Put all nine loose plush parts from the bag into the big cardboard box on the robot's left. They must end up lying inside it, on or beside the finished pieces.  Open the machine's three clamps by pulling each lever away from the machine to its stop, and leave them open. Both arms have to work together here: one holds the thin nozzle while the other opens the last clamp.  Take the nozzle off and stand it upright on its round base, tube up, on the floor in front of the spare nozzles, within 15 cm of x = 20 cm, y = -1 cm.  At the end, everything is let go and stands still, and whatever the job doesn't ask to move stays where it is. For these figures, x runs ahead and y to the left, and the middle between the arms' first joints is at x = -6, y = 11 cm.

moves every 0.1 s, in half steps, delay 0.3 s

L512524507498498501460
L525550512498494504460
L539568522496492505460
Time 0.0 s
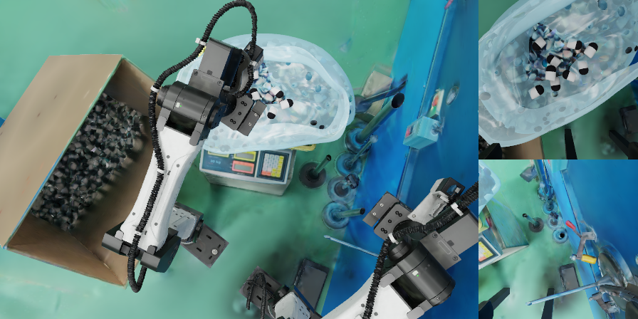C577 R576693267529588537580499440094 L497694327527589538581500442094

L547566531498488504477
L549560542501484504487
L537542538501486502500
L537546535502486503500
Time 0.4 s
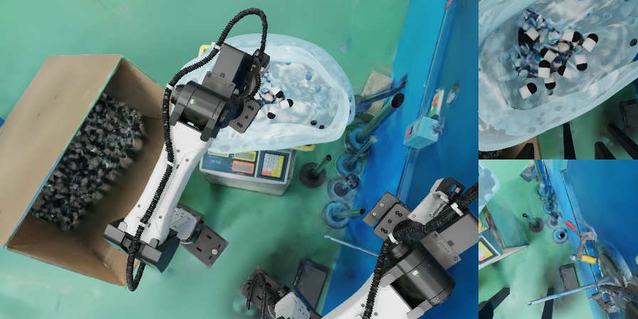C577 R576693267529588537580499440094 L500703326524591533581499442040

L539550534502484503500
L549564535499484506500
L539552530498486504500
L536552529499486503500
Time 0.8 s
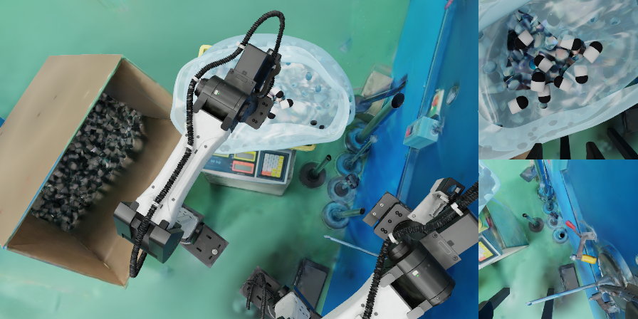C577 R576693267529588537580499440094 L506711331520593532584501446033

L536556526502486503500
L541566523502488503500
L535558520502488503500
L526548518504490499500
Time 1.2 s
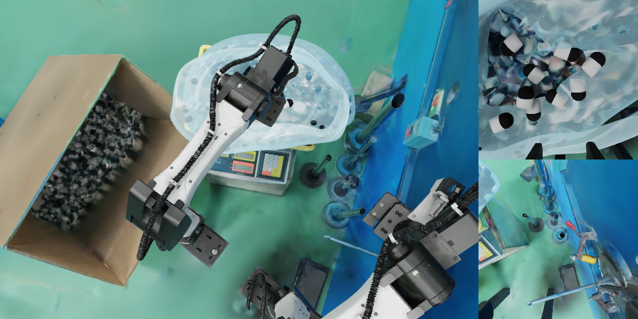C577 R576693267529588537580499440094 L511721334515594530586502450033

L521538517508490497500
L518540512506492498500
L517538511506494498500
L517530511506494498500
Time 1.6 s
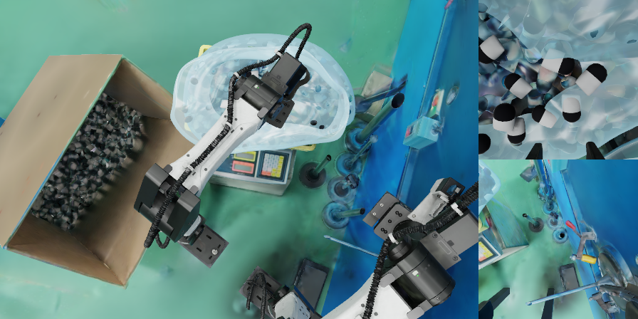C577 R576693267529588537580499440094 L516730336513595530588503453033

L514526510506494498500
L514522510504496499500
L512522507
L511524505
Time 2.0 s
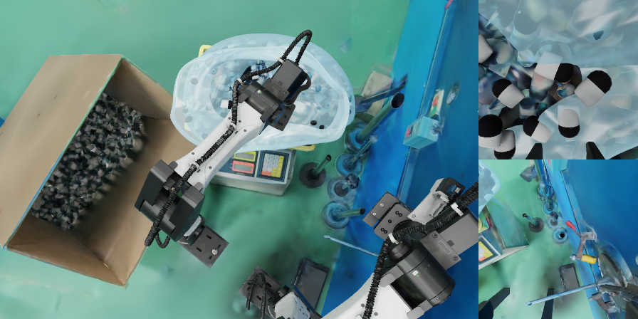C577 R576693267529588537580499440094 L517736336513594532589503454033

L509524503503496501500
L508520504
L508512504
L505508504
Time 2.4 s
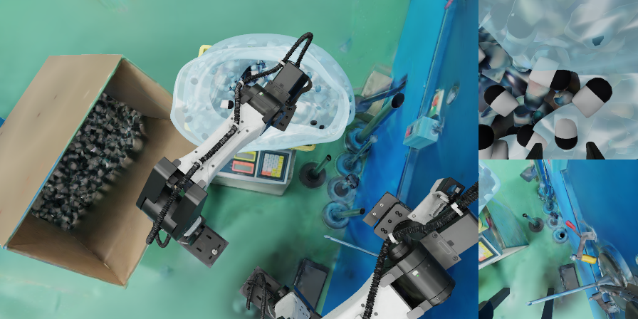C577 R576693267529588537580499440094 L518738337513594533589503455033

L504506502
L504508502
L503508501
L503508501
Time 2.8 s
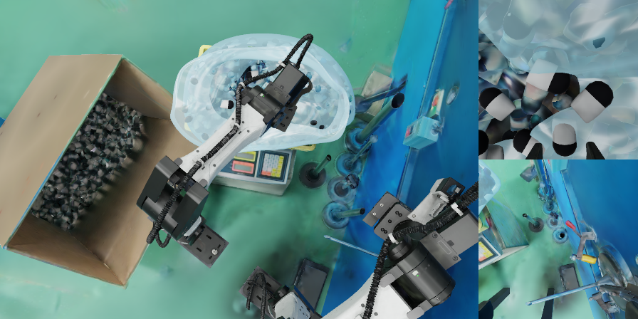C577 R576693267529588537580499440094 L519739337514593533590503456033

L502504499
hold
hold
hold
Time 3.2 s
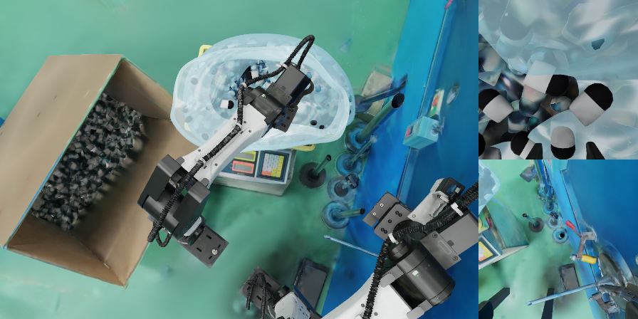C577 R576693267529588537580499440094 L519740337513593534590504456033

hold
L497508499497494499500
L494516499494490502500
L494516499494490502500
L494518499494492502500
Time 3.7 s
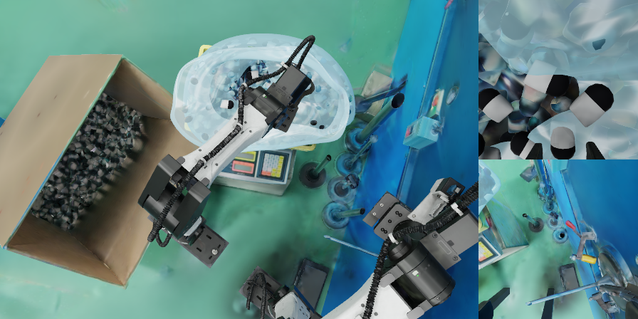C577 R576693267529588537580499440094 L519740337512593534590504457033

L494516499496496501500
L494514499
L496518498495498503500
L497518499495498503500
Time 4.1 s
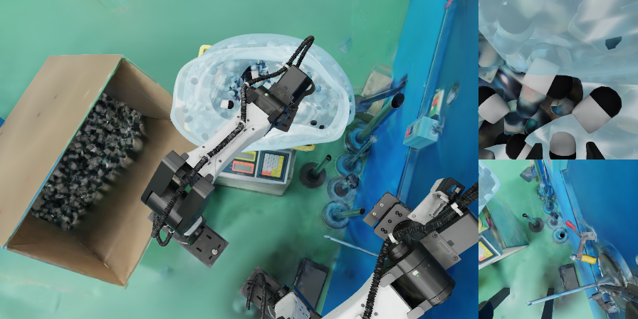C577 R576693267529588537580499440094 L519743337510594532592503460033

L498516501495500503500
L498508501
hold
hold
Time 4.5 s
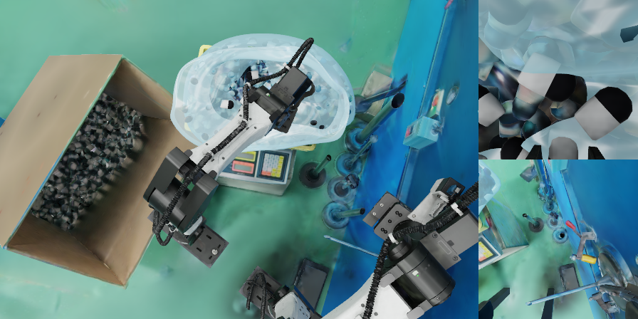C577 R576693267529588537580499440094 L519746337509595530592504461033

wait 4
L498502501498500501494
L500502500498500501494
L498502501498500501488
L500502500498500501488
L500504500498500501488
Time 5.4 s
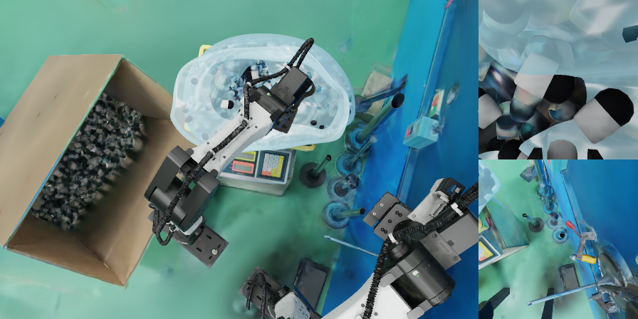C577 R576693267529588537580499440094 L519746337509595530592504461029

L497504499499500503489
L496504501499500503491
L496504501499500503491
L496504501499500503495
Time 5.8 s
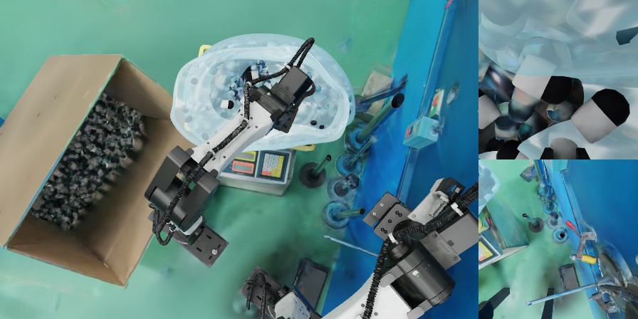C577 R576693267529588537580499440094 L519746337509595529592503460015

L496504501499500503495
L497504499499500503494
L497504499499500503504
L497504499
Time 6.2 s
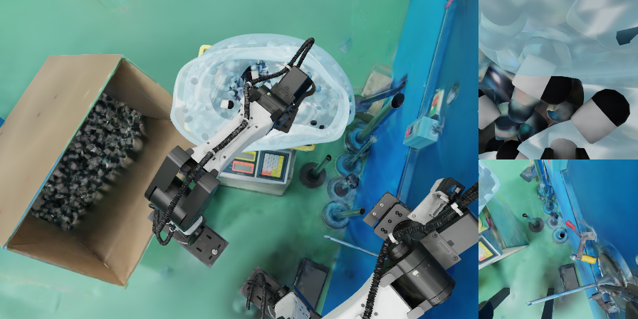C577 R576693267529588537580499440094 L519746337509595529592503460015

L496504501
L496504501
L496504501
L496504501
L496504501
L488476500506498498500
L481448503513496491500
L442424502519492490500
L403400502526486488500
L388410497523484492500
L391434488516486499500
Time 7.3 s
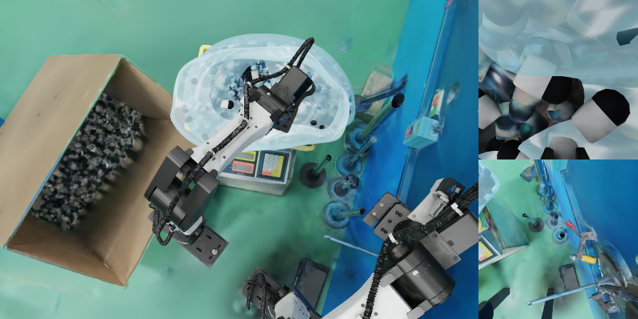C577 R576693267529588537580499440094 L518745337510595530592503461015

L399466478509488506500
L424484476503494508500
L422486472503492508500
L418482473504490507500
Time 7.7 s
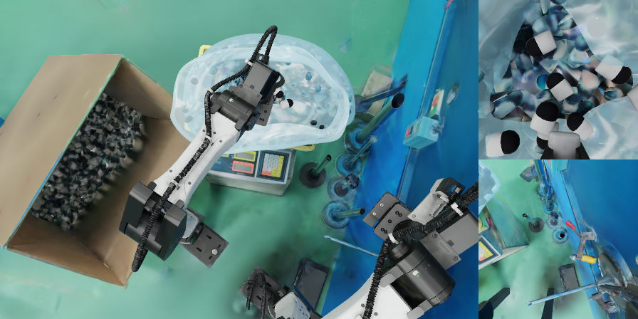C577 R576693267529588537580499440094 L503733339511590543596501472015

L402484471505486508500
L423482474506490506500
L425486473506492506500
L420490473504490507500
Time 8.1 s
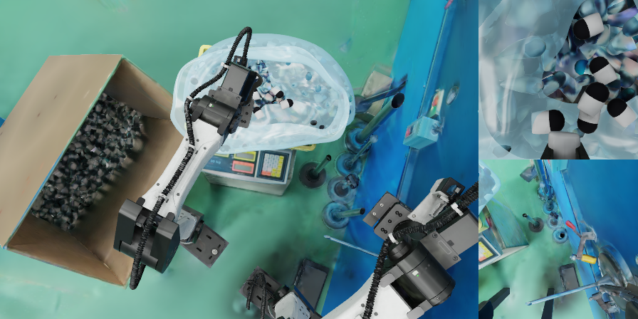C577 R576693267529588537580499440094 L491732337506590544598504479015

L408490472504486507500
L433488475505492504500
L435488478508492504500
L429492480508490504500
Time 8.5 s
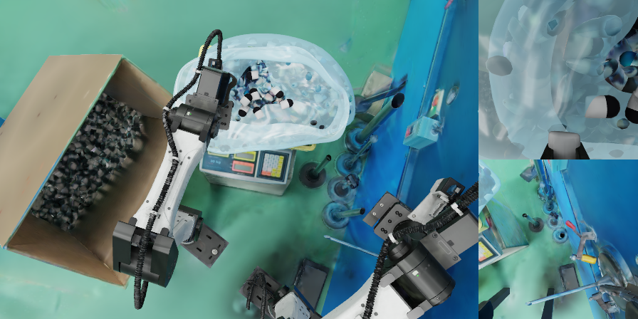C577 R576693267529588537580499440094 L478732336499589546599507488015

L415492484509486503500
L440488489511492502500
L445488500514494503500
L442490510518494502500
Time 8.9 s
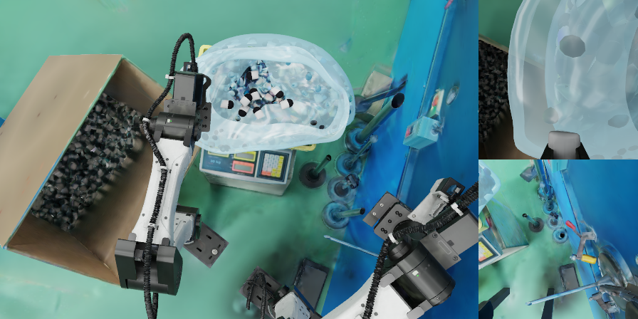C577 R576693267529588537580499440094 L465732334491588546599511499015

L426490515523490502500
L446486516523494502500
L452494522524496504500
L450504526524496504500
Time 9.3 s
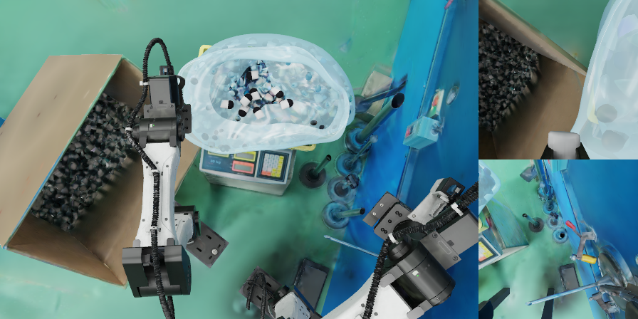C577 R576693267529588537580499440094 L453734332484588545599513509015

L437518525522492505500
L452510525519496504500
L463520527519498504500
L464530526520498506500
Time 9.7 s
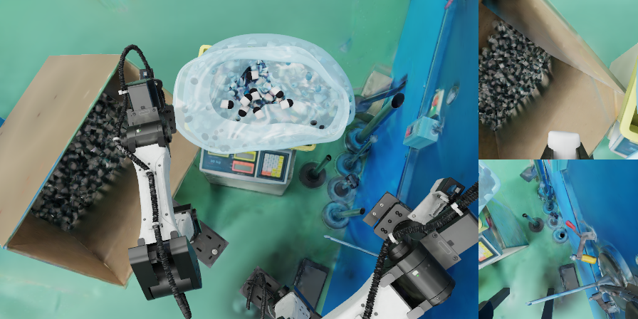C577 R576693267529588537580499440094 L442738333479586546597515518015

L455548520519494504500
L467530519519496504500
L470528524520496506500
L473530525523496506500
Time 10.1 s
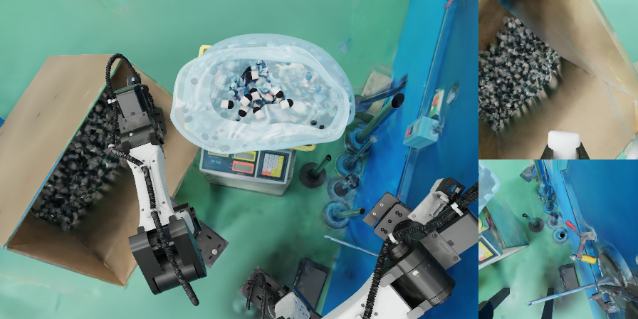C577 R576693267529588537580499440094 L435746333474585546596516524015

L468550516520492506500
L474536515518494505500
L474530522520492506500
L470530527523490509500
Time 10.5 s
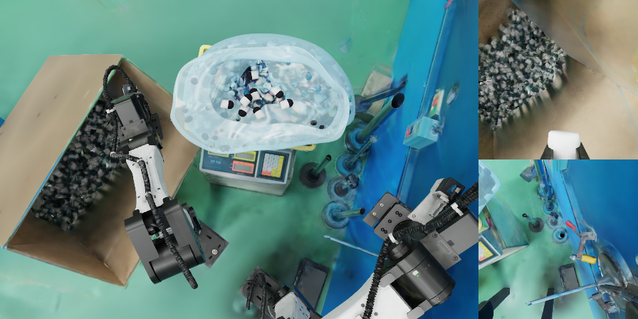C577 R576693267529588537580499440094 L430757332471584545594516529015

L467550519522486507500
L474534515519486507500
L465526527523482509500
L458524542527480511500
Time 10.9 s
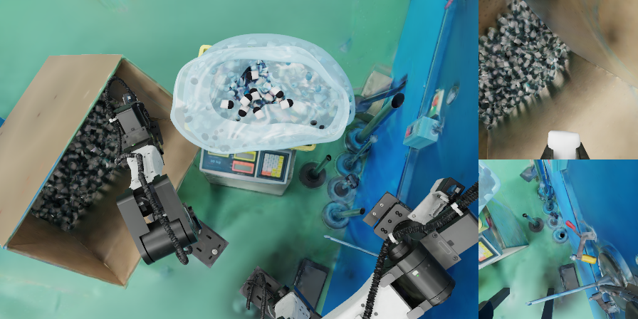C577 R576693267529588537580499440094 L428768331470585544593516532015

L455544541527476511500
L461528532524480511500
L459520544528480513500
L452516558530480514500
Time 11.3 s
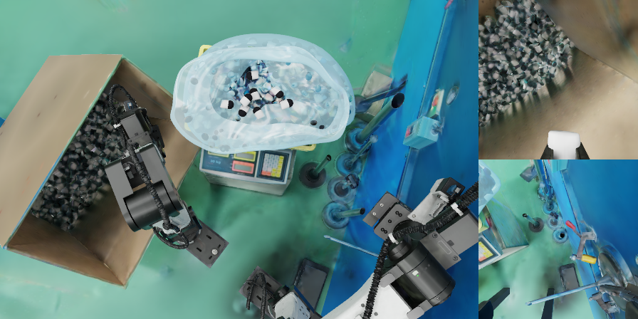C577 R576693267529588537580499440094 L426780331467584542591516538015

L452534562528478513500
L455512563528482513500
L452506572533482517500
L452512572533482517500
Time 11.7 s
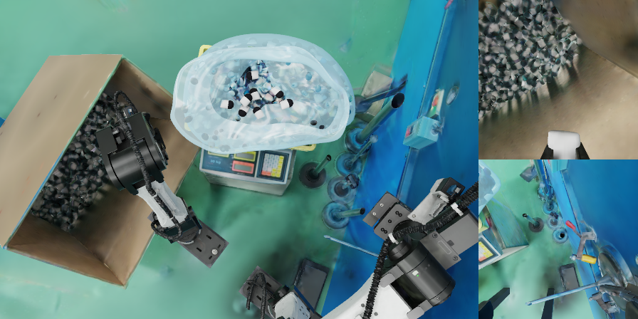C577 R576693267529588537580499440094 L423792332463584540587517546015

L455536570529480515500
L466518558525484512500
L467516560528486513500
L465522559529486515500
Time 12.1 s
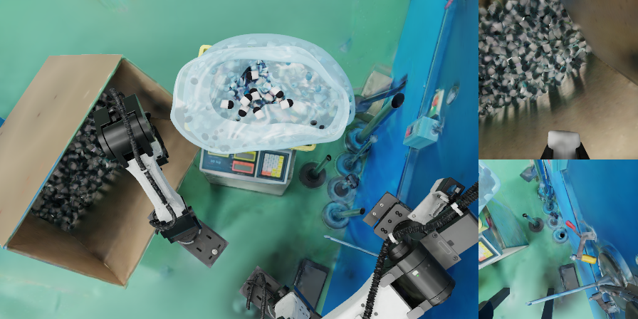C577 R576693267529588537580499440094 L418802336457581540583517554015

L465544559528484513500
L474528548524486511500
L470522549525486512500
L465524552526486514500
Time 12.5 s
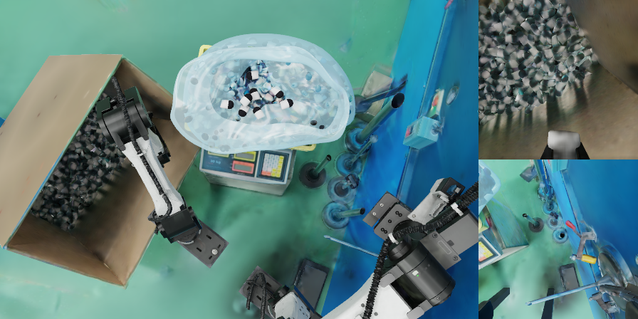C577 R576693267529588537580499440094 L415812340452578541579517559015

L460542552526484514500
L470528541522486512500
L465524542521488510500
L457524547524488511500
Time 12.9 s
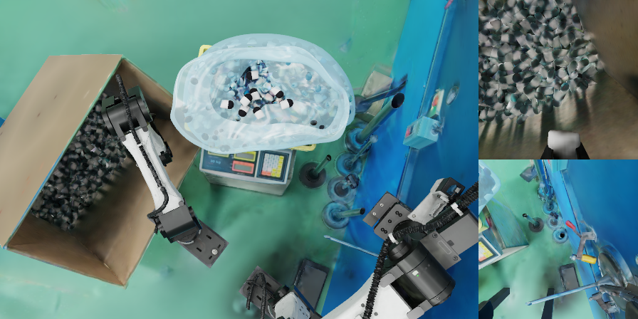C577 R576693267529588537580499440094 L412823344447574542574517565015

L450540555524488511500
L459526539520488508500
L452524536518490505500
L440522539519490504500
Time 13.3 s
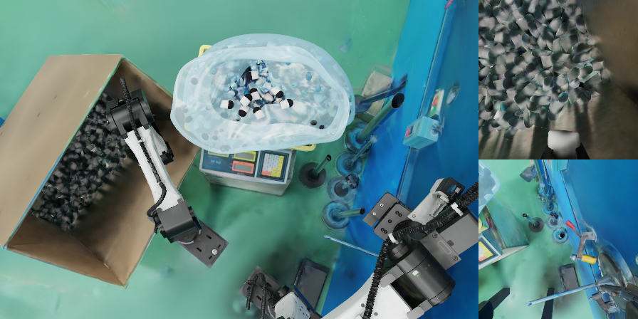C577 R576693267529588537580499440094 L408833348443570543571516568015

L429534549521490503500
L448526537514494500500
L454530535511500495500
L451534535510504493500
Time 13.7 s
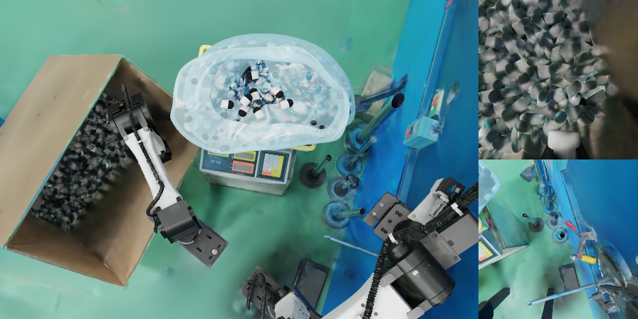C577 R576693267529588537580499440094 L401841353439566545568513572015

L441542541512506492500
L453534531507506493500
L463528527504510492500
L469520525504512492500
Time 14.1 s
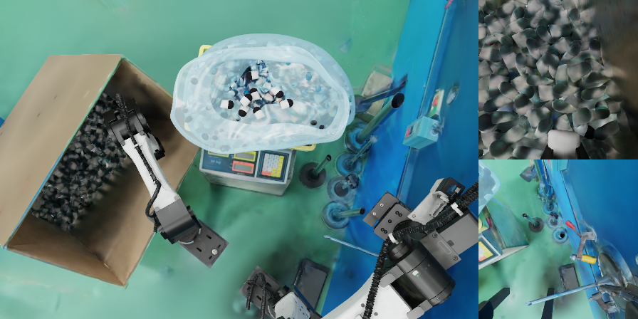C577 R576693267529588537580499440094 L392847358437562547565509575015

L467516526506512494500
L468512521504510495500
L475510521504512495500
L483506521502512496500
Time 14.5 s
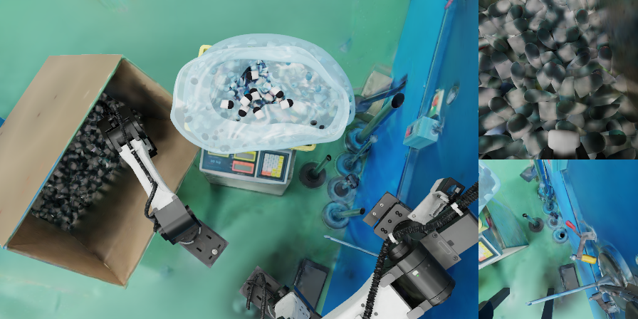C577 R576693267529588537580499440094 L385852361439562549566504575015

L484504520502510496500
L483502518503510498500
L482502519503508498500
L480502518503508498500
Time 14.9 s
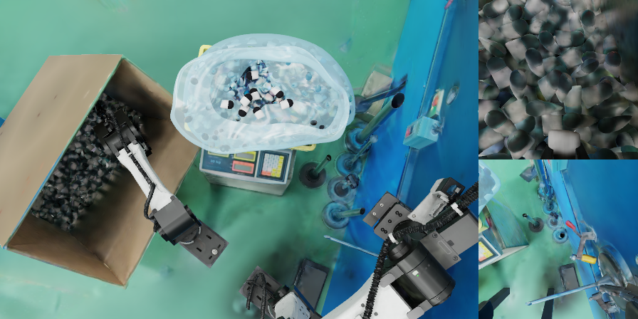C577 R576693267529588537580499440094 L381855362441563551567502574015

L485498517503508498500
L489494517503508498500
L493494514504506499500
L494492513503506501500
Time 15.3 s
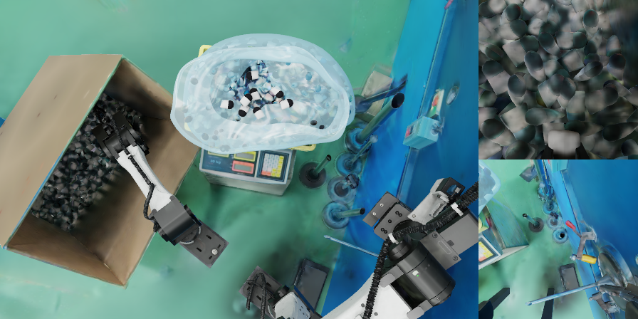C577 R576693267529588537580499440094 L379856363442563552568501573015

L493490514503506501500
L493490514503506501500
L493488514503504501500
L493488512
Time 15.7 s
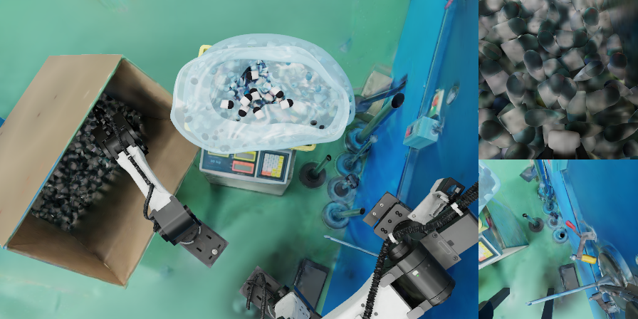C577 R576693267529588537580499440094 L379857363443563553568501573015

L496492508
L494492506
L494492506
L494492506
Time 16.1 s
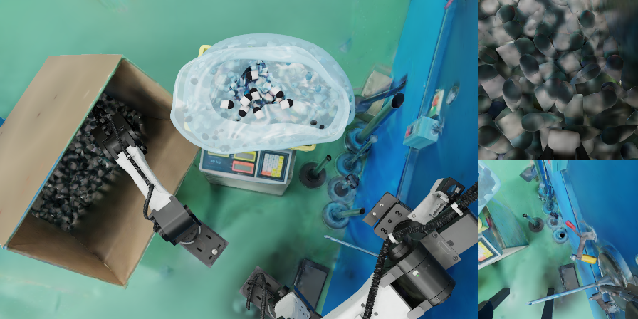C577 R576693267529588537580499440094 L379857364444563554570500572015

L494492506
L496492505
L496492505
L495492503
L496492505
L497494502
L497494502
L497494502
L497494502
L497494502
L497494502
L497494502
L497494502
L497494502
L497494502503500501524
L498496501501500502524
L500498500501500502515
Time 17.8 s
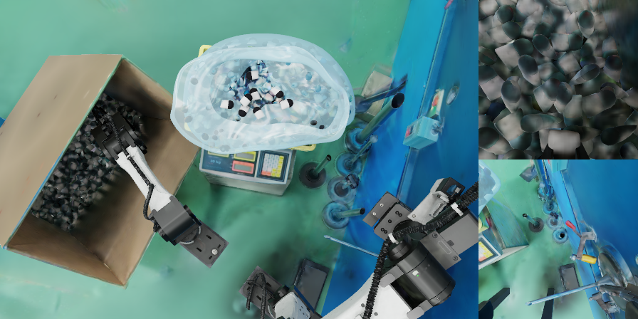C577 R576693267529588537580499440094 L379856364445563554570500571015

hold
hold
hold
L526488492497498502500
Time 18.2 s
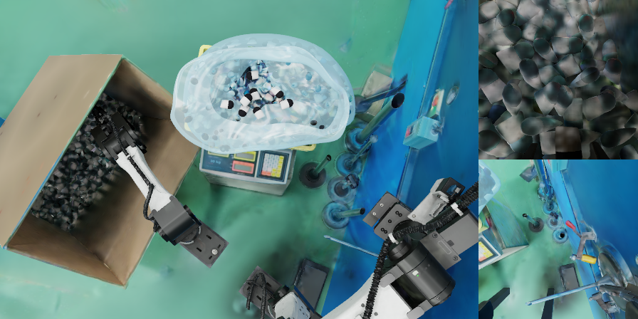C577 R576693267529588537580499440094 L378856365445563555570500571038

L552478485493496504500
L581454473491492508500
L596432475492492513500
L595410469493492514500
L581396463497490517500
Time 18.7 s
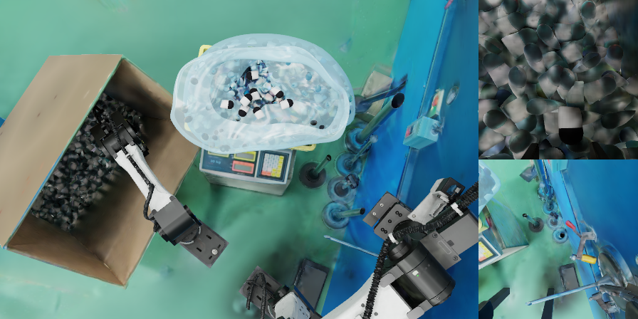C577 R576693267529588537580499440094 L383855360445566551570502572038

L562386457495492515500
L557382455494494513500
L549378458491502508500
L544374464492508505500
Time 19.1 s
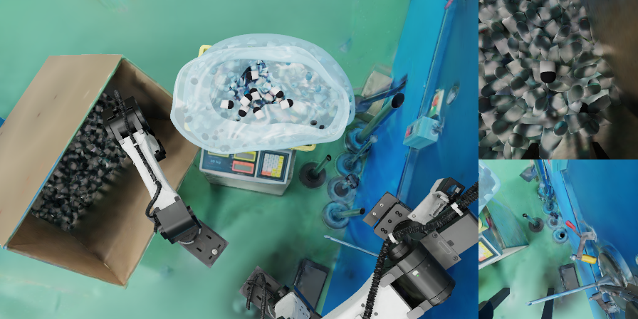C577 R576693267529588537580499440094 L401843353444569546571512570038

L537372469488514503500
L536374471484520501500
L540382469479528497500
L547394462472534494500
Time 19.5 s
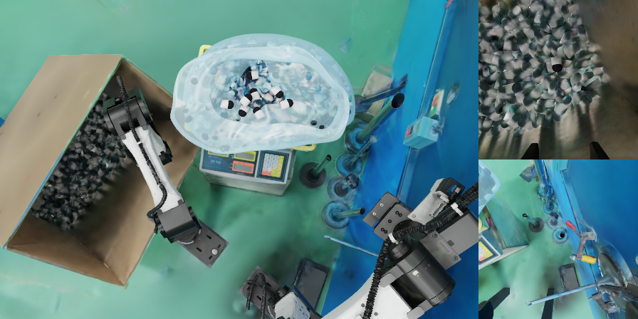C577 R576693267529588537580499440094 L409821346443569544572517567038

L554408450468538492500
L558418443466540491500
L561422441463542491500
L563424439460544490500
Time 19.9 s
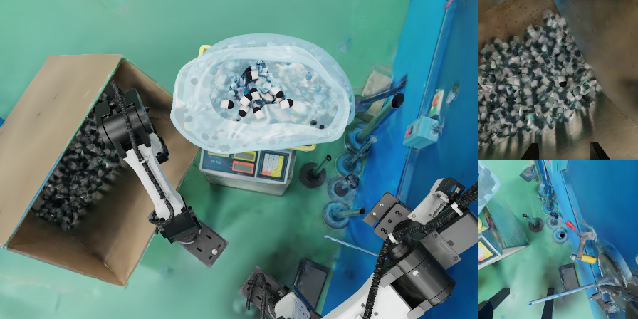C577 R576693267529588537580499440094 L411794345445567549578521559038

L565426450458546491500
L568432458455546489500
L572440464452544489500
L571428480455542489500
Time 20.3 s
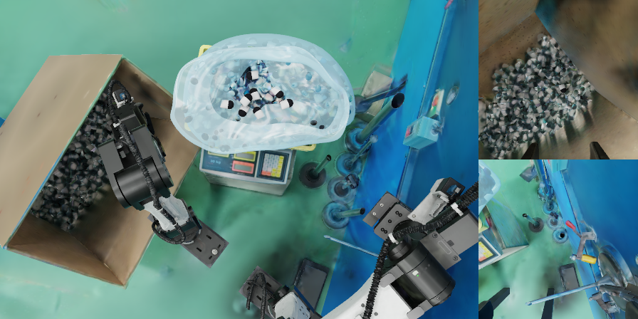C577 R576693267529588537580499440094 L416770342452567557586526543038

L580422483459538489500
L589422482460538490500
L603428475462538489500
L611432468463536491500
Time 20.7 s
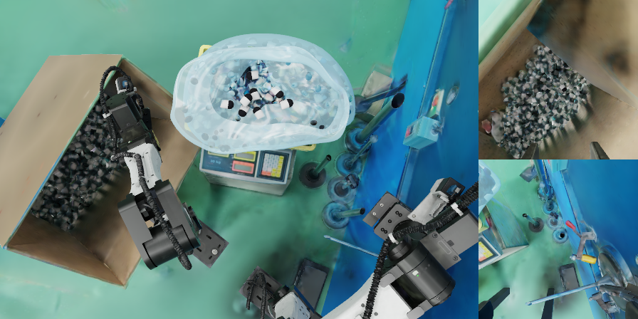C577 R576693267529588537580499440094 L422751341460571558592532524038

L611454468464534493500
L605472470467530493500
L595486469467524498500
L565498472473514499500
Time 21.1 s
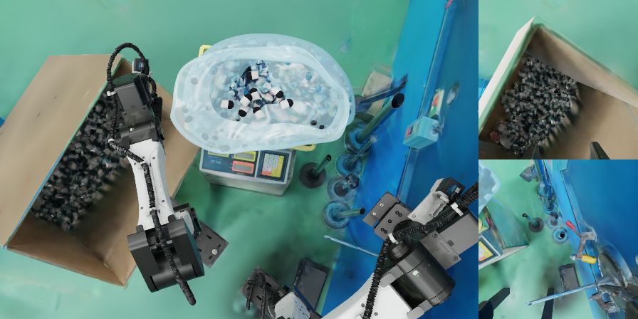C577 R576693267529588537580499440094 L436733343471575559594533504038

L561494479478512500500
L564492484479512502500
L581486492479516502500
L559492495481510500500
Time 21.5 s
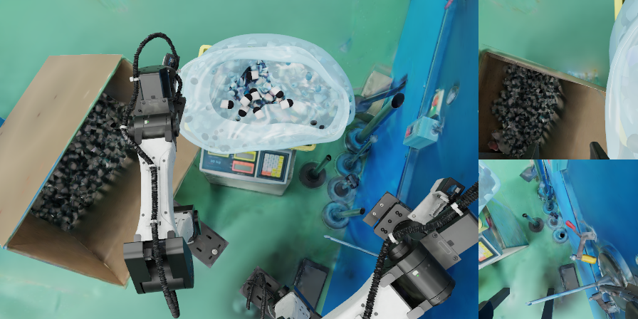C577 R576693267529588537580499440094 L451729341481581555594532485038

L555502497478508503500
L562508495473510503500
L581504499473516503500
L558502498478510503500
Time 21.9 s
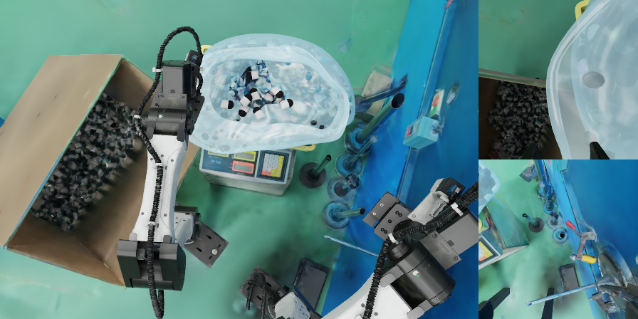C577 R576693267529588537580499440094 L462725342487583555591531474038

L554506495476510504500
L561508494473512506500
L580504498469516508500
L559508495474512508500
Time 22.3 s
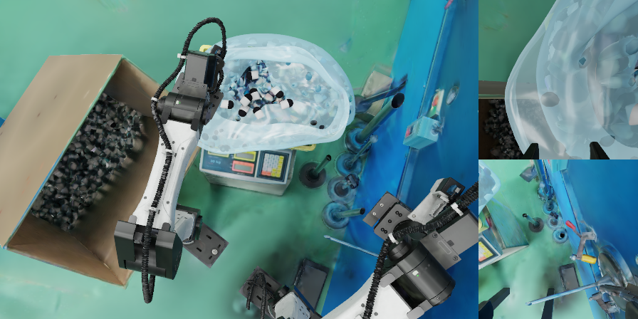C577 R576693267529588537580499440094 L474723344493586551588529463038

L556516490474510508500
L559524485472512509500
L573524488471516510500
L562524488474512508500
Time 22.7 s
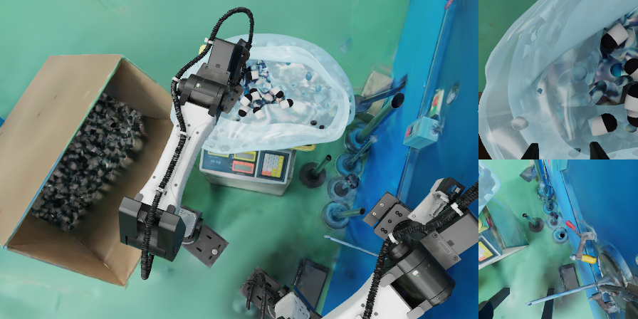C577 R576693267529588537580499440094 L485722346498589546583527452038

L541536485478508507500
L528544481482504505500
L527550482483504504500
L525554484485504503500
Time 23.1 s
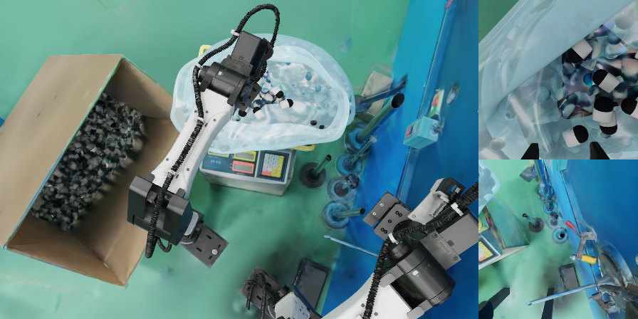C577 R576693267529588537580499440094 L495723347500591540578525443038

L523558487485504503500
L523552492487502502500
L527548494488502500500
L527548494488504500500
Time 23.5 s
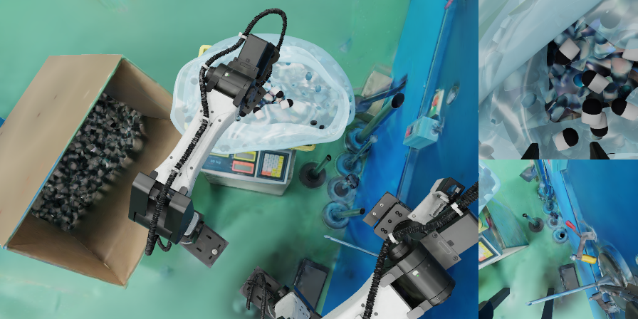C577 R576693267529588537580499440094 L498725345500592539576525440038

L526550492488504500500
L523548492488502500500
L521542491489502502500
L516538492489502502500
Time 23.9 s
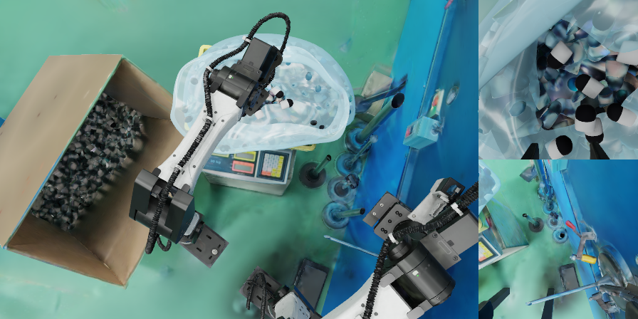C577 R576693267529588537580499440094 L500728345501592539575525439038

L513536491488500503500
L511534491488500503500
L511534491488500503500
L511534491488500503500
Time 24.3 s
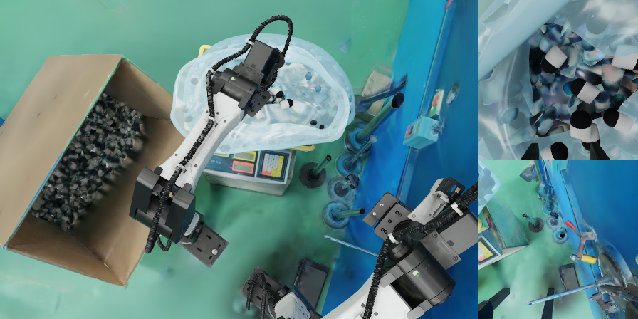C577 R576693267529588537580499440094 L501729346502592540575525438038

L508530490488500503500
L504518492491500501500
L502508492
L500502493
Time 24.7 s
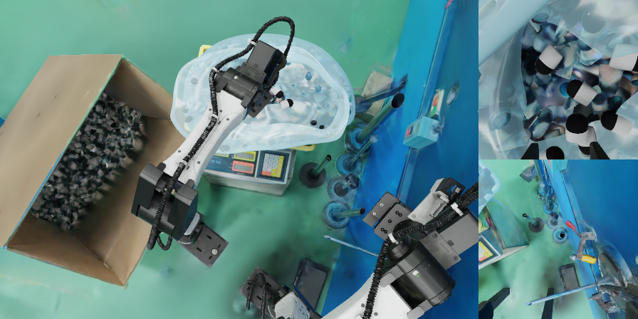C577 R576693267529588537580499440094 L502732345501593537574524438038

L498502494
L497502495
L497502495
L497502495
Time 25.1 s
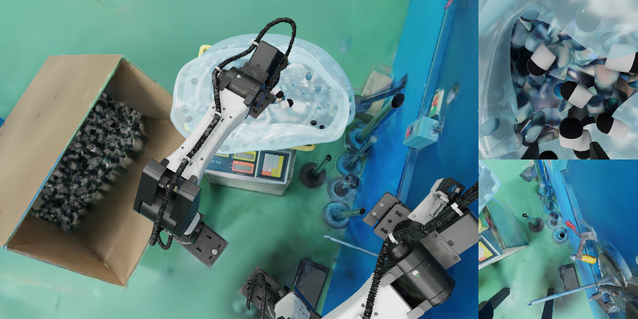C577 R576693267529588537580499440094 L503733345502594535575522437038

L497500495
L497500495
L498500497
hold
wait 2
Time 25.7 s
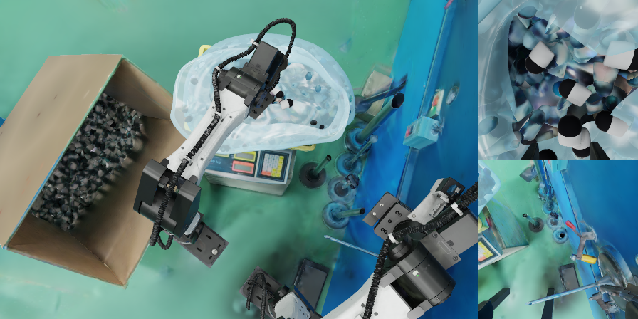C577 R576693267529588537580499440094 L503733344501594534574522437038

hold
L498512501498496501500
L497522502494492502500
L497524502494492502500
L496526501492494503500
L496522501495496503500
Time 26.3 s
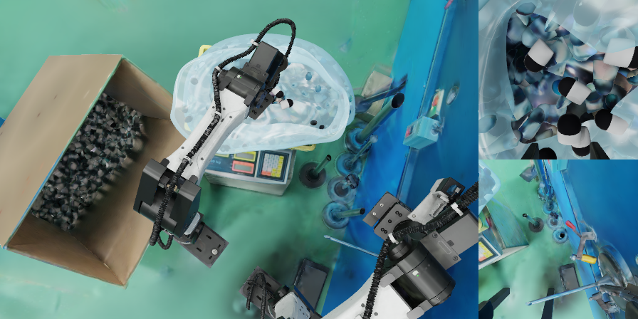C577 R576693267529588537580499440094 L502734344501594534575522437038

L496516501
L496518501497498502500
L494520499495498503500
L494518499495498503500
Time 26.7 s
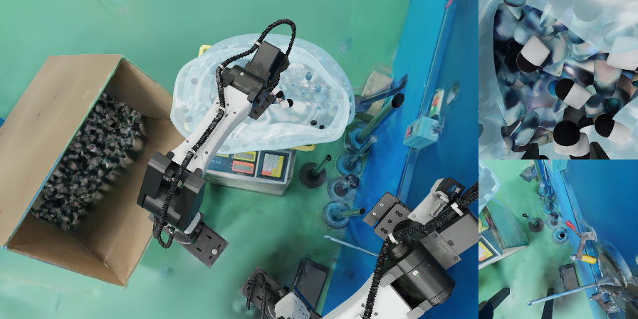C577 R576693267529588537580499440094 L502737344499595530576521438038

L494522499495498503500
L496522501495498503500
L496518501
L494514499
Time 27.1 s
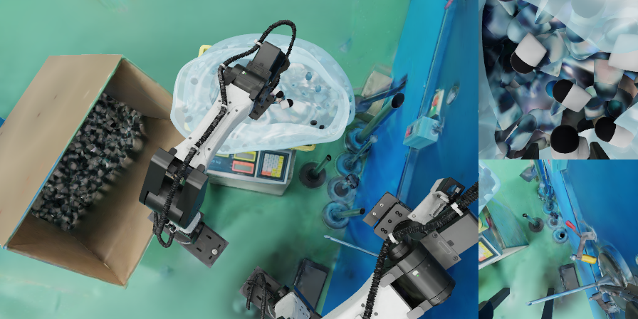C577 R576693267529588537580499440094 L502739344498596529575520437038

L496508501
L496506501
L496506501
L496506501
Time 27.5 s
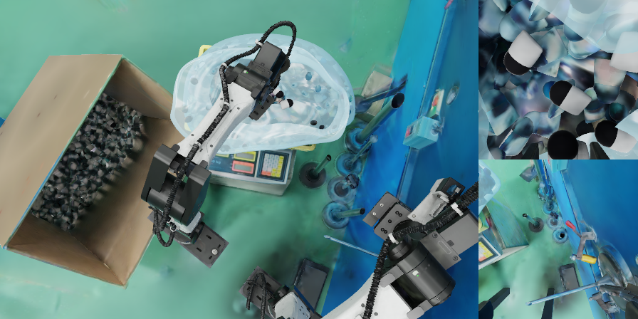C577 R576693267529588537580499440094 L502741344497596527575520437038

L496506501
L497504502
L497502502
hold
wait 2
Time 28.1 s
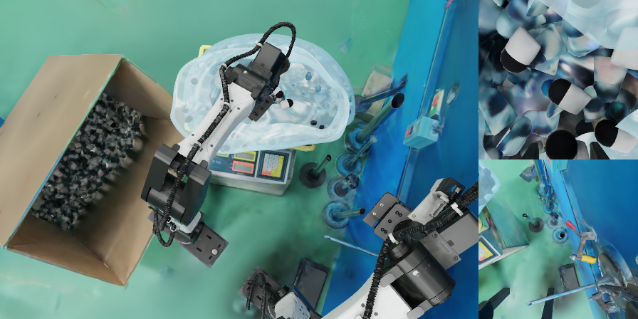C577 R576693267529588537580499440094 L502741344496596526575520437038

L502498503
L502498503502500499494
L502498503502500499494
L501498504502500499488
L502498503502500499488
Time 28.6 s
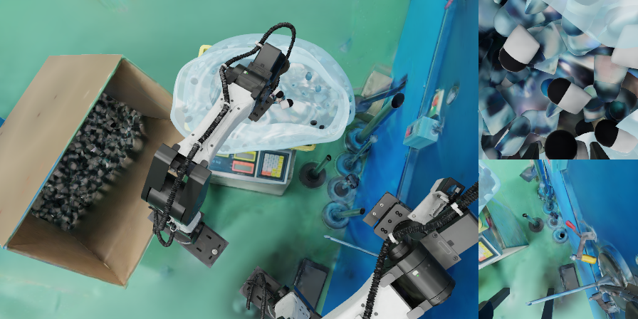C577 R576693267529588537580499440094 L502742343496597526575520437037

L502498503502500499488
L502500503500500500488
L501500502500500500489
L501498502500500500491
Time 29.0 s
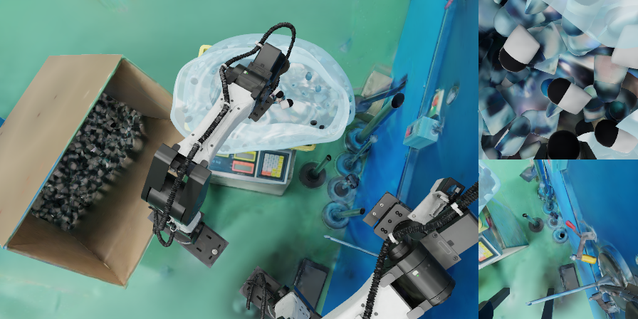C577 R576693267529588537580499440094 L502742343496597526575520437021

L501498502500500500494
L501498502500500500495
L501498502500500500504
hold
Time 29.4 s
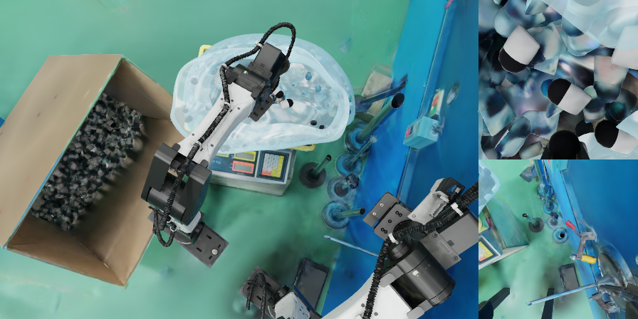C577 R576693267529588537580499440094 L502742343496597526575520437015

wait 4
L502468503511498495500
L504438502519498490500
L497406499532490484500
L491376494543482479500
L462384494545472480500
L436416494538464485500
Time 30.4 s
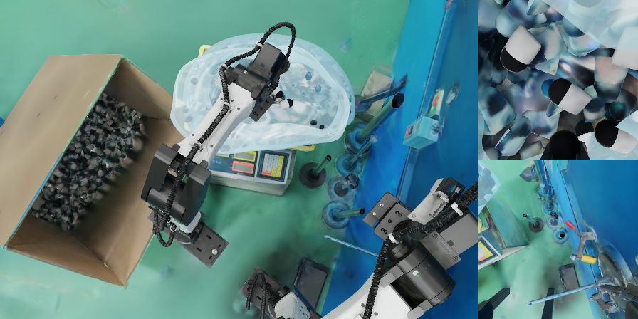C577 R576693267529588537580499440094 L502740343497596527576520438015

L436458497524468494500
L422486501517470496500
L415492505515472497500
L401490505517472496500
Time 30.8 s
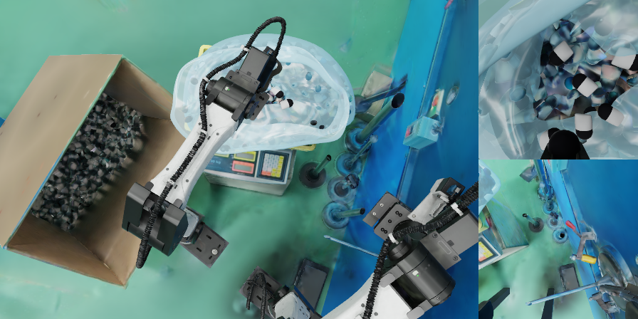C577 R576693267529588537580499440094 L498724342503589545585521452015

L427482505517480496500
L431484504518486498500
L430492503516488499500
L413498499513486498500
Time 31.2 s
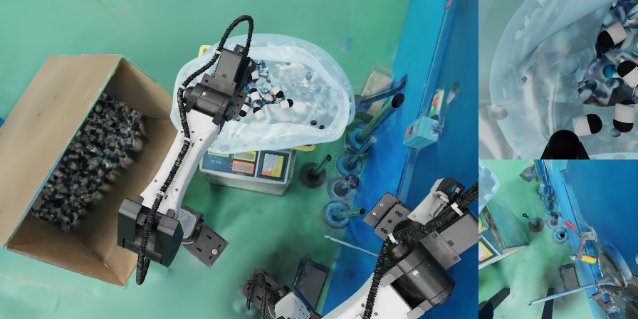C577 R576693267529588537580499440094 L485725343496588547592522467015

L435494500513492498500
L441496498514496500500
L440502496514496500500
L426506493514492500500
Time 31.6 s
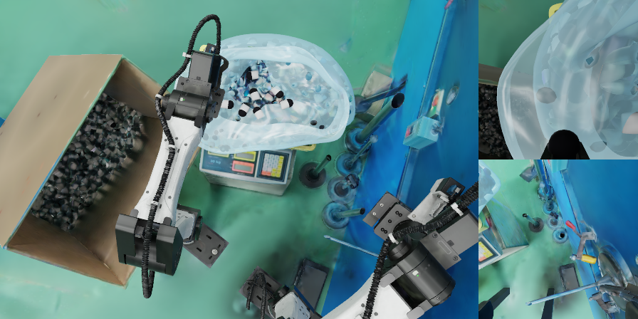C577 R576693267529588537580499440094 L472726343490587549595522480015

L443500497514496500500
L448502498517498501500
L444508498517498501500
L426514493518492502500
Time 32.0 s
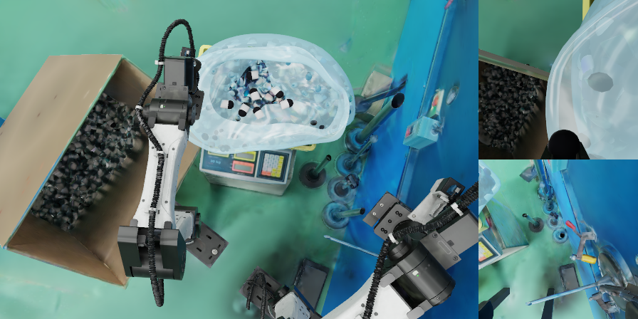C577 R576693267529588537580499440094 L460729342486586549597522489015

L446506497517496503500
L453510502518498505500
L452518503519498504500
L437530498519494504500
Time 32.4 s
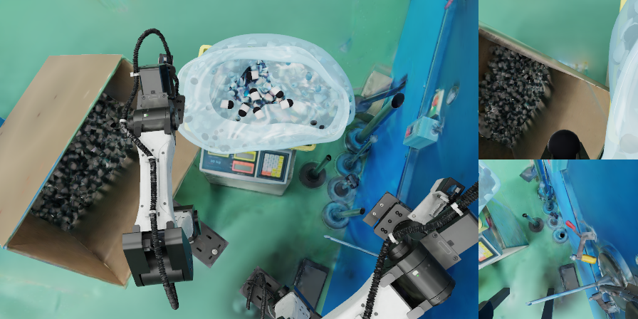C577 R576693267529588537580499440094 L449733340482586549598522497015

L451518501518496505500
L459520510520498506500
L461532514520498506500
L452552507518492505500
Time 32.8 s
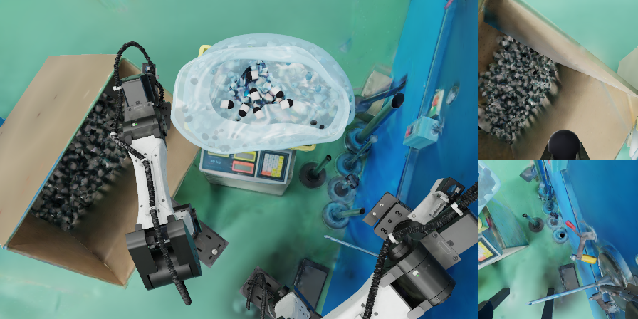C577 R576693267529588537580499440094 L439740337478585548597522505015

L463540510515496505500
L469542515516496506500
L470546520519494507500
L466564513519490507500
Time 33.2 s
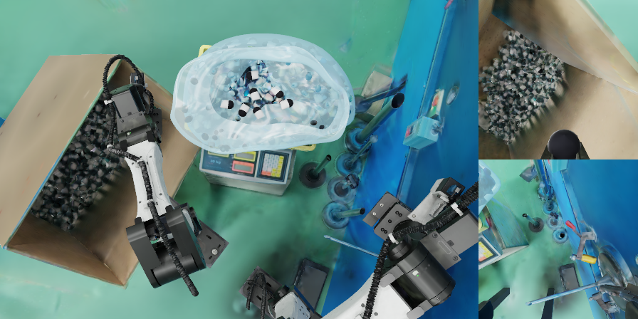C577 R576693267529588537580499440094 L433748336475583549597522513015

L472546511518492505500
L472540516520488506500
L470538524523486506500
L472560519522480505500
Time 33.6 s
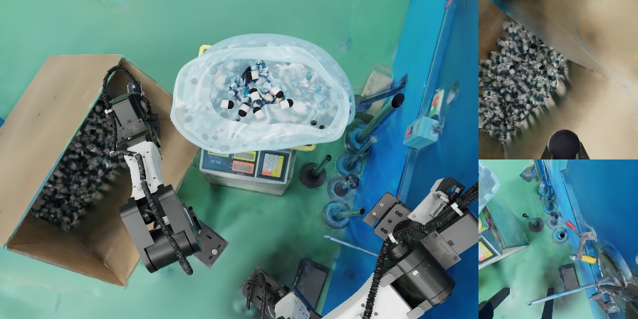C577 R576693267529588537580499440094 L429760335473583548596521517015

L474544512518482505500
L469536518522480507500
L461534528524476511500
L458554523521472510500
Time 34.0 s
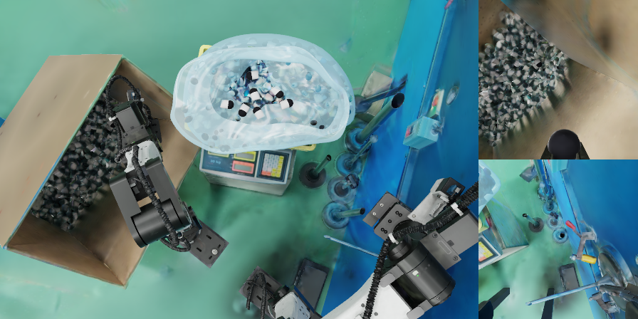C577 R576693267529588537580499440094 L427772335472583548595519523015

L467538515518476510500
L464530521522476512500
L459528532525474512500
L458548530522472512500
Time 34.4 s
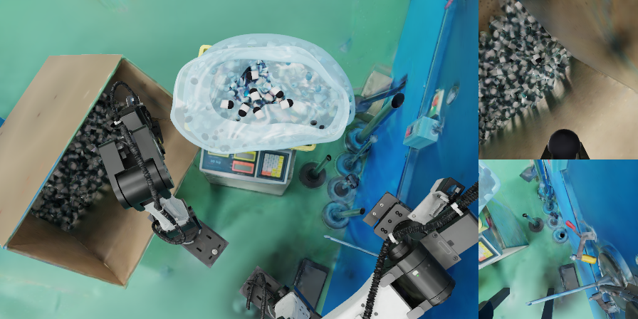C577 R576693267529588537580499440094 L425784337468582547593518532015

L460526531520478513500
L455516544525478517500
L452518548528476517500
L453542545524474515500
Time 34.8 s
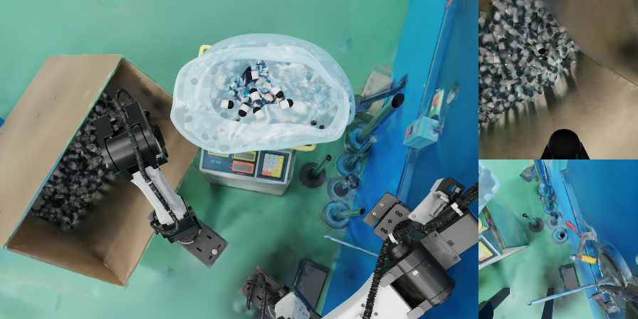C577 R576693267529588537580499440094 L422796336463582543589517543015

L466528532520480513500
L468524535522480515500
L466528539523480516500
L466548539522480515500
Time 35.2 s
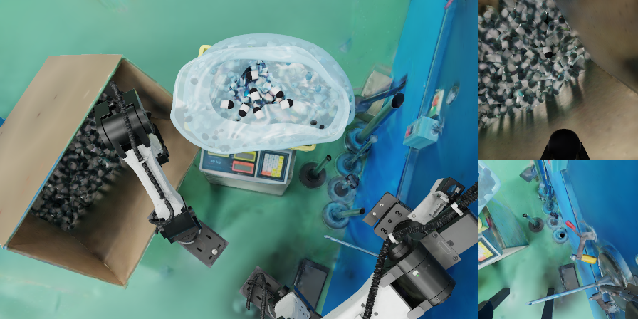C577 R576693267529588537580499440094 L417806340456579543583518553015

L473532528518482512500
L470528527518482512500
L465530535522482515500
L461546540522482515500
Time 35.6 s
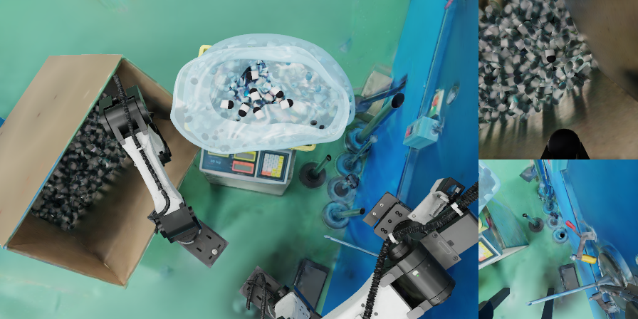C577 R576693267529588537580499440094 L414817343450575543578517560015

L472534526518484512500
L467528526517486511500
L460528534517486511500
L450540540519486511500
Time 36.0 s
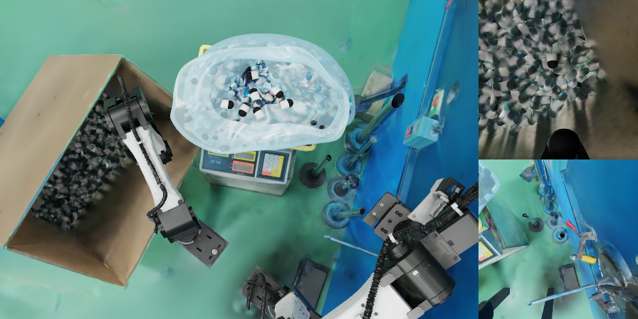C577 R576693267529588537580499440094 L409827347445572543573515567015

L459528525515488509500
L453528516512490507500
L441530515512492504500
L427538524515494505500
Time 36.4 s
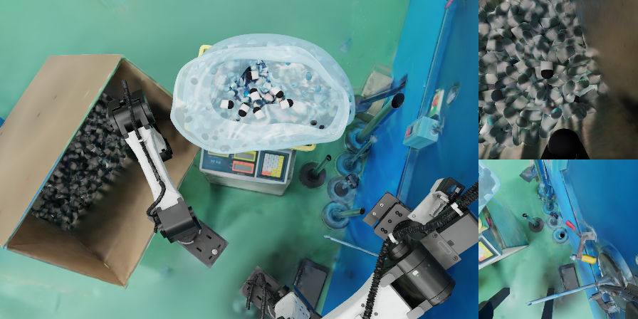C577 R576693267529588537580499440094 L405836353442567545570512571015

L448530515510498501500
L455534508506504498500
L452538507505508497500
L441544508505510497500
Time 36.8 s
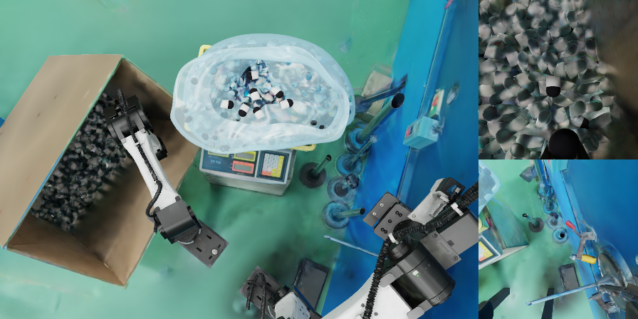C577 R576693267529588537580499440094 L396843357437562546565509576015

L451538501501508497500
L462530496499512496500
L472526497498514497500
L475522498499514498500
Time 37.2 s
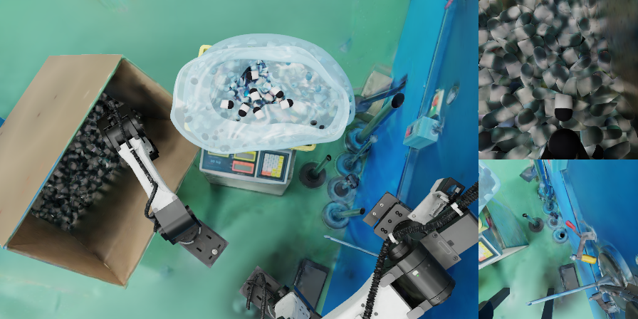C577 R576693267529588537580499440094 L386848358437560550564503577015

L474520493499512498500
L480516494499512498500
L484512498500512500500
L487510499498510501500
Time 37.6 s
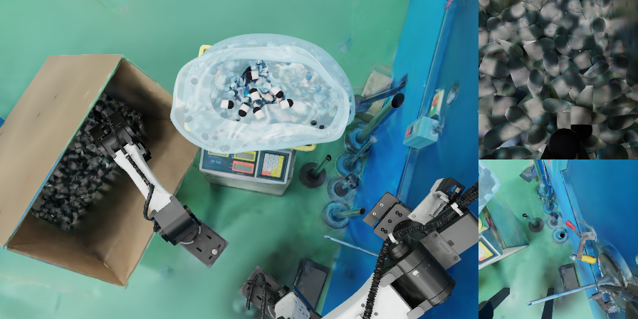C577 R576693267529588537580499440094 L380852358440560552566500575015

L490510499498510501500
L489510498498510501500
L486510497498508501500
L491508497498508501500
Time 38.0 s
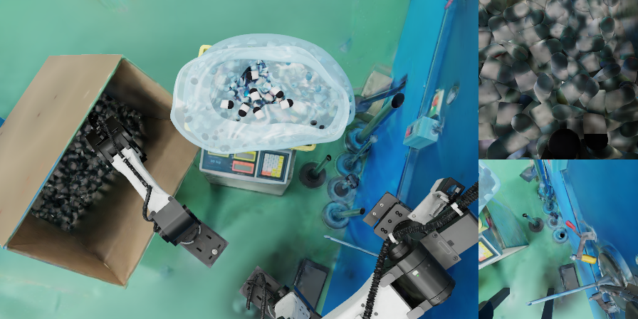C577 R576693267529588537580499440094 L376854357441560554567499574015

L496504498498506501500
L502502499498506501500
L503500501498506501500
L503500501497506502500
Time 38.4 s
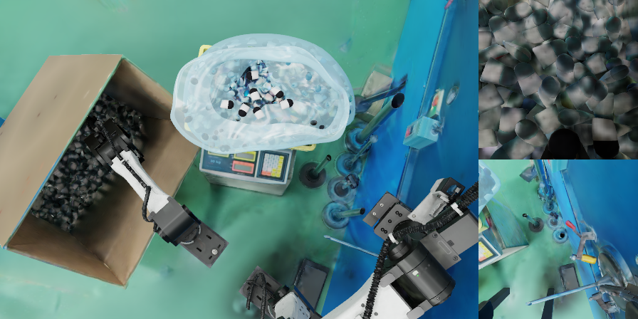C577 R576693267529588537580499440094 L374855357442560555568498573015

L502500499497506502528
L502500499498504501528
L499500498498504501517
hold
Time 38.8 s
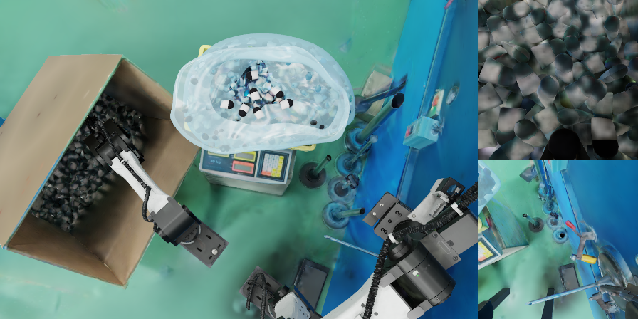C577 R576693267529588537580499440094 L374855357443560556569498573020

hold
hold
L528488506497496499500
L554478510494492502500
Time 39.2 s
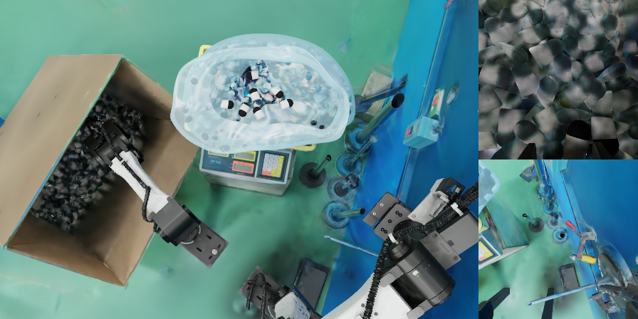C577 R576693267529588537580499440094 L374855357443560556570499571042

L571462506491488504500
L565424527498488511500
L553408530502484513500
L510406534509482518500
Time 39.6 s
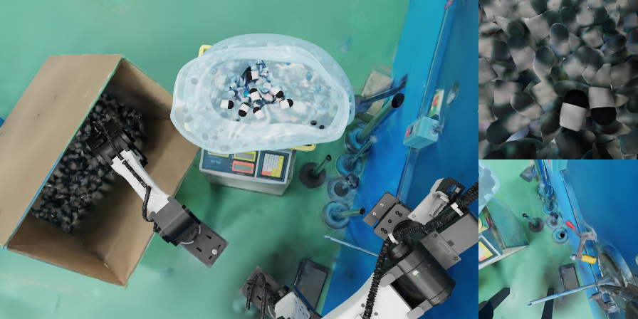C577 R576693267529588537580499440094 L381859353446565553570501571042

L515388526510482522500
L535374513507484522500
L555354493500488519500
L555344493502494518500
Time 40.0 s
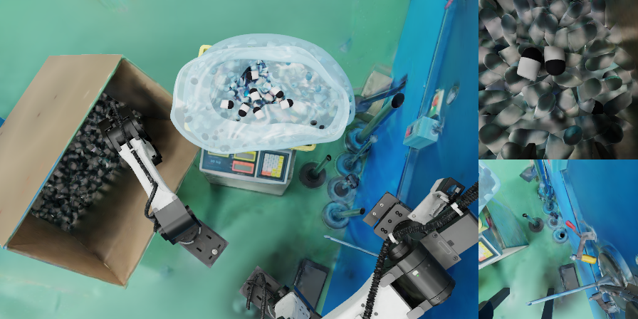C577 R576693267529588537580499440094 L395854353446570547571508570042

L532334491503498515500
L521328491502504513500
L513324494499510510500
L516328495496518508500
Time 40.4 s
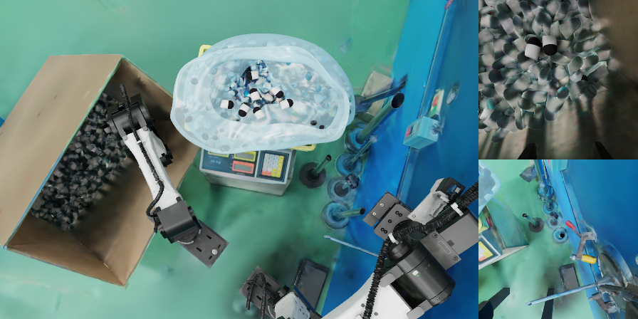C577 R576693267529588537580499440094 L408840346445573541572516568042

L524340489491526504500
L532352479484530501500
L541364468480534499500
L547372462476538496500
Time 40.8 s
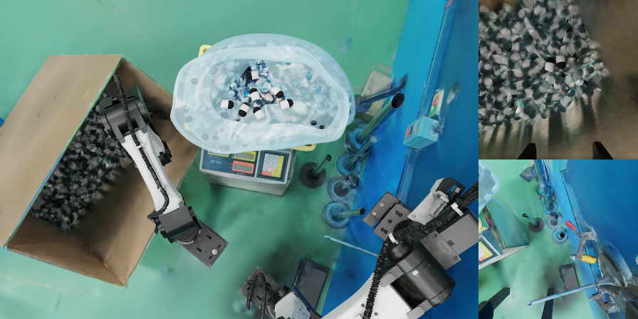C577 R576693267529588537580499440094 L411813343445572543575519564042

L551378457473542496500
L555384452469544496500
L559390459467546498500
L561398462463546495500
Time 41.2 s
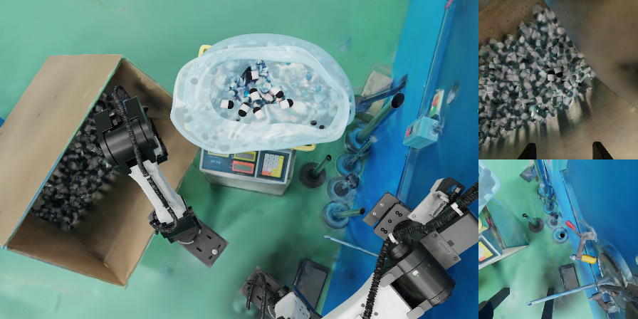C577 R576693267529588537580499440094 L415788342452573549584523549042

L562400471461546495500
L561388487466544496500
L571382487469544496500
L583386481471544495500
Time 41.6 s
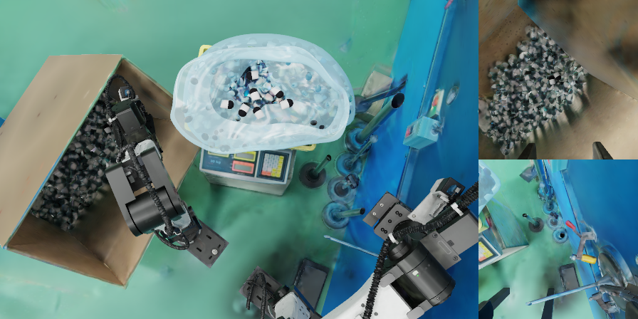C577 R576693267529588537580499440094 L421766339460576552592529528042

L598396471469544496500
L607398463472544497500
L610422459473540496500
L603440456476534496500
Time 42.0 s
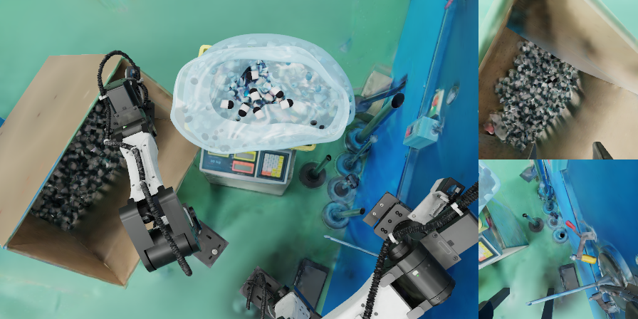C577 R576693267529588537580499440094 L428746342470580552595531506042

L597456455479530497500
L569468462484520498500
L566466469488520500500
L571466473491522501500
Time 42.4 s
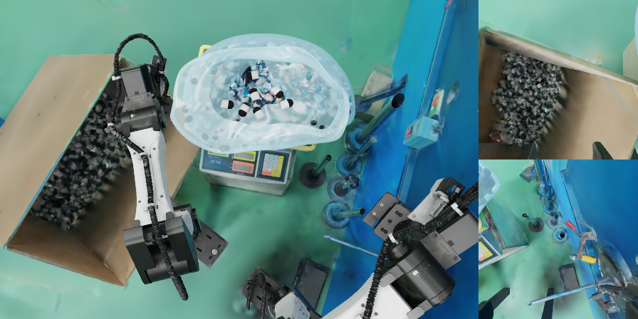C577 R576693267529588537580499440094 L444734340482586548594530482042

L586462477491528501500
L559468480494516502500
L556472483492514503500
L564478484489516502500
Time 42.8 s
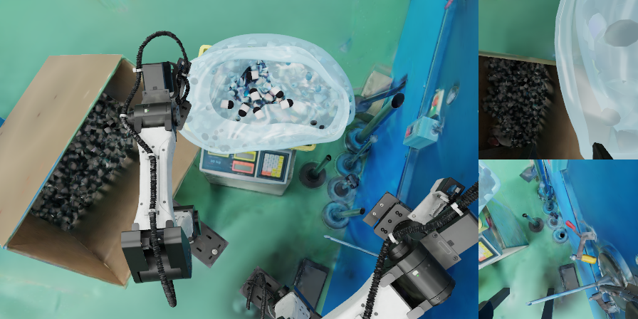C577 R576693267529588537580499440094 L456732337490590543590526465042

L575480487487520502500
L577482490485520503500
L577484490482520505500
L573484491482518505500
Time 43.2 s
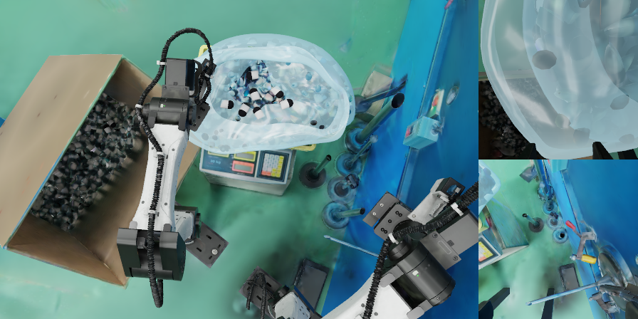C577 R576693267529588537580499440094 L468729337497592540584524451042

L573488491482518505500
L574490489482520505500
L573492491482520505500
L576502488482520505500
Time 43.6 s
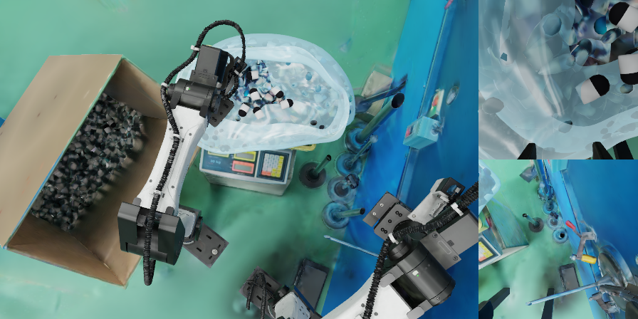C577 R576693267529588537580499440094 L482728338502595532575520436042

L577510486481520503500
L577514483481520503500
L558508483484514501500
L541512483492508498500
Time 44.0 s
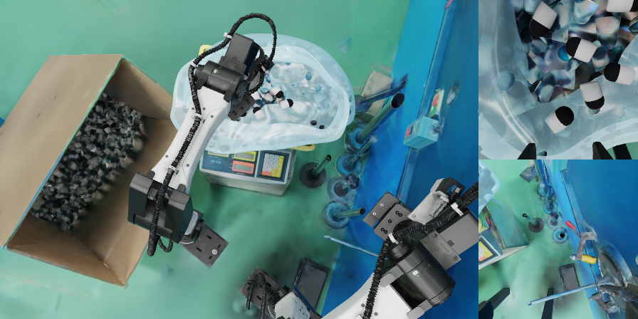C577 R576693267529588537580499440094 L495729340504597524565516425042

L528516481496506498500
L524522482
L524530482496504498500
L523528487498504497500
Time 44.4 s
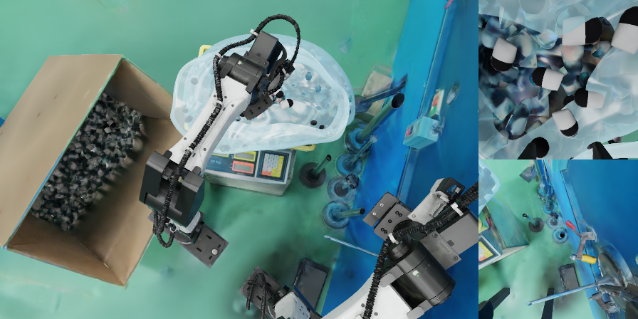C577 R576693267529588537580499440094 L504732340505598518557512419042

L522524493
L522522493502502496500
L521520491
L521520491501502497500
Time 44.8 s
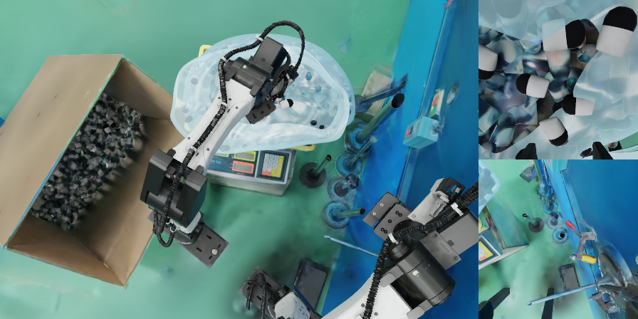C577 R576693267529588537580499440094 L506735338506598516555511417042

L520516494
L516514495
L512512492
L510510489
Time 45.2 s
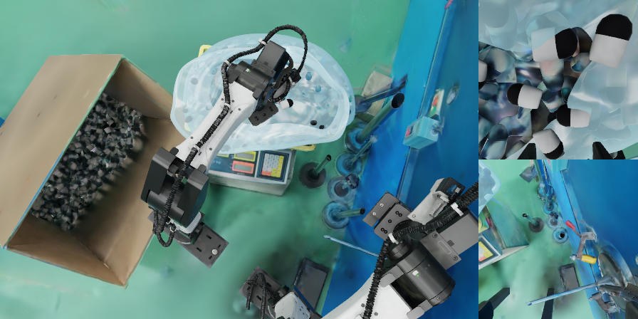C577 R576693267529588537580499440094 L508738338507598517554511416042

L508508487
L508508487
L506504491
L502500496
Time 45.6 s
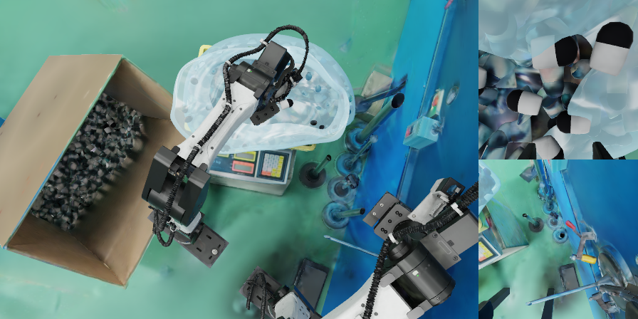C577 R576693267529588537580499440094 L509739339507598518554511416042

hold
hold
hold
hold
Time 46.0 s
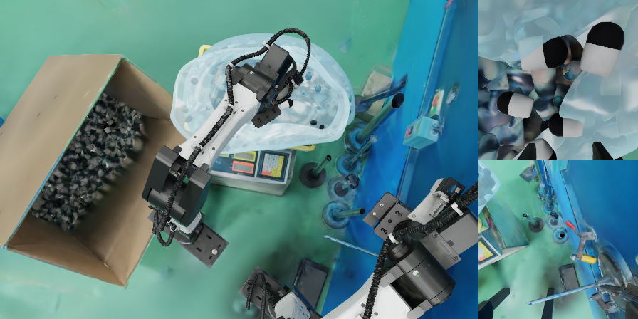C577 R576693267529588537580499440094 L510740337507598517554510416042

hold
L503512501497504502500
L503522501493506504500
L503526501493508504500
L501530502493508507500
L501528502493506507500
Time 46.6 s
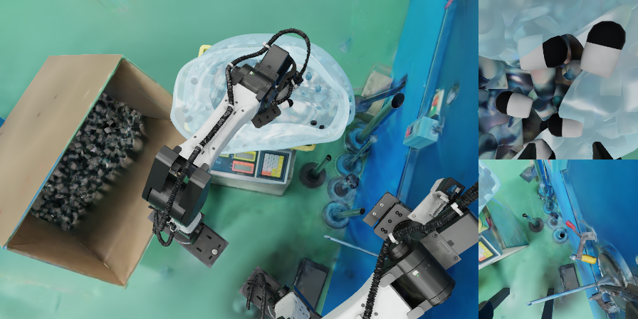C577 R576693267529588537580499440094 L510740337507598516554510417042

L500524500494506506500
L500522500494506506500
L498522501494506506500
L498520501494506506500
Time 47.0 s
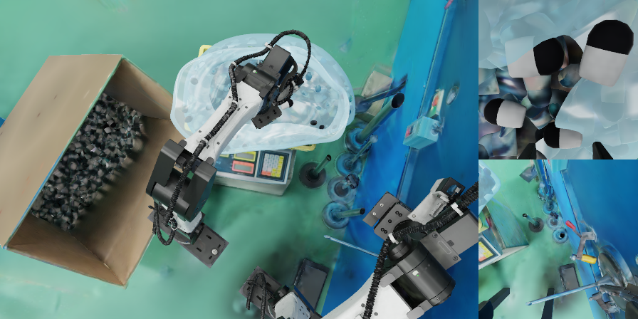C577 R576693267529588537580499440094 L510743337506599513554508416042

L498524501494506506500
L498522501494506506500
L498520501494506506500
L497516499494506506500
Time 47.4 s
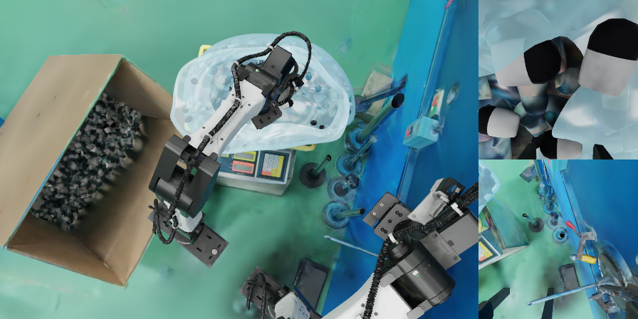C577 R576693267529588537580499440094 L510746337504599511554507416042

L497510499496506505500
L498508501498506504500
L498506501498506504500
L498506501498506504500
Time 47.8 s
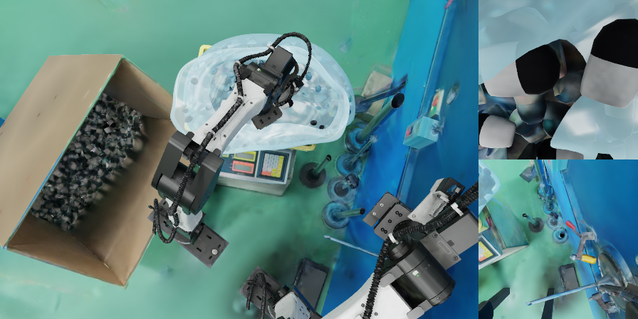C577 R576693267529588537580499440094 L510748337503600509553506416042

L498506501498504504500
hold
hold
hold
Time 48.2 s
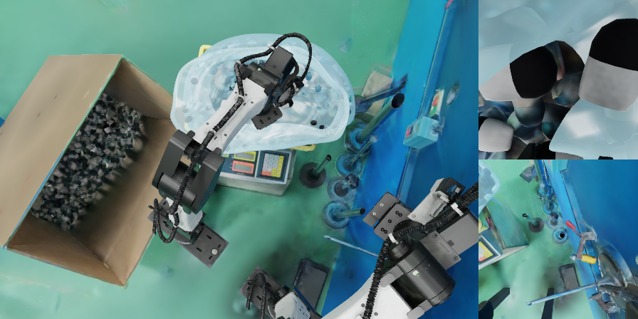C577 R576693267529588537580499440094 L510748337503600509552506415042

hold
hold
hold
L499502503500500500494
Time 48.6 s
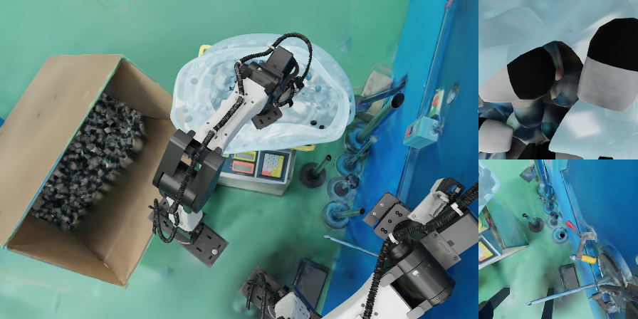C577 R576693267529588537580499440094 L510748337503600508552506415042

L499502503500500500494
L499502503500500500488
L502502499499500498488
L500502500497498499488
L497504502499496498488
L496502505500496500488
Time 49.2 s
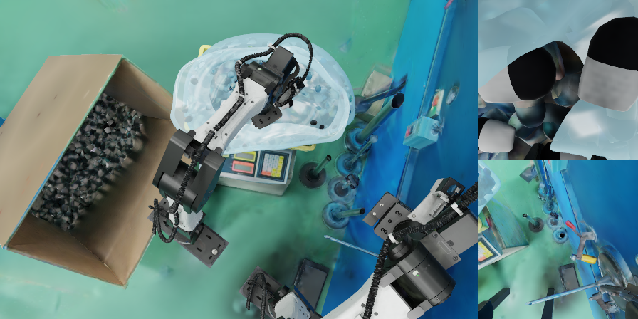C577 R576693267529588537580499440094 L510748337502600509550506414031

L496502505500496500494
L496502505500494500494
L496502505500496500494
L498502504500496500504
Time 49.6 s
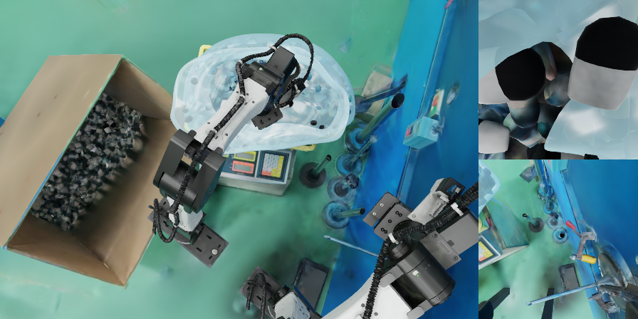C577 R576693267529588537580499440094 L510748337502600508549506413026

L498502504
L498502504
L496502505
L496502505
L496502505
L498502504
L494474502508494495500
L489446502515492490500
L463412488526484488500
L439380473535476484500
L417388464537468488500
L405416464529462493500
L400452460519460500500
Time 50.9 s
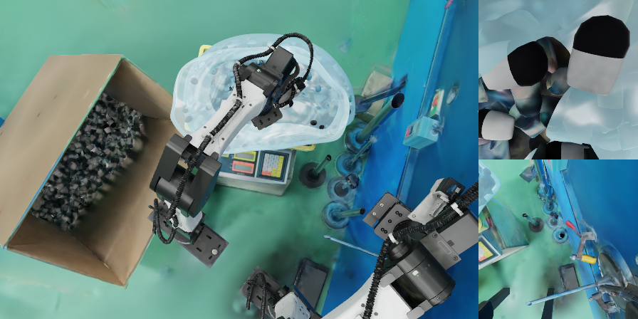C577 R576693267529588537580499440094 L510743336505599512550508414026

L423476469509468503500
L417482468509466503500
L408482469512464504500
L400484468514460503500
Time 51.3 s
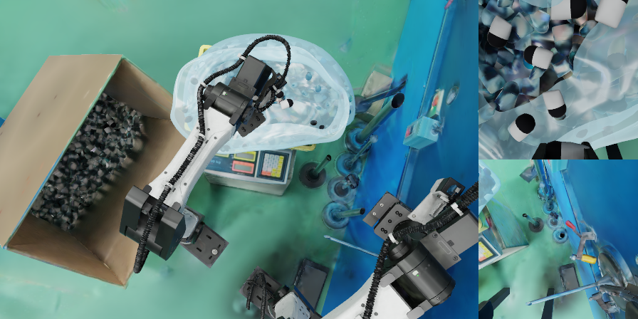C577 R576693267529588537580499440094 L499730332509595528562517423025

L396482477516458502500
L395486485516458502500
L401492491514460503500
L403494499517462503500
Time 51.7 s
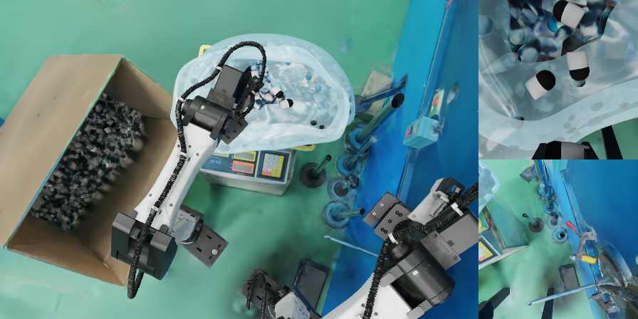C577 R576693267529588537580499440094 L488729328505594533573520434025

L406494509519464504500
L402492519524466504500
L402494526525468505500
L405494531528472506500
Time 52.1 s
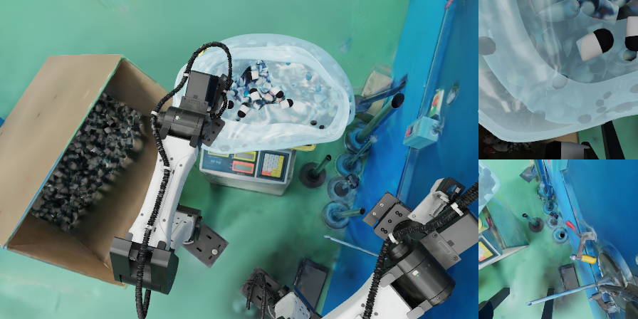C577 R576693267529588537580499440094 L473729327498593536584521450025

L408496534528474506500
L435492528526482507500
L438498529523484506500
L433508529523482506500
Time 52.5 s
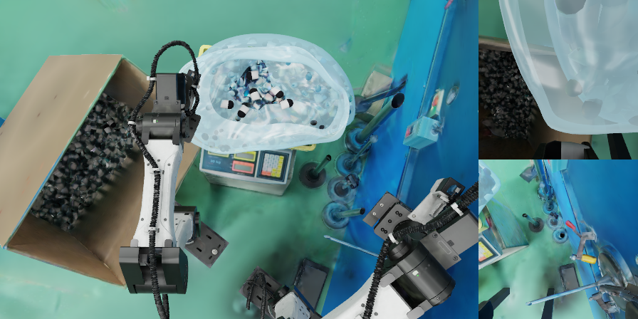C577 R576693267529588537580499440094 L458732330489592539592524468025

L417518530523476506500
L438512526519482504500
L445518526521484503500
L444526527524484504500
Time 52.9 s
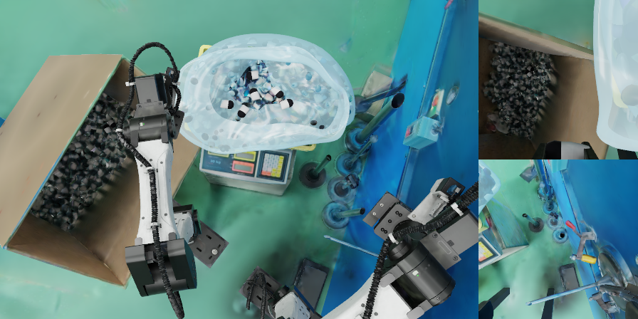C577 R576693267529588537580499440094 L447735332482589542594528480025

L433544522522478505500
L449528521519484504500
L454526525524484504500
L454532525527480504500
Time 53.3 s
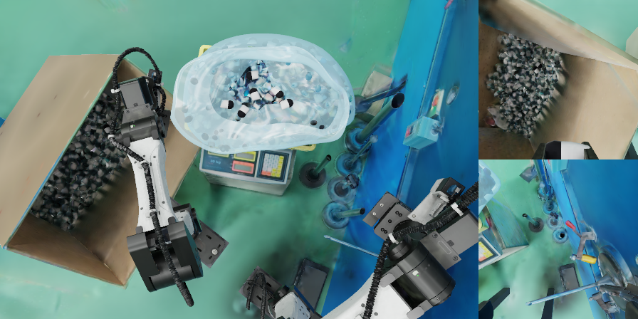C577 R576693267529588537580499440094 L438742333478588543595529491025

L450552518524476504500
L462536518521480503500
L459530522525476502500
L458532523528474503500
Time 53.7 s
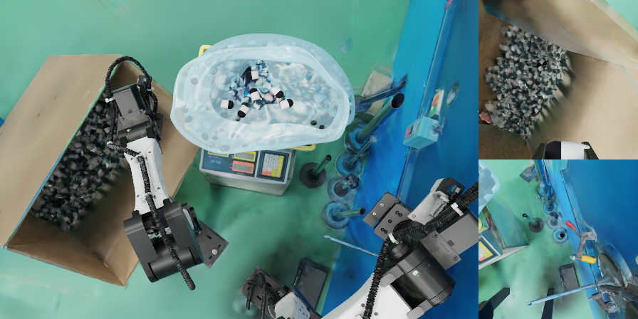C577 R576693267529588537580499440094 L433752334474587543596529499025

L456554517527468501500
L464536514524474504500
L461530521528472506500
L454530528532468508500
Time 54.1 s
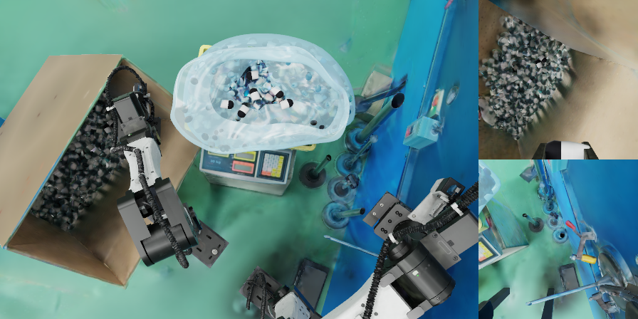C577 R576693267529588537580499440094 L429763334472586542596527507025

L450550523530462506500
L458532516526468507500
L451520527528466510500
L444518539533464514500
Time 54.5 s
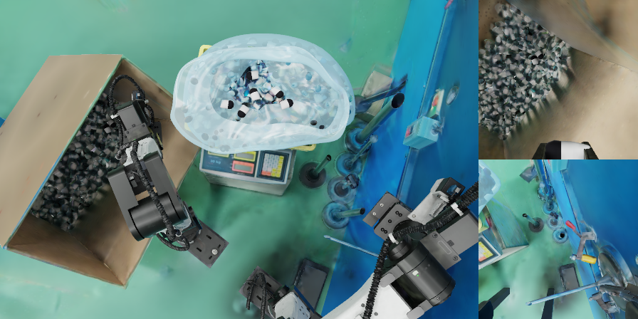C577 R576693267529588537580499440094 L427775334471586542596524517025

L441540538529460512500
L449522531528466513500
L445512543532466515500
L437510558536466519500
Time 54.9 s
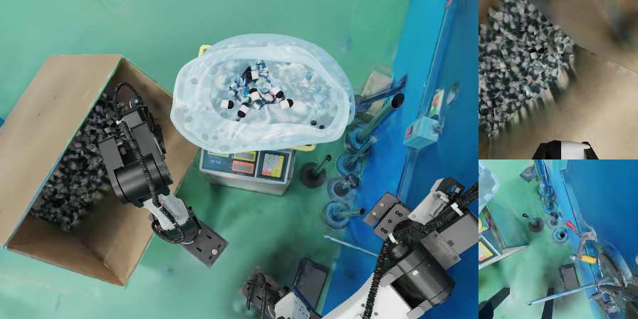C577 R576693267529588537580499440094 L425787334467585541593523529025

L437530558535464517500
L444512546532470515500
L447508547533470517500
L446512552534470519500
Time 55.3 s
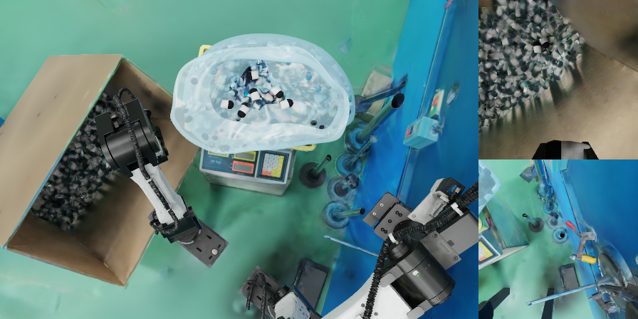C577 R576693267529588537580499440094 L421799335461583539589523540025

L446536550533468517500
L459520539526474514500
L458514542529476515500
L455516548530474516500
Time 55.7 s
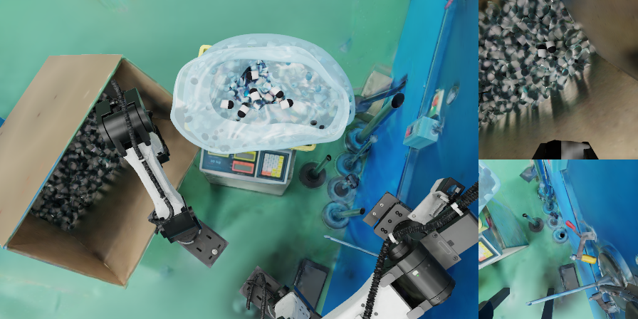C577 R576693267529588537580499440094 L417809339454580539583523551025

L452538548531472518500
L463524534526476514500
L461520535526478514500
L454518542529478515500
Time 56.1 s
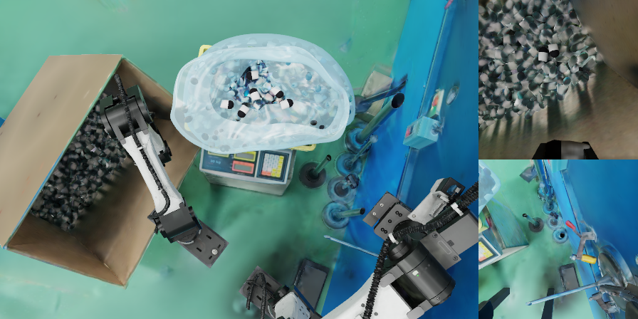C577 R576693267529588537580499440094 L413819342449576540578522559025

L446534552530476516500
L456518536525480512500
L450516533524480511500
L439516535524482508500
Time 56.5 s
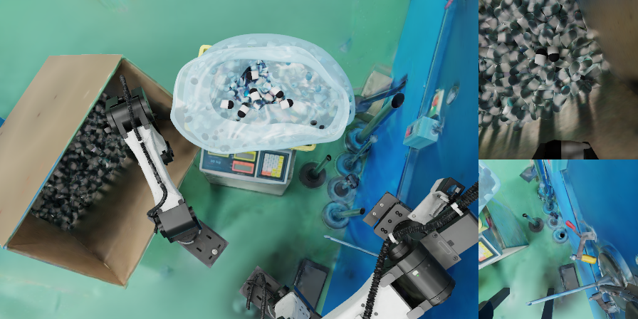C577 R576693267529588537580499440094 L410830346444572541573520565025

L428530543527482509500
L439516528522484507500
L436516518519488504500
L431516519520492501500
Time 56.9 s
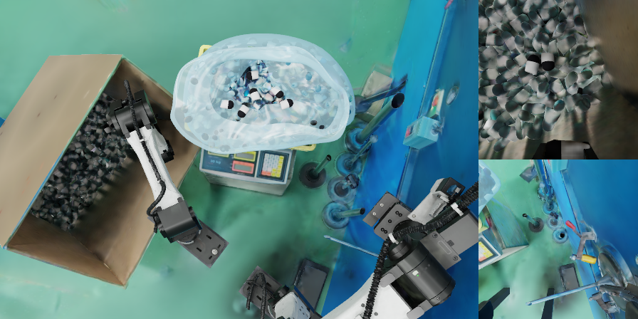C577 R576693267529588537580499440094 L406839352441568543570517569025

L414524523522494500500
L433514515516496499500
L437514506513502498500
L435518500512506497500
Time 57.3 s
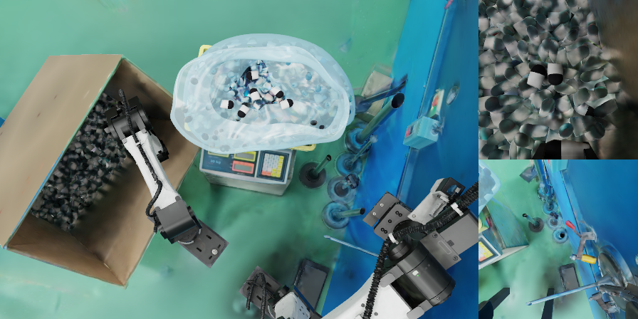C577 R576693267529588537580499440094 L397845354438565544566513574025

L428526499512508497500
L435518492509506496500
L447510492508508497500
L459504496507510500500
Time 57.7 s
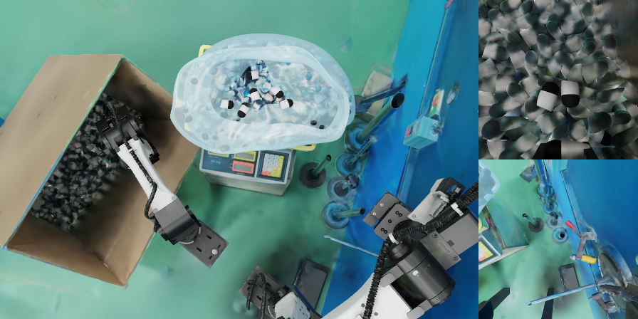C577 R576693267529588537580499440094 L387850355439562549566507575025

L461502495507510500500
L464502493507508500500
L464498493507506500500
L469494496507506503500
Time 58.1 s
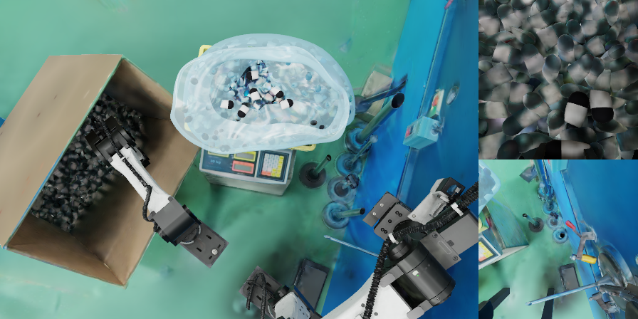C577 R576693267529588537580499440094 L379854352441562552568503573025

L471492500507506503500
L473492499507504503500
L470492498507504503500
L472492497506502501500
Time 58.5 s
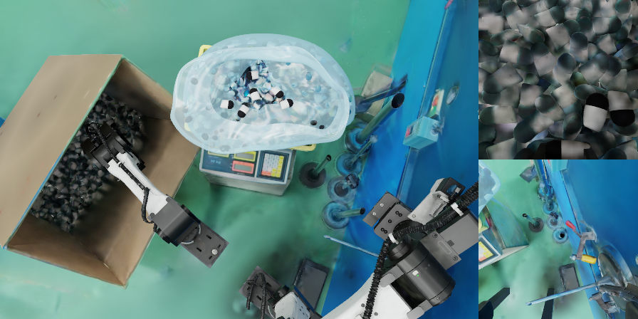C577 R576693267529588537580499440094 L375856350443562555570501572025

L476490499
L479488502
L483488504
L483486504
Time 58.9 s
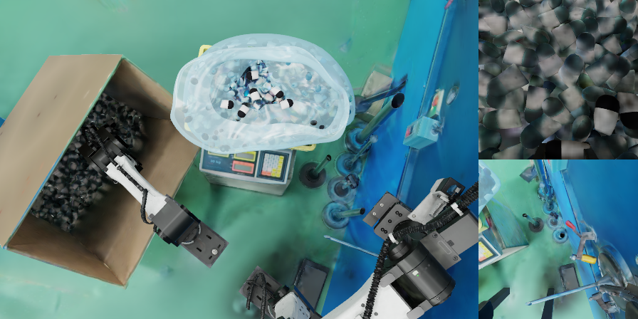C577 R576693267529588537580499440094 L373857349444561556571499571025

L482486502
L482486502
L482486502
L486488504
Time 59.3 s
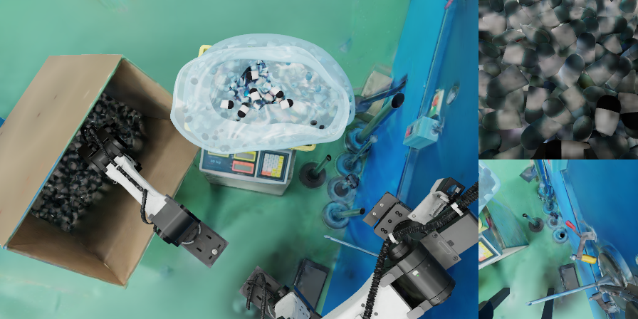C577 R576693267529588537580499440094 L373857349445561557571499570025

L490488507
L494490506
L494492506
L494490506
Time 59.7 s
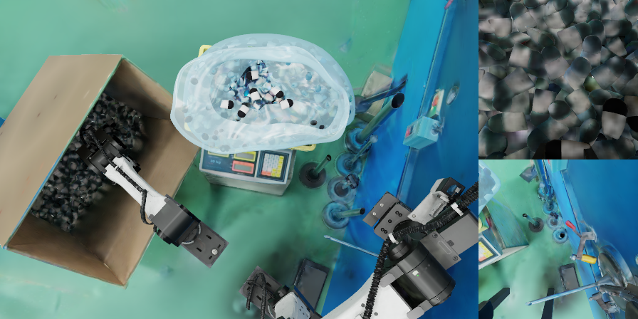C577 R576693267529588537580499440094 L372857349444561557571499571025

L494490506
L494492506
L496492505
L496492505
L496492505
L496492505
L496492505
L496492505
L495492503
L495492503
L495494503
L495494503
L496494505
L495494503
L495494503501500502518
L495494503501500502518
L497494502501500502511
L498496501
hold
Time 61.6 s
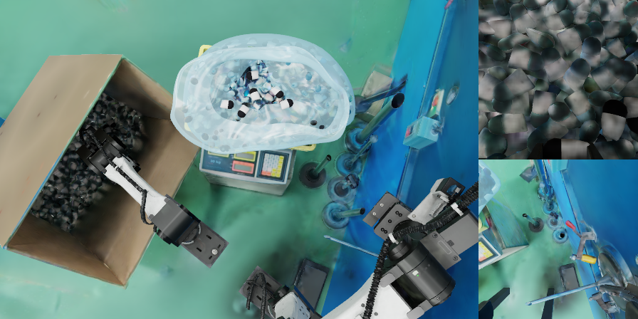C577 R576693267529588537580499440094 L371856349444561557571499571036

hold
L524490515497498502500
L547480529492494503500
L543484522492494503500
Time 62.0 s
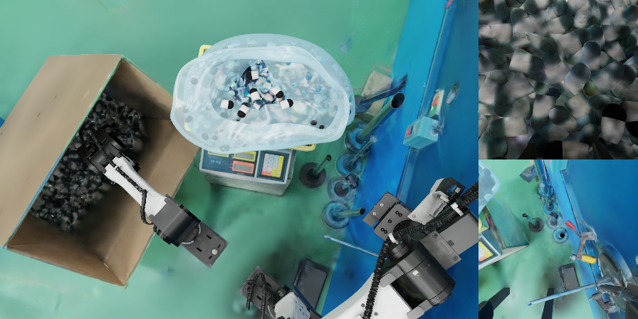C577 R576693267529588537580499440094 L371856349444560557571499571042

L556478523492492503500
L560478508492486503500
L572476501489480502500
L557480503492482503500
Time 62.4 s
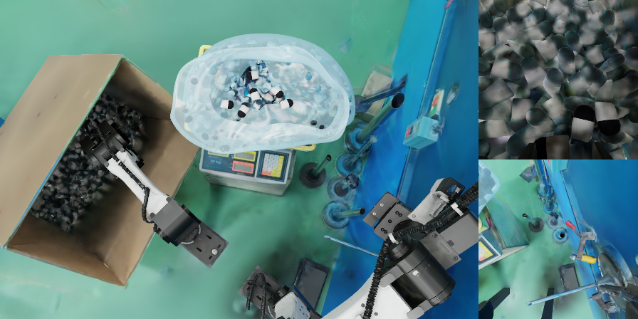C577 R576693267529588537580499440094 L376852354445560557573502568042

L569464496493482504500
L582448482491480504500
L596426464488482503500
L600412459487486502500
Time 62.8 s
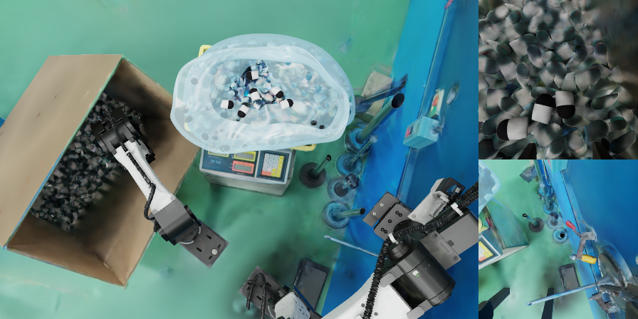C577 R576693267529588537580499440094 L387848358443562554572506569042

L574396449488488500500
L555388438488490496500
L539382436488494493500
L537382435486498490500
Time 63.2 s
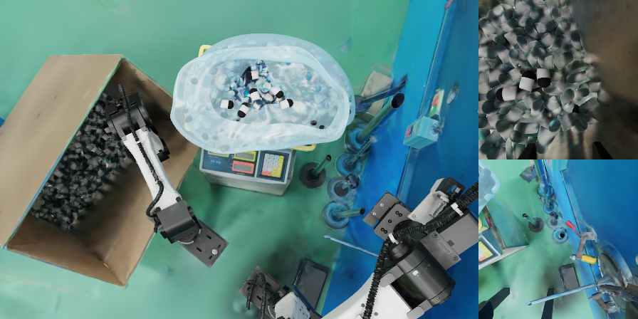C577 R576693267529588537580499440094 L404836355443566548572512569042

L540390433481504486500
L547402426476508482500
L555416416472512480500
L563426406469514478500
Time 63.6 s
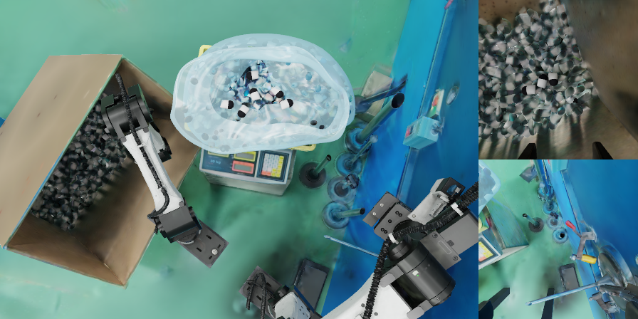C577 R576693267529588537580499440094 L409811349443567548572511569042

L569436397466518477500
L570440392465518475500
L572442398462520475500
L576444405461520473500
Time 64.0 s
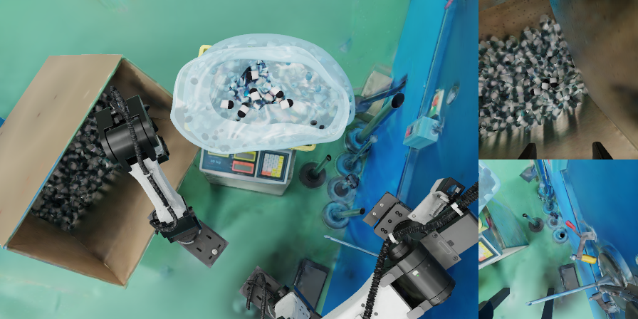C577 R576693267529588537580499440094 L415786344448568552576509564042

L577446421459520474500
L575448432456520474500
L572440450459518474500
L577430461462518475500
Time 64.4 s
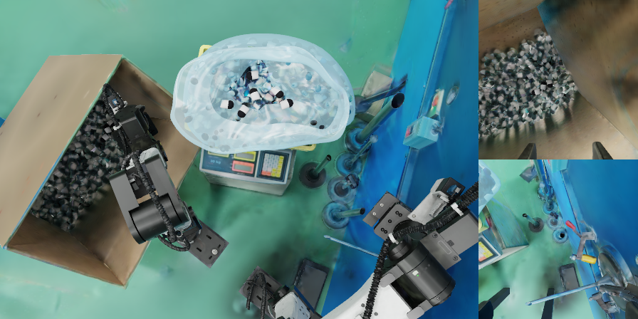C577 R576693267529588537580499440094 L421763337455568557582506557042

L592432461462516475500
L600436459462514475500
L603462456463510476500
L598484452464506478500
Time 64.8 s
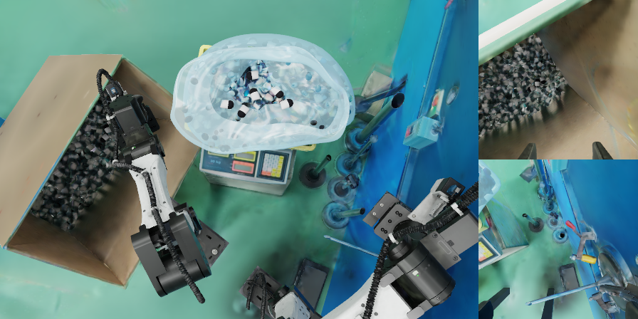C577 R576693267529588537580499440094 L428743336463573558587505549042

L591500452464502481500
L560510456467496486500
L554510465472496490500
L559516473473496491500
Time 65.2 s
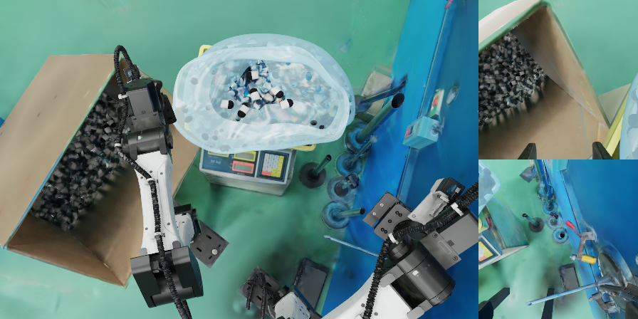C577 R576693267529588537580499440094 L445731337477579558593500537042

L576516481471500493500
L556516483472496494500
L551518483473492496500
L554520484473492499500
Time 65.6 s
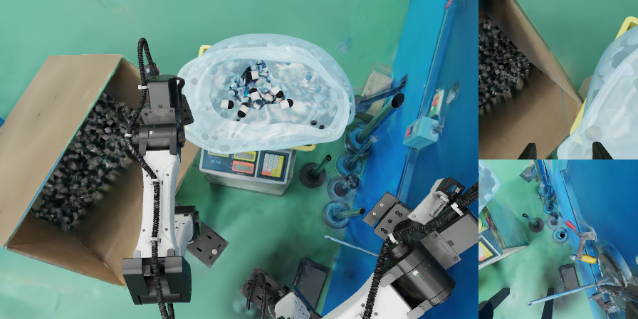C577 R576693267529588537580499440094 L457728336486583554595496531042

L570520490473496499500
L550520489475494502500
L546518489476492504500
L550514489477494505500
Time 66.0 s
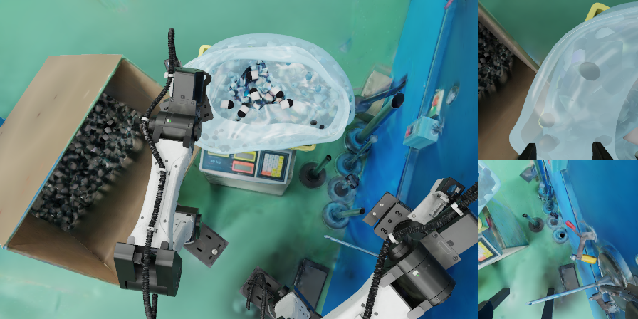C577 R576693267529588537580499440094 L470727337493586551596492527042

L565512493477496505500
L544516490478494507500
L543516489477494508500
L547514491476494511500
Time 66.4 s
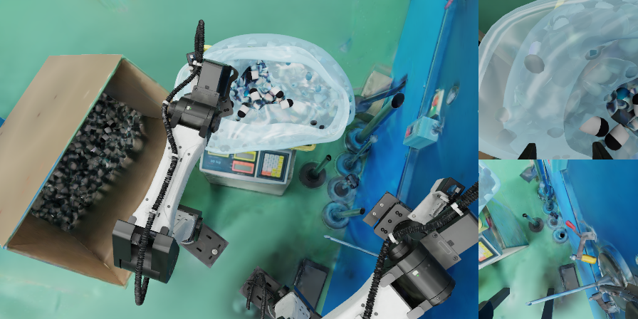C577 R576693267529588537580499440094 L482726339498588548597490523042

L563510494476496511500
L544516490479494511500
L539520486479494511500
L544522483477494513500
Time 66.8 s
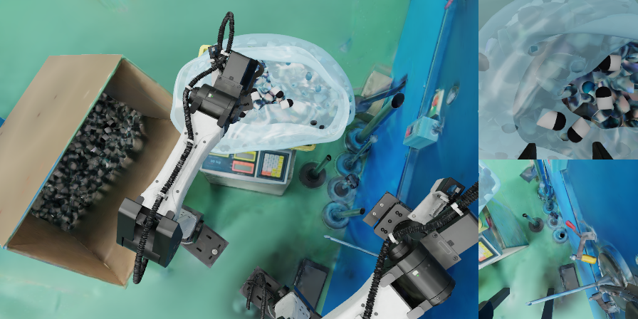C577 R576693267529588537580499440094 L494724341502590545597488520042

L562518488477496513500
L544522488478496514500
L541530483480496513500
L545536480480496513500
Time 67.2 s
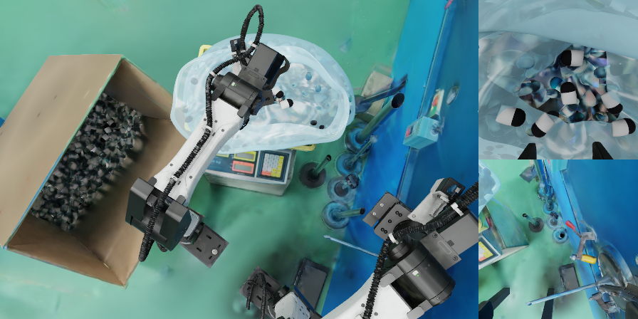C577 R576693267529588537580499440094 L505723343505591542597486518042

L556538480480498513500
L546538482481496515500
L528550481484496513500
L516556480486494512500
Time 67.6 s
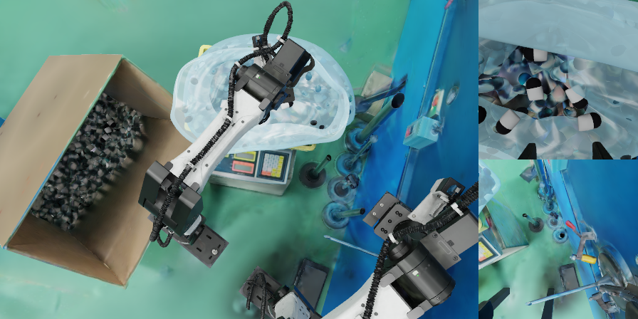C577 R576693267529588537580499440094 L517722343508592539598485515042

L510562479486496512500
L512568482488496510500
L511570483488496510500
L510568486488496510500
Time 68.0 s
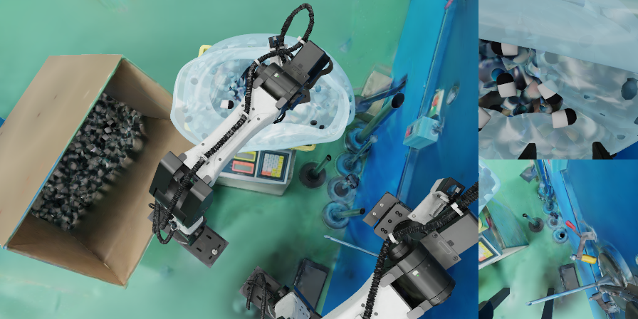C577 R576693267529588537580499440094 L524723343510592538598483514042

L508564487488496510500
L508562487488496510500
L507564486488498510500
L507564486489498512500
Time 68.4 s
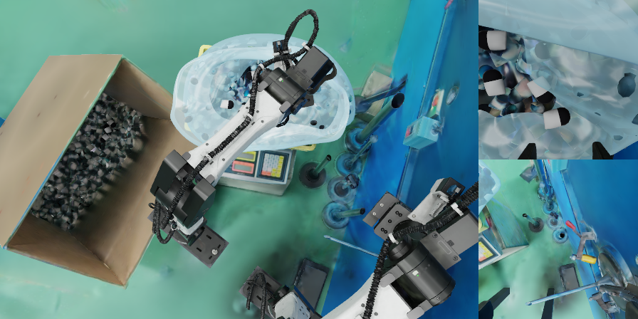C577 R576693267529588537580499440094 L527726342512591539597482514042

L502560484489498512500
L497556485487496513500
L493552486487496513500
L493550486487496513500
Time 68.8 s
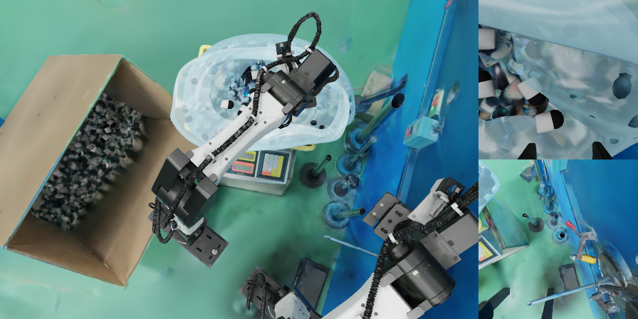C577 R576693267529588537580499440094 L529728342513591540597480513042

L493550486487496513500
L490552485485496514500
L490546485487496513500
L490530488490498511500
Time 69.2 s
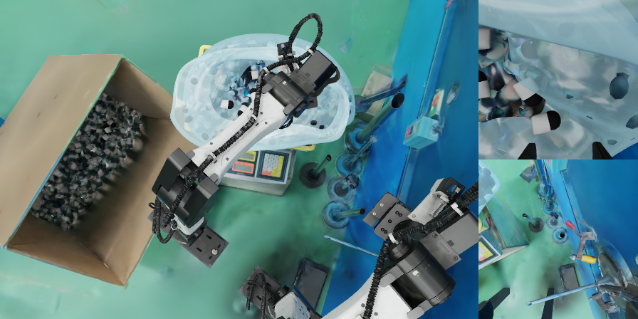C577 R576693267529588537580499440094 L529728342513591540597480513042

L489512490496498508500
L488502493497500507500
L489502495
L491500497
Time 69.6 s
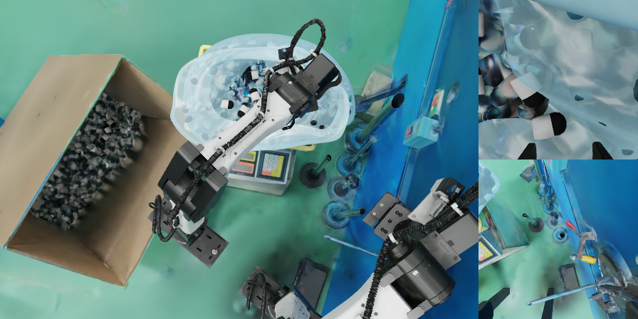C577 R576693267529588537580499440094 L530734341510593536598484515042

L494500499
L496498501
hold
hold
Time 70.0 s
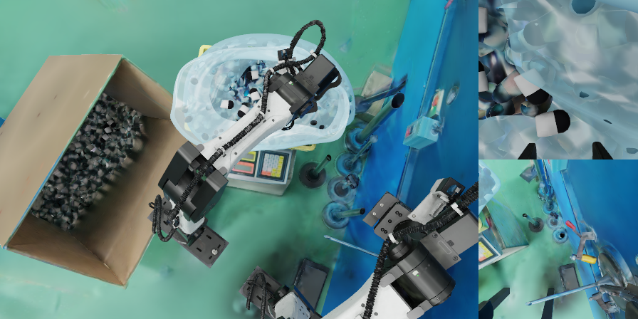C577 R576693267529588537580499440094 L529735340508594534598485516042

L502498503
L502498503
L502498503
L504498502
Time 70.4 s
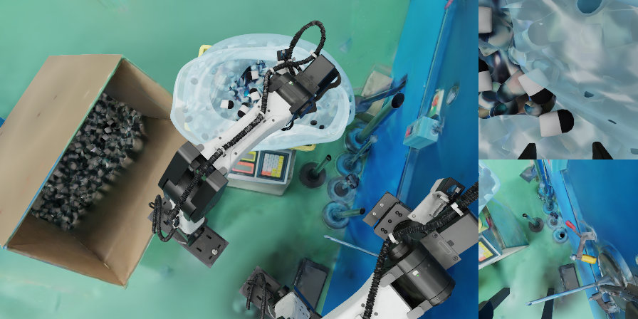C577 R576693267529588537580499440094 L528735340507594534598487516042

L504498502
L501498502
L501498502
L503498501
L501498502
L500512507498498501500
L498524511496498505500
L498526511496498505500
L496524512496498505500
L496516512497498502500
L496510512
L498510511498498501500
L499510510498498501500
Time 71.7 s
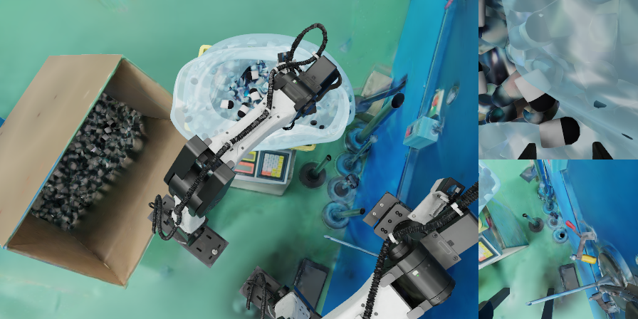C577 R576693267529588537580499440094 L528740340504595531598491516042

L499508510
L499510510498498501500
L499508510498498501500
L499508510
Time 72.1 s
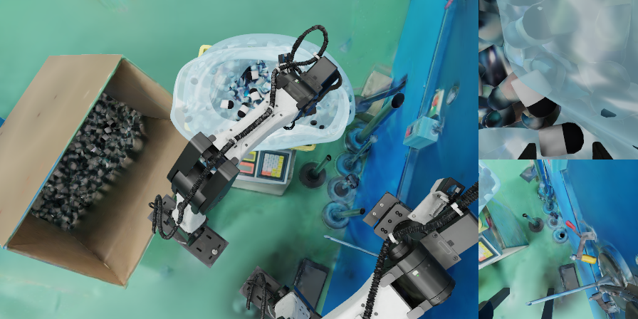C577 R576693267529588537580499440094 L528742340502596529598493516042

L500504512
L499504510
L499504510
L499504510
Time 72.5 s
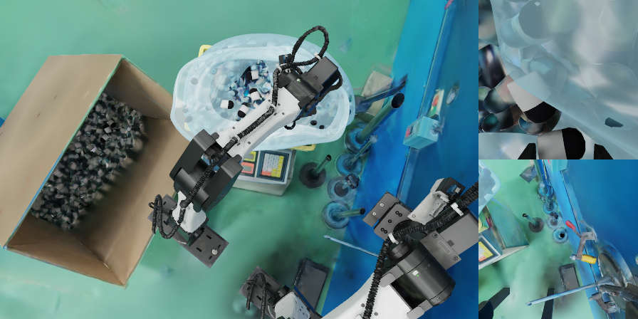C577 R576693267529588537580499440094 L528743341501596528598494516042

L499502510
L499502510
L498504508
L497504507
L496504505
L496504505
L498502504
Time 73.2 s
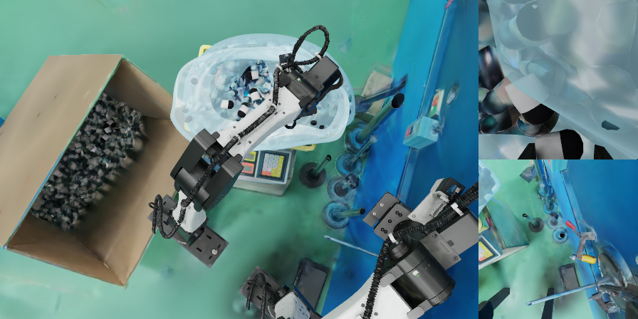C577 R576693267529588537580499440094 L529743341501596528598494517042

L498504504
L497504502
L498504501
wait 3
L499502498500500500494
L499502498500500500494
L497502499499500503488
L495504496499500503488
L494504494498500504488
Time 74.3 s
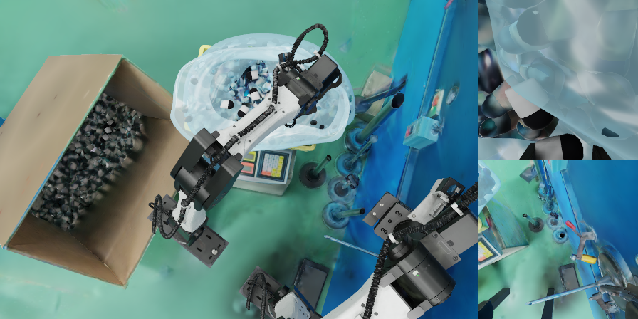C577 R576693267529588537580499440094 L529744342502596528598493517038

L494502494498500504488
L493504493498500504488
L493504493498500504494
L494502494498500504494
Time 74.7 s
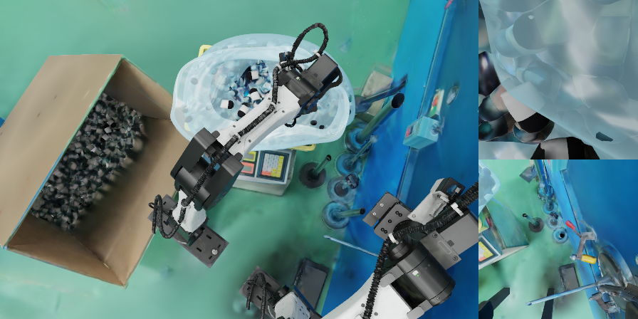C577 R576693267529588537580499440094 L529743342502596529598492517026

L494504494498500504494
L494504494498500504504
L494502494
L493504493
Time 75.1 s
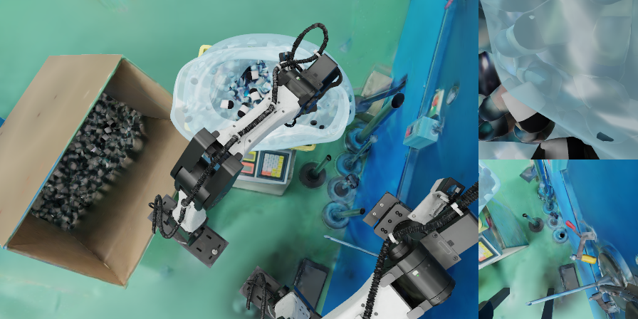C577 R576693267529588537580499440094 L529744342502596529598492517026

L494502494
L494504494
L494504494
L494502494
L486476490503502501500
L478450485508502495500
L442428478513500494500
L408406469519498492500
L402406471519498492500
L408420469518498495500
L413448469512500500500
L440470470505502504500
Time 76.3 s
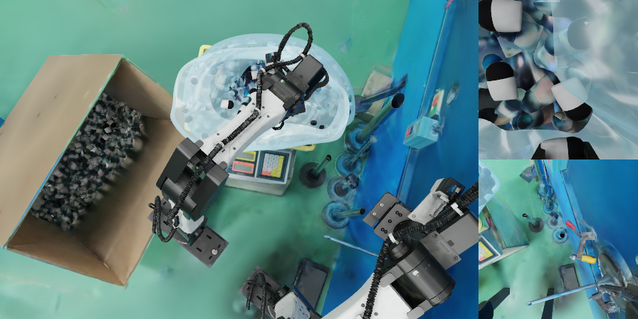C577 R576693267529588537580499440094 L519738341503595532598491520026

L440474470505502504500
L436474468505502504500
L417476464507500503500
L438470471508502502500
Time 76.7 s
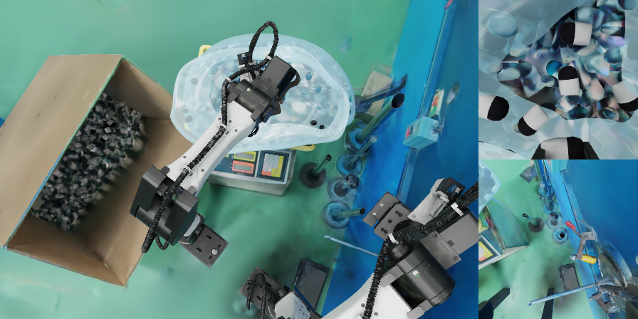C577 R576693267529588537580499440094 L506733338501593537597490523026

L441474472508502502500
L437480470507502503500
L420486466505498504500
L444480472507502503500
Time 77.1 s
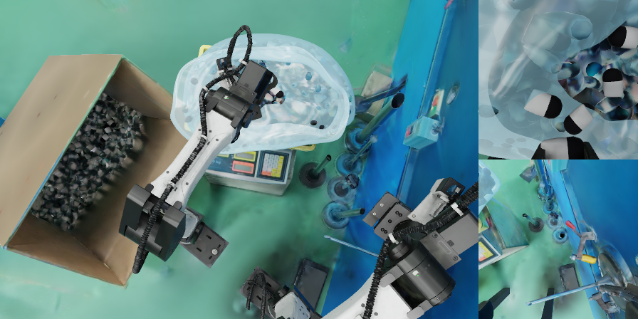C577 R576693267529588537580499440094 L495733336497593538596492526026

L447478475508502502500
L440482475508502504500
L420484473508498504500
L448480479508502502500
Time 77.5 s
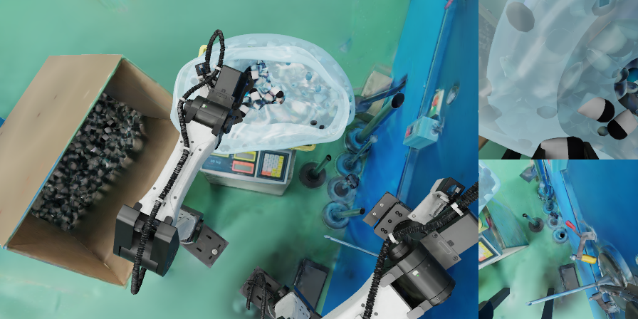C577 R576693267529588537580499440094 L483733333493592538595495530026

L451478484511504502500
L447480485511504502500
L429482487514500503500
L455478494514504500500
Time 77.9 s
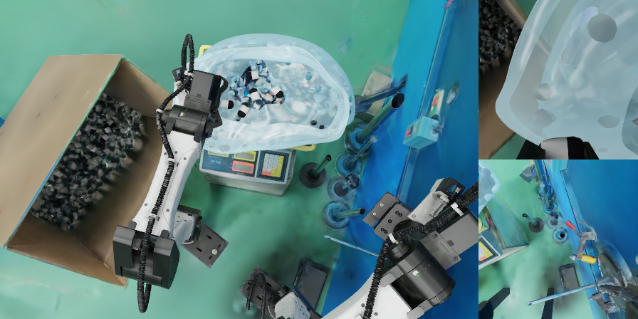C577 R576693267529588537580499440094 L471734331487592538594498535026

L462480504517506501500
L457484511520506501500
L439488513524502504500
L462482515523506502500
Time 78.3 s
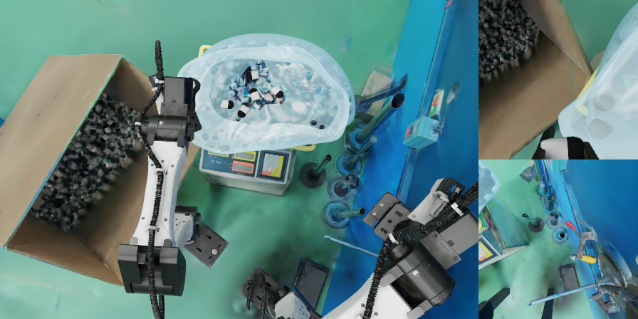C577 R576693267529588537580499440094 L458734328481591537591503541026

L468488524524508504500
L464498529525508505500
L448512527525504505500
L467500526524506504500
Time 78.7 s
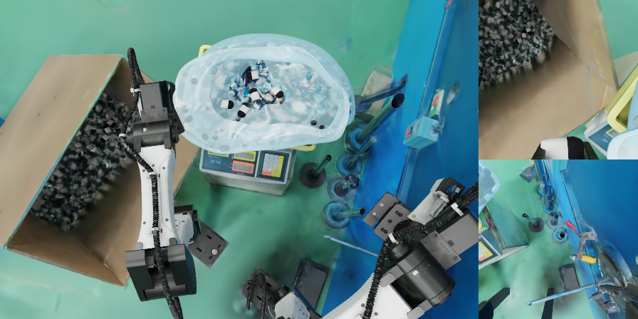C577 R576693267529588537580499440094 L447737327476590537589505546026

L477508534525510505500
L478522539525510505500
L470542534522508505500
L480522535521508503500
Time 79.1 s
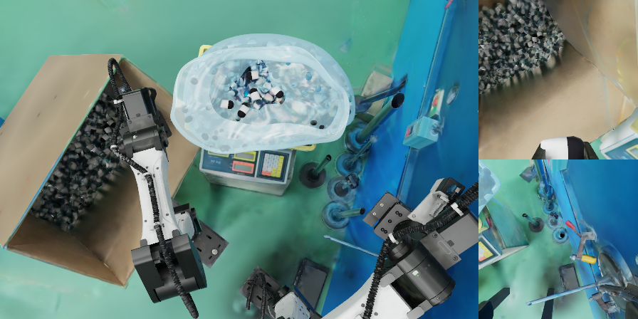C577 R576693267529588537580499440094 L438742326472588538587507549026

L484518541525508505500
L484522544526508507500
L480546535522506505500
L487526535521506503500
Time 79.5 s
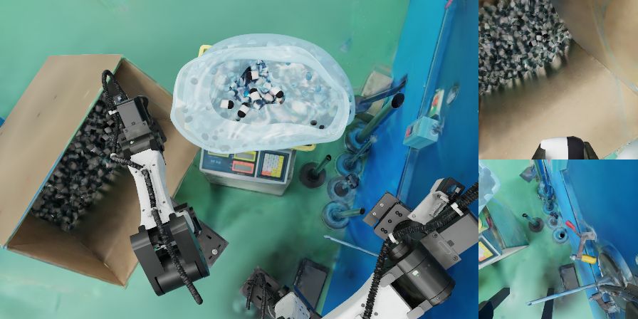C577 R576693267529588537580499440094 L432753325470588537586508550025

L487520542525506505500
L486524548529506507500
L484546541526504507500
L489526538525504505500
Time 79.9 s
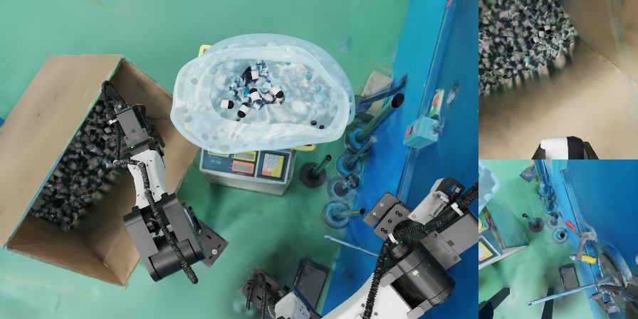C577 R576693267529588537580499440094 L429764324468588536585509552025

L482516557530502509500
L473514572532500512500
L471538569529498512500
L478516558527500511500
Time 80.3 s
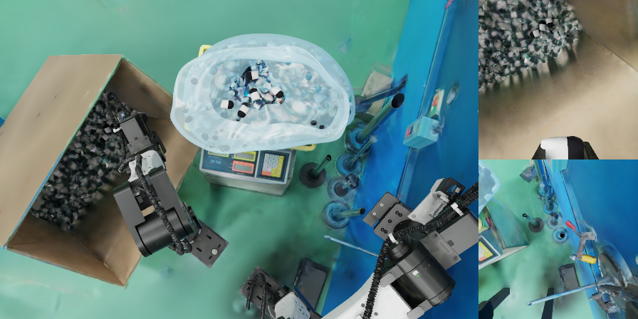C577 R576693267529588537580499440094 L428775323467588535584510554025

L470506567530496514500
L461504583533492517500
L456526586530490516500
L461504583530492514500
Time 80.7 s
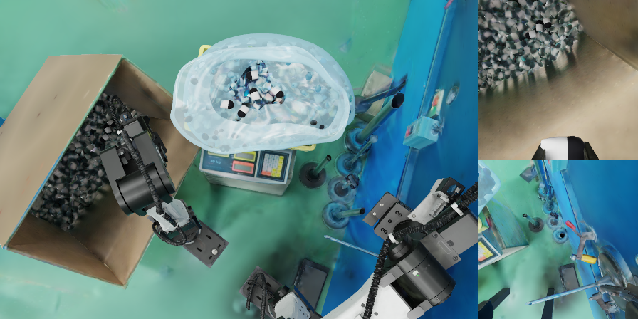C577 R576693267529588537580499440094 L426786326466587536584510554025

L457496595535492517500
L458500600538490518500
L460526596533490517500
L472508581530492514500
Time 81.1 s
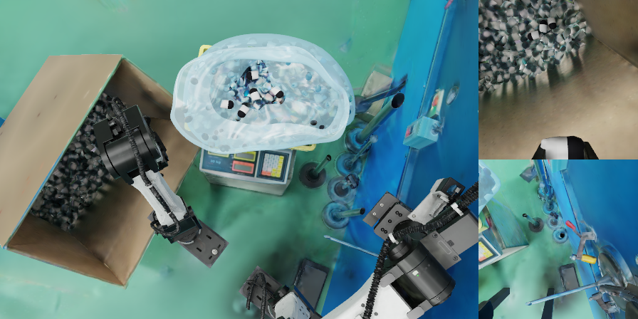C577 R576693267529588537580499440094 L422796329462585535581512557025

L474506581532494515500
L473512587532492515500
L473534587530492514500
L482516574527494511500
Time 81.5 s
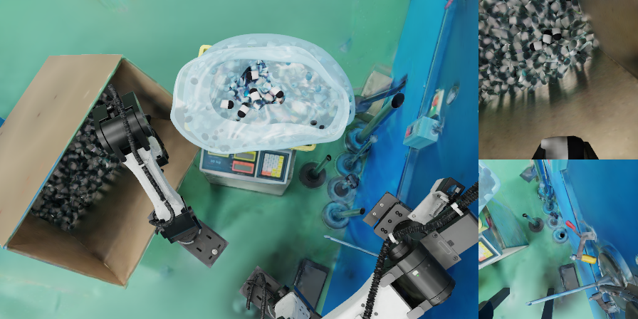C577 R576693267529588537580499440094 L418805334456582537577514562025

L480514571529494512500
L478520572530494514500
L474540574529492515500
L484520563525494512500
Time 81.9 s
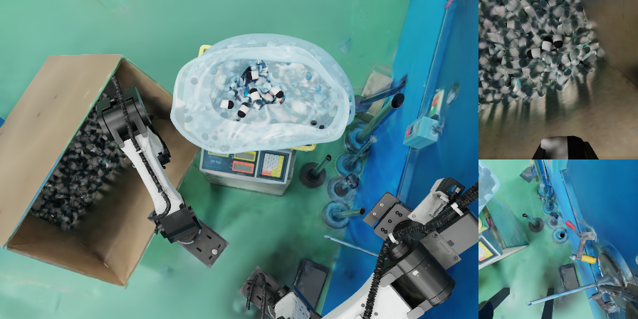C577 R576693267529588537580499440094 L414815338451579537574514566025

L480514568528494513500
L473518572529494512500
L466536575529494512500
L477520560525496510500
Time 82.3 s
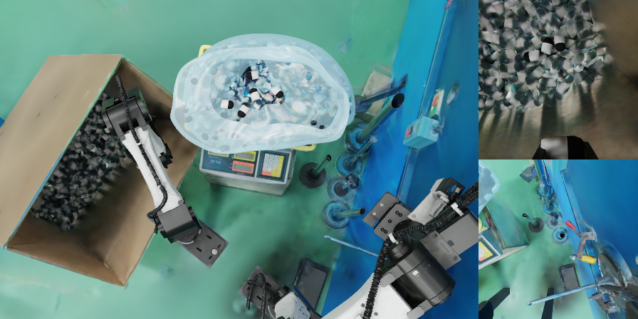C577 R576693267529588537580499440094 L411826341446576538570515569025

L470516560524496508500
L460516567524496508500
L448530575526496507500
L460514560522496505500
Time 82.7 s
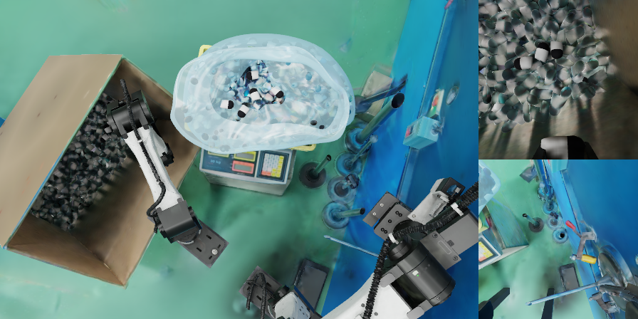C577 R576693267529588537580499440094 L408836346443572540568514572025

L461518554517500501500
L460524555517504496500
L450534562516506495500
L466528551512508492500
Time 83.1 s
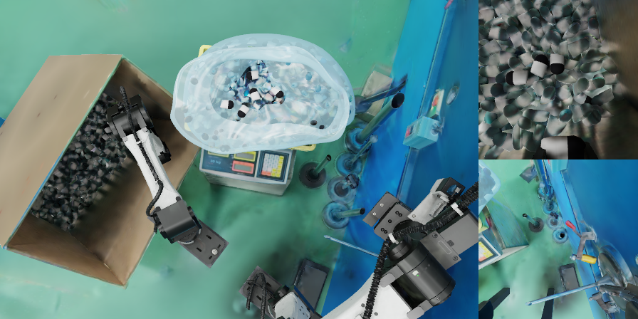C577 R576693267529588537580499440094 L401843351439567542565512575025

L479524545509514492500
L486520545508516490500
L483518547509516492500
L482512543507514493500
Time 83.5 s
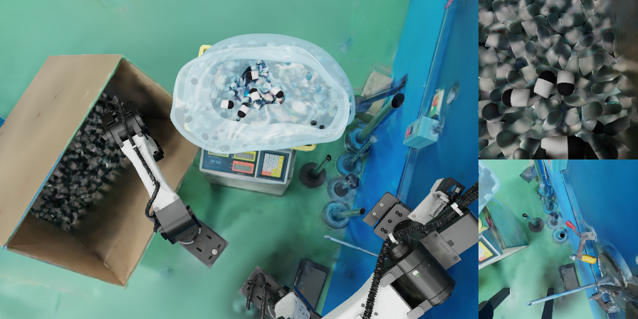C577 R576693267529588537580499440094 L392849355438565544562508578025

L488506544508516495500
L494504542508516495500
L496502541508514495500
L496500541508514495500
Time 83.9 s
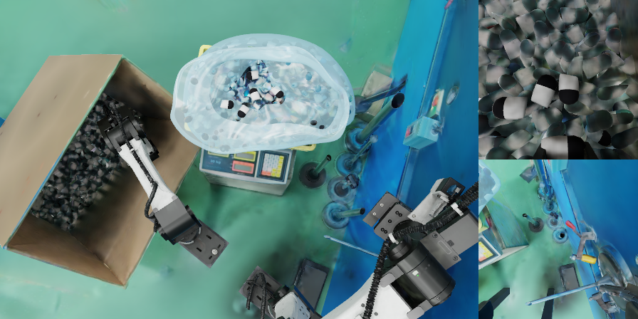C577 R576693267529588537580499440094 L388853356440566545564505577025

L494498542508514495500
L492496543509514496500
L496492541508512497500
L502488539508512497500
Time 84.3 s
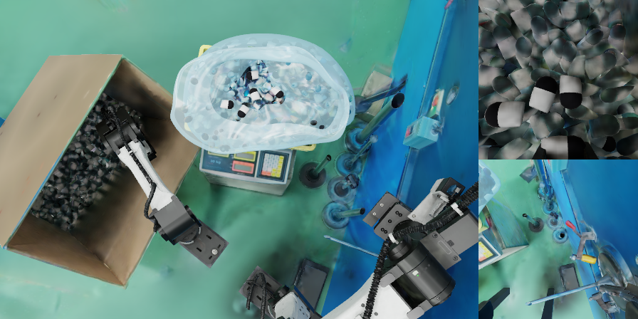C577 R576693267529588537580499440094 L387856357442567547565503576025

L505486537506512498500
L505484540509510499500
L504484538509510499500
L502482539509510499500
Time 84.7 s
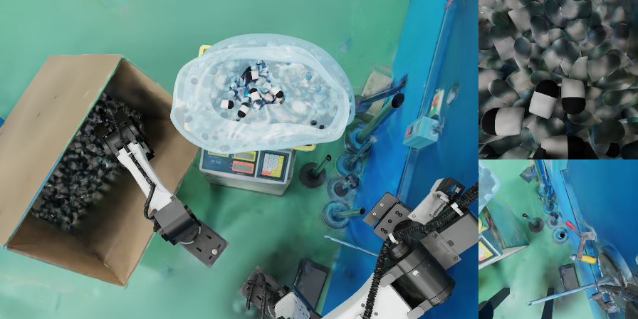C577 R576693267529588537580499440094 L385857357443568547566502575025

L503484534507510500500
L503486527504506499500
L500488519
L497490514
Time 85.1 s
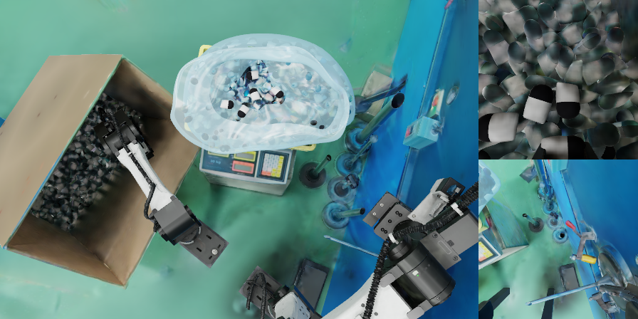C577 R576693267529588537580499440094 L385857359445567549567501574025

L496488512
L496488512
L497488509
L497488509
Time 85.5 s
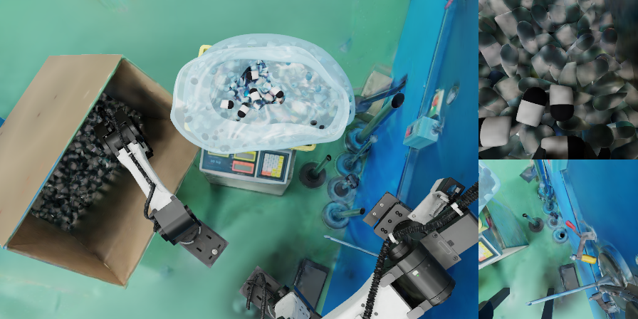C577 R576693267529588537580499440094 L386857360446567551568500573025

L497490509
L497490509
L496490508
L494490506
L494490506
L495492503
L496496501
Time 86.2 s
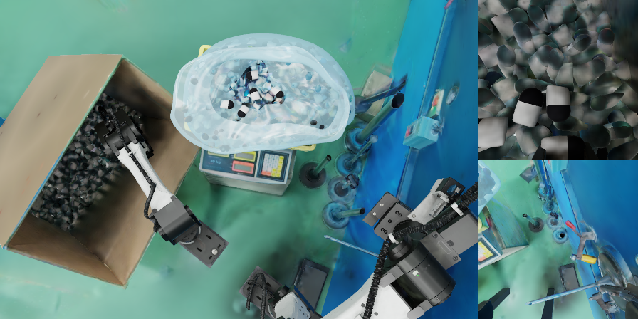C577 R576693267529588537580499440094 L386857360446567551569500573025

hold
L499502496
L501502497
L501502497
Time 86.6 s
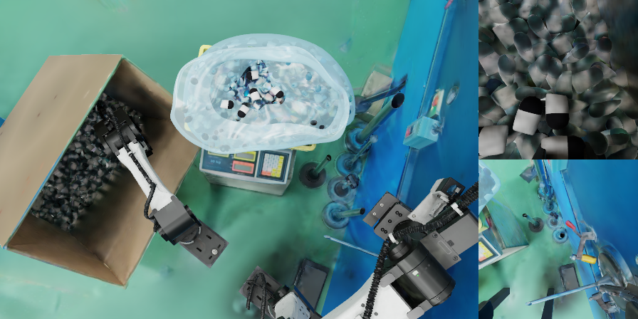C577 R576693267529588537580499440094 L385856361446566552569499573025

L501502497500500500524
L501502497500500500524
L501502497500500500514
L501502497
hold
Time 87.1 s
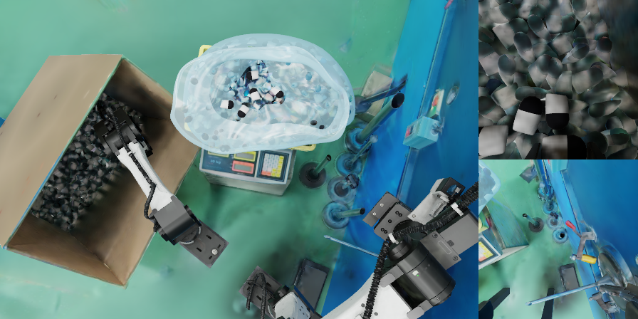C577 R576693267529588537580499440094 L385856361446566552569499573041

hold
L525488491498498501500
L548472483496496505500
L575442472493496507500
L580410476497494514500
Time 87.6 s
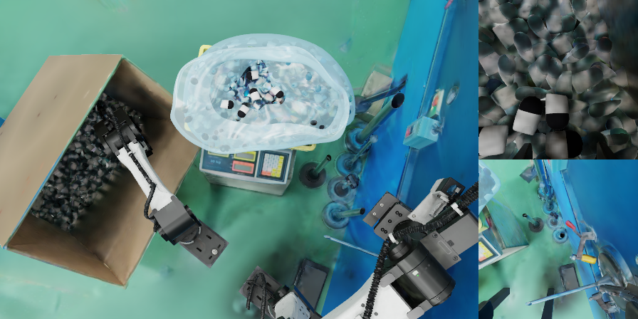C577 R576693267529588537580499440094 L386856361446567551569499573048

L567382475501494516500
L553368475505492518500
L542362473504496514500
L538362470503500512500
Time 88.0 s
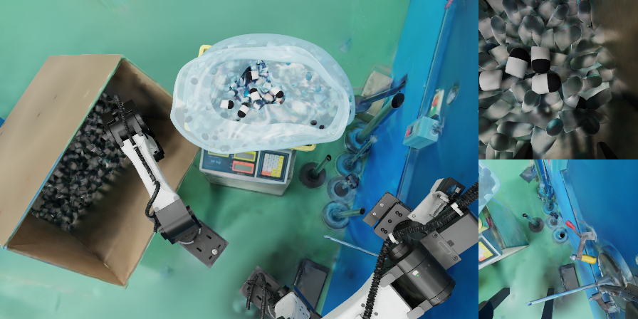C577 R576693267529588537580499440094 L401850354449573546571506570048

L533362471502508506500
L531362475499514503500
L530362476496522501500
L535366480493530497500
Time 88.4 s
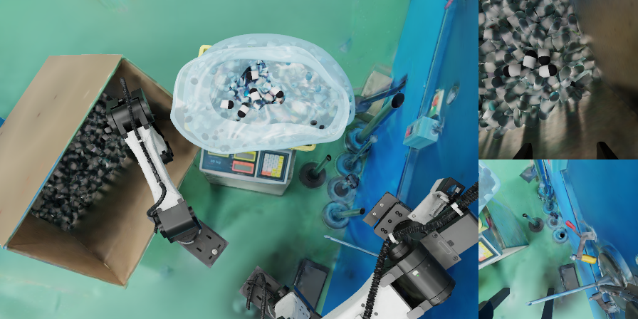C577 R576693267529588537580499440094 L411829348447572545573511568048

L542380470487538494500
L546392460481540493500
L550402453477544494500
L551408447474544493500
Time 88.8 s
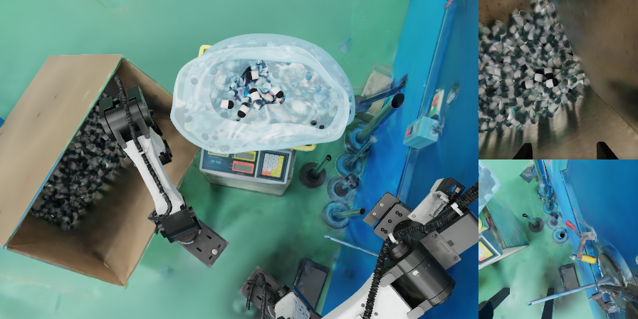C577 R576693267529588537580499440094 L415803346450570552578511561048

L556412451472548494500
L559416454470550494500
L563422461467550493500
L562426467465548490500
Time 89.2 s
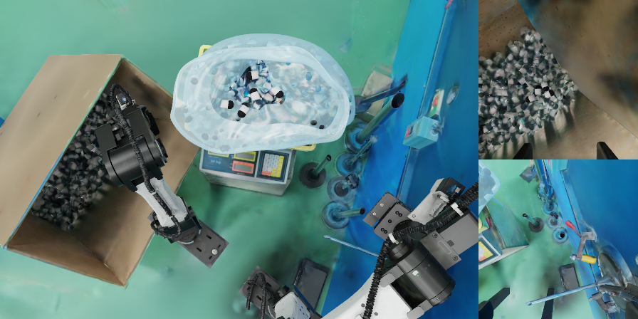C577 R576693267529588537580499440094 L419778345458568560588514545048

L562418481467546490500
L565412486471544488500
L581414481471544488500
L593418477472544487500
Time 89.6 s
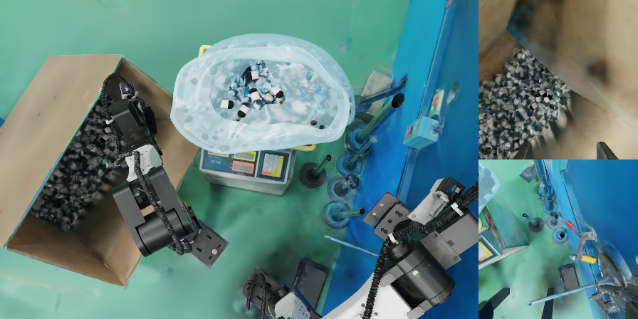C577 R576693267529588537580499440094 L425757343470570565595519524048

L615428475472546487500
L623434472473544489500
L623458472476540489500
L611478473477536491500
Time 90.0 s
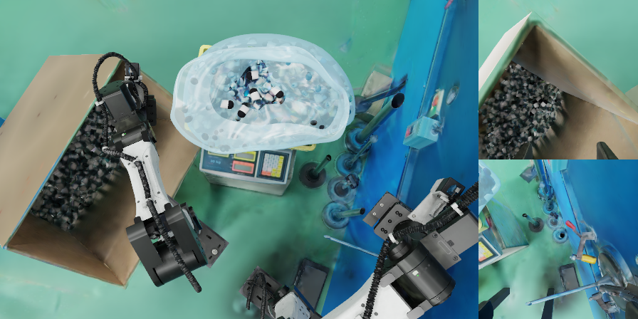C577 R576693267529588537580499440094 L434738345482574565598520504048

L601490475478530493500
L569496481483520492500
L567490489487518494500
L569492493488518496500
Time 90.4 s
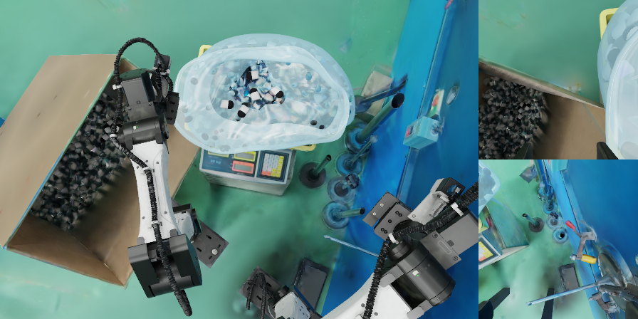C577 R576693267529588537580499440094 L452729343497579562597518482048

L587490498488522496500
L559494499491514497500
L557498503486512497500
L561502505484512498500
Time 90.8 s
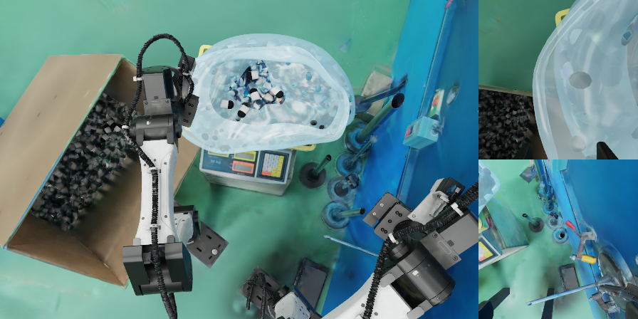C577 R576693267529588537580499440094 L465727342507581558593515467048

L582500508483518499500
L559502507487512499500
L556502509486510500500
L560502511484512501500
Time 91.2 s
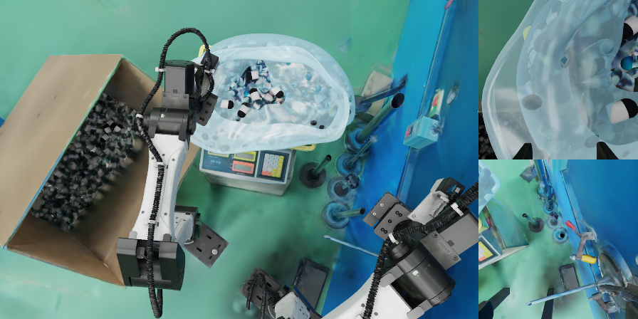C577 R576693267529588537580499440094 L476726342515583554589513455048

L579498515481518500500
L557500510484512501500
L556504509484512501500
L564508506482514502500
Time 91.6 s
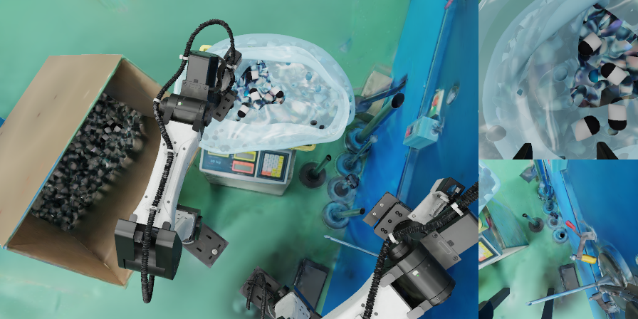C577 R576693267529588537580499440094 L488724344521585549583511446048

L584508512481518500500
L562510507484514501500
L561518505483512499500
L565524505481514500500
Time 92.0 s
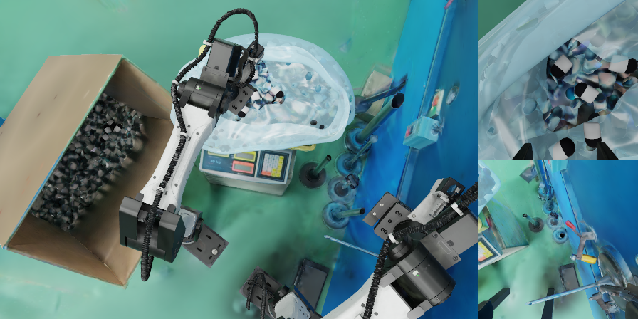C577 R576693267529588537580499440094 L499723346525587544577510437048

L581528507482518498500
L569526503483516499500
L551534498486512497500
L539538498489508495500
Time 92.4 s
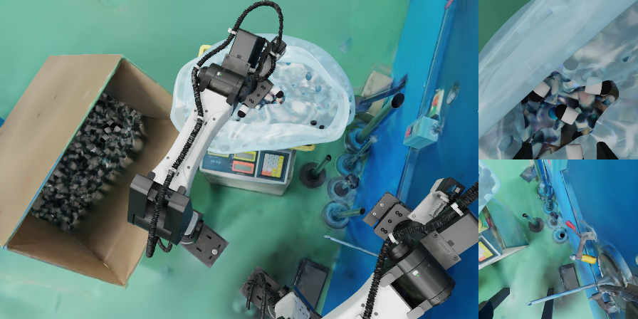C577 R576693267529588537580499440094 L509723349528588538571508430048

L536542500492508496500
L535546503494508494500
L533552502492506496500
L530550502492506496500
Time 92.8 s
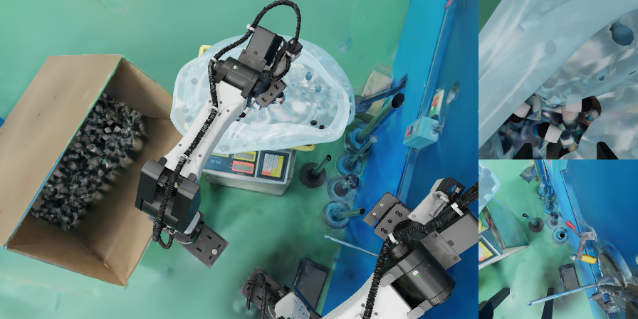C577 R576693267529588537580499440094 L516725349530589534567506426048

L528544503494506494500
L528542503495506496500
L528544503495506496500
L527542501493506497500
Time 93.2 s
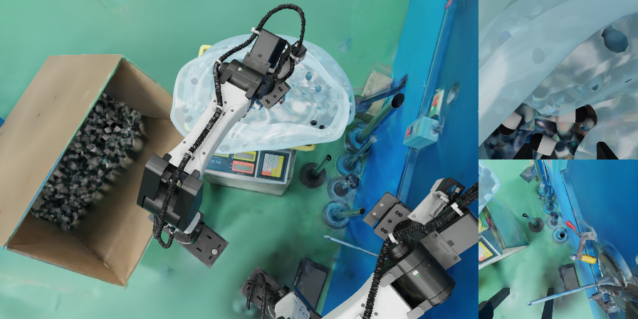C577 R576693267529588537580499440094 L518728349532589534565505424048

L522540500492504498500
L517536501492504498500
L514532500492504498500
L513532498492502498500
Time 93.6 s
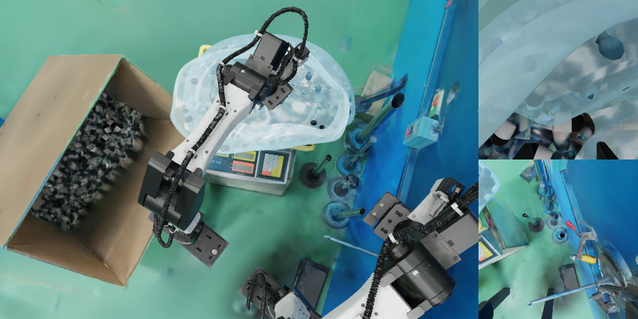C577 R576693267529588537580499440094 L520730350533588534564506423048

L513532498492502498500
L513532498492502498500
L509528496492502498500
L507516496
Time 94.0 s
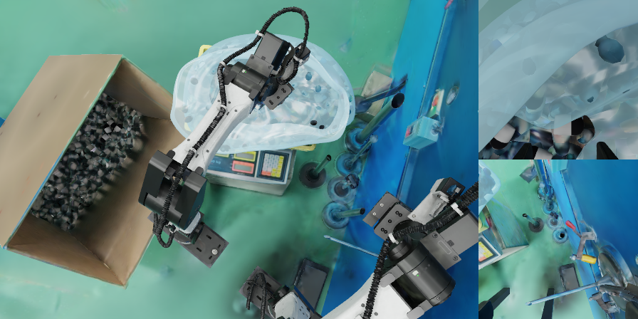C577 R576693267529588537580499440094 L521731350534588534564505423048

L504504499
hold
hold
hold
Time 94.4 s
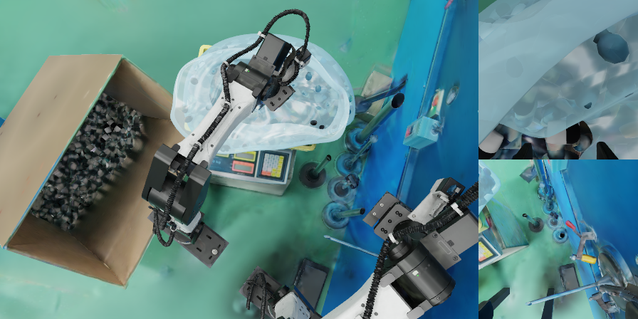C577 R576693267529588537580499440094 L522735349534589531563503422048

hold
L500514500497500502500
L501526502493500504500
L501528502493500504500
L501524502493500504500
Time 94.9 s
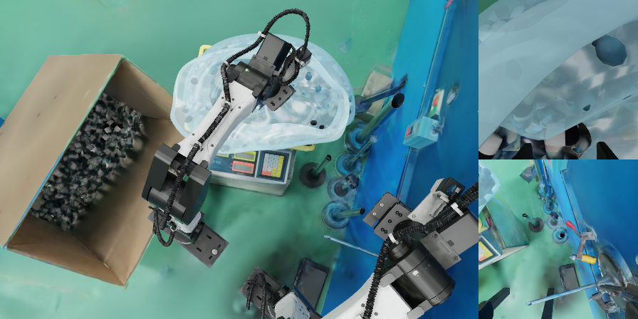C577 R576693267529588537580499440094 L522735350535589530563502422048

L501518502
L501510502
L500510500497500502500
L499514498
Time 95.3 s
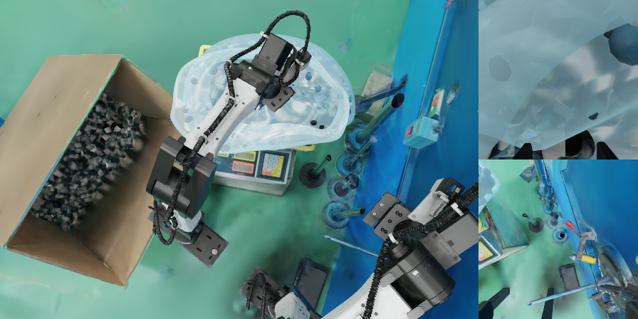C577 R576693267529588537580499440094 L522739350533591527563500422048

L499516498
L499516498495500503500
L499516498495500503500
L498516497495500503500
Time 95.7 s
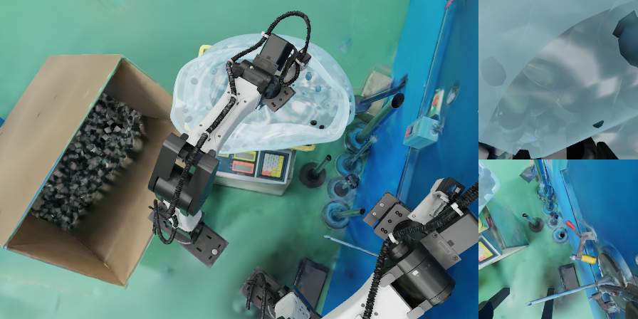C577 R576693267529588537580499440094 L523741350532591526563500422048

L498508497
L498506497
L498506497
L498506497
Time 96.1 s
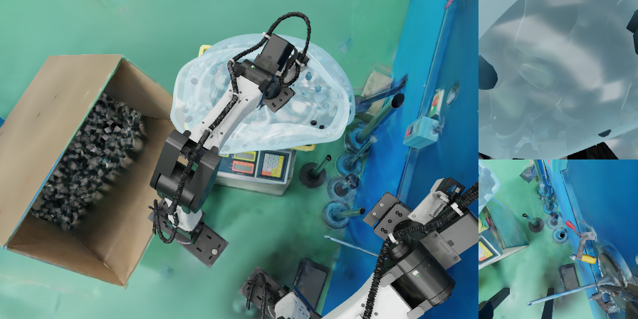C577 R576693267529588537580499440094 L523743350531592524563499422048

L498506497
L499506498
L499506498
L497506499
L499504498
L499504498497500502494
L499504498497500502494
L496504498497500502488
L496504498498500504488
L495506496498500504488
L498504494497500502488
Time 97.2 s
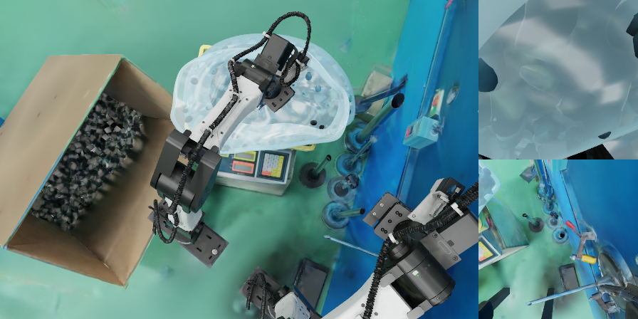C577 R576693267529588537580499440094 L523743350531592524563499422041

L499504491496502501488
L499504491496502501488
L499504491496502501494
L499504491496502501494
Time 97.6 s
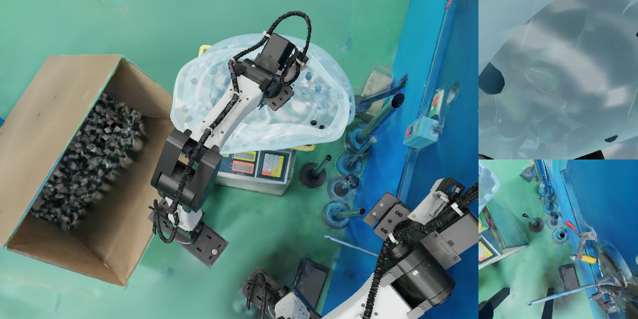C577 R576693267529588537580499440094 L523743351530592525563500423025

L499504491496502501494
L498504494497502499504
L498502494
L500502493
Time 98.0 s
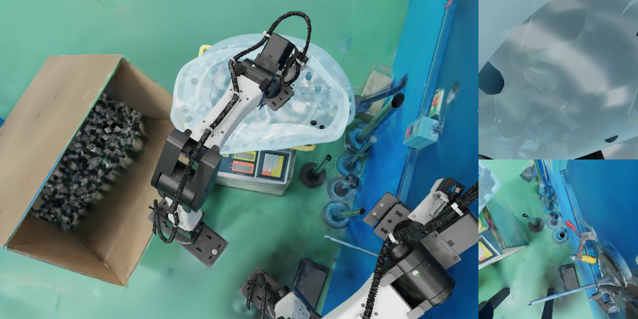C577 R576693267529588537580499440094 L523743351531592525563500423025

L498502494
L500502493
L500502493
L498502494
L492474496505500497500
L485446495512498492500
L448420491518488491500
L412392486524480489500
L393392486527474490500
L391406495526470492500
L398436490521472496500
L424460490514480500500
L420466491514478500500
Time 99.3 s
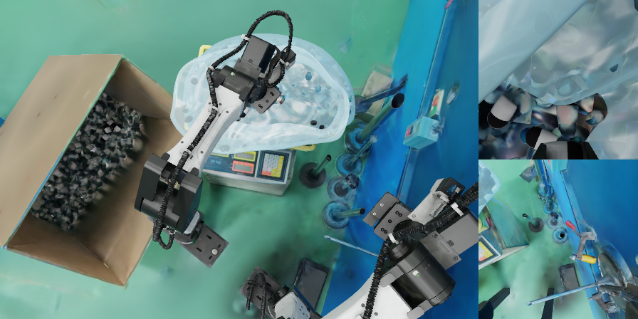C577 R576693267529588537580499440094 L512733348532589533569502428025

L415462491517476501500
L399462488520470501500
L421460492520476501500
L419466493518476502500
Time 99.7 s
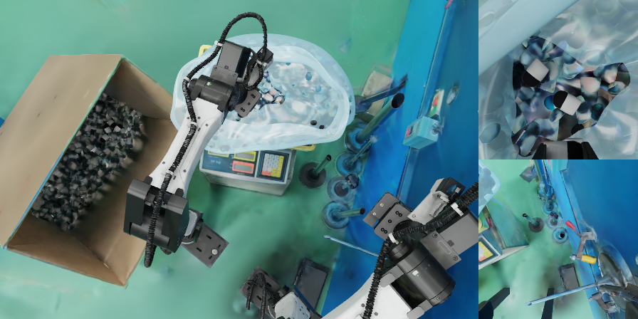C577 R576693267529588537580499440094 L501731345529588537576502435025

L412472493519474504500
L395478490518470505500
L419472493519478504500
L422470501520478506500
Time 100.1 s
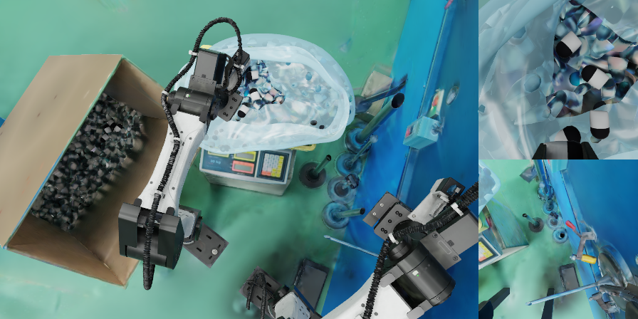C577 R576693267529588537580499440094 L489730343525587542583503445025

L416476503522478507500
L400480504522474507500
L421472507524480508500
L426470518527482509500
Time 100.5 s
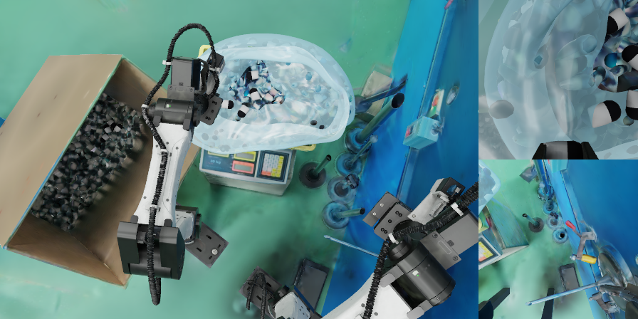C577 R576693267529588537580499440094 L477730341518587546590504457025

L421472525530482509500
L403476528533478510500
L422470527531482511500
L426476529532484512500
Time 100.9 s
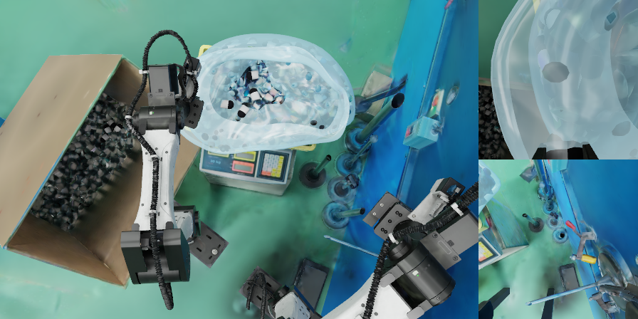C577 R576693267529588537580499440094 L465733339511587548595505469025

L422480534532484512500
L407492533530480514500
L421486533529484515500
L430498532527484516500
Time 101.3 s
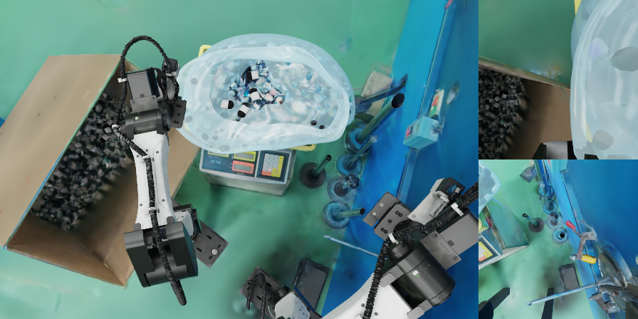C577 R576693267529588537580499440094 L454736340505586551598506480025

L430510529524482515500
L418524525524478515500
L430510524524480515500
L434512524525480517500
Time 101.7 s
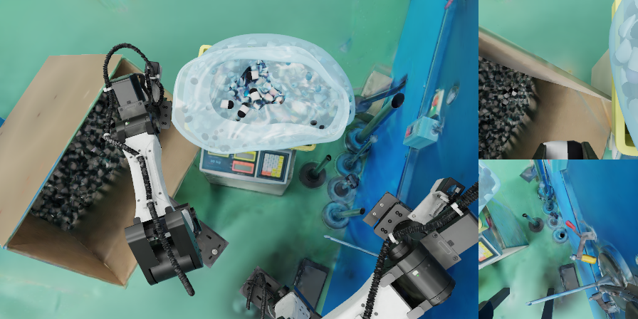C577 R576693267529588537580499440094 L445741341499584555599508490025

L437516525526478518500
L430534517524472518500
L437518517521474517500
L436512518522472519500
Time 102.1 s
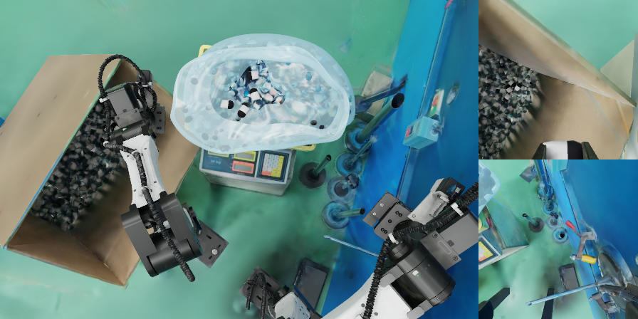C577 R576693267529588537580499440094 L439751341495583555600508497025

L433514522525468520500
L431534512522464519500
L438520512521468517500
L433514518525466520500
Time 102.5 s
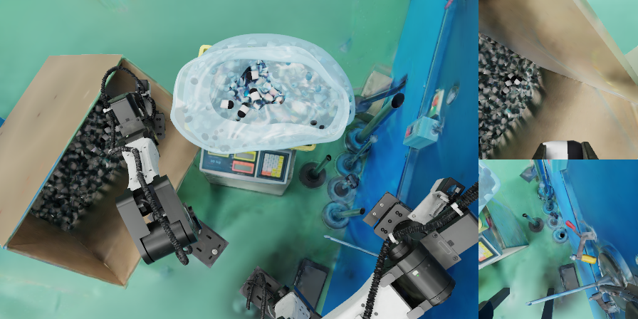C577 R576693267529588537580499440094 L436762339491584554600508505025

L429514527529464522500
L426532522526460521500
L432514521523464521500
L425504535527464523500
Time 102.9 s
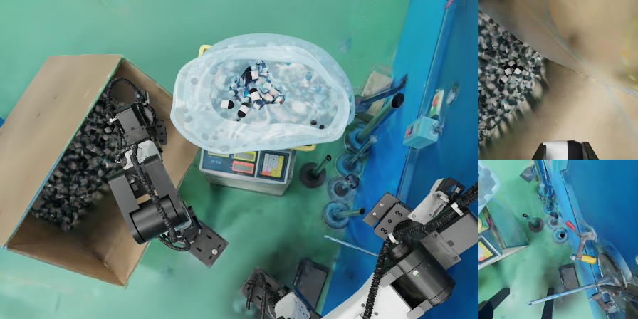C577 R576693267529588537580499440094 L433774337485584552599508515025

L418504547531462525500
L416524543528460525500
L424504540527466523500
L417494557534466526500
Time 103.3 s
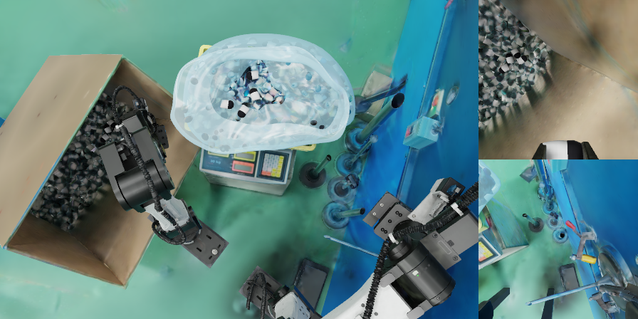C577 R576693267529588537580499440094 L431785336479585549596508527025

L412494570538466528500
L409514569534462526500
L422498556528468525500
L423496558531468525500
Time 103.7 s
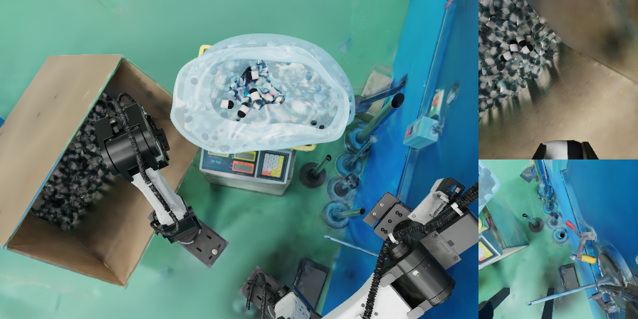C577 R576693267529588537580499440094 L427797335473585546592509537025

L421502559532468527500
L423526553529466526500
L431506545526470526500
L433502551529470526500
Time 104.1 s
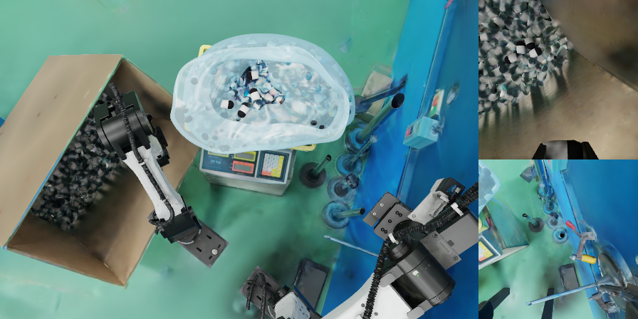C577 R576693267529588537580499440094 L422807339466582545587510547025

L433504558530468528500
L432524561530468528500
L443508547525472524500
L439504545527472523500
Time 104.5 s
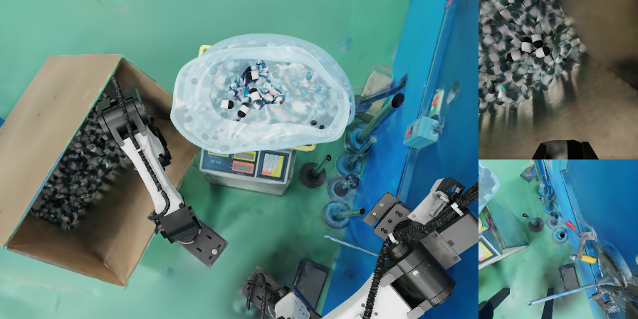C577 R576693267529588537580499440094 L418818341459580544582511556025

L432506549528470525500
L427522557530470524500
L438508543524474522500
L433504539524476518500
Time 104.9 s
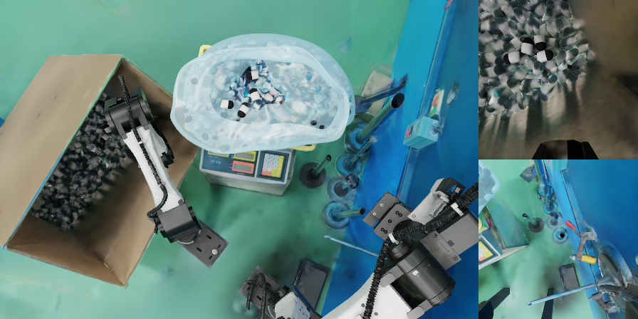C577 R576693267529588537580499440094 L414829345452576543576512563025

L424504540524478518500
L411518544525478517500
L422506530520480516500
L414506518517482511500
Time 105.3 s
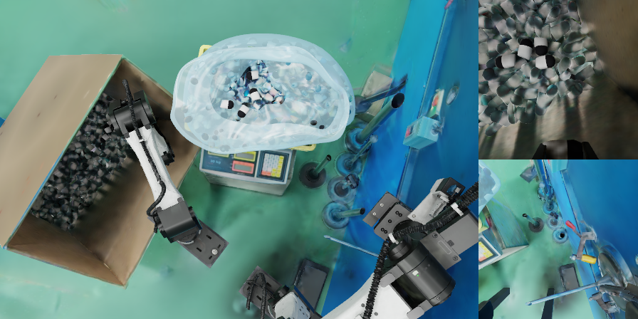C577 R576693267529588537580499440094 L410839349448573544572511569025

L411508518516484506500
L403518520516488506500
L421514514512490504500
L434510505509496503500
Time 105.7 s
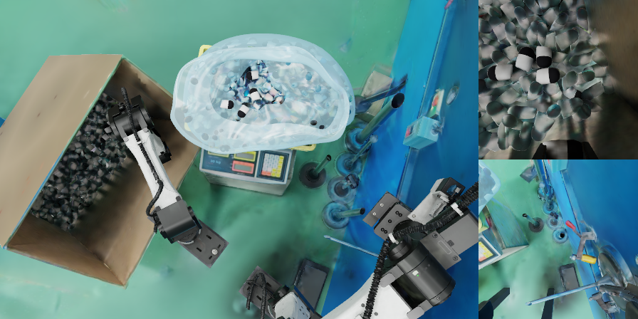C577 R576693267529588537580499440094 L402846353444569545568508573025

L440504503508498504500
L437498506509498506500
L437492506507498507500
L443488508507500507500
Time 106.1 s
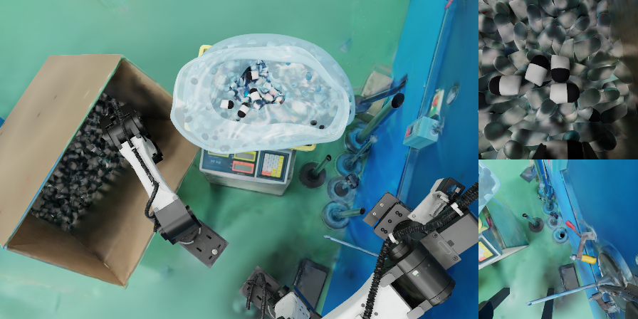C577 R576693267529588537580499440094 L394853353444569546565502576025

L447484511505500508500
L451484509507498510500
L452484507505498511500
L451484506505498511500
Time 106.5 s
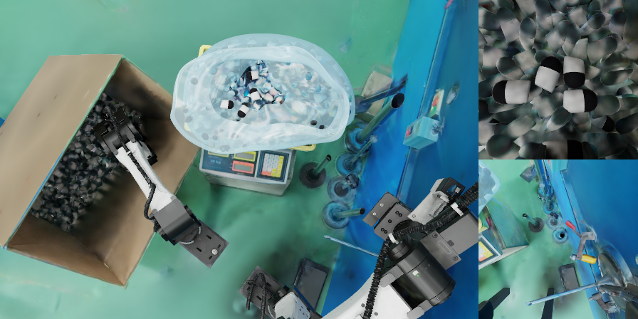C577 R576693267529588537580499440094 L389856353446570547565499576025

L449482507505498511500
L452478507505496511500
L456474510505496511500
L461472509505496511500
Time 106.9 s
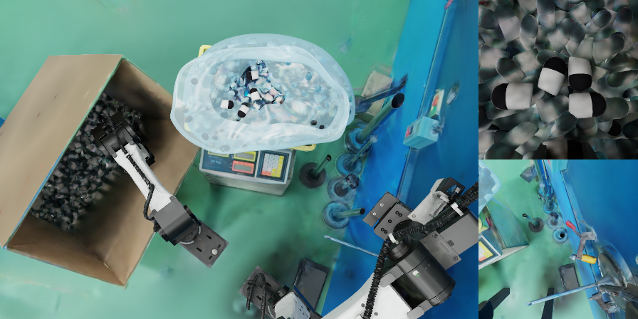C577 R576693267529588537580499440094 L387858352447570548566498575025

L461472509505496511500
L461472509506496513500
L459470510506496513500
L463472510506496513500
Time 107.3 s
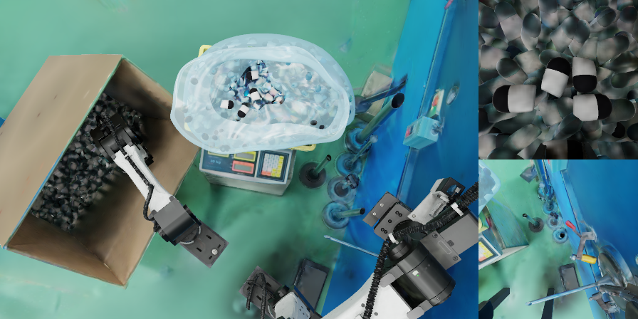C577 R576693267529588537580499440094 L387859352448570548567498575025

L472474509505496511500
L481476510504498509500
L484478513505498508500
L483480511504498507500
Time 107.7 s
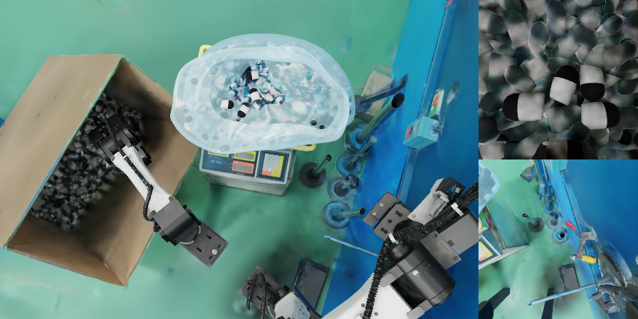C577 R576693267529588537580499440094 L384858352447569548566498575025

L487482509504498507500
L488486508
L490488507
L494492506
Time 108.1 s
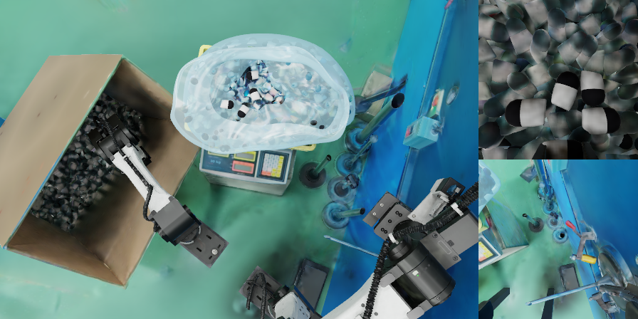C577 R576693267529588537580499440094 L383857352445568549566499575025

L494492506
L496494505
L496494505
L496494505
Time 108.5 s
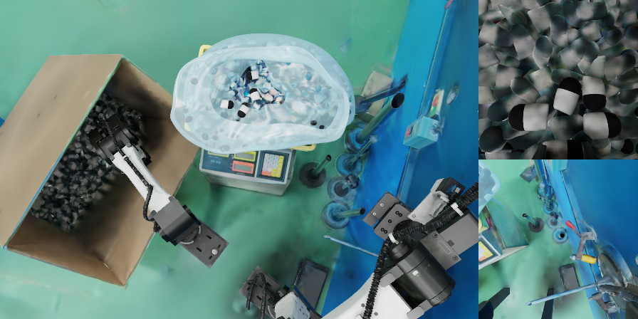C577 R576693267529588537580499440094 L383857353444567549566500575025

L496494505
L496494505
L496494505
L498496504
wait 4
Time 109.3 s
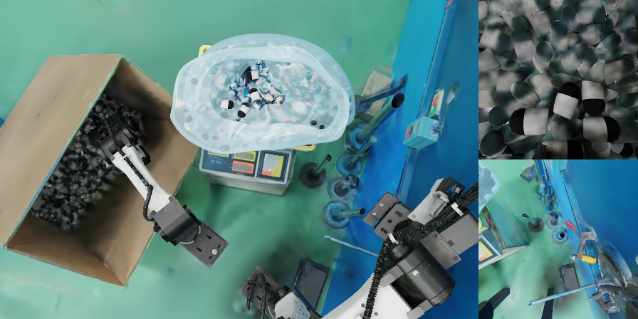C577 R576693267529588537580499440094 L382856353444566550566500575025

L502502499499500498524
L502502499499500498524
L502502499499500498515
hold
hold
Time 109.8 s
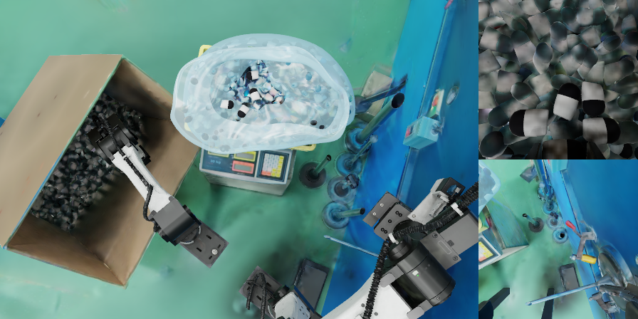C577 R576693267529588537580499440094 L382856353444566550566500575040

hold
L527488504497498499500
L550474510497498502500
L581450507492496505500
L608432511494498509500
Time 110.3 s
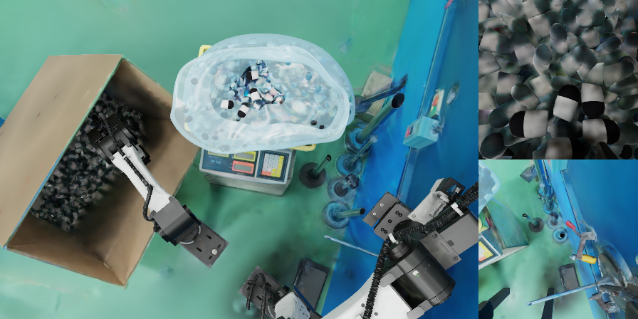C577 R576693267529588537580499440094 L382855353443566550566500575048

L610414497495496511500
L594400483495494511500
L572390464493496507500
L559384454491500504500
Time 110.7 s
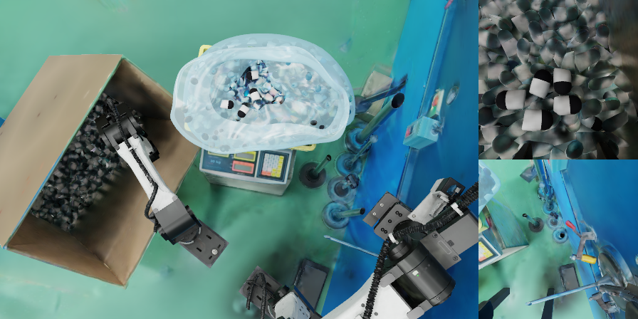C577 R576693267529588537580499440094 L395848355444568547568506573048

L545380452489504498500
L541380449486510493500
L543384453483516489500
L551396447478520485500
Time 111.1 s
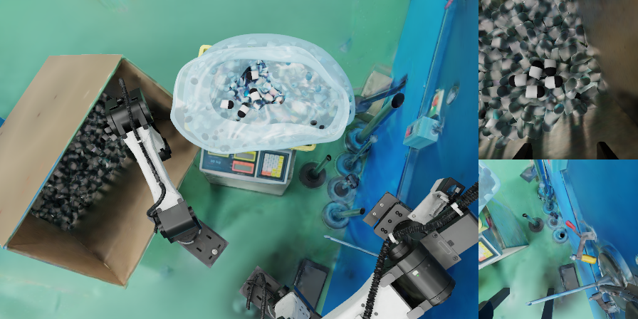C577 R576693267529588537580499440094 L407829350443570544569512571048

L562410438475524483500
L571420430469526482500
L577428421468526480500
L579432417465526480500
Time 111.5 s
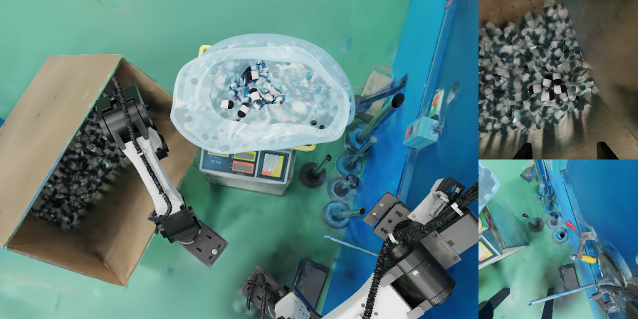C577 R576693267529588537580499440094 L410803347445569547572512568048

L580436414462528479500
L582440413460528479500
L578440422457530478500
L575444429454528477500
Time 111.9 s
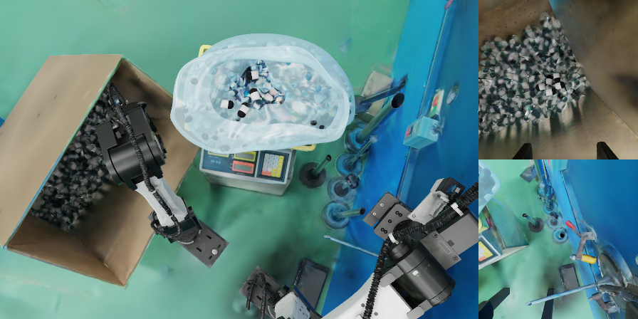C577 R576693267529588537580499440094 L416780342450571550579513560048

L575440443453528476500
L574426459459528477500
L585426461461526478500
L595430459461526478500
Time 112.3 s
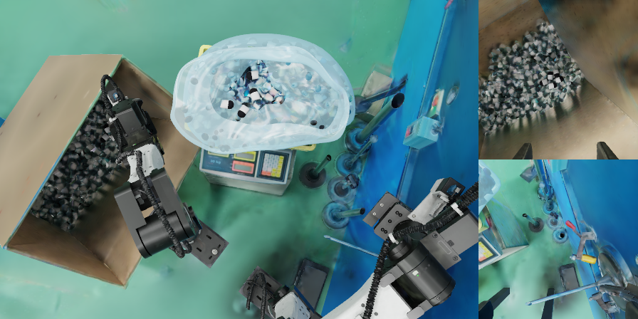C577 R576693267529588537580499440094 L421760336456575550585515551048

L611440458461526478500
L618442458464524478500
L626450463464520478500
L628454466464518478500
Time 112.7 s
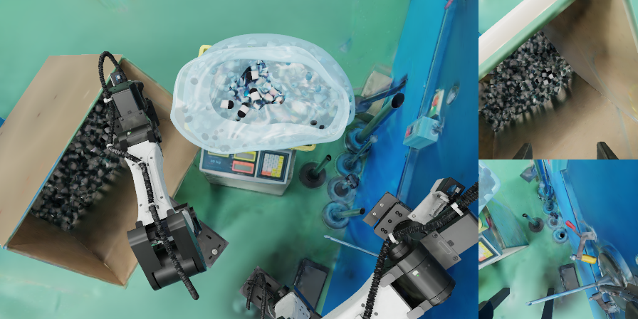C577 R576693267529588537580499440094 L430740337465580549591515539048

L614472473464512481500
L598492479460508483500
L586508482458504487500
L558518479464500493500
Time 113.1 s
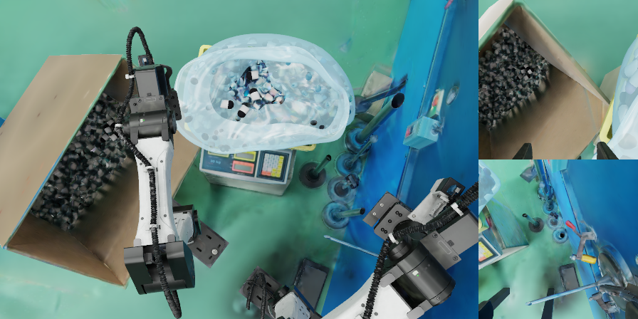C577 R576693267529588537580499440094 L450725337479584549597511522048

L558516483467500493500
L564518489468500495500
L584516500466504496500
L562520495472500497500
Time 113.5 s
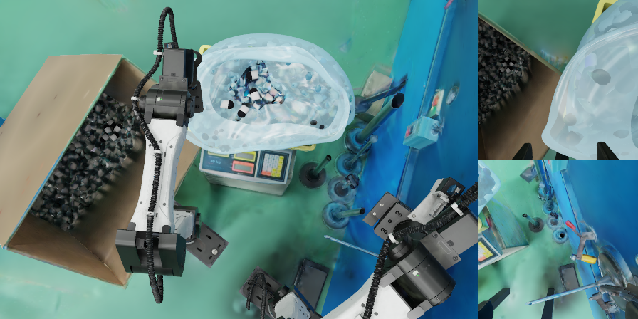C577 R576693267529588537580499440094 L463720338487590542599507515048

L559528492472500497500
L561536491472498497500
L576540496470502498500
L563538494473502499500
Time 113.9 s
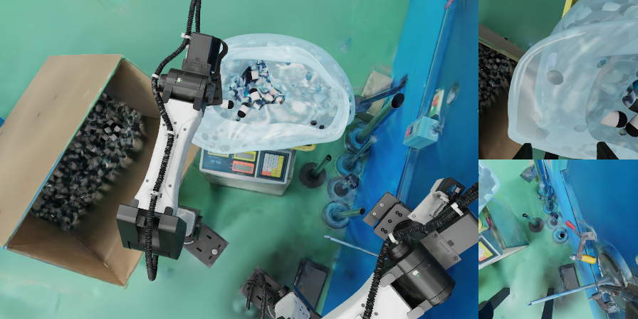C577 R576693267529588537580499440094 L474719341492593536599505510048

L544546488480500499500
L532552484484498498500
L530558483484498498500
L528562484484498498500
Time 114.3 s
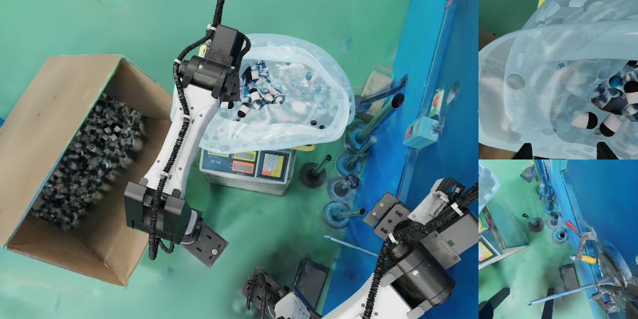C577 R576693267529588537580499440094 L484721343494595532600504507048

L527556490489498498500
L526552492489500498500
L524550494489500498500
L523548495489500498500
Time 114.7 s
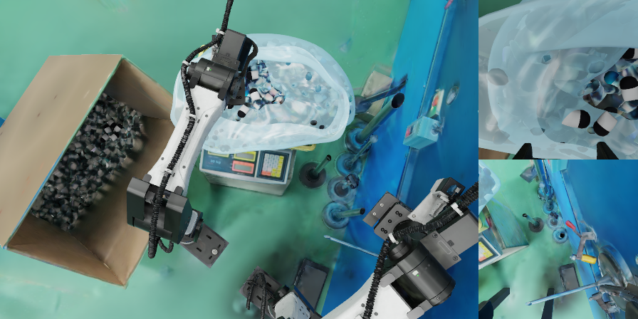C577 R576693267529588537580499440094 L487725342495595530600504507048

L523550492489500498500
L522552490489500498500
L518546488487500499500
L517540489487500499500
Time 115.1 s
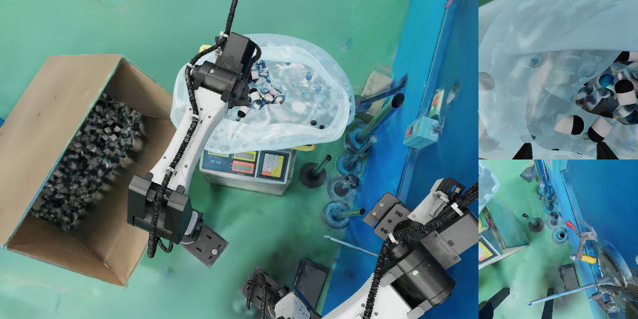C577 R576693267529588537580499440094 L489727343496595532600502506048

L514536488487500499500
L513536487487500499500
L512536485486500500500
L512536485486500500500
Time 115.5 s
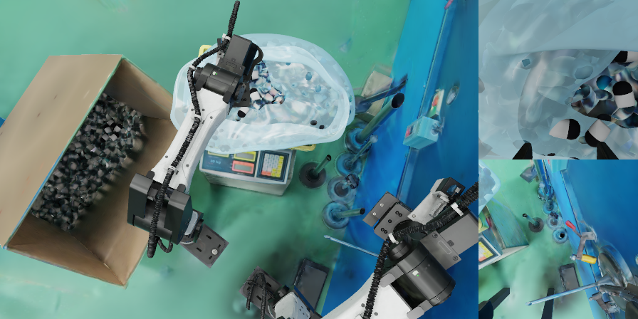C577 R576693267529588537580499440094 L490729343496595532600502506048

L510532486487500502500
L505526489489500502500
L502514492494498502500
L499504496
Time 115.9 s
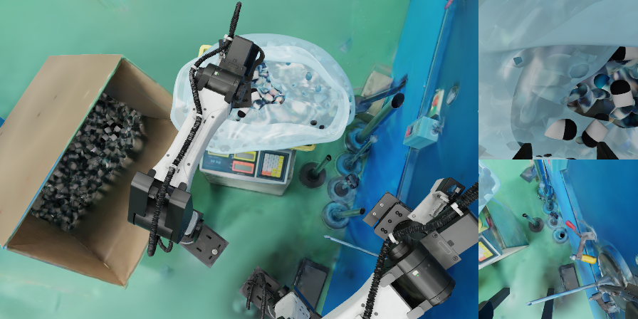C577 R576693267529588537580499440094 L491731342497595530600501506048

hold
hold
hold
hold
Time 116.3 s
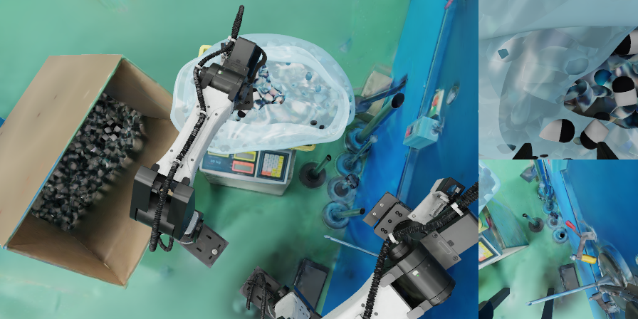C577 R576693267529588537580499440094 L491733342497596527600501507048

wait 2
L493514497495502503494
L492526498491502504494
L490528499489502505500
L489528498489502505500
L488524496492502505500
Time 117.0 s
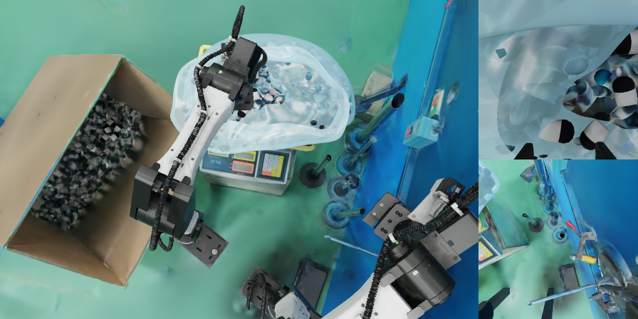C577 R576693267529588537580499440094 L492734342496596527600502507045

L489518495493502504500
L491518497493502504500
L492520498493502504500
L492518498493502504500
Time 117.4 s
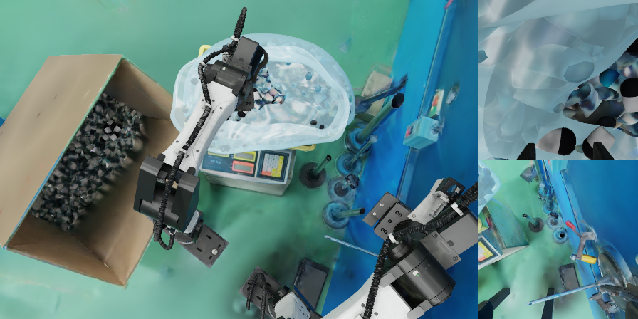C577 R576693267529588537580499440094 L492738342494597522600504507043

L491518497492502503500
L489518498492502503500
L491516497492502503500
L492512498495502503500
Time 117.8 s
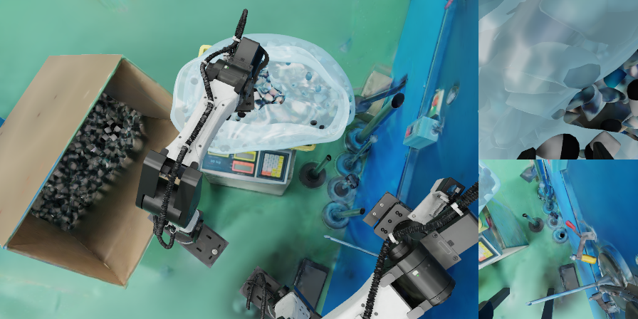C577 R576693267529588537580499440094 L491740341493598519600506506043

L492508498
L492504498
L492504498
L492504498
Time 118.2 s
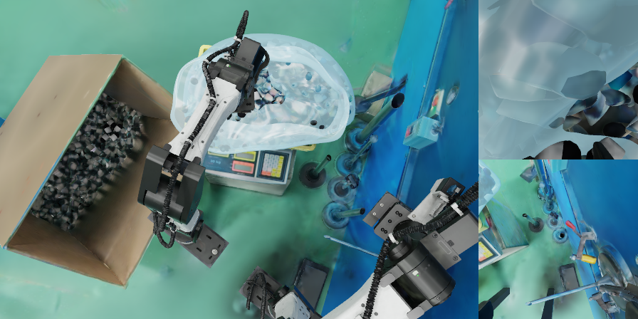C577 R576693267529588537580499440094 L491742341492598517600507506043

L492504498
L493504497
L493504497
L494502499
L494500499
L494502499
L494502499
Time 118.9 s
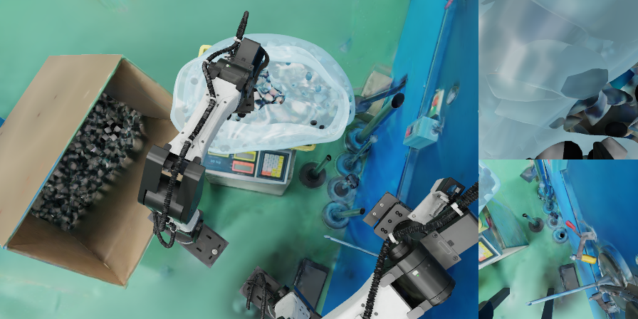C577 R576693267529588537580499440094 L491742341492598517600507505043

L496500501
L496500501
L497500499500500500494
L497500499500500500494
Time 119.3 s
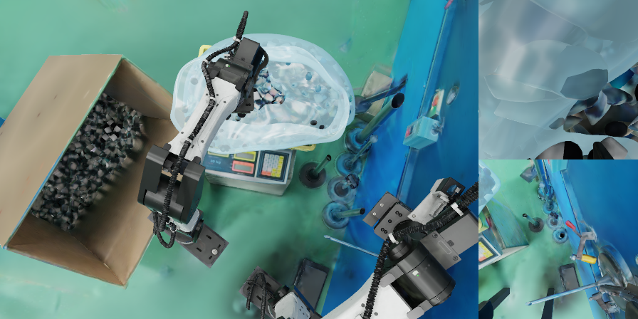C577 R576693267529588537580499440094 L491742341493598516600507505043

L497500499500500500488
L500500500500500500488
L503500501500500500488
L508500502502500499488
L508500502502500499494
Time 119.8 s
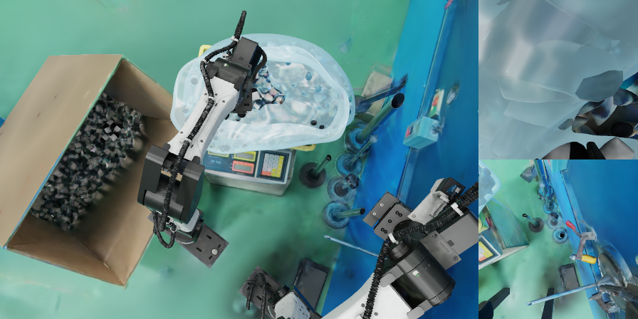C577 R576693267529588537580499440094 L490742341491598516600508505031

L510500501501500497494
L510500501501500497494
L510500501501500497504
L510500501
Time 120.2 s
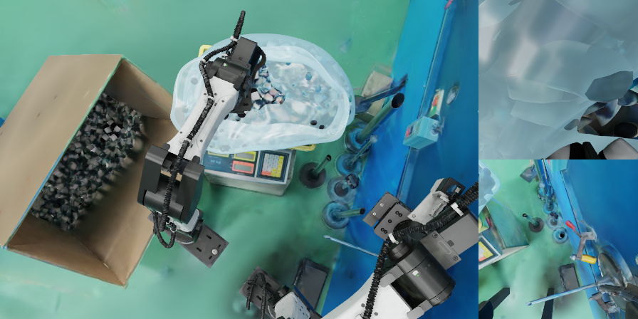C577 R576693267529588537580499440094 L489742341491598516600508505027

L510500501
L510500501
L510500501
L510500501
L510500501
L504474495509500496500
L496448491519500492500
L470426462523496492500
L448406439527494494500
L438422428522494497500
L438450424514494503500
L439476425506494506500
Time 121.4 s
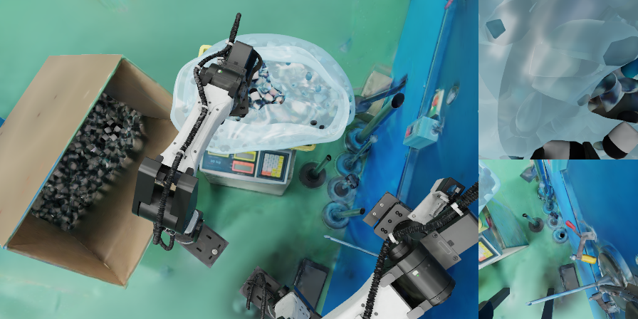C577 R576693267529588537580499440094 L487738338493598521600506507027

L454486449503496508500
L454490451505494508500
L450496446505494508500
L440502434505492511500
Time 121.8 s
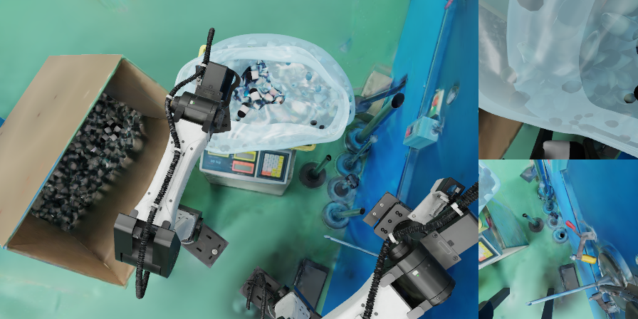C577 R576693267529588537580499440094 L477731326493596527599504511027

L454494451507494510500
L453502457505494511500
L448516457503492512500
L437526448503490512500
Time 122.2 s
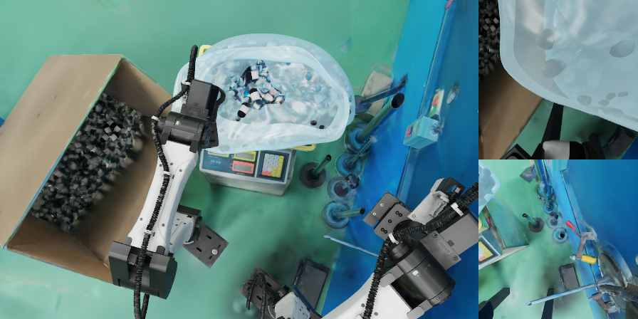C577 R576693267529588537580499440094 L470733317489596526599507515027

L455512465505494511500
L454516485508492512500
L445528500510490512500
L432544502510484512500
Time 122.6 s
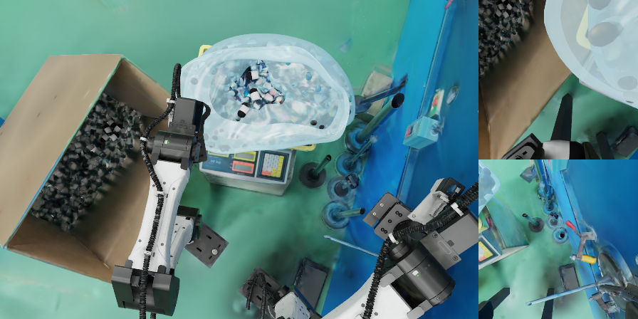C577 R576693267529588537580499440094 L462737309485596523597511521027

L452522517517492511500
L453512545522494512500
L446514564526494514500
L431526569526488514500
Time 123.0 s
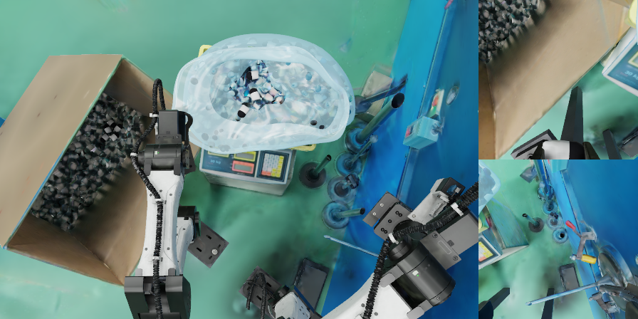C577 R576693267529588537580499440094 L454746303480597516595515529027

L447516561523494513500
L444514568526496514500
L438514574527494516500
L426524577527490516500
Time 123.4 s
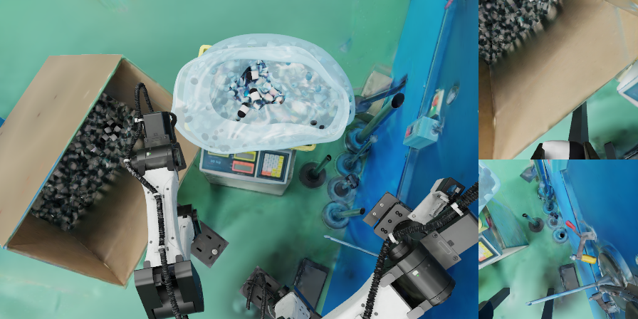C577 R576693267529588537580499440094 L446752306476596517592516535027

L445512569526494514500
L445516569526496514500
L442518572530494516500
L435536572529490515500
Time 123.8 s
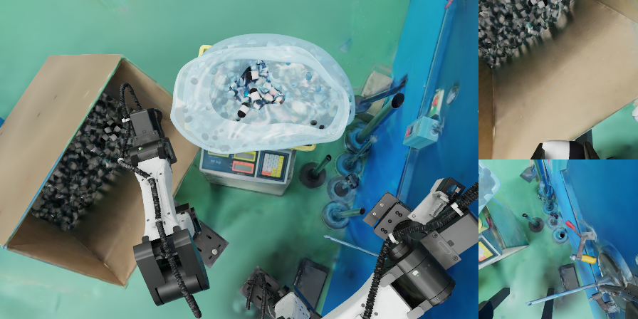C577 R576693267529588537580499440094 L439759310473595518590518541027

L448520563526494514500
L451520571530494514500
L451524578533494514500
L450544576530492514500
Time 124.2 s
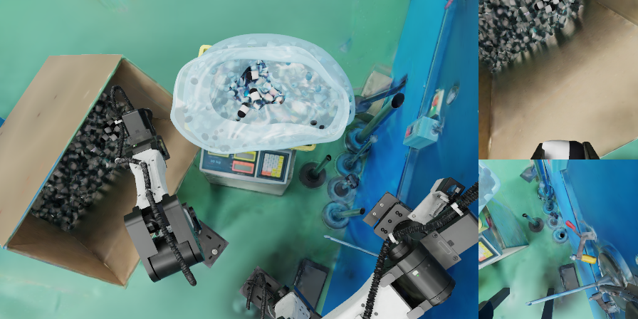C577 R576693267529588537580499440094 L432768314470594518587519545027

L460526567528494513500
L459520577533494514500
L457524583536492515500
L456544582533490514500
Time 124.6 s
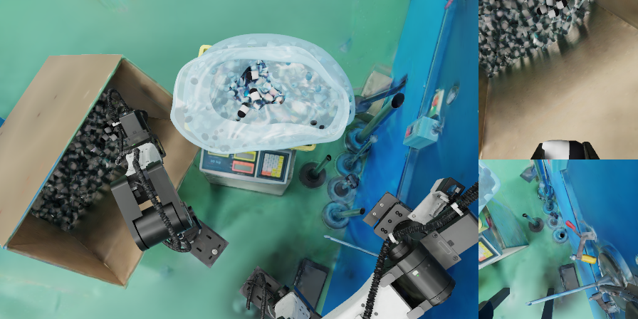C577 R576693267529588537580499440094 L428778317469593519585519549027

L462526570530490514500
L458520578535488517500
L452520587539486520500
L449538586536484519500
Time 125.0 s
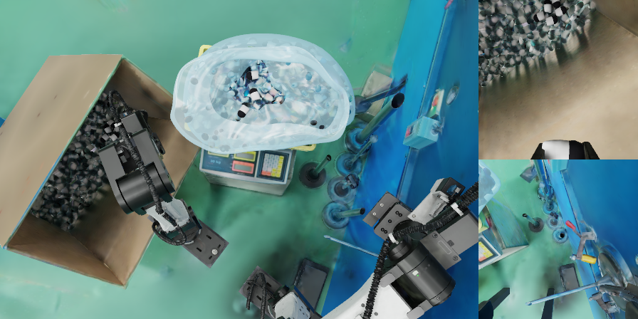C577 R576693267529588537580499440094 L425788322467592522584518550026

L453516581534486519500
L444506597540486524500
L441512603544486526500
L442534598540484524500
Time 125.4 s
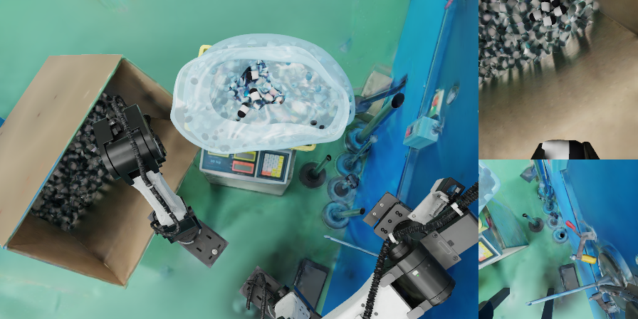C577 R576693267529588537580499440094 L423800324465591524582518554026

L453516581535486520500
L452510584537486524500
L450516588540486524500
L452538587538484525500
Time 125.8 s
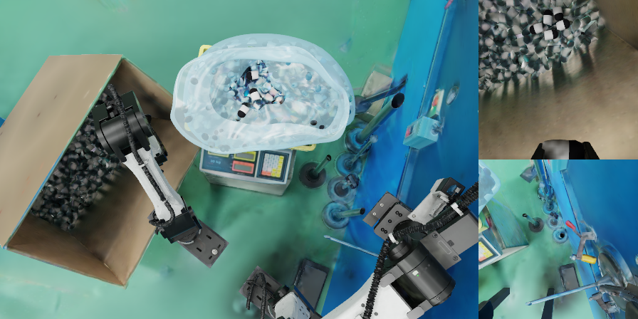C577 R576693267529588537580499440094 L419809330459587528579518559026

L463522575533488521500
L462514580536488522500
L459516587539488522500
L457534591539486522500
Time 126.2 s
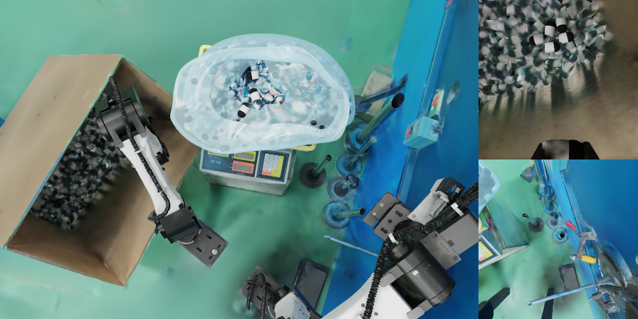C577 R576693267529588537580499440094 L415819335453583531575519563026

L469520573534488519500
L465516571533490517500
L457518573533488517500
L447532580535488517500
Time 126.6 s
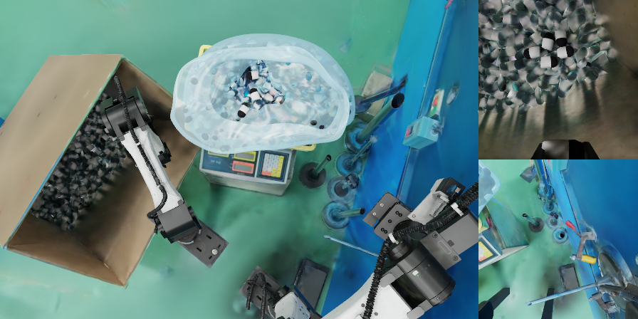C577 R576693267529588537580499440094 L410829341447577535572518568026

L457518562530488514500
L450514547528490510500
L435514540527490509500
L419526544529490507500
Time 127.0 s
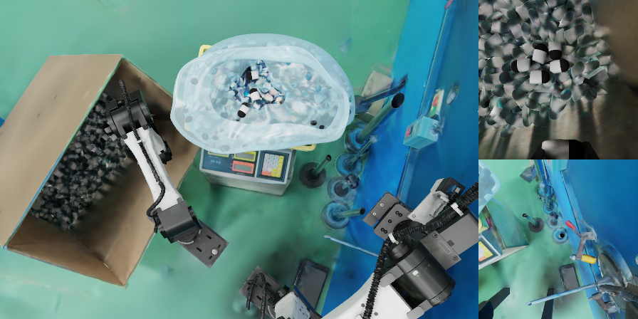C577 R576693267529588537580499440094 L407838348444573539570516570026

L441514541525496505500
L447512532523502502500
L445516522520506501500
L434524519521506498500
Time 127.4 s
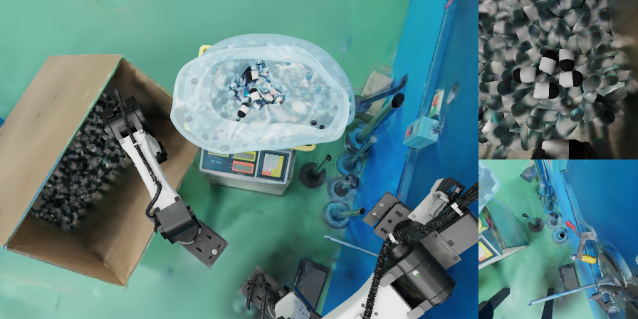C577 R576693267529588537580499440094 L397845349440569539564513576026

L445516515517504501500
L458508516516508499500
L468504516514510500500
L470504517514510500500
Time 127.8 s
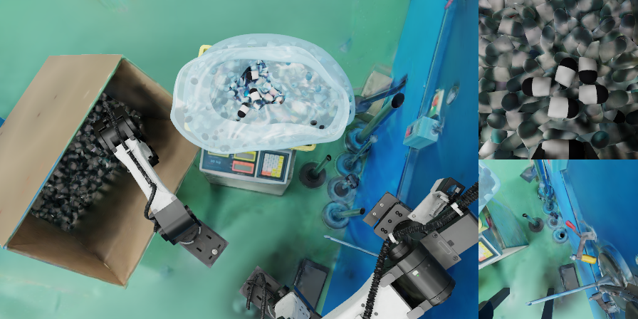C577 R576693267529588537580499440094 L388851347440569541563508578026

L470504513513508501500
L473500513511508502500
L479498519511508502500
L483496521511508502500
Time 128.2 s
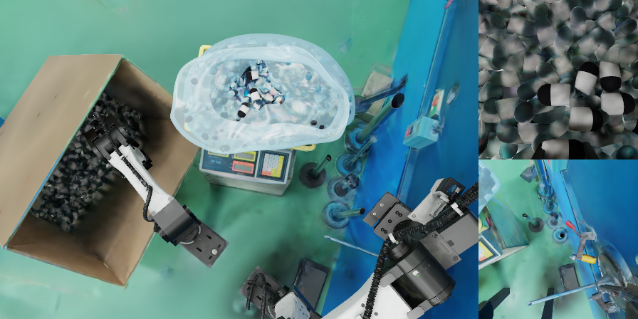C577 R576693267529588537580499440094 L383854345442569544563504577026

L483494521511508502500
L482494519511506502500
L479494519511506502500
L483494521509506503500
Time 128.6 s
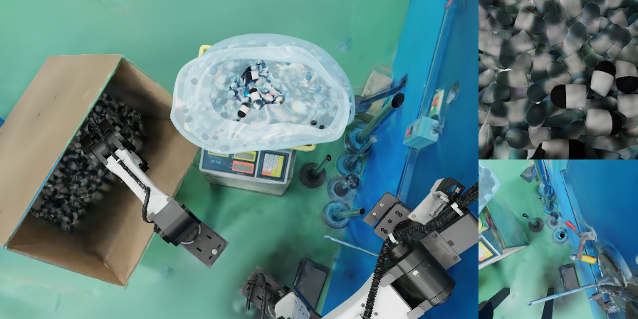C577 R576693267529588537580499440094 L381856343443569545564502577026

L488492525511506505500
L491490527509506506500
L493488526509506506500
L491486527509504506500
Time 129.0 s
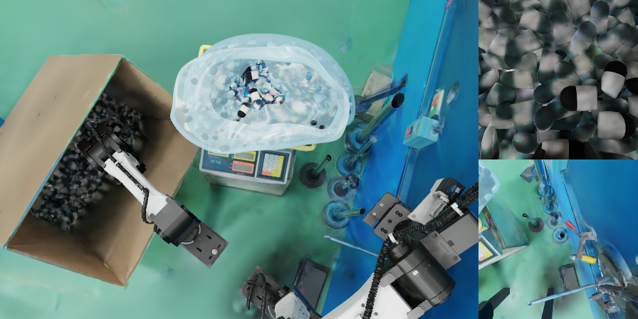C577 R576693267529588537580499440094 L379857342444569546565501576026

L491486527511504505500
L492486524511504505500
L495488518508502504500
L496490512505502504500
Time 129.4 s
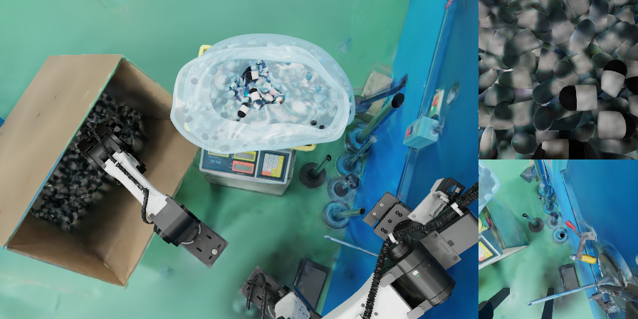C577 R576693267529588537580499440094 L378857343445569547565501576026

L495490511505500504500
L493490507
L494492506
L497496502
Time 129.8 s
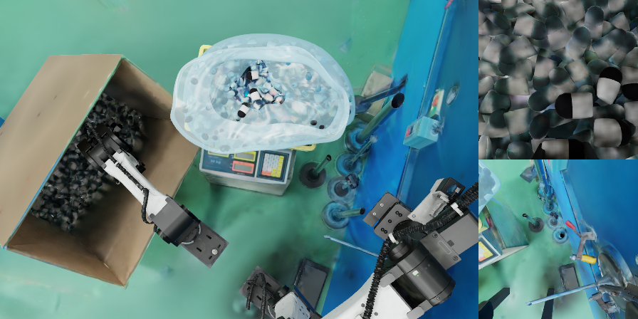C577 R576693267529588537580499440094 L378856344445568549566500575026

hold
hold
hold
hold
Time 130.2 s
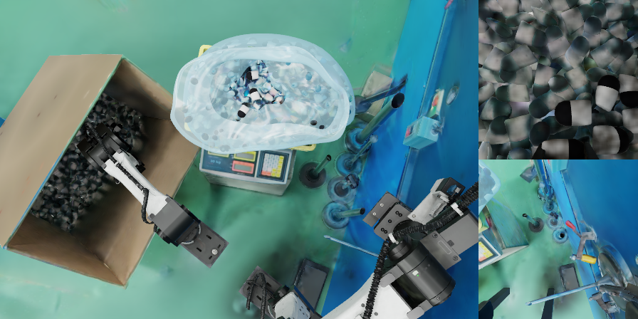C577 R576693267529588537580499440094 L377855345444566550566500575026

L500500500500500500514
L500500500500500500511
L500500500500500500506
hold
hold
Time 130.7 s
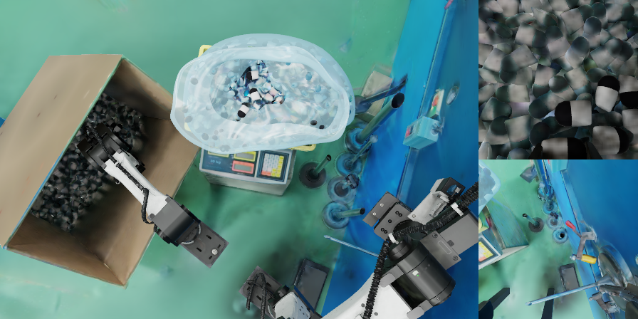C577 R576693267529588537580499440094 L377855345444566550566500575033

hold
L523488516498498501500
L544476531496496505500
L566462538494496506500
L569448539494492509500
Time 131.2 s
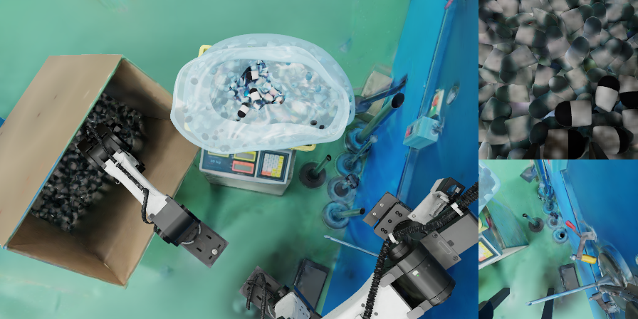C577 R576693267529588537580499440094 L377855345444566550566500575037

L549424542497488514500
L507420541504484517500
L518400534502486518500
L540388521499486517500
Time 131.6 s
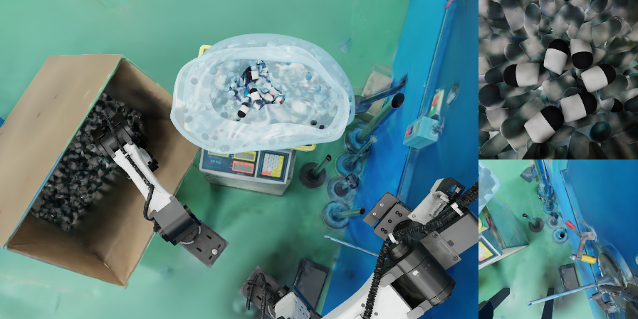C577 R576693267529588537580499440094 L393856348447570548569503572037

L561370498492492513500
L563358490489498512500
L538350470488502508500
L521346460486506504500
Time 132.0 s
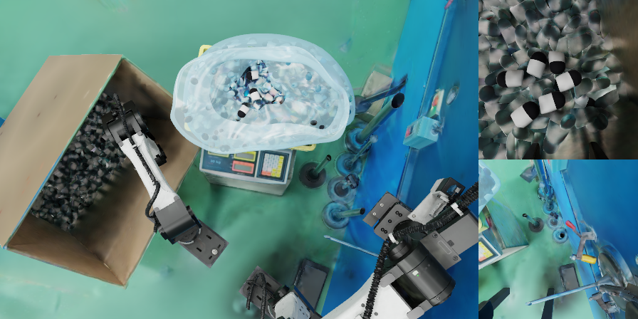C577 R576693267529588537580499440094 L401846351444569545569509572037

L518346457483510499500
L524354456478518495500
L533366452473524491500
L543378445468528488500
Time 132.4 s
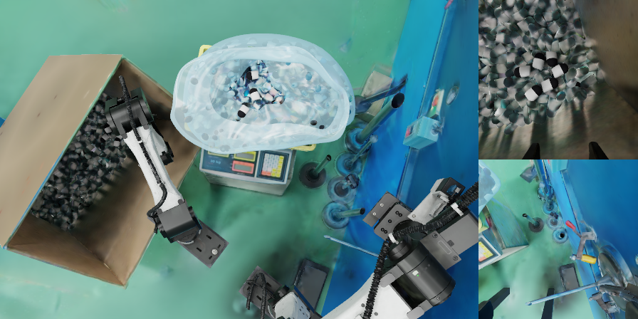C577 R576693267529588537580499440094 L410824346445571544572513568037

L550386434463528488500
L557392422460530486500
L561400414455532486500
L564406408452534486500
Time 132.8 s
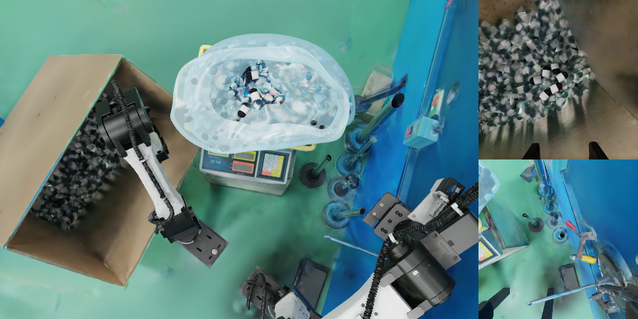C577 R576693267529588537580499440094 L414799344450573546579516560037

L563412403448532486500
L564414401445532486500
L564412405446530487500
L567402413450530490500
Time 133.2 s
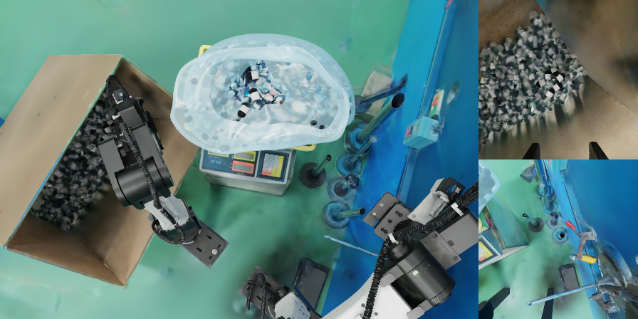C577 R576693267529588537580499440094 L419775340457577548586520546037

L581402411455530489500
L594406410453532487500
L612418408455532486500
L621426407460532486500
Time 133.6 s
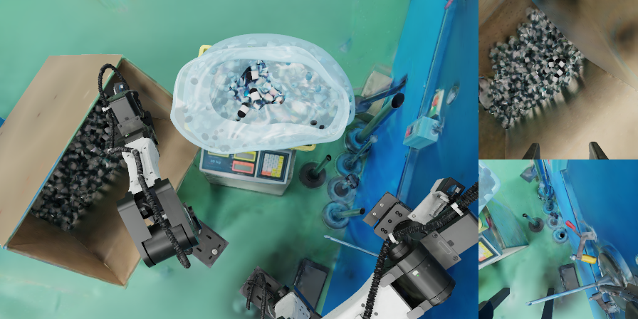C577 R576693267529588537580499440094 L424755334463583542591524533037

L617446409463528488500
L603460413466522489500
L590466422470516491500
L560476432477508494500
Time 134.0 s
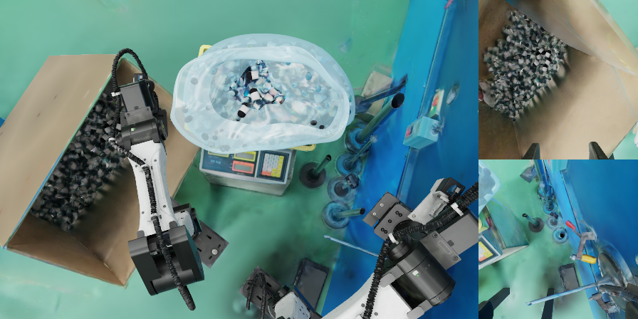C577 R576693267529588537580499440094 L440739329473588539596524512037

L556474444480508494500
L562470452480510494500
L576462462480516494500
L555474464482510498500
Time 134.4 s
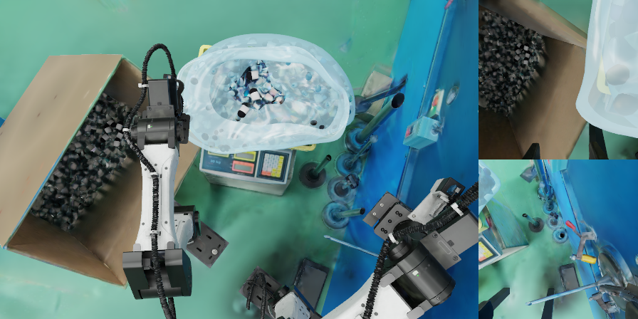C577 R576693267529588537580499440094 L454734325482593534598520497037

L550484467477508498500
L555484474476510499500
L568476487475514498500
L548480483480510499500
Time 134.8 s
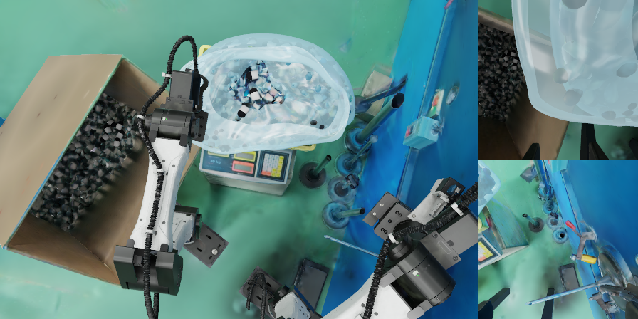C577 R576693267529588537580499440094 L465728325489594533598517486037

L545486485478508500500
L548492485477510501500
L564492499476514499500
L544494490479510502500
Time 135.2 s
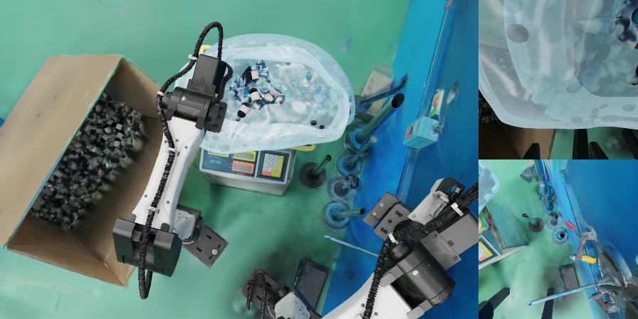C577 R576693267529588537580499440094 L476725330493596529596514477037

L541502490481508500500
L542512491481510500500
L552516499481512500500
L542514494484510501500
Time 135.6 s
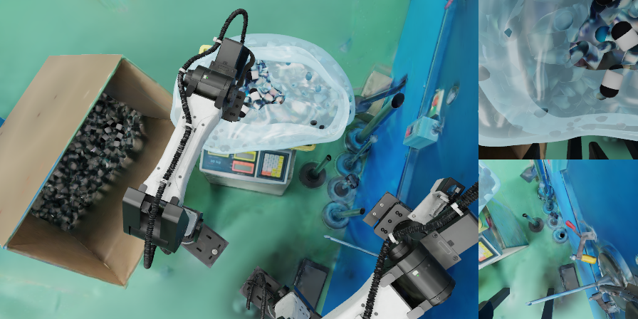C577 R576693267529588537580499440094 L487725335497597524594511468037

L529518490490508499500
L517520486494504499500
L514524488497504499500
L513532487496504501500
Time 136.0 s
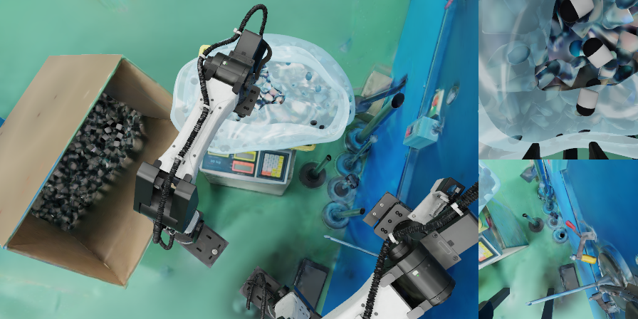C577 R576693267529588537580499440094 L495729338499598518592508462037

L510536482494504502500
L508530483494502502500
L505526482496502501500
L505524482494502502500
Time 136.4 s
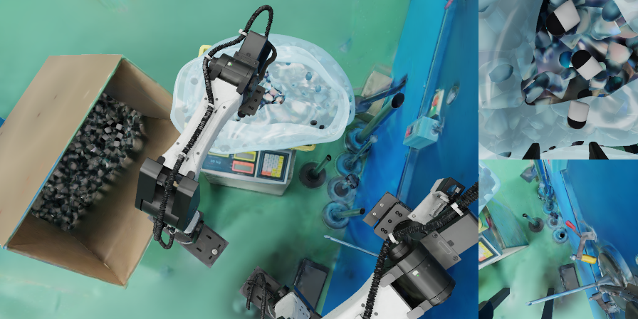C577 R576693267529588537580499440094 L498731340501598520591507460037

L503528479494502502500
L503526479494502502500
L499522477492502503500
L497514478492502503500
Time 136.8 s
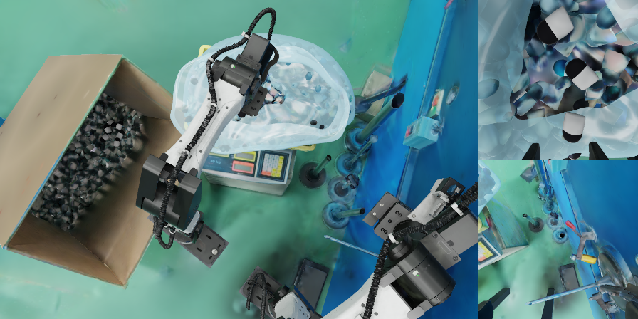C577 R576693267529588537580499440094 L500734341503598521591507459037

L496512476492500503500
L494512473491502504500
L494512473491500504500
L493512471489500505500
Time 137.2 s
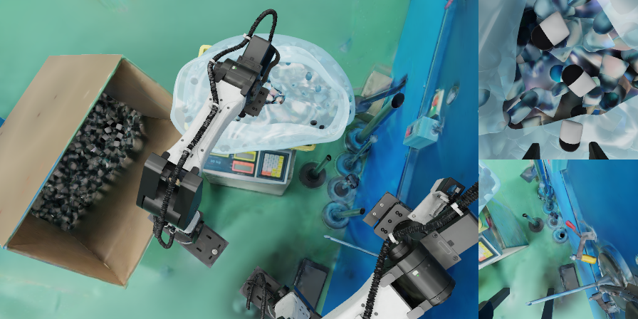C577 R576693267529588537580499440094 L500736342504597522591506459037

L492510474491500504500
L492506477492500503500
L491502482495500503500
L494498487
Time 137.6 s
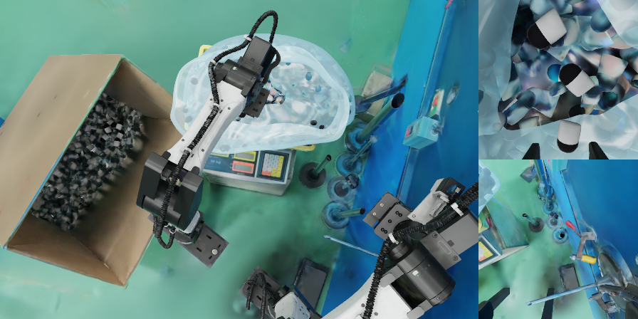C577 R576693267529588537580499440094 L501736341504598522591506458037

L495494492
L496494493
L496494498
L497494499
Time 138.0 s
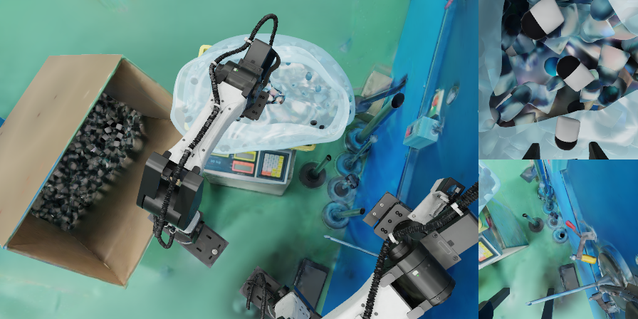C577 R576693267529588537580499440094 L500738339503598519591506458037

L498494501
L498494501
L498494501
hold
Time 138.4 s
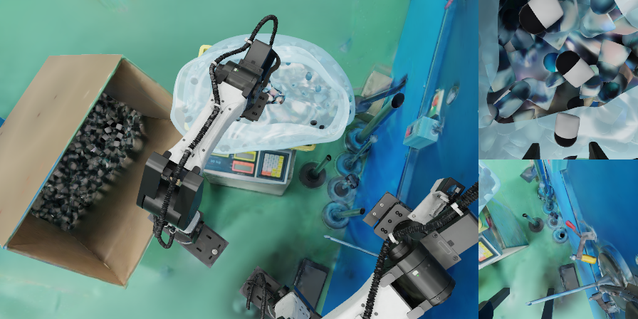C577 R576693267529588537580499440094 L500738339502598518590506458037

hold
hold
hold
L499514498494512506500
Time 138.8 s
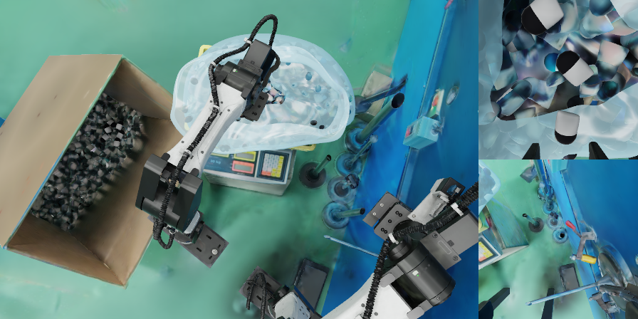C577 R576693267529588537580499440094 L500737339503598519591506458037

L498526497491524508500
L498526497491524508500
L499534498489522509500
L499542498488518510500
L499540498488514510500
L499540498487510509500
L499538498488508508500
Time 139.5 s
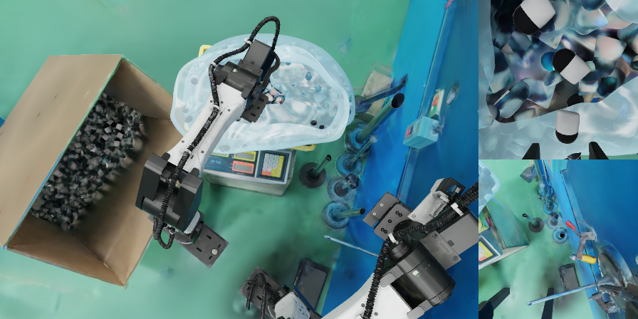C577 R576693267529588537580499440094 L500738338502598518587507451037

L499536498488508508500
L499536498488506508500
L500538500488506508500
L499536498488506508500
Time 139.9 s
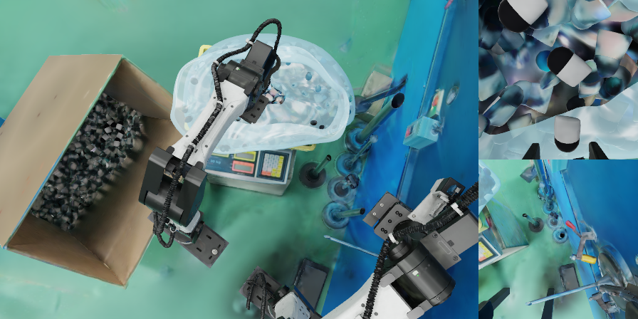C577 R576693267529588537580499440094 L500741338500599515586507449037

L502530499490506507500
L502524499492506505500
L502522499493506504500
L500520500493506504500
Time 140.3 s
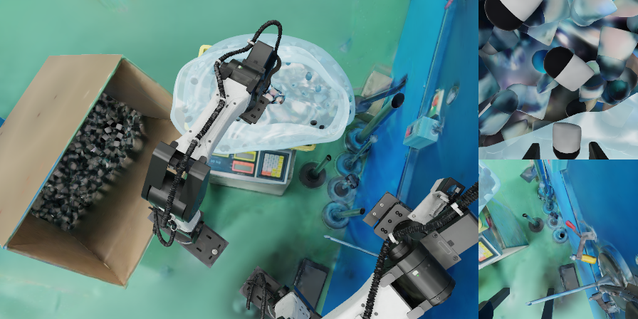C577 R576693267529588537580499440094 L500743338499599512585507448037

L500520500493506504500
L500518500495506503500
L500510500
hold
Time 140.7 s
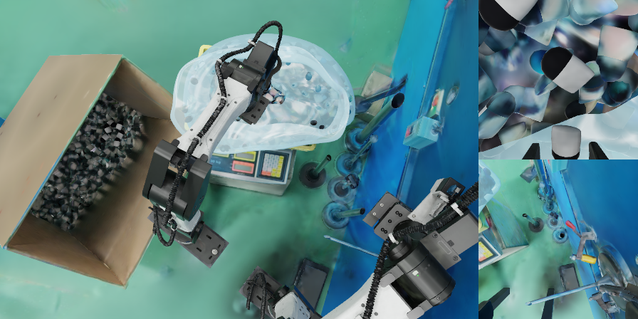C577 R576693267529588537580499440094 L500744338498599510585507448037

hold
hold
L500502500500498500494
L500502500500498500494
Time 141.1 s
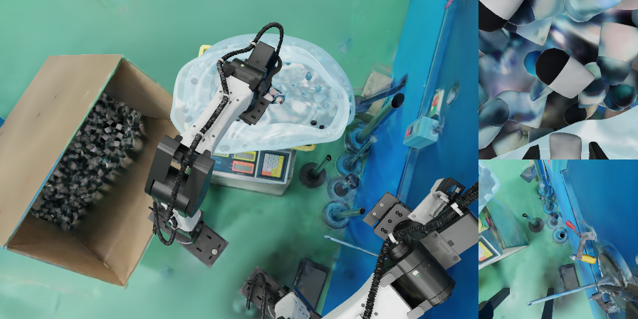C577 R576693267529588537580499440094 L500746338497600509584507446037

L500502500500498500488
L500502500500498500488
L501500502500498500488
L501500502500498500488
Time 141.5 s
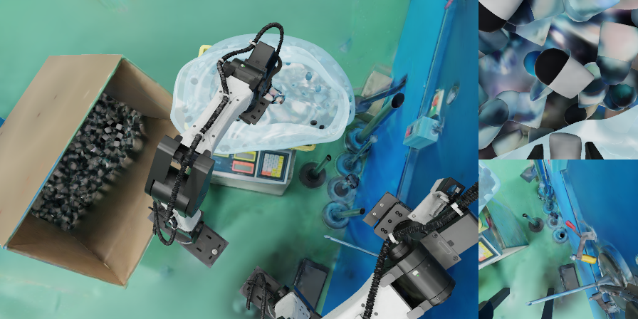C577 R576693267529588537580499440094 L500746338497600509583507445029

L501500502500500500490
L501500502500500500491
L501498502500500500494
L501498502500500500494
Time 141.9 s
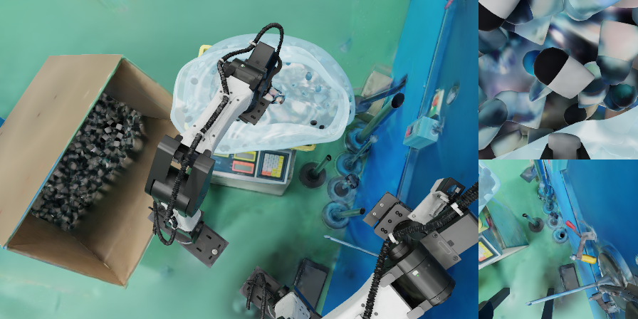C577 R576693267529588537580499440094 L500746338497600508583507445016

L501498502500500500504
hold
hold
hold
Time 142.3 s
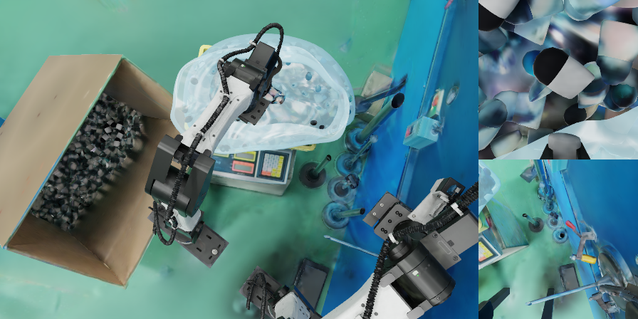C577 R576693267529588537580499440094 L500746338497600508583507445016

L499470498508498495500
L497440495518496491500
L475410469527490490500
L452386441534482490500
L429408425527478494500
L419444424517474501500
L416480431508472504500
L431494450503476505500
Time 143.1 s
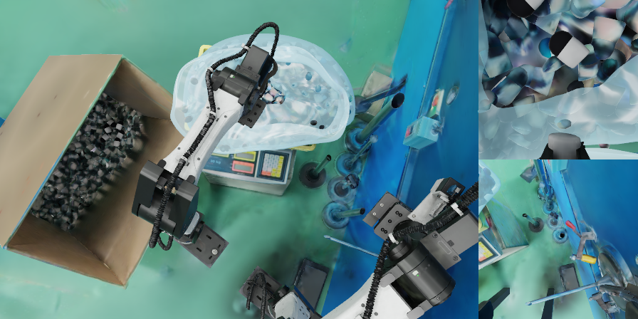C577 R576693267529588537580499440094 L497734334502598521586509449016

L423496459506474506500
L416496467509472506500
L403502461509468506500
L423498469509474506500
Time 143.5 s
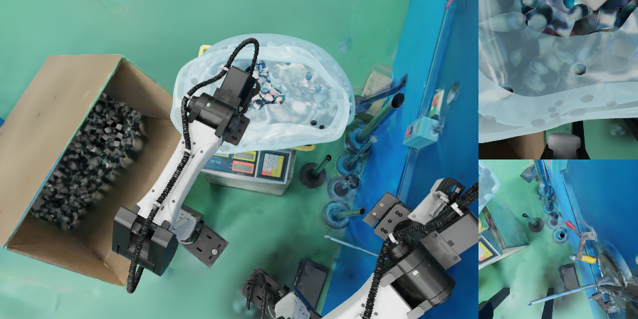C577 R576693267529588537580499440094 L488730324500597525590511458016

L423502477511476505500
L416506486511476505500
L401512488512472507500
L427504495512482507500
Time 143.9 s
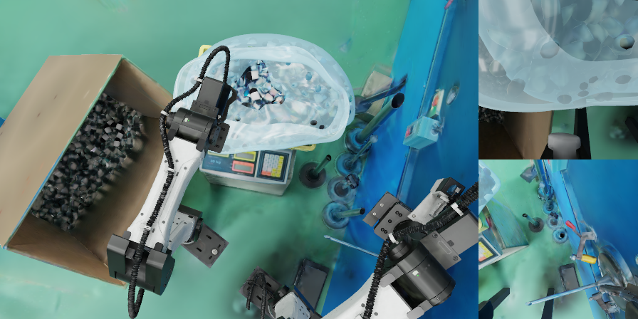C577 R576693267529588537580499440094 L476731319494596527595514471015

L431506507514488507500
L426510518520486508500
L409516522521480510500
L432506523522488507500
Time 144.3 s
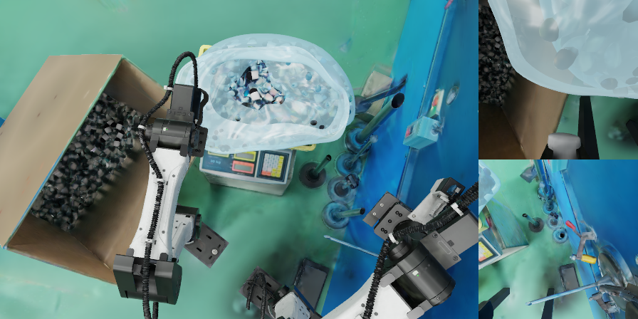C577 R576693267529588537580499440094 L464734316488596524598516485015

L435508533523490509500
L431516538524490508500
L420528538523486509500
L437520534522490507500
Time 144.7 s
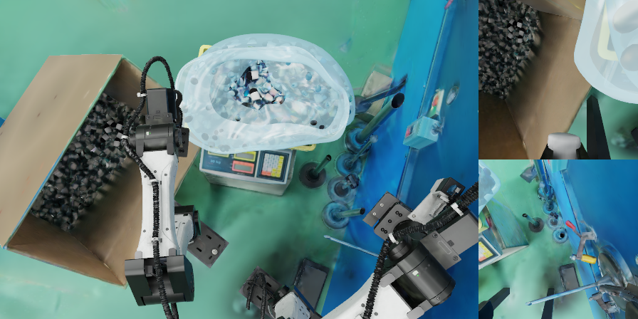C577 R576693267529588537580499440094 L452738316483595524598519497015

L444526542523492509500
L444534546524492508500
L436548549524488508500
L448534544523492506500
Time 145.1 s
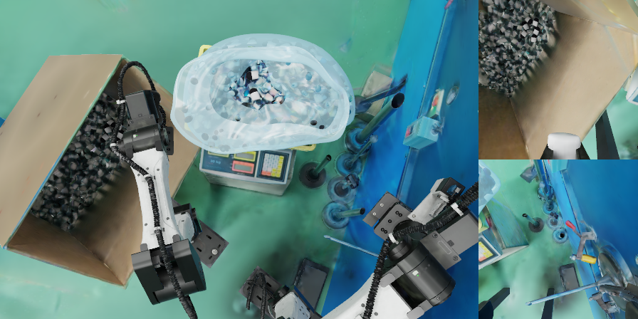C577 R576693267529588537580499440094 L442743318477594525597522507015

L454534550528492506500
L454538554530490506500
L451556553528488506500
L460540548528490506500
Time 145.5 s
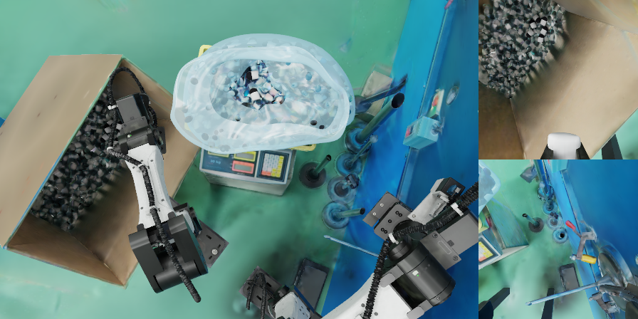C577 R576693267529588537580499440094 L435752320474593526596523514015

L460536552530488506500
L461538557533484507500
L460556555532480505500
L466540546531484504500
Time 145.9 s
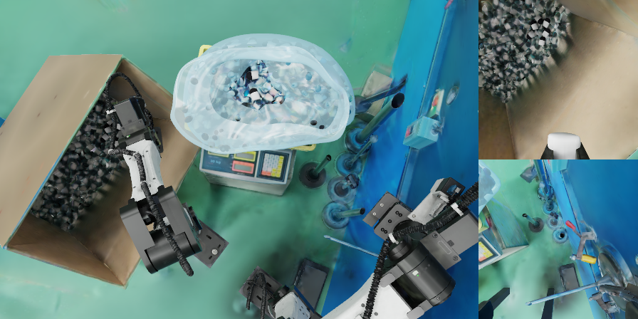C577 R576693267529588537580499440094 L430763323473592527596523519015

L461534550533482507500
L456532557536480507500
L457550559535476506500
L462534549530480506500
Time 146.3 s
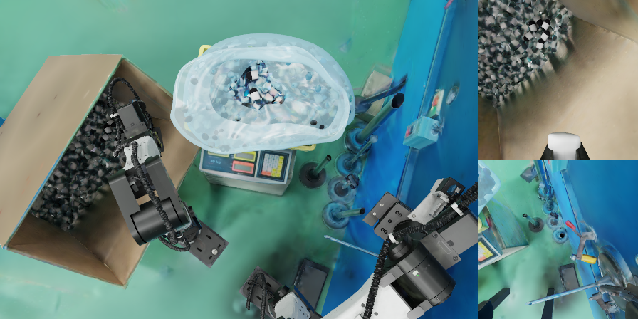C577 R576693267529588537580499440094 L428775326472592528594521525015

L457530552533478510500
L452530558534476511500
L449546557531474511500
L450526552529478512500
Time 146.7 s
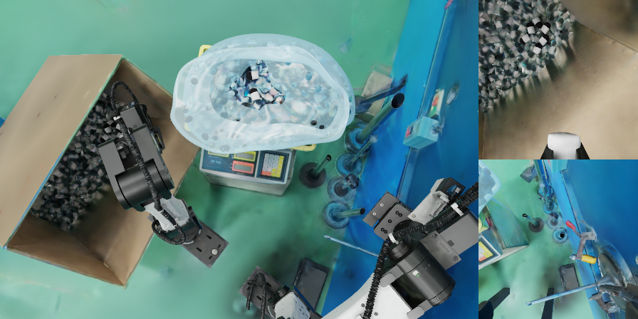C577 R576693267529588537580499440094 L426786330471591530592519533015

L443514566535478517500
L438516574539476520500
L439536571535474517500
L446522557532478515500
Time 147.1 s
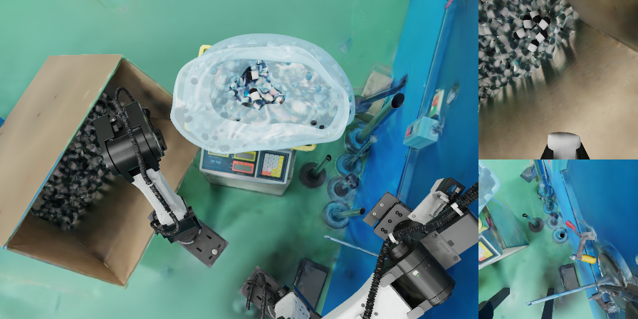C577 R576693267529588537580499440094 L424798332469590530590517541015

L447518558534476519500
L446522560536474519500
L447542558535472520500
L456524550531478518500
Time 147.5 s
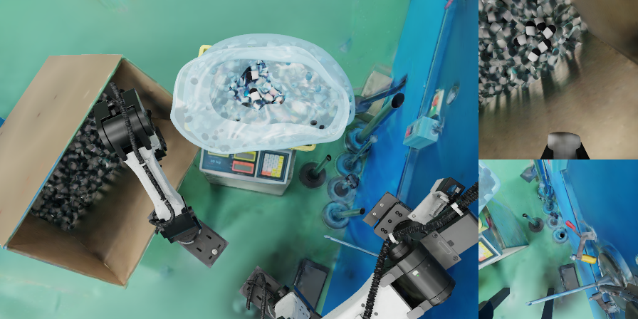C577 R576693267529588537580499440094 L420809336464587532585517550015

L457520555535478520500
L454520561539478520500
L452538562540474521500
L461522550535478517500
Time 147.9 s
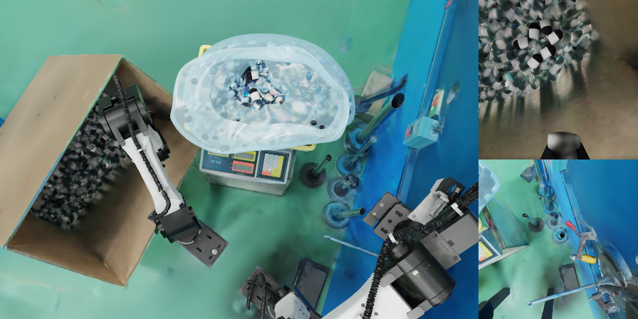C577 R576693267529588537580499440094 L417820339457584534579517558015

L454516550533480514500
L447516554532482512500
L439532559534480511500
L451522542527484509500
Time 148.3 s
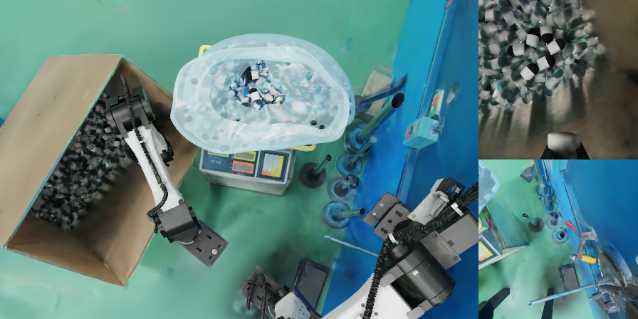C577 R576693267529588537580499440094 L414831344451579537574515566015

L446524531522484505500
L436526530519484504500
L426536537520484501500
L443530526514488500500
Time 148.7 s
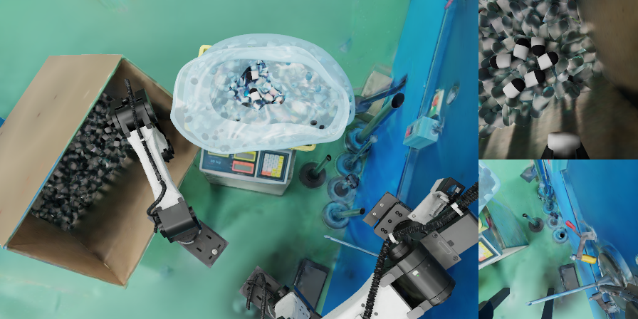C577 R576693267529588537580499440094 L410840350448575542571510570015

L456530512509492496500
L464528507507496493500
L462528508507496493500
L464522507507496493500
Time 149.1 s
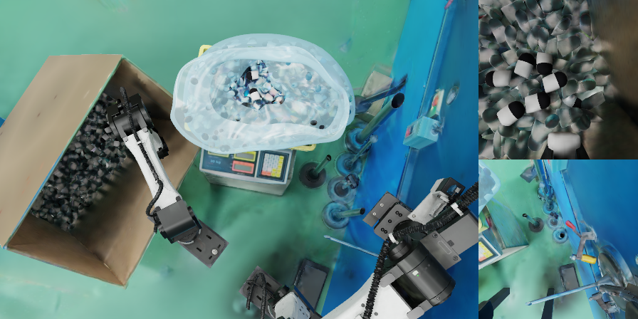C577 R576693267529588537580499440094 L401847355444571543566507575015

L469516508506498494500
L477512508507498496500
L477508508505498497500
L477508505505498497500
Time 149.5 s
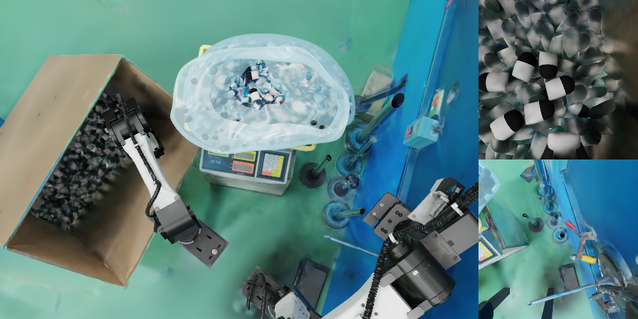C577 R576693267529588537580499440094 L397852356445572542564504576015

L474508505505498497500
L474506505506498498500
L478504503506498498500
L482498502506498498500
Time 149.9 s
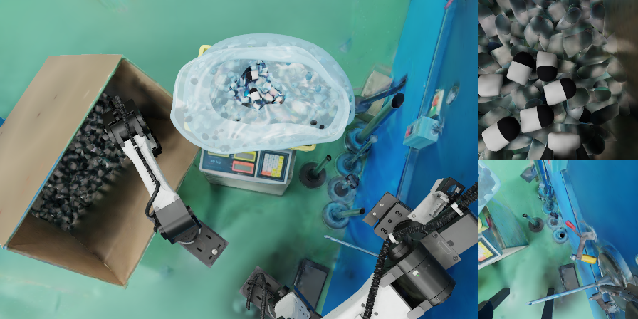C577 R576693267529588537580499440094 L396855357447573542564503576015

L485494503507500500500
L483492504507498500500
L482490505506498501500
L482490505507498503500
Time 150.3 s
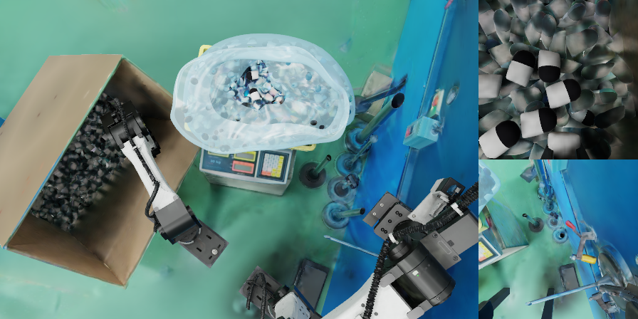C577 R576693267529588537580499440094 L395856357447574542564502577015

L484490505506498501500
L490492507
L496492508
L497492509
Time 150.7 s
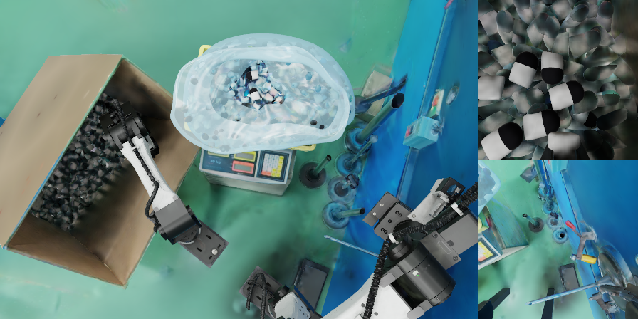C577 R576693267529588537580499440094 L394856357447574542564501577015

L496492508
L496494508
L497494507
L496494505
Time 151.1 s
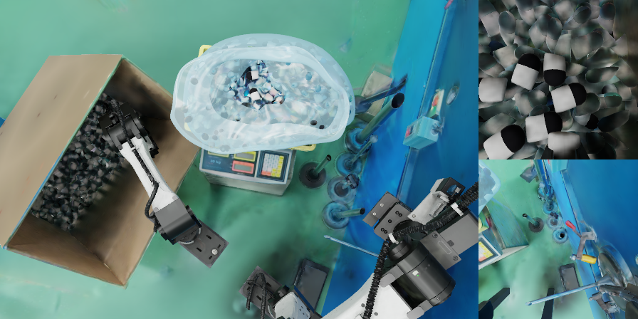C577 R576693267529588537580499440094 L393856357448574542564501577015

L498494504
L498496504
L499496503
hold
hold
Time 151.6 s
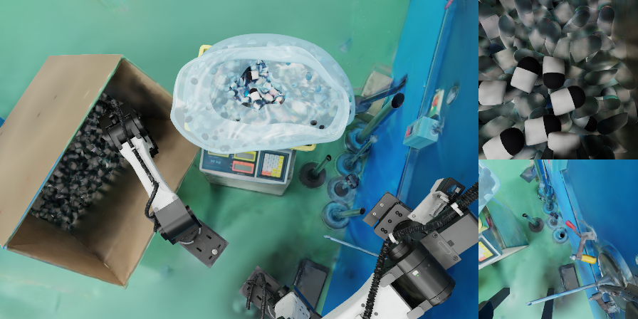C577 R576693267529588537580499440094 L393856357447573543564501577015

hold
hold
L500500500500500500534
L500500500500500500534
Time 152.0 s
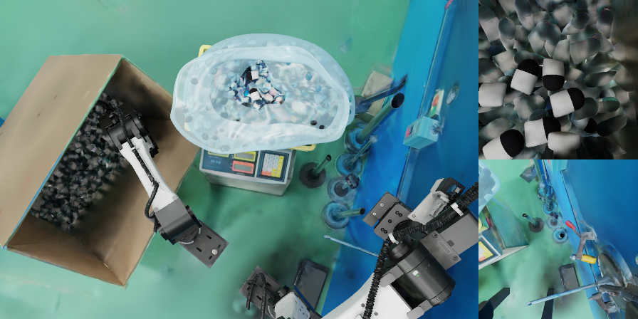C577 R576693267529588537580499440094 L393856358447573543564500577015

L500500500500500500519
hold
hold
hold
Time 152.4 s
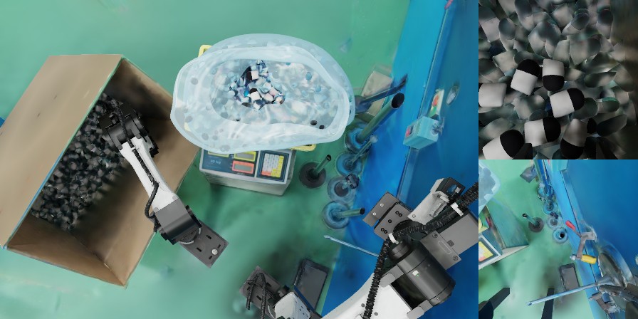C577 R576693267529588537580499440094 L393856358447573543564500577048

L520478494501500504500
L540458488500502507500
L560424478498502511500
L566386490499504517500
L549350506504508524500
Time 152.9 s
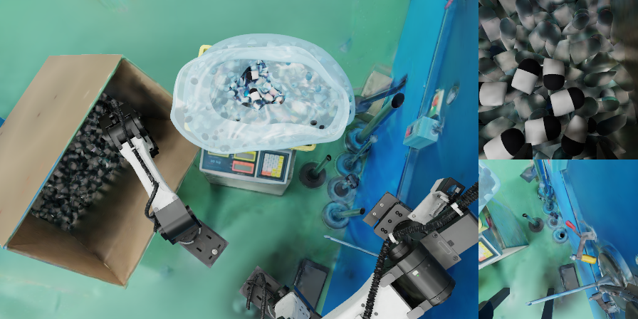C577 R576693267529588537580499440094 L394856356447573543564500577048

L543342500503510522500
L528340489499512520500
L520342482492518517500
L514344481487528513500
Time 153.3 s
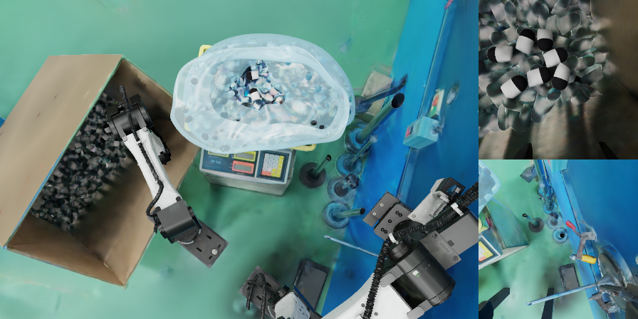C577 R576693267529588537580499440094 L408843349448574542568505573048

L512346482479538509500
L518356476476546504500
L525370465470550498500
L536384450466552499500
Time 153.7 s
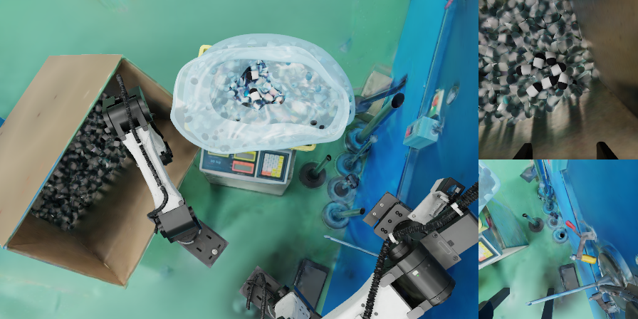C577 R576693267529588537580499440094 L412818345448572545573510567048

L551396443463556498500
L564406441461558499500
L570412439461560499500
L572418446460560500500
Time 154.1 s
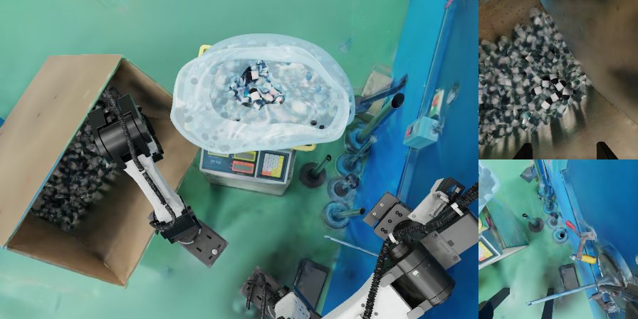C577 R576693267529588537580499440094 L413791345454572552584517551048

L573424447457560500500
L575426458455558501500
L572414474458560501500
L574402482461560502500
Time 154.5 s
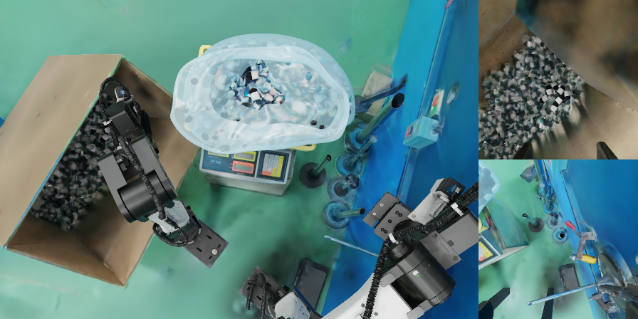C577 R576693267529588537580499440094 L418769342463573558593525527048

L586398482461562502500
L601406472461562502500
L608412465462560501500
L620428457462560501500
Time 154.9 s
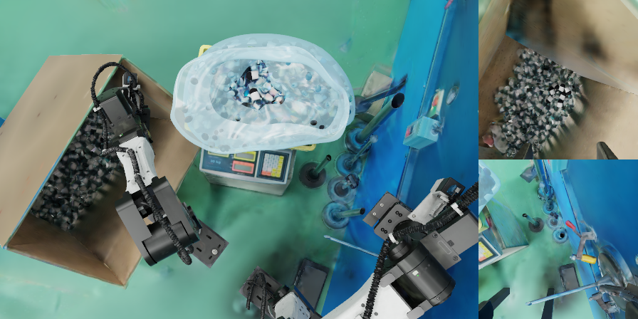C577 R576693267529588537580499440094 L424750343472577557594533502048

L625438454462558501500
L622458453465554501500
L612472453468548502500
L592482454472540501500
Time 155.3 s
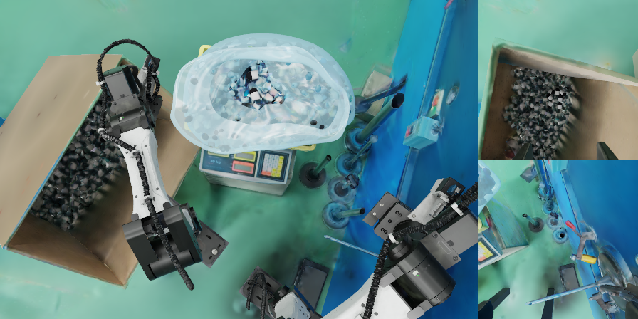C577 R576693267529588537580499440094 L438734344485582555589535472048

L586486460473538503500
L586486470476538506500
L579490475477534505500
L575498479474534508500
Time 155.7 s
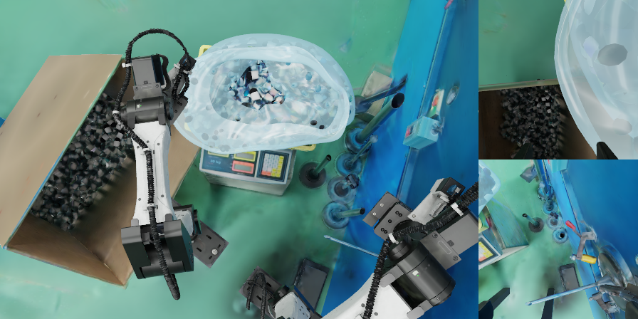C577 R576693267529588537580499440094 L455729343497588548580531448048

L573500481473534510500
L566500483474532512500
L567498485474534512500
L566498488473534513500
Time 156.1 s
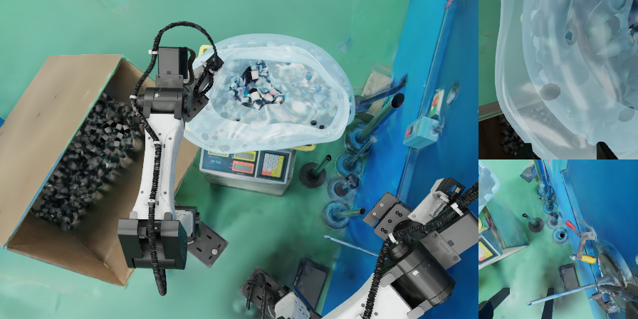C577 R576693267529588537580499440094 L469726343505590543569528433048

L559498488474532512500
L562502488473534513500
L563504487472536516500
L557506484474534515500
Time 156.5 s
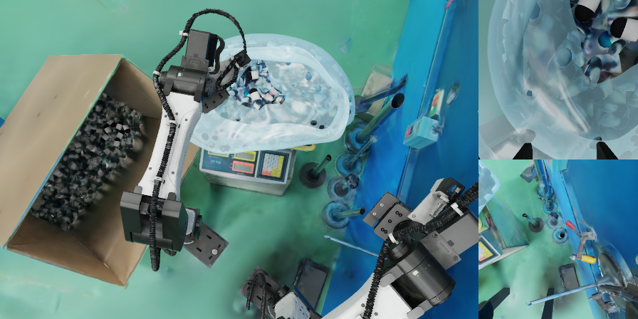C577 R576693267529588537580499440094 L482725347509593535556525421048

L558516483474536515500
L555524481474536515500
L558526486474536515500
L538522478477528513500
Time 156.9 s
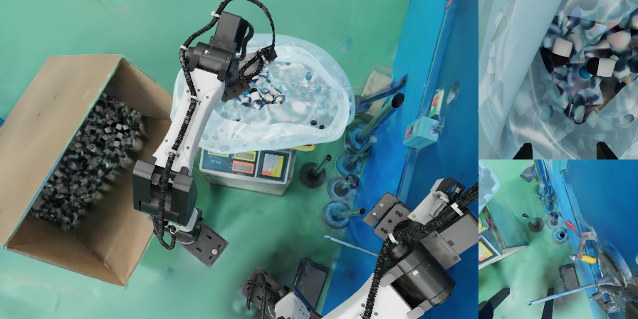C577 R576693267529588537580499440094 L494725351511595528542521412048

L523526473482522509500
L512530468486518507500
L514536470487516506500
L514544470487516506500
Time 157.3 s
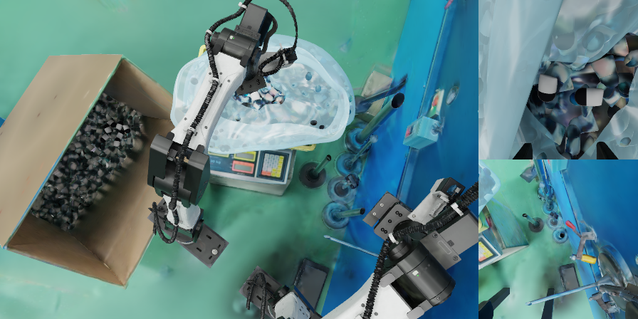C577 R576693267529588537580499440094 L503729354511597521529517406048

L512544475489516505500
L513538480491514504500
L512534482491514504500
L514534481491514504500
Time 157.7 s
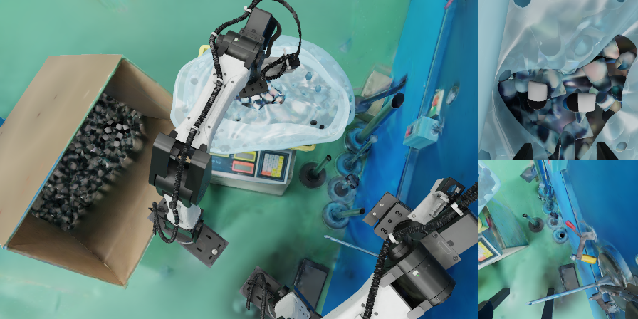C577 R576693267529588537580499440094 L505731352510598519525516405048

L513536480491514504500
L512536478491512504500
L509530477491512504500
L506524477489510505500
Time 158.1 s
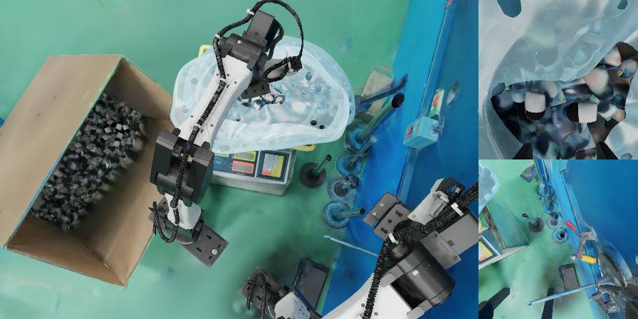C577 R576693267529588537580499440094 L507734353511597520523517404048

L505522478489510505500
L504522476488510503500
L502520477489508505500
L501518476489508505500
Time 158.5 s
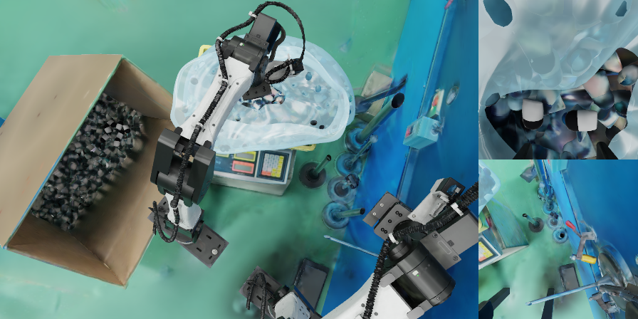C577 R576693267529588537580499440094 L508736353511597520522517404048

L501516476488508503500
L497514478489506502500
L496508483492504503500
L496504486494502502500
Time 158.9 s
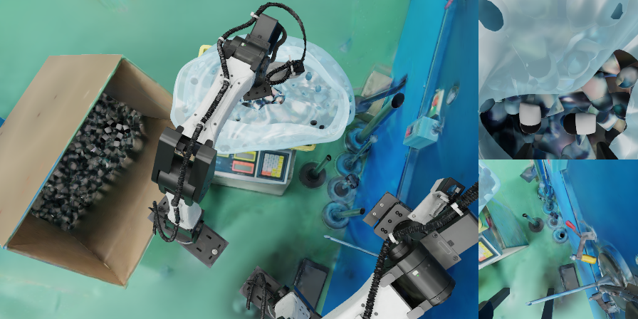C577 R576693267529588537580499440094 L508737352511598519520517403048

L498502489
L497500492
L498500494
hold
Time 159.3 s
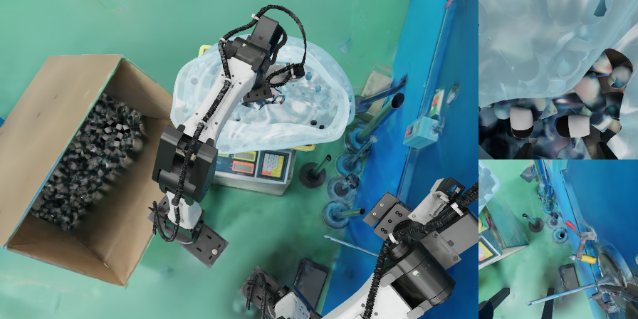C577 R576693267529588537580499440094 L508738351511598517517515403048

hold
hold
hold
L501514502497498502500
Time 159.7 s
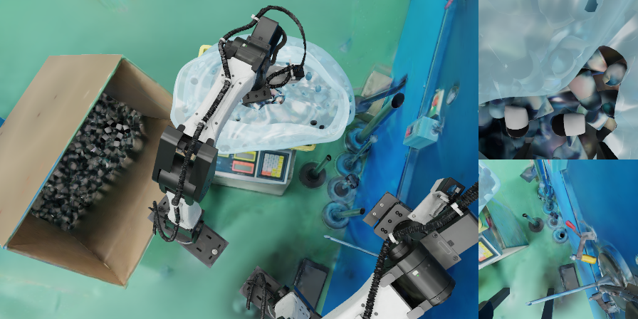C577 R576693267529588537580499440094 L508738350511598515517513402048

L501526502493498504500
L501528502493498504500
L501528502493498504500
L499522503495498503500
L499516503
L499516503497498502500
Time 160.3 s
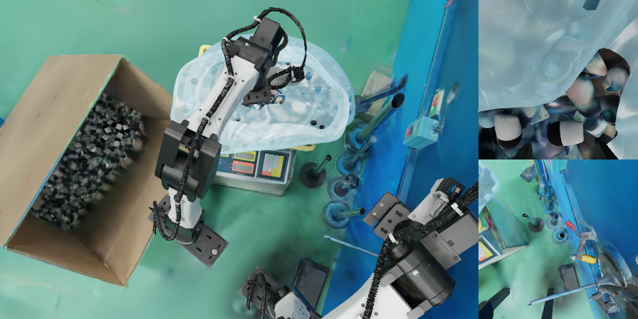C577 R576693267529588537580499440094 L508742350509599512516510402048

L499516503497498502500
L499516503
L499518503495498503500
L501518504
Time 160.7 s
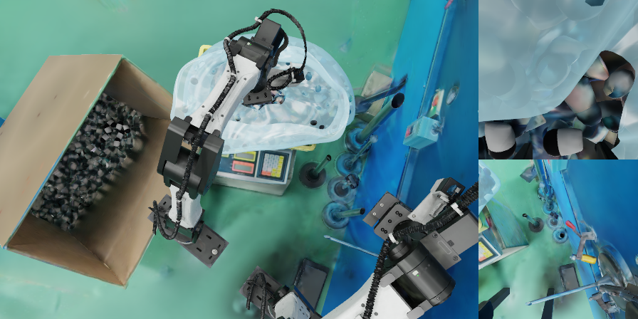C577 R576693267529588537580499440094 L508744350508599510516508402048

L499516506
L499508506
L500502507
L500502507
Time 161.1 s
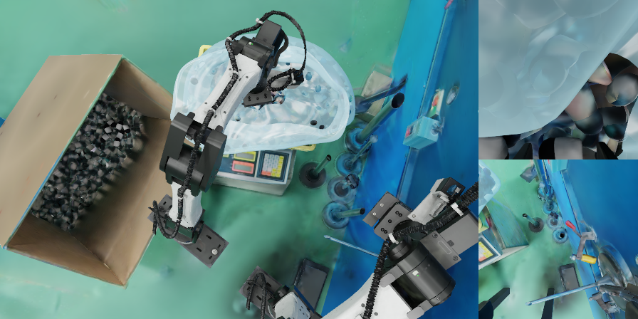C577 R576693267529588537580499440094 L508747350507600507516506401048

L500502507
L500502507
L501502504
L501500504
L502500506
L502500506
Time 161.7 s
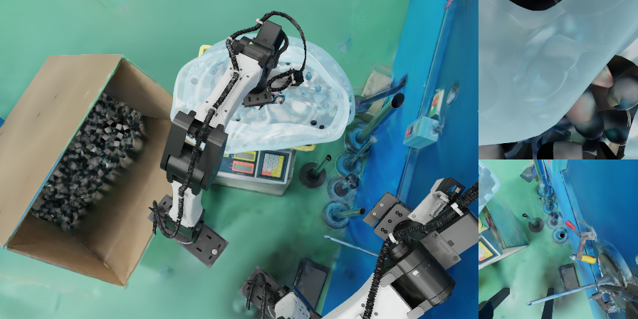C577 R576693267529588537580499440094 L508747349506600506516505401048

L501500504
L501500504
L501500504
hold
L499500503500500500494
L499500503500500500494
L499500503500500500488
L499500503500500500488
L498500504500500500488
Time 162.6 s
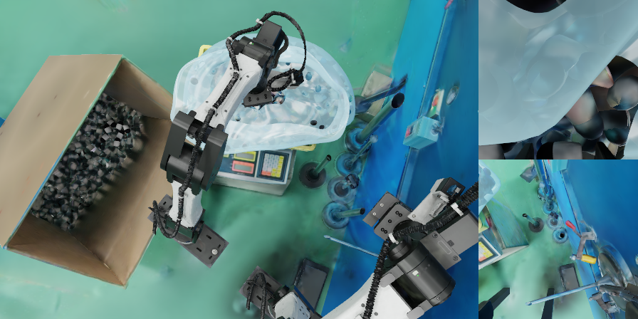C577 R576693267529588537580499440094 L508747349506600506517505402044

L498498504501500502488
L499498506501500502488
L499498506501500502488
L499498506501500502494
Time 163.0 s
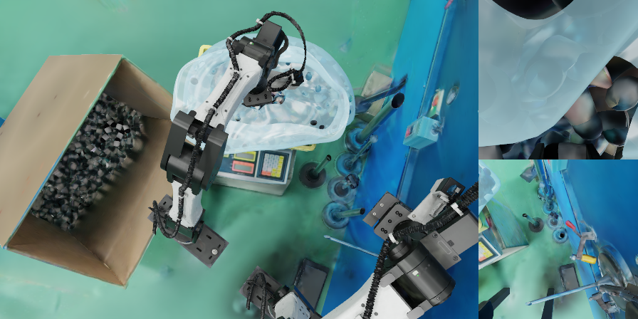C577 R576693267529588537580499440094 L508748349506600505517504402028

L499498506501500502494
L499498506501500502494
L499498506503500501504
L499498503
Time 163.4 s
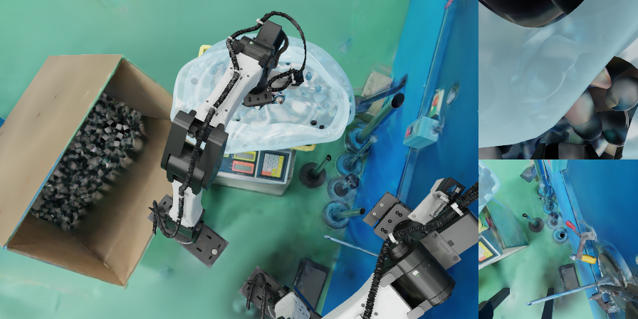C577 R576693267529588537580499440094 L508748349506600505517504401027

L501498504
L501498504
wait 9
L499470503509498496500
L498442504516496492500
L482402495527488487500
L468368473530478483500
L445364452527468482500
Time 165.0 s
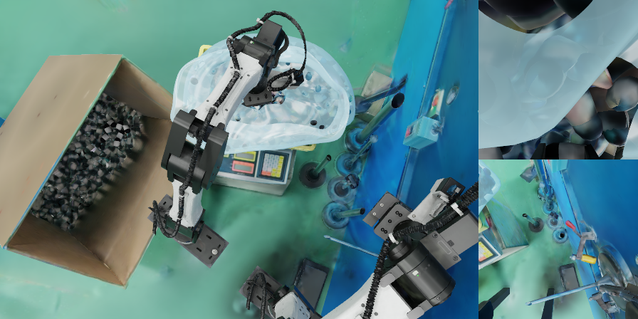C577 R576693267529588537580499440094 L508747350506600506517505402027

L426384446522460483500
L412428443512456485500
L410456447506454487500
L433476456501464490500
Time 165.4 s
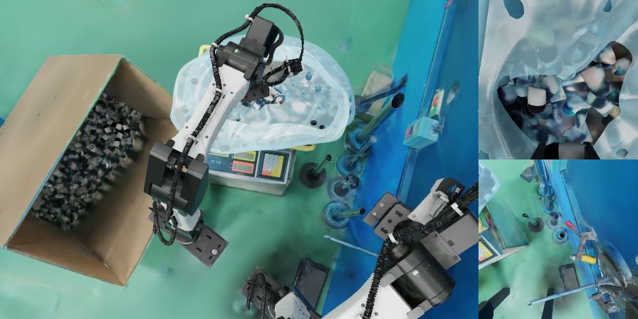C577 R576693267529588537580499440094 L505728351513595528526524407027

L434484465501466490500
L426490467502466489500
L428494471502468489500
L427496476505468489500
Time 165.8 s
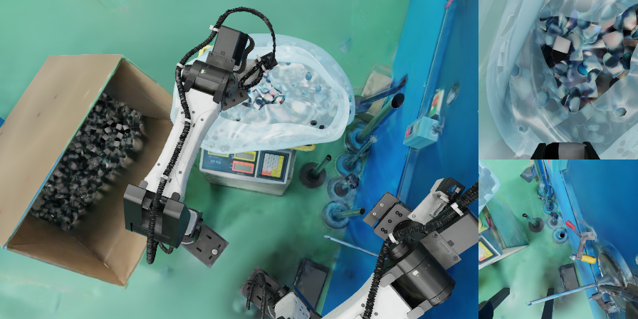C577 R576693267529588537580499440094 L492720346511592538546529416027

L430500484507470488500
L421508485507468488500
L422514487507470488500
L429516489510474489500
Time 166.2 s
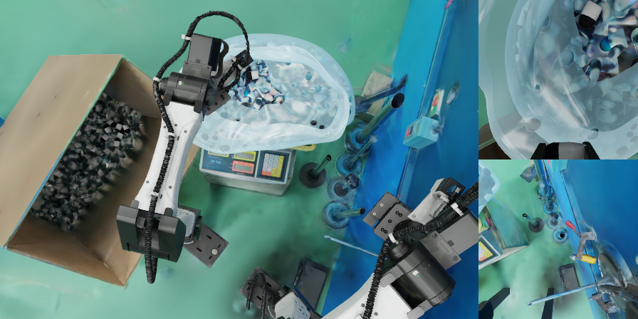C577 R576693267529588537580499440094 L479720345506590543561531427027

L432520492510476489500
L460512493507486488500
L462512494510488489500
L458518494510488489500
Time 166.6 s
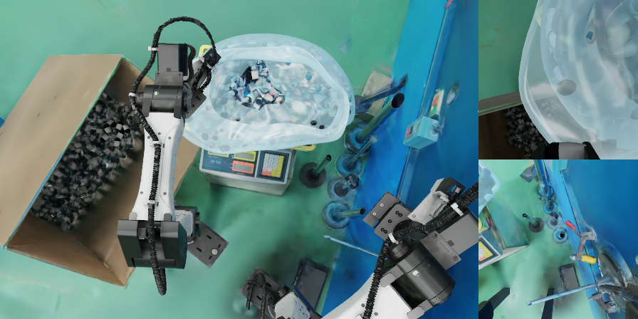C577 R576693267529588537580499440094 L464724344498589546574532441027

L443530490510484489500
L464518493509490492500
L468520495512492492500
L465524497513490491500
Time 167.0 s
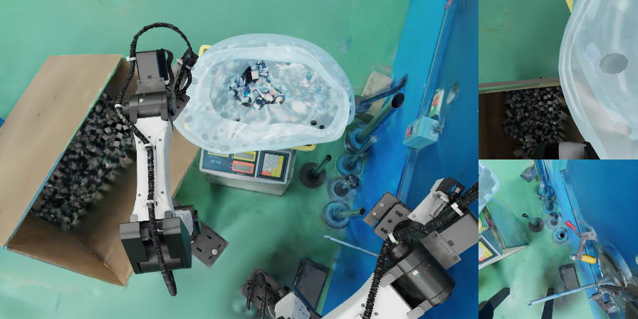C577 R576693267529588537580499440094 L453728344493588548582533452027

L451538491513484491500
L467524493512490492500
L475528498514490493500
L473536499516486492500
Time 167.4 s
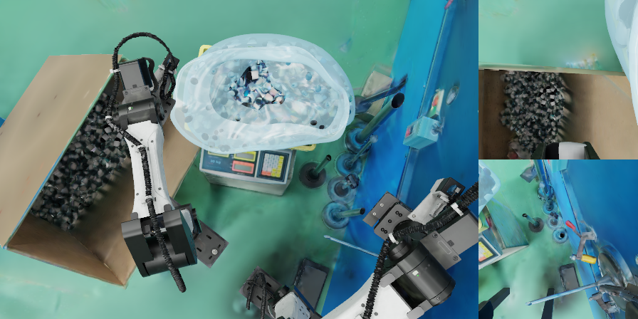C577 R576693267529588537580499440094 L443735343488586549587533463027

L462554494515480490500
L476538496513486491500
L481540503517482489500
L481552503517478489500
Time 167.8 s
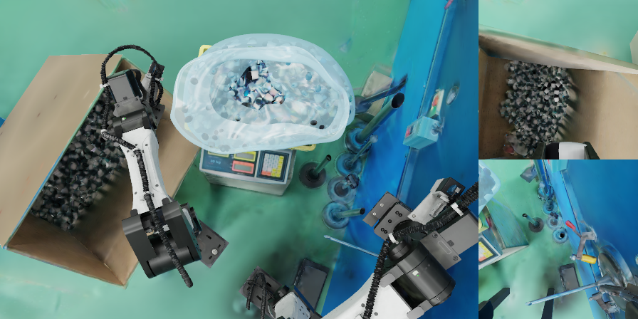C577 R576693267529588537580499440094 L435742341482585550590535473027

L476568496516474487500
L473576496517470486500
L471570500521466489500
L472562504522468490500
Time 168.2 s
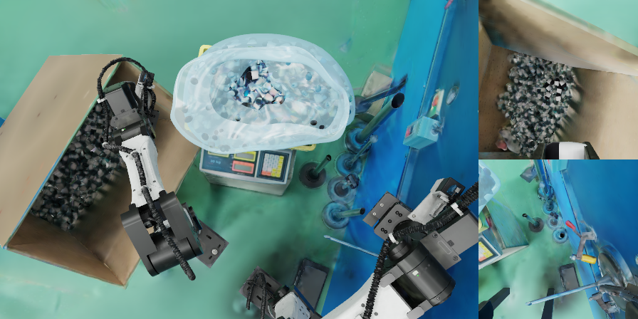C577 R576693267529588537580499440094 L430751340478582552593535485027

L468562506521466491500
L466562510522464493500
L467562508522464493500
L465564509522464493500
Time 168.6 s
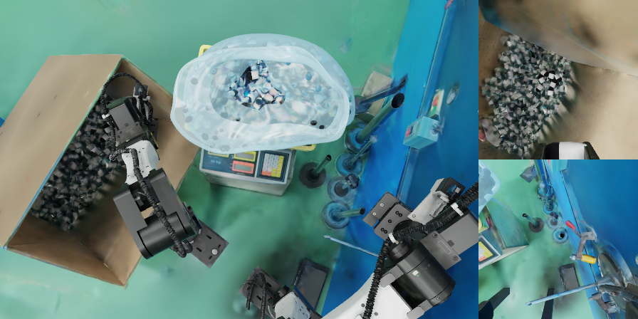C577 R576693267529588537580499440094 L427765337474582552595530500027

L462562511522464493500
L459564515523464495500
L470538513519474497500
L473538513519474497500
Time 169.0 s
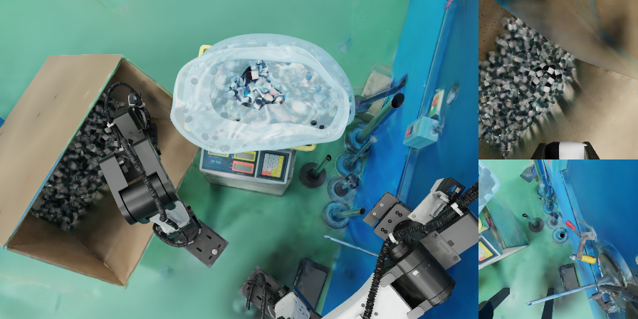C577 R576693267529588537580499440094 L422778337469581550595526517027

L470544517519474497500
L471568514517470496500
L474546515515476497500
L468536531520474501500
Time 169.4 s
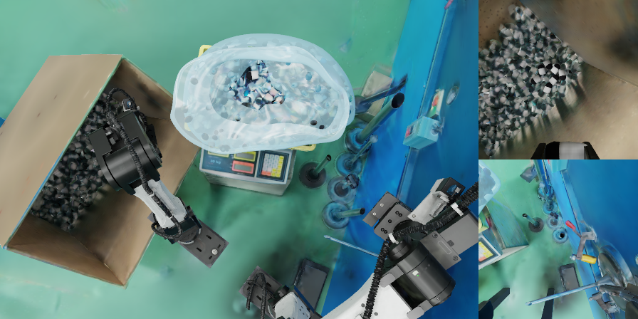C577 R576693267529588537580499440094 L418788337463578550592523531027

L464538540524474504500
L468562538521470503500
L478546524514476500500
L483542533518476502500
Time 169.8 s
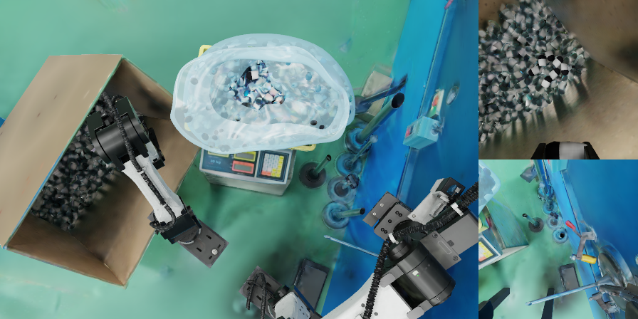C577 R576693267529588537580499440094 L415800337458578547588521543027

L485544543522476505500
L486568548522474505500
L494552530516480502500
L488546529517480501500
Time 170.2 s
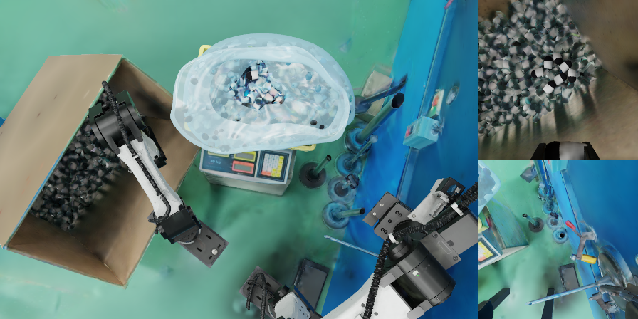C577 R576693267529588537580499440094 L411810341451574546581520555026

L483548535518478502500
L481568541519478500500
L493556526513484498500
L488554518511486495500
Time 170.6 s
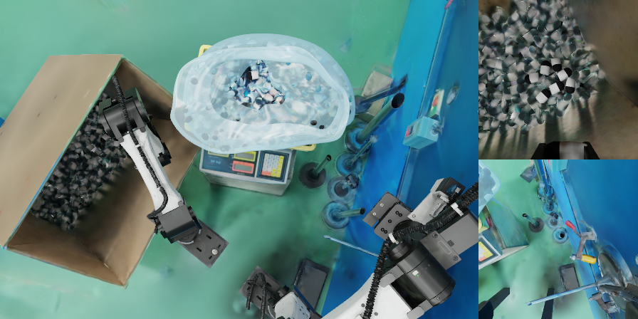C577 R576693267529588537580499440094 L409820346445570546575517564026

L478560517510486493500
L468574524510488493500
L479560511506490494500
L471562493500492488500
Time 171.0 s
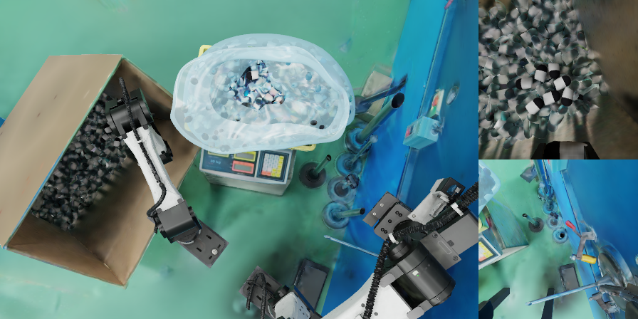C577 R576693267529588537580499440094 L406829351441566546570513571026

L464570485499494484500
L457582485498496482500
L476576482495500482500
L491570479491506479500
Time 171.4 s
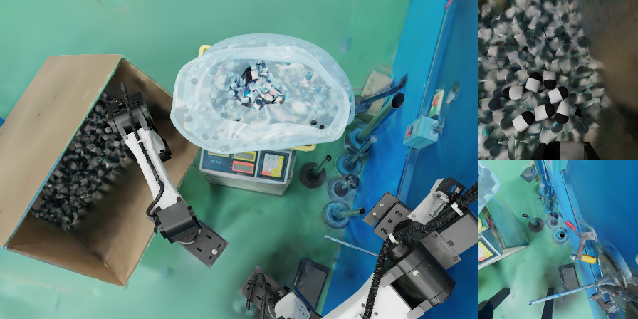C577 R576693267529588537580499440094 L401837355438563547566509575026

L498562482491510479500
L495558484494510480500
L493554483493510483500
L501550483492512484500
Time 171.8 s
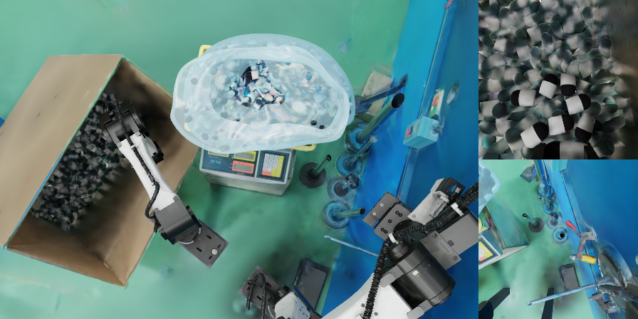C577 R576693267529588537580499440094 L393845353438564546563505578026

L508546487492512484500
L510542489492512484500
L510540489493510486500
L508540487493510486500
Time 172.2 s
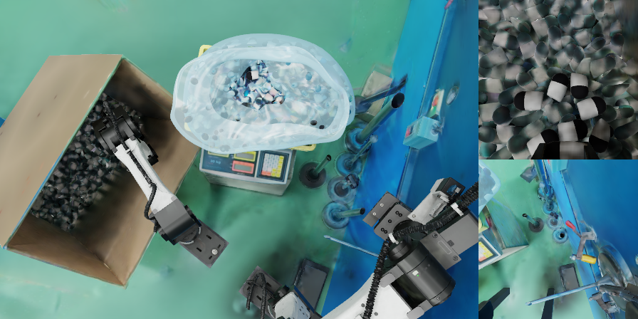C577 R576693267529588537580499440094 L389849351440565546563502578026

L510542486491510487500
L514538488491510487500
L518532491491510487500
L519528492492508488500
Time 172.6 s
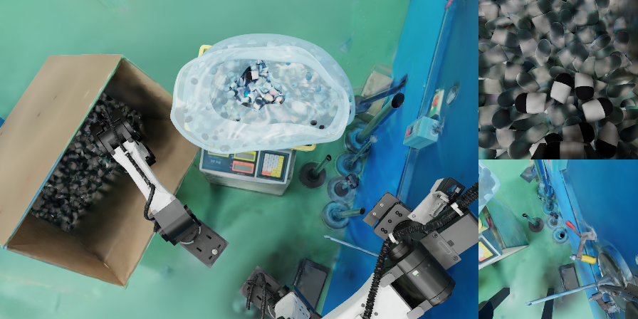C577 R576693267529588537580499440094 L387851351442566547563501577026

L519526492492508488500
L517526493492508488500
L517526493492508488500
L514522493493506490500
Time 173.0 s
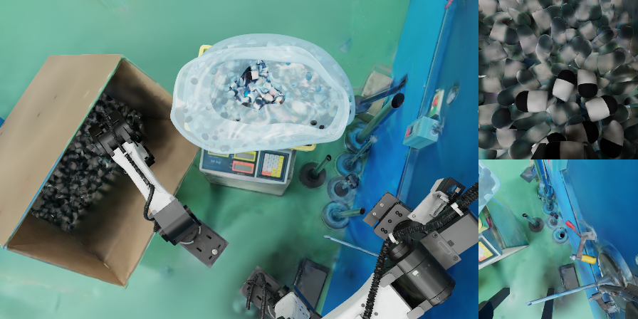C577 R576693267529588537580499440094 L386852351443567547564501577026

L512516492496504493500
L508512495
L503506498
hold
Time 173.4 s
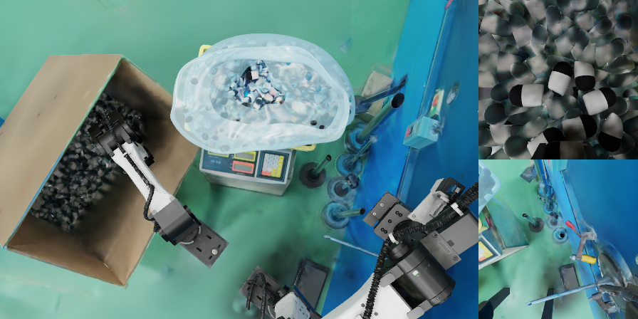C577 R576693267529588537580499440094 L388854350447570547566500575026

L497496502
L497496502
L497496502
L497496502
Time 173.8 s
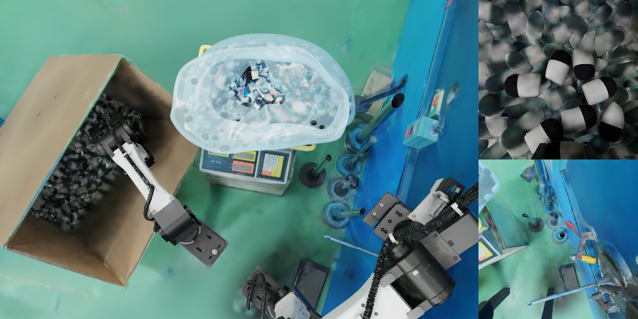C577 R576693267529588537580499440094 L389856349448572546567500574026

L497496502
L497496502
L497496502
L497496502
L497496502
L497496502
L497496502
L497496502
L497496502
L497496502
L498496501
L498496501501500502514
L498496501501500502511
L498496501501500502506
L498496501
L498496501
hold
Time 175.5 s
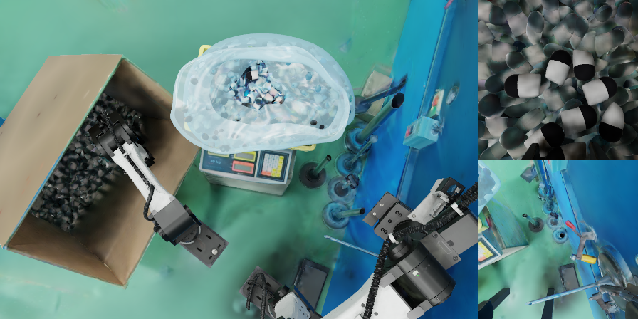C577 R576693267529588537580499440094 L389856349448572546567500574037

L518480510501500504500
L538462518500498507500
L564430520499496513500
L576394539500496519500
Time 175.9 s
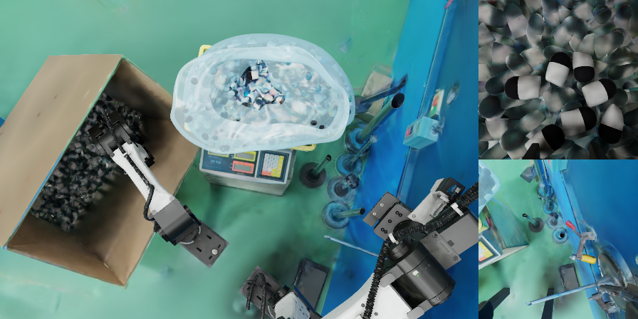C577 R576693267529588537580499440094 L389855350448571547567500574037

L564360539505498523500
L547344531506498524500
L528342503503502519500
L523348480495508515500
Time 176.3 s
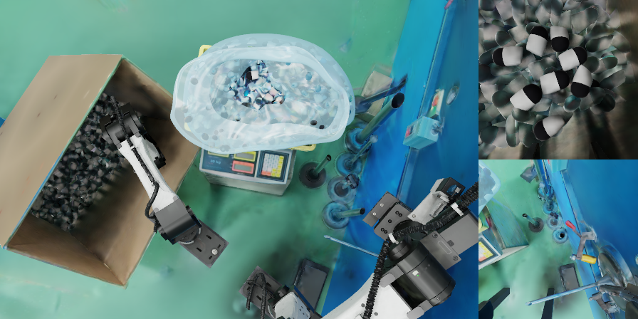C577 R576693267529588537580499440094 L402849348448573544569507572037

L517354467488520508500
L515356464483530504500
L517360472481538500500
L524370467479544497500
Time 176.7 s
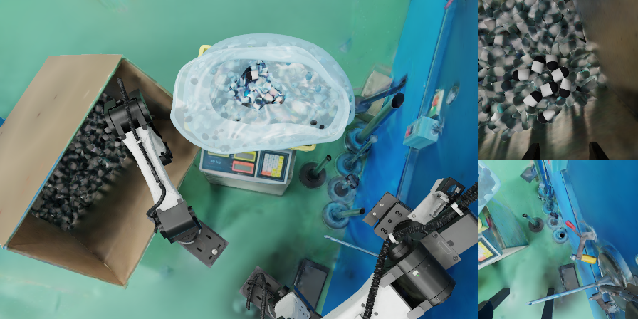C577 R576693267529588537580499440094 L409827347445570545572513569037

L541382468475548495500
L558392464471552493500
L572400464470554494500
L580406462468554495500
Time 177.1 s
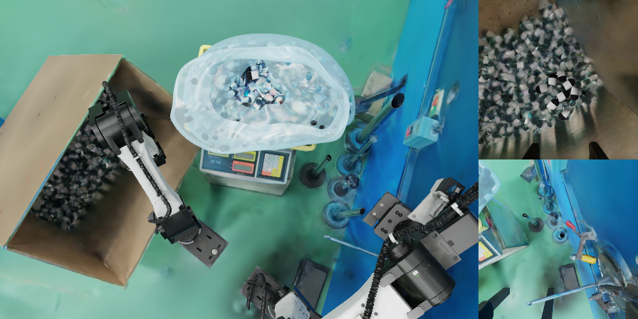C577 R576693267529588537580499440094 L409800343448569550580519557037

L585416458463554495500
L588422459461554495500
L587424462459554496500
L587422472459556496500
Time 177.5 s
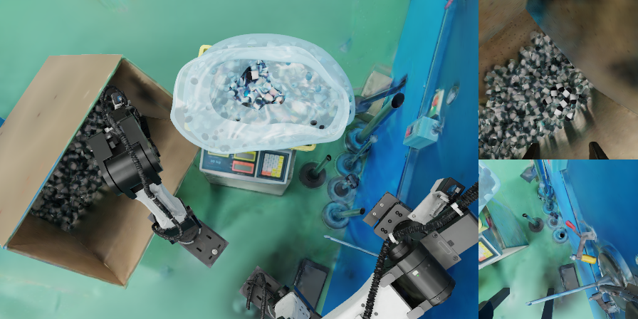C577 R576693267529588537580499440094 L414776343456569558589526537037

L586410485461558499500
L587404486464558500500
L601408482464558500500
L609412476463558498500
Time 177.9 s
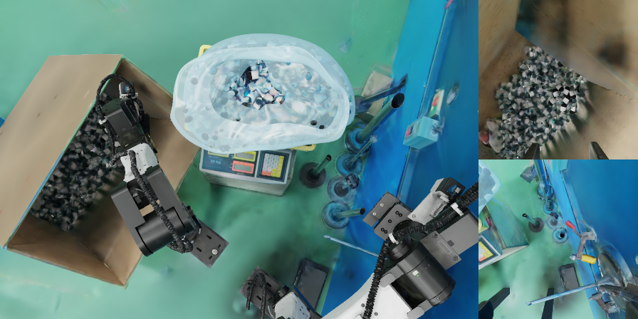C577 R576693267529588537580499440094 L421757341466572560593534513037

L624424471465558497500
L633430465467556498500
L632454457469548496500
L622470453472540494500
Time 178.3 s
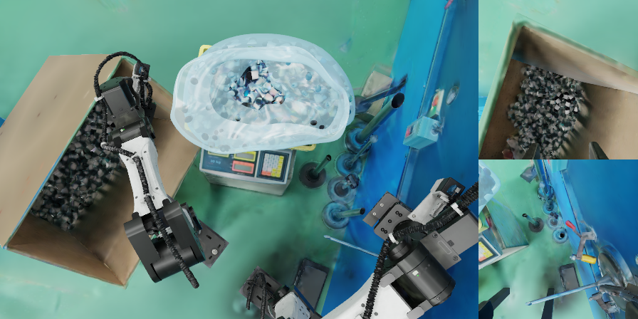C577 R576693267529588537580499440094 L431738345477576561591539485037

L610478452473534496500
L572486457479522497500
L569482459483520499500
L572482457486520500500
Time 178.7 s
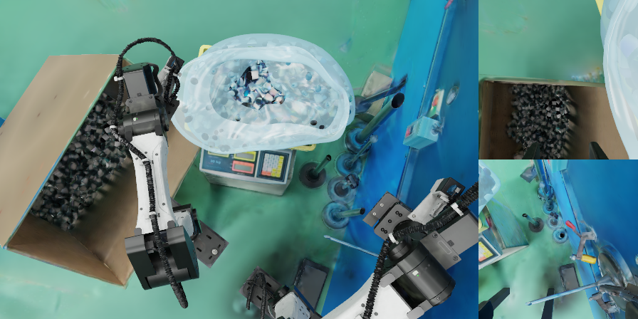C577 R576693267529588537580499440094 L450729344491582557583537459037

L592478459487526502500
L564478463488516500500
L558478464488514500500
L564480463487516502500
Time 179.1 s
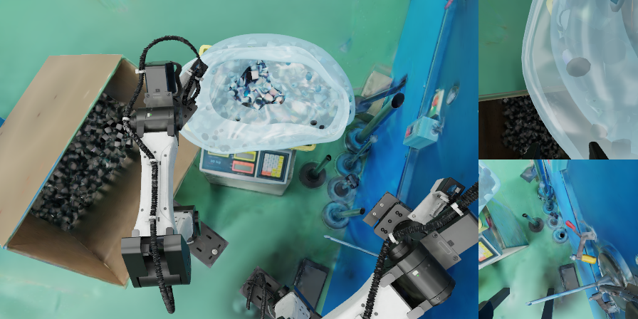C577 R576693267529588537580499440094 L462728341499585552576534445037

L584480464485522503500
L589480468482526505500
L582484475477526508500
L564490477477522508500
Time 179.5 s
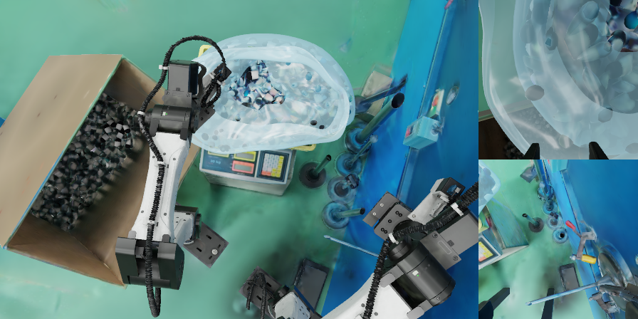C577 R576693267529588537580499440094 L474725339505586551568534435037

L559492488476524511500
L560490497474528512500
L549492499477524513500
L546498508475528514500
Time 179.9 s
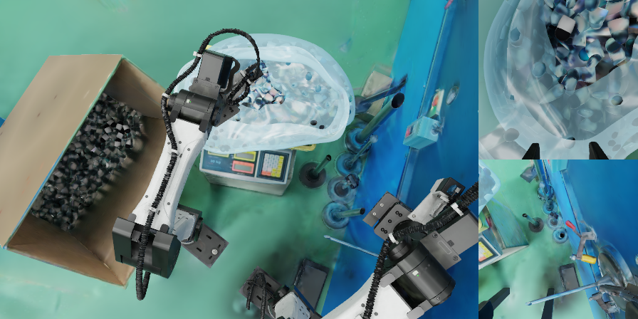C577 R576693267529588537580499440094 L488721340512589545555532423037

L544504512473532513500
L540506514474532512500
L540522517475534509500
L536532515476536506500
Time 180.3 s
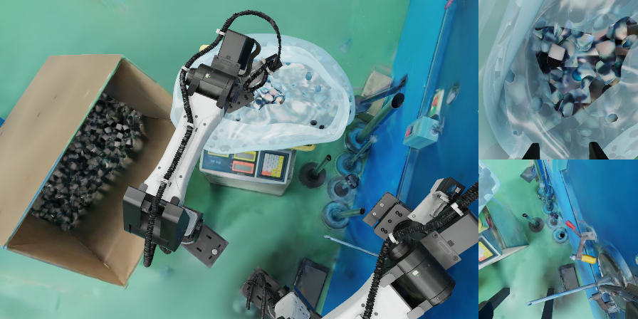C577 R576693267529588537580499440094 L497720347512592538545529416037

L536536522476534504500
L527530509478528503500
L517532496483522499500
L510532486487516499500
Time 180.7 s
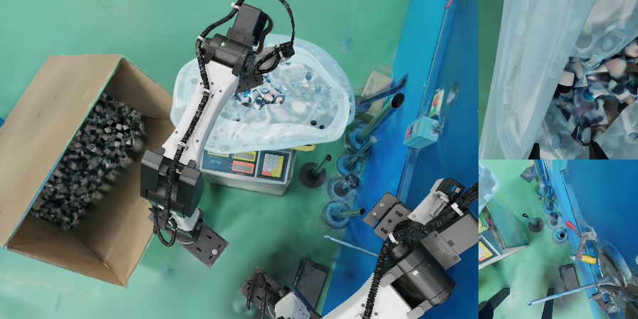C577 R576693267529588537580499440094 L503722356513594531531526409037

L507536486489514498500
L505544489489510498500
L505544489489508498500
L504540492491508497500
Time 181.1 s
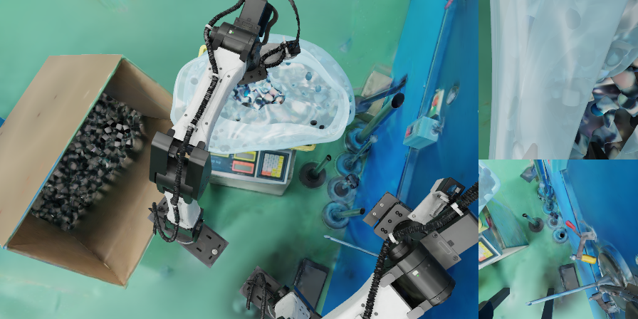C577 R576693267529588537580499440094 L506726360515595528522524406037

L506538491491508497500
L506536491491506497500
L506536491489506498500
L507536488489506498500
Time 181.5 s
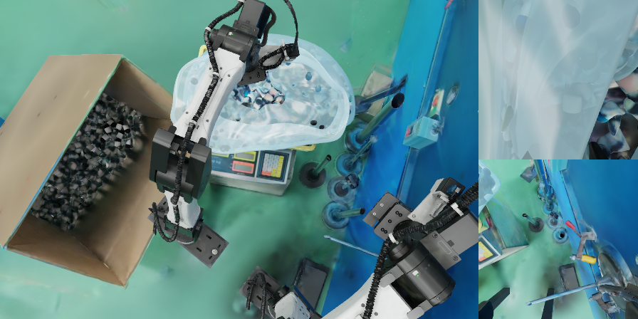C577 R576693267529588537580499440094 L506730361516595528519525405037

L505532485489506498500
L504528481488504496500
L504522481486504497500
L504520481487502499500
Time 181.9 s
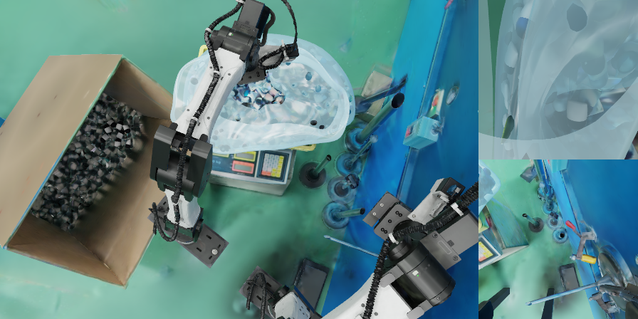C577 R576693267529588537580499440094 L506732363517594529518526405037

L504518481487502499500
L503518479487502499500
L503516479489502498500
L500512481490502499500
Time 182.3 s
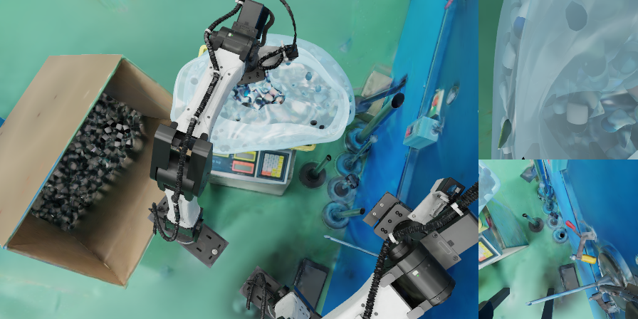C577 R576693267529588537580499440094 L506733363518594528518525405037

L498512482491502501500
L497508488494500502500
L498506489
L497504492
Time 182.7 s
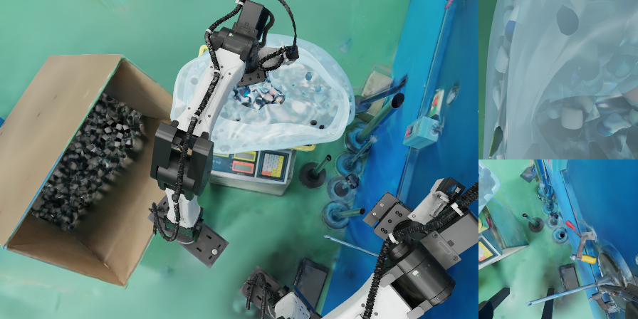C577 R576693267529588537580499440094 L507734362519595526517523404037

L498502494
hold
hold
hold
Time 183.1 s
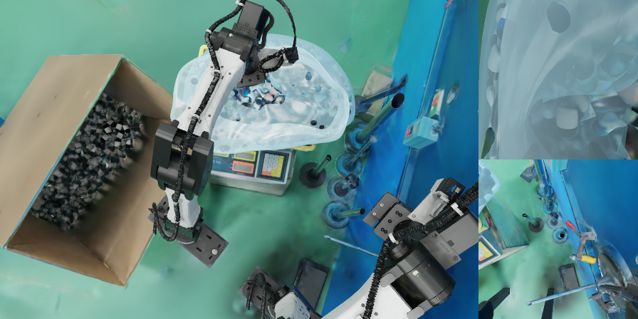C577 R576693267529588537580499440094 L507735361519595524517521404037

hold
L501512509498500501494
L501524516495500503494
L503534522493502504493
L505528526
L506506527503500501500
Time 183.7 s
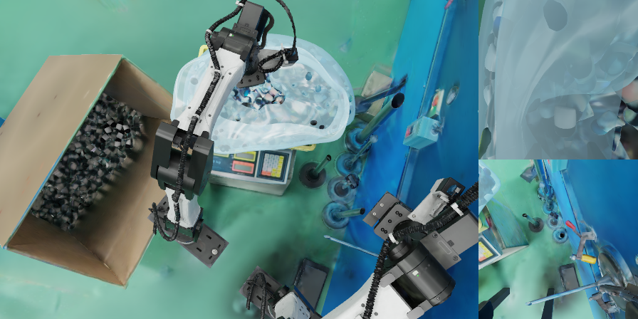C577 R576693267529588537580499440094 L507736361519596523517520403033

L503494527504500499500
L503500527
L501500523503500501500
L499504520
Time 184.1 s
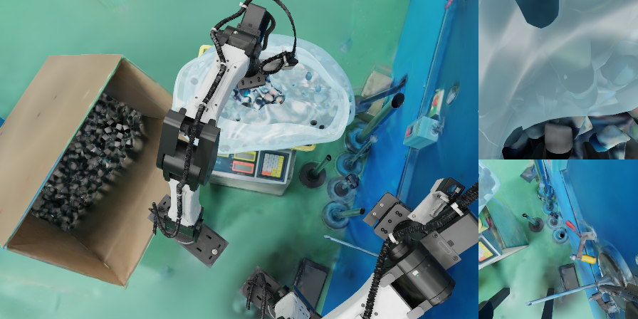C577 R576693267529588537580499440094 L507743361517597517516514402027

L498510518501500504500
L495510518
L495516518
L494520516499500506500
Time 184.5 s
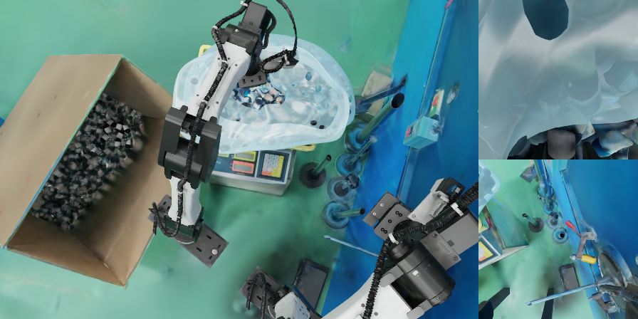C577 R576693267529588537580499440094 L508743362518597516516513402027

L493520514
L493518514
L490518514500498507500
L490516514502498506500
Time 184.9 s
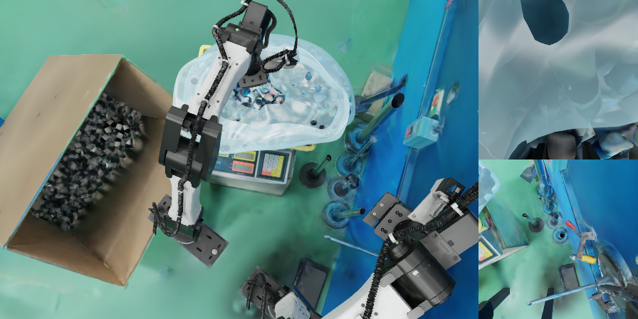C577 R576693267529588537580499440094 L508744362518597515515512402027

L490516514502498506500
L490516514502498506500
L490516514502498506500
L490516514502498506500
L490516514502498506500
L490514514502498506494
L490514514500498507494
L489514512500498507488
L489512509499496506488
L488510508501496504490
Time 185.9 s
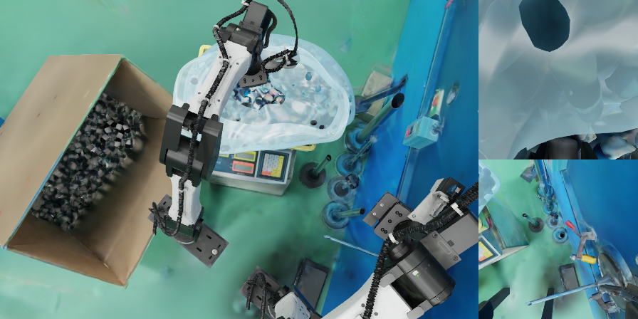C577 R576693267529588537580499440094 L509744363518597515515513402023

L488508508501496504491
L488508508501496504494
L488508508501496504494
L491508508501496504504
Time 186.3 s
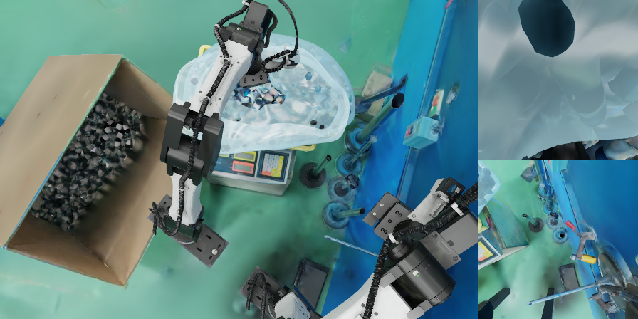C577 R576693267529588537580499440094 L509745363518597515514512402016

L490508507
L490508507
L490508507
L490508507
L490508507
L490508507
L490508507
L488480496507494503500
L486454485511492502500
L483424452517486501500
L479396421523480502500
L477388407524478501500
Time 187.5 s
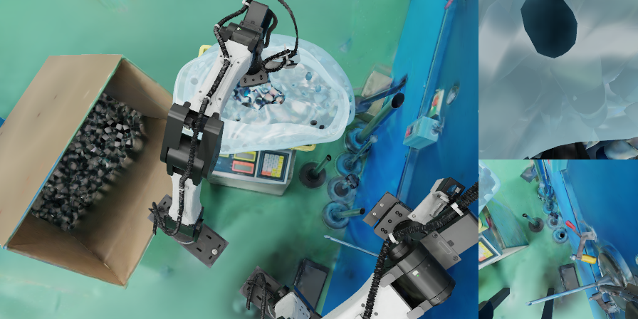C577 R576693267529588537580499440094 L509745363518597515514513402016

L482396399521476498500
L483418389512478497500
L488446427511482498500
L479460432511480498500
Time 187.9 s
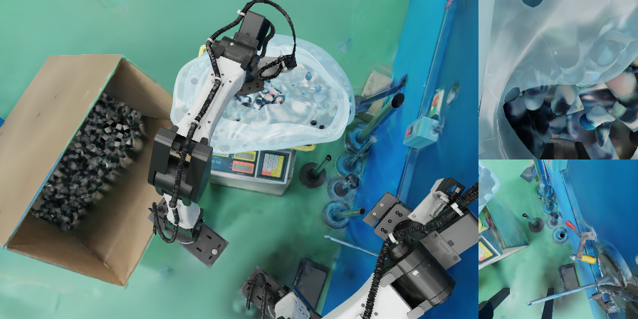C577 R576693267529588537580499440094 L504735355514596525522522405016

L474464428512476497500
L468460415516474495500
L478454438519478492500
L467462445519474492500
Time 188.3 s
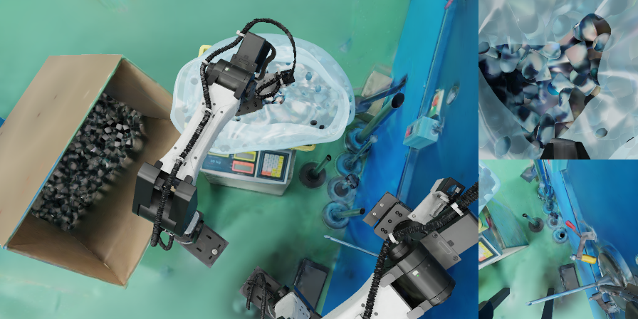C577 R576693267529588537580499440094 L501730342510596528530524407016

L454478444517470493500
L445486438519468492500
L434484450522462490500
L424484468524458489500
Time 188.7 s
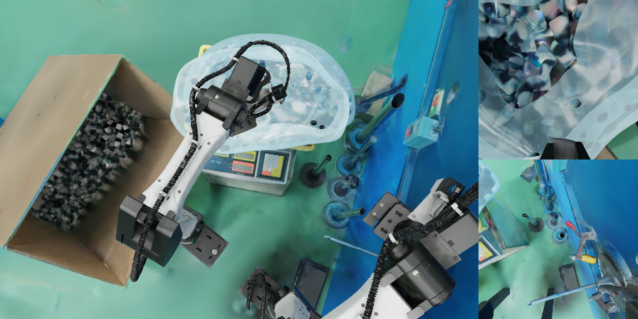C577 R576693267529588537580499440094 L496728331507594532540527412016

L434486483519464490500
L430486506521464491500
L428484518522464490500
L430484524523466492500
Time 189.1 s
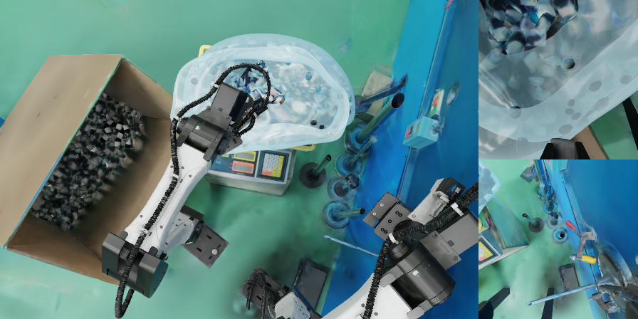C577 R576693267529588537580499440094 L485729323503592538554531422016

L432478535528470491500
L434474546531476492500
L429474552532478494500
L458472545529490493500
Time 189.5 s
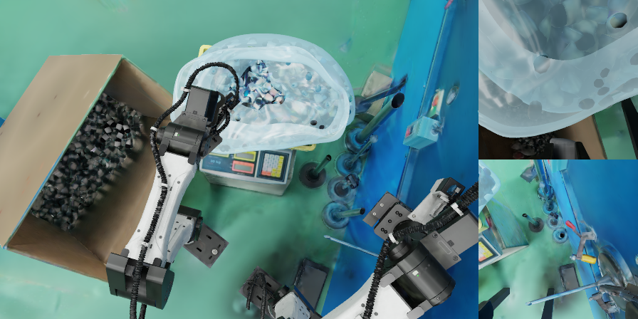C577 R576693267529588537580499440094 L472732323495592539570531435016

L460476545528492496500
L452482548528492496500
L435488550527486497500
L453486545525492498500
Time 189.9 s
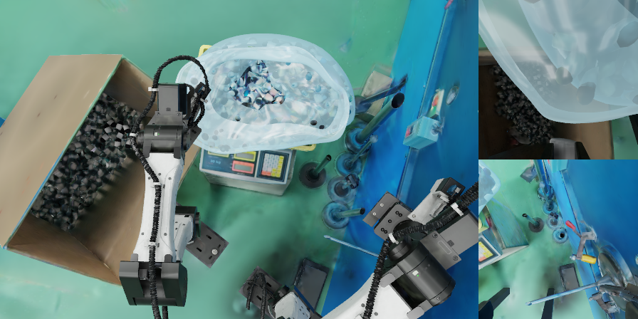C577 R576693267529588537580499440094 L459732327488590542579534450015

L456488546528492499500
L450494545529490497500
L431504545531484499500
L452494543529490500500
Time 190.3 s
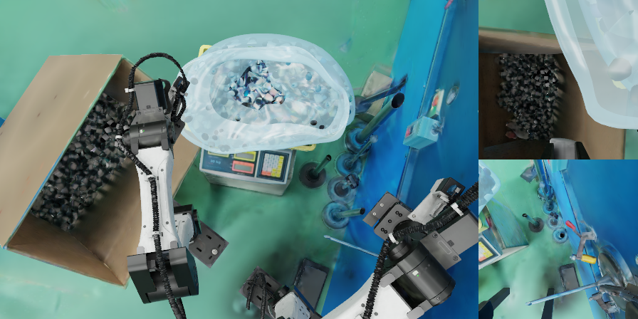C577 R576693267529588537580499440094 L449734330484589543585535460015

L458500545530492502500
L456508546532488501500
L444524542532480501500
L457510540530486502500
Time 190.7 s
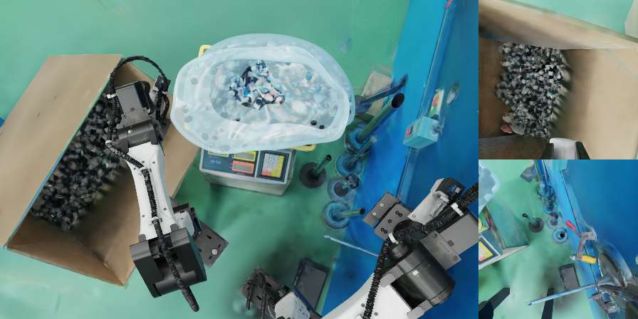C577 R576693267529588537580499440094 L439740331480588543589535471015

L464510543533484502500
L463514546537480502500
L460534541535474499500
L466516539533480500500
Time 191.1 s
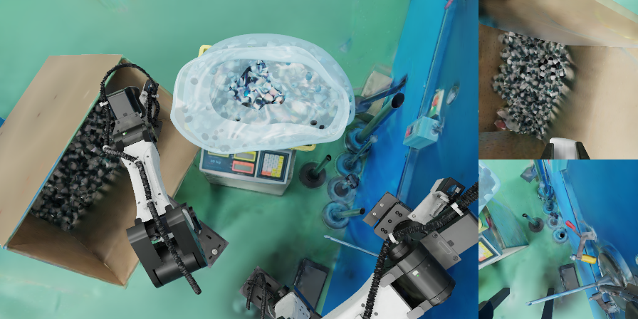C577 R576693267529588537580499440094 L432749331477588542592534480015

L466512544536478500500
L464514547540474503500
L465536542537470502500
L470518539533476502500
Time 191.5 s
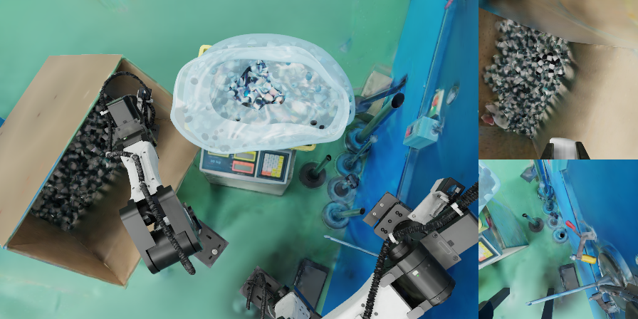C577 R576693267529588537580499440094 L428760331474587542594532491015

L463510546537474505500
L453510552540470507500
L450532547538464506500
L459514539533472507500
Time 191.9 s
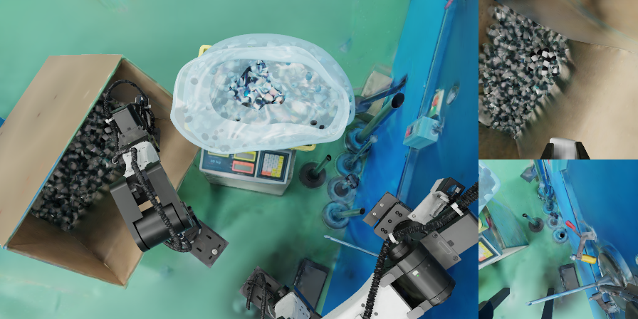C577 R576693267529588537580499440094 L427771331474587542596528503015

L452504548537472512500
L444504556540470514500
L441528553538466511500
L450510547534472511500
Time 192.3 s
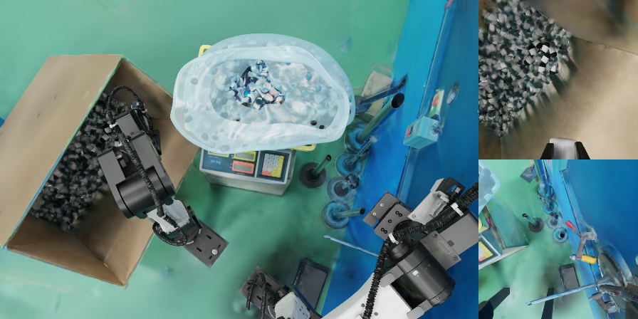C577 R576693267529588537580499440094 L424783331470586541595525517015

L446500560539472515500
L440498573543470518500
L437520572541468516500
L446500567539474515500
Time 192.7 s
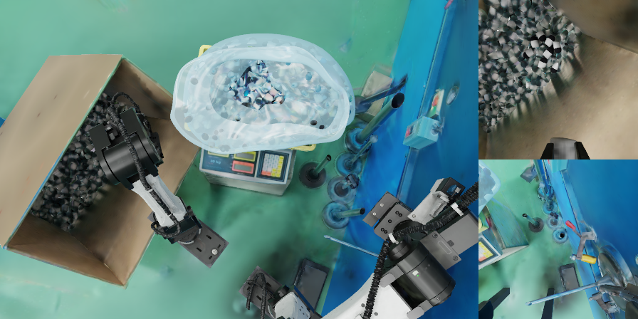C577 R576693267529588537580499440094 L421794331466586539593523529015

L446496574541474519500
L446500581544472519500
L446522581542470520500
L457506569537476516500
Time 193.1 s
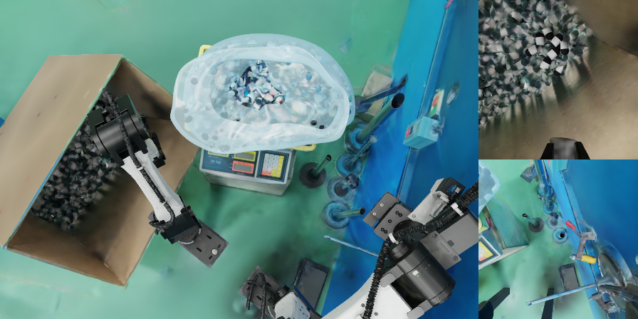C577 R576693267529588537580499440094 L417805333460584538588523542015

L460500574538476518500
L459502584542476520500
L460522588544474519500
L471508572537478516500
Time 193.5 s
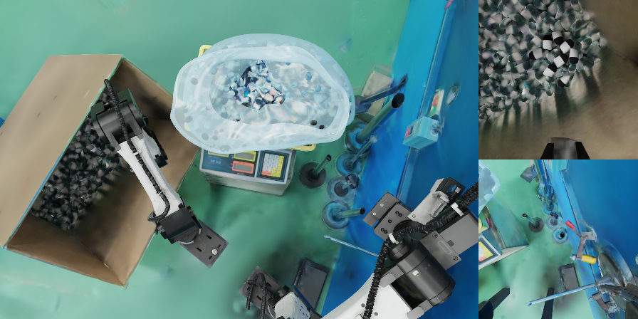C577 R576693267529588537580499440094 L413815336453580537581523554015

L467504567536478515500
L460506570539476515500
L456526575540476514500
L467512560534482511500
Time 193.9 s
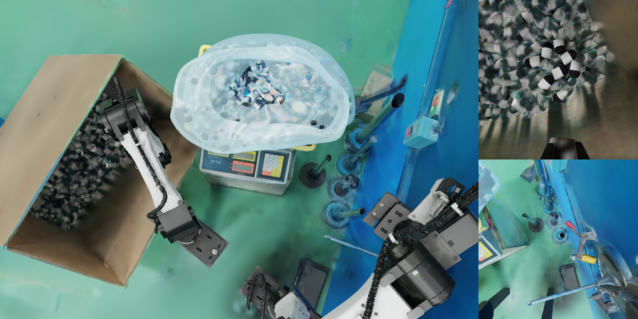C577 R576693267529588537580499440094 L410826342446575538575521563015

L462508549530484506500
L451510546529484505500
L439524545529482505500
L449514536525486505500
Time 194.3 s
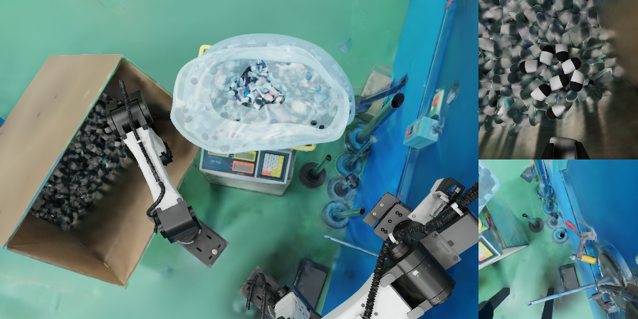C577 R576693267529588537580499440094 L406836346441571538568517571015

L447514518521490498500
L446518512518494495500
L437526510517494493500
L451518513514498493500
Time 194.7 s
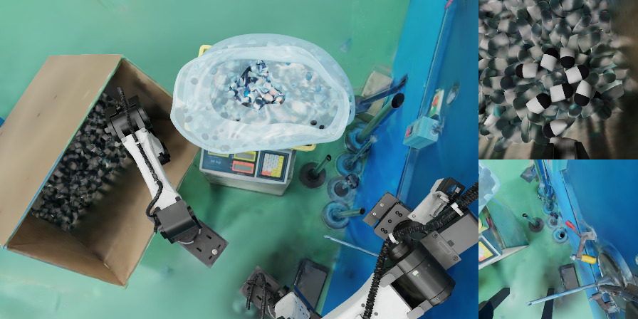C577 R576693267529588537580499440094 L401844347438569538563513577015

L464512511512502492500
L470506513513506494500
L468504514511506495500
L469502511509506496500
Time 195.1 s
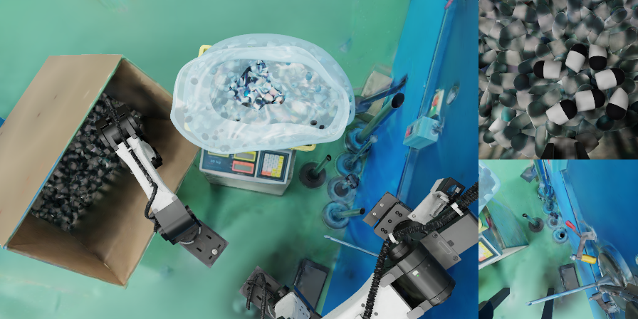C577 R576693267529588537580499440094 L392850343439570536558508581015

L473496518509506499500
L477492523510508501500
L478490524510508501500
L477490523510508501500
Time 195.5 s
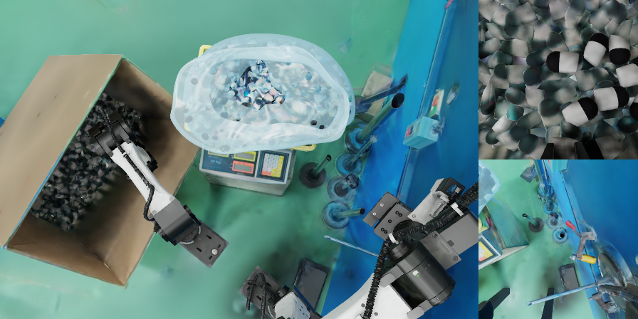C577 R576693267529588537580499440094 L389854340442573536557504582015

L475488521508506502500
L475488521509506503500
L480486525509506503500
L483484528509506503500
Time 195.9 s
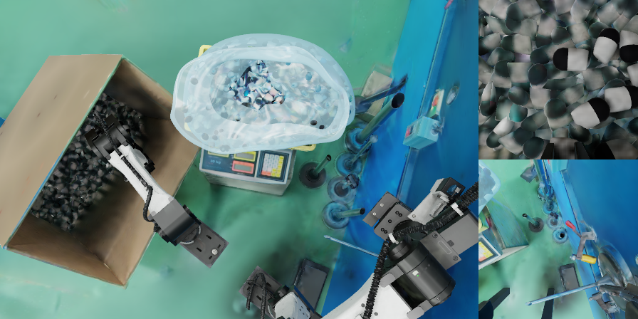C577 R576693267529588537580499440094 L387856339444574537557502582015

L484480530509506506500
L483476533509506506500
L482476531509506506500
L482476531509506506500
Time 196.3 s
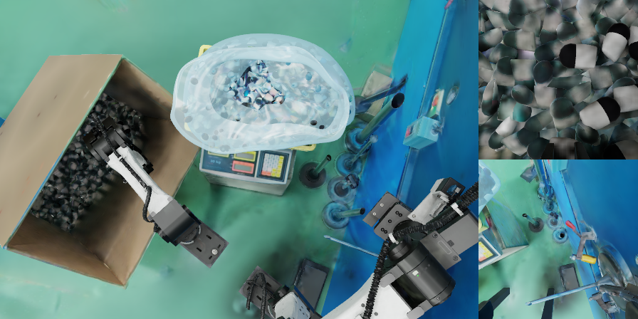C577 R576693267529588537580499440094 L387858338445575537557502582015

L483476528509506506500
L485478524509504506500
L486480519506502506500
L485480517506500506500
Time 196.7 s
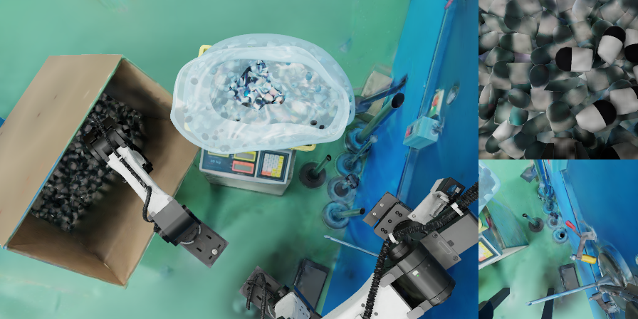C577 R576693267529588537580499440094 L387858339445575538558501581015

L485480514506500506500
L485482514506500506500
L487482513505500504500
L488486510
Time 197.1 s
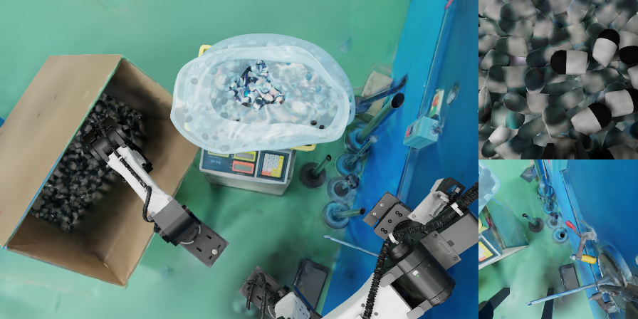C577 R576693267529588537580499440094 L387857340446574539559501580015

L489488509
L491488508
L493490507
L498496504
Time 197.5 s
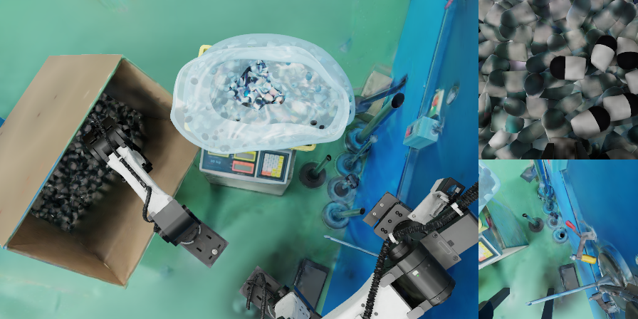C577 R576693267529588537580499440094 L386857340445573540559500580015

hold
L503504498
L503504498
L503504498
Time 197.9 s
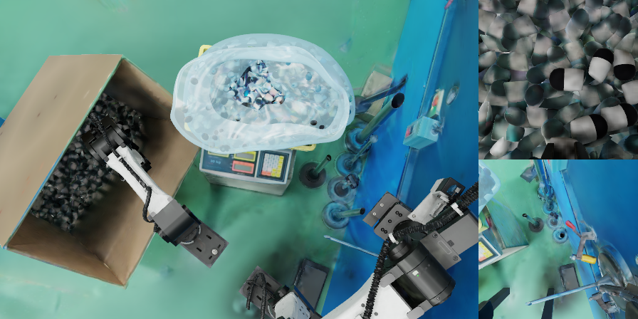C577 R576693267529588537580499440094 L384855342444572541559500580015

L503504498
L503504498
L503504498
L503504498
R500500500500500500460 L503504498500500500525
R500500500500500500460 L503504498500500500525
R500500500500500500465 L503502498500500500515
R500500500500500500485 L503504498
R500500500500500500493 L503504498
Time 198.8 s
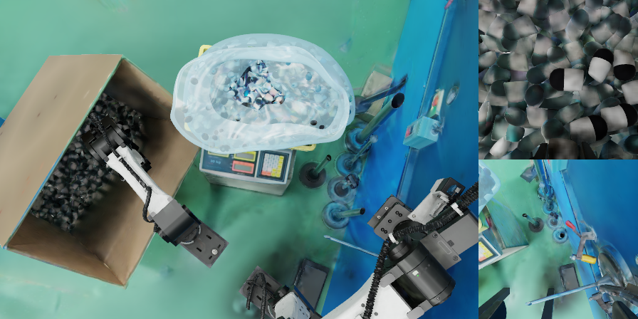C577 R576693267529588537580499440065 L384855342444572541559500580031

L503504498
L503504498
L502502496
L520488516499500506500
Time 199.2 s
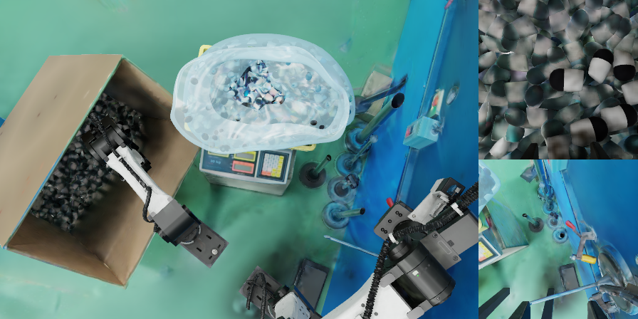C577 R576693267529588537580499440041 L384855342444572541559500580039

L538474532499500510500
L554456541499502513500
L562442543498500516500
L547426543502496518500
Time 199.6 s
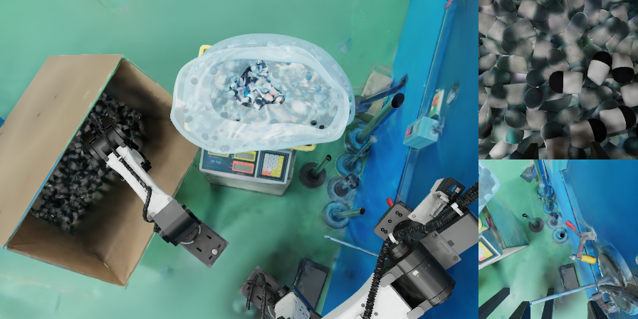C577 R576693267529588537580499440041 L385854343444571542560500580039

L516432532505492518500
L516426521504492517500
L524424508500494514500
L541414504498496511500
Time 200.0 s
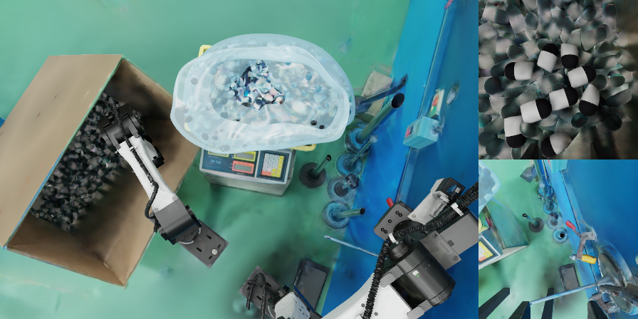C577 R576693267529588537580499440041 L397849350443569544565505576039

L530430509499498510500
L522426500498498508500
L518422483494500506500
L526412471491502504500
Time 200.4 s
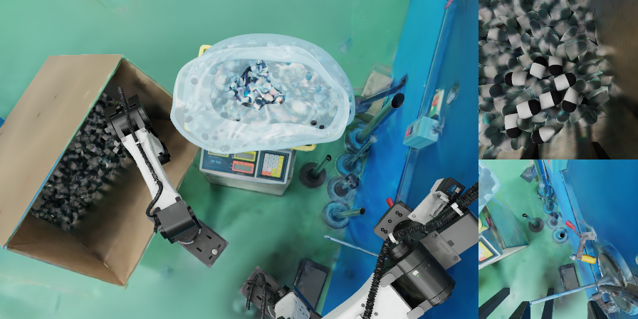C577 R576693267529588537580499440041 L403840352441567545566509574039

L521430481493504504500
L517432479491506504500
L518430469486510500500
L524418456481512496500
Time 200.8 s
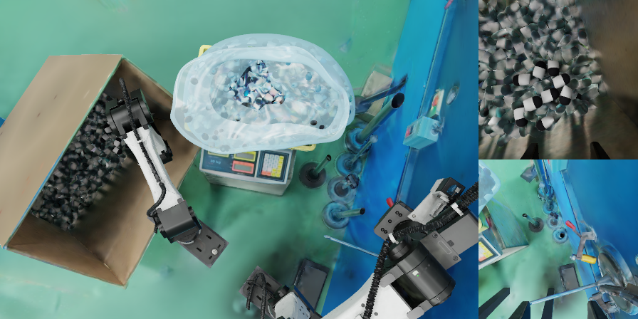C577 R576693267529588537580499440041 L407829350442568545568510573039

L519440466483512497500
L522450461481512493500
L526456449476514489500
L533446433471516485500
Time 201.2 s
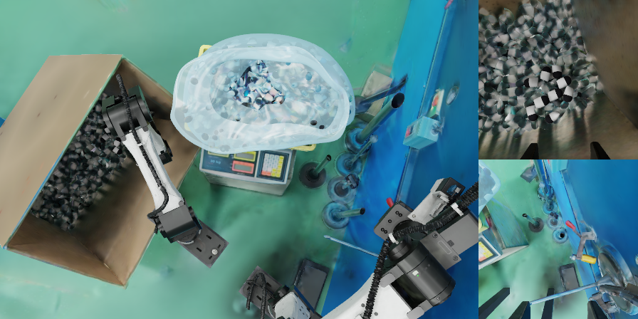C577 R576693267529588537580499440041 L409816347443568546571512570039

L524458446476512489500
L526460452476514489500
L534462446473516489500
L541450435471516488500
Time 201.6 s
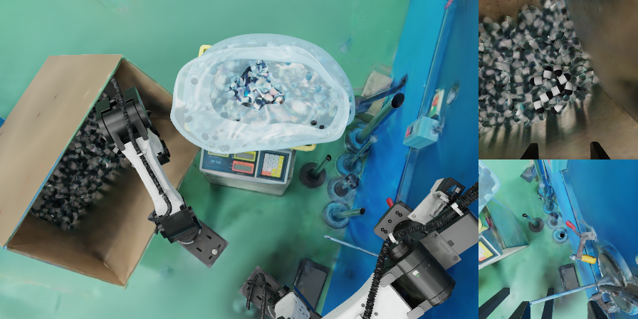C577 R576693267529588537580499440041 L412804343447571547575514565039

L531464446476512489500
L535468444476514489500
L541472435471514488500
L548458430470516486500
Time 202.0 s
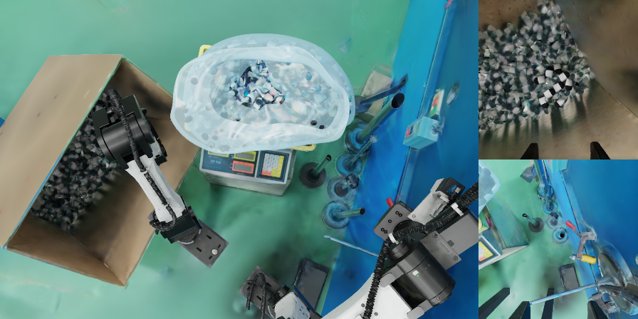C577 R576693267529588537580499440041 L414792341451573548579515559039

L538468444475512490500
R492510505494496502500 L544476440473514489500
R482520512488490503500 L553484427468516488500
R477530515482486505500 L559468423468518488500
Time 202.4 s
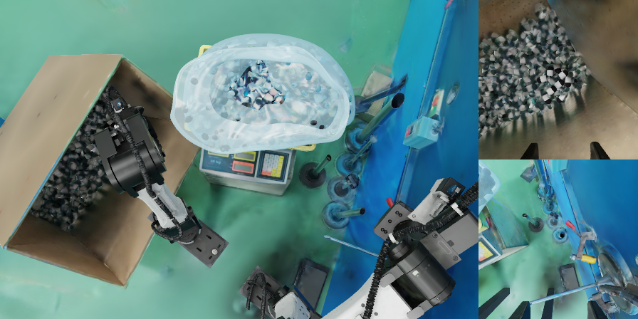C577 R576693267529588537580499440041 L416781338454574549583516554039

R481530510482490505500 L548478438473514489500
R489540509476490506500 L551484435472516487500
R497546509470490505500 L558488431468518485500
R497554514466486506500 L563466432471520488500
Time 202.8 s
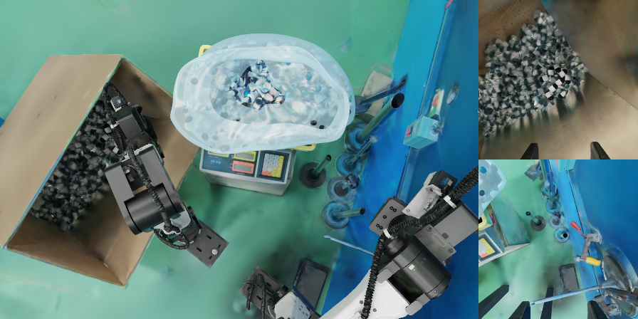C577 R573694270527589537583498445041 L420770335456575550585517549039

R500542507472488504500 L551472447477518491500
R505538508472488501500 L554472450476520489500
R512538511471486500500 L557470448476522489500
R515546519467482500500 L564452448477524491500
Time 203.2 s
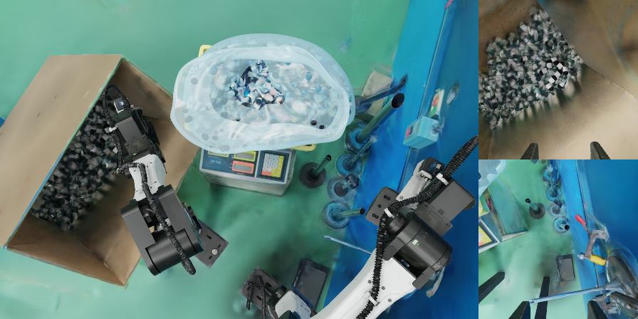C577 R573700274522593529586495450041 L425762329460578549588518543039

R513536513473486499500 L555462457480520492500
R517538511473486499500 L559468454479520490500
R522538512472484497500 L565474446478522488500
R528548520468482499500 L575460443479524490500
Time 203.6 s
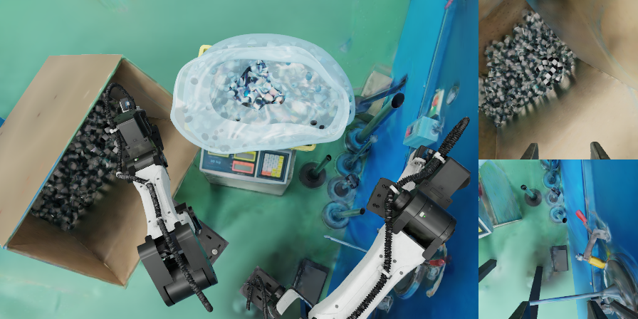C577 R575706278519596519589491456041 L430752325465579550592519535039

R522542515473484499500 L560466453483520492500
R523544513473484499500 L565472453482522490500
R527544516473482499500 L569478448479522490500
R534556523468480499500 L581466445481526489500
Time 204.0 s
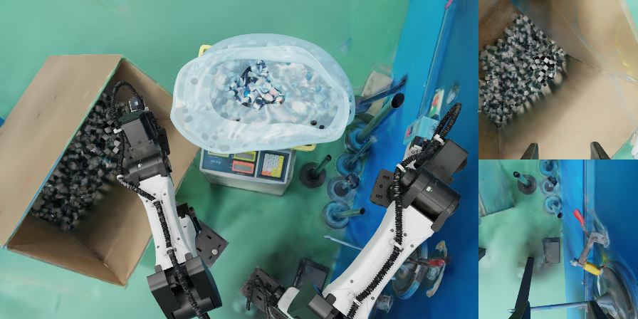C577 R578713281517598509592488463041 L438744322471581551595518525039

R525550517473482499500 L563472454485520491500
R527554511473482499500 L565478453483518489500
R530554514473482499500 L572484450482518488500
R539566520471480500500 L585476451482522488500
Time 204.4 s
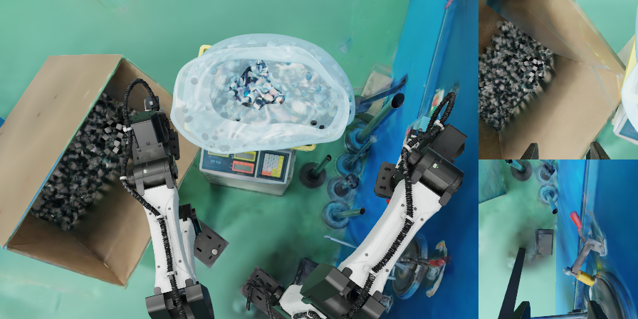C577 R582721285515599499595485471041 L447737319479582553598517512039

R532558515476484499500 L560480456486512490500
R528560510474482500500 L555484457485508491500
R529558507474482500500 L561490458484510494500
R535570510472480501500 L576484460484516494500
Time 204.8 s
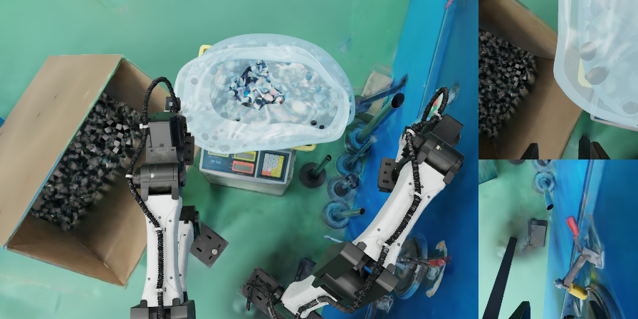C577 R587730288514598489597484479041 L459732317491584553599513496039

R528562506475484502500 L546486465488508496500
R525560498476484504500 L540490466487502499500
R526556495478484503500 L545494466487504502500
R530564495476484504500 L565490467487512502500
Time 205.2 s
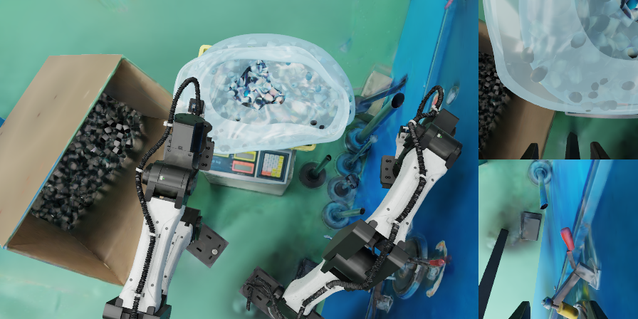C577 R591740290513597481598484487041 L473727314504585553598507482039

R524556494476488504500 L537492473489504502500
R519548490479490504500 L533490474491500504500
R516538485481490503500 L540488469492504505500
R517534482482490502500 L553484468493510504500
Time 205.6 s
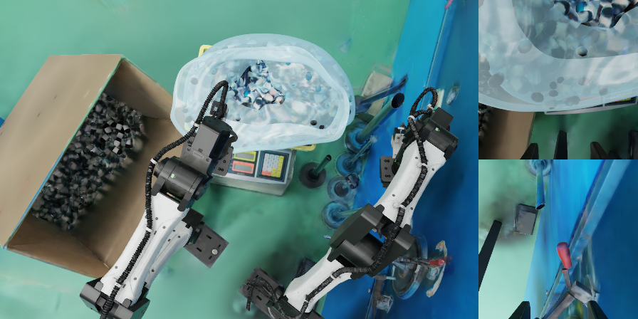C577 R594749291512596474599486494041 L485725312513586550596502471039

R515532483483492504500 L534488475494502506500
R514530481483494504500 L519490478494498506500
R513528480483496504500 L513490480496498508500
R512524478485496503500 L511488481496500508500
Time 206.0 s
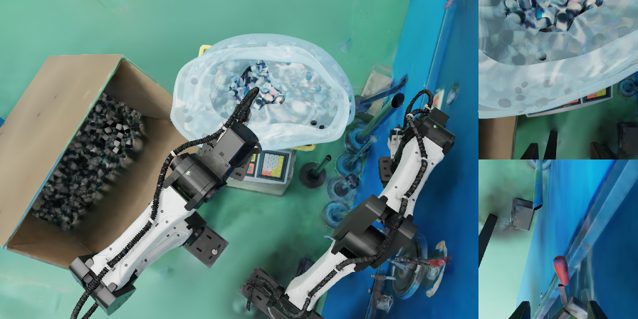C577 R595755291511595470599488499041 L496722308520586547592499462039

R509522477485496503500 L505490482497500509500
R507520478485496503500 L499494484497498509500
R506522477486496504500 L495498484498498511500
R505522478484496505500 L491500487498498511500
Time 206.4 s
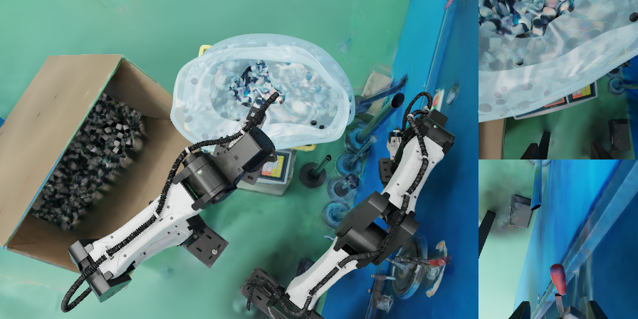C577 R597757291511594468599489500041 L503719306524586545591497458039

R505522478484498505500 L490498488498498511500
R505522478484498505500 L491496489498498511500
R505518478486498504500 L492496488498498511500
R504514476486496504500 L487500492499498513500
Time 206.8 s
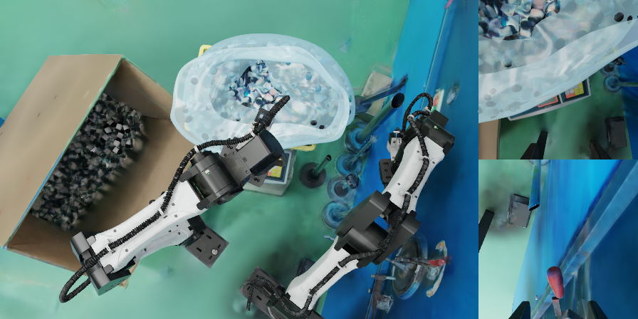C577 R597759291511594467599489501041 L506718305526586544590496456039

R503510479486496504500 L481502493499496513500
R503510479487498502500 L475504495499494513500
R503510479487498502500 L475504495499494513500
R503510479487498502500 L475504495499494513500
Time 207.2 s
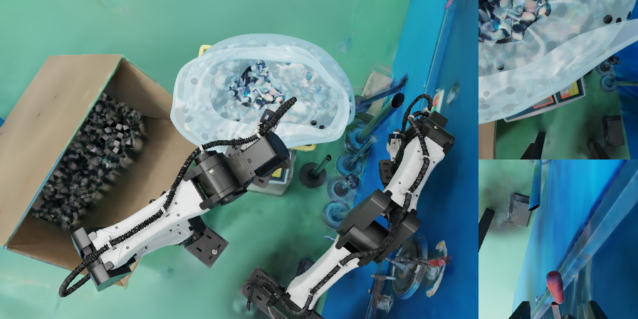C577 R598760291510594466599490501041 L509717304527586543589495454039

R500510481488498503500 L477504494499496513500
R499506484491498504500 L480504494498496511500
R497500488493500504500 L482506495498498508500
R493494490 L488504496499498506500
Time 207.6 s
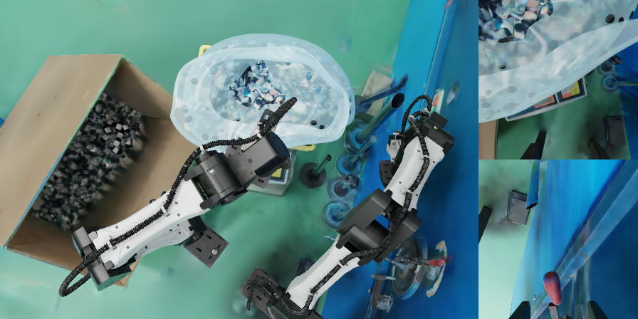C577 R598761290511593464599489502041 L508717304526586544589496455039

R493494493 L493502497
R493498493
R495498496
hold
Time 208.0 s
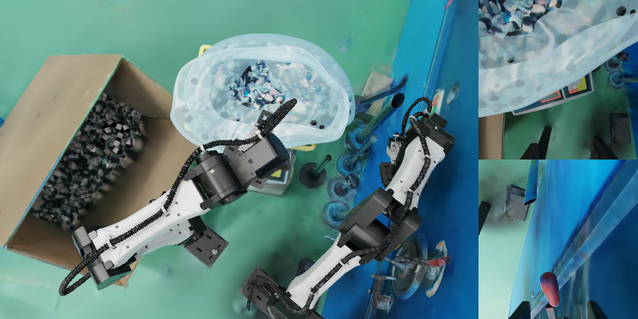C577 R599762289510592462599490503041 L506718304521588543590500456039

hold
hold
hold
R498512497498498501500
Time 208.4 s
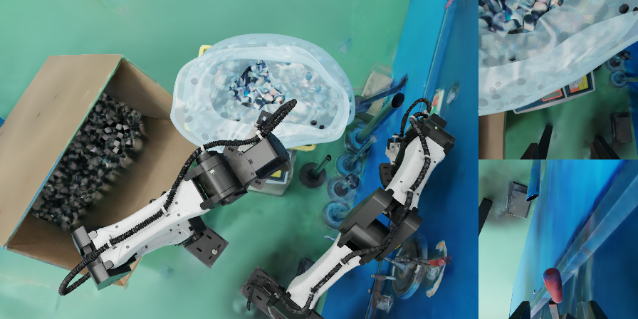C577 R598761288509592461600491503041 L505718303521588543590500457039

R496524491496496505500
R496534486493494507500
R496540483493494507500
R499542484494496506500
R502534492498496504500
R505530497498496501500
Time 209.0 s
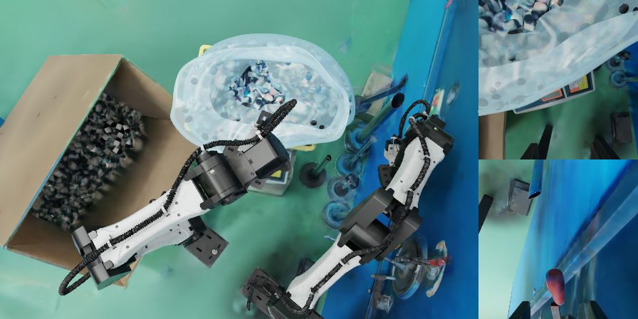C577 R597763287508591459600493504041 L505718303521588543590500457039

R507530500
R506532498498496501500
R507534496
R507532496498496501500
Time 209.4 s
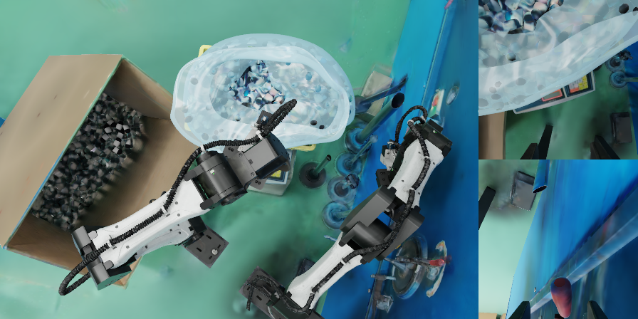C577 R597765284505590456600497506041 L505718303521588543590500457039

R507526496
R507522500
R506520501
R506518501
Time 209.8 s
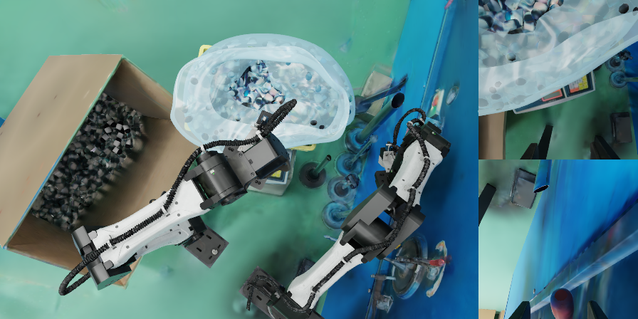C577 R597768283504589455600499507041 L505718303521588543590500457039

R504518502
R504518502
R504514502
R504510502
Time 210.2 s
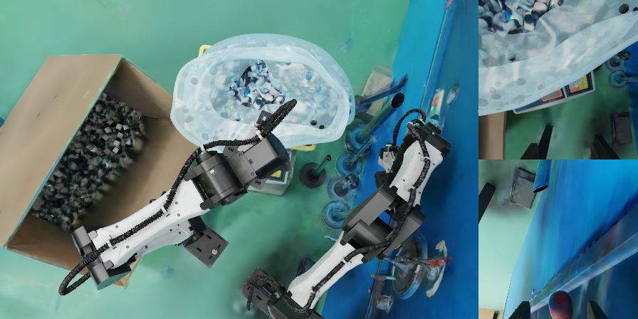C577 R597768283504589455600499508041 L505718303521588543590500457039

R503504501
hold
hold
hold
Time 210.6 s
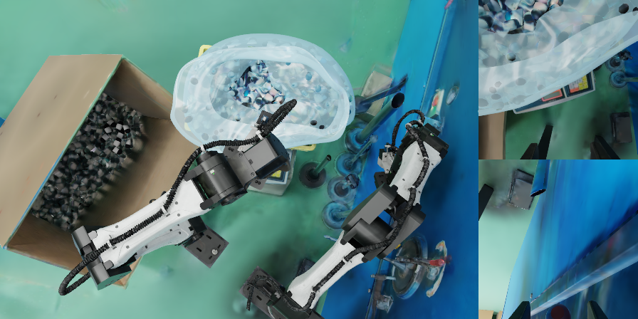C577 R597770283505589455600498508041 L505718303521588543590500457039

hold
R500498500500500500460
R500498500500500500460
R500498500500500500483
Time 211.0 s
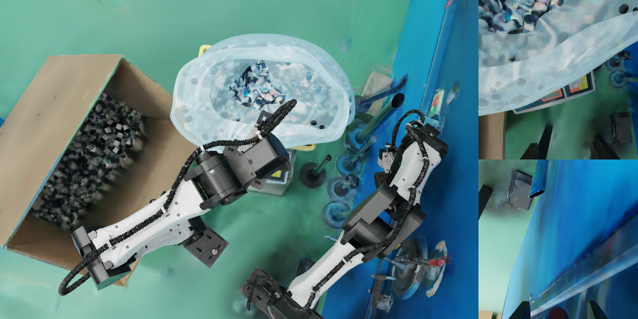C577 R597771284505589455600498508041 L505718303521588543590500457039

R503498501499502498485
R502498499501502497485
R502498499501504497485
hold
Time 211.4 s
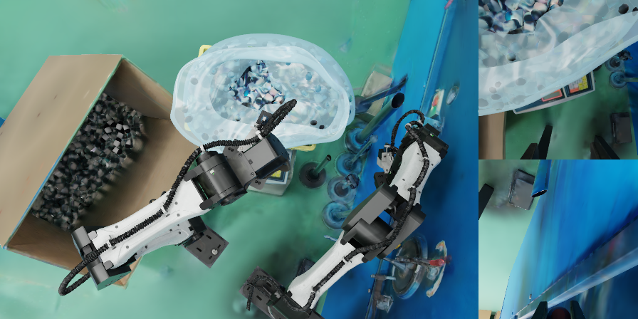C577 R597771283505589456600499509016 L505718303521588543590500457039

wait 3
R487498499498494508490
R475496498497484517490
R461494495496476527490
R448494491493468536490
R441490486491462542490
R433486482490454547490
R427482476490446550490
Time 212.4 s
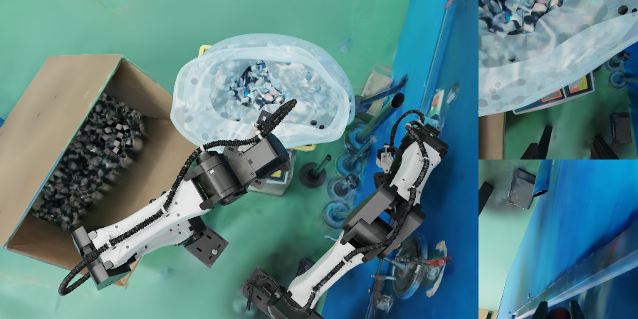C577 R597771283505589456599501512016 L506718303521588544590500457039

R425480473488442551490
R424478468485440553490
R425474463482440553490
R425472458481438551490
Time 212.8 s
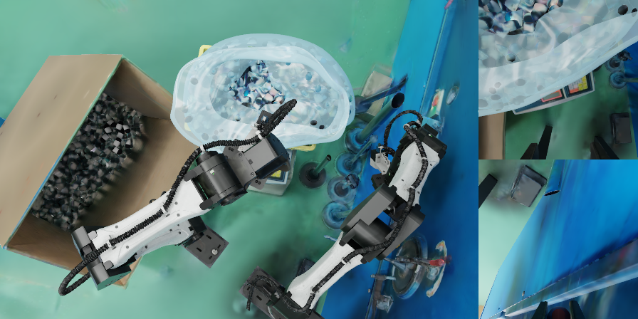C577 R595770283503590457597508524016 L506718303521588544590500457039

R426470453479438552490
R432472454479448545490
R432470451477448546490
R434468447476446547490
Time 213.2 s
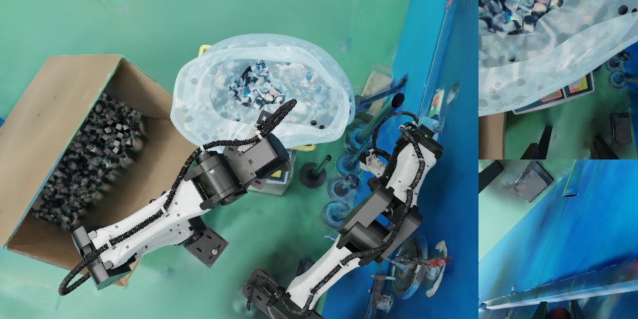C577 R592769283502591458589517543016 L506718303521588544590500457039

R434464443474440548490
R433462438474438551490
R438464442473446546490
R442468445473458539490
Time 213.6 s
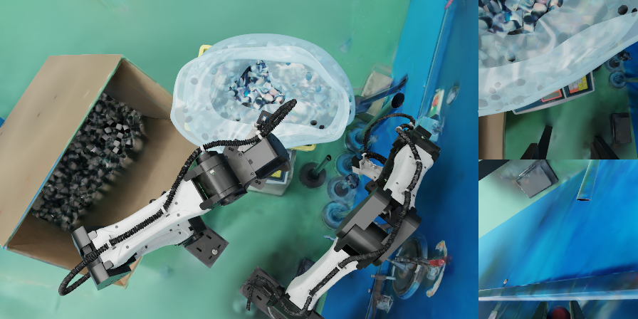C577 R589768282502591459579524556016 L506718303521588544590500457039

R446470447473468535490
R449470447473472532490
R450472449472474530490
R450472449472474530490
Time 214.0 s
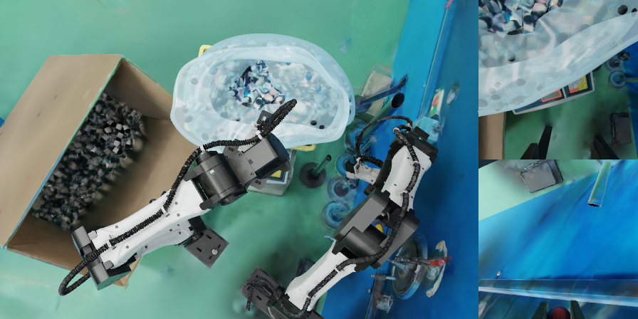C577 R588767281502591459569528566016 L506718303521588544590500457039

R450472449472474530490
R450472449472474530490
R458476458477484523514
R468482466481494515513
R477486477484502505511
R492494496493512497500
R501500504498518489500
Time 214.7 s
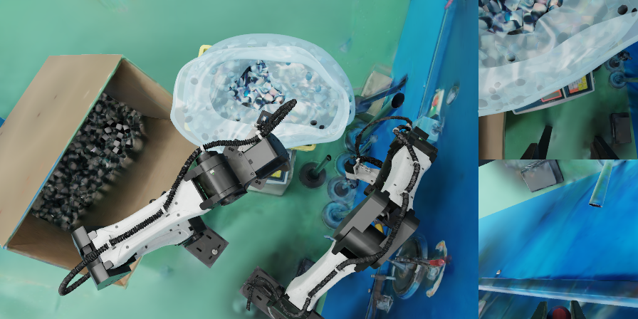C577 R587767280502591458568530567022 L506718303521588544590500457039

R507504514502524484500
R504504517502516489500
R502502518503508493500
R499476527504510495500
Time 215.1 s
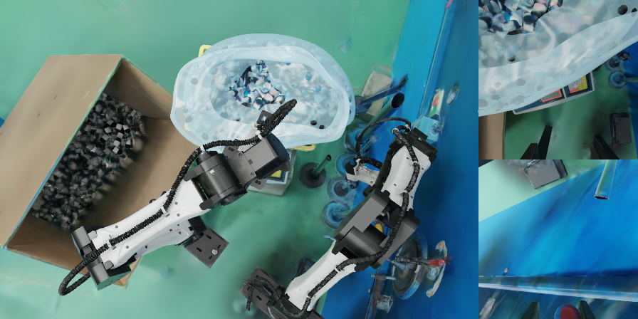C577 R588767279503589455574529561028 L506718303521588544590500457039

R498450537504516492500
R490428525506524487500
R480418506506530484500
R472422475507532481500
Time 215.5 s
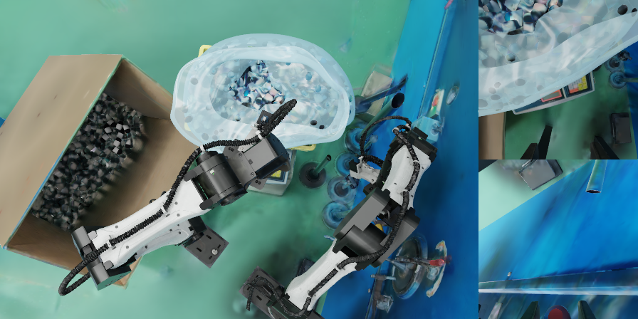C577 R589766280504589455581523554028 L506718303521588544590500457039

R470414450510534479500
R470418436512530478500
R480436444515526478500
R492456455513522480500
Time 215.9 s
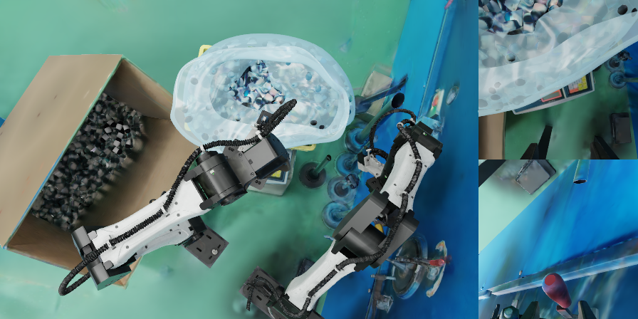C577 R589760280505590456590515541028 L506718303521588544590500457039

R498472479512514485500
R501476487513508487500
R501478490513506487500
R498474487513506487500
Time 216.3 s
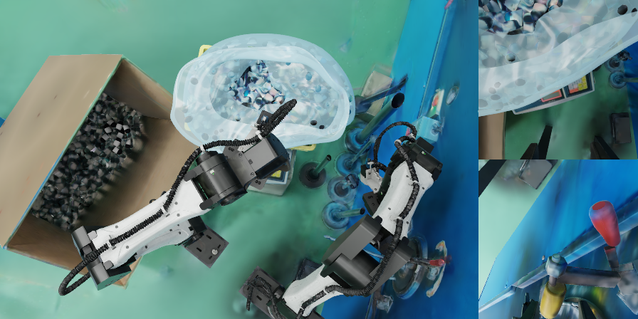C577 R585752269507590457596505527028 L506718303521588544590500457039

R501472490513506487500
R503474493514504488500
R503476493512504490500
R502476492511504491500
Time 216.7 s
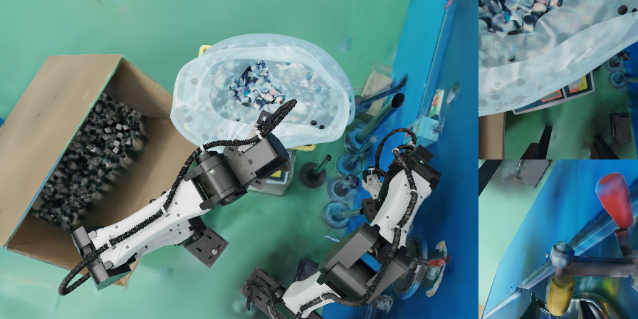C577 R584752266509590457597501522028 L506718303521588544590500457039

R501476494511504491500
R500478500512500492500
R501478504510498493500
R503480508509498496500
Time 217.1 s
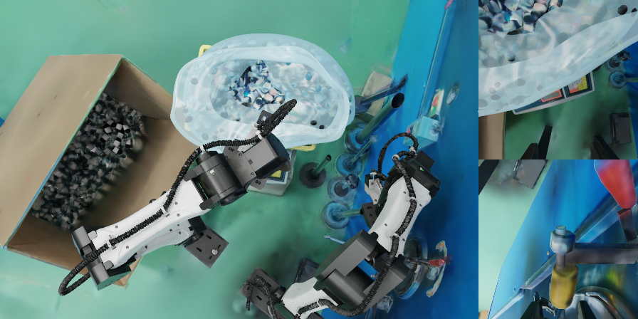C577 R584751263510590458598497518028 L506718303521588544590500457039

R502480511509496496500
R502480511509496496500
R502480511509496496500
R501482509508496497500
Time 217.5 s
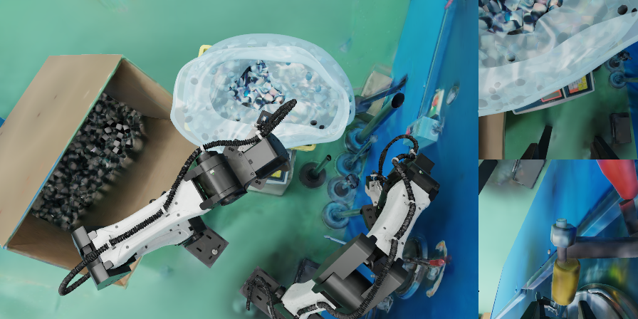C577 R584751262511590459598496517028 L506718303521588544590500457039

R500488507506496498500
R499494506
R499500506
R498500504
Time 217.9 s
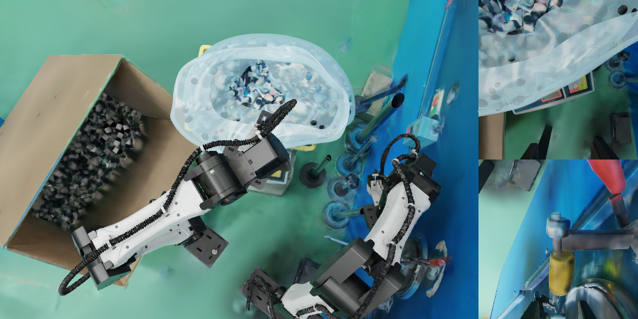C577 R584749262513591461598493517028 L506718303521588544590500457039

R498500504
R498500504
hold
hold
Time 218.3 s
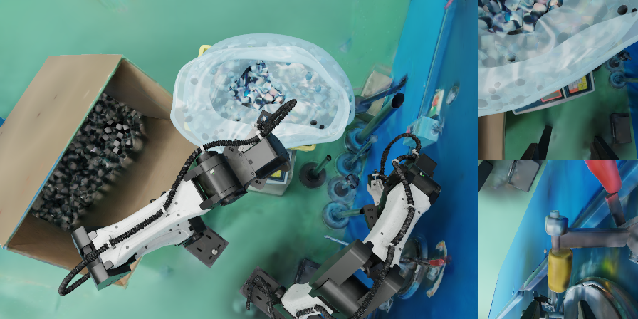C577 R584748263514591462598493518028 L506718303521588544590500457039

R502510499500504500515
R504520495502504499515
R504528492502506499508
R502532489500506500500
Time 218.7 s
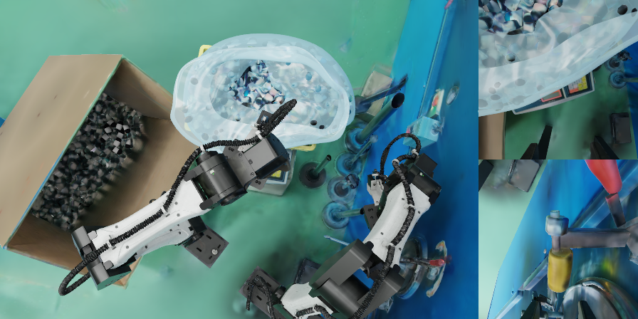C577 R584748263514591462598493518031 L506718303521588544590500457039

R502528489500506500500
R503526491500506500500
R502528489500506500500
R501528487500508500500
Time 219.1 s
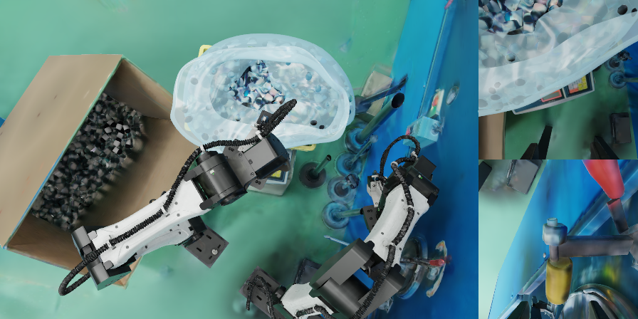C577 R585751262514592463598492517042 L506718303521588544590500457039

R501526487500508500500
R502520492498506501500
R501514494
R498512494
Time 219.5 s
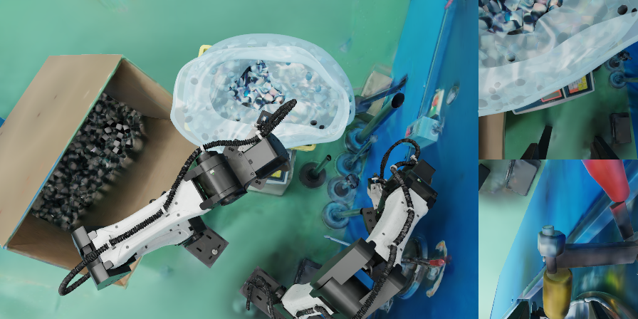C577 R585754261514592463598491516042 L506718303521588544590500457039

R498512494
R498512494
R496512493
R496512493
R497512495
R497510495
R498508497
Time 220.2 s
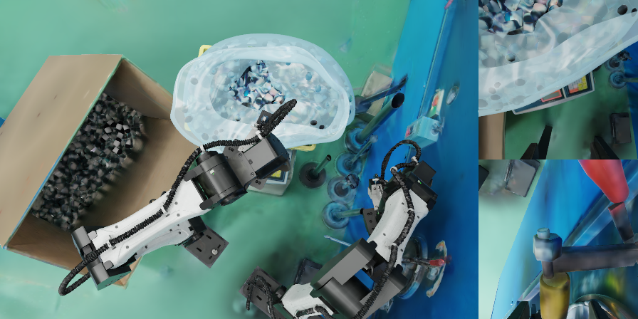C577 R586754261515592464598490515042 L506718303521588544590500457039

R498508497
R499506498
hold
hold
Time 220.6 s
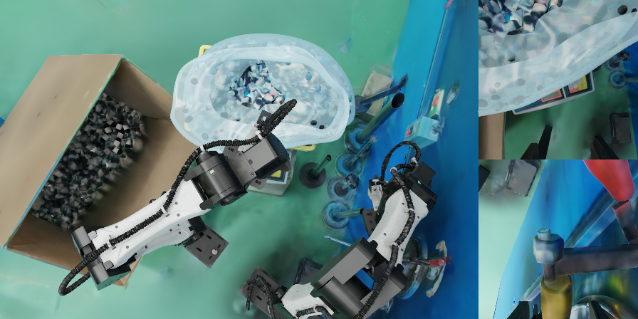C577 R586755260514592463599491514042 L506718303521588544590500457039

hold
hold
R500500500500500500460
R500500500500500500460
R500500500500500500481
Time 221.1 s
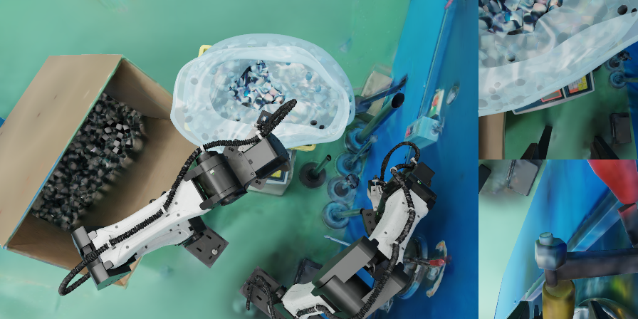C577 R585756260513592462599491513042 L506718303521588544590500457039

R501500502500498500483
R501500502500498500483
R501500502500498500483
hold
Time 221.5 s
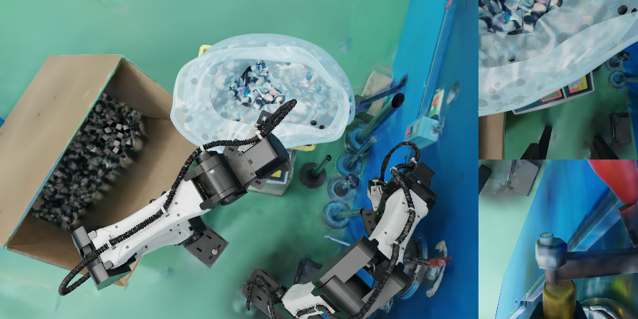C577 R585756260513592462599491513018 L506718303521588544590500457039

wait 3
R493504512505510497490
R488508522510522493490
R485512532514534488490
R484516537517544486490
R486518540518550483490
R488518544520552482490
R489520545521556481490
R493520548523558480490
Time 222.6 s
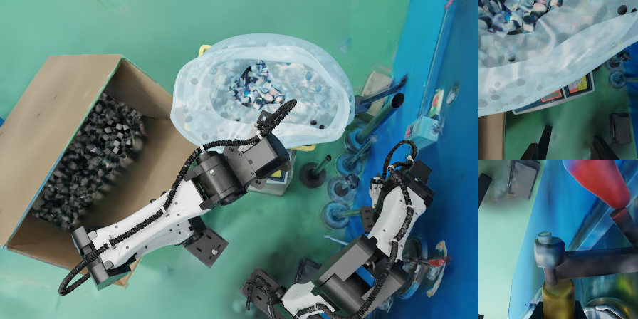C577 R584756261513591462599487503018 L506718303521588544590500457039

R495520551523560480490
R498520552524558482490
R502520551526560481490
R502520551527560480490
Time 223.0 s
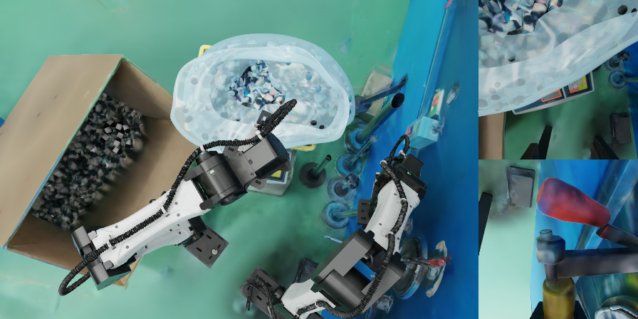C577 R583758264515591461596478485018 L506718303521588544590500457039

R505522552529562479490
R508520552528562477490
R512520552528560477490
R516518549526554478490
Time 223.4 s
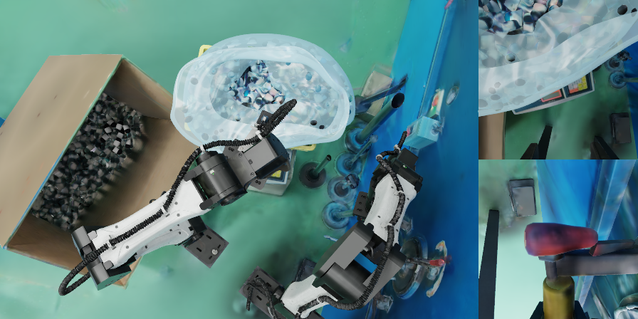C577 R582760267515591461589471466018 L506718303521588544590500457039

R515514545526548481490
R518512546524544482490
R519512547524544482490
R521512546525544479490
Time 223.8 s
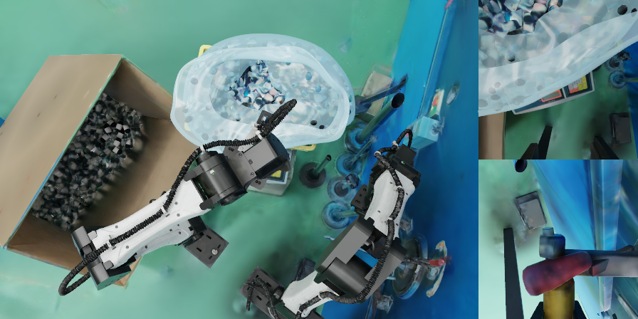C577 R582762270514592463578466447017 L506718303521588544590500457039

R521510543524536482490
R519508540523530485490
R519506540523528487490
R519506540522528486490
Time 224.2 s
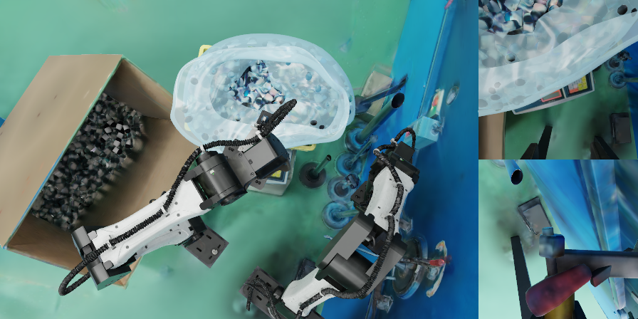C577 R582763272514592463570464438017 L506718303521588544590500457039

R519506540522528486490
R519506540522528486490
R519506540522528486490
R519506540522528486490
R515504526518522491514
R510500515511516495511
R507498503504508499509
R500492486492490505500
R498490487491488504500
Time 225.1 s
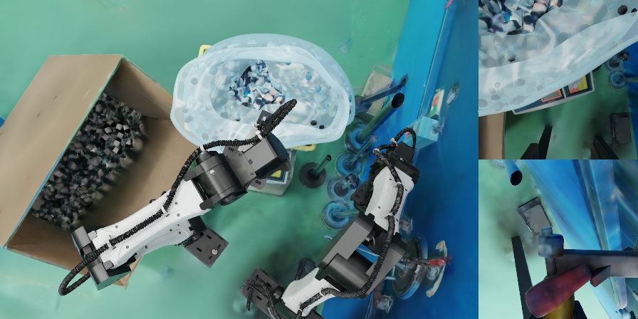C577 R582763273514592464567465435023 L506718303521588544590500457039

R500492488491490504500
R498476494492492503500
R496462501492494503500
R496446508492494503500
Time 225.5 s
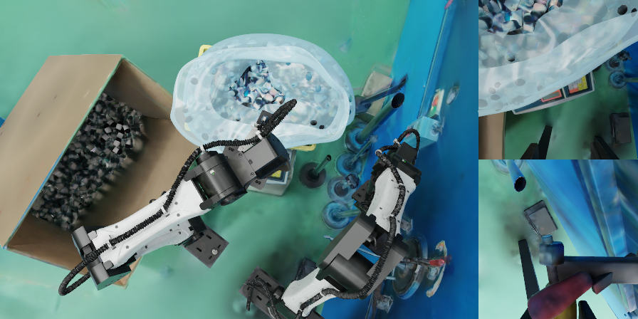C577 R583763273513593466566466433028 L506718303521588544590500457039

R493436514494494502500
R486410507496492501500
R478388503498490497500
R466364474504486495500
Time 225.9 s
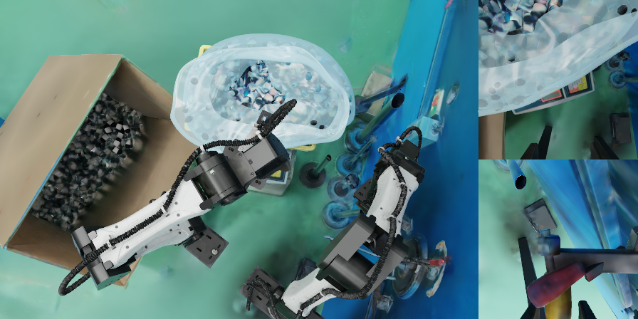C577 R583760274512593465567467434028 L506718303521588544590500457039

R462344449513484491500
R468372452512486492500
R460390428512482492500
R452412409510478493500
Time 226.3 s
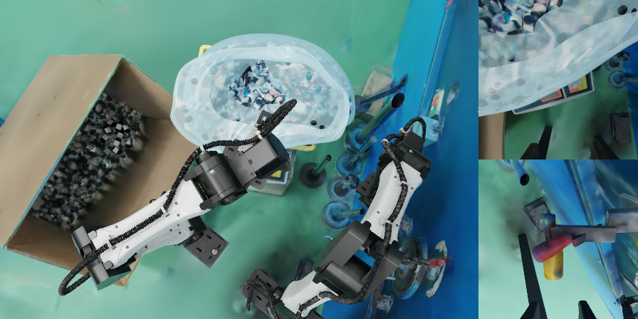C577 R581748275514594468568467435028 L506718303521588544590500457039

R451426396512478492500
R455426403517478489500
R460440414516478487500
R469464442507480493500
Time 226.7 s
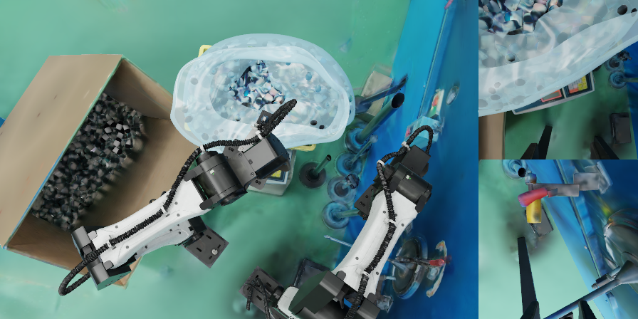C577 R576732266521595478570470436028 L506718303521588544590500457039

R468478440510480493500
R466488434515478490500
R463490422520478487500
R480494429531474477500
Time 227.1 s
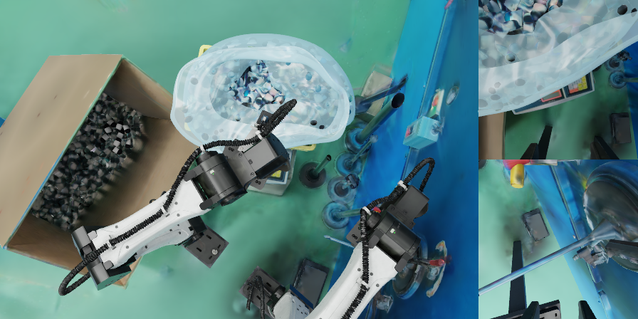C577 R571724253528595488572471437028 L506718303521588544590500457039

R497508437536472474500
R509510466527472480500
R518506476524468475500
R527504475523464473500
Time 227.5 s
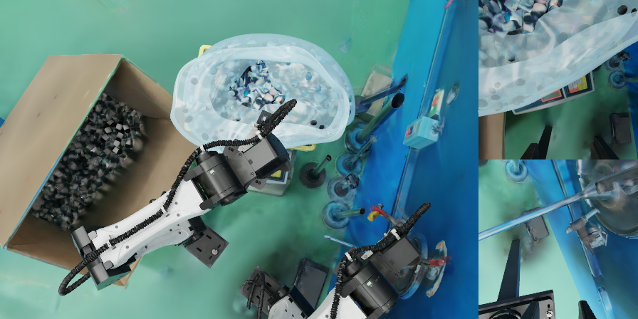C577 R564725237531595498573474436028 L506718303521588544590500457039

R527512454522468471500
R507508460518466462500
R488508474512460456500
R476512482506458455500
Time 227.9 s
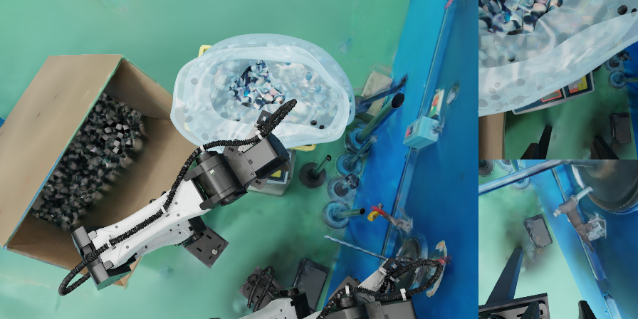C577 R564731226534594508571480432028 L506718303521588544590500457039

R495518484505462449500
R514530488505462446500
R542536494505460446500
R563532487502462448500
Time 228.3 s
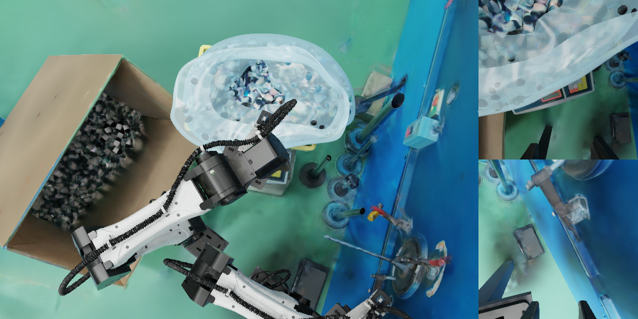C577 R561736214547587513566475429028 L506718303521588544590500457039

R580528476499466451500
R568512472493478457500
R566518473491482461500
R566528476490482463500
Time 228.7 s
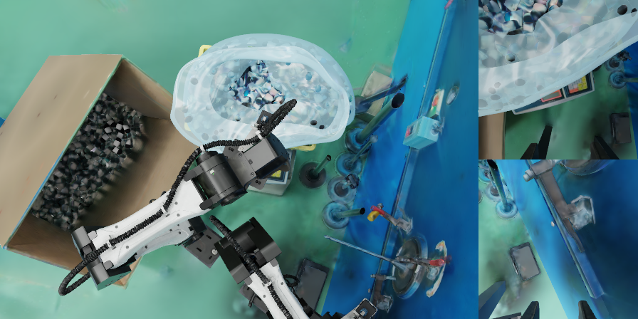C577 R563746212557578527569473432028 L506718303521588544590500457039

R564538482492482467500
R555524485493484471500
R549514487487486470500
R546508489485486469500
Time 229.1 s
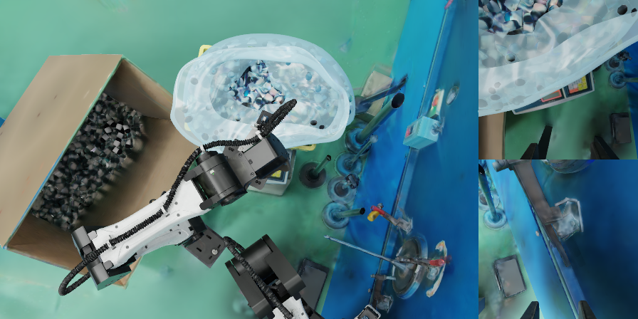C577 R569754209562571533570469435028 L506718303521588544590500457039

R537514497491486475500
R533506500493488478500
R529500497490488478500
R526498500489488479500
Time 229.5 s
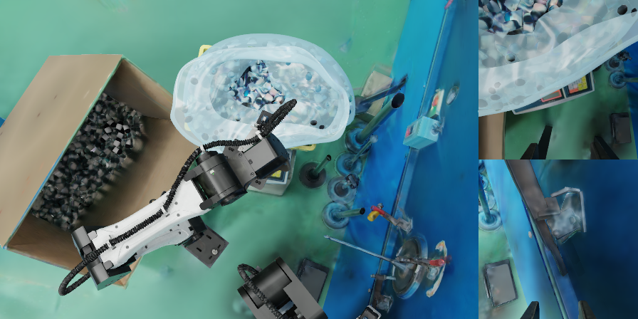C577 R574761208564568536571465439028 L506718303521588544590500457039

R522500505491488482500
R520500506491488482500
R520500506493488483500
R518502505493488483500
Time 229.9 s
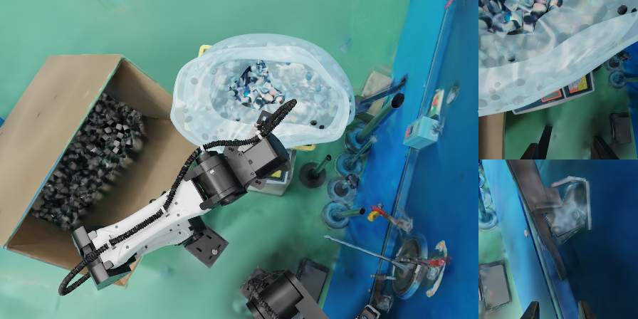C577 R575765208565567536571462441028 L506718303521588544590500457039

R518496505493488483500
R518490505493490483500
R518484505493490483500
R514484507496490486500
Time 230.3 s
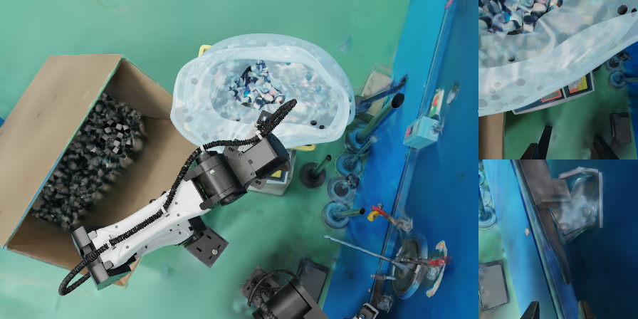C577 R576767208565566536572461443028 L506718303521588544590500457039

R513484508496490486500
R513484508497490488500
R512486507498492489500
R509488503497496492500
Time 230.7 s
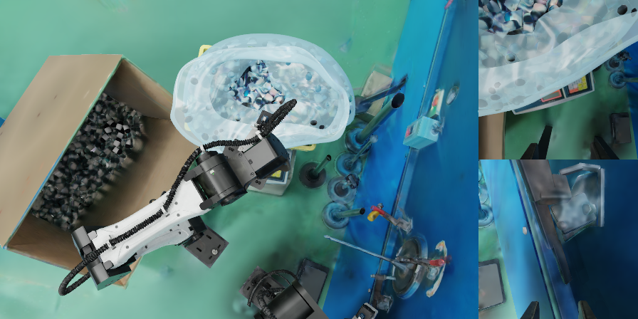C577 R576768208566566536572458444028 L506718303521588544590500457039

R504492499498498494500
R503494498
hold
hold
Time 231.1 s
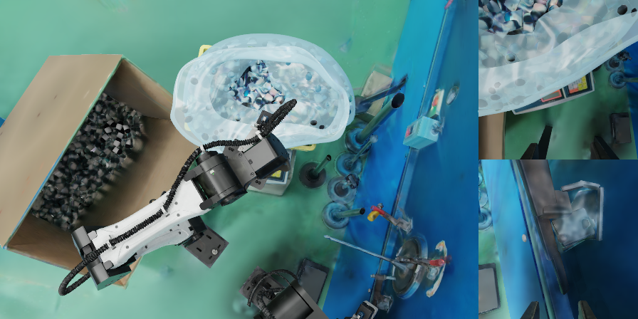C577 R578766209567563538572455447028 L506718303521588544590500457039

hold
R507506503494498499500
R512510507491494497500
R515514509489494495500
R511512502492498498500
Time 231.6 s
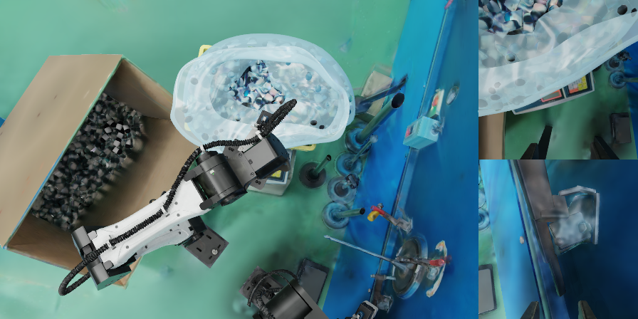C577 R578766209568562538572454448028 L506718303521588544590500457039

R512514500493500500500
R511518498494500502500
R510522501493500504500
R510526501493500504500
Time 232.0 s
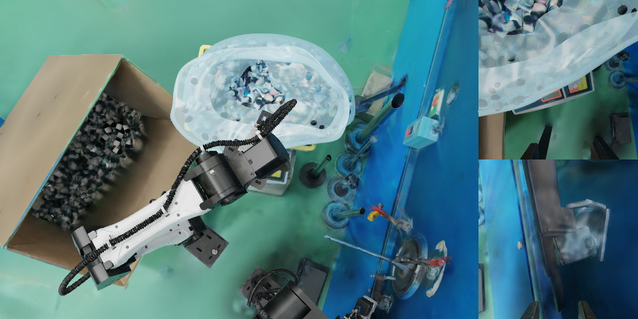C577 R580766211569561539572448454028 L506718303521588544590500457039

R508522497493500504500
R506520494494504506500
R502516492496506508500
R499516491496506508500
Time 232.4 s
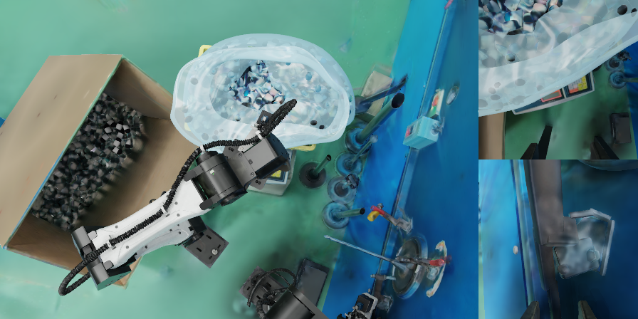C577 R582767213569560540572445458028 L506718303521588544590500457039

R496516493498506508500
R496516493498506508500
R495514496498506508500
R498510497500504507500
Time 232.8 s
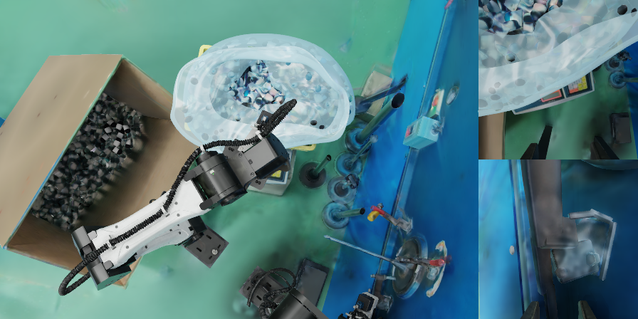C577 R583768212570560539572443459028 L506718303521588544590500457039

R499506498
hold
hold
hold
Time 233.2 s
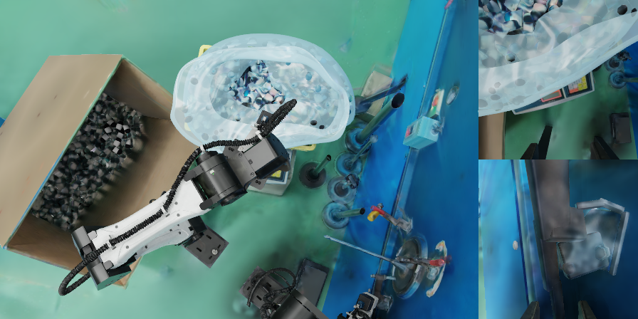C577 R582770212568563537573446458028 L506718303521588544590500457039

hold
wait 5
R502498499499498498472
R502498499499498498473
R500498500500498500491
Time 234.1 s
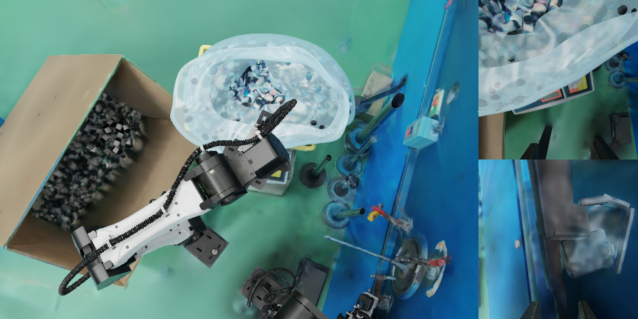C577 R582770212568563537573447457028 L506718303521588544590500457039

R498500501503500501492
R500500500503502501492
R500500500503502501492
hold
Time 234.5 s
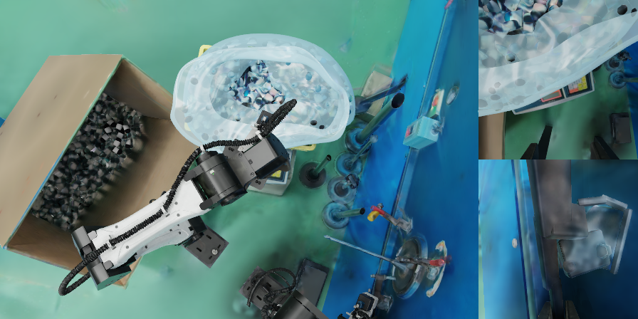C577 R582770211568563537573445459009 L506718303521588544590500457039

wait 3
R490504507511506510492
R481508510519510521492
R472512516527514530492
R464516521534518537492
R457516526540524546492
R452518529544528552492
R446516531546534559492
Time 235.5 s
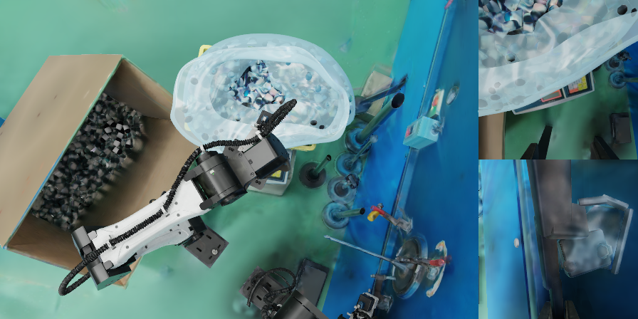C577 R582770211567564538574447459009 L506718303521588544590500457039

R443516533543536562492
R439514535542540564492
R439512538542544564492
R438512541538548561492
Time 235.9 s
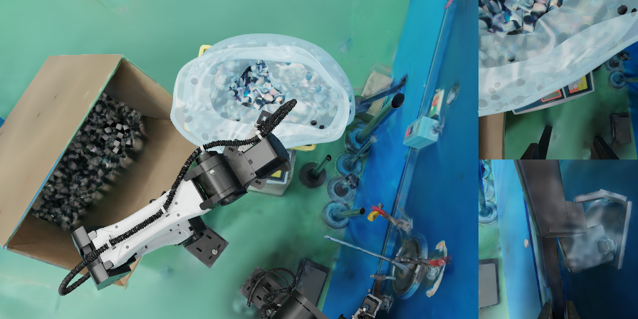C577 R580770212561569539577459452009 L506718303521588544590500457039

R438510541537550560492
R441510541533550557492
R443508540530550552492
R445508541525552548492
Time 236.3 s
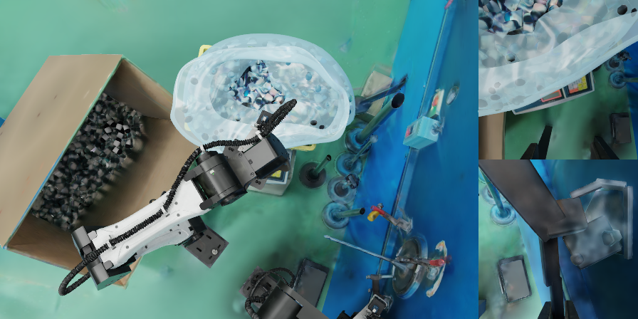C577 R577770213553577536575477438009 L506718303521588544590500457039

R447508540520554542492
R452506536517554537492
R456506536514554532493
R460508534516554528493
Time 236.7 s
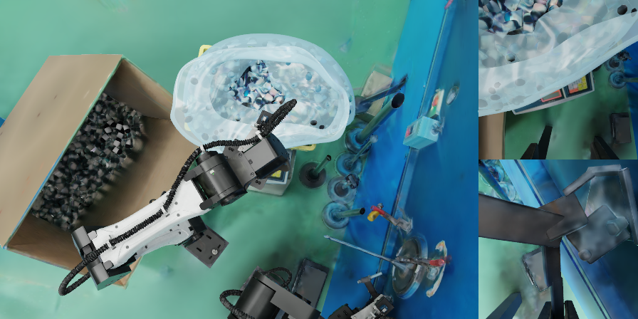C577 R573769215546584530563493423009 L506718303521588544590500457039

R464508533514554525493
R469506532515554519493
R473504532515556516493
R475506528516544513493
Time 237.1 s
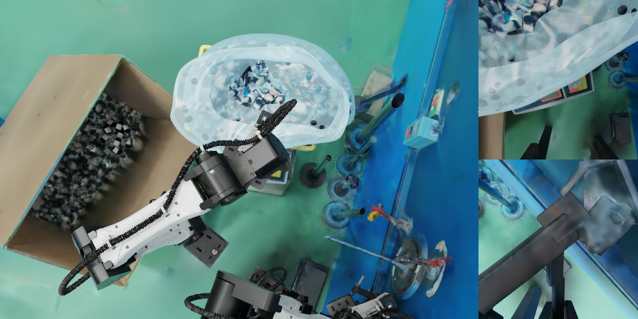C577 R571768218543588519545497411008 L506718303521588544590500457039

R475506528525536512493
R476506530531530511493
R476506530531528511493
R479506523527524509493
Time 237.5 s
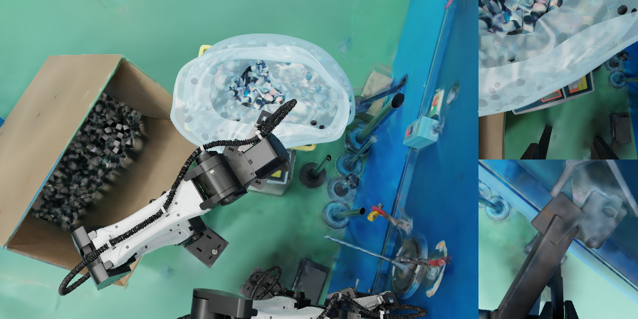C577 R570768219543590505532490406009 L506718303521588544590500457039

R482504519520520506493
R484504515518516505493
R488504510514514503493
R489502505508510502493
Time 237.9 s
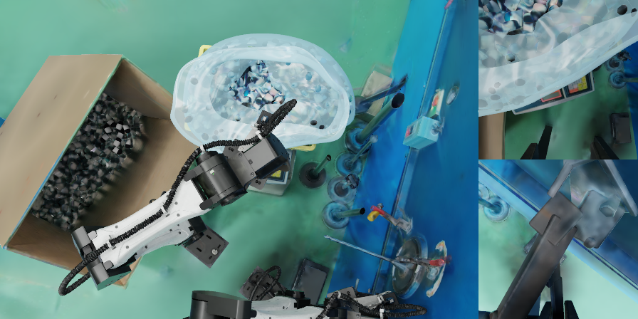C577 R570768219543590504531490406009 L506718303521588544590500457039

R491502501504508499493
R491502501506508501493
R491502501506508501493
R492502503506508501493
R492502503506508501493
R491502501506508501493
R491502501506508501493
R491502501506508501493
R492502503506508501493
R491502501504506499514
R493502500503506501507
R493502500
R492504505
R491490504
R488474500
R487460499501498497500
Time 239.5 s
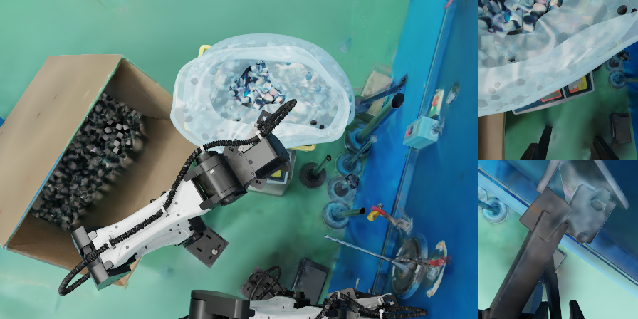C577 R570767218543590503528490404015 L506718303521588544590500457039

R487454499
R482442495
R479430490496498498500
R473416489493498493500 L505500489501508494500
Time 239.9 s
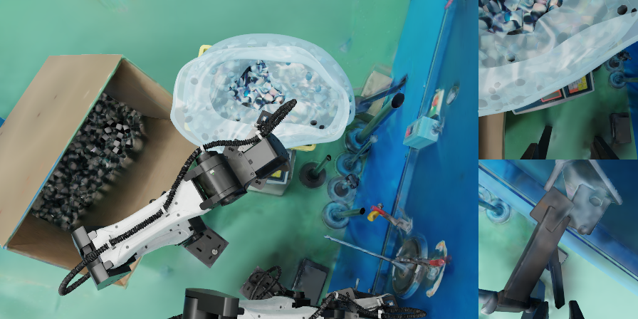C577 R568764219544590505528492404015 L506718303521588543590500457039

R464416493491496494500 L508498480504518488500
R455420494489496495500 L514496470505524482500
R449424495491496497500 L521500467506530480500
R445430496491498497500 L532502469506532480500
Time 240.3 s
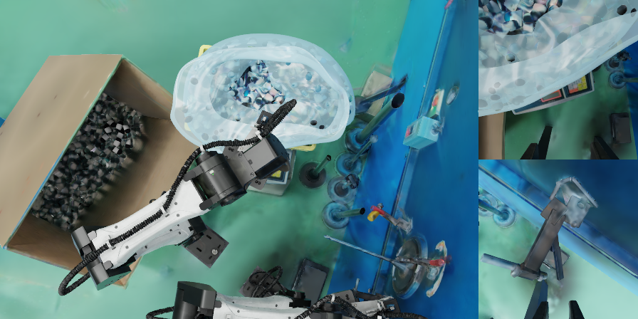C577 R566752219548588506527492404015 L506718303522587544590499456039

R440430496491498494500 L538506470506534480500
R438430500491498489500 L545506473506536480500
R436432504491496487500 L549504473506536480500
R435436507491496487500 L553504475506536480500
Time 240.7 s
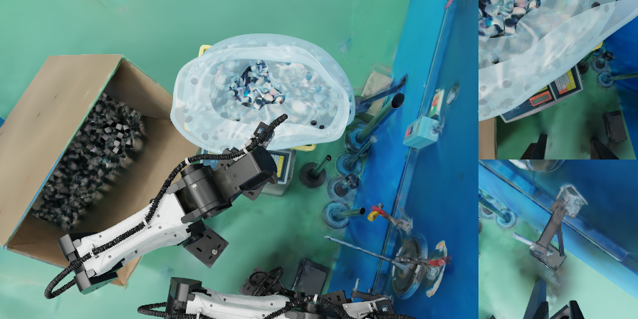C577 R559739219552585505527489404015 L506718298535583543583494445039

R458434516497492478500 L563506468506542477500
R481430522502488470500 L568508465507548474500
R526446526508486468500 L570506464509548473500
R565458527512486468500 L569500467509546473500
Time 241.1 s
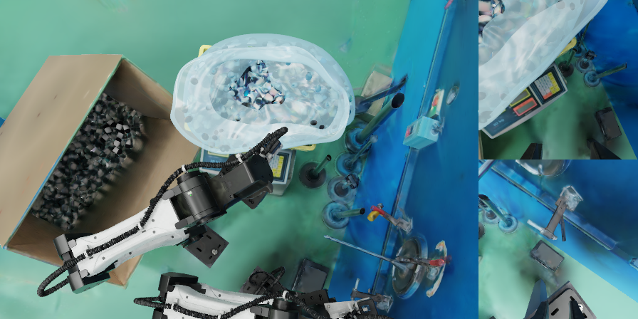C577 R549728221559581504525487404015 L511720294547580538573489433039

R590468525515486468500 L566494469509542473500
R610472529519486464500 L567496468509544473500
R617472533522486461500 L570498464509546470500
R605468529519492464500 L560494468509540473500
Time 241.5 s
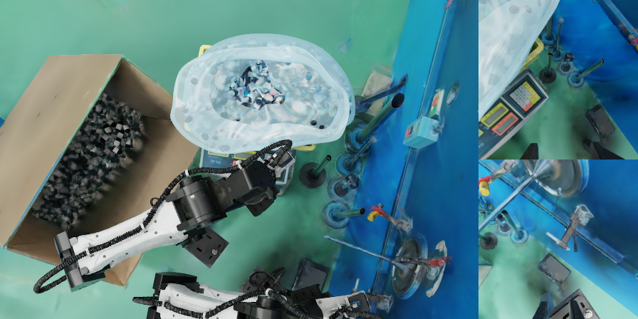C577 R549722226565574514531491405015 L518724289559575529557485420039

R574444518522502457500 L561494462510544472500
R546426515525504450500 L566492459511548469500
R519406518525502443500 L569500452512554468500
R502394521523500440500 L567502449514556467500
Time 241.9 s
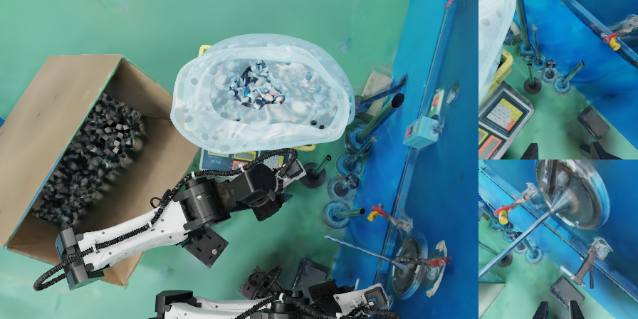C577 R560724231569567528538500408015 L525727285569570519541483411039

R502412518514498452500 L555492459512544471500
R530412516513494458500 L550490460510540472500
R557404518514490460500 L547490459510540472500
R571398518513488458500 L545496459510540472500
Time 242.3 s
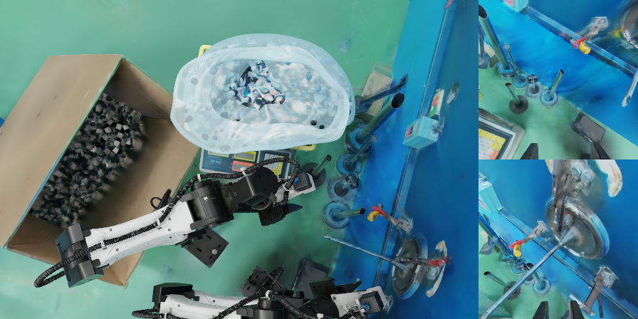C577 R560715235580548536538505408015 L532730280578562506520484403039

R587408519514486462500 L541502456511542473500
R594420520513486465500 L540500455512542471500
R592430521512486468500 L537496454512540471500
R569440514506492470500 L529488464510530475500
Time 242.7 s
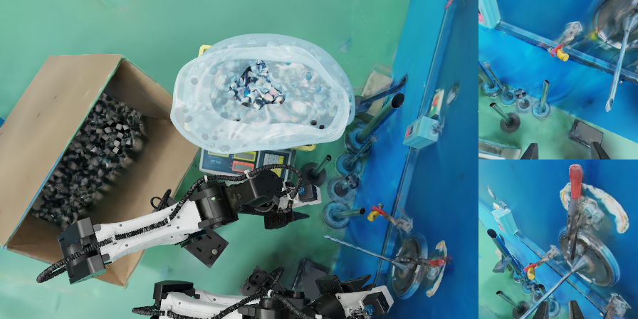C577 R564707238582537544544510411015 L537732275583556495503486401039

R560442511504494469500 L528490462510530475500
R553448508504496469500 L527492461509530473500
R557458506502498475500 L524502460508532476500
R547466503502500477500 L520498468506526480500
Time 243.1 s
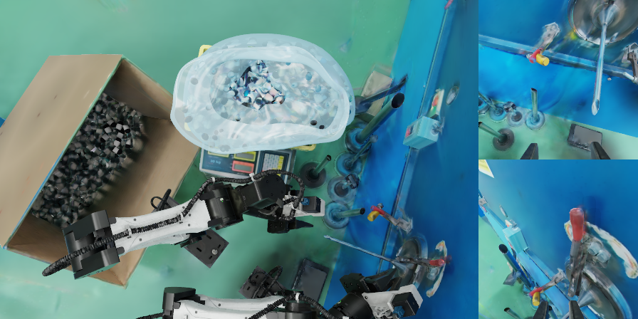C577 R574703242580530552550515415015 L540736270585551485488490401039

R542466501500500478500 L519490471506522480500
R537466497499502477500 L520484472506520480500
R537470497498500479500 L518490474505518482500
R537474497498502479500 L517498475503516486500
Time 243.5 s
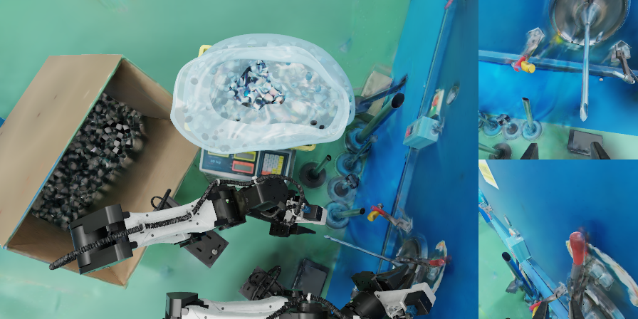C577 R579701243579527555553516417015 L543738267585547477478493403039

R537476497497502481500 L515498476503514486500
R537476495497502481500 L515498476503514486500
R533474495497502481500 L511494481502512489500
R526474495497502481500 L507492486502510489500
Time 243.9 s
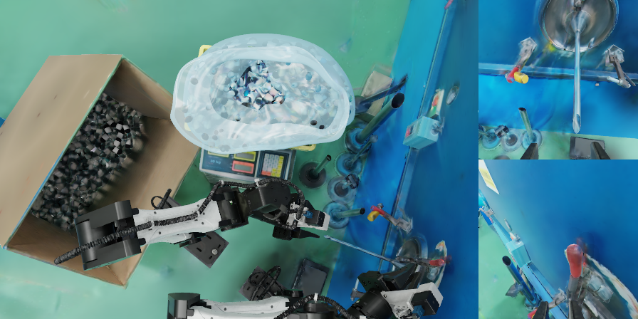C577 R582701244579525556554516417015 L545739264586544474473496404039

R520474494497504481500 L504490488501508490500
R519474492497504481500 L504492488502508492500
R519476492497504481500 L501496487500508493500
R519476492497504481500 L502496489501508494500
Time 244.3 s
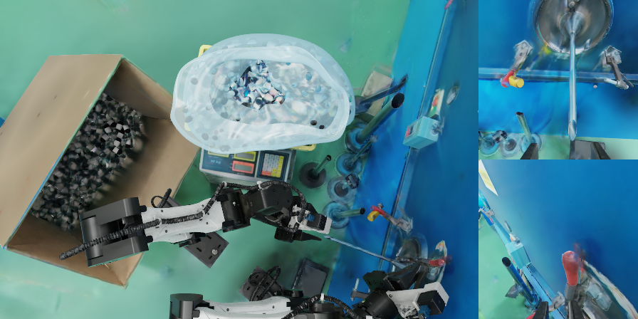C577 R584701244578525557555516418015 L546739263586542472471497404039

R514478493496504483500 L501496490501508494500
R513480494496504486500 L502496492499506496500
R510482493498504489500 L501498494
R508488495497504492500
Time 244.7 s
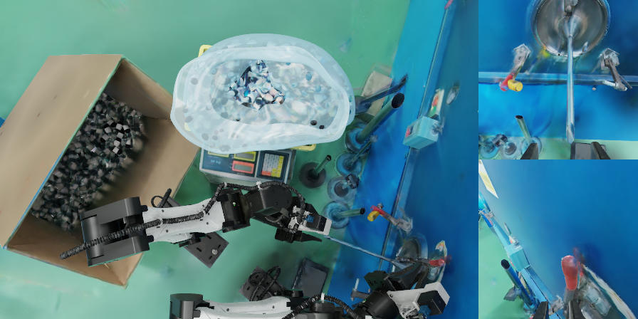C577 R585700244579522557555515418015 L546739262587541471469498405039

R506494494497504495500
R502500496
R502502496
R501502497
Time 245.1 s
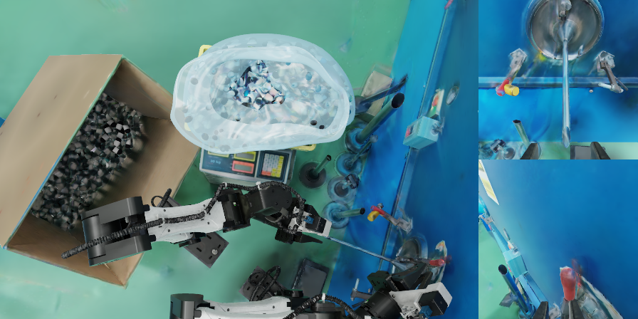C577 R586697244580519557556512418015 L547738261587539469467498406039

hold
hold
hold
hold
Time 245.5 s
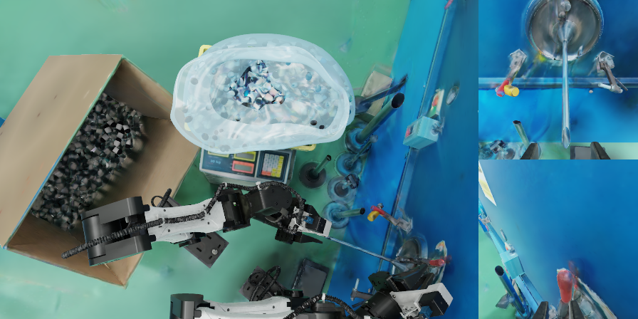C577 R587697243581518556555511417015 L547738261587539469467498406039

R498502501501500502514 L519510492
R498502501501500502514 L540520484
R508504504500500500507 L556524480
R516506506 L564508492502492496500
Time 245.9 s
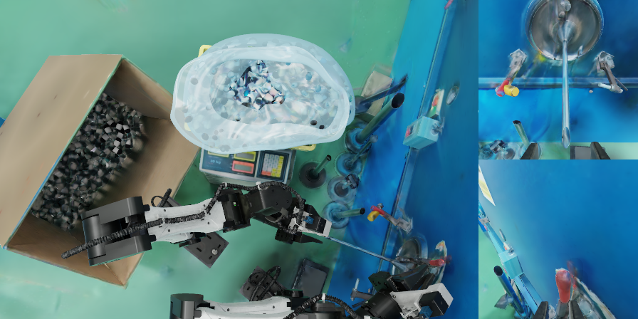C577 R587697243581518556555510417018 L547738261587539468467498406039

R521508510 L568482501503488486500
R527506511499498498500 L569466507503486483500
R525502512 L563466509501488483500
R522496512498498494500 L556468509500488486500
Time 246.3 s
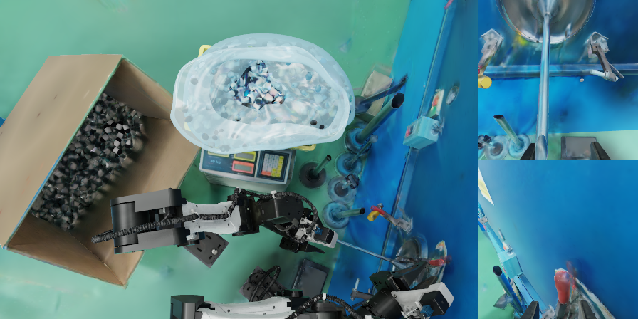C577 R588698243581519555554510417028 L550748255582545464462495408039

R517494511498500494500 L547472510500488488500
R515492509497500492500 L544472509500490488500
R515494509498500494500 L543472510501490490500
R517496511498500494500 L542476509501490490500
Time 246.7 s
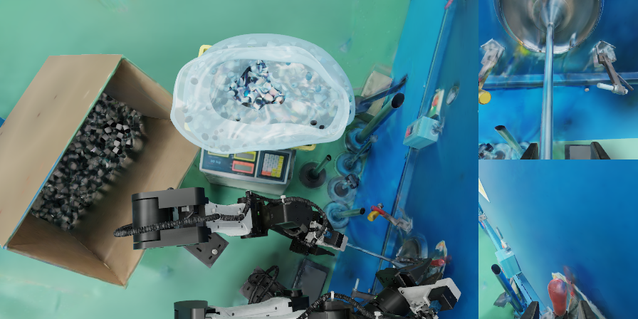C577 R591700245580521556555510417028 L556749254583544465463497407039

R518496512498498494500 L540476507499490491500
R514496510498498494500 L539478508499490491500
R512494507498500494500 L534476511499490491500
R506492506498500494500 L529472512499490491500
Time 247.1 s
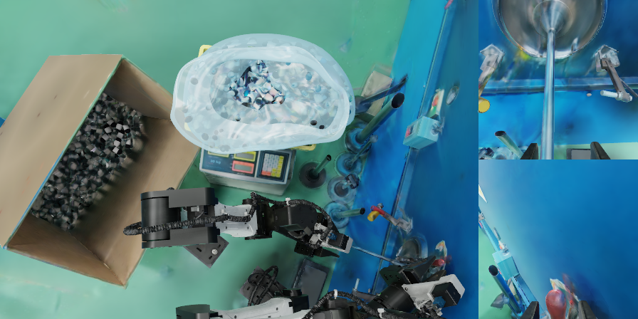C577 R593700246580521556555509417028 L559749253584543466463498407039

R503492505 L528472513499490491500
R502492503 L525472512500492493500
R502494503 L525474512500492493500
R501494504 L521478510498494494500
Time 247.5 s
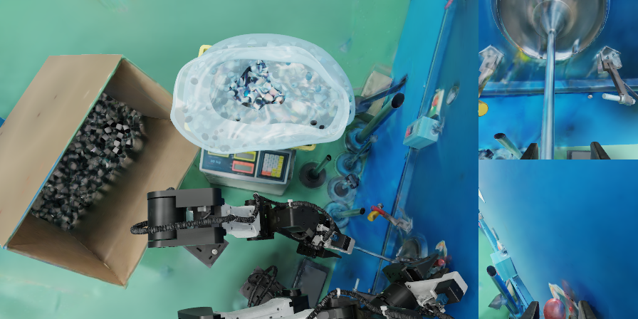C577 R595700247581521555555508417028 L560750253584543466464498407039

R499496503 L512488507
L503498505
hold
hold
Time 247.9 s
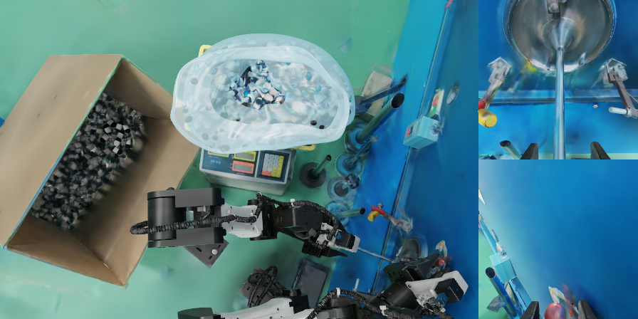C577 R595699247581519555555507417028 L563746254586540468466499406039

hold
hold
R500502500500500500472 L501500502500500500460
R500502500500500500472 L501500502500500500460
R502502496500502500489 L500500500500500500484
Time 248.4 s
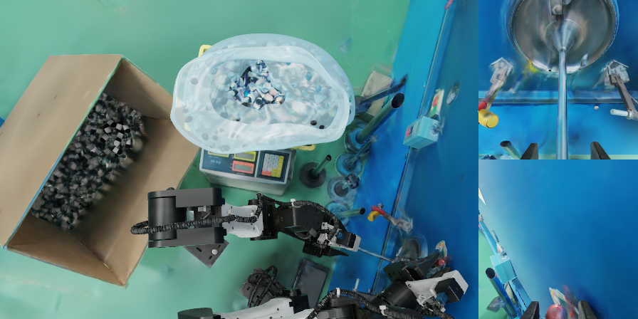C577 R595699247581519556555507417028 L563746254586540469467498406039

R501502497500502500489 L499500498500500500493
R501502497500502500488 L499500498500500500493
L500500500500500500493
hold
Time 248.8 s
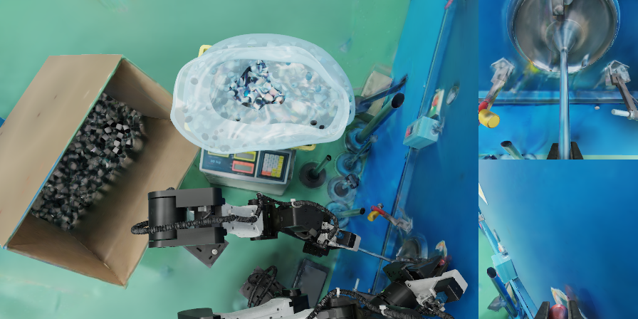C577 R595699248581519556556507417013 L563746254587540469467499406008

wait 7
R494500506492492496490
R485498514482484490490
R477498520473476484490
R467498526465468480490
R463504527457464478490
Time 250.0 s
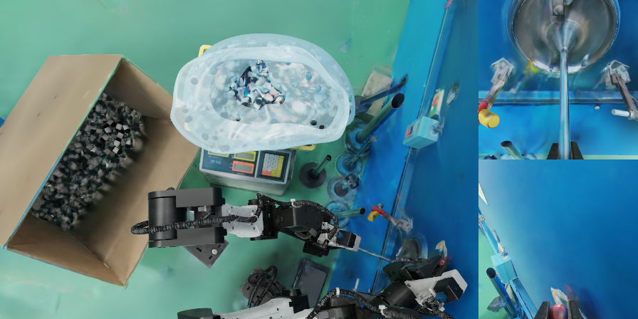C577 R595699248581519556556506417013 L563746254587540469467499406008

R455510530454458480490
R450514530452454481490
R445520533449452481490
R443526533446450480490
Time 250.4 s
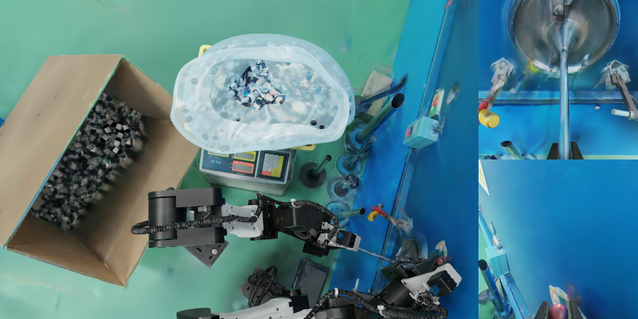C577 R593699248580519557559492420013 L563746254587540469467499406008

R442532531444450480490
R442536528444450480490
R441540527446450480490
R443546526446452480490
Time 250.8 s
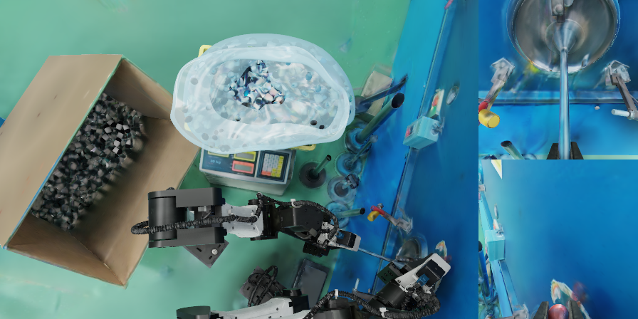C577 R591699249576522561565473428014 L563746254587540469467499406008

R444548525449452481490
R445550522449454481490
R447554521450454482490
R448560520450456482490
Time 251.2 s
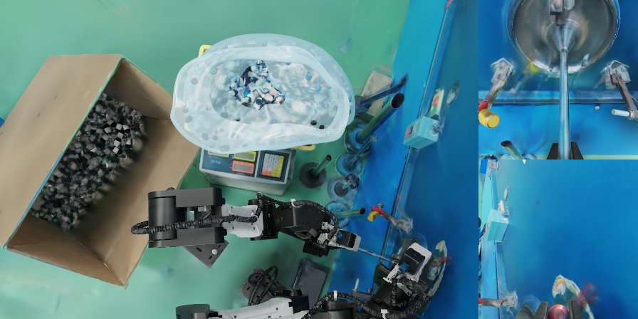C577 R588700250572525565567451444015 L563746254587540469467499406008

R448564520451456484490
R450566518453458487490
R453568516456460491490
R455568515462464496490
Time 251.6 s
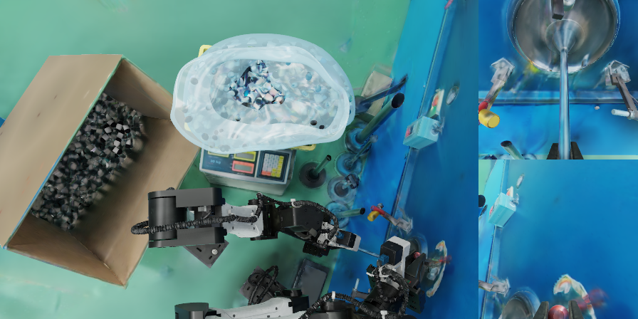C577 R585702251568527568564433463014 L563746254587540469467499406008

R457570514466466499490
R458570513468468502490
R457574511469468504490
R458572513474470508490
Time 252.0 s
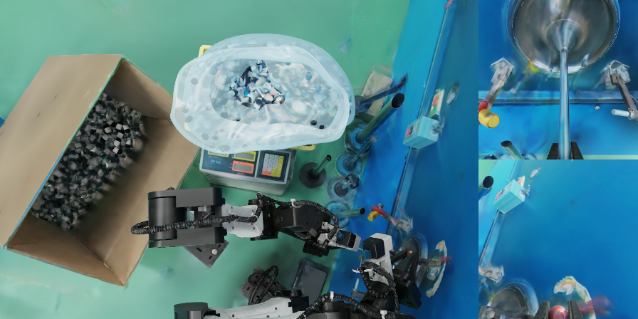C577 R582704252565530570557420481014 L563746254587540469467499406008

R462568511480476513490
R462568511481476515490
R462568511482478517490
R462568511482478517490
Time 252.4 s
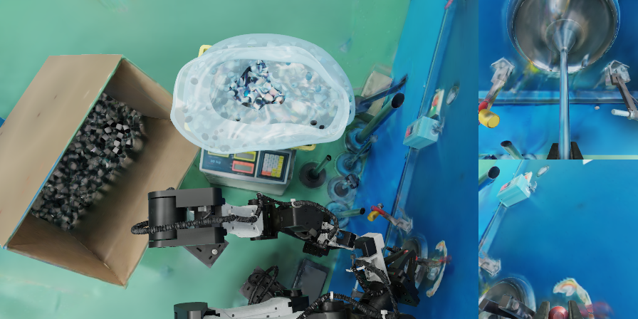C577 R581704252564531570552415491013 L563746254587540469467499406008

R462568511482478517490
R462568511482478517490
R462568511482478517490
R462568511482478517490
R471550507492486517520
R480534506500494519520
R489514502513502523516
R503480501527514523500
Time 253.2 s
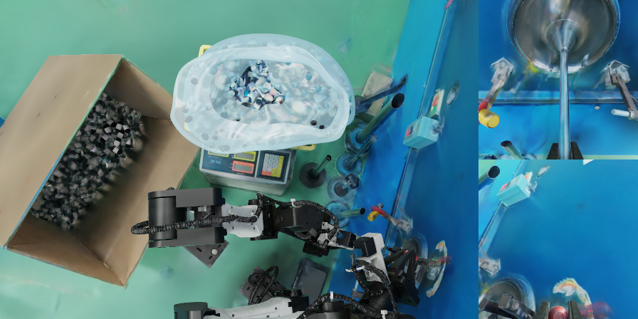C577 R581705252564532570551415492015 L563746254587540469467499406008

R503480501525512520500
R499480503519506514500
R487474509513500508500
R475468514509498506500
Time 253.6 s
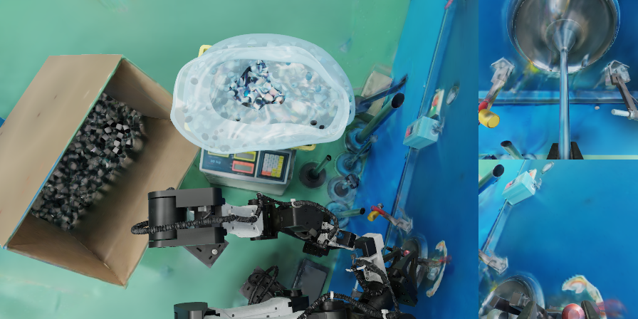C577 R582707251564534569556418488032 L563746254587540469467499406008

R469458518508496504500
R461450521508496504500
R457434519509496506500
R452426517507496507500
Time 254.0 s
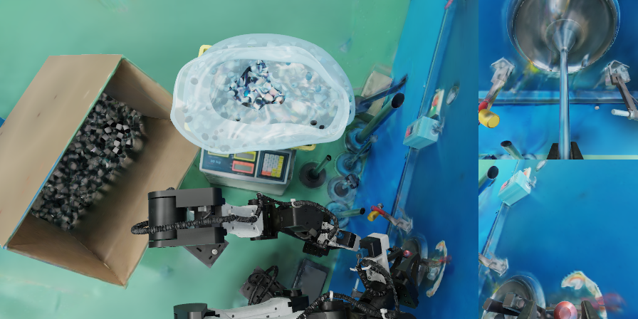C577 R582706251565534568558420484032 L563746254587540469467499406008

R456414512507496510500
R459416507506498513500
R470446505505498516500
R477482505505496518500
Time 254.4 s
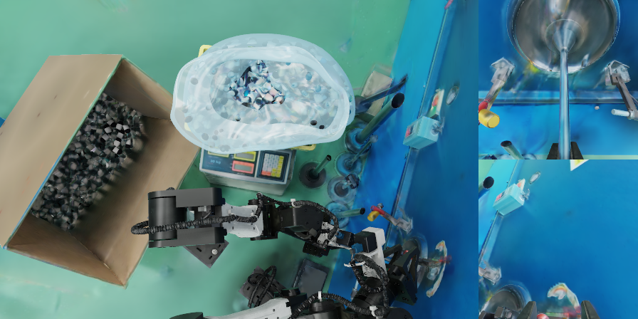C577 R578696254566530569555418483032 L563746254587540469467499406008

R482508505503496519500
R483508507504496517500
R483502507504496514500
R484500508503496512500
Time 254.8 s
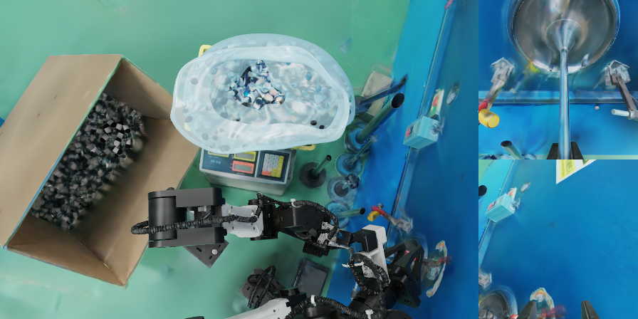C577 R575687254567529569554417482032 L563746254587540469467499406008

R486496507504494509500
R489494505503496505500
R493496504
R493498504
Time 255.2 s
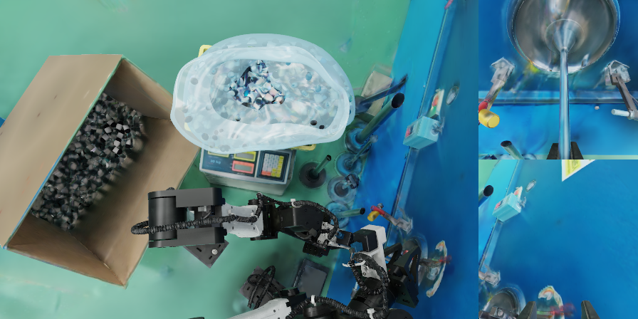C577 R574688254566532569557420482032 L563746254587540469467499406008

R495496503
R496496505
R498496504
R498496501
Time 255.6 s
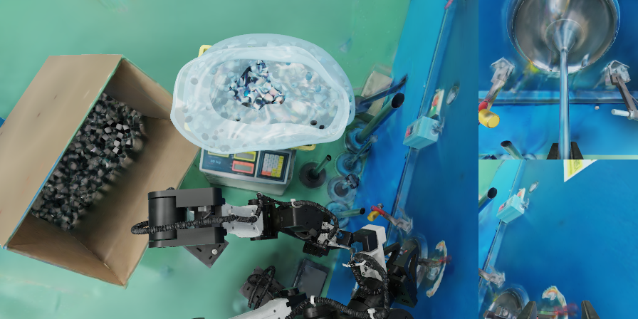C577 R574688254565533569559422481032 L563746254587540469467499406008

R498496501
hold
hold
hold
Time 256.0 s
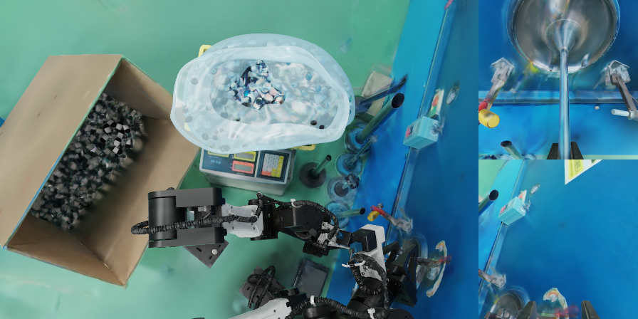C577 R573688255564533570560422482032 L563746254587540469467499406008

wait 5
L486496507
L469494515
L454494518501500502493
L439492521502500503493
L438490522502500503493
L451464516504502495493
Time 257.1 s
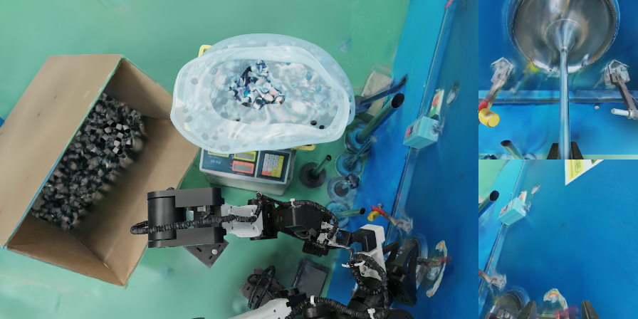C577 R573688255564532570560422482032 L562747255586540469467498406008

L451442516505504489492
L444430517507504488492
L458438509506506487492
L450468504506506501492
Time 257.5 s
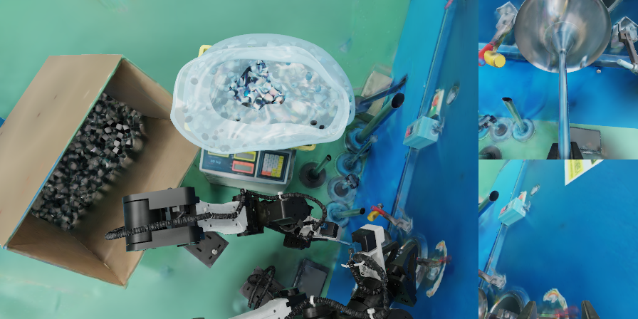C577 R573688255564532570560422482032 L550753260581553474474492404008

L439498502504506517492
L448498501503506515492
L462510504504504517492
L476522506505504518492
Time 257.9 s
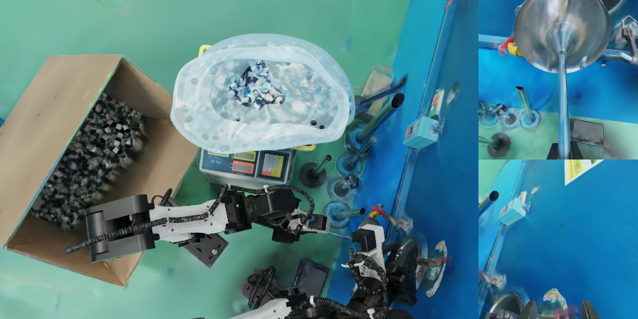C577 R573688255564532570560422482032 L542749264579557479479493403008

L493508507507504507492
L505518511508502509492
L516526513508504509492
L522526512509504506492
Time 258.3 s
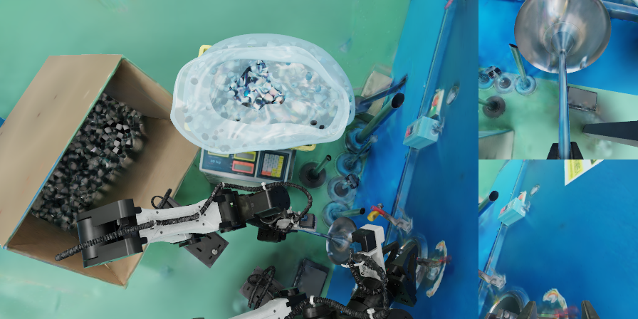C577 R573687255564532570560422482032 L532758265567572480483488402008

L530528514509506503492
L546524515509506499492
L553526515509506496492
L562530514509506496492
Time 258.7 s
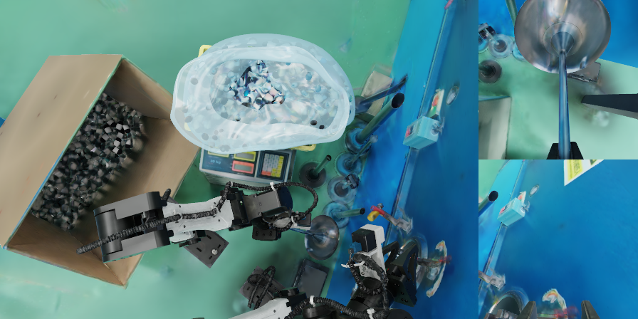C577 R573687255564532570559422482032 L526770267550585482489486402008

L566534514509506496492
L569536510508508497492
L569542507508506497492
L568550505507504500492
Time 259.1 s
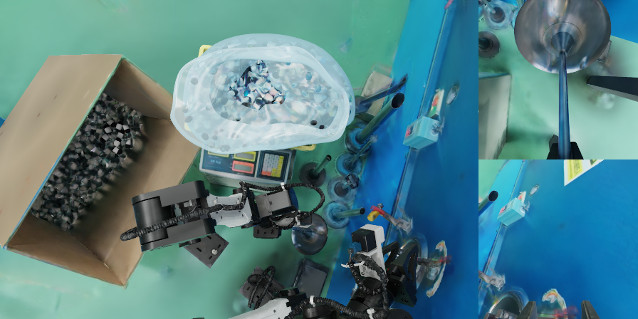C577 R573687255564532570559422482032 L525782269536592485493487401008

L564552503506502501492
L562556503505500504492
L558558500504498507492
L554558498503498508492
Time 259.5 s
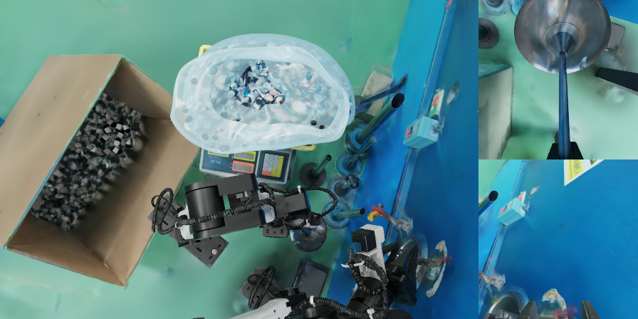C577 R573687255564532570559422482032 L529793270526596488493489401008

L546564496502496511492
L537568495503496515492
L529568493504496517492
L521572491503494522492
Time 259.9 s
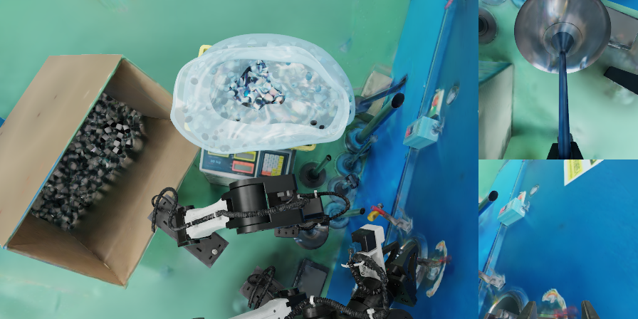C577 R573687255564532570559422482032 L535805271518598491495491400008

L508574490504494528492
L495574489503492534492
L479576490504492538492
L469578489505492540492
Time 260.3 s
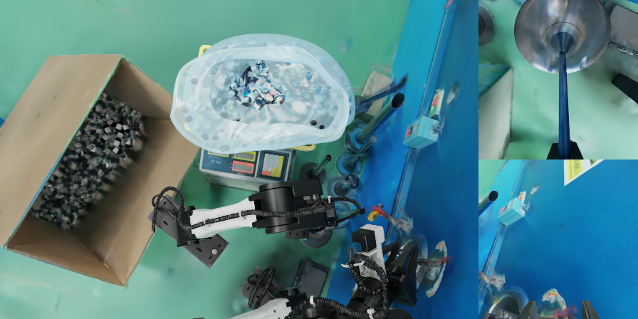C577 R573687255564532570559422482032 L543818271512599493498494400008

L463576491505494540492
L456576491504494538492
L451572491503496537492
L451566491503498534492
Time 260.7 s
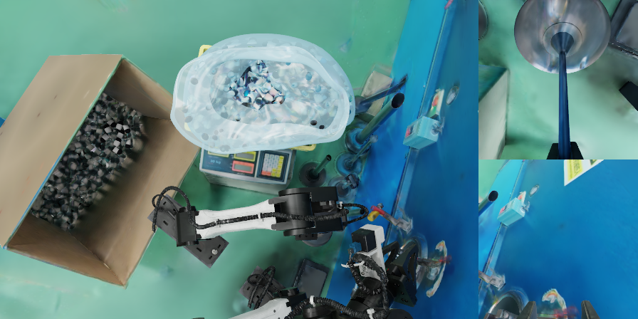C577 R573687255564532570559422482032 L548832271503600496503496400008

L451544491503500529492
L450532492503500527492
L448526494501500523492
L451528494501500523492
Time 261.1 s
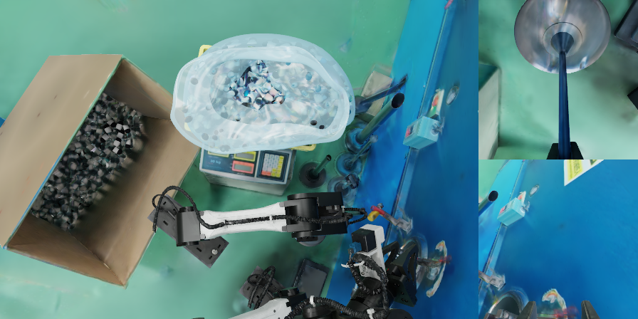C577 R573687255564532570559422482032 L548845270495600497506497400008

L451526494500502522492
L452520493502502521492
L453514495502502521492
L456512495500502519492
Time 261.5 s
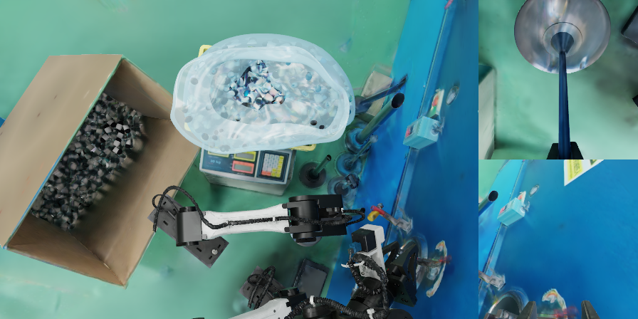C577 R573687255564532570559422482032 L547851270492600497507498400008

L458512494500502519492
L458512494500502519492
L458510494500502519492
L458504494500502519492
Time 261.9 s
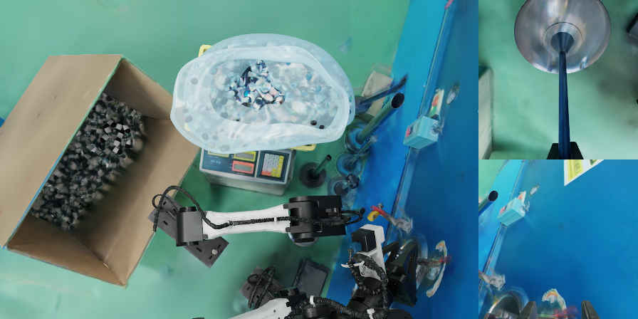C577 R573687255564532570559422482032 L546855270491600497508498400008

L458498494500502519492
L458496494500502519492
L458496494500504519492
L458496494500504519492
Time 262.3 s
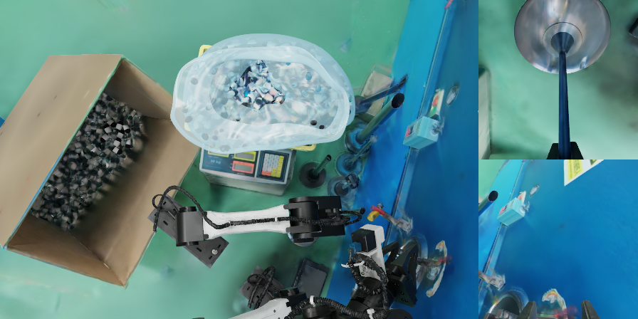C577 R573687255564532570559422482032 L546857270491600497508498400008

L458496494500502519492
L459496496499502517492
L465496497500502514492
L473498499500502512492
L480498499500500507492
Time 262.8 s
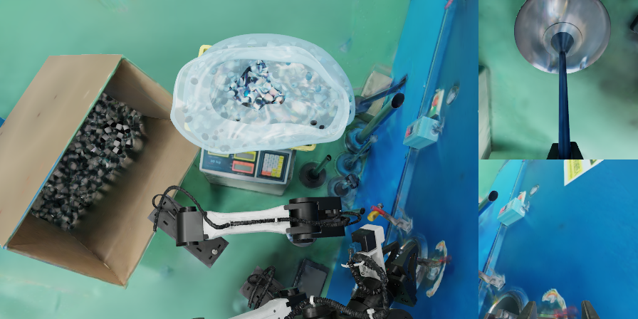C577 R573687255564532570559422482032 L545857270488599498507499400008

L487500499
L492500498
L494500499
L494500499
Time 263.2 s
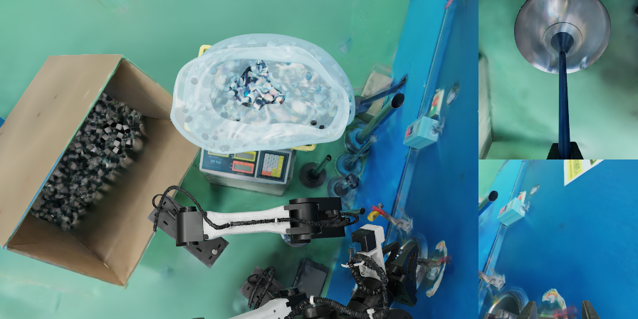C577 R573687255564532570559422482032 L542856270484599498507499400008

L494500499
L494500499
L496500501
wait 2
L504500499
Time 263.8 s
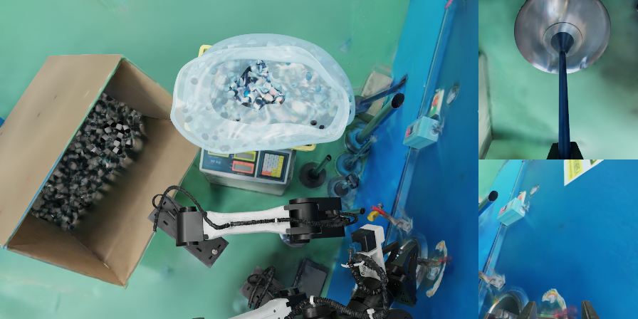C577 R573687255564532570559422482032 L541856269483599498507499400008

hold
L504500499
L504500499
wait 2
L503508501500500507492
L503514501500500514492
L503514501500500514492
L494510499499500517492
L484508498498500523492
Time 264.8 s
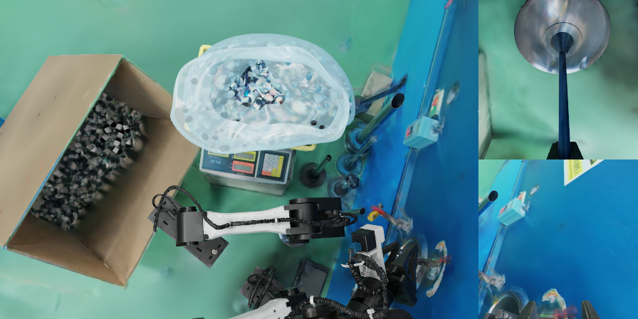C577 R573687255564532570559422482032 L541857269482598498507499400008

L482510498498500523492
L480512499498500525492
L475508498499500527492
L476506499499500527492
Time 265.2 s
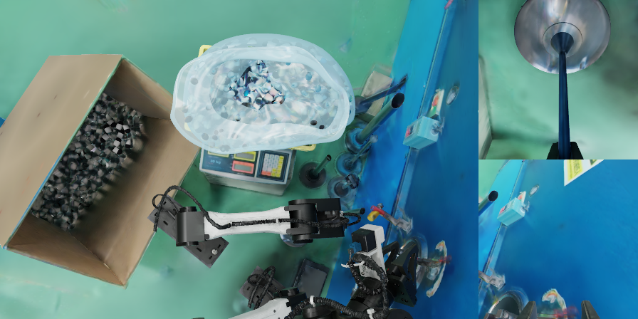C577 R573687255564532570559422482032 L544860270477597498507499400008

L475500498498500523492
L473492499499500520492
L472490497499500517492
L476490499500500514492
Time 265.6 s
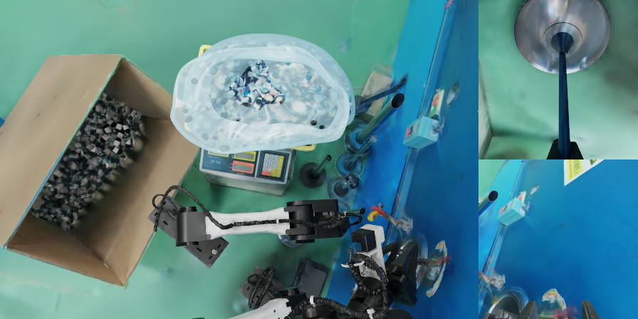C577 R573687255564532570559422482032 L544863270471596497507499400008

L480492499500500512492
L483494499499500510492
L484494498499500510492
L484496498500500507492
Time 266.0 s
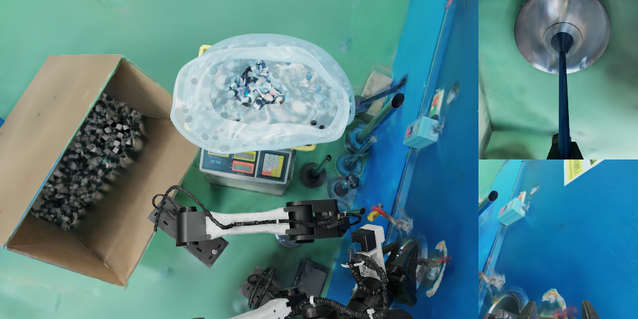C577 R573687255564532570559422482032 L543863270468595497507499400008

L487496499
L490498499
L493500500
L496500501
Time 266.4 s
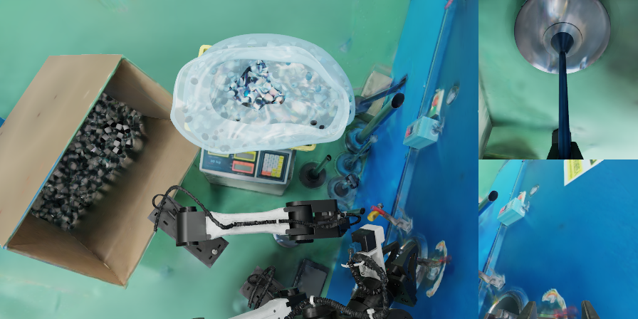C577 R573687255564532570559422482032 L542862270465594497507499400008

hold
L496500501
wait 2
L497506499
L497512499
L500514500
L503516501
L510518501
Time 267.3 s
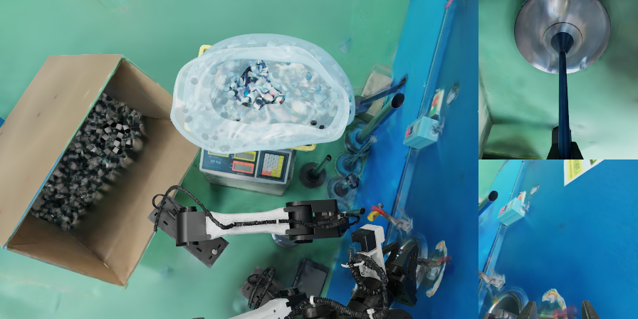C577 R573687255564532570559422482032 L541862269464593497507499400008

L517512501
L520514501
L518518502
L517520501
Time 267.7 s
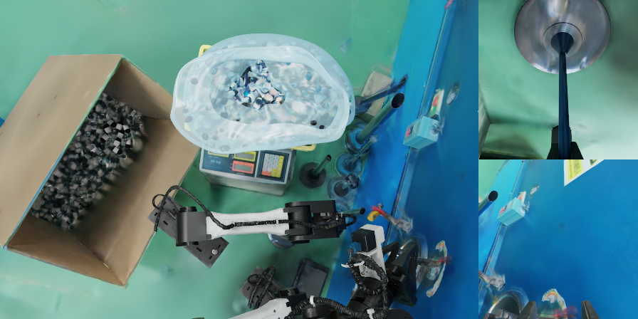C577 R573687255564532570559422482032 L538865269462592497507499400008

L516526502500500493492
L516532502500500493492
L516534502501500490492
L500500500500500500492
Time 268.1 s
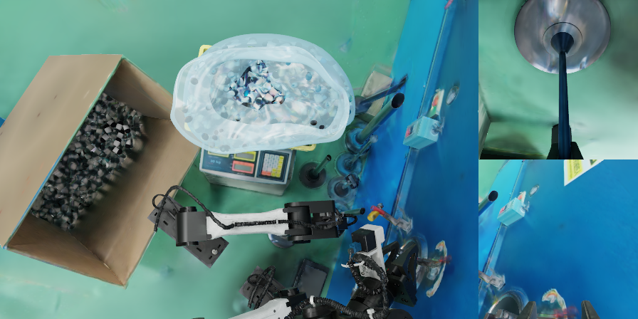C577 R573687255564532570559422482032 L539864269460592496507499400008

L500500500
hold
hold
L500502500500500500540
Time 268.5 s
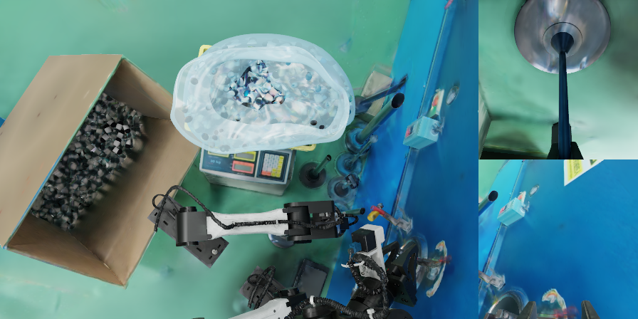C577 R573687255564532570559422482032 L539864269459591496507499400008

L500502500500500500540
L503502501499500498530
L507504500
L507504500
L510504501
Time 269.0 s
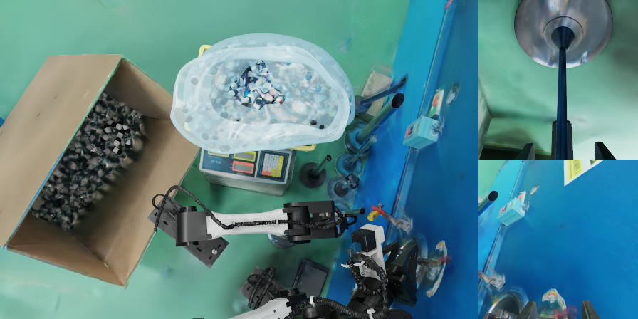C577 R573687255564532570559422482032 L538864269458591497507500400046

L510504501
L510504501
L510504501
L510504501
L510488501
L510472501
L508452502
L523430502500500493500
L545408504503500472500
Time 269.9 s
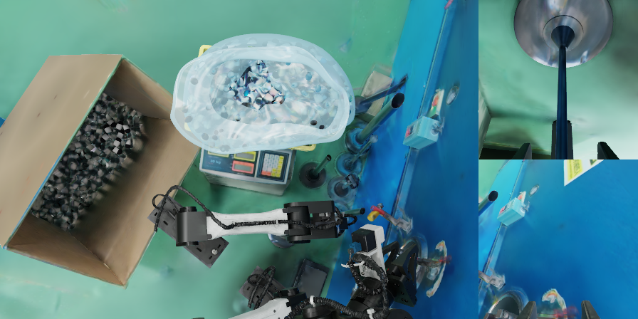C577 R573687255564532570559422482032 L537864269457590497507500400049

L555396504503500453500
L555390504505500442500
L563400504505500435500
L573440505503500443500
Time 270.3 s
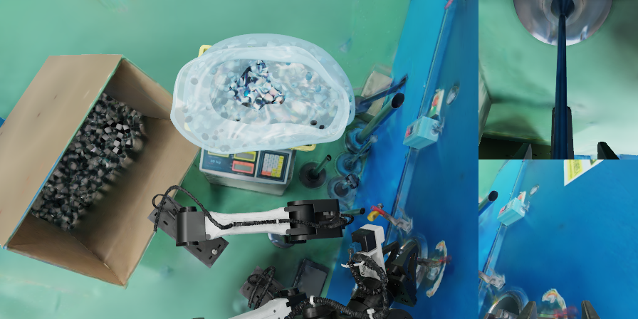C577 R573687255564532570559422482032 L533855269457590497507500400049

L573470505503500457500
L570492504502500470500
L547492503501500480500
L535490503502500484500
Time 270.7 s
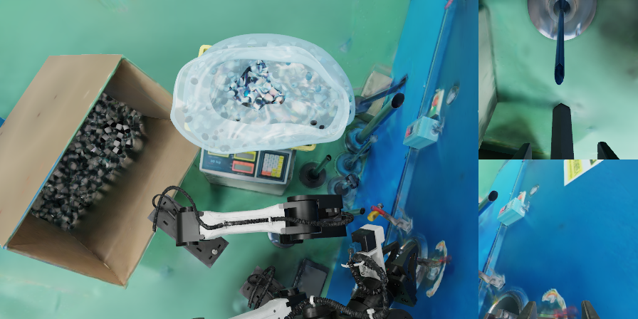C577 R573687255564532570559422482032 L533840269474597498507500400049

L531490504501500487500
L525488502501500490500
L523488502500500493500
L514492500
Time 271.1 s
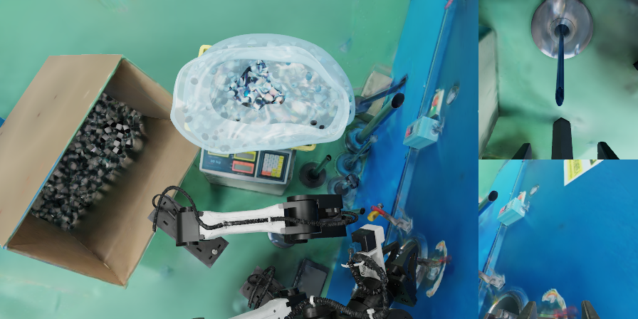C577 R573687255564532570559422482032 L537841269481598498507500400049

L503496501
hold
L496500501
hold
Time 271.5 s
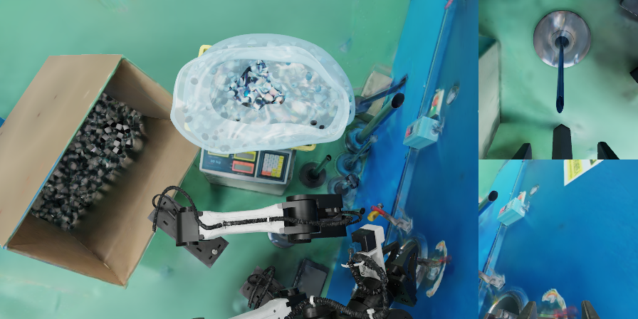C577 R573687255564532570559422482032 L540839269486599499507500400049

hold
hold
hold
hold
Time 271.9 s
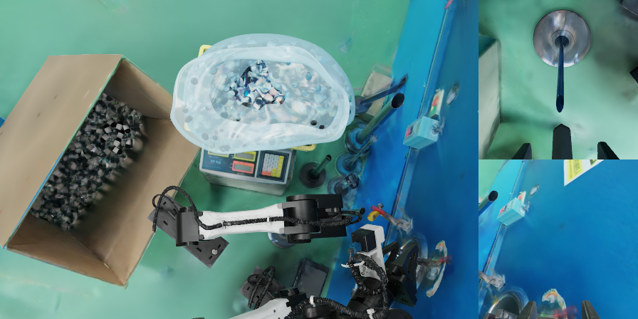C577 R573687255564532570559422482032 L540839269485599499507500400049

hold
hold
hold
hold
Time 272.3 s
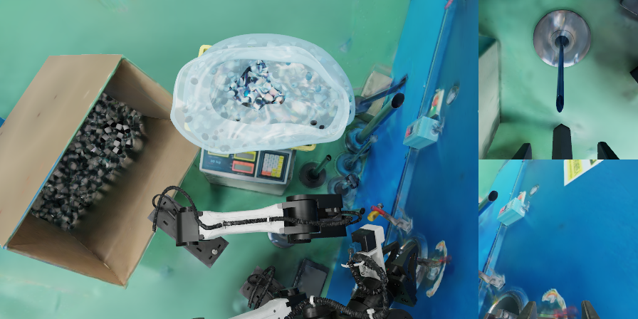C577 R573687255564532570559422482032 L540839269485599499507500400049

hold
hold
hold
hold
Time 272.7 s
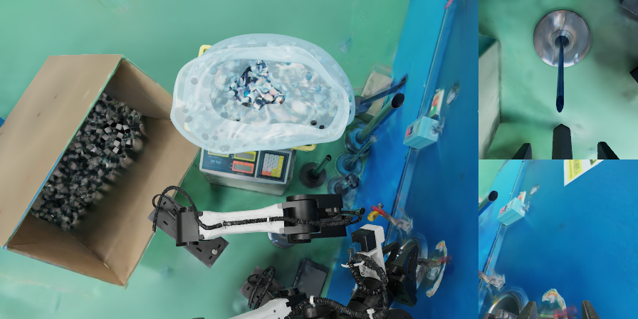C577 R573687255564532570559422482032 L540839269486599499507500400049

done
